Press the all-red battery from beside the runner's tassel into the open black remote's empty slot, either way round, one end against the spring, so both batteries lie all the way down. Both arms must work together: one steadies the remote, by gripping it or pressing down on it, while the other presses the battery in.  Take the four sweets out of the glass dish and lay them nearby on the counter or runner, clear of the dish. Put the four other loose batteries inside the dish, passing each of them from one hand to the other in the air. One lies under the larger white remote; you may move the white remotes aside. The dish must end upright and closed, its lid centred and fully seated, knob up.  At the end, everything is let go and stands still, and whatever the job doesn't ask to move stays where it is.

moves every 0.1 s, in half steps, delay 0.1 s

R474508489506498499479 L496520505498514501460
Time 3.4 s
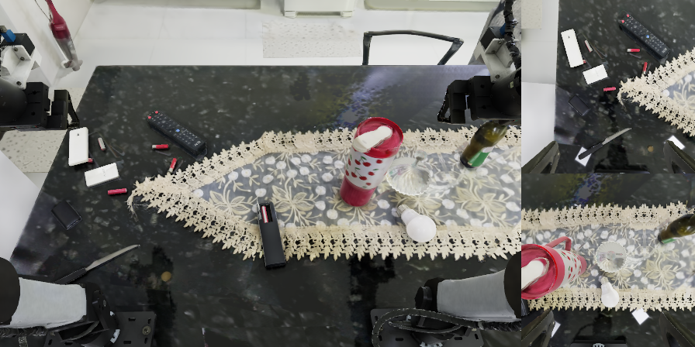C555 R589605349499589545600502498094 L410605348499589546600500503093

R449518479512498501479 L494542510497530504460
R408528458522498500488 L490580519492558506460
R386522449534500500500 L488600529493578508470
R375530450541504501500 L486616539493598508479
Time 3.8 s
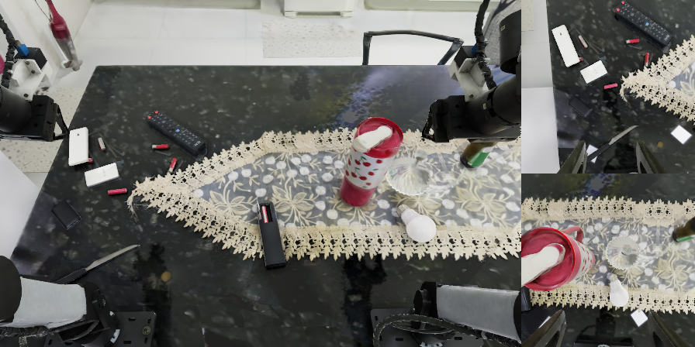C555 R577612344495588547600502506073 L408614349504591541599501489038

R379536462545512504500 L487624545495610507494
R388554475540520504500 L487626545497616508500
R393562486539528506500 L488626542499620507500
R399568496539534509500 L489624540501620506500
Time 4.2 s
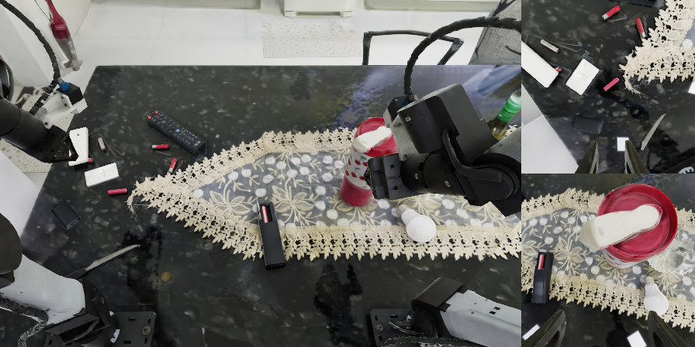C555 R553623331489581558598499520073 L404635354518595526583500444026

R399572501538534512500 L485626537498620505500
R397574502537532515500 L488616529498608505500
R392576500538528516500 L490602523497598504500
R385576497537522519500 L489566517502576504500
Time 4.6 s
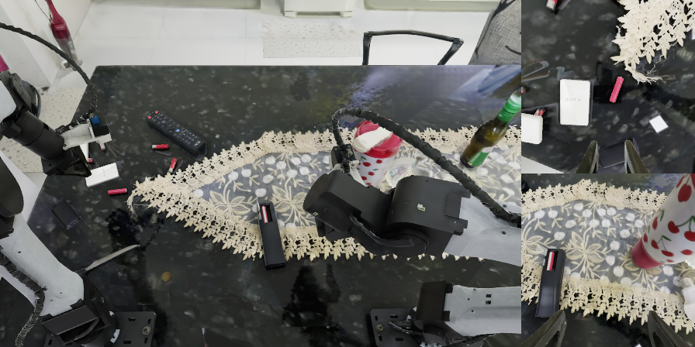C555 R534641326494575566598493517073 L401657360526596510542498409026

R380574495536520522500 L491540514502558504500
R387566496534516523500 L495516507503536501500
R396560495532514522500 L501502502500522500500
R422532502527512522500 L504498495499512498500
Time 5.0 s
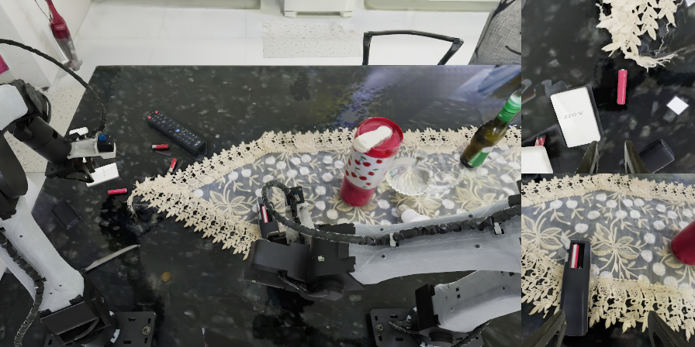C555 R516658322496567574599491513073 L399665362525597504517500401026

R437510506524510519500 L506498495496506497500
R458484511519510519500 L508498494495504496500
R474476511516508514500 L507498492495504496500
R490476512513506507500 L507500492495502496500
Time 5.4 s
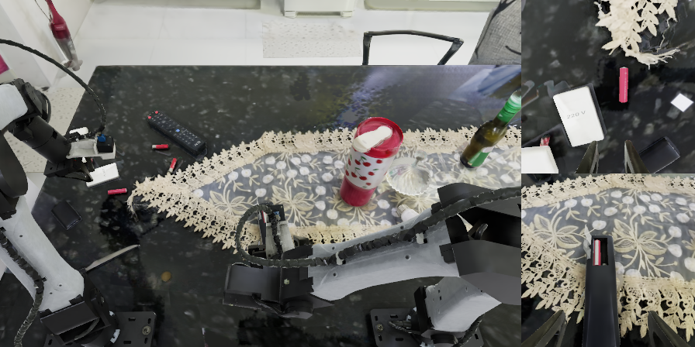C555 R508664321494562578599496510073 L398664363525597505514501401026

R497480511511504503500 L509500491494502497500
R496482509510504502500 L507502492495500496500
R497482508510504502500 L506500495
R497486508507504501500 L505500497
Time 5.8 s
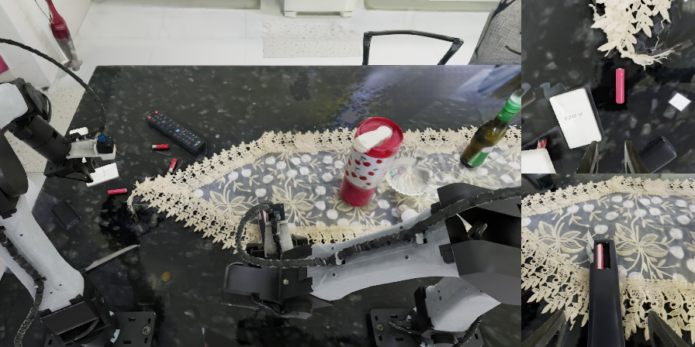C555 R507663321493560580600499509073 L399665362526597503513499401026

R502492504
R504498503
R504500500
hold
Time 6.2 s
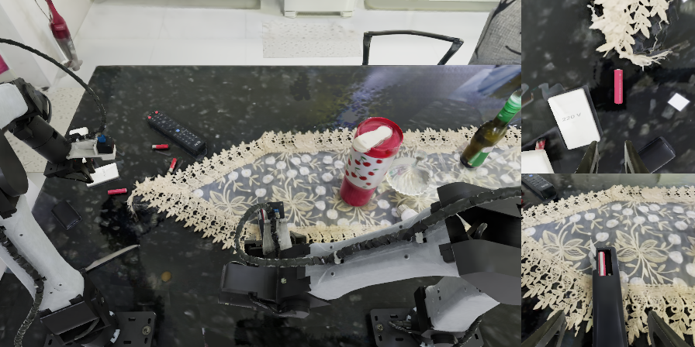C555 R506661322494558582600500508073 L399665362526597502513499401026

hold
hold
hold
hold
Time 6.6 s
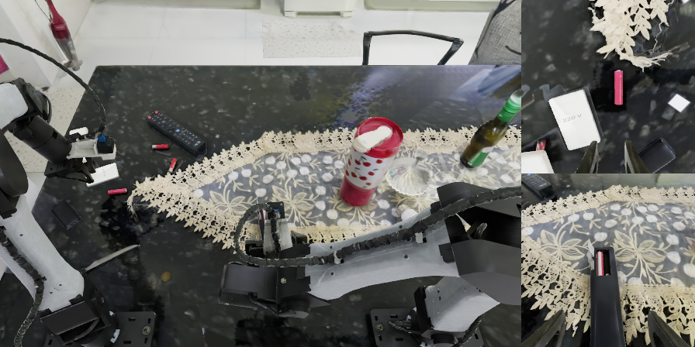C555 R507661322495558582600499507073 L399664362527596502513499401026

R499530494500492500500 L511506499504498512500
R500556487500486500500 L521510498508496520500
R504572487499484498500 L535514498519494540500
R503570489500486500500 L536506508531490556500
R493556495500490504500 L531502520541486566500
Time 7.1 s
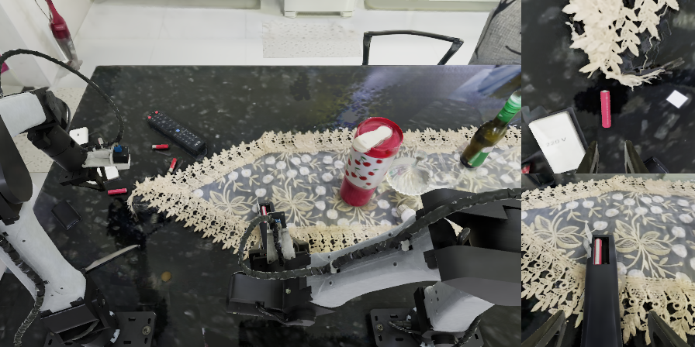C555 R508669321492557581599496512073 L407669358520598501510499401026

R489550497498494505500 L521504532546480571500
R492534497498496505500 L502504538543476565500
R496520497 L487498540540476556500
R501510497 L477492542535478541500
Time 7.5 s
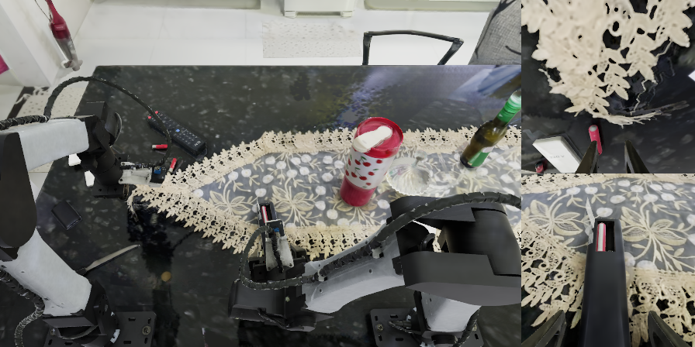C555 R507675320490557582599498514073 L418673356492599514506514401026

R503508496 L476490537530480527500
R505510497 L478496532524484517500
R507510496 L480502526520488512500
R505508497 L484500522516492510500
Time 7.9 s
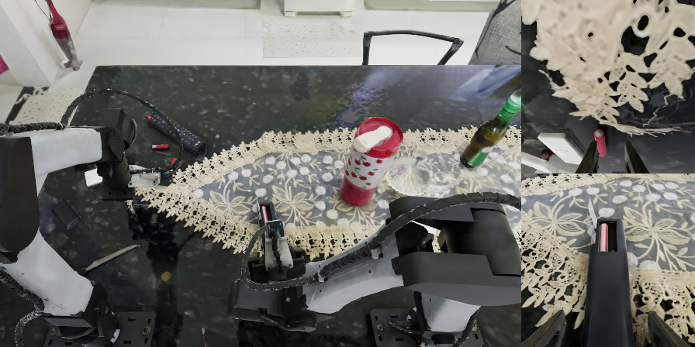C555 R507675320489557582599499514073 L417675358481596520510522403026

R504506498 L486494521514494509500
R499504498 L487492518511494508500
L486492516510494506500
L486492516508494507500
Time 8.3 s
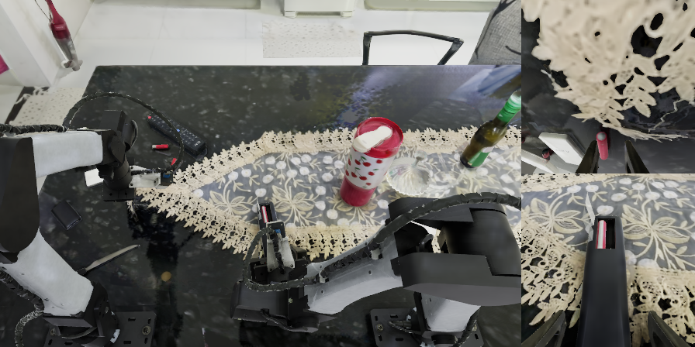C555 R507676320488557581599498515073 L417676358480595522511525404026

L488492515508494507500
L489494513508496507500
L491496509506496503500
L494496505
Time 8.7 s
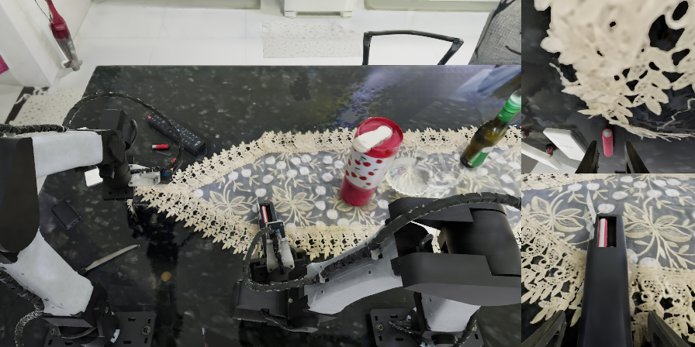C555 R507676320488558581599499516073 L415675360477594525512528405026

hold
hold
hold
R502498499500500500460 L499504498
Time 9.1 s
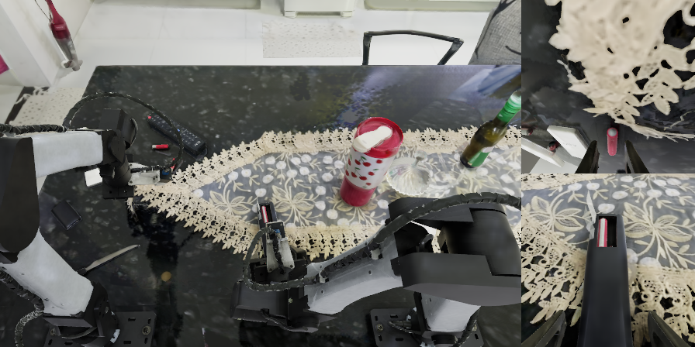C555 R507676320488558581599499516073 L415675360476594526513529405026

R502498499500500500460 L500506500
R503498501500500500460 L501508502
R502498499500500500460 L502510504
R502498499500500500460 L501514502
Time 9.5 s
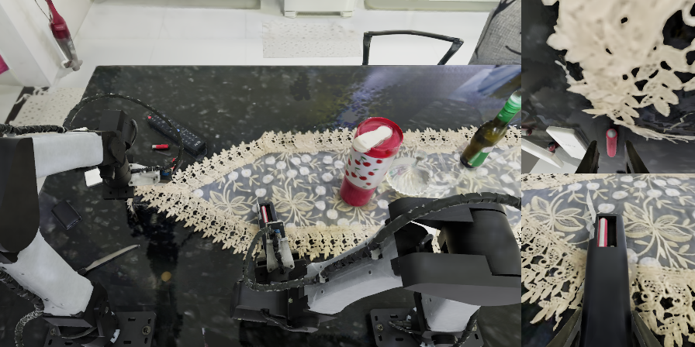C555 R507676320488558581599499516043 L415675361476594526513530405026

R502498499500500500460 L500516500
R503500501 L500518500
R503500501 L501518502
R500500500 L501514502
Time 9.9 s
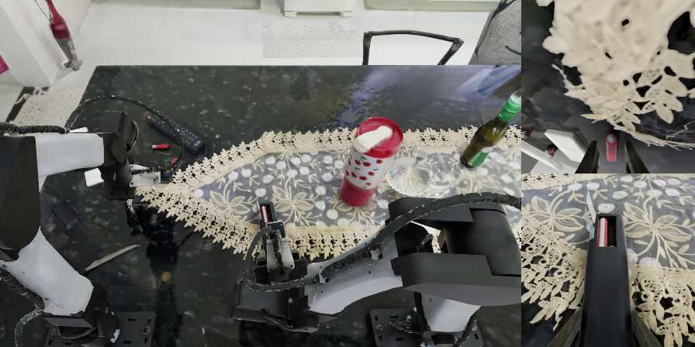C555 R507676320488558581599499516043 L415677361476594526513530405026

R500498500 L500510500
L500508500
L502508499
L501506497
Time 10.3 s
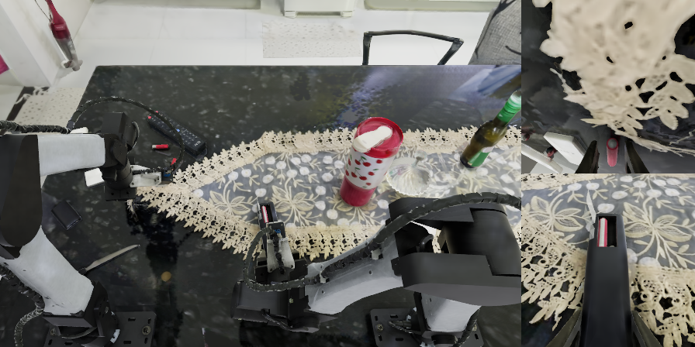C555 R507676320488558581599499516043 L415677361476594526513530405026

L501506497
L501506497
L501506497
L501506497498502501475
L501506497498502501475
L501504497498500501492
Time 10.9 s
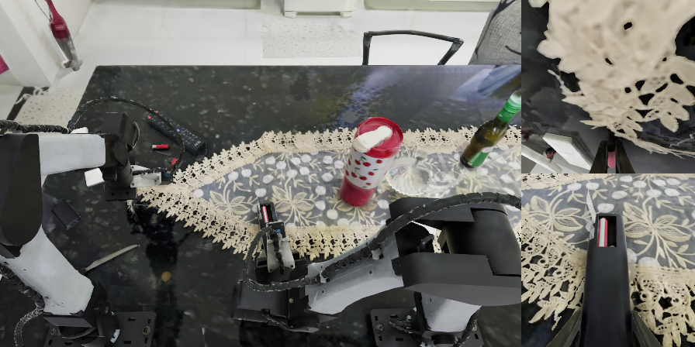C555 R507676320488558581599499516043 L415678361476594526513530405009

L501504497498500501492
L501504497498500501492
L499504498
L498504496
L499504498
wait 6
L502474490
L502446483
L532414474500488496492
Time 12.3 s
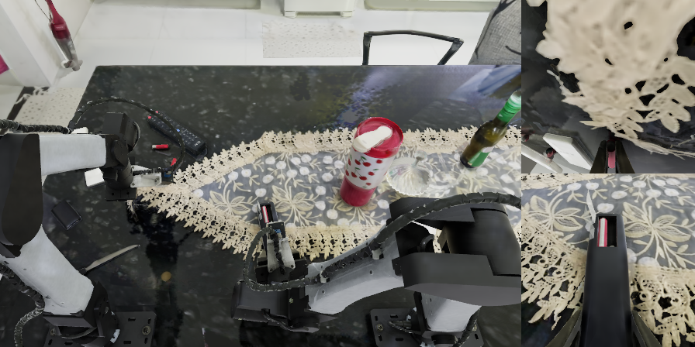C555 R507676320488558581599498516043 L415678361476594526512529405009

L559380474504474491492
L609386484510450484492
L637414478509428477492
L649448465502412474492
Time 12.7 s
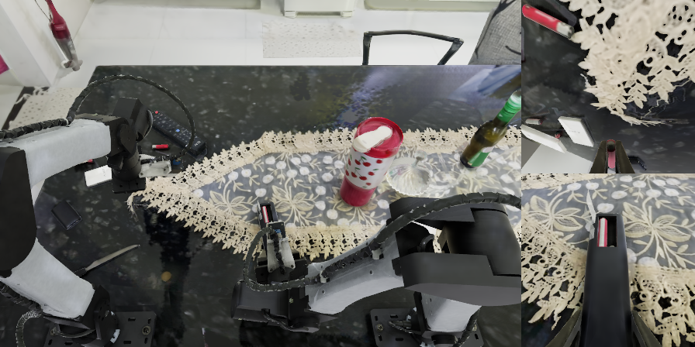C555 R507676320488558581599498516043 L427665359478594525523530407009

L647468457498400474492
L646472460498394474492
L649466465501392472492
L652462468503392471492
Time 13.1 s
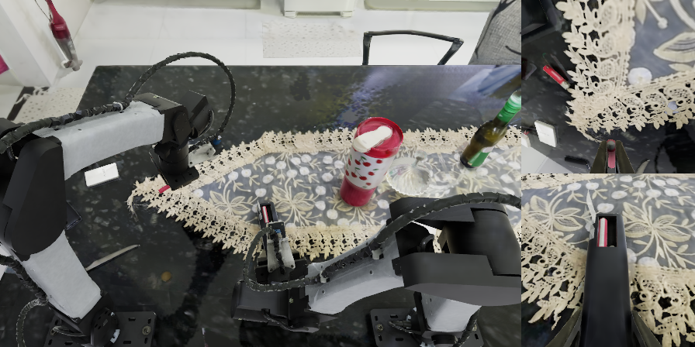C555 R507676320488558581599498516043 L454661356481597517559525424009

L652460468503394471492
L653462465500394470492
L653464465500394470492
L641478458499398471492
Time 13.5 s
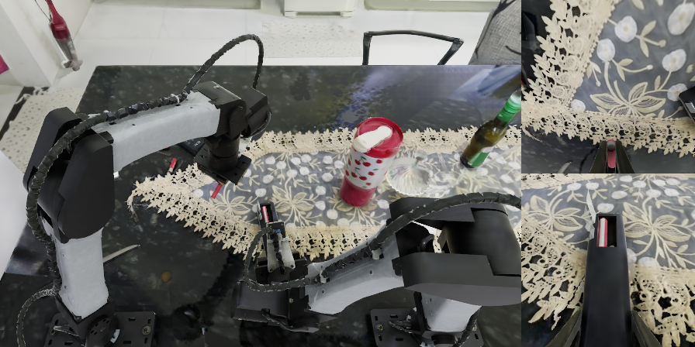C555 R507676320488558581599498516043 L481658353488599513590516459009

L626492452498402474492
L587508450496418479492
L558516456496434484492
L530506475499454489492
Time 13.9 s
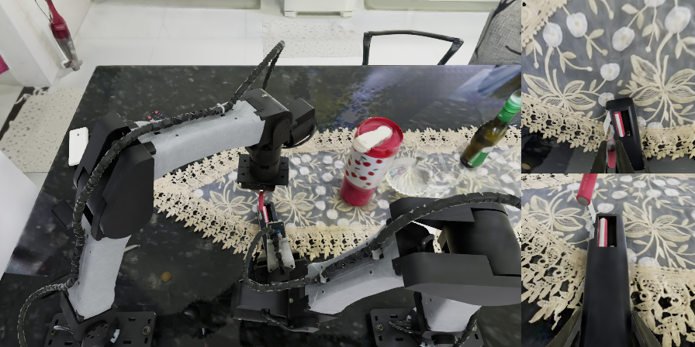C555 R507676320488558581599498516043 L500659347495599509600506495009

L515498490501472493492
L505492497502484495492
L502492499501492497492
L499492498
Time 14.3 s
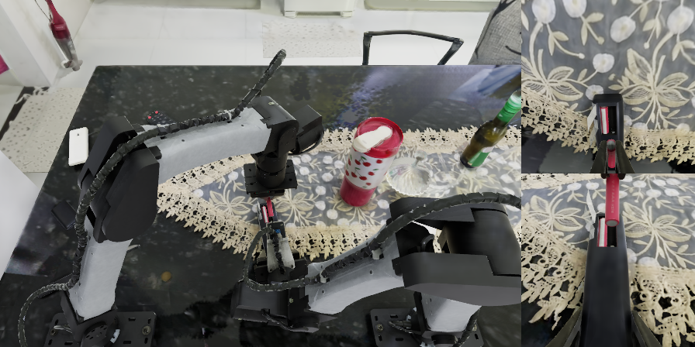C555 R507676320488558581599498516043 L504661344497600509599502513009

L499490498
L499490498
L499490498
L499490498
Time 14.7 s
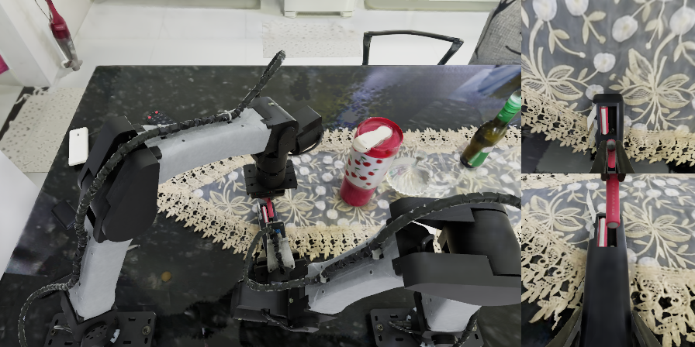C555 R507676320488558581599498516043 L504661344497600508599502514009

L499490498
L498490501
L500490500
L501490502
L503490501
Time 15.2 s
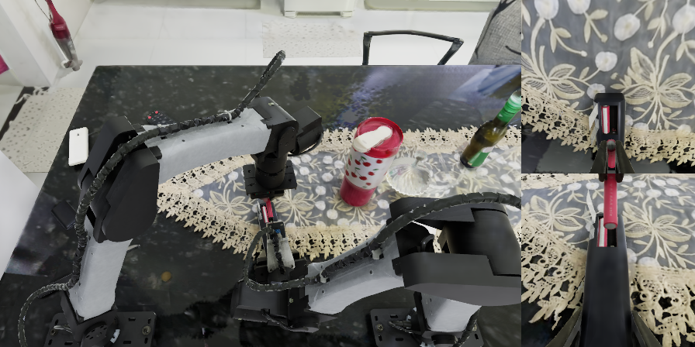C555 R507676320488558581599498516043 L503661344496600508599502514009

L504490503
L504490503
L504492503
L501494502
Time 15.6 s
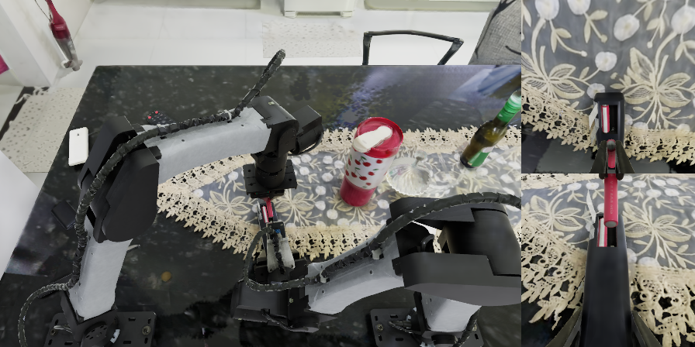C555 R507676320488558581599498516043 L503661344497600508599502514009

L500496500
L500496500
hold
hold
hold
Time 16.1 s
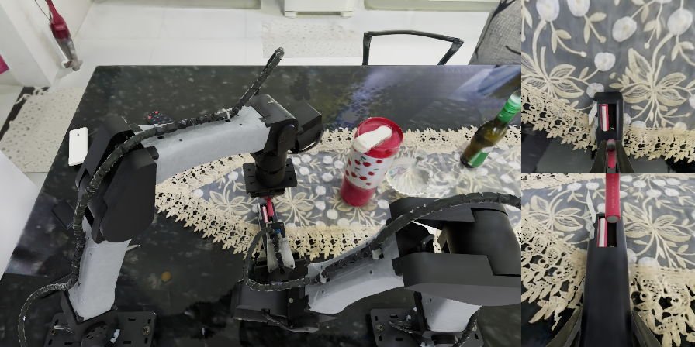C555 R507676320488558581599498516043 L503660344498600509599501514009

hold
L500520509
L501536515500504500492
L502544517
L501552515499506503492
L498552513
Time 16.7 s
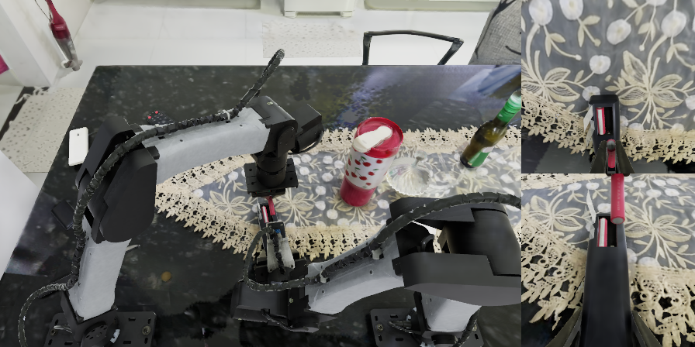C555 R507676320488558581599499516043 L504661345500599510599499513009

L496556509496502505492
L494554505495502507492
L493550504495502507492
L492544502495500507492
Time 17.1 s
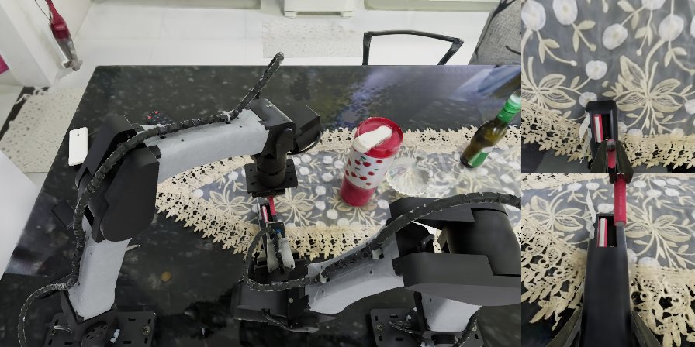C555 R507676320488558581599499516043 L505663346501599511599498512009

L491542500495500507492
L491542500495500507492
L491542500495500507492
L491536500495500507492
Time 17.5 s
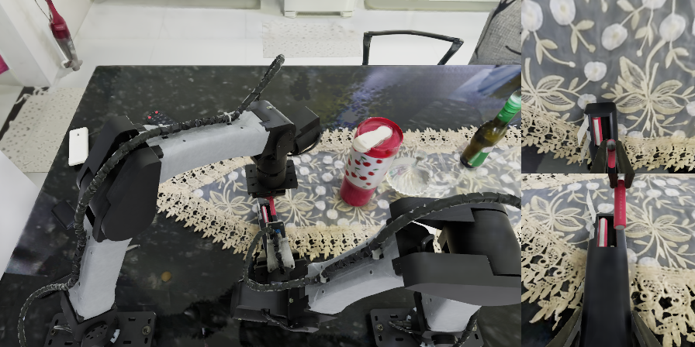C555 R507676320488558581599499516043 L505664346500599511599498512009

L494524501496500505492
L498508501
hold
hold
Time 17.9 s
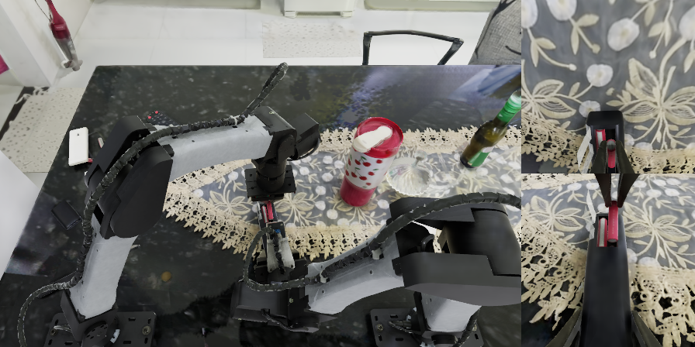C555 R507676320488558581599499516043 L504668347498600508599501512009

hold
L500502500
L499506498
L499510498
L497512499
L500510500
L501510502
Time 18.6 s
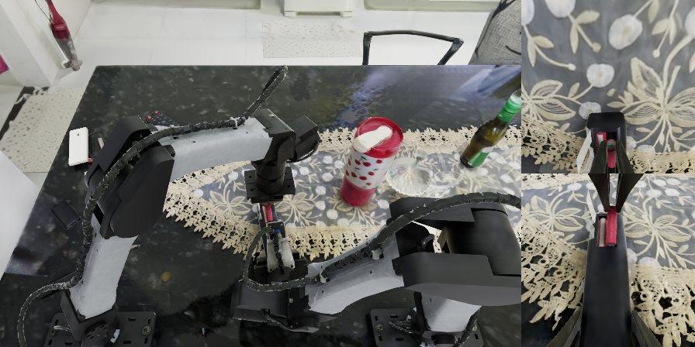C555 R507676320488558581599499516043 L504670346498600508599501512009

L500508500
L500506500
L499504498
L499504498
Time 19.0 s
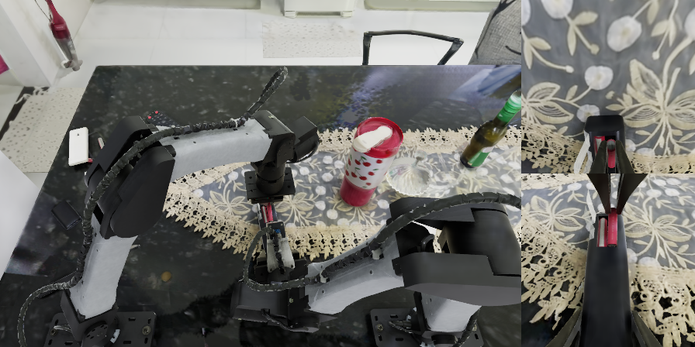C555 R507676320488558581599499516043 L504671347498600509599501512009

L499504498
L499504498
L499504498
L497504499
L497504499
L499502498
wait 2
L500502491
L500500487496500500492
L500502478492502502492
L499502469489502501492
L499502460485502501492
L497502452481502503492
L497504443479504502492
L497504434474506502492
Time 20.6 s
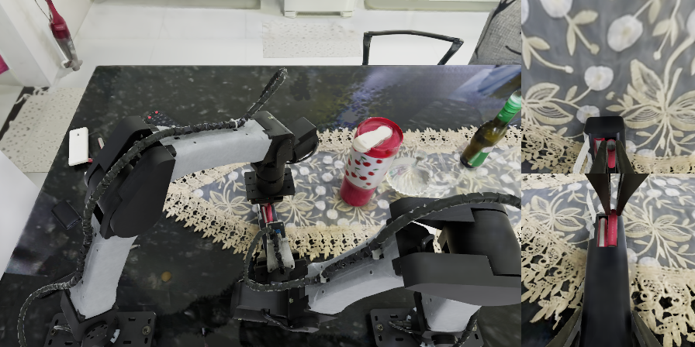C555 R507676320488558581599499516043 L504671346498600508599501512009

L499502437476506501492
L500502439477504503492
L500502439477504503492
L500502439477504503492
L501502441479504502492
L501502441479506502492
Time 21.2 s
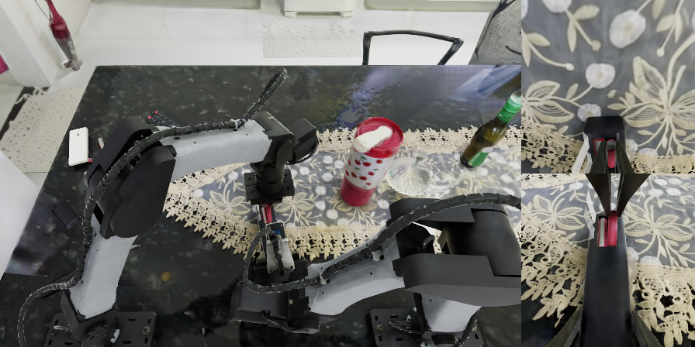C555 R507676319487558581599499516043 L503671346498600507599501512009

L500502444479504502492
L499500446479504502492
L498502449480504501492
L500502448480504501492
L494518445468504503492
L489534440458502506492
L487540437452502507492
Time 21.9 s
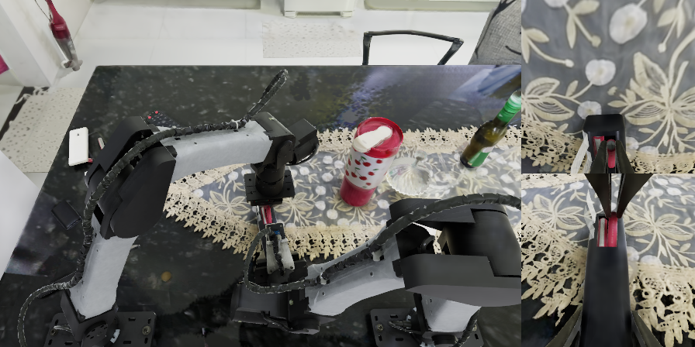C555 R507676319487558581599499517043 L503671345498600506599502511009

L485548433450502508492
L486546435456504507492
L487542437463506508492
L489534456476504506492
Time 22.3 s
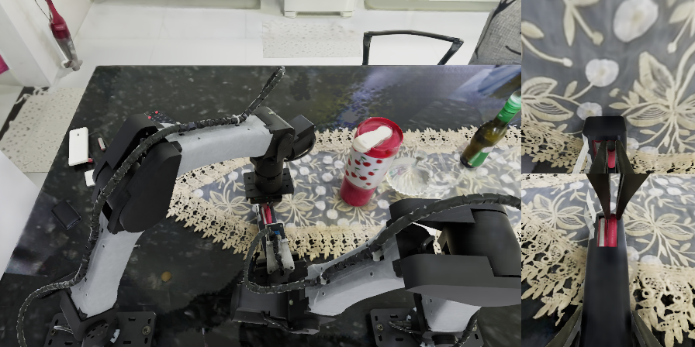C555 R507676319487558581599499516043 L503672345499600498599502513009

L491528478485504506492
L496516488492502502492
L502504499497502499492
L501506497
L501506497
L501506497
L501506497
L501506497
L501506497
L501506497
L501506497
L501506497497502499514
L501506497497502499512
L501506497497502499510
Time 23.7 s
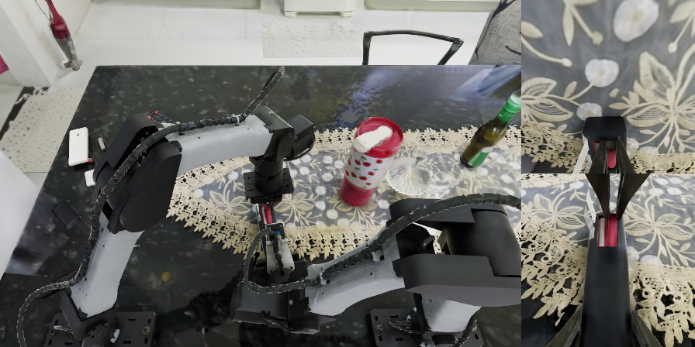C555 R507676319488558581599499516043 L503673344499600496599501513015

L497504508
L498504513
L498504513
L498494513507500501500
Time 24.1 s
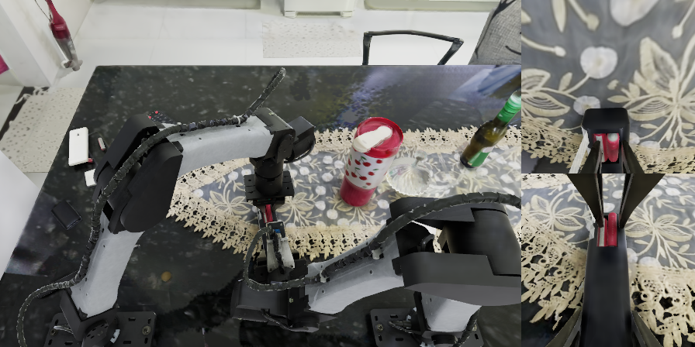C555 R507676320488558581599499516043 L504673343500600494599501512020

L498482510510500502500
L499474507512498501500
L499464507514498502500
L499464507512498501500
L499464507512498501500
L499464507511498499500
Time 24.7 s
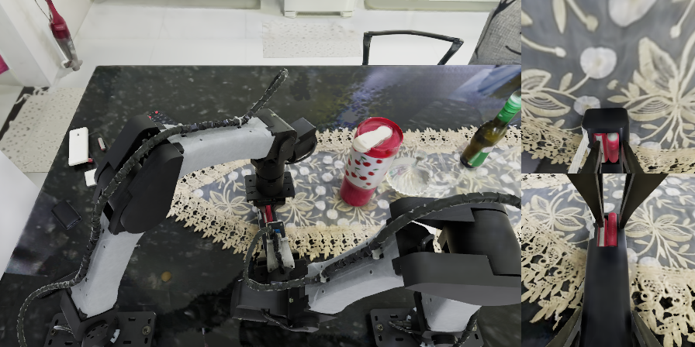C555 R507676320488558581599499516043 L504673343498600496599502511020

L499464507509498500500
L499464507508496498500
L499464507508496498500
L499466507508498498500
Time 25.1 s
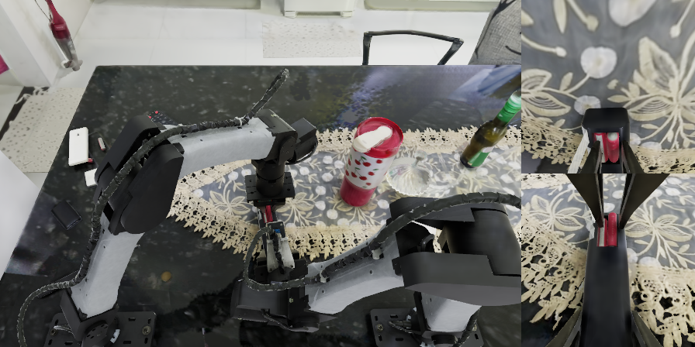C555 R507676320488558581599499516043 L503673343498600496599503511020

L503468510509498495500
L506474512509498495500
L508484511506498495500
L507496510
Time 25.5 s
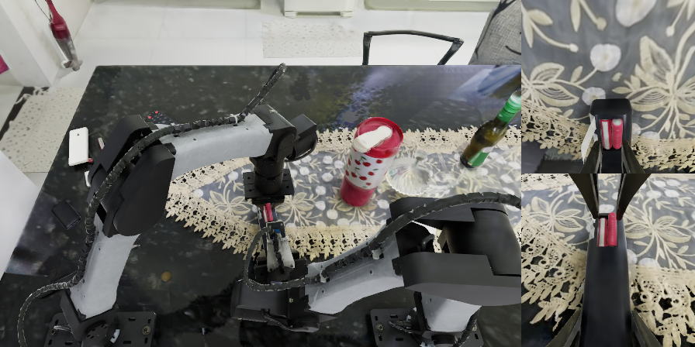C555 R507676320488557581599499516043 L503669343497600498599503511020

L503504505
L502504504
L502504504
L504504503
L501504502
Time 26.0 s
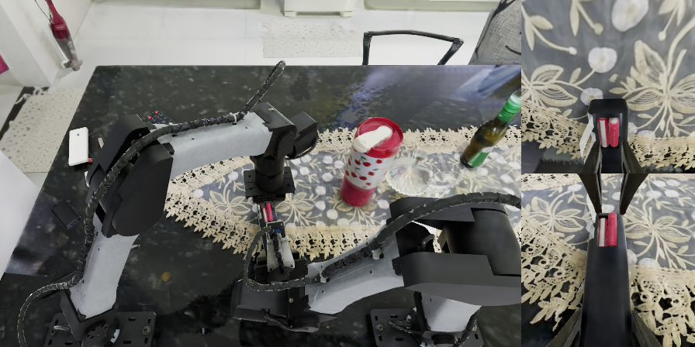C555 R507676320488557581599499516043 L503668343499600500599502512020

L501504502
L500504500
L499504498
L499504498
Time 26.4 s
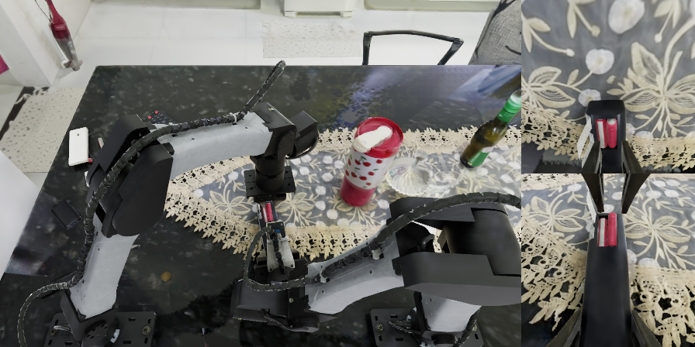C555 R507676320488557581599498516043 L504668344499600500599501512020

L499504498
L498504496
L498504496
L499504498
L499504498
L499506498498482501480
L499506498498462501480
L500508500498438501494
L501510502498422501500
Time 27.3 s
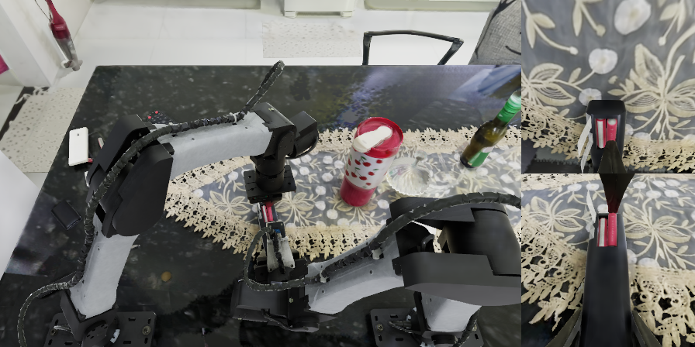C555 R507676320488557581599498516043 L504668344499600500598501521000

L501512502498430501500
L501514502498442501500
L502520499498464501500
L499526498499478503500
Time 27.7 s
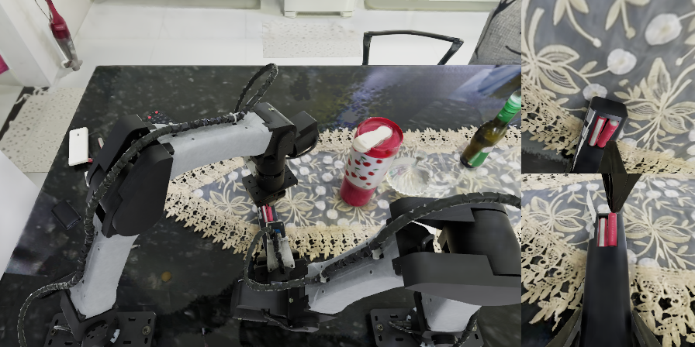C555 R507676320488557581599498516043 L504668344500600501587500549000

L498534496497488504500
L496536497497492504500
L492544493495494507500
L486554490492496511500
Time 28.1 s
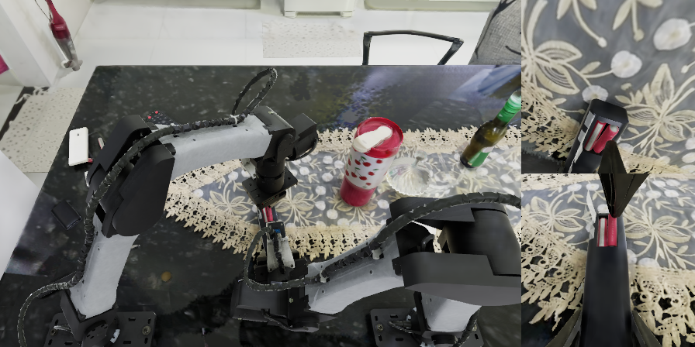C555 R507676320488557581599498516043 L504670344500600501584499554000

L481562485490496514500
L478566484488498515500
L479560486488498515500
L480554488490498514500
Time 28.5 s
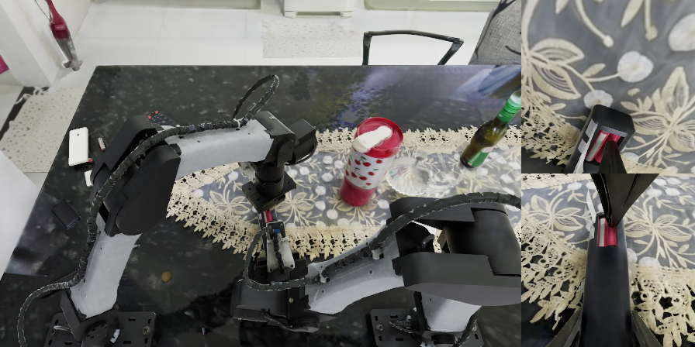C555 R507676320488558581599499516043 L504673344499600499584501555000

L482554487490498514500
L482554487490498514500
L486542491492498511500
L491528496495498507500
L497506499497498504500
L504486503500498500500
L504470503
L504454503
L500460500
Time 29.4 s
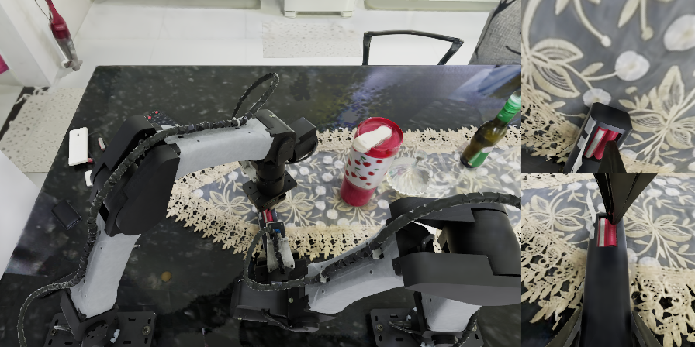C555 R507676320488558581599499516043 L504671344499600500584501555000

L495474496
L492486493
L495488496
L496488497
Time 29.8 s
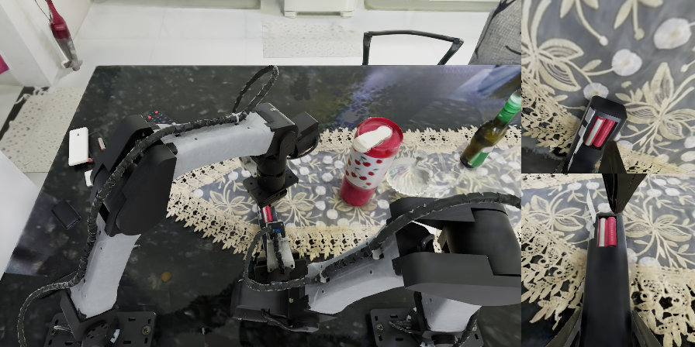C555 R507676320488558581599499516043 L504669344499600499584501555000

L500488500
L501490502
L501492502
L500496500
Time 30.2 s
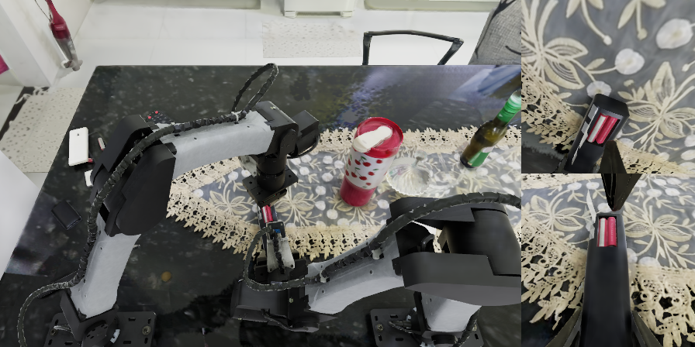C555 R507676320488558581599499516043 L504668344498600499583502555000

hold
hold
hold
hold
hold
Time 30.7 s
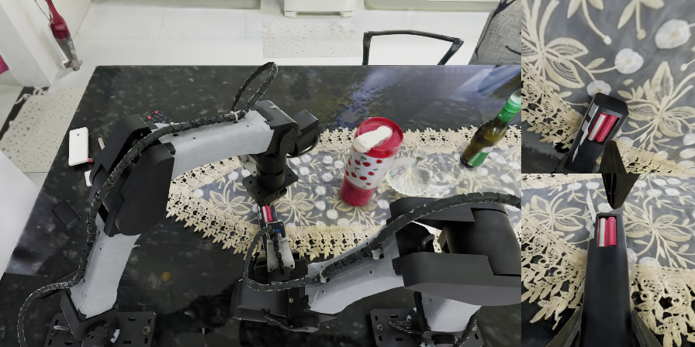C555 R507676320488558581599499516043 L504667344498600499583502555000

hold
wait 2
R500500500500500500524 L499470503502500499540
R500500500500500500524 L500440504504500495540
R501472493500500500522 L473404518506502495540
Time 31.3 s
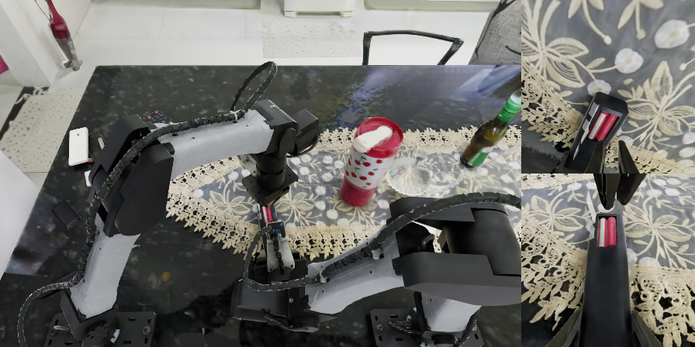C555 R507676320488558581599499516055 L504666344499600499583502555027

R502444483 L443382530510504493531
R520402478495506503500 L388418545508508498524
R543376478492512506500 L348466554505512506509
R602400501482530509500 L326512555502516512500
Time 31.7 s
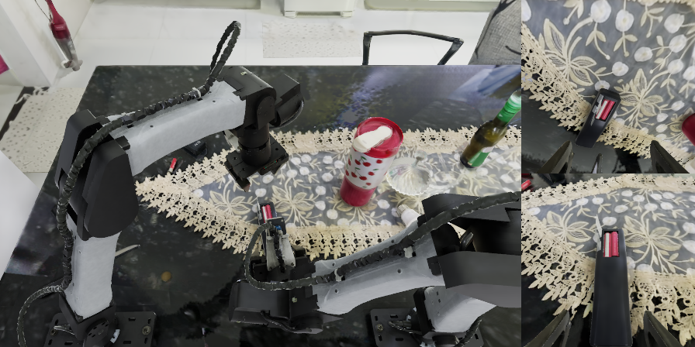C555 R506665318486557581599503516066 L495649349505600505582493556070

R651438521473542509500 L329534557502520512500
R684472533464550510500 L341536563506524511500
R693492533455552510500 L345526567510528506500
R686498523453548513500 L346520571512528505500
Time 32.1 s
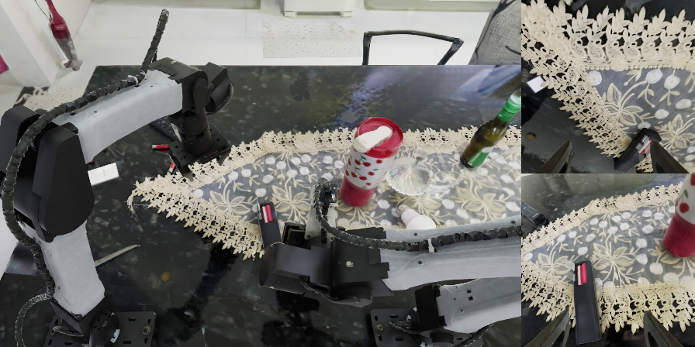C555 R525648323494561579598518494066 L466652357500600503583498555070

R674498518450544517500 L343520571513530507500
R664502512448538518500 L341522572511530508500
R654502510447532519500 L342524569509530509500
R638496509447526523500 L342524569509530509500
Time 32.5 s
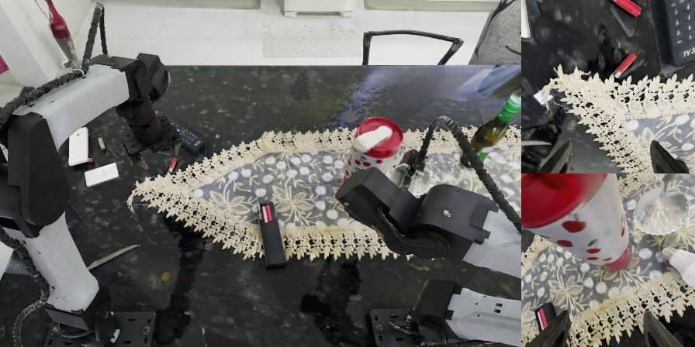C555 R558642331511573568585528456066 L439654367500600508586496550070

R620482514450520530500 L340530570507530510500
R602478528455516539500 L339534577506530511500
R595480543456516545500 L339536580505530509500
R562490580457520538500 L340536579505530509500
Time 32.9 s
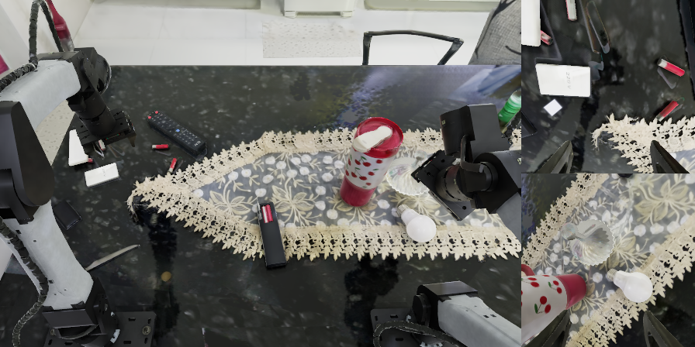C555 R584637335522585548565525428066 L415655374498599511589497546070

R536496612458526528500 L343536575504528507500
R483512628464526514500 L367534565503526505500
R459522621468534503500 L392534552502524504500
R454522585474534498500 L432532533498522501500
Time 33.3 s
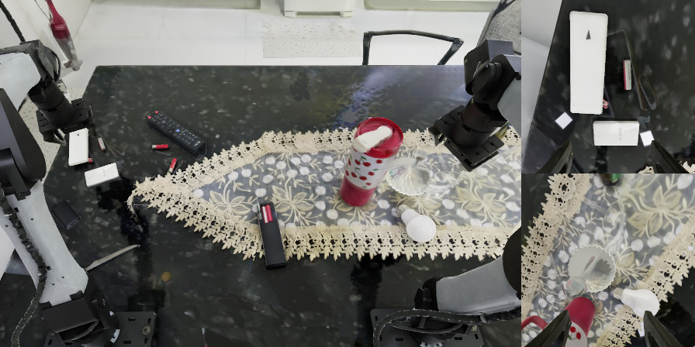C555 R594636356518596521549510413066 L386657387493598516592500539070

R469520557479532495500 L462532522497518499500
R489514517486526498500 L485530515496514497500
R497510495489518501500 L496530509496510497500
R498510488491512505500 L498530510498508496500
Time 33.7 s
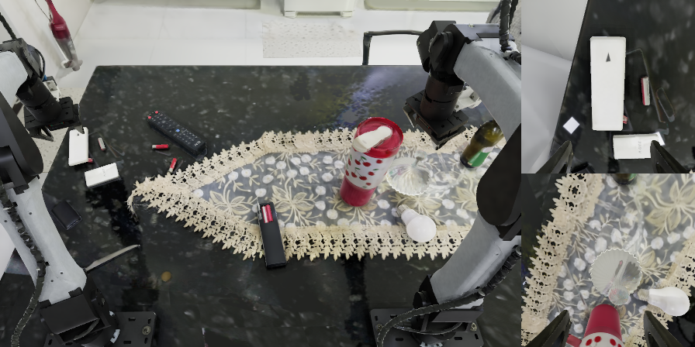C555 R589638367524596512539502408066 L379658389493598516594502533070

R495510491494508505500 L497530511498506496500
R495510496494506505500 L497530511498504496500
R494510497494504505500 L497530511498504496500
R495510498496502505500 L496528509
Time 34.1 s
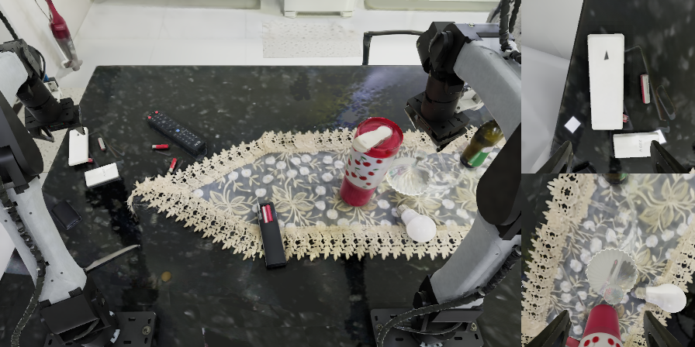C555 R589638366525596510536500407066 L380658389493599516595501532070

R495510498497502506500 L496516509
R495506498 L495502507
R493504499 L497496506
R496502500 L500496504
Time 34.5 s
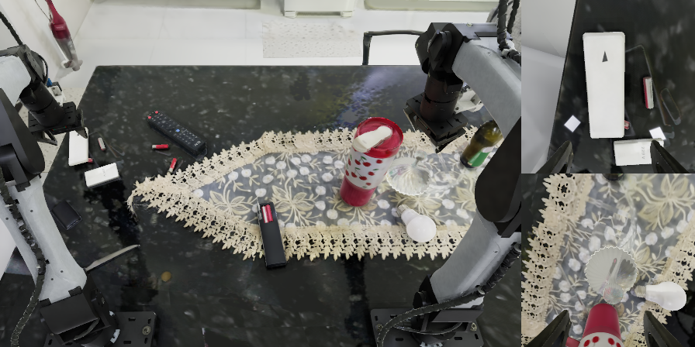C555 R589639366524597508535499406066 L379662390495599515595500530070

hold
hold
hold
hold
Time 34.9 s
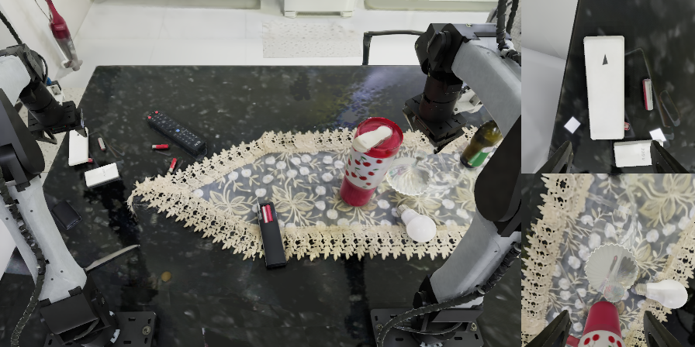C555 R588639366522597508535499406066 L379662390495599515595500530070

hold
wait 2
R504514498496500509484 L496514509497500499500
R506528495491498523484 L490528519495498498500
R507540492488498533491 L485548528489498497500
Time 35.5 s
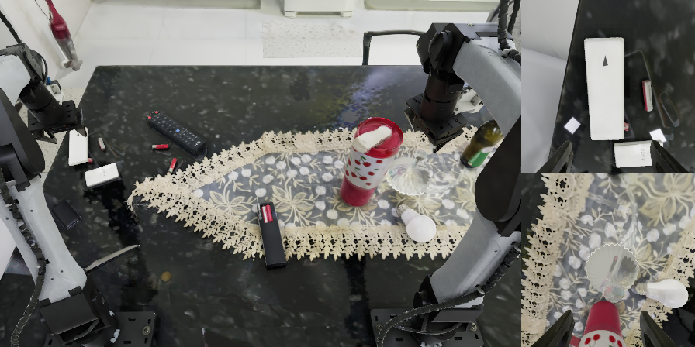C555 R589640366520598507534500406055 L378662391494599516595500530070

R503548489485496540500 L484564526484498495500
R493550490488494533500 L489564513484498495500
R486550491491492523500 L492556502485496497500
R483550493496492513500 L497542490487498498500
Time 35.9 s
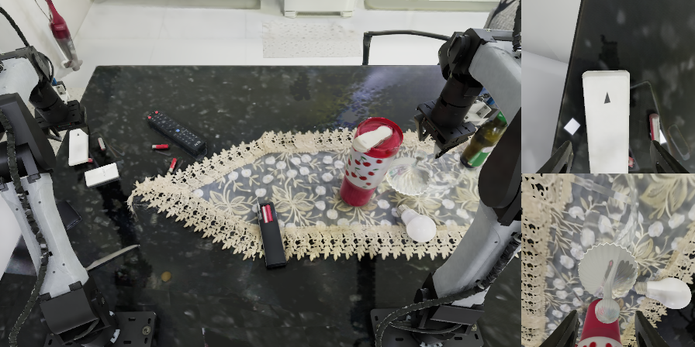C555 R592646365505600501532499405051 L376670398496599513595500530070

R487552496497494508500 L495532494493498499500
R491538500500494504500 L496530493493498499500
R492526502 L496530493495498498500
R495516503 L497532490493498499500
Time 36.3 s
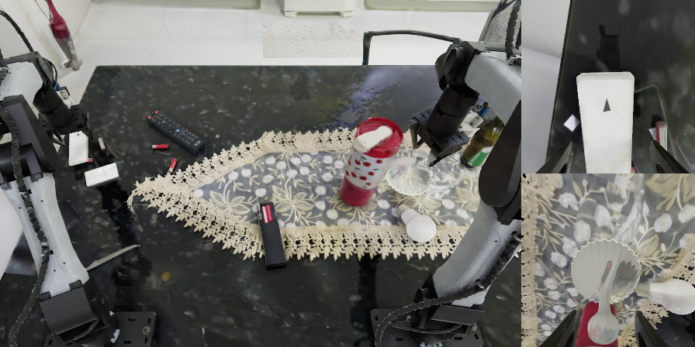C555 R591651364501600500534499406051 L376673398497599511595500530070

R495514498 L497530490
R493514495 L497528490
R495514494 L499530489496498500500
R495510494 L500530487493498499500
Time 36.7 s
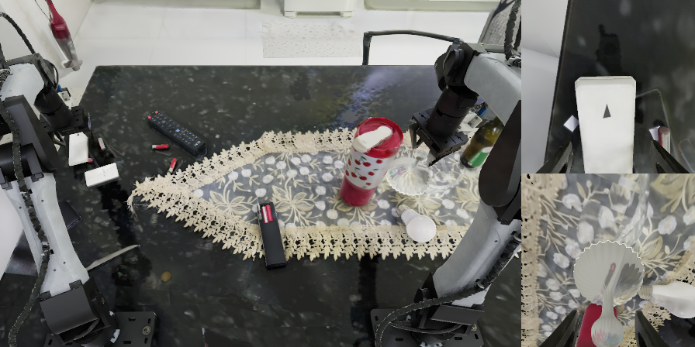C555 R591652365501600500535500406051 L376675399496599511595500530070

R497504499 L499526485493498499500
L498518488496498500500
L498518488495498498500
L498518488493498499500
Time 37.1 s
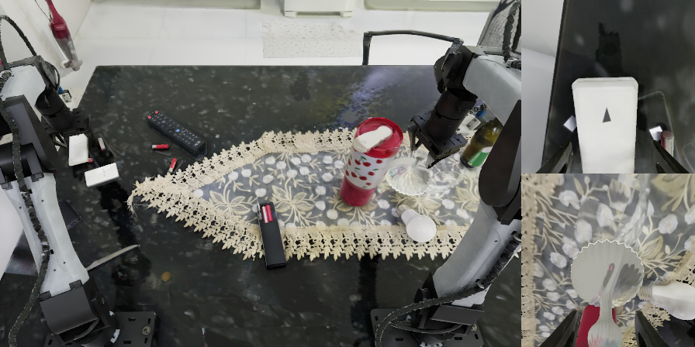C555 R590653364500600500535500407051 L376676399497599511595500530070

L499512489
L498512492
L499508494
L497504495
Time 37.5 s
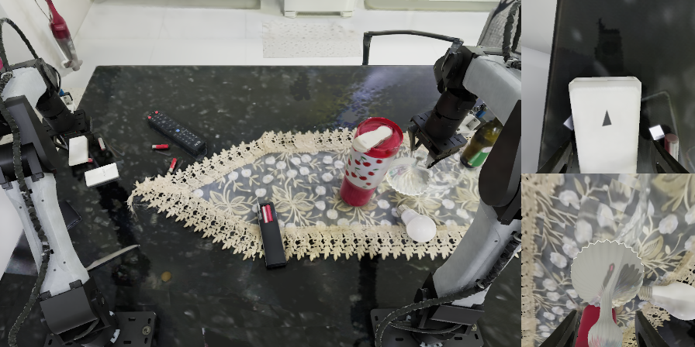C555 R590653364500600500536500407051 L376678398497599510595500531070

L498502496
hold
hold
hold
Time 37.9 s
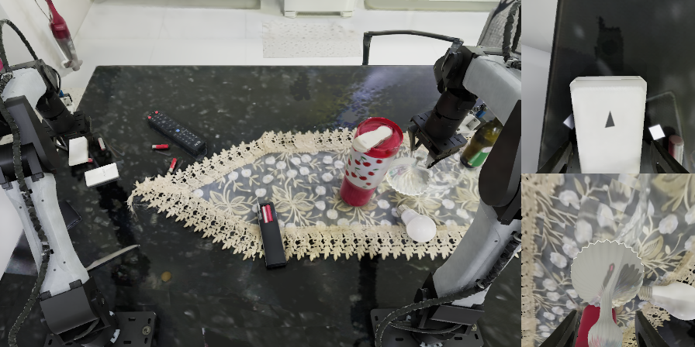C555 R590653364500600500536500407051 L375678398497600509595500531070

hold
hold
hold
R499500498498502501460 L501498502502500499469
R499500498498502501460 L501498502502500499469
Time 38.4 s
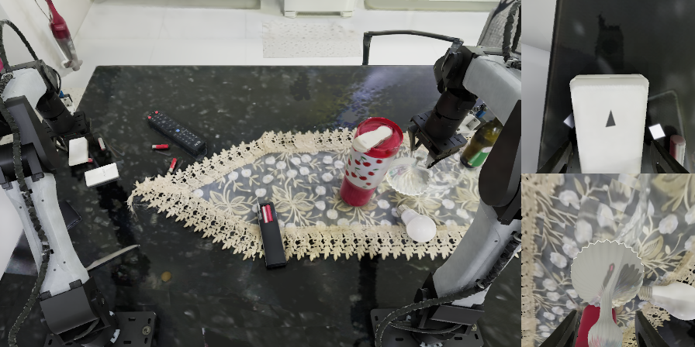C555 R590653364500600500536500407042 L375678397497600509595500531063

R499500498500500500468 L501498502502500499483
R499500498500500500476 L501498502502500499493
R499500498500500500476 L501498502500500500493
R502500499500500500476 L501498502502500499494
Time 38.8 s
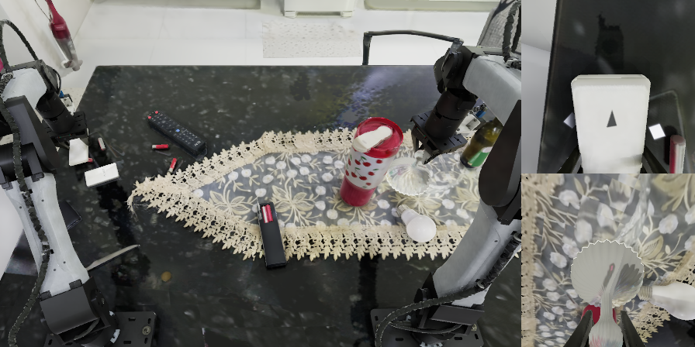C555 R590653364500600500536500407026 L375678397497600508595500531046

L501498502502500499504
hold
L500486500501500502490
L500472500
R499486498 L501452497504500503504
R499472498 L503432494506500503500
R506442495 L530414500511504503500
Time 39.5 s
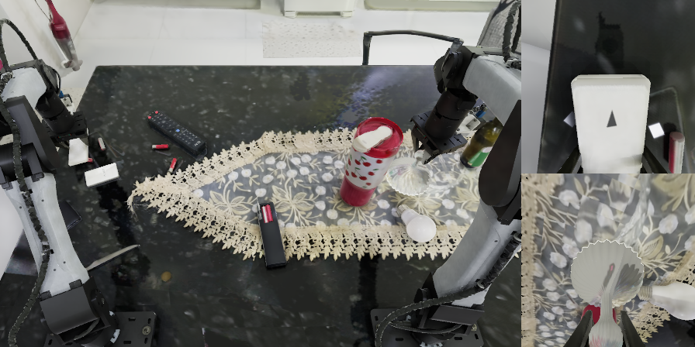C555 R590653364500600500536500407026 L376678397497600507595500531046

R514410493 L553394506516508505500
R561418475 L590404521516516505500
R607444451 L621428538513522504500
R643474423 L639458547510526502500
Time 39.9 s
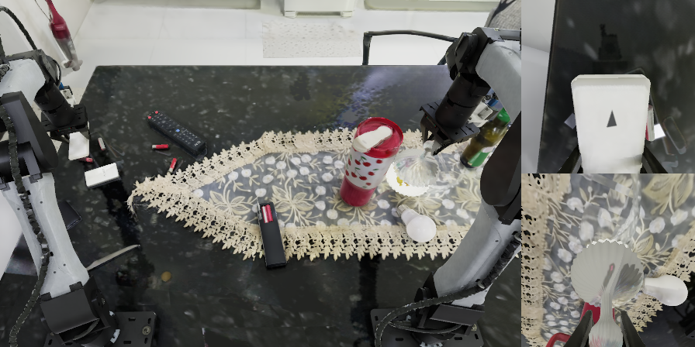C555 R595645363499600500535500406026 L382669397496599511596500528046

R651480417 L640480544504526500500
R617506435505488497490 L615490539504522500500
R589534454506486495490 L593500535504518500500
R548550480506484495490 L562526524497512499500
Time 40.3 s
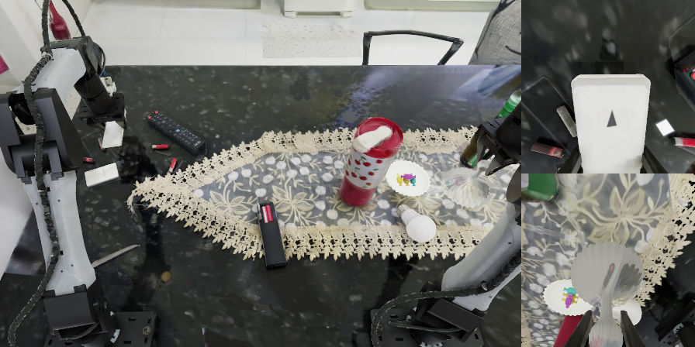C555 R618647350497600496529497404026 L405667404498599514599500513046

R525550505510486493490 L537544515493504499500
R519536519513490491490 L515544508493500499500
R518528522512494489490 L509536504
R517518520513496491490 L505522506
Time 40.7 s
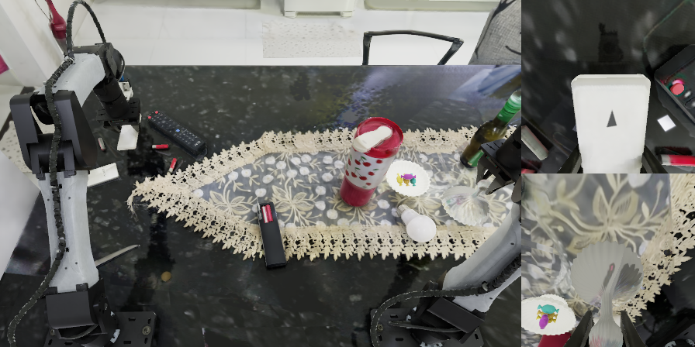C555 R621657346496600495534497406026 L410674405499600510599500510046

R515512519511496492490 L505518506500502500500
R514506518510498493490 L506520503
R513504516508498494490 L506520503
R511504512506498495490 L506518503
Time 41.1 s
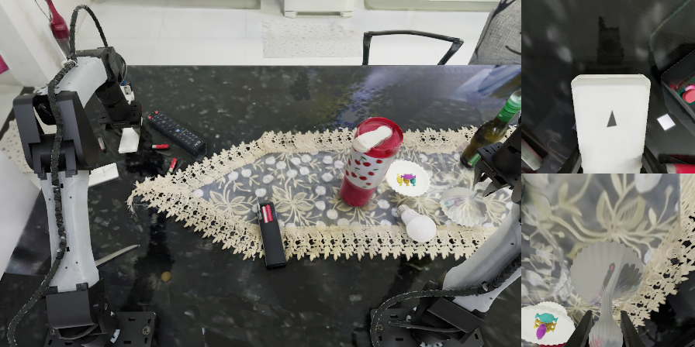C555 R621660347497600497535498406026 L410676405499600509599500510046

R509502509504498495490 L506514503
R506502508 L508512503500502500490
R505502506 L508510503
R505502506 L507508501500502500504
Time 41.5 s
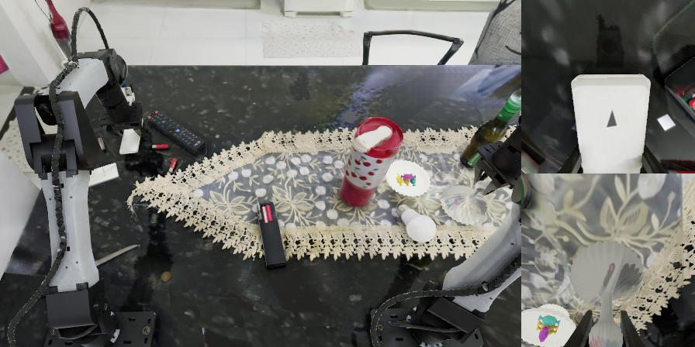C555 R622660348498600498535499406026 L410677406499600509599500510046

R507502505 L507508501
R506502503 L507508501
R504502503 L507506501
L504506500
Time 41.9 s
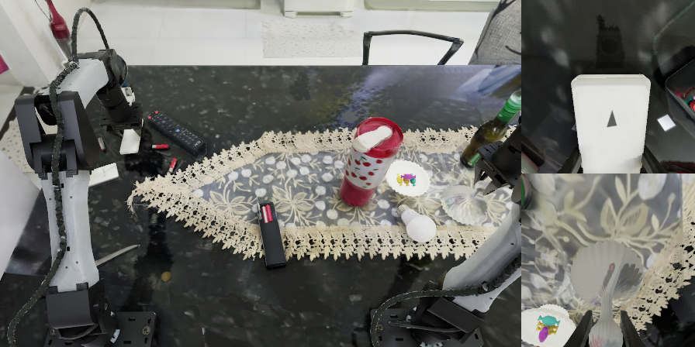C555 R622660348498600499535499406026 L410678406499600509599500510046

L502506499
L502506499
hold
hold
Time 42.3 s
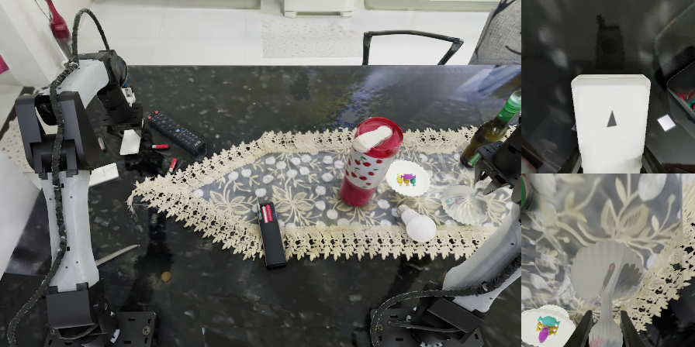C555 R622660348499600499535499406026 L410678406499600509599500510046

hold
R503500501502500499521 L502502499500500500525
R503500501501500497521 L502500499500500500525
R503500501501500497519 L502500499500500500516
R502494504
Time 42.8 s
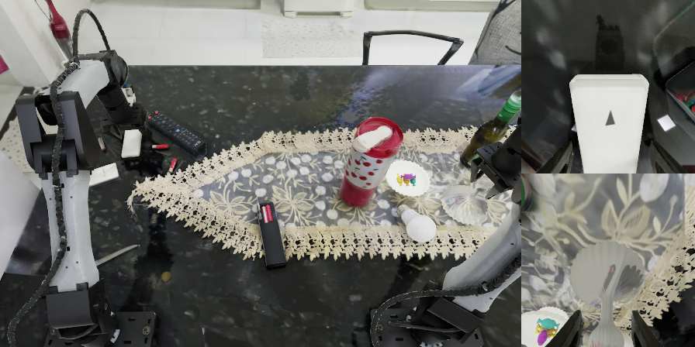C555 R622661348499600499535500406045 L410678406499600509599500510069

R504494503
R503494501
R503466501 L499472498505500502500
R503438501 L500442500510500502500
R469430518 L482414482517488502500
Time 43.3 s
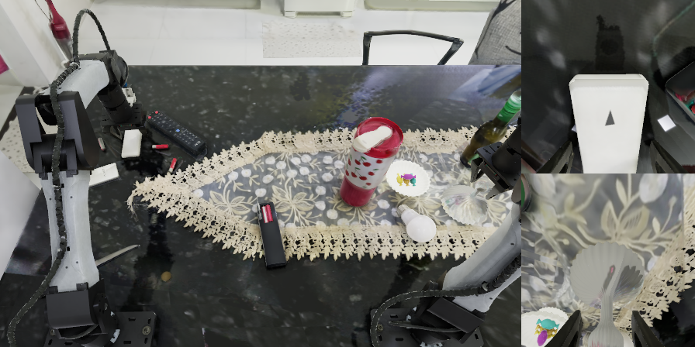C555 R623660349499600499535499406045 L410678406499600509599500510069

R433434532503500494500 L465384471527476504500
R385472544502500495500 L434392451531456507500
R364498551503504492500 L406410450534440509500
R372518549503510492500 L401442461531442511500
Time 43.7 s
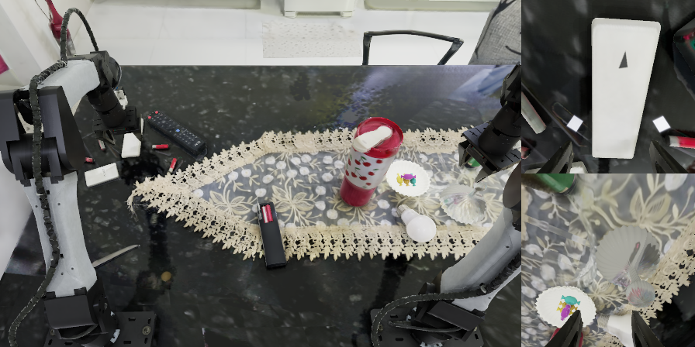C555 R611653356503600501540500408045 L408671396498599511598500520069

R391528546503514492500 L415466475525450509500
R426522539504518491500 L449470502521470509500
R451520532504518491500 L472462515520482508500
R480520517500516496500 L485452524519492506500
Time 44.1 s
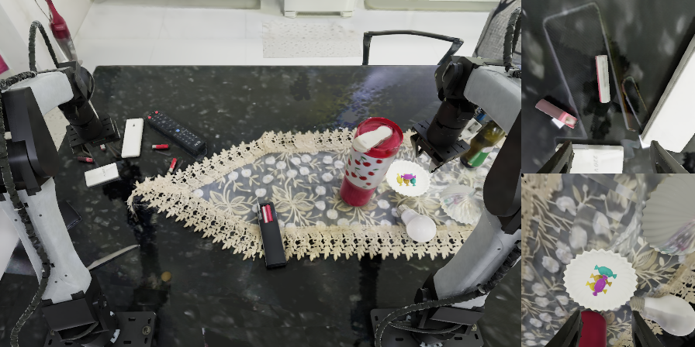C555 R592655363506600503541501409045 L397672388492599514590501543069

R497516506498512496500 L487452518517494507500
R503512501498510496500 L487452514514496506500
R503512501496506497500 L489454513513496507500
R504512498497506499500 L490458512512498505500
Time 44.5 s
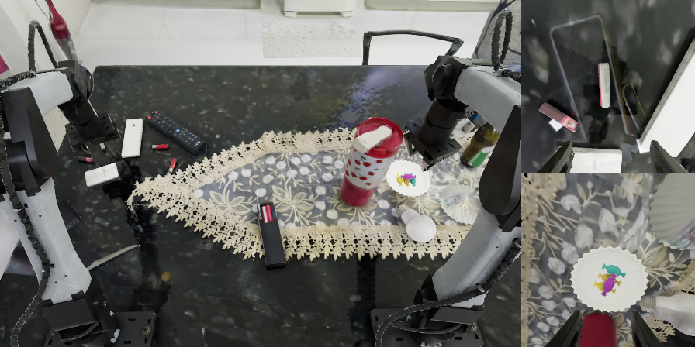C555 R590656364507600504537501407045 L396670390491598517590501545069

R504512498 L493472508508498503500
R504510498 L494488505
R501508497 L497498504
R501506497
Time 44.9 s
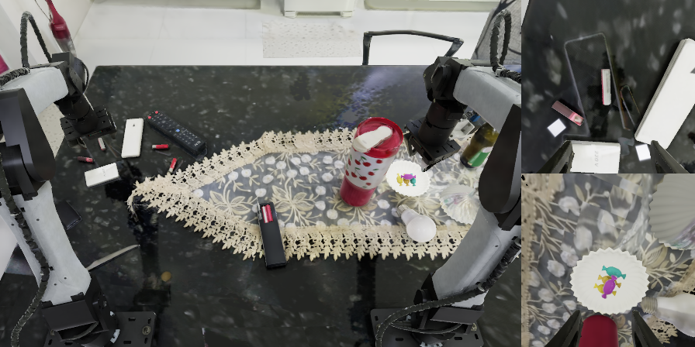C555 R590657364508600503535501406045 L396666391489597522589500545069

hold
hold
hold
hold
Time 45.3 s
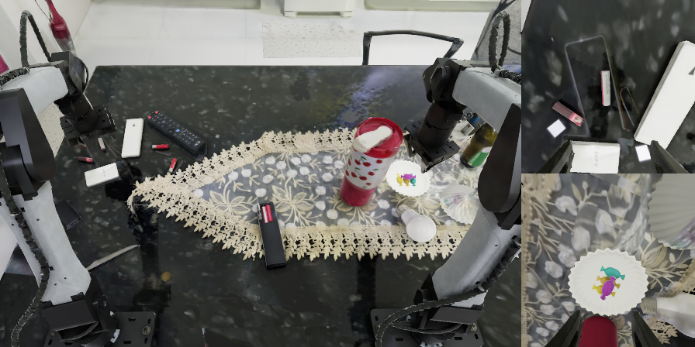C555 R590658364508600503535500406045 L395665391489597522589500545069

L502506499
L502506499
L502506499
L501506497
L501506497
L501506497
L501506497
L501506497
L501506497
L501506497
L502506499
L502506499
R497510499499516503482 L502506499
R496520497499532507482
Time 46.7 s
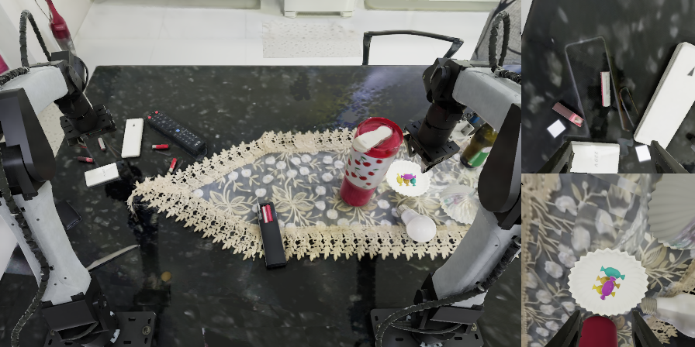C555 R590658364508600503535500406042 L395665391489597522589500545069

R496532497497550511489
R495536498498562514500
R494532501501558515500
R492526502502550512500
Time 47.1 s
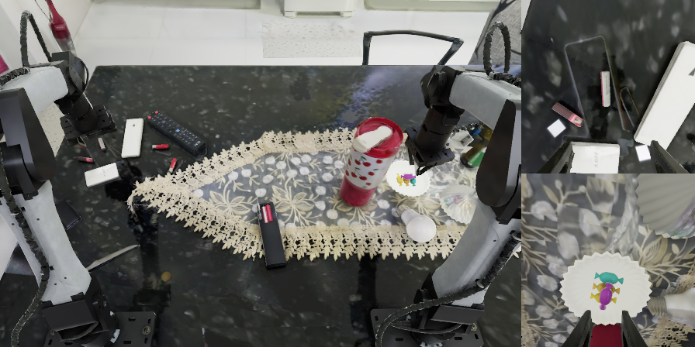C555 R590663363505600499515498401028 L395666391489597522589500545069

R491524505503534510500
R492526506504522507500
R495526503502512508500
R496522505503508505500
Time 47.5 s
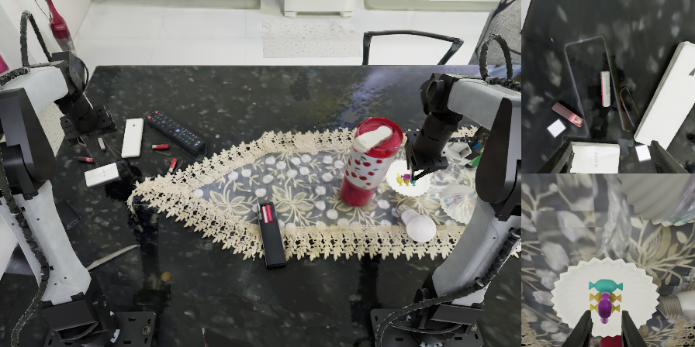C555 R590667363502600498499498400028 L395666391489597522589500545069

R497516506503506505500
R496512505503504505500
R496506505503504505500
R496504502
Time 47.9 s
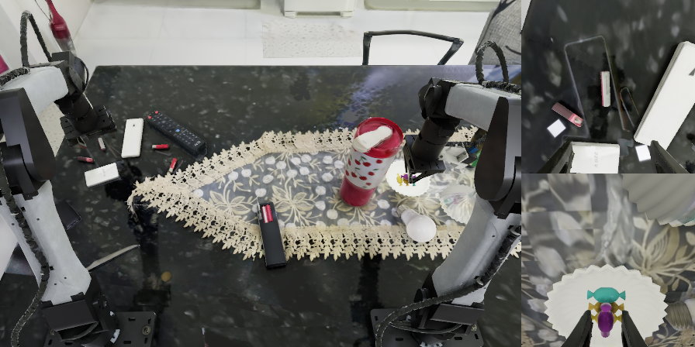C555 R590670363502600499498499400028 L395666391489597522589500545069

hold
hold
hold
R496500500
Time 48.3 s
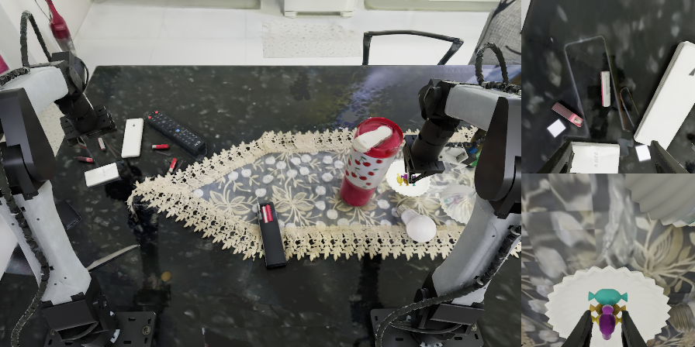C555 R590670364502600500498500400028 L395666391489597522589500545069

hold
hold
hold
hold
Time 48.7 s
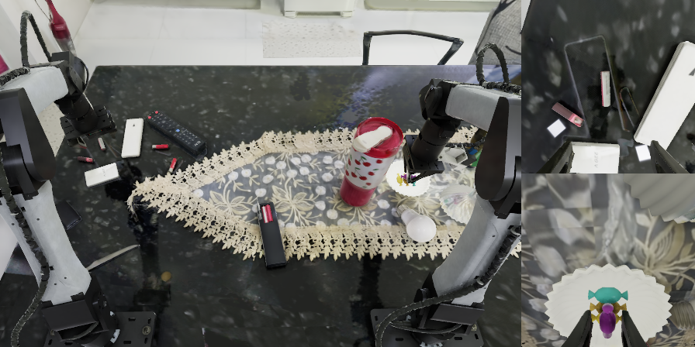C555 R589670364500600500496500400028 L395666391489597522589500545069

hold
hold
R502500499499500498480
R502500499499500498480
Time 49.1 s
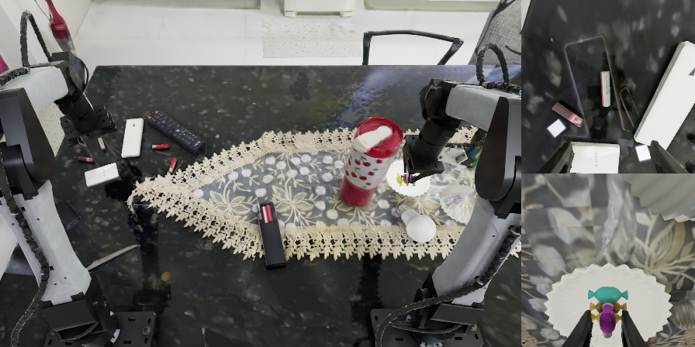C555 R589670364499600500496500400023 L395666391489597522589500545069

R502498499499500498490
R502498499499500498495
R502498499499500498495
R502498499499500498495
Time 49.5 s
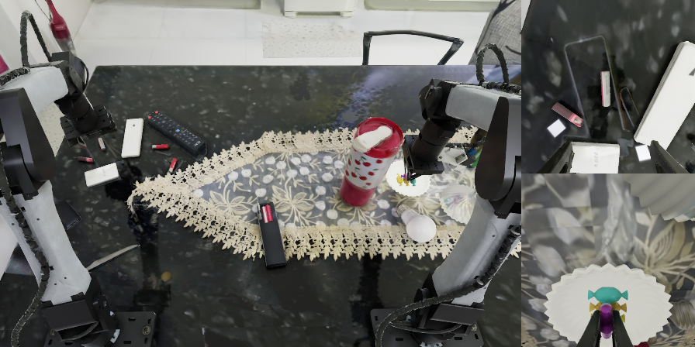C555 R589670364499600500496500400013 L395666391489597522589500545069

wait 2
R500470504
R498442510
R487444566
R477460611
R467496628
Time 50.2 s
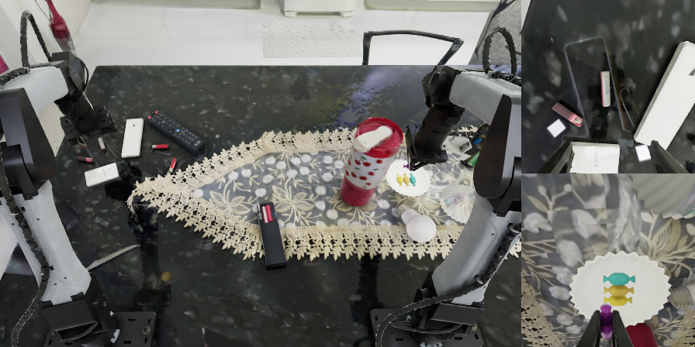C555 R589663370500600501495501400013 L395666391489597522589500545069

R463522612
R475540560494500501490
R487548527
R495544503
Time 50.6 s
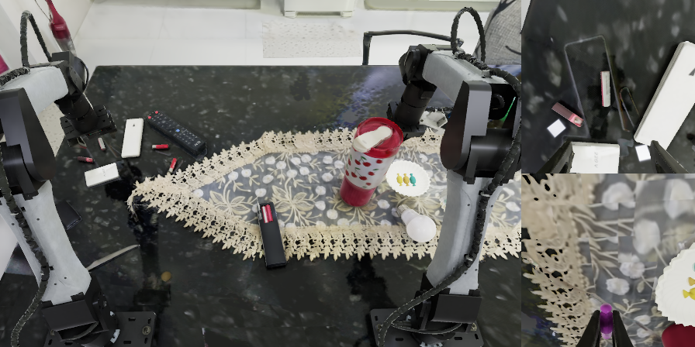C555 R585668388500600499496499400013 L395666391489597522589500545069

R497542504
R497538506
R497534508
R497526511
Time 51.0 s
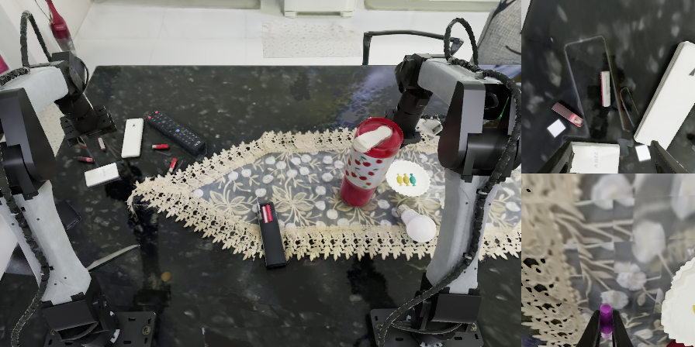C555 R584673387500600497496497400013 L395666391489597522589500545069

R498522510
R497516508
R497512506
R497510504
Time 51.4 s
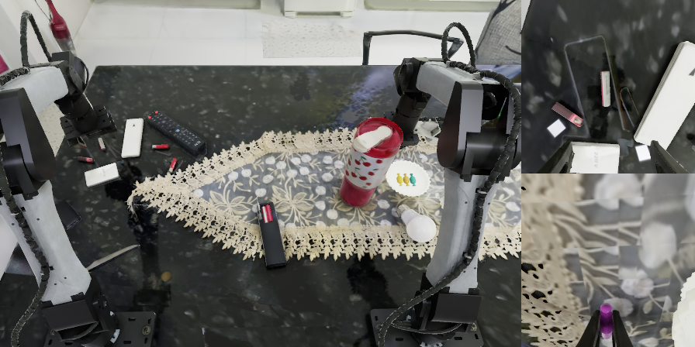C555 R584675388500600498496498400013 L395666391489597522589500545069

R497510504
R496510502
R496508502
R496504502
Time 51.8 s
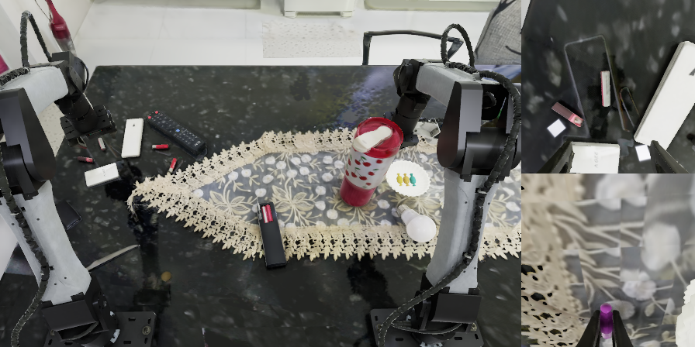C555 R585676388500600499496499400013 L395666391489597522589500545069

R497502504
hold
hold
R498498501500500500516
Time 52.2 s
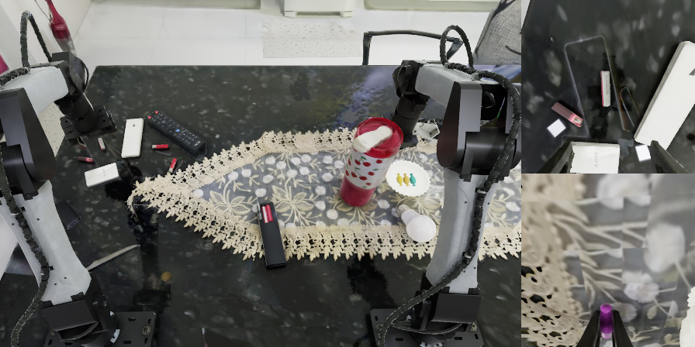C555 R584677388500600499496499400013 L395666391489597522589500545069

R498498501500500500516
R500498500500500500513
hold
hold
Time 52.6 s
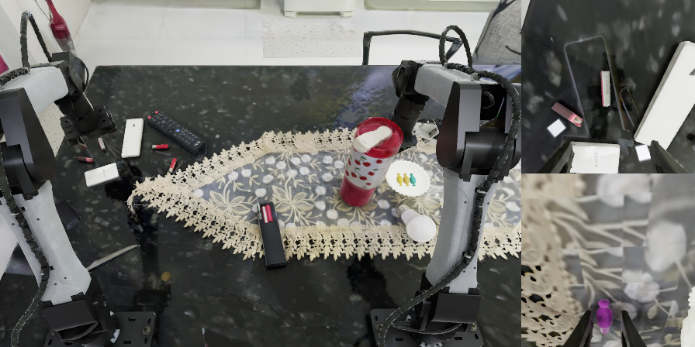C555 R584677388500600499496499400027 L395666391489597522589500545069

hold
R500468500
R500436500
R507410467
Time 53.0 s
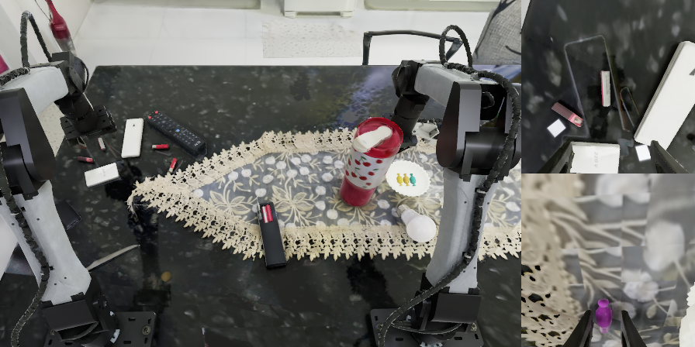C555 R584676388500600499496499400027 L395666391489597522589500545069

R516394431500498500500
R525412383500496500500
R532430362503494501500
R531456382504494500500
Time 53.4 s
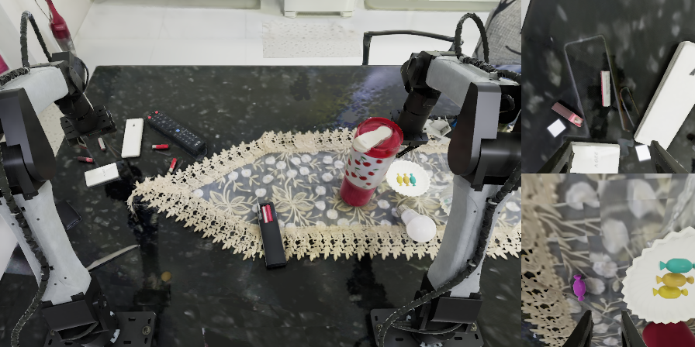C555 R585666377500600496497496400027 L395666391489597522589500545069

R526474424509492500500
R515482472511492499500
R508486494511494499500
R507484505511496499500
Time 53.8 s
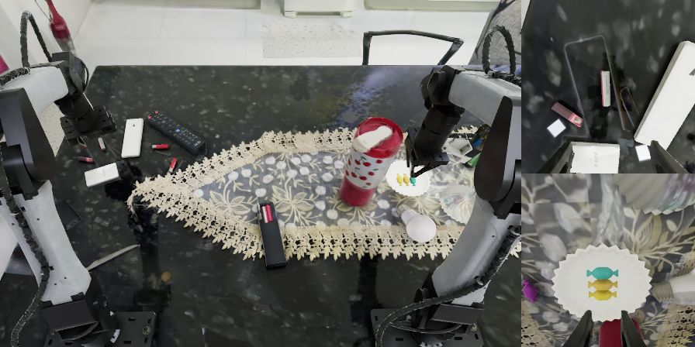C555 R588663363499600495498495400027 L395666391489597522589500545069

R507482505509496500500
R507482501508498498500
R507482501506498499500
R505482502506498499500
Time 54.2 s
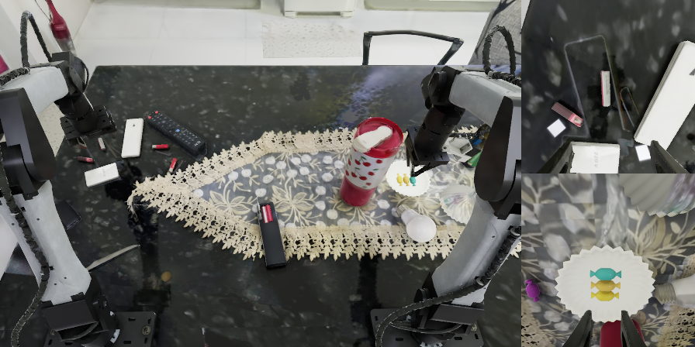C555 R589663363500600497499497400027 L395666391489597522589500545069

R503488501
R502494499
hold
hold
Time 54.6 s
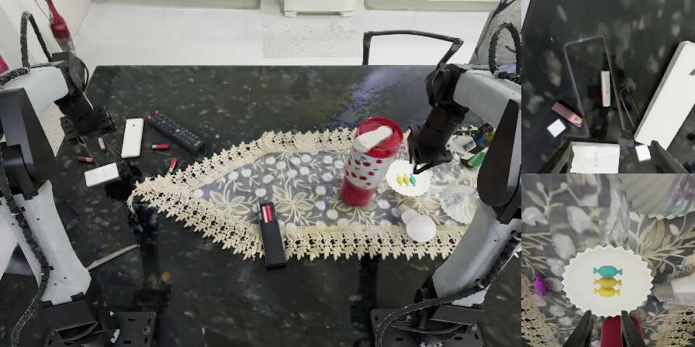C555 R589661364500600499500499400027 L395666391489597522589500545069

hold
R506526499500502500522
R512550498500502500522
R513558500500500500512
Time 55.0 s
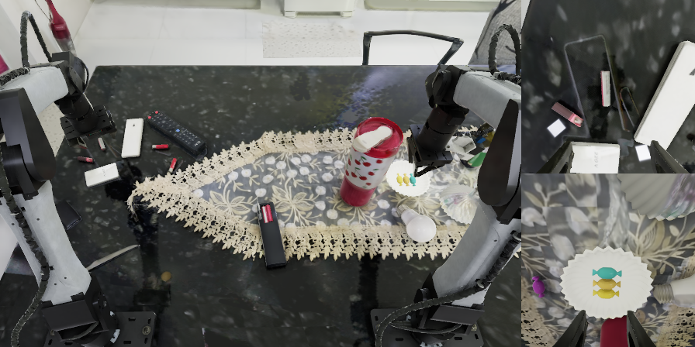C555 R590663363500600499500499400042 L395666391489597522589500545069

R513554507
R506546512
R503546510
R501542506
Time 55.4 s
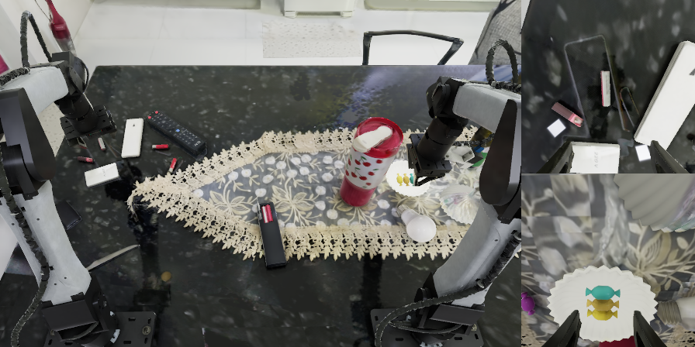C555 R591668362500600501500501400048 L395666391489597522589500545069

R500538504
R500530504
R499526503
R500522500
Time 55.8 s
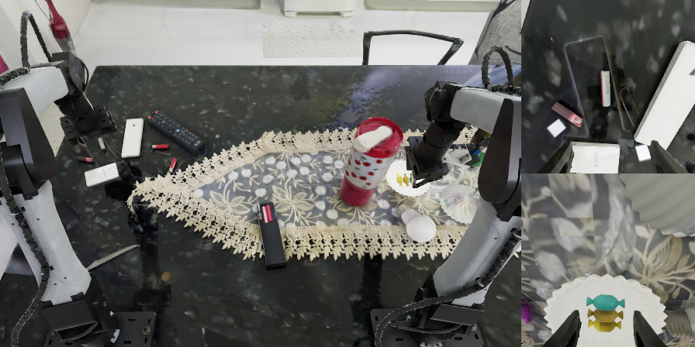C555 R591671363500600502500502400048 L395666391489597522589500545069

R499522498494500501500
R499522498494500501500
R498522496494500501500
R499518498
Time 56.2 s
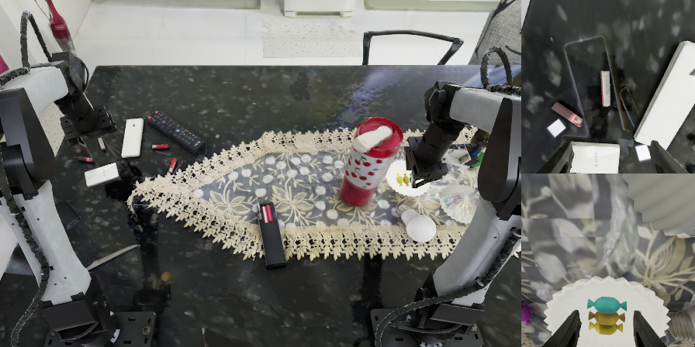C555 R591672363500600501500501400048 L395666391489597522589500545069

R499508498
hold
hold
hold
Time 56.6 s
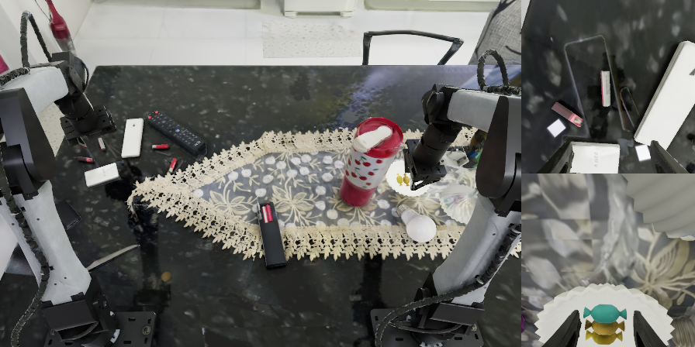C555 R591673363500600500500500400048 L395666391489597522589500545069

R500500500500500500476
R500500500500500500476
R500500500500500500487
R500500500500500500492
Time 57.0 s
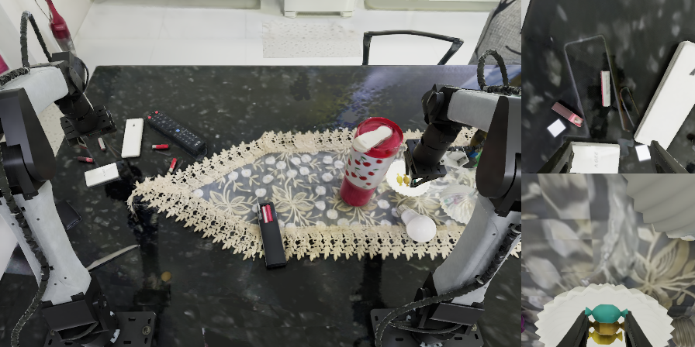C555 R591673363500600500500500400033 L395666391489597522589500545069

R500500500500500500492
R500500500500500500492
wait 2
R500468500
R501438502
R500428552500478500490
R501426606503456501490
R522458628500432500490
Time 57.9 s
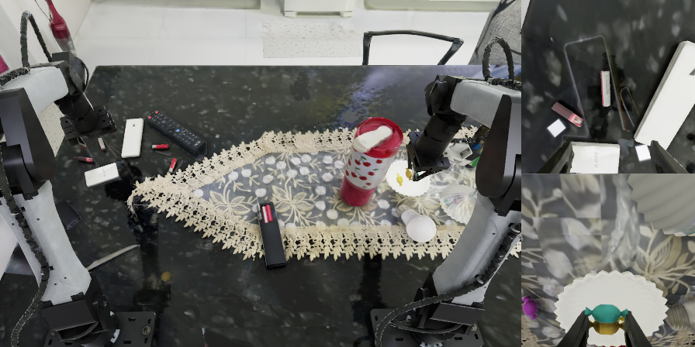C555 R592667368500600500504500400033 L395666391489597522589500545069

R537498614494418501490
R532536558487436500490
R523550522489458501490
R511546494492478502490
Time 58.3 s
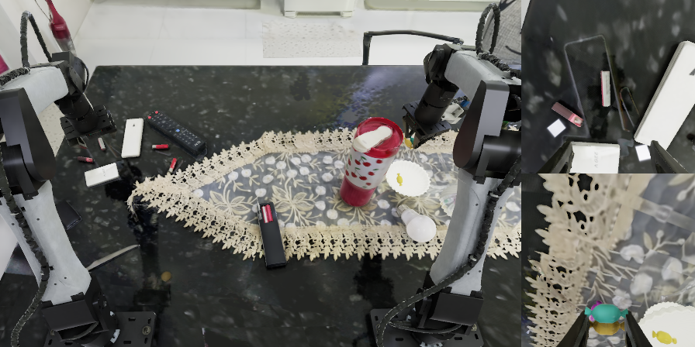C555 R597668388500600501535501406033 L395666391489597522589500545069

R505538497498488501490
R503534501500492500490
R503530505
R504524507
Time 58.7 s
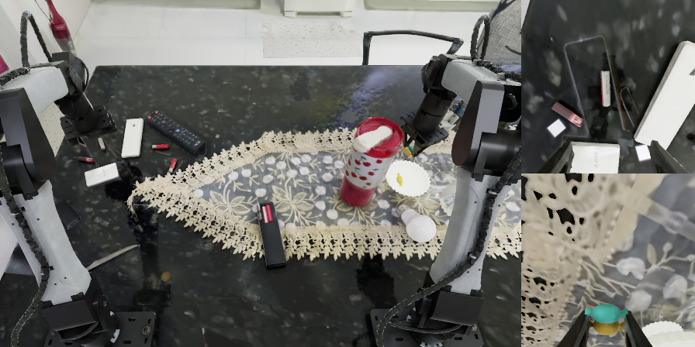C555 R597674386500600498541499409033 L395666391489597522589500545069

R503518505
R502512504
R502508504
R504506503
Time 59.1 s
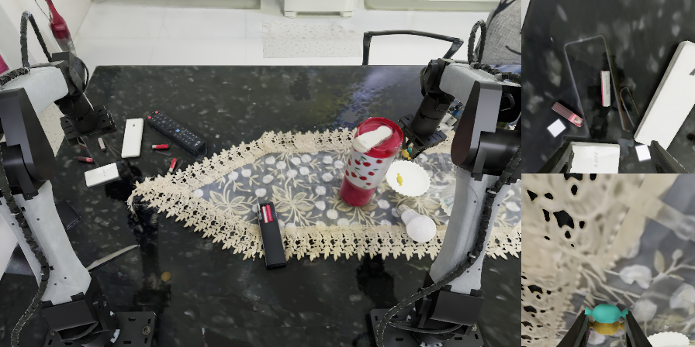C555 R597676387500600499542499409033 L395666391489597522589500545069

R503506501
R503506501
R503506501
R502504499
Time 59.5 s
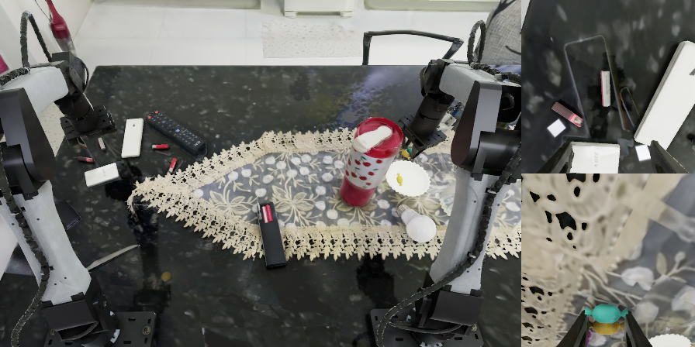C555 R598676387500600499542499409033 L395666391489597522589500545069

hold
hold
hold
hold
R500498500500500500514
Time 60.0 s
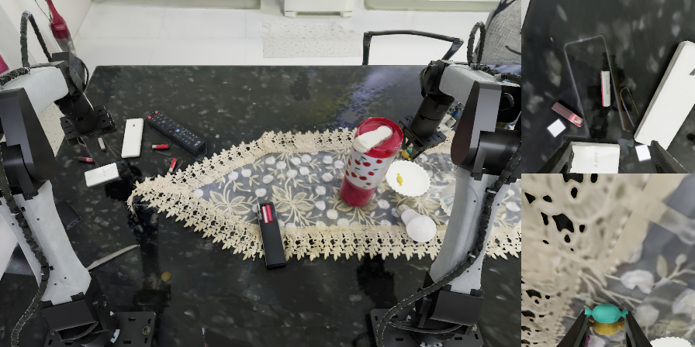C555 R598677387500600499542499409033 L395666391489597522589500545069

R500498500500500500512
R500498500500500500509
hold
hold
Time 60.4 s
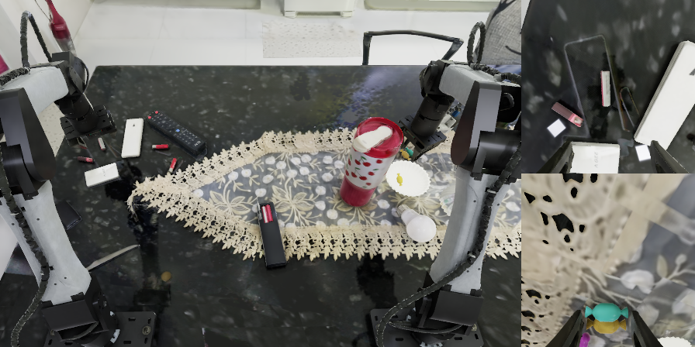C555 R598677387500600499542499409044 L395666391489597522589500545069

hold
R500468500
R500436500
R478408475500516496500
R455390449503532492500
R446408400503554492500
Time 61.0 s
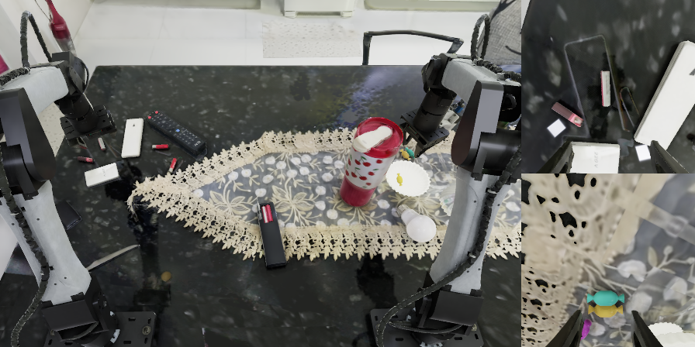C555 R597672386500600498539498408044 L395666391489597522589500545069

R442428372504570495500
R467456389507568501500
R490474424511560503500
R501484472513540502500
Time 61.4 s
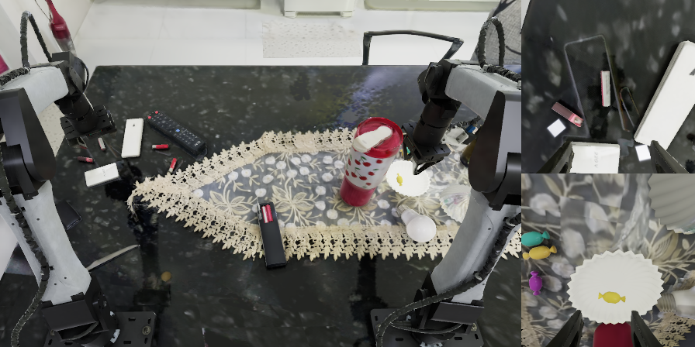C555 R589663365501600494514494401044 L395666391489597522589500545069

R500486496511524503500
R495482512510514502500
R492482511510508502500
R493482508510506502500
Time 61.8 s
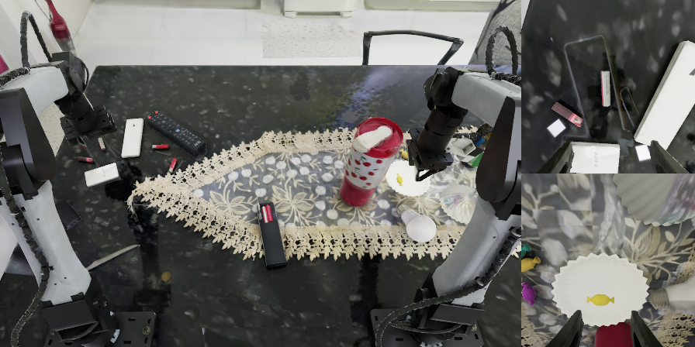C555 R590663362501600495502495400044 L395666391489597522589500545069

R493482508508504503500
R494482505508502503500
R495488503
R496492502
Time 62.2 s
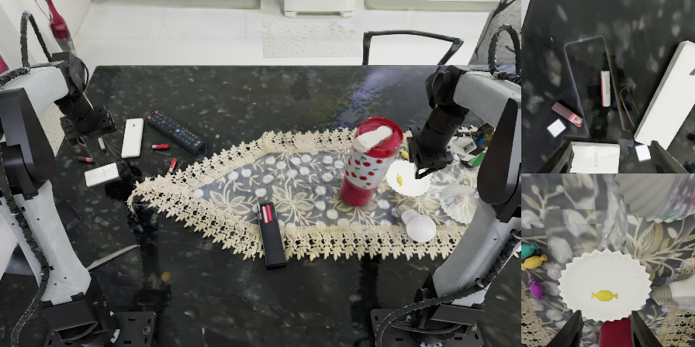C555 R590662363500600499500499400044 L395666391489597522589500545069

hold
hold
hold
R490522498498500510505
R479540499499500519505
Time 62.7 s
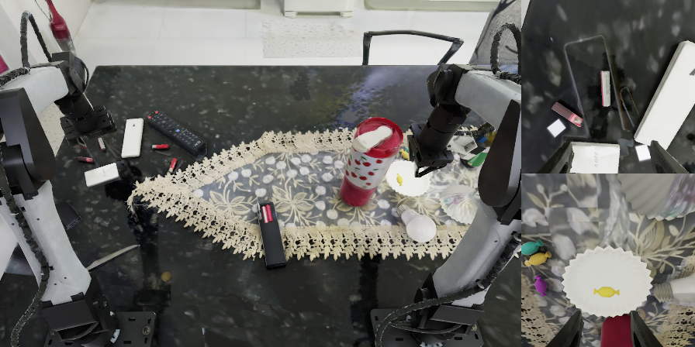C555 R589661364499600500500500400045 L395666391489597522589500545069

R475550500498500522500
R479552504499500521500
R488552506498500514500
R491552505497498508500
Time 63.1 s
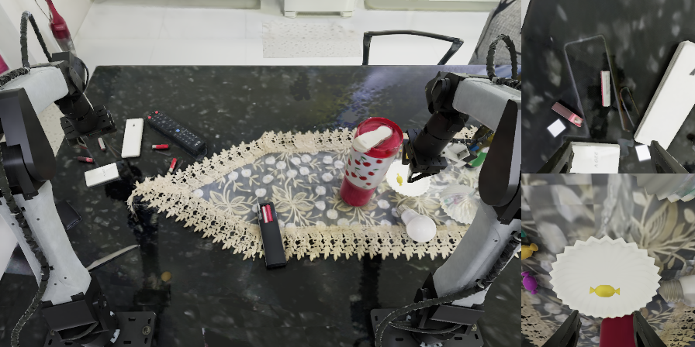C555 R586665363491600501499501400048 L395666391489597522589500545069

R497546504496498505500
R499540503
R501536502
R499534498
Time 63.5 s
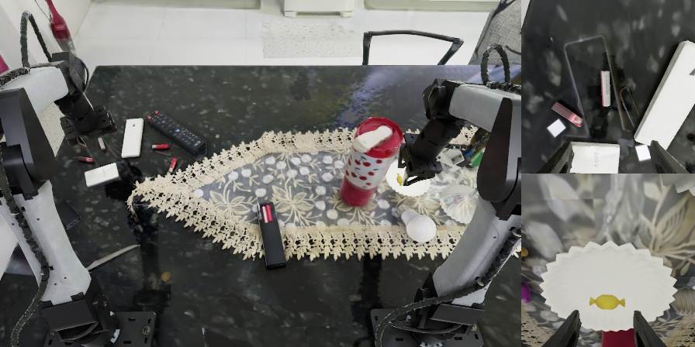C555 R585669364488599502499501400048 L395666391489597522589500545069

R500530496
R500526496
R500524496494498501500
R500522496494498501500
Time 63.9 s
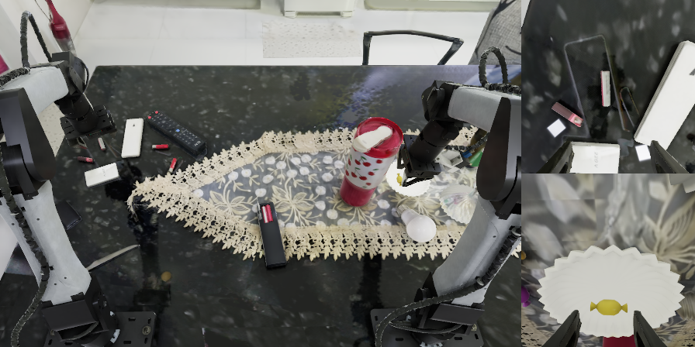C555 R585671364488599502499502400048 L395666391489597522589500545069

R499522494494498501500
R501520493494498501500
R500512496
hold
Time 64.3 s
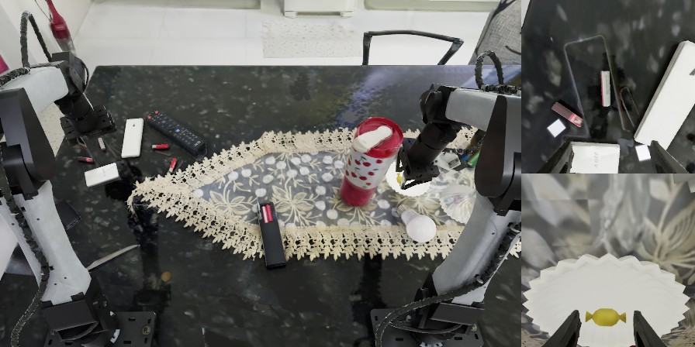C555 R585673364488599500499499400048 L395666391489597522589500545069

hold
hold
R500500500500500500476 L496506505492500497463
R500500500500500500476 L490512512486500494463
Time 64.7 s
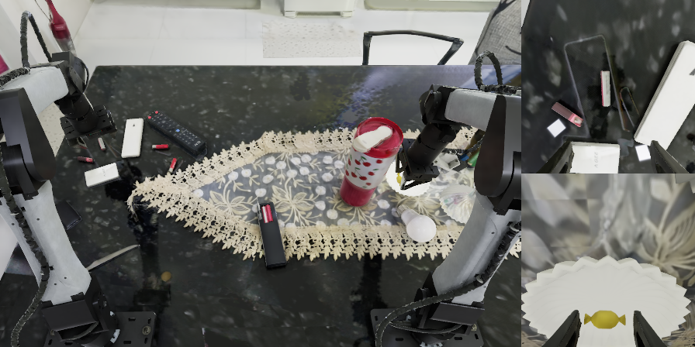C555 R585673363488599499499499400043 L395666391489597522589500545061

R500500500500500500486 L485522519476498488480
R500500500500500500492 L481526516469498484500
R500474500500500500492 L483526502467496484500
R500450500500500500492 L489524488465498484500
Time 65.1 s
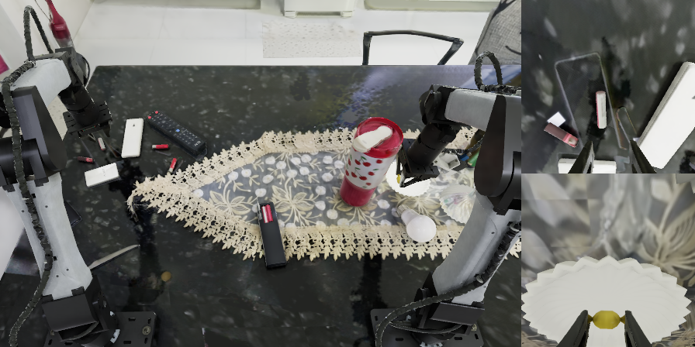C555 R585673363488599499500499400033 L393670398493599514589500546033

R493432533 L497518477470500486500
R484420569 L500516478477500490500
R472440607 L500518475483500493500
R459474616 L499520480488500495500
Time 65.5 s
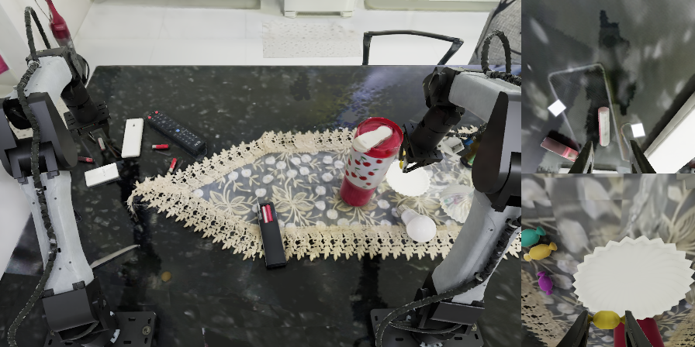C555 R585665372488599502500503400033 L392673399498600503588500548033

R454498610490502503490 L496520484492500497500
R456502606489504501490 L495522487494500497500
R467512571492506502490 L495524487494502497500
R475526542492506502490 L496524488
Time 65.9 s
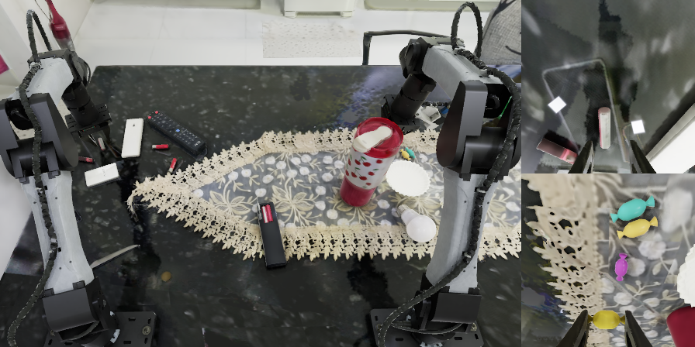C555 R579665395488599503502503400033 L392675398499600501588500548033

R485538501489506501490 L495524491
R491540496493504499490 L495522491
R492532497 L495518491
R492530502 L497514490
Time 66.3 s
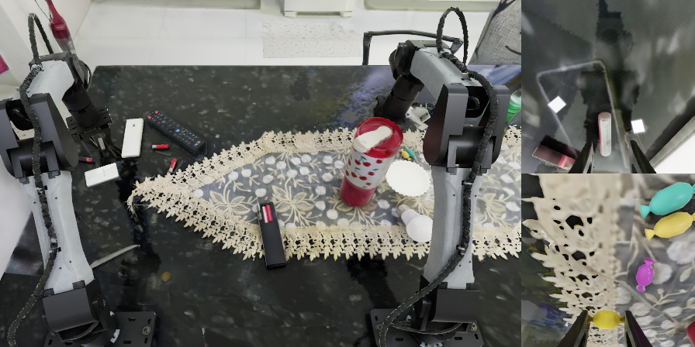C555 R578672397488599498501498400033 L392677398499600501588500547033

R494522505 L497512490
R494520505 L497512490
R493516504 L497512490
R494512505 L497510490
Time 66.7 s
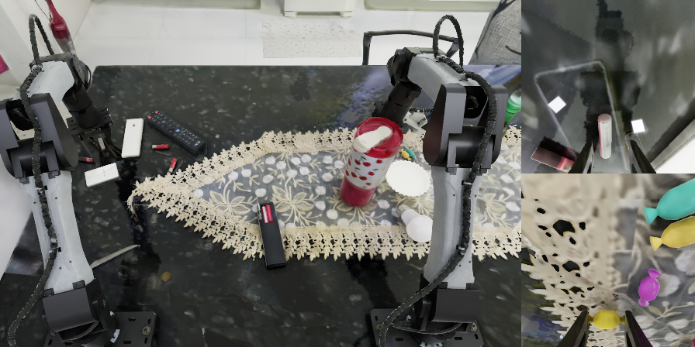C555 R577675397488599499501499400033 L392677398499600501588500547033

R493508504 L498508492
R494508501 L500504496
R493506499
R495506498
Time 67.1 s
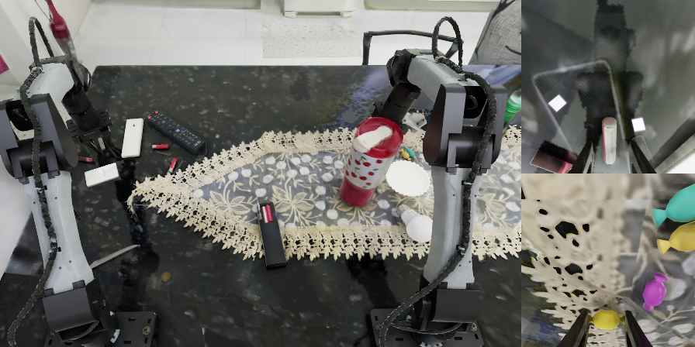C555 R577676397488599500501500400033 L391679397500600500588500547033

R493504499
R493504499
R495504498
R497504499
hold
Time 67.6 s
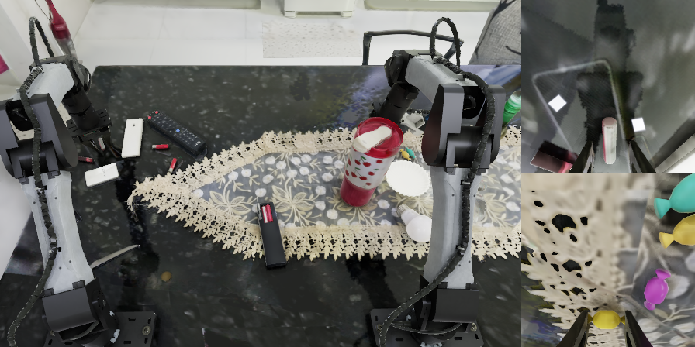C555 R576676397488599499500499400033 L391679397500600500588500547033

hold
hold
hold
hold
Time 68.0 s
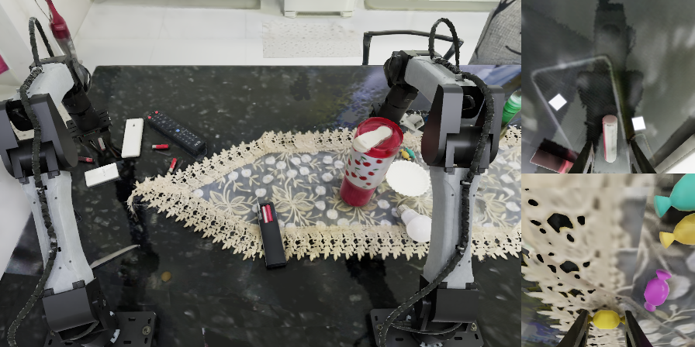C555 R576677397488599499500499400033 L391679397500600499588500547033

hold
R503498501500500500514 L499498503501500502468
R502498499500500500512 L499500503501500502468
R502498499500500500509 L499498503501500502487
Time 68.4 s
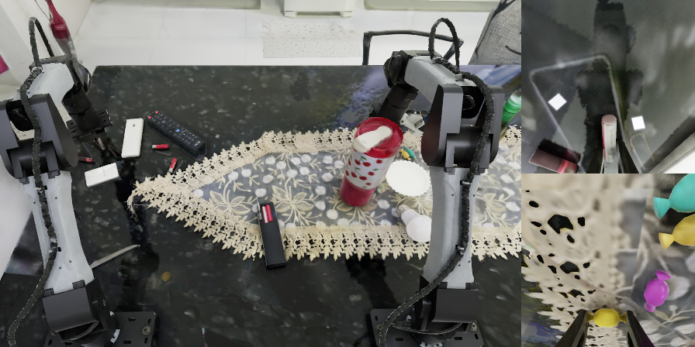C555 R576677397488599499500499400040 L391679396501600498588500547011

L499498503503498501492
L499500503503498501492
L499500503503498501492
R500466500
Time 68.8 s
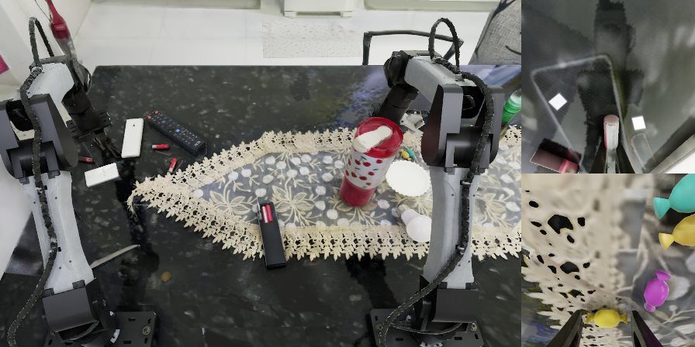C555 R576677397488599499500499400044 L391679396500600498588500547009

R500436500
R497382495509488500500 L502466495505500502492
R494344485516476501500 L504434487507500501492
R488318459530452500500 L537392472512504494492
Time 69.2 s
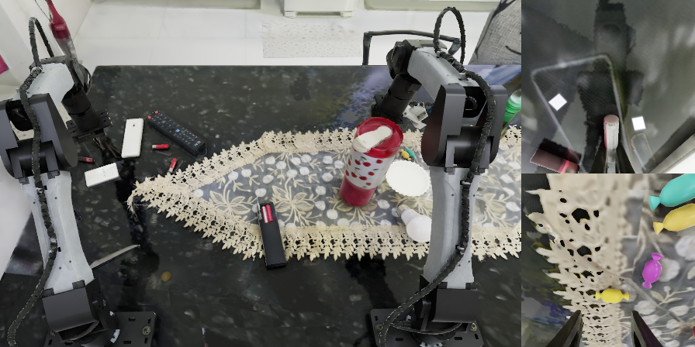C555 R576670398488599500501500400044 L392679396500600498588500547009

R481286451545432499500 L569354459519508484492
R476272445556416500500 L614340450522514468492
R470280446559408501500 L649346452524518456492
R453312445559402501500 L674372448520522447492
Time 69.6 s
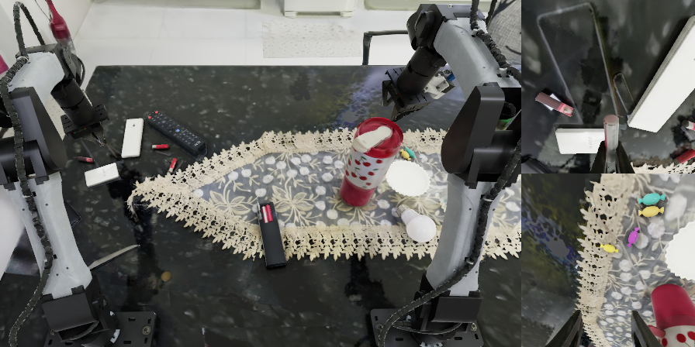C555 R576640391488598517530520407044 L400663389508600504589491544009

R441334443556398500500 L684396442514524441492
R406356441552402513500 L682402439512524437492
R375370441546408528500 L681396440514524436492
R337398443536418542500 L679386441517522437492
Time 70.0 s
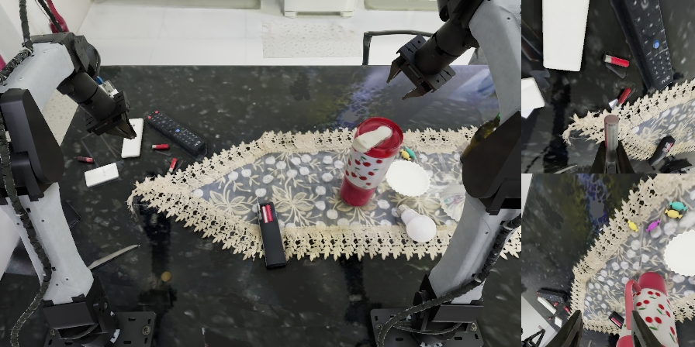C555 R568618383475592531565540435044 L427650381535594507588465532009

R316420445530426552500 L679382441519522436492
R305438446525434557500 L679380441518520434492
R302446450522438560500 L678380443517520433492
R304446458524442564500 L676380444517520433492
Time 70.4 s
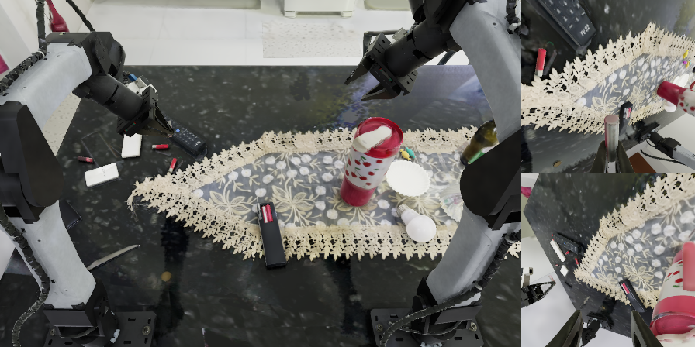C555 R543612374447582523573557463044 L454637371560580505578440519009

R305444464526444568500 L674380445519520432492
R316456472525450566500 L655386451517516437492
R325462481525454566500 L634390459517514442492
R360464492525462557500 L594404478516510453492
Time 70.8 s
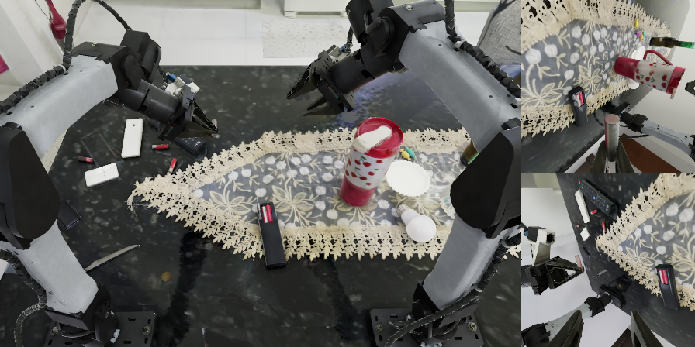C555 R514615367425566507564575482044 L479627362579561500561421509009

R391466503521470550500 L565420486513506464492
R433464510519480537500 L536436495511504474492
R462468509514486527500 L518448495510502481492
R479466504511490521500 L510454493510502486492
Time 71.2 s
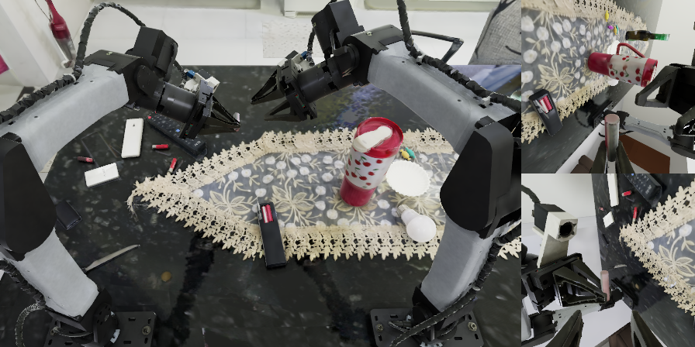C555 R499616366415552500552585493044 L489621361587550500550414507009

R487466500509492518500 L508458489510504488492
R488470499508492516500 L507458487511504490492
R489472497507494514500 L505458488511504490492
R492478497507494510500 L506462490509504491492
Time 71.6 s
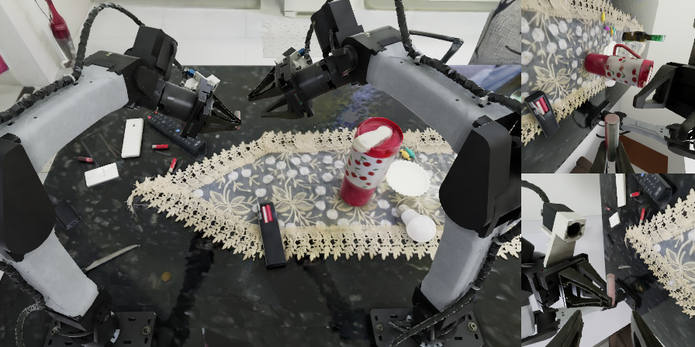C555 R498614367412548500548588496044 L490620361588548501548412506009

R495484496505496506500 L503474494506502495492
R498486496505498504500 L504490498
R499488498
R501492497
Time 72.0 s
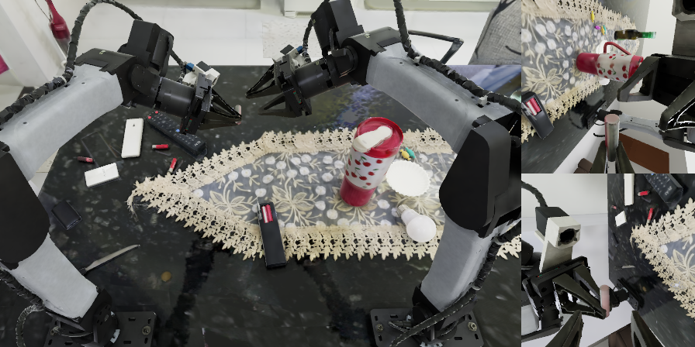C555 R497613367411545499545589498044 L490615359589545501545411503009

R503494496
R503494496
R503494496
R503494496
R504494498
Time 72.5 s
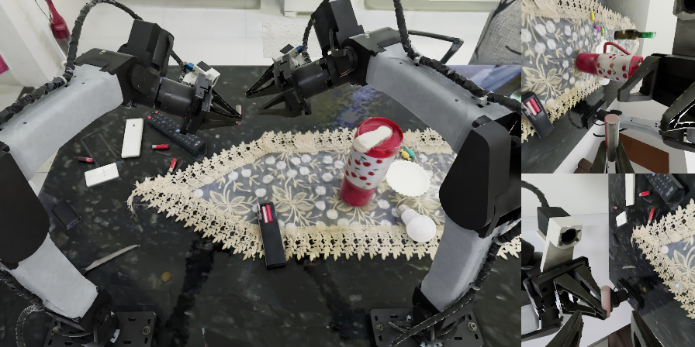C555 R497612367410545499545589499044 L490615359589545501545411503009

R502496499
hold
hold
hold
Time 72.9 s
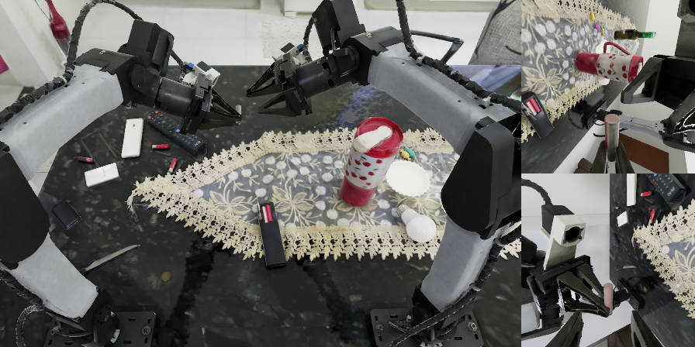C555 R497612367410544499544590499044 L490615359589545501545411503009

R485510501
R468520503
R460524505
R458528506
R462530513
R464536517
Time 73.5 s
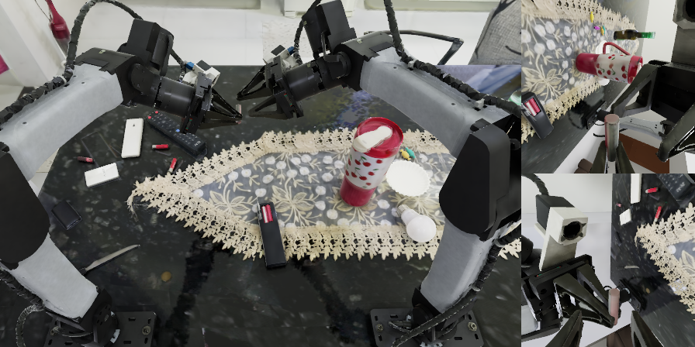C555 R492612365410544498544590501044 L490615359589545501545411502009

R473534518498504496500
R482538518495504496500
R490538519495504496500
R491536518495504496500
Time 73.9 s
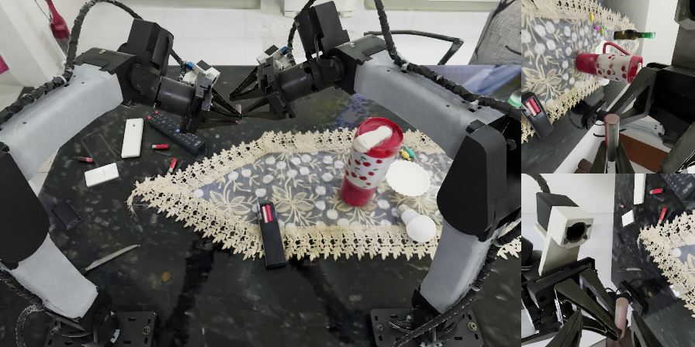C555 R489612365410543499543590502044 L490615359589545501545411502009

R491534518495504496500
R493534517495504496500
R493530513495502496500
R495520507
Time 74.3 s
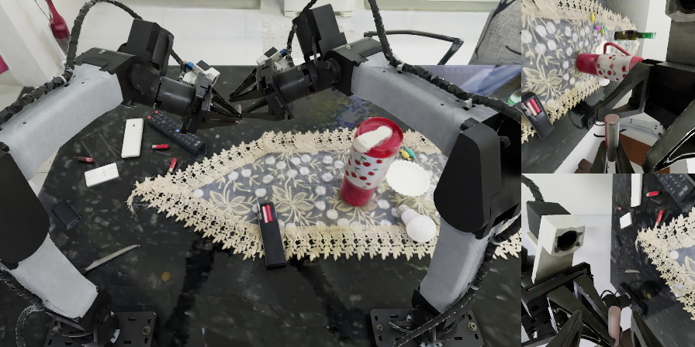C555 R489615367410544500544590500044 L490615359589545501545411503009

R496508502
hold
R499496498
R499496498
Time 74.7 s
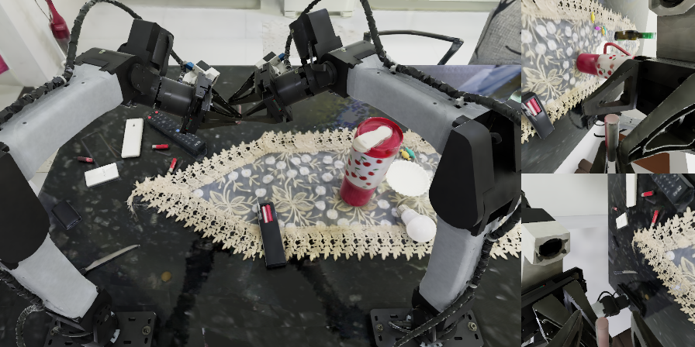C555 R488617367411545499545589499044 L490615359589545501545411503009

R500496500
R500496500
R502496499
R502496499
R500496500
R500496500
R500496500
R500496500
R500496500
R500496500
R500496500
R500496500
hold
R500496500500500500460
R500496500500500500460
R502498499500500500477
R502500499500500500492
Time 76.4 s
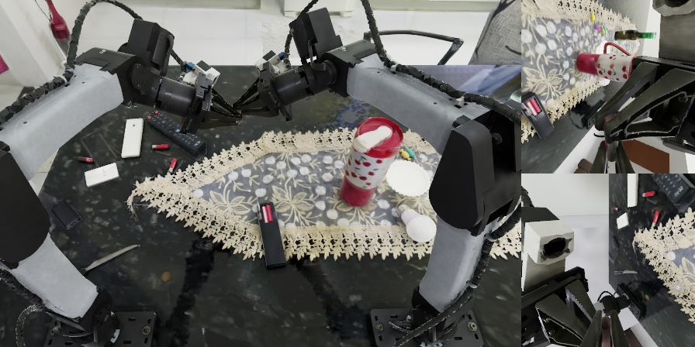C555 R488616367411545499545589499009 L490615359589545501545411503009

R502500499500500500492
R502500499498500501492
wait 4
L500500500502500499516
L500500500502500499516
L500500500502500499514
L498502496
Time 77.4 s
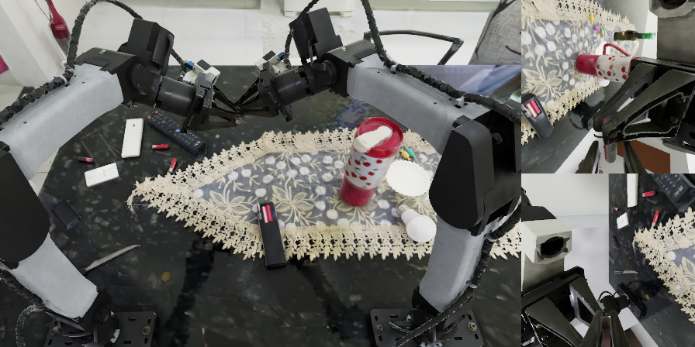C555 R488616367411545499545589499009 L490615360589545502545411502023

L498504496
L498504496
L472492490
L447480485
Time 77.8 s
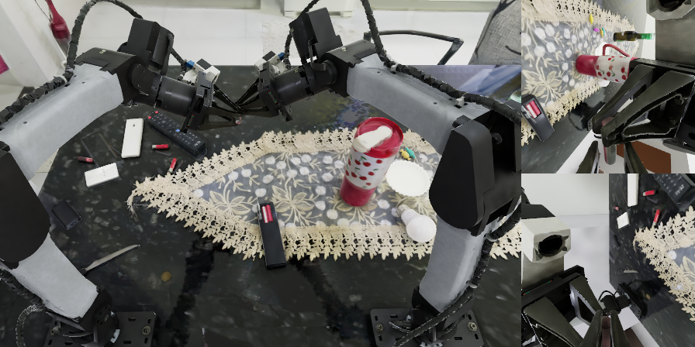C555 R488616367410544499544590499009 L490615360589545502545411501024

R527488500 L418500486501502515500
R554476499 L399516492509502529500
R602460496502504495492 L399552501518506547500
R639440493505508493492 L402598506518508565500
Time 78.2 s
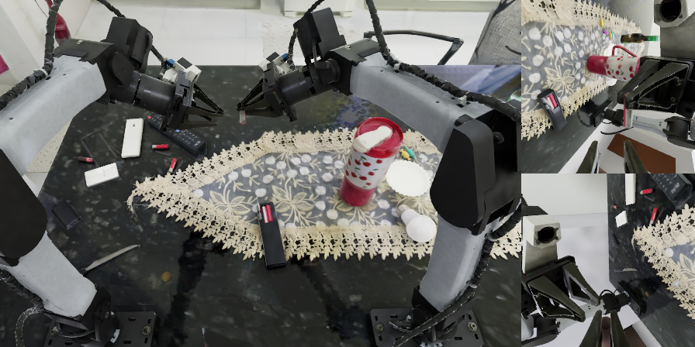C555 R492617368411545498545589496009 L479615361586551504551414500024

R662438478506518481492 L403632512516506575500
R669446466507526469492 L397644520517506581500
R671470456503534458492 L392648522518504583500
R675490459499538451492 L387646530519502585500
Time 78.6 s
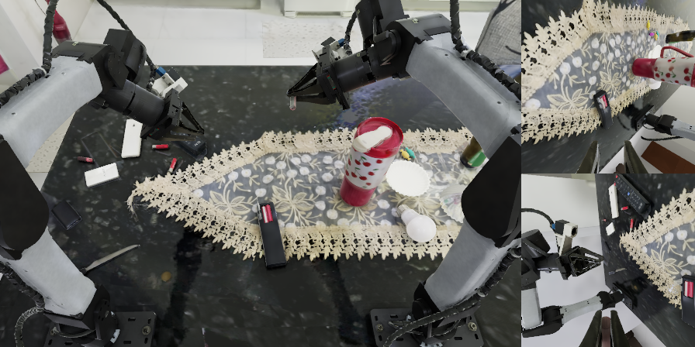C555 R517608368415552511551586491009 L467631362566575508575435491024

R682504464497542447492 L386644537522502586500
R685510465496542445492 L384638542525502586500
R685510465495542444492 L393622542525502579500
R684504463495542444492 L402606542524502571500
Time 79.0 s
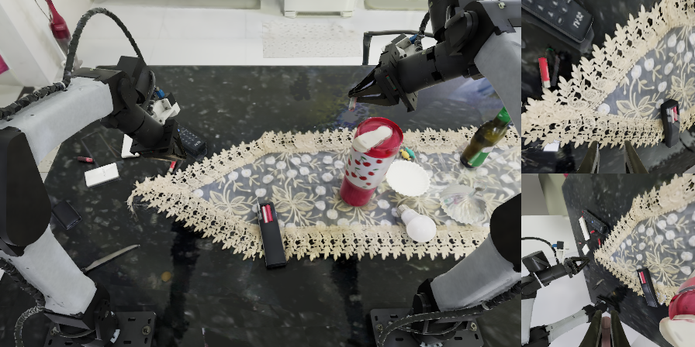C555 R545607364433568529564573477009 L452653365534593515594468485024

R682516464495544442492 L425574537520502555500
R680530465495546439492 L444550531516502544500
R659570471479550446492 L464526521510500528500
R641606481463554454492 L475514513506500520500
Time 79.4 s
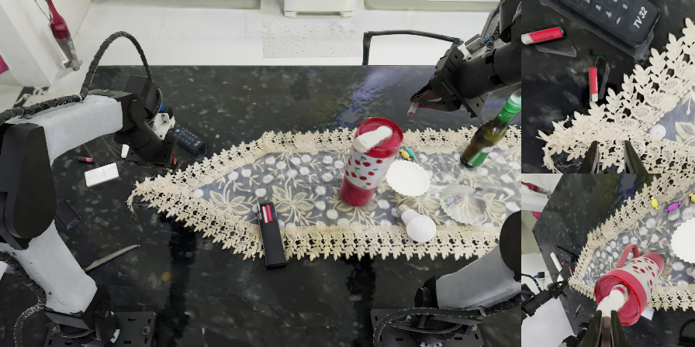C555 R573608361461582542572556458009 L443664369511597523598493483024

R606644501452556464492 L482512505502500512500
R583666516449558470492 L486512498498500510500
R564680523447560476492 L488514495496500509500
R555678528450562477492 L487512493496500509500
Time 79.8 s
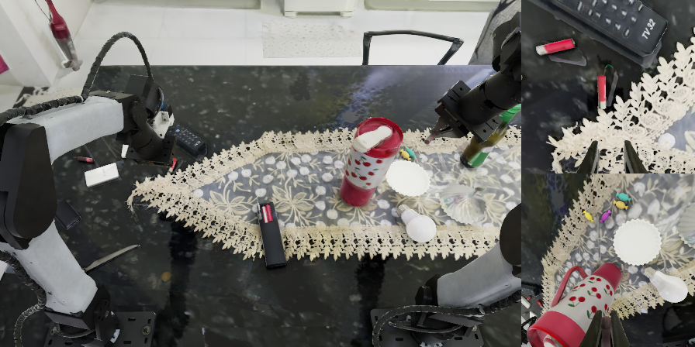C555 R586630359482595527564532430009 L442664371508596526598497482024

R546660528457558477492 L489512492495500507500
R544646524461554477492 L494508492497500506500
R538608516471542479492 L496504493
R530580509479532482492 L499504494
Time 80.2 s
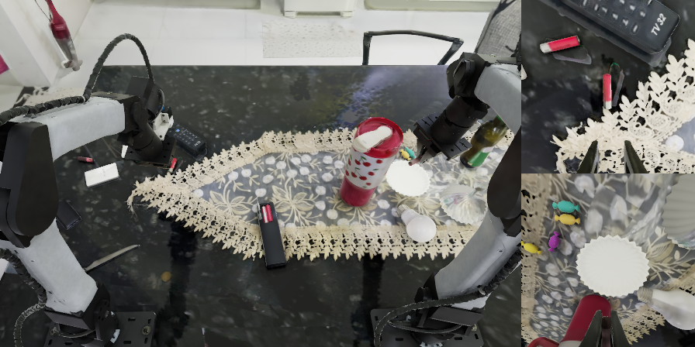C555 R590655364492599506545509411009 L441666371505597525598500482024

R522544500485520485492 L500502496
R517522493489512488492
R514514488490508489492
R513512486490504489492
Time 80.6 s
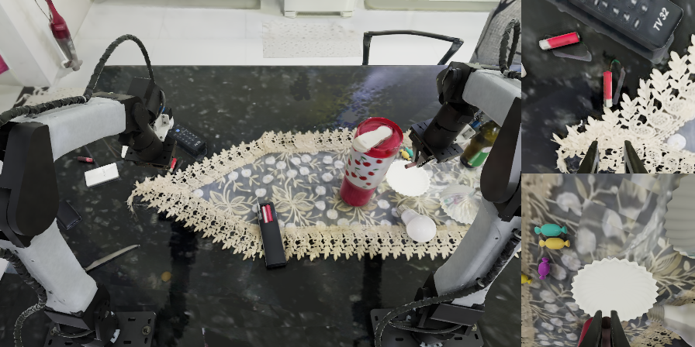C555 R592661366496600504536505407009 L441666370504597524598501482024

R511512487491502491492
R510512486489502492492
R509512486490502494492
R504510487491500496492
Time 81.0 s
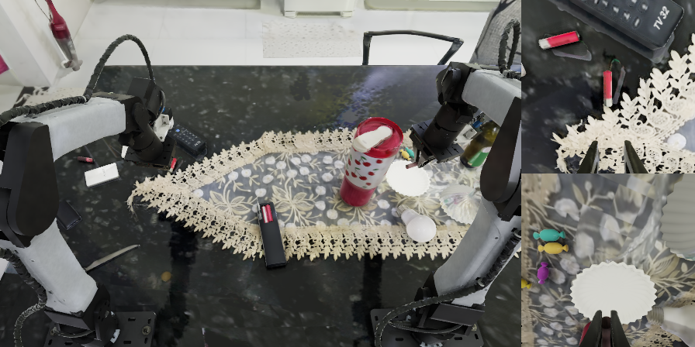C555 R593662366498600503535503406009 L440666370504597524598501482024

R502504490494500497492
R501500493
R500500496
hold
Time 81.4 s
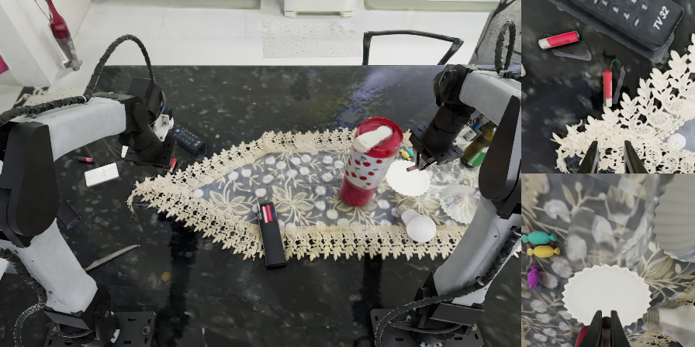C555 R594663365500600500535500406009 L441666370504597524598501482024

hold
hold
hold
R503518492 L501510511489500501508
R507538483 L502520521477500503508
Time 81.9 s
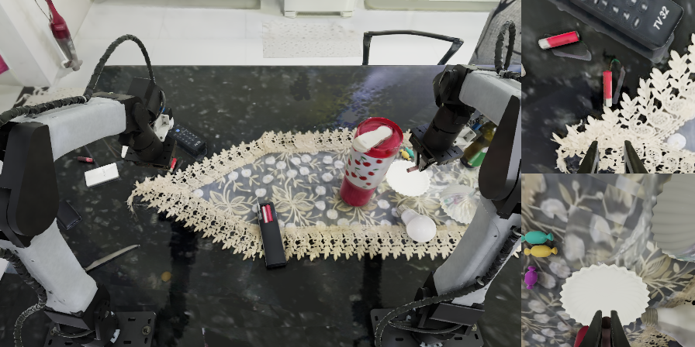C555 R594663364500600499535499406009 L441666370504597524598501482026

R508546480 L501526533466500504505
R509540491 L501522536463498506500
R513524507511498499492 L499516521469498505500
R511518512511498499492 L497514504474500502500
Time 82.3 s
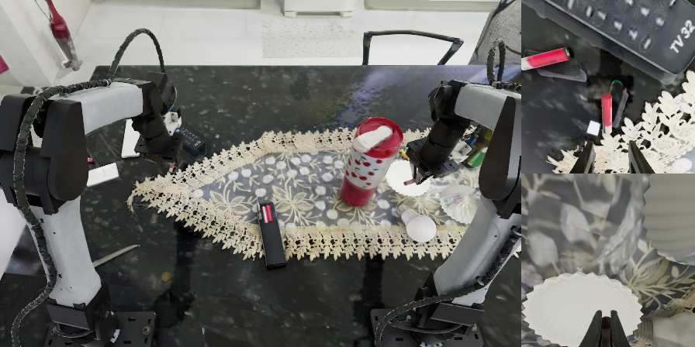C555 R593670360500600495535495406009 L442672377501600509598501482032

R508514511509498500492 L493516490481500503500
R506512511509498500492 L495518494489500501500
R506508508507498501492 L497516499
R505506506 L497514504
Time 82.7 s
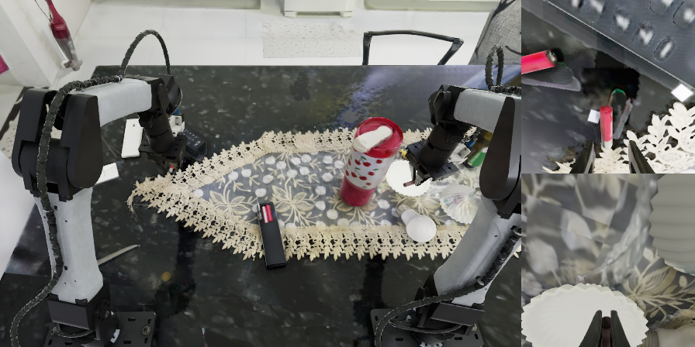C555 R594672360500600497535498406009 L442676377499600500598501482032

R505502506 L497512504
R504502507 L497514504
R503502505 L496512502
R502502504 L496508502
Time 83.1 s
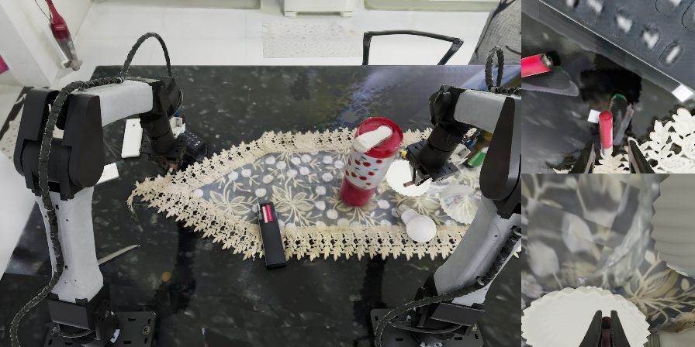C555 R594673361500600498535498406009 L442678377499600500598501482032

L496506502
L496504500
L496504500
R499496503 L497504499
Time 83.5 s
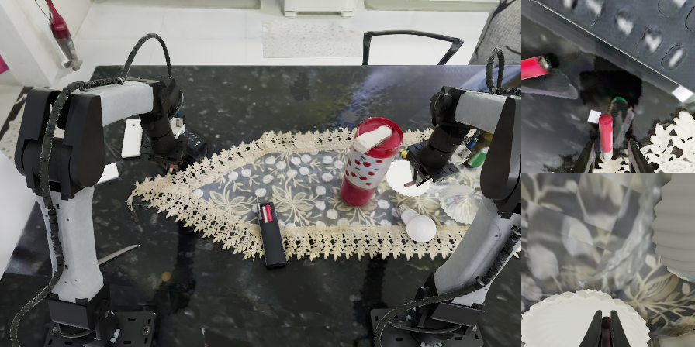C555 R595673361500600499536499407009 L442678377499600500598501482032

L497504499
L497502499
hold
hold
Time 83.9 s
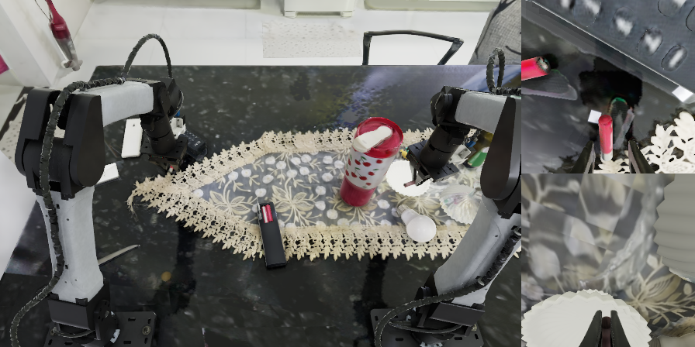C555 R595673361500600500536500407009 L442678377499600500598501482032

hold
hold
hold
hold
R500498500499500498514 L497502499500500500469
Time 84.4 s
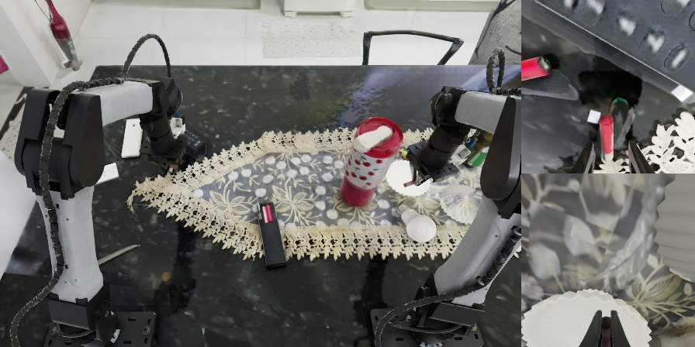C555 R594673361499600500536500407009 L442678377500600500598500482032

R500498500499500498511 L497502499500500500469
R500498500500500500509 L497502499500500500487
L497500499498498501492
L497500499498500501492
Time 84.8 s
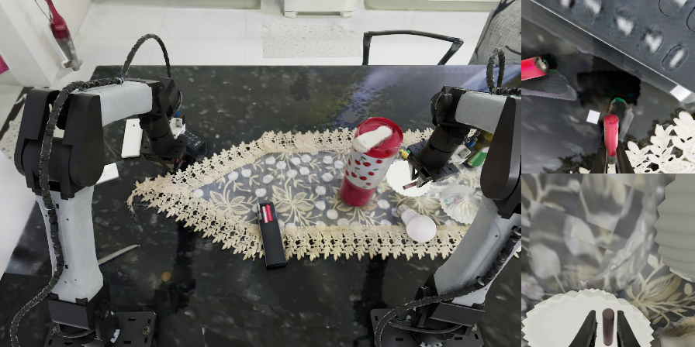C555 R594673361499600500536500407020 L442678377501600500598499482009

L497500499498500501492
R500468500
R501438502
R495386503512490501500 L498470492
R488348504525480500500 L496442484
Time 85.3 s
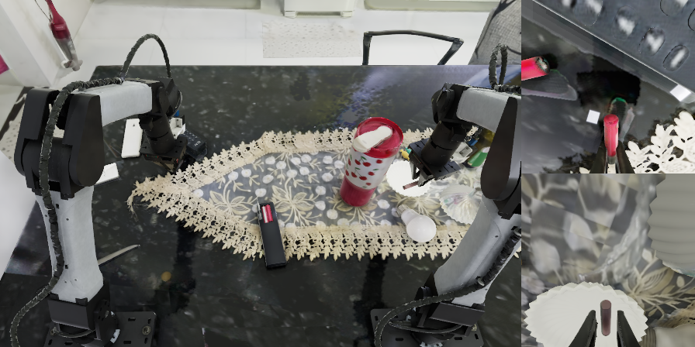C555 R594669361499600499536499407020 L442678377501600499598499482009

R478326493535466502500 L512398476500498491492
R470322491540458504500 L533358476506496481492
R465328489542450507500 L568332476509494457492
R461334491542446507500 L601324472508490437492
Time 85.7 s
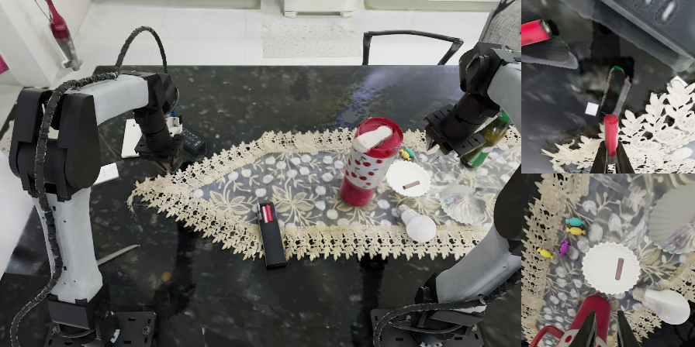C555 R593641361499598519549517414020 L442670373503600494598496483009

R444342496547442507500 L625336462502488422492
R424348501553438506500 L637350456497486416492
R386376506541436522500 L642352453495486412492
R353400511527434535500 L648342455496486410492
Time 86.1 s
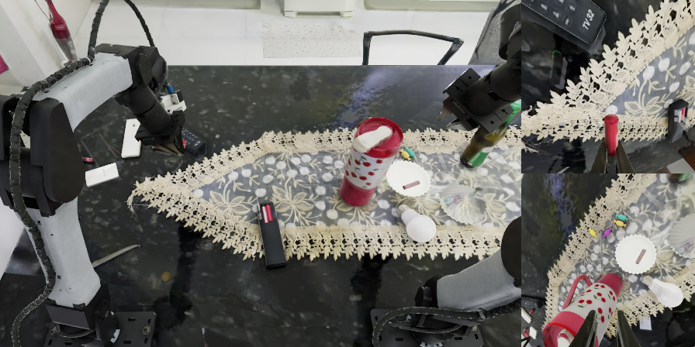C555 R586616360489591541567537436020 L456651369534594496593465490009

R326440521512436545500 L652332454498488406492
R316474524504440550500 L652330454500488405492
R312496524497446551500 L638342457500490410492
R313494527499450550500 L624352465501492416492
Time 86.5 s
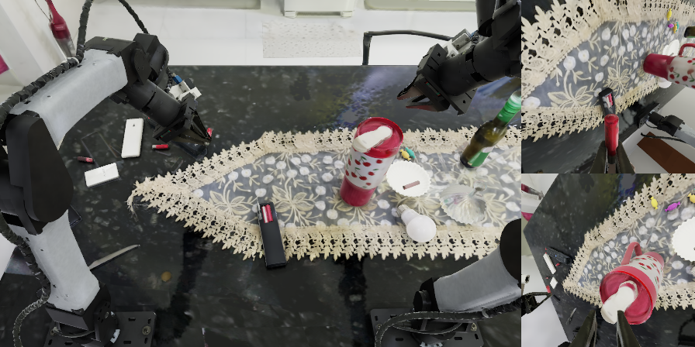C555 R561607361460583539575554463020 L475634363567574497574433500009

R313486534504454552500 L597374479503494433492
R313482539507456553500 L574390486506496447492
R312482542506456555500 L550410492509500461492
R311482540507454557500 L531428491510502472492
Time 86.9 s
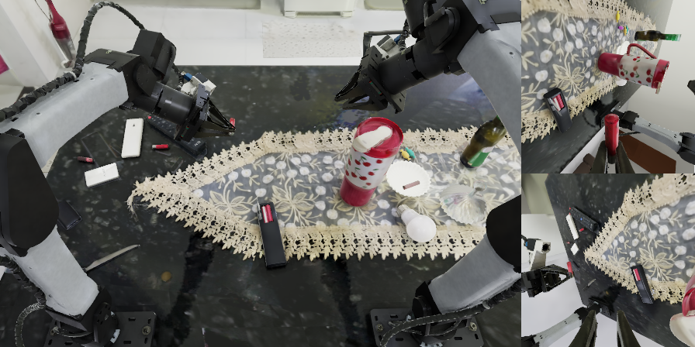C555 R533608363435573522570569479020 L487624361584554500554416507009

R321492537508456554500 L521438489512504480492
R331500530510458554500 L517444485512506485492
R365500523511466546500 L516444483512506485492
R396504516509472538500 L516446483513506486492
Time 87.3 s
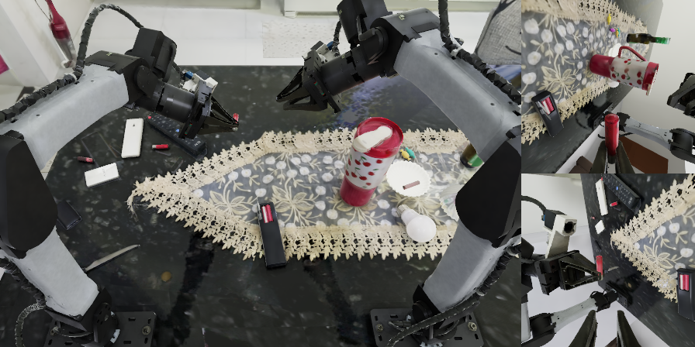C555 R507611366418557506557582491020 L488622362586550501550414509009

R436502515508482528500 L514452484513506486492
R462498513506488520500 L510468488509504491492
R476496510505492513500 L505490497
R481500507504494512500 L501504502
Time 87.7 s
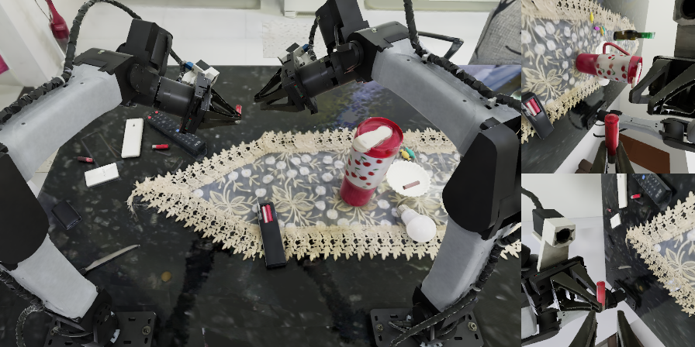C555 R499612367413549501549587497020 L490615359590545501544410502009

R483502507503494510500 L499510503
R483504507502494508500 L499510503
R485504506501496506500 L499508503
R490504503 L499508503
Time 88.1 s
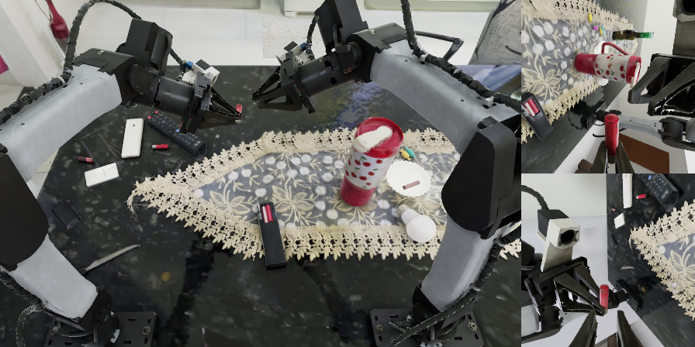C555 R498612367411546500546589498020 L490614359590544501544410502009

R494500501 L499508503
L499508503
L499508503
L499508503
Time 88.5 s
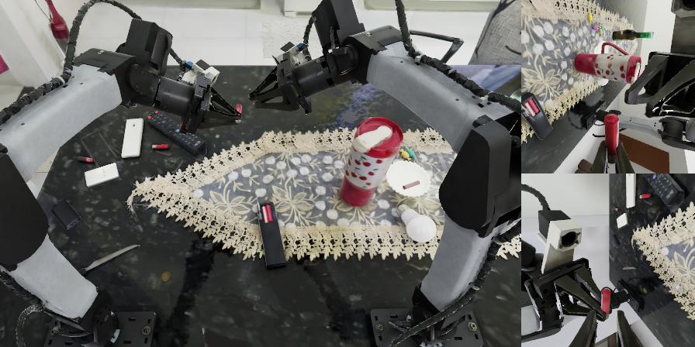C555 R497612368410544500544590499020 L490615359590544501544410502009

L501506502
L501504502
L500502500
hold
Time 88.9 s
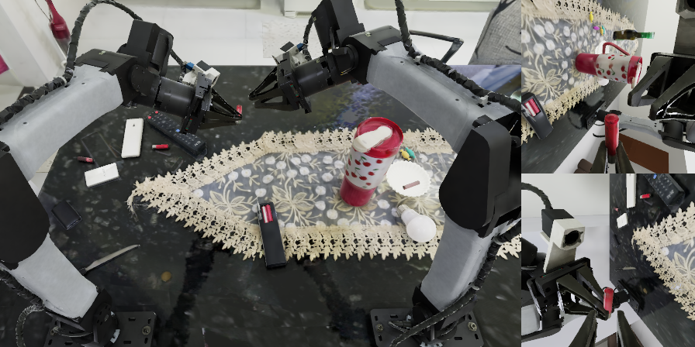C555 R497612368410544500544590499020 L490615359590544501544410502009

hold
R487510498499500498520
R472518494500500500520
R467520497500500500512
R466518504
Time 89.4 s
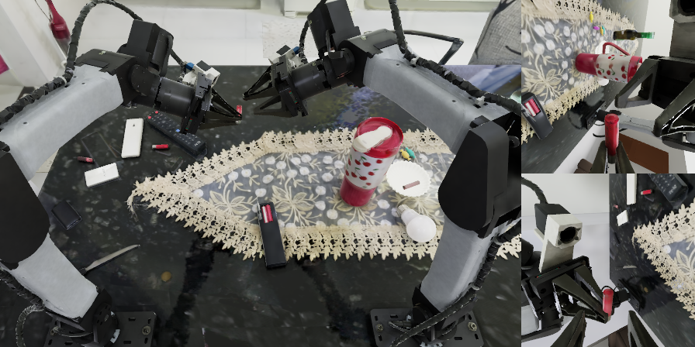C555 R494613366410544497544590498039 L490615359590544501544410502009

R472512515504504500500
R473514517506506499500
R483512515505506497500
R491508514504506498500
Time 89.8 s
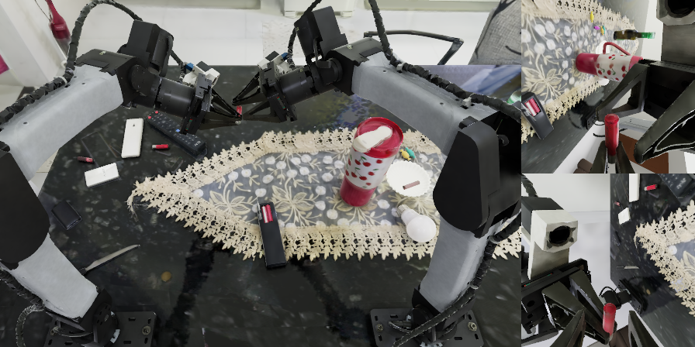C555 R490615366410544497544590499040 L490616359589545501545411503009

R494506510
R496506509
R497506508
R497506508
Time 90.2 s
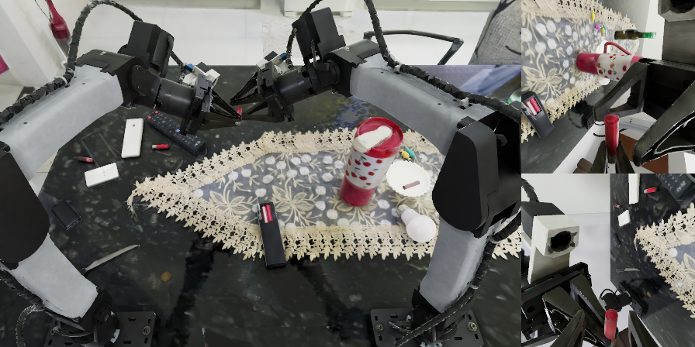C555 R489616366410544498544590498040 L490616359589545501545411503009

R499506507 L499496503
R501504506
R502502504
hold
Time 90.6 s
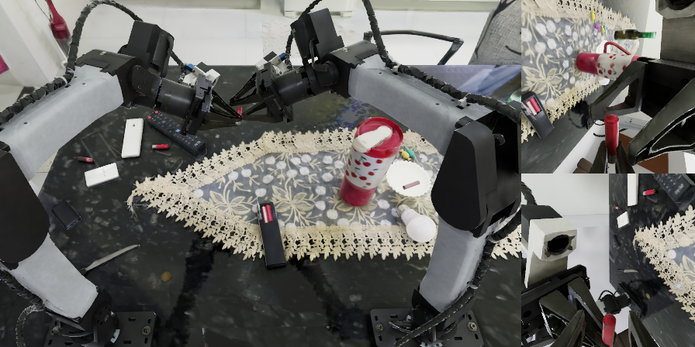C555 R489616367410544499544590499040 L490616359589545501545411503009

hold
hold
hold
R500498500500500500461
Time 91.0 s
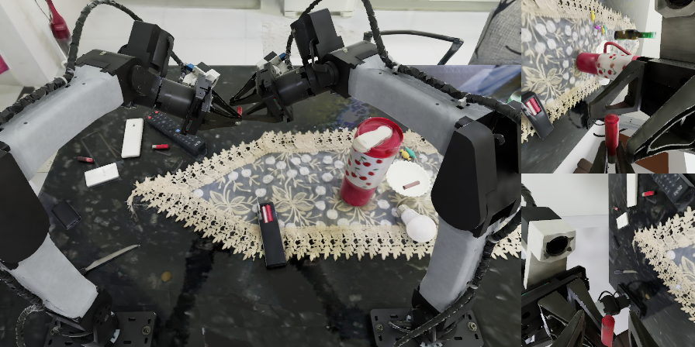C555 R489616367411545500545589499040 L490616359589545501545411503009

R500498500500500500461
R500498500500500500482
R500496500503498501492
R500496500503498501492
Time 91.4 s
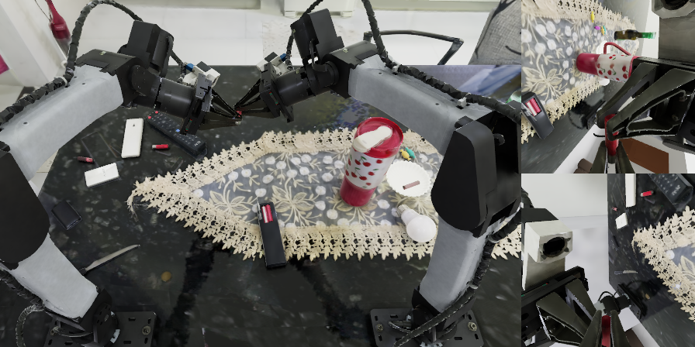C555 R489617367411545500545589498010 L490616359589545501545411503009

R500496500503498501492
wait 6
L500498500500500500516
L502500499500500500516
L502500499500500500514
hold
R499498498494502501492 L499504498
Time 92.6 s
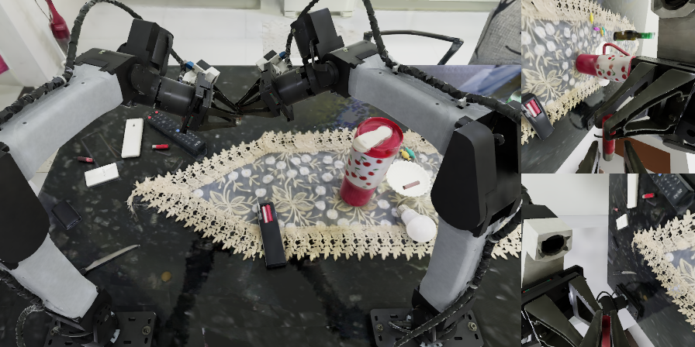C555 R489616367411545500545589502009 L490615360589545502545411502024

R499498498494502501492
L474492493
L449480488
R527486500 L413498489514514506500
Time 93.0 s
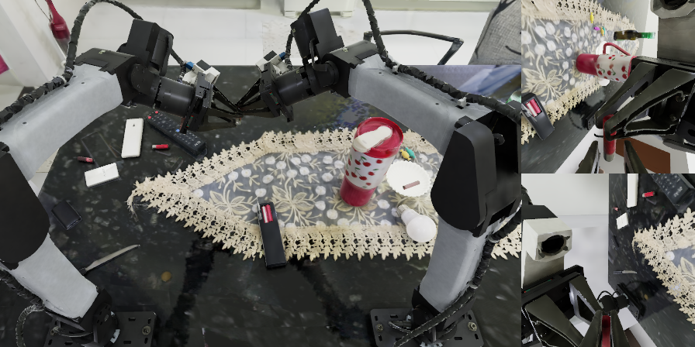C555 R489616367411545499545589500009 L489615359589545501545411502024

R555472501 L385516492532528513500
R600458497500504496492 L376562497550548522500
R639442493503506494492 L380606495556564529500
R665444475506518481492 L382632494563572535500
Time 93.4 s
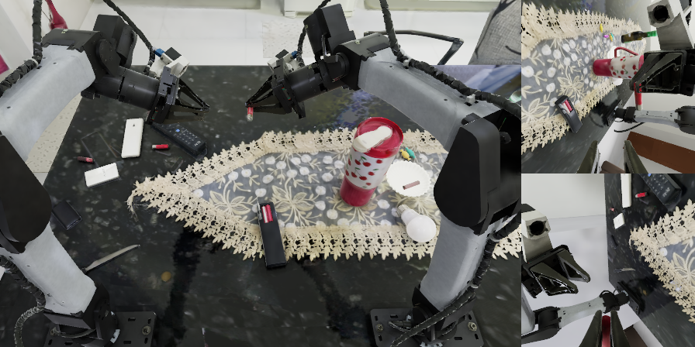C555 R497615369411546500546589495009 L472617364586550503550415482024

R674450457507526469492 L379632498572578539500
R674464445506532459492 L377622515576582542500
R677486446502538452492 L379612532577584543500
R682506455497542447492 L386608550565584547500
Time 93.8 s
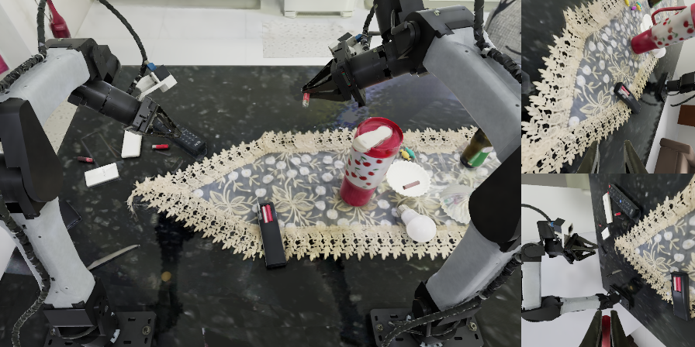C555 R524607368418555516554583489009 L454637369575565496551438440024

R685512458495542444492 L390606557555582553500
R684512456495542444492 L393602572546580557500
R684506454497542443492 L393598576540578560500
R681516453496544441492 L397590574534570557500
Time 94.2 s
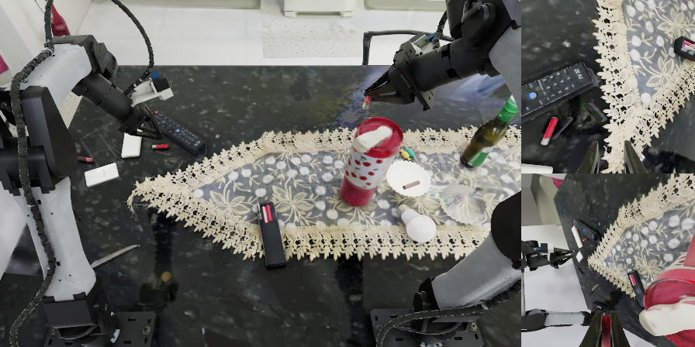C555 R553607365439572532567569471009 L439652384555583497534475409024

R680528456497546438492 L401584565528564553500
R659568467482548444492 L419566544518550543500
R640606474464552453492 L436552529511538535500
R603646494452554464492 L458534506502524521500
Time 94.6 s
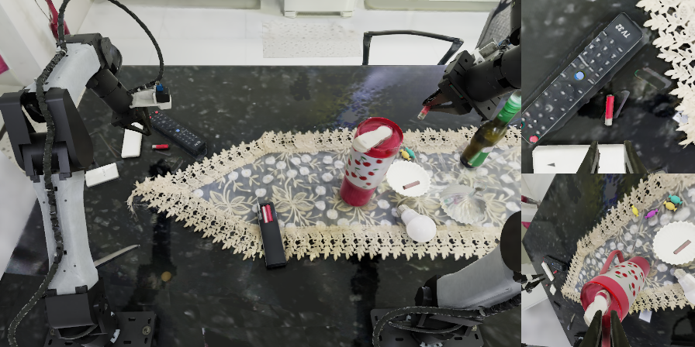C555 R578611360468586541572550451009 L427663397534594501510498400024

R581668508449558470492 L472522494498514513500
R562682515449560475492 L482516487493508508500
R552680518451560476492 L485516485491504505500
R544660520458556477492 L487516484490502503500
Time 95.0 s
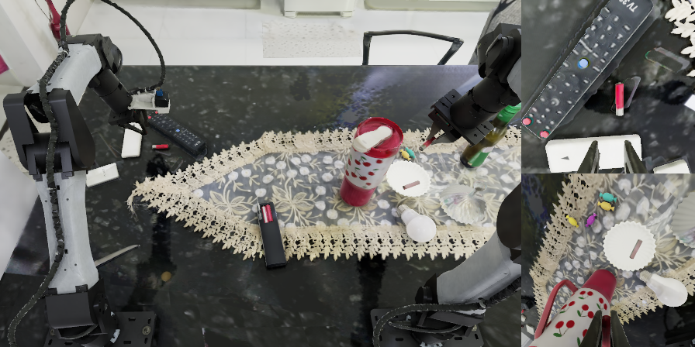C555 R588637361485597520560525424009 L424664399528596503502503400024

R541644519464552478492 L488516481490502503500
R534608509474542480492 L490516480489502501500
R528578501479532482492 L495510482492500502500
R520540492487520484492 L500506487494500501500
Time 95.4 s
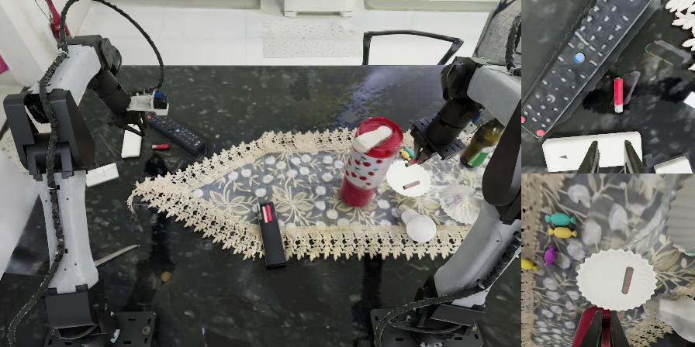C555 R591659366493600504541507409009 L423665398527596501501501400024

R515520485491512487492 L502504490
R513510482492506489492 L503504492
R512508480491504491492 L503502494
R511508478491502491492 L504500498
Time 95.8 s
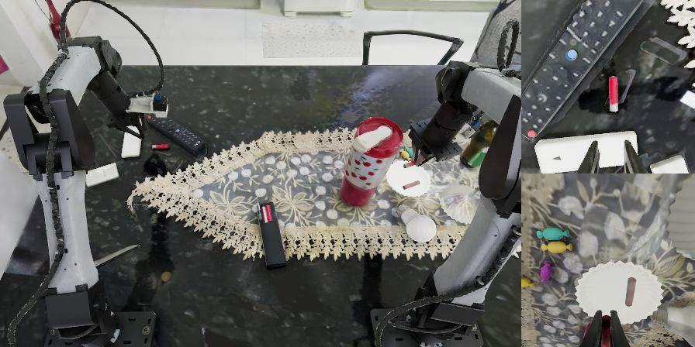C555 R592662367496600503536505407009 L422666397526596499501499400024

R509508479491500491492 L503496501
R507508478492500493492 L503496501
R503508480493500495492 L503496501
R502504486494500497492
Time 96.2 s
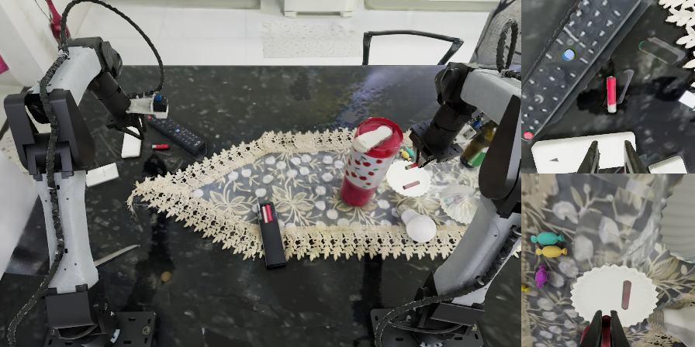C555 R593662366499600501535502406009 L422666397526596499501498400024

R501498493
R501496497
R499498498
hold
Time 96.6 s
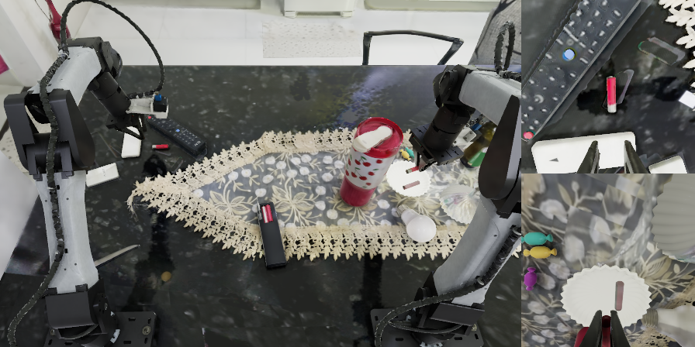C555 R594663365500600499535499406009 L422666397526596499501498400024

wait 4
L501496502
hold
hold
L499496503
L499496503
hold
L499496503
hold
R501514497 L505504502500500509508
R502528495 L513512500500500518508
R503536494 L518522500501498531505
R504534500 L525526500500498538500
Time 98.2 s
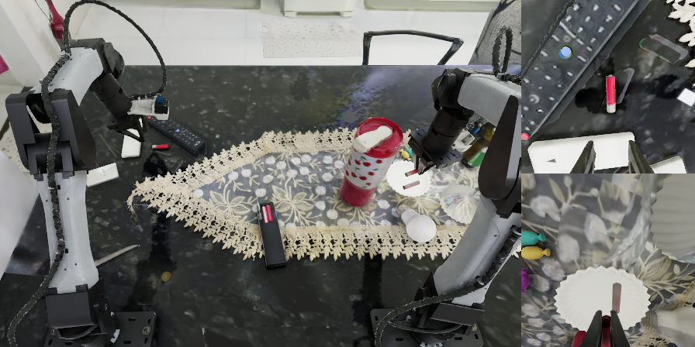C555 R593665363500600497535498406009 L423668396522597497501497400031

R505526506 L519520506504496538500
R505524509 L506514511507494535500
R505522509 L493516508507494526500
R505520506 L489516510507494517500
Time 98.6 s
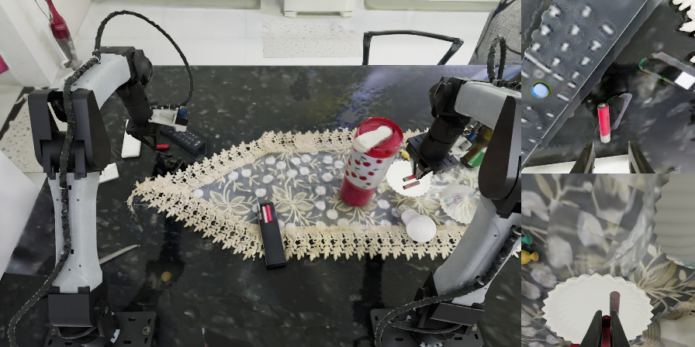C555 R593669363500600498535498406009 L429673395506600495500495400032

R505516504 L489516510507496510500
R504516503 L491516509505496506500
R503514501 L494514510506498503500
R503514501 L494510510506498503500
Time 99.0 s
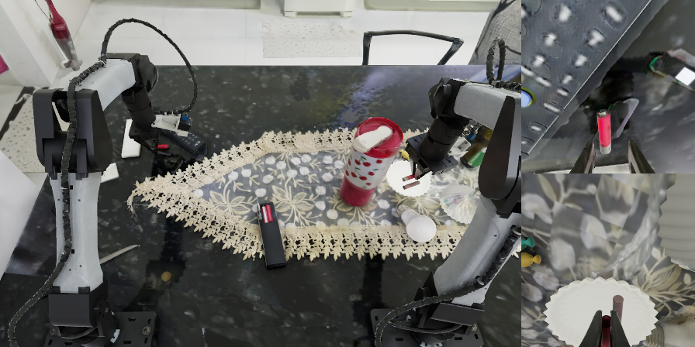C555 R593669363501600500535500406009 L428677395502600496502496400032

R504512500 L495510507
R504512500 L495506507
R502512499 L495502507
R501512497 L497500506
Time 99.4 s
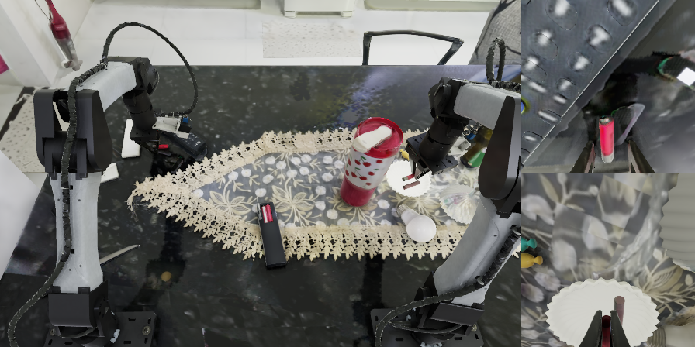C555 R594670364501600500535500406009 L428679395502600497502497400032

R501510497 L497500504
R502504499 L495500503
L495500503
L495500503
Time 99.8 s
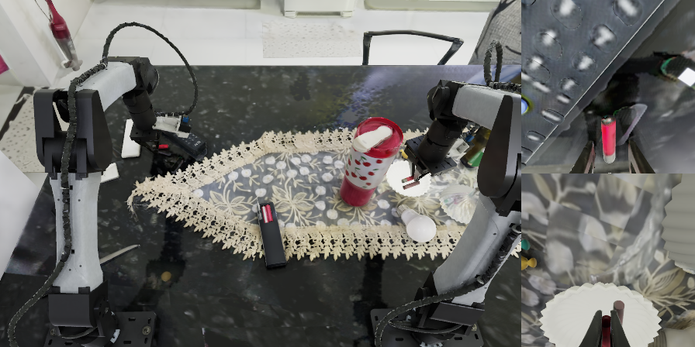C555 R594671363500600499536499407009 L428679396501600498502498400032

hold
hold
hold
hold
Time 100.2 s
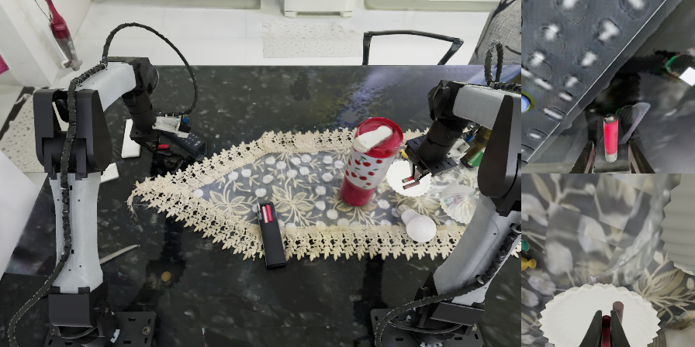C555 R594671363500600499536499407009 L427679396500600499503499400032

hold
R498498501501500502514 L502500499500500500469
R498498501501500502511 L502500499500500500469
R500500500500500500509 L501500497497500499487
L501500497497500499492
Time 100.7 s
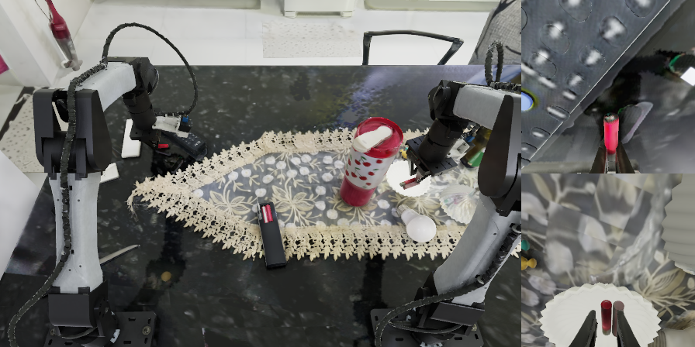C555 R594671363500600499535499406020 L427679396500600499503499400009

L501500497497500499492
L501500497497500499492
R500466500
R500432500
R491376500513484500500 L501472493
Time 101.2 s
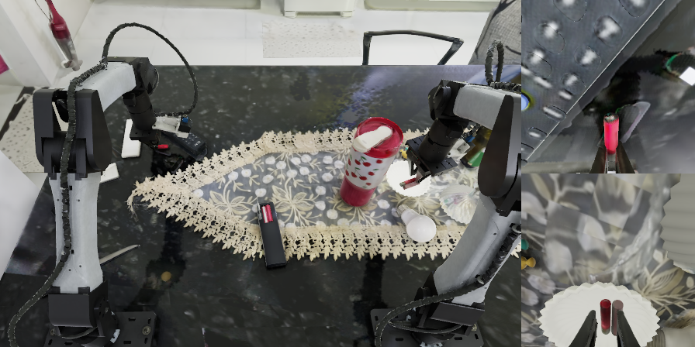C555 R594670363500600499535499406020 L427678396500600498503498400009

R482334496525470500500 L502444490
R469304484537452501500 L518412475499492494492
R463292481543442500500 L537384463498484488492
R452300478544432502500 L568382449491464473492
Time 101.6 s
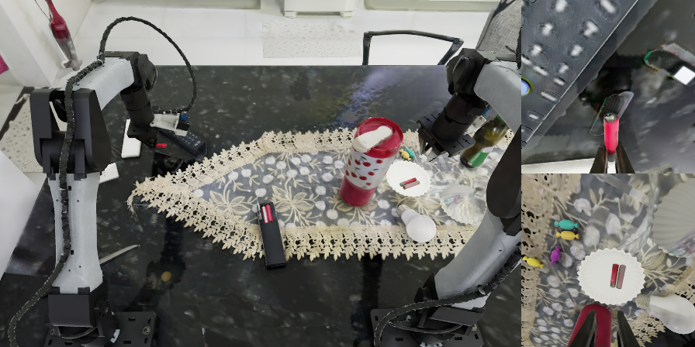C555 R593647364499599512547511413020 L427673393500600496505495400009

R442312476544428502500 L597398440481446460492
R411334481541424510500 L621424430471434449492
R382348485541422517500 L633438422466426443492
R342388492529426534500 L636432423464422440492
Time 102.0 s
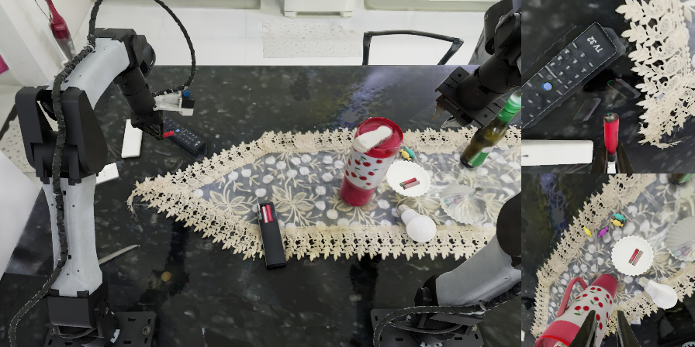C555 R585619363491594534572529437020 L439658386517598492527487405009

R317420496516434548500 L636418424464418440492
R302454502506442555500 L632406438460420440492
R300476510501448558500 L628402447455424440492
R298484515499454559500 L624400453451426440492
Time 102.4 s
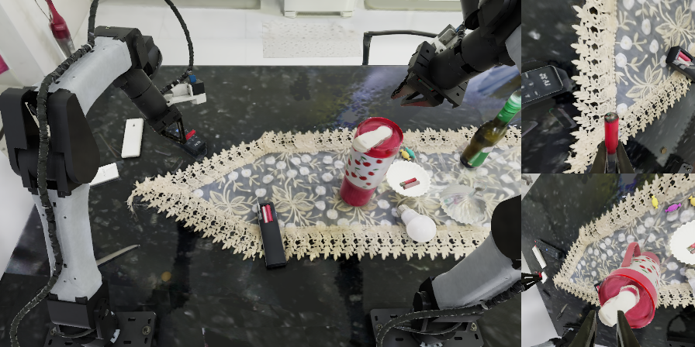C555 R559608363461586533581549467020 L457647374545588487554461425009

R299478521503458562500 L621398451446428440492
R299476526504458563500 L620388453446430440492
R300476528505458565500 L619378456447430437492
R309492523504460563500 L610380465453436441492
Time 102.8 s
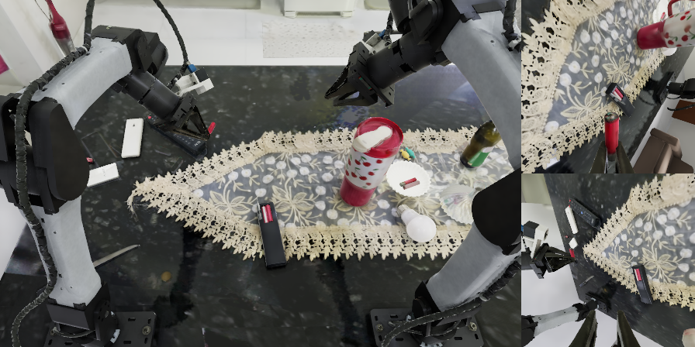C555 R529608365434573517571568484020 L474634365569571487563432461009

R317502517506460563500 L599388473457440443492
R354504511505468554500 L577410492467454454492
R387498512508474545500 L560430503476466463492
R431482511510484533500 L540454515488480472492
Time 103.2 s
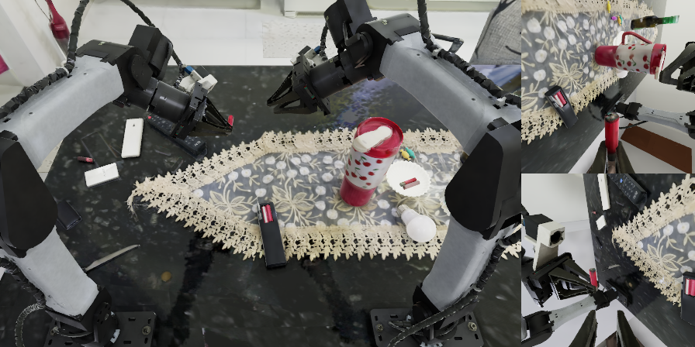C555 R504615366417556501556583493020 L486620357584554497553416495009

R459472508511490526500 L524474517494490480492
R478470505509494518500 L515482512502496486492
R485476501506496512500 L512486510505500488492
R487480498506496511500 L510488506506502490492
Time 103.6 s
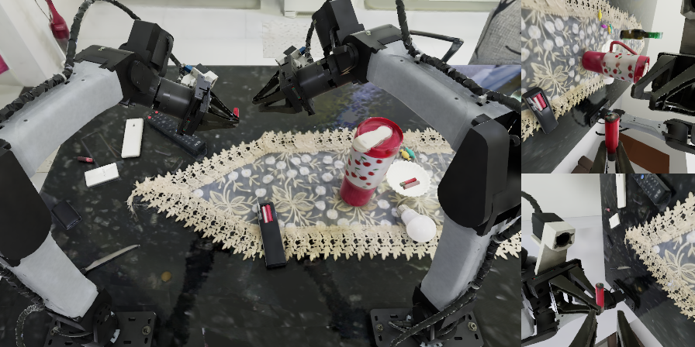C555 R498614368413549500549587497020 L489617359587548500548413506009

R489482497505496509500 L511488503509504491492
R491486496504496507500 L508490503508504494492
R494488497503498505500 L505492502506502495492
R495492496 L504494500505502497492
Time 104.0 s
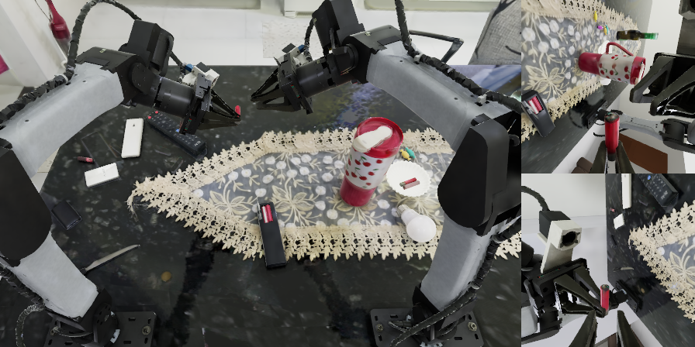C555 R497613368411546500546589498020 L490616360589546501546411504009

R498494496 L502496499
R500494496
R503492496
R503492496
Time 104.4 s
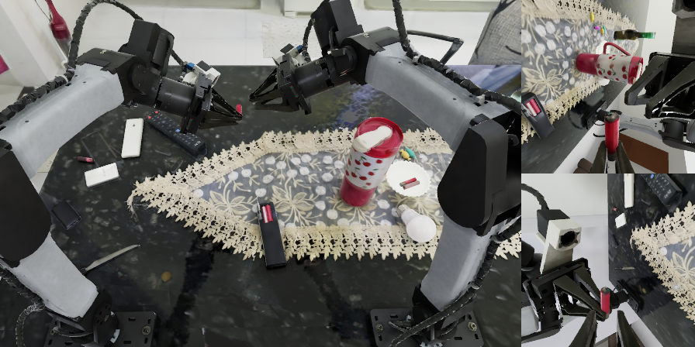C555 R497613368411545499545589498020 L490616360589545501545411503009

R503494496
R503494496
R502494499
hold
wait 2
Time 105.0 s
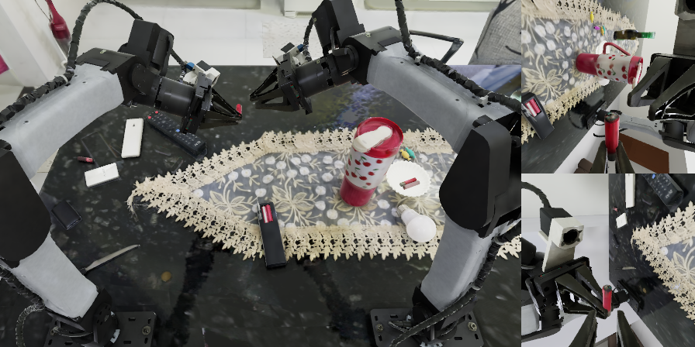C555 R497612368411545500545589499020 L490615360589545501545411502009

R485508501500500500520
R470516502500500500520
R462520504500500500512
R463526508
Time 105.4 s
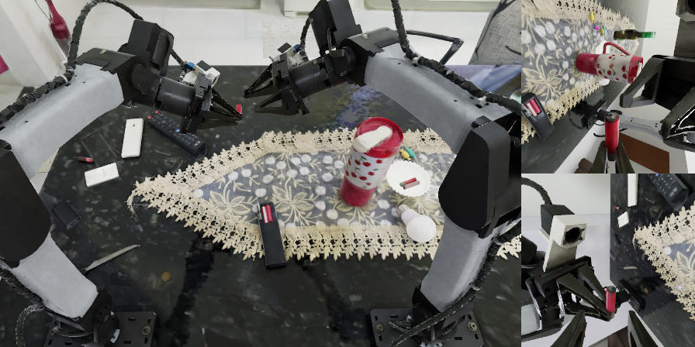C555 R494612367410544498544590500039 L490615360589545501545411502009

R470532516
R472540519497506495500
R479542520497506495500
R486542521496504493500
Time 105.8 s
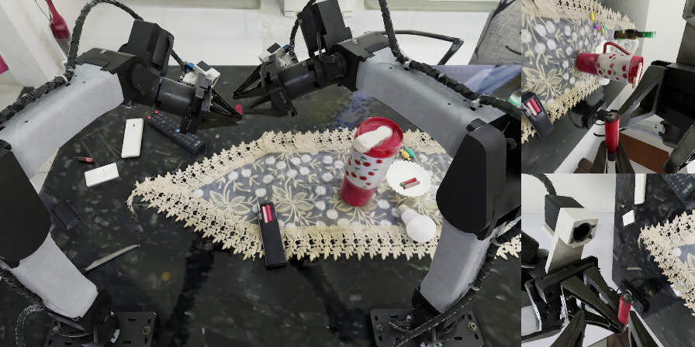C555 R490611365409542498542591501040 L490616360589545501545411503009

R491542521496504493500
R492540520496504493500
R492538520497504495500
R492538520497504495500
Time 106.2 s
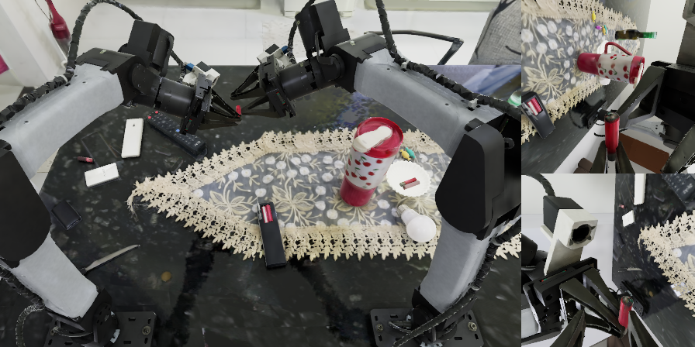C555 R489612366410543499543590501040 L490616360589546501546411503009

R493536517497504495500 L502496499
R497526511 L502496499
R502508504 L502496499
R503494501
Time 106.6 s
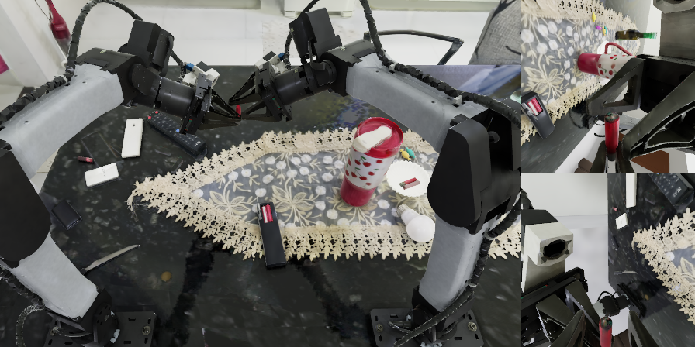C555 R488617368411545499545589499040 L490616360589545501545411503009

R502492499
R504494498
R504494498
R504494498
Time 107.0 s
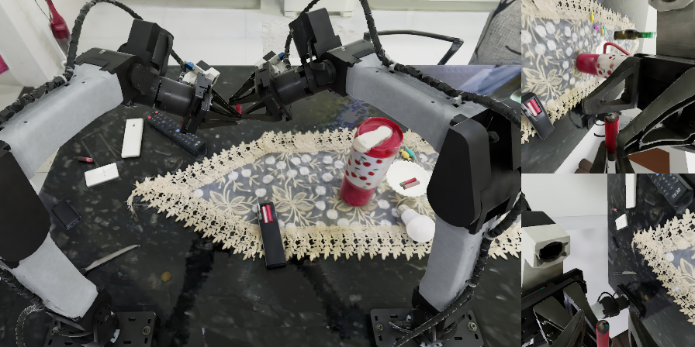C555 R488617368411545500545589499040 L490615360589545501545411502009

R501494497
R501494497
R501494497
R501494497
R501494497
R501494497
R501494497
R501494497
R501494497
R501494497
R501494497
R501496497500498500461
R501496497500498500461
R501496497500498500482
R501500497500500500492
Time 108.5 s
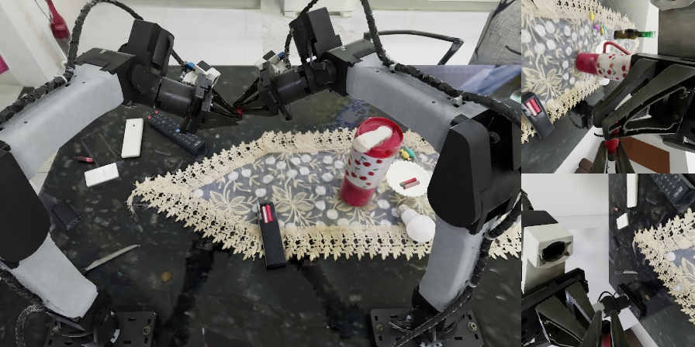C555 R488617368411545499545589499009 L490615359589545501545411502009

R501500497500500500492
R500500500500500500492
R502500499
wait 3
L499502503500500500516
L501502502500500500516
L500502500500500500514
hold
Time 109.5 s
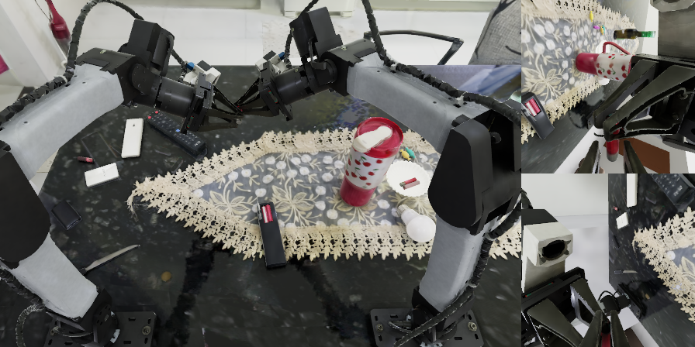C555 R488616367411545499545589499009 L490615359589545501545411502023

hold
R498502501
R498502501 L470488495
L440476488
R526488502 L399492496491484514500
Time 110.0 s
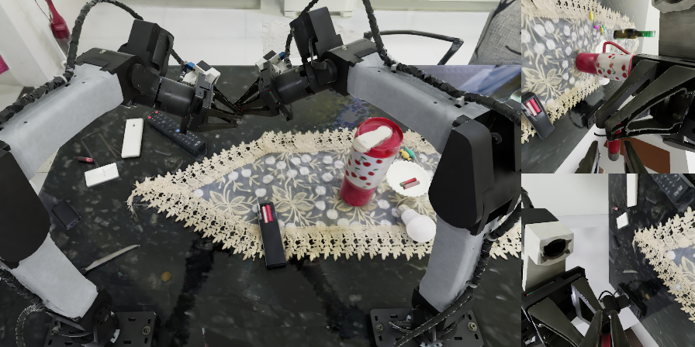C555 R488616367411545499545589499009 L489615359589545500545411502024

R554474504 L373508508486468525500
R601458499500504496492 L363540515479454538500
R637444494501506493492 L360572526472444551500
R657448481501518481492 L357596532467436558500
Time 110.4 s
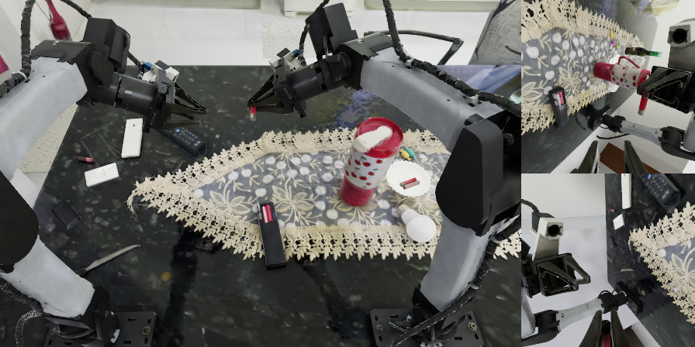C555 R498614369411546501546589497009 L470616363583554514552416516024

R664460469500528470492 L351612535459432560500
R667482458497534459492 L345616536458428562500
R673504460493540452492 L341614540458426562500
R678522466488544447492 L338624539455424562500
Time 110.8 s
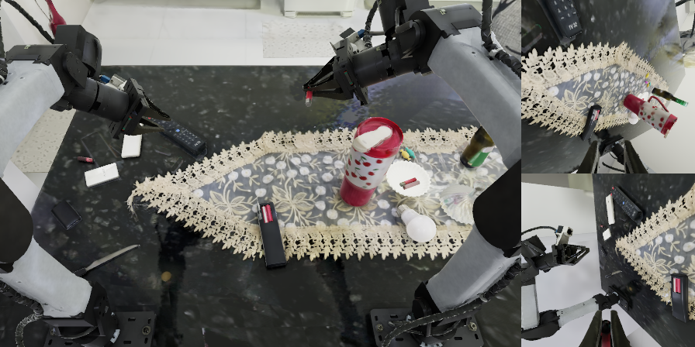C555 R524604367418555518555583493009 L449628369559575529561435545024

R681530467486544447492 L336630540454422563500
R681526467486544447492 L332624540456422563500
R683520466488544447492 L331612543461422563500
R679524467491546444492 L327600545464422566500
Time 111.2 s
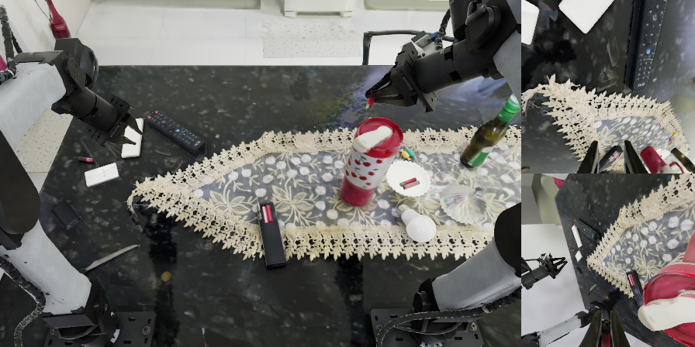C555 R553606363440572534568569474009 L428646375526593525553464577024

R677532468492548441492 L325594546467422567500
R657572477476552449492 L342584535469428561500
R640612488460558458492 L356576523471436556500
R607654505448560469492 L391552507476452544500
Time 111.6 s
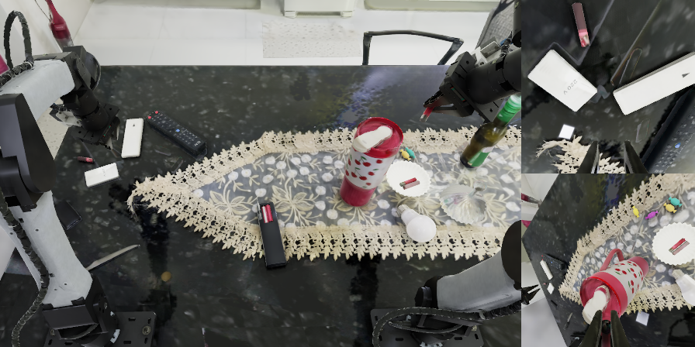C555 R578610359469585542573550454009 L406660384494599515530488595024

R583672520444562475492 L418534498480464535500
R563682530446564479492 L447520485482478525500
R553682533449564479492 L462512479484486517500
R544666533456560480492 L472514476484490513500
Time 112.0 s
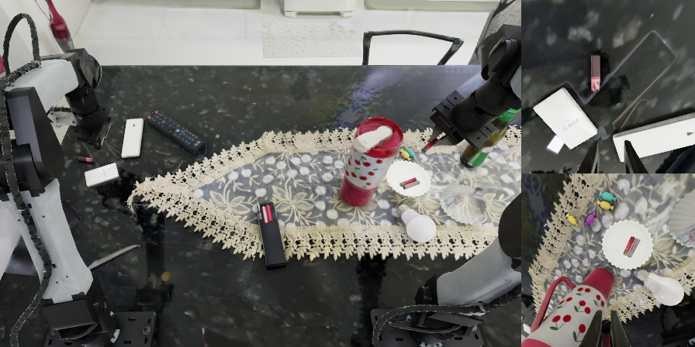C555 R588636359486597521561525425009 L397664387479597509515494599024

R543652530460556480492 L476514476485492510500
R536616522468546483492 L477516478485494510500
R529586512476536485492 L478516480485494510500
R520550503485524488492 L482514482487496509500
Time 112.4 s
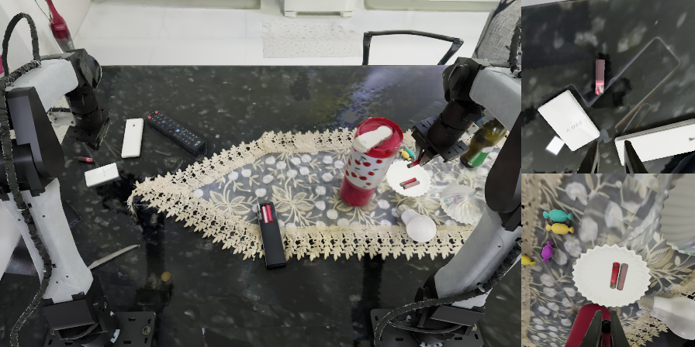C555 R591658364494600505543507410009 L396664386477597507513496599024

R516530496487516489492 L488510486489498506500
R511522490486510491492 L494502492495500503500
R510522488487508493492
R509522486486506494492
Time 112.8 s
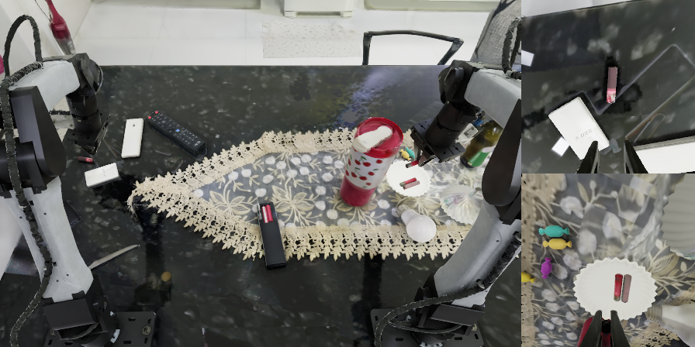C555 R593660366497600505537506407009 L394666384474597502512502599024

R509522486486504494492
R507518487488504495492
R504508491491502496492
R502500495
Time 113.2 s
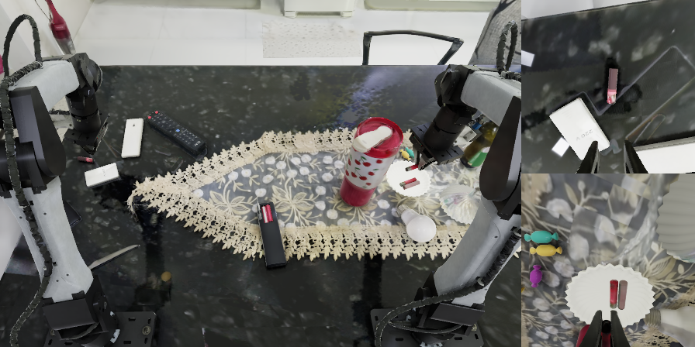C555 R594663365499600501535501406009 L393666384474596501512502599024

R500498496
hold
R501496502
R500496504
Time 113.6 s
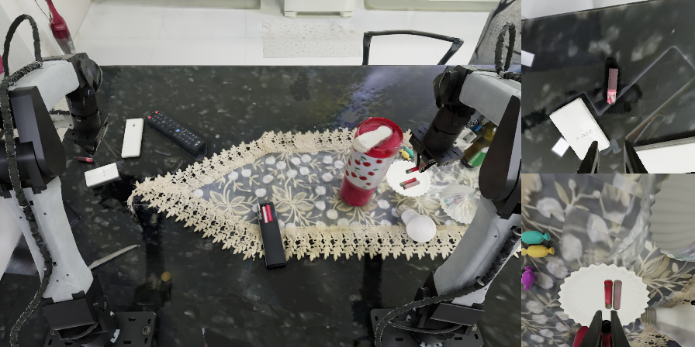C555 R594663364500600498535499406009 L393666384474596501512502599024

R500496504
hold
hold
hold
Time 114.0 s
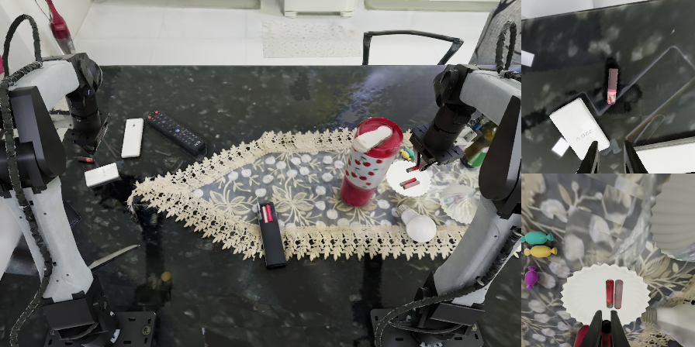C555 R594662364500600499535499406009 L393666384474596501512502599024

R498516505 L490510503498504488508
R497532511 L478520505497508477508
R497540511 L467532506495510464500
R497544511 L468544499491514457500
R497538504 L484546495490516460500
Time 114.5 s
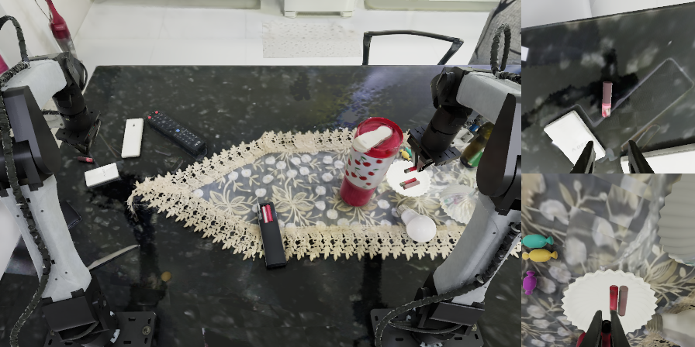C555 R594665366500600499535499406009 L388668386483599502513500599031

R496532502 L501540493492516468500
R497528499 L514536493493514479500
R496524497 L516532496495510487500
R498522496 L515530499497506490500
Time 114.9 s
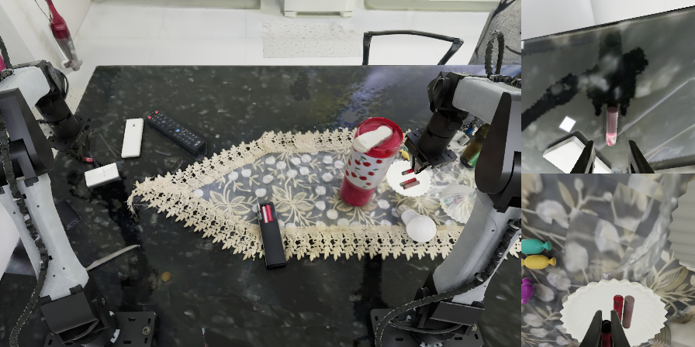C555 R594669367500600500536499407009 L384674386496600500517501599031

R497518495 L512530498499504494500
R497516495 L511528499
R496514493 L512528498
R496514493 L513524495
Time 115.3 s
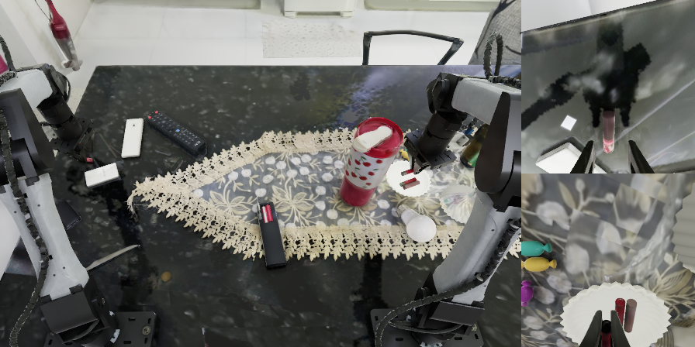C555 R594669367501600500536500407009 L384676386498600500518500598031

R497512495 L512520494496504497500
R499506498 L513520491495502496500
L513520491495502496500
L513520491495502496500
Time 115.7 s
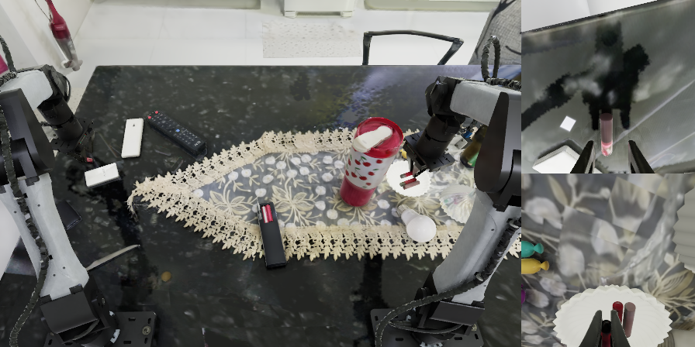C555 R593671366500600499535499406009 L384676387498600501519499598031

L511518492495502496500
L506510495
L504504498
hold
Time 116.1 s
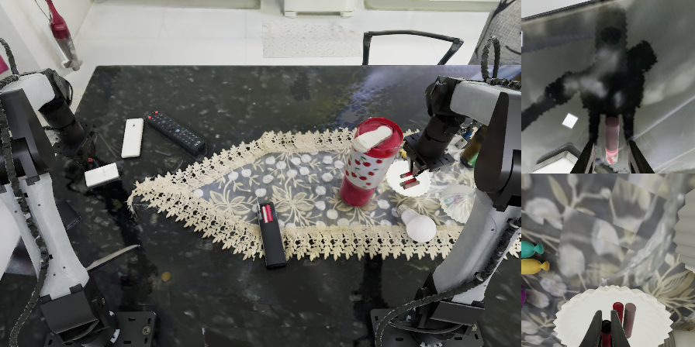C555 R593671366500600499535499406009 L385679385500600499519501598031

hold
R499500498501500502514 L502500499500500500469
R499500498501500502511 L502500499500500500469
R500500500501500502509 L501500497498500501488
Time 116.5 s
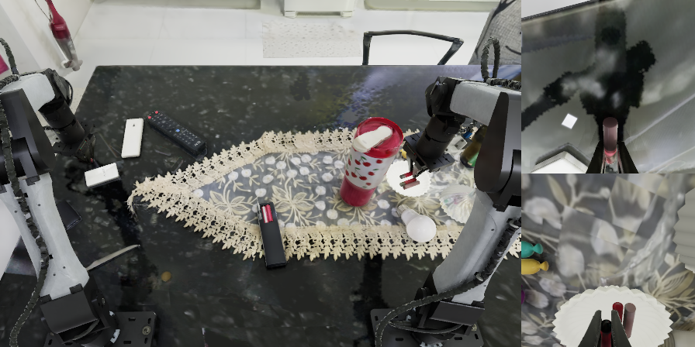C555 R593671366500600499535499406015 L385679386500600500519500598011

R499496503 L501500497498500501492
R499496503 L501500497498500501492
R499496503 L501500497498500501492
R501464502
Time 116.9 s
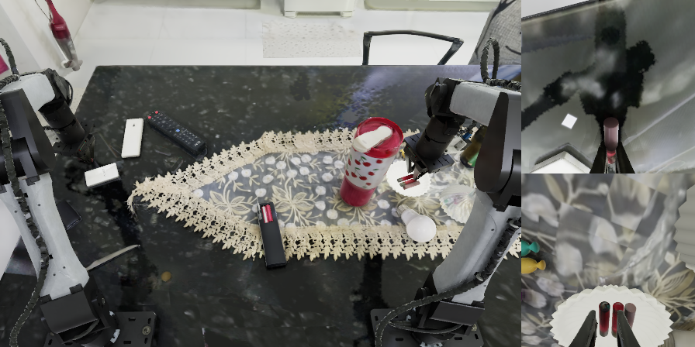C555 R593672366500600499535499406020 L385679386500600500519500598009

R501430502
R492376502513484500500 L504470491
R482330505528470501500 L505442484
R472302494539454505500 L533402472503508494492
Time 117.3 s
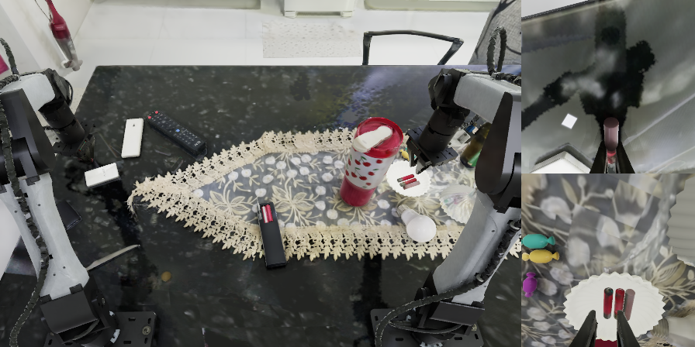C555 R593663367499600501537501407020 L385679385500600499519501598009

R464292492544442506500 L556364469511514490492
R453302488546434505500 L598348472527530479492
R445314486546428505500 L633354474540544468492
R416334485544424511500 L656378471541552458492
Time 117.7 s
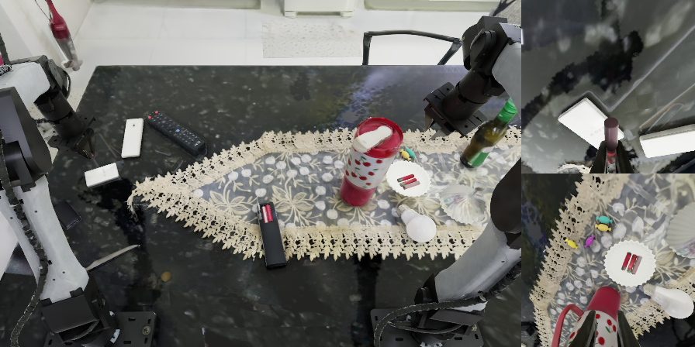C555 R589632367495597525558523422020 L395665380506600501527498596009

R388346488543422518500 L662396477544556455492
R346384490531426533500 L662402486545556452492
R322416491520432546500 L663400487548556450492
R307450493509440552500 L664394489551556451492
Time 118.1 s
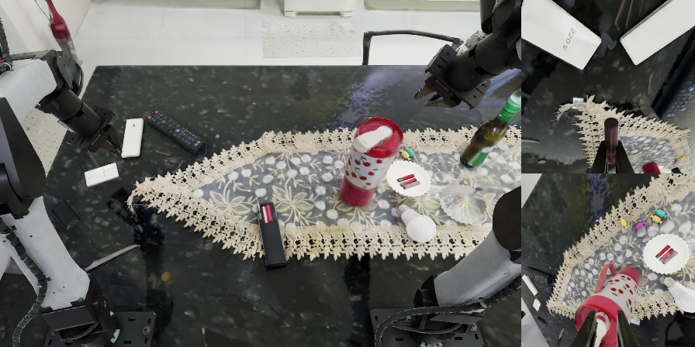C555 R573611367474588539577543454020 L419652372529595510549477584009

R305472498504446555500 L666390486553556450492
R304482505502452555500 L666388486552556448492
R306480513503456557500 L667386483553556445492
R305482516503456557500 L666386481553556445492
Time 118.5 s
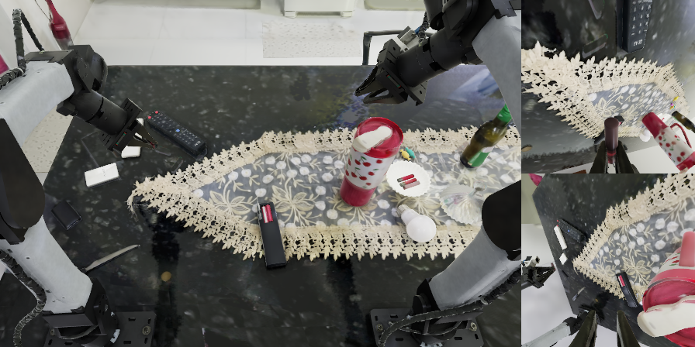C555 R543608365444578526575562476020 L444641367553584513562451562009

R304484519504456559500 L665384479552556444492
R313496518505458558500 L662380478552556444492
R323506516505460556500 L662378477554556443492
R361508514507468548500 L641384481549548447492
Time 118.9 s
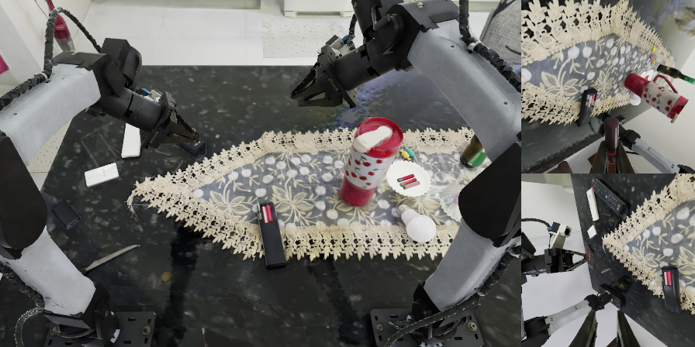C555 R514610366422562509562578489020 L470631362573568508562429534009

R393502515508476541500 L621390485546542449492
R437488513509486531500 L582402493538530460492
R464478512512492523500 L556414500532520465492
R480476510510494515500 L532428506526512475492
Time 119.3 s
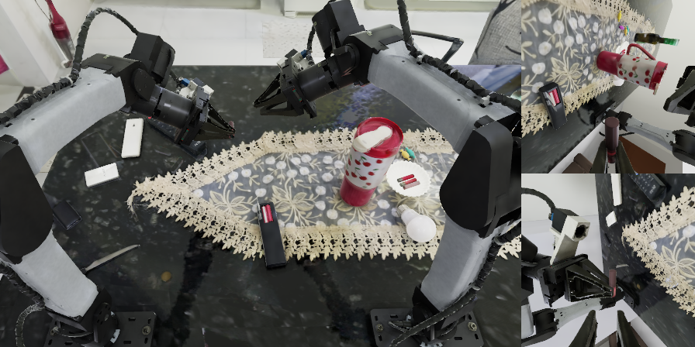C555 R499615367413550500550586494020 L487624359584554500553416513009

R488480506508494511500 L520436508521508480492
R488482504507496510500 L513440507519506484492
R491484505506496508500 L511442508519504484492
R493486504505496506500 L511444508519504484492
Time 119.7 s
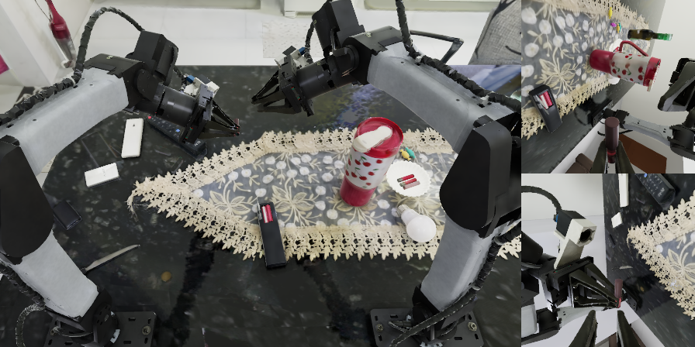C555 R498613367412547500547588497020 L489622359586551499551414510009

R494492501 L510446506517504485492
R496494502 L507450505516504487492
R497496504 L505458502512502489492
R499496503 L502472499508502494492
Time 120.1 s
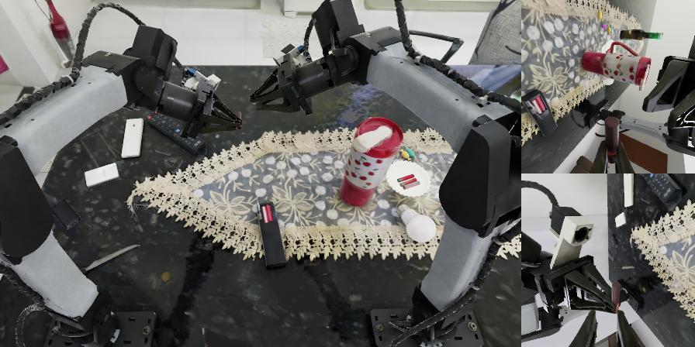C555 R497613368411545499545589498020 L490618360588547500547412505009

R498494501 L499486498
hold
L498506501
L498508501
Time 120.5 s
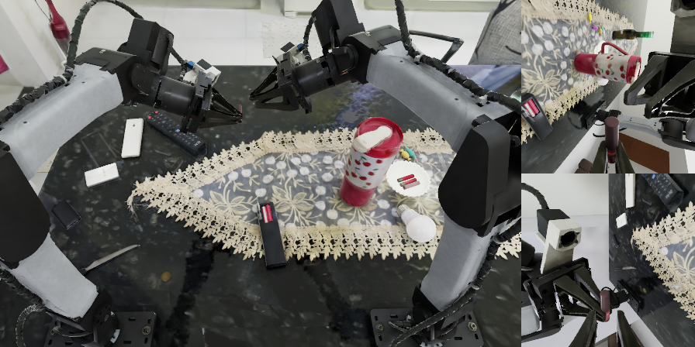C555 R497612368411545499545589499020 L490615360590544501544410502009

L498508501
L498508501
L497508499
L499506498
L500506500
L500506500
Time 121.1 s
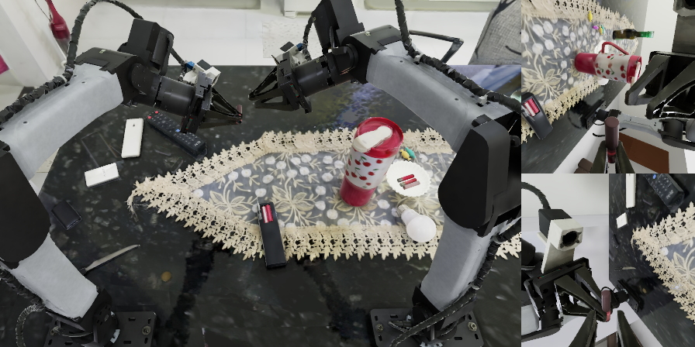C555 R497612368411545499545589499020 L490615359590544501544410502009

L499506503
L499504503
L499504503
L501504502
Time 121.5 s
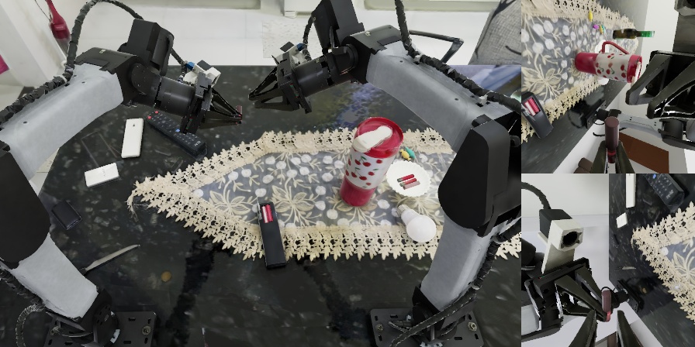C555 R497612368411545499545589499020 L490615359590544500544410502009

L501504502
L499504503
R486508494500500500520 L499504503
R471514488500500500520 L499504503
R463518490500502500512 L501504502
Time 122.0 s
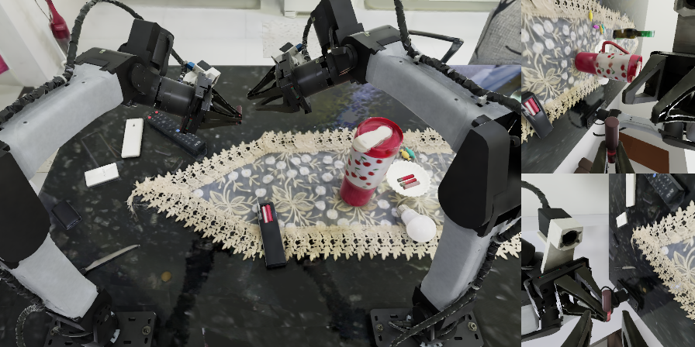C555 R496612367411545499545589500034 L490615359590544500544410502009

R467524497 L501504502
R474522507500506500500 L501504502
R477520512500506500500
R483522511499506498500
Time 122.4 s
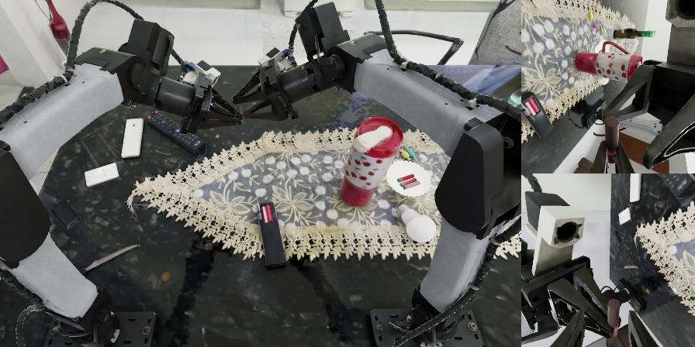C555 R490613365410544497544590501040 L490615359590545500545411502009

R489522510497506499500
R498522510496506497500
R499522507496504497500
R501522506496504497500
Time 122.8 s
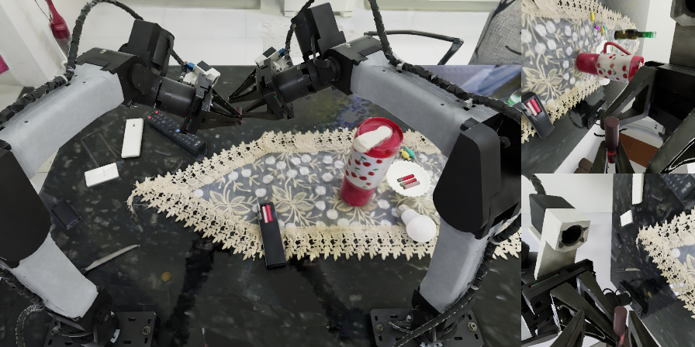C555 R488613365410544498544590501040 L490616359589545501545411502009

R501522506
R500520504
R500518504 L501496497
R502514504 L501492497
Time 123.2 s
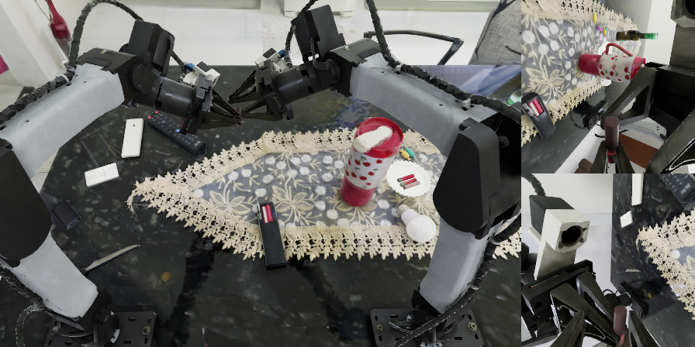C555 R488614366410543499543590500040 L490616360589546501546411503009

R503514501 L503492496
R503512501 L503492496
R502512499 L503492496
R502510499 L503492496
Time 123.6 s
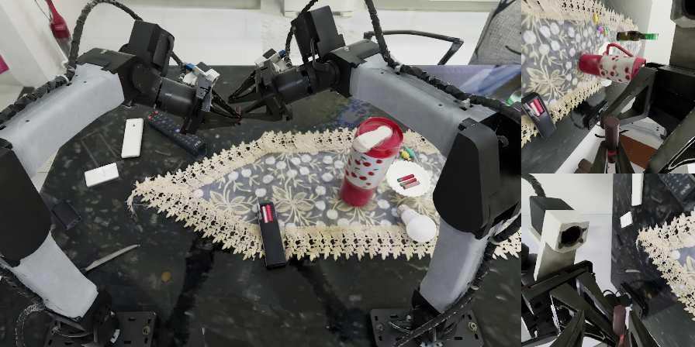C555 R488614366410543499543590500040 L490617360589546501546411503009

R502510499 L503492496
R502510499 L503492496
R502510499 L503492496
R502510499 L503492496
R502510499 L503492496
R502508499 L503492496
R502508499 L503492496
R502506499 L503490496
R500506500 L502490499
R500506500 L502490499
R521496505 L502490499
R542488507 L502490499
R552482509 L502492499
R552468509 L499496503
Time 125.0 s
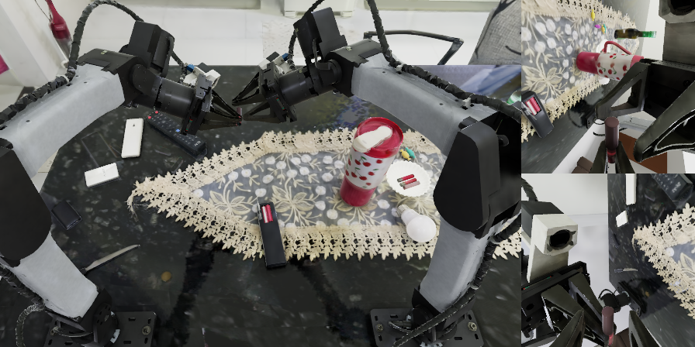C555 R491617366411546498546589496040 L491615359590543499543410503009

R531448504511496508500 L494510505502494508492
R524450508513498507500 L489510506500494509492
R518454509513500507500 L488512506500492509492
R515454508513500507500 L488512506500492509492
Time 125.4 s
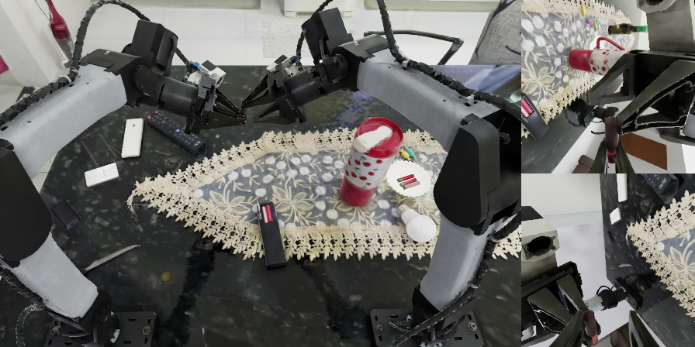C555 R495618366412548496548588495041 L492614358591542497542409501009

R514454509511500508500 L489510508499492507492
R514454509511500508500 L490510507499494507492
R508456507512500510500 L493510504498496505492
R495456498514496510500 L500514500496498505492
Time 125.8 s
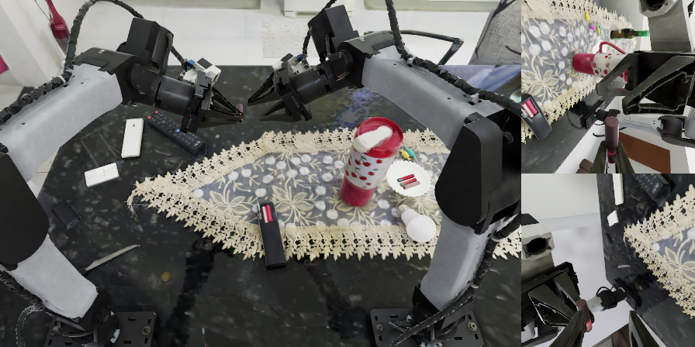C555 R498617368413548498548587493041 L491614359590544501544410500009

R490462494512494510500 L502512499
R490464494512494510500 L504510498
R493466495509496509500 L504510498
R495476494506496508500 L504508498
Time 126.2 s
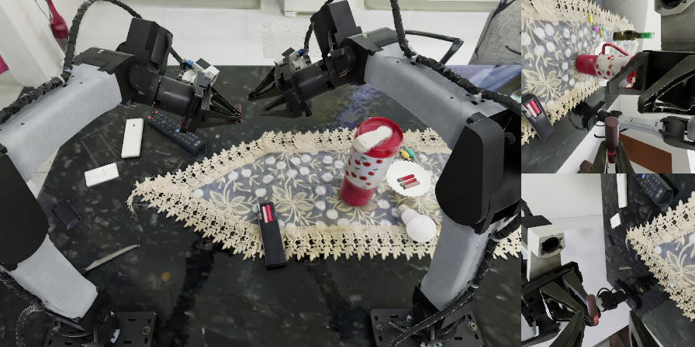C555 R498615369412547499547588496041 L490614359589545502545411501009

R496484493505498504500 L504508498
R497494495 L502508499
R498502496 L503508501
R499508498 L501508502
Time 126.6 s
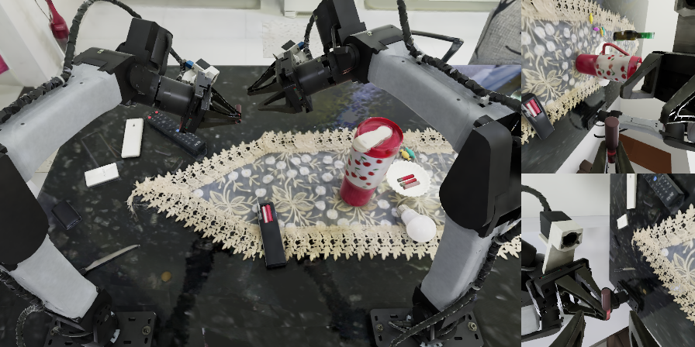C555 R497611368410544500544590500041 L490614359589545502545411501009

R500510500 L501506502
R500510500 L501506502
R500510500 L500506500
R500510500
R500510500
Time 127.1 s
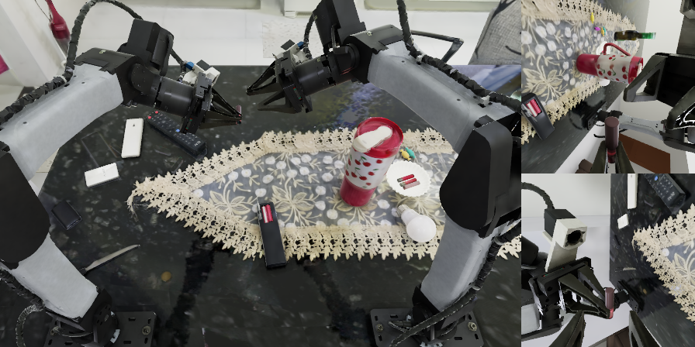C555 R497611368410544500544590500041 L490615360589545501545411502009

R500510500
R500510500
R500508500
R501506502
hold
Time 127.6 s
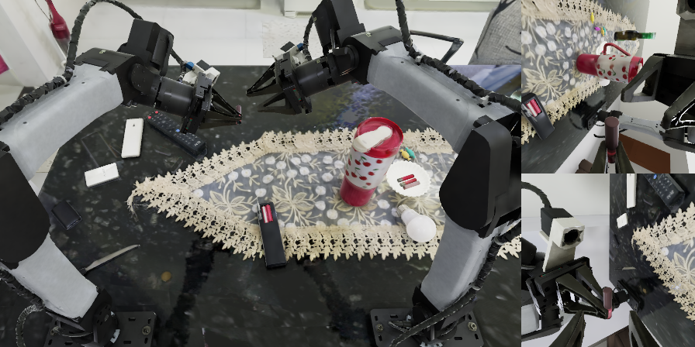C555 R497612368410544500544590500041 L490615360589545501545411502009

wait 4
R484512499499500498488
R468520499499500498488
R459524499499500498493
R460526505
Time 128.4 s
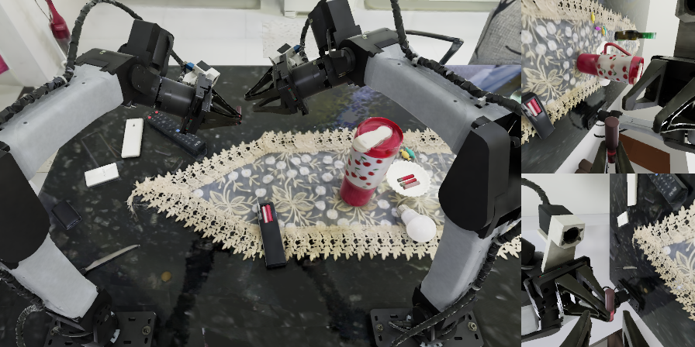C555 R494612366410544498544590500030 L490616360589545501545411502009

R466526513
R470530516
R479524516
R487518514
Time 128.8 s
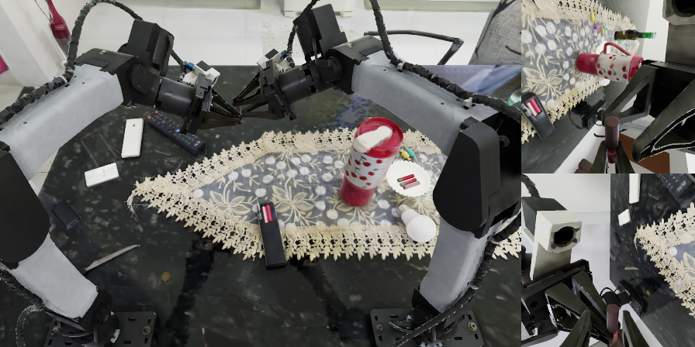C555 R489614366410544498544590499030 L490616359589545501545411503009

R492516511
R494514510
R496514509
R496514509
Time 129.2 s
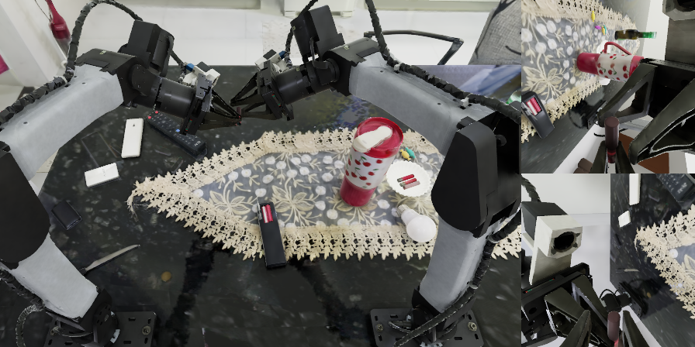C555 R488615366410544499544590499030 L490616359589545501545411503009

R497514508
R498510505
R499504503
hold
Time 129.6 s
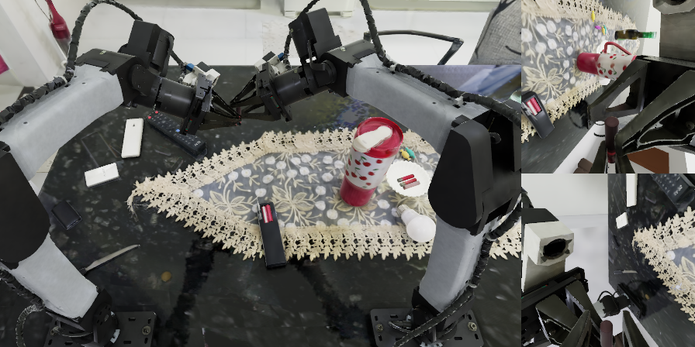C555 R488617367411545499545589499030 L490616359589545501545411503009

hold
hold
R500498500500500500471
R500498500500500500471
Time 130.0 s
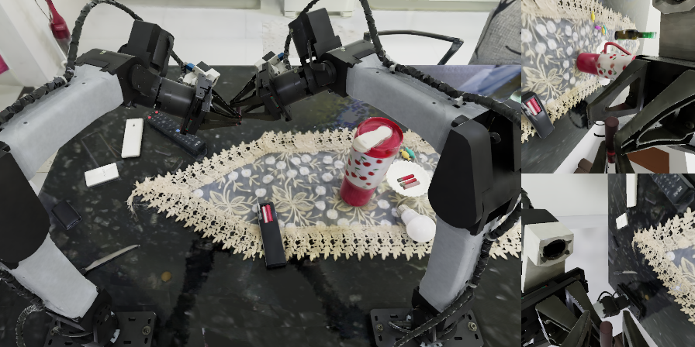C555 R488617367411545499545589499020 L490616359589545501545411503009

R500498500500500500489
R500498500500500500492
R500498500500500500492
R500498500500500500492
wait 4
L501498502500500500516
L501498502500500500516
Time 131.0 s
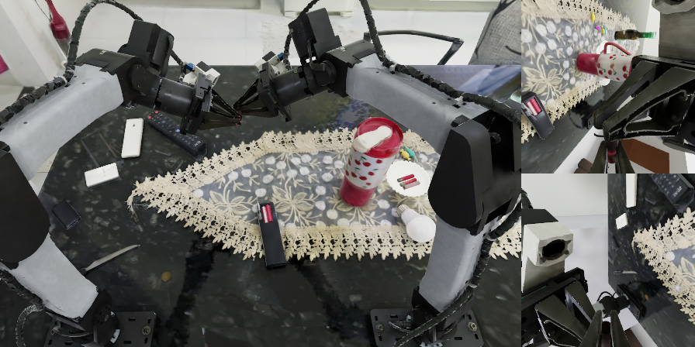C555 R488617367411545499545589499009 L490616359589545501545411503010

L501498502500500500514
hold
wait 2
L473486496
L444474488
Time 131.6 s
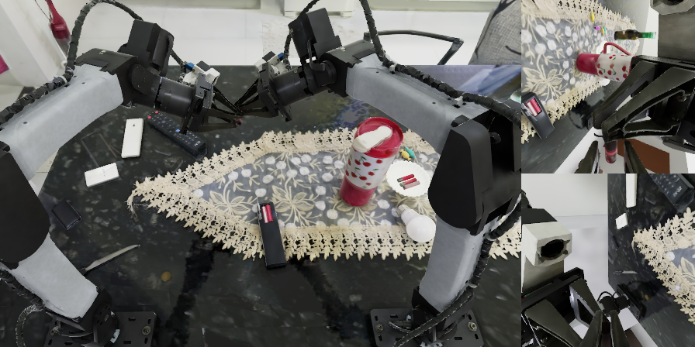C555 R488617367411545499545589499009 L490615359589545501545411502024

R529484499 L408478480506496515500
R556470500 L383488471509494531500
R601452495502502499492 L374504457515490551500
R640432492505506497492 L368518449521488566500
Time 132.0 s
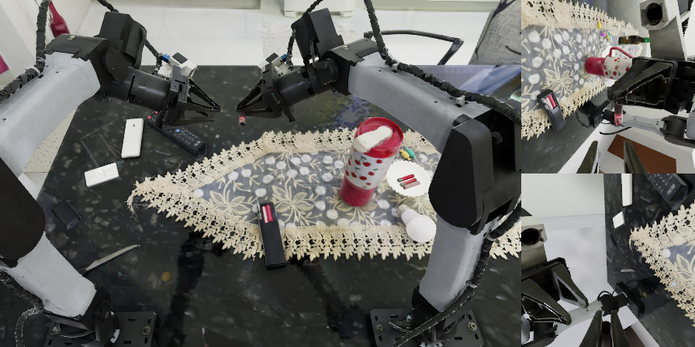C555 R492618368412547499547588496009 L477612360586550506550414500024

R668428476508518485492 L362532448523486578500
R676430458510526472492 L359540454523484583500
R676444444509532461492 L353548460522482586500
R678462448507536453492 L349554461520480586500
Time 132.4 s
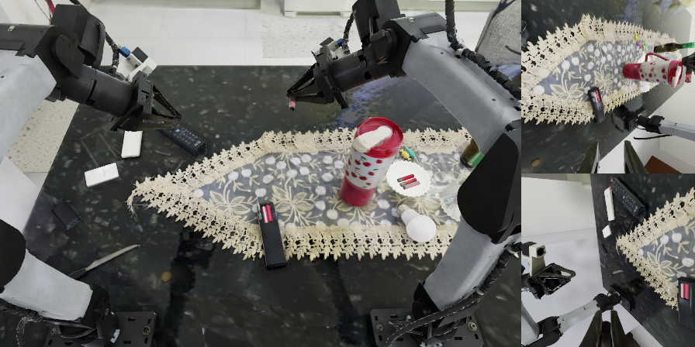C555 R517609369417554512553584491009 L459612355566572522575434492024

R684480454505540450492 L345558461518478587500
R687490457502542447492 L343554467519478589500
R686494455501542445492 L353546473518478583500
R685490453503542444492 L363536479519480576500
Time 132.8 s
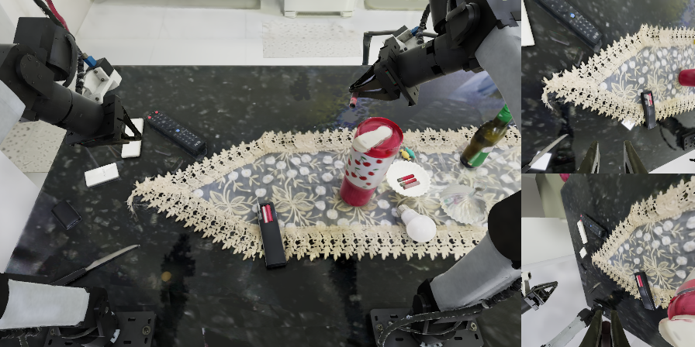C555 R546605366436570531567571479009 L439618350532587536594468494024

R677512455502546443492 L392526488515484560500
R671534460499548442492 L416518494512486545500
R643582471478552453492 L444512497507490530500
R623622485459556465492 L461510498504492521500
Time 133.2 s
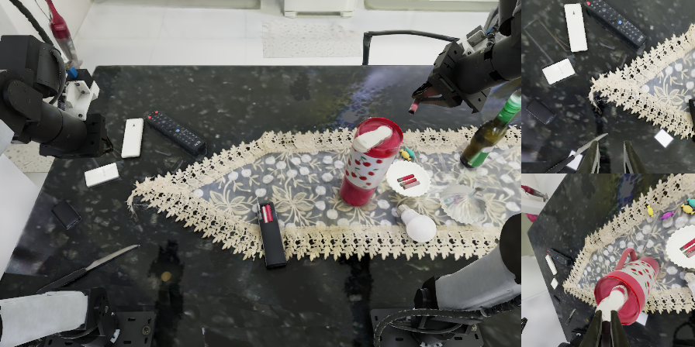C555 R573606361466583544576552460009 L427621348508589545600492497024

R592656504451558476492 L473510496500492513500
R574672513450562481492 L478510493501494511500
R563678517453562484492 L480510492500494509500
R558672520458562484492 L482510491499494507500
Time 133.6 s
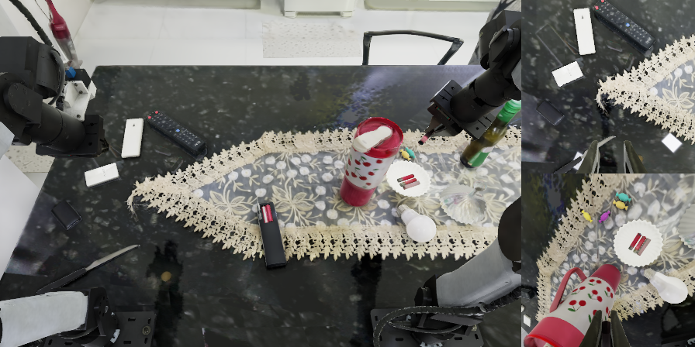C555 R585631361485596525566528430009 L425622348504589546600496497024

R550654522462558484492 L484504495499494507500
R543642518465554484492 L489502497500496504500
R535604511475542486492 L495502498
R527576500482534487492
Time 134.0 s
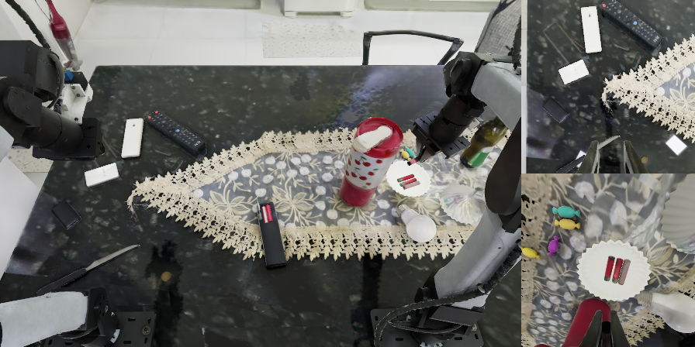C555 R591656365495600505546507411009 L423622348501589546600500499024

R519538493490522489492
R511518487494514492492
R507510483493508495492
R506510481491504496492
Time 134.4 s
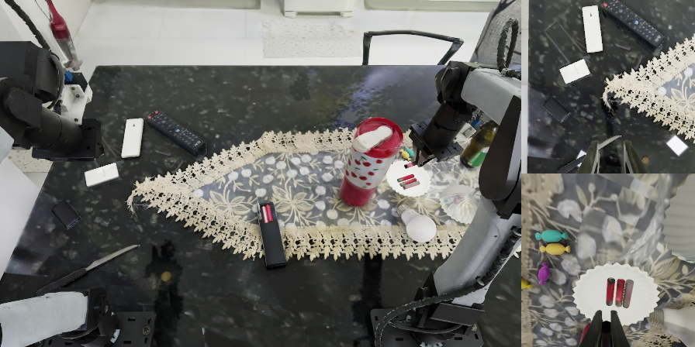C555 R593661367498600503537504407009 L422623348500589546600500500024

R505510479492502497492
R505510479492502497492
R503510480492502497492
R503506485495502498492
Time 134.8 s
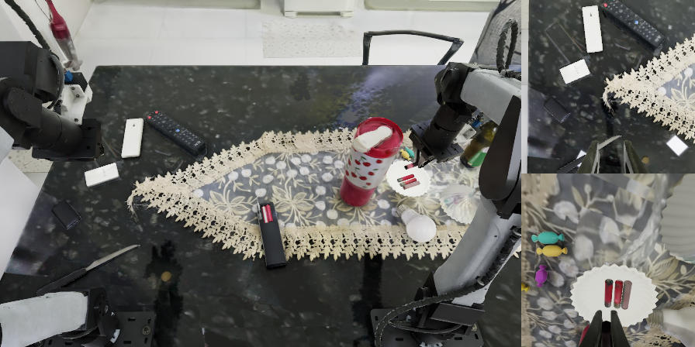C555 R593662366499600502536502407009 L422623348500589546600500500024

R501502488
R500500491
R500498496
hold
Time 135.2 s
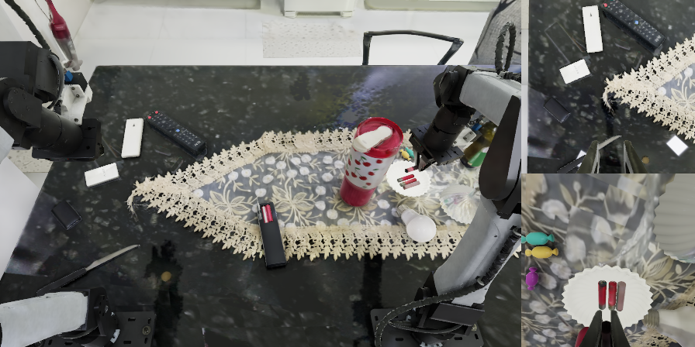C555 R594663365500600500535500406009 L422623348500589546600500500024

hold
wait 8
R496512513
R492526524
R492536527
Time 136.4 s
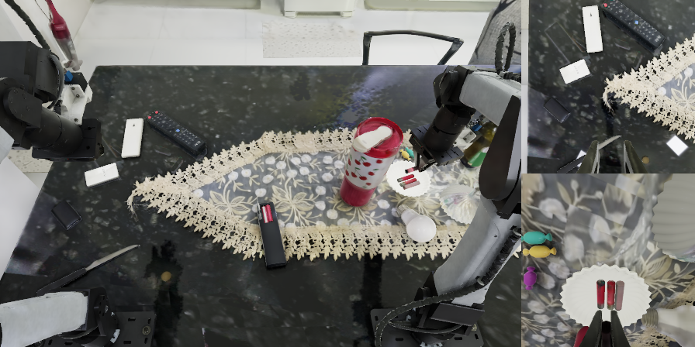C555 R594663365500600499535499406009 L422623348500589546600500500024

R491542530
R493538526
R498532522
R497528515
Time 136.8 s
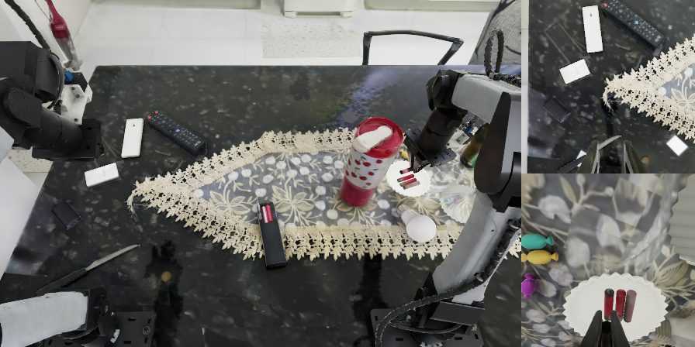C555 R593667367500600499535499406009 L422623348500589546600500500024

R497526511
R497524506
R496524502
R496522500
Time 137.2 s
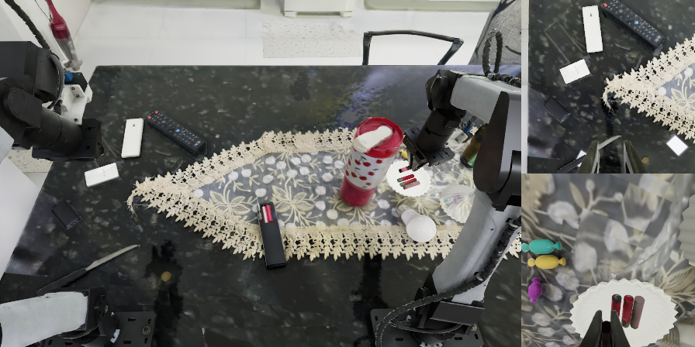C555 R593668369500600501535501406009 L422623348500589546600500500024

R495522498
R496522500
R496522500
R497518499
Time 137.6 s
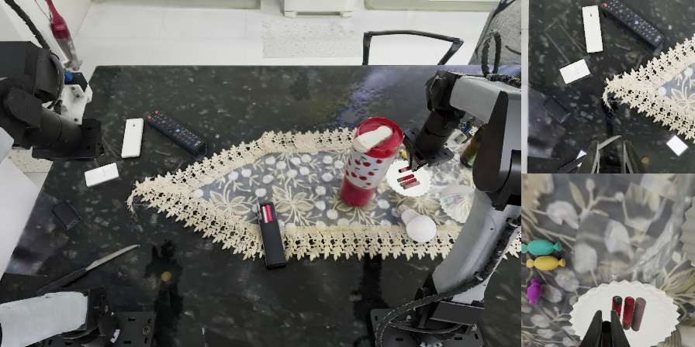C555 R593669369500600501535501406009 L422623348500589546600500500024

R497510499
hold
hold
hold
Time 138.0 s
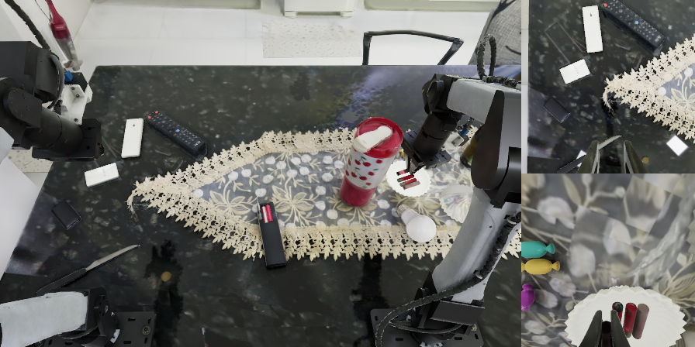C555 R592671369500600500535500406009 L422623348500589546600500500024

hold
R500498500498500501514
R500500500498500501511
R500498500498500501509
hold
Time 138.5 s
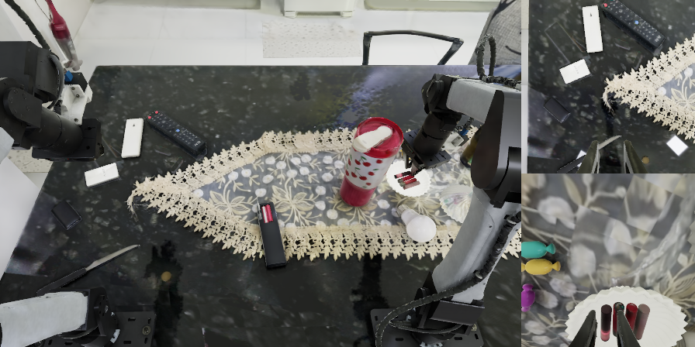C555 R592671369500600500535500406020 L422623348500589546600500500024

hold
hold
R501466502
R501434502
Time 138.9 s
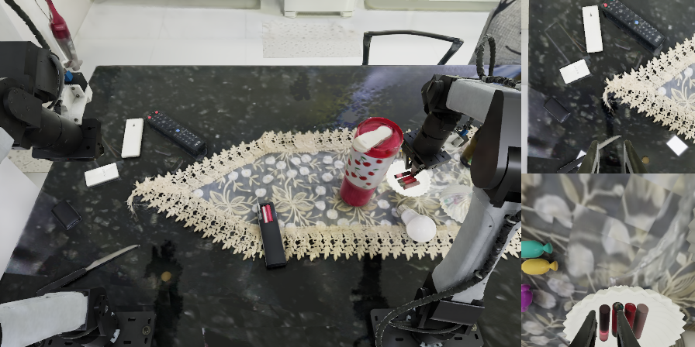C555 R592671368500600499535499406020 L422623348500589546600500500024

R514392493503500496500
R528366476505500493500
R570380436507500487500
R610404404508498480500
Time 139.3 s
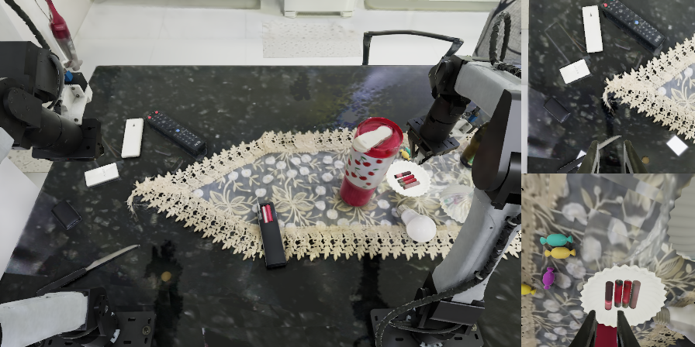C555 R594659369500600500535500406020 L422623348500589546600500500024

R632438386505498479500
R630466387501494479500
R597480418501490484500
R570484443502486486500
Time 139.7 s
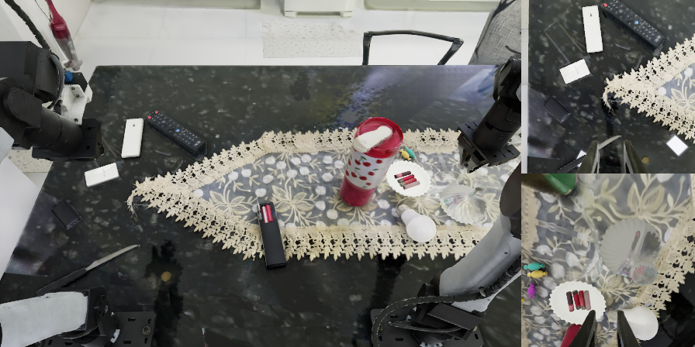C555 R613649353507600503530500404020 L422623348500589546600500500024

R540486472504486487500
R519486488506488490500
R511486494506492490500
R508486498507494492500
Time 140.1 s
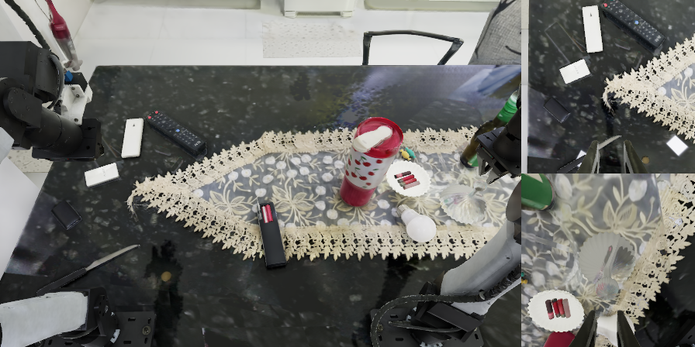C555 R619649348509600501533498406020 L422623348500589546600500500024

R508486498505496493500
R508486498505498493500
R508488498505498493500
R505494497504500495500
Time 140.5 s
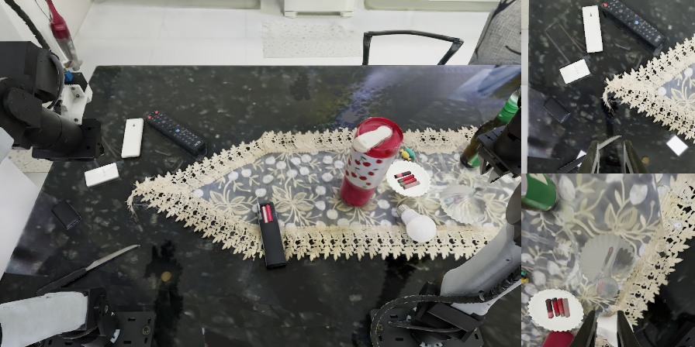C555 R619648348511599503535499406020 L422623348500589546600500500024

R504498498
hold
hold
hold
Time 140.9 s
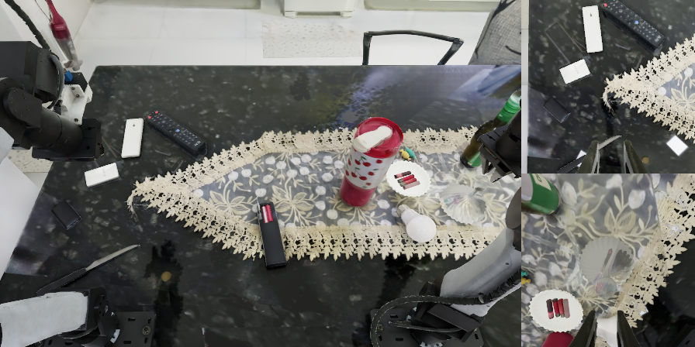C555 R620647348512599504536500407020 L422623348500589546600500500024

hold
R504516503496500509530
R507532505491500518530
R508544507490500523517
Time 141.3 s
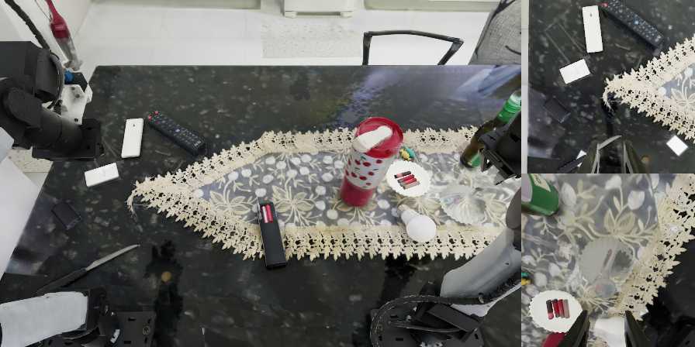C555 R620648347512599504535500406041 L422623348500589546600500500024

R505548513492498527500
R496542513495498521500
R493536513500496513500
R490536512503498510500
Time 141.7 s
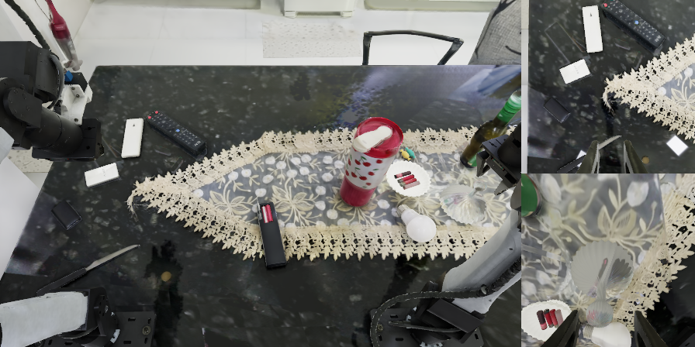C555 R623655348504600499534498406049 L422623348500589546600500500024

R491542509502498508500
R491536505500498509500
R492526506499498507500
R493518508499500507500
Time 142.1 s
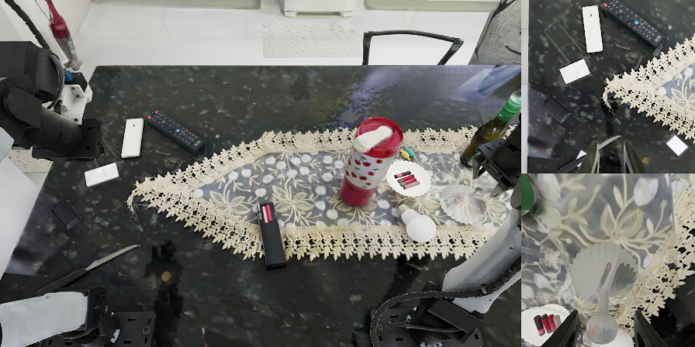C555 R623658348503600500535499406049 L422623348500589546600500500024

R491518505497500508500
R490518503497500508500
R490516503497500508500
R492512502499500507500
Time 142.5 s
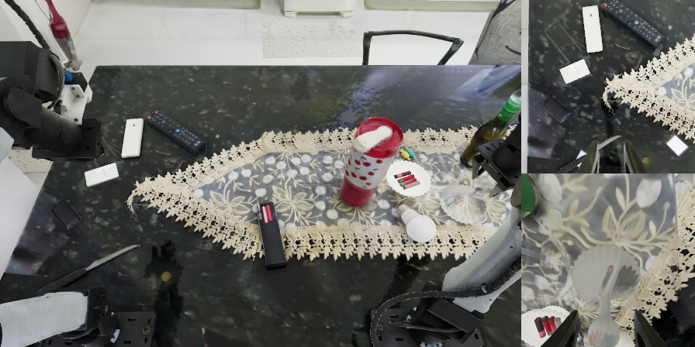C555 R623659349502600500535500406049 L422623348500589546600500500024

R494508501
R496502500
hold
hold
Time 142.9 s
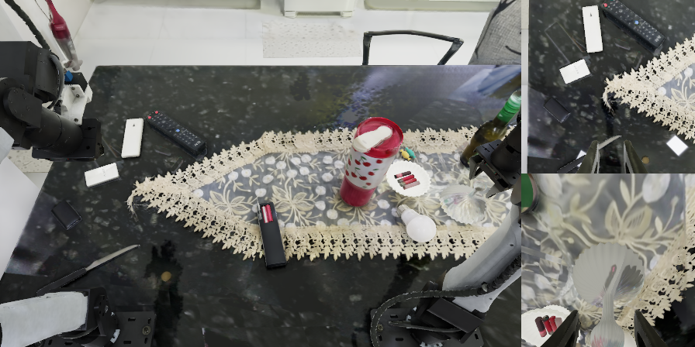C555 R622660349500600500535501406049 L422623348500589546600500500024

hold
hold
R501502497497500499460
R502500499499500498460
R500500500500500500469
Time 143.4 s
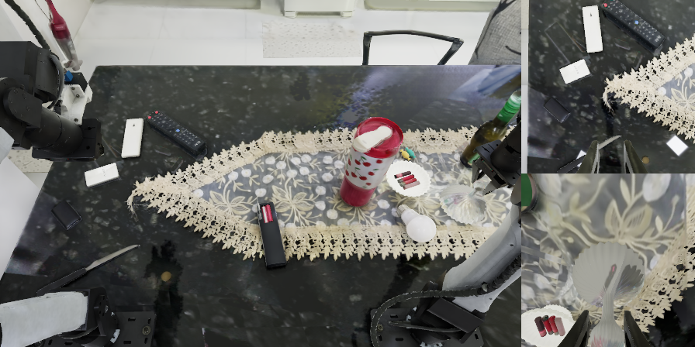C555 R622660349500600500535500406029 L422623348500589546600500500024

R500500500499500498476
R500500500499500498476
R500500500499500498476
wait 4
R503482496
R503466496
R497426499
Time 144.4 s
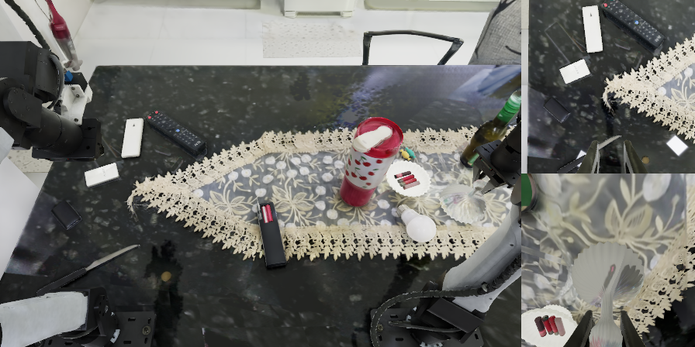C555 R622660349500600500535500406026 L422623348500589546600500500024

R493386504
R446388530
R393410545
R352448545
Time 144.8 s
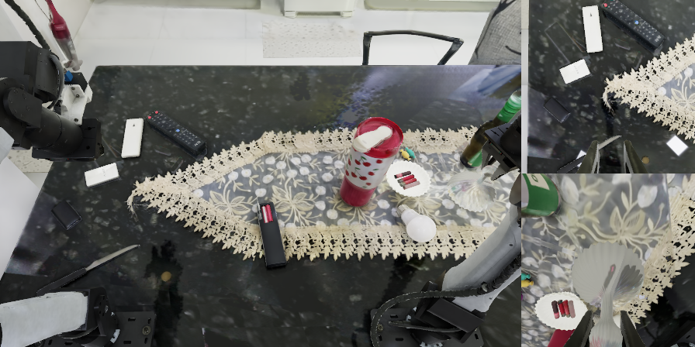C555 R620649352502600500536499407026 L422623348500589546600500500024

R351462544500506504490
R389468538506512503490
R417474536508514503490
R447488528508514503490
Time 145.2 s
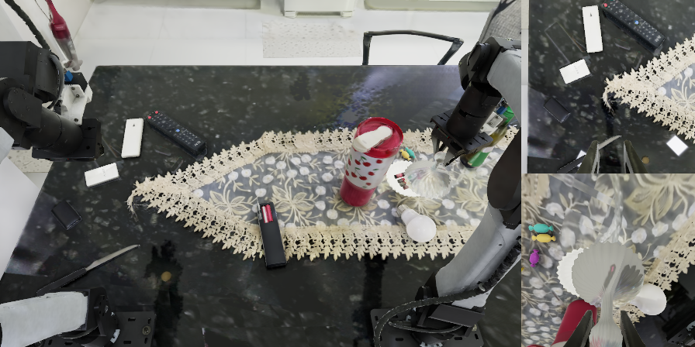C555 R596647359501600497541496409026 L422623348500589546600500500024

R460498523506512503490
R474504520506510503490
R480508517506506503490
R484508513506504503490
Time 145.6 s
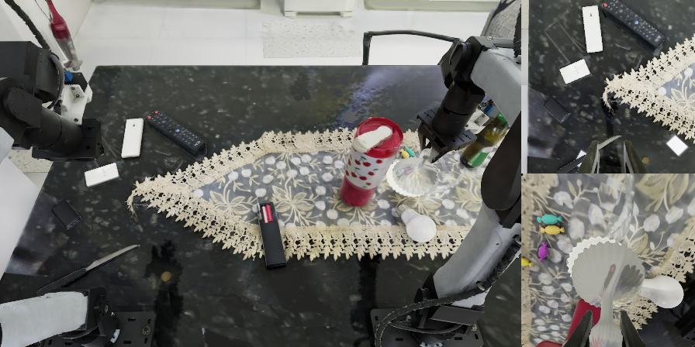C555 R591648361501600498537497407026 L422623348500589546600500500024

R485506510504502503490
R487500509
R489496510
R490494507
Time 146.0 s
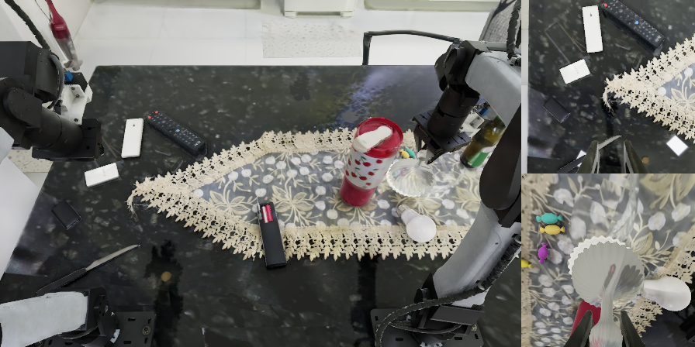C555 R590650362502600498536497407026 L422623348500589546600500500024

R492494506
R492492506
R491492505
R493492504
R494492505
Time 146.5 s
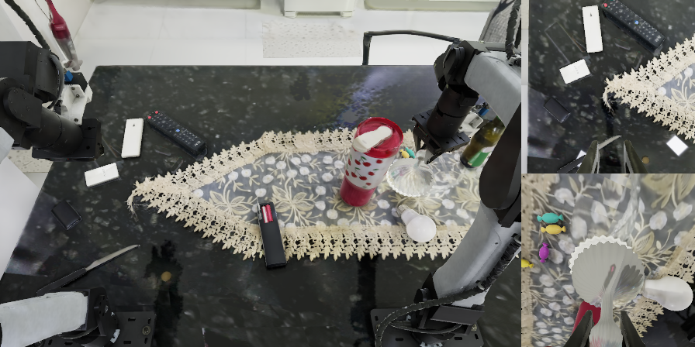C555 R590650362501600498536498407026 L422623348500589546600500500024

R497492504
R497494504
R500494504
R500494504
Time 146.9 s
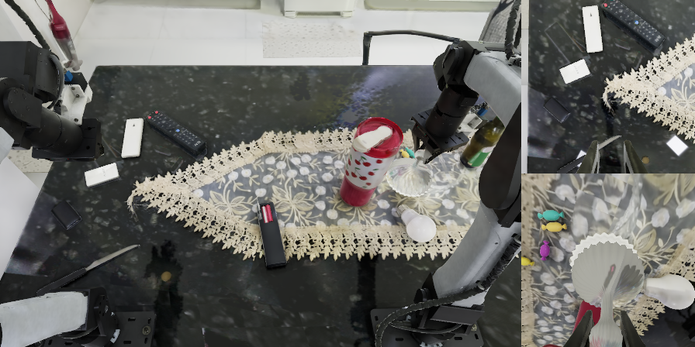C555 R589650362500600498535498407026 L422623348500589546600500500024

R502494504
R501494502
R501496502
hold
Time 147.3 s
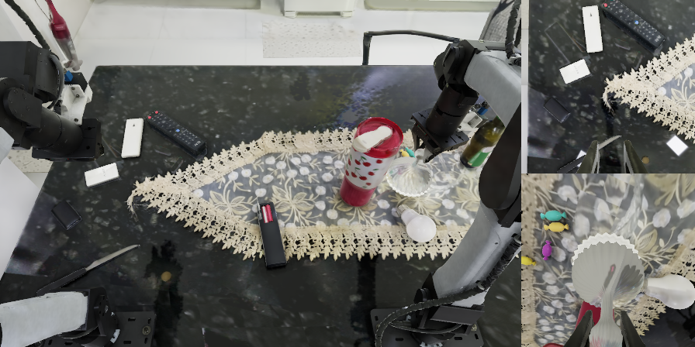C555 R589650363500600499535499406026 L422623348500589546600500500024

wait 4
R502502499
R504504500502500499490
R505506502
R508508503
R509510504
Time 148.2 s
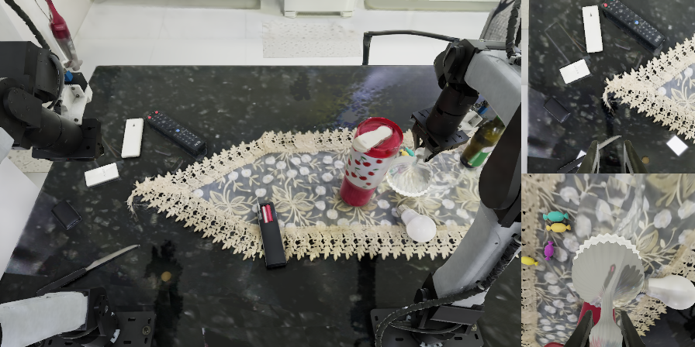C555 R589649363500600500535499406026 L422623348500589546600500500024

R509512504503500501490
R508512503
R507512501
R505512497
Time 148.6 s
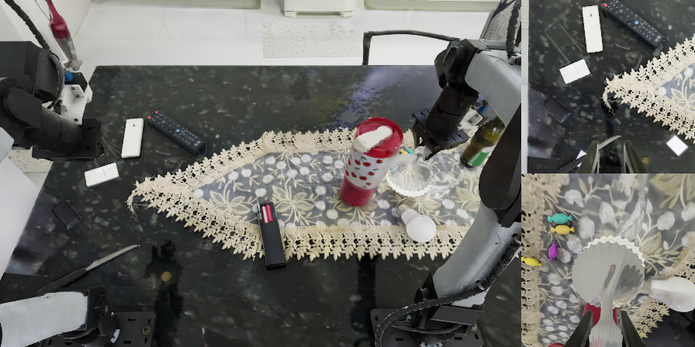C555 R590649364500600501535501406026 L422623348500589546600500500024

R504512495
R504512495
R503510494
R503506496
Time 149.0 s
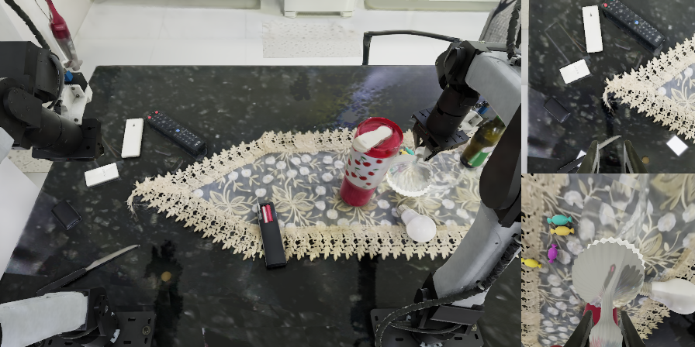C555 R590650364500600501535501406026 L422623348500589546600500500024

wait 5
R502500499
R504502498
R504506498497500499490
R504508498
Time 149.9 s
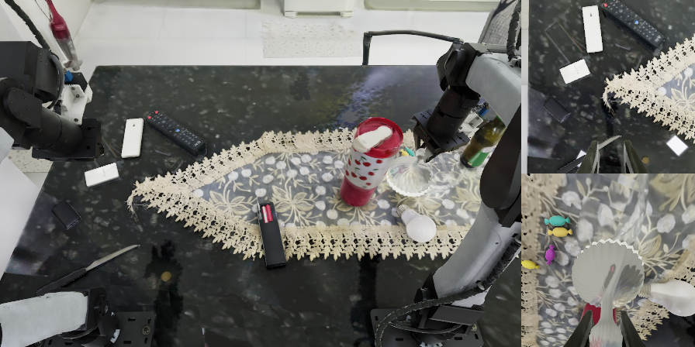C555 R591651364500600501535501406026 L422623348500589546600500500024

R502512499496500500490
R502514499
R500514500
R500514500
R500512500
R500512500
R500512500
R500510500
R500508500
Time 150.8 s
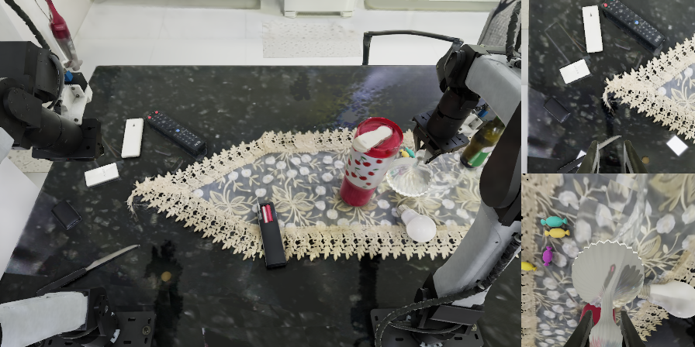C555 R591652364500600500535500406026 L422623348500589546600500500024

hold
hold
hold
R500500500497500499525
R500500500497500499525
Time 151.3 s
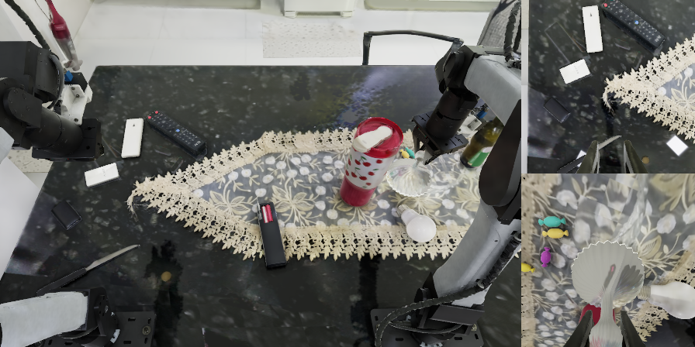C555 R591653364500600499535499406027 L422623348500589546600500500024

R500500500497500499522
hold
hold
R502496499
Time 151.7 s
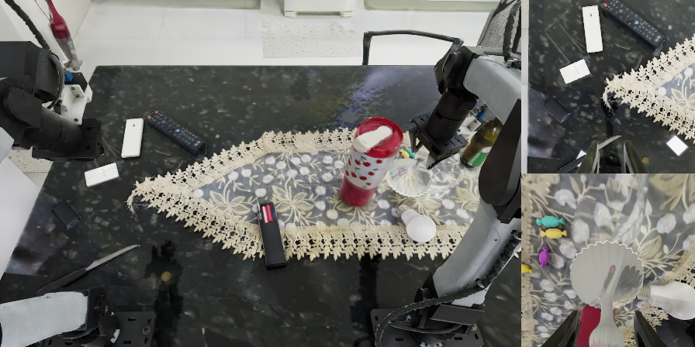C555 R591653364499600498535499406049 L422623348500589546600500500024

R503468501
R503440501502500499500
R499408498510500488500
R494394489513500477500
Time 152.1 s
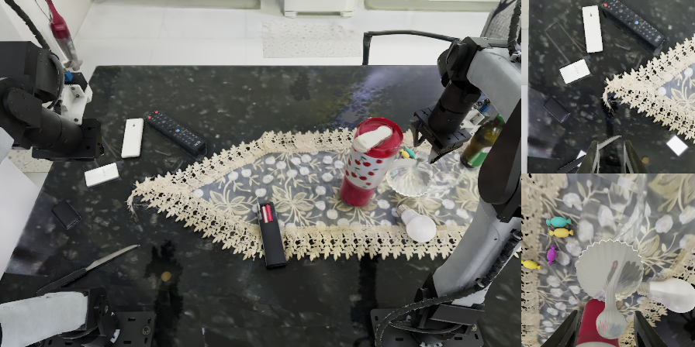C555 R591648365500600500535500406049 L422623348500589546600500500024

R489396479517502464500
R486394478525502453500
R494414480526506455500
R506434486523508461500
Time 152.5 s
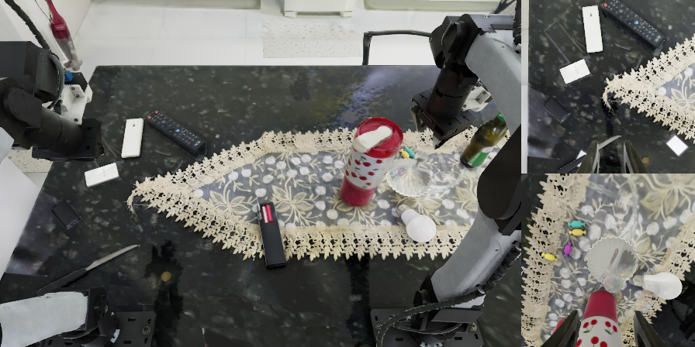C555 R587634364516598508538502408049 L422623348500589546600500500024

R515462490514510475500
R519480493508508485500
R514486493506506490500
R511488494506504495500
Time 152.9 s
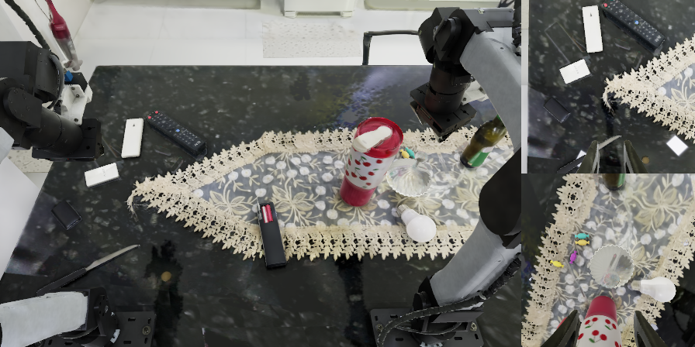C555 R588629364527595513537502407049 L422623348500589546600500500024

R506488495506504495500
R506490495505504497500
R503490494505502497500
R503492496
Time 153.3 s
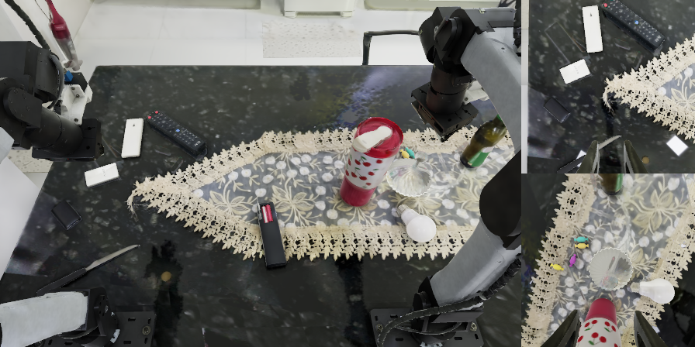C555 R589629363529595514536503407049 L422623348500589546600500500024

hold
hold
hold
hold
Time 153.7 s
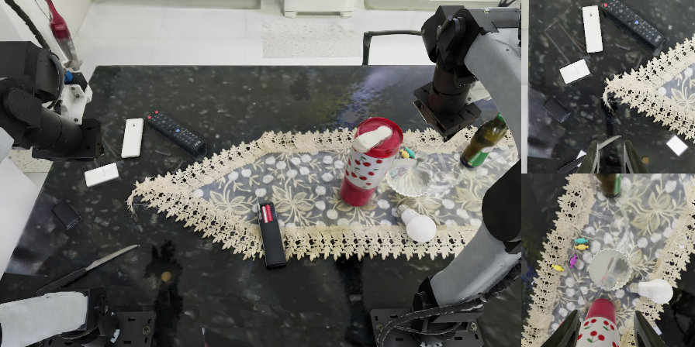C555 R589628362530594515535504407049 L422623348500589546600500500024

hold
hold
hold
hold
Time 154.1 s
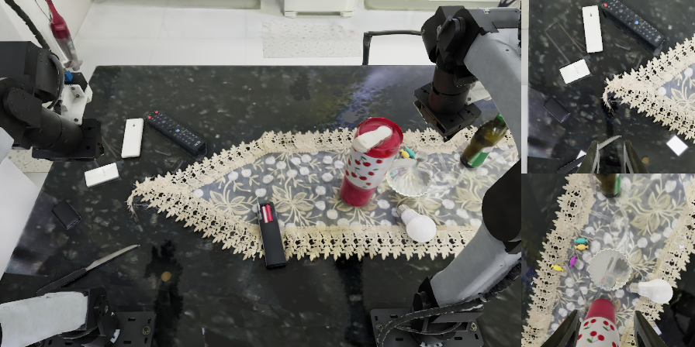C555 R589628362530594515535504407049 L422623348500589546600500500024

hold
hold
hold
hold
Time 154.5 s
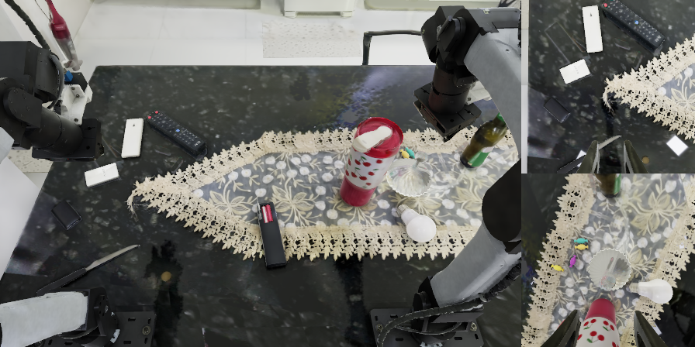C555 R589628362530594515535504407049 L422623348500589546600500500024

hold
hold
hold
hold
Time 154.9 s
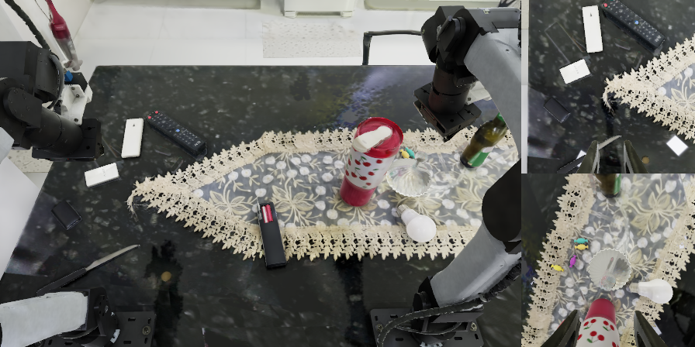C555 R589628362530594515535504407049 L422623348500589546600500500024

done
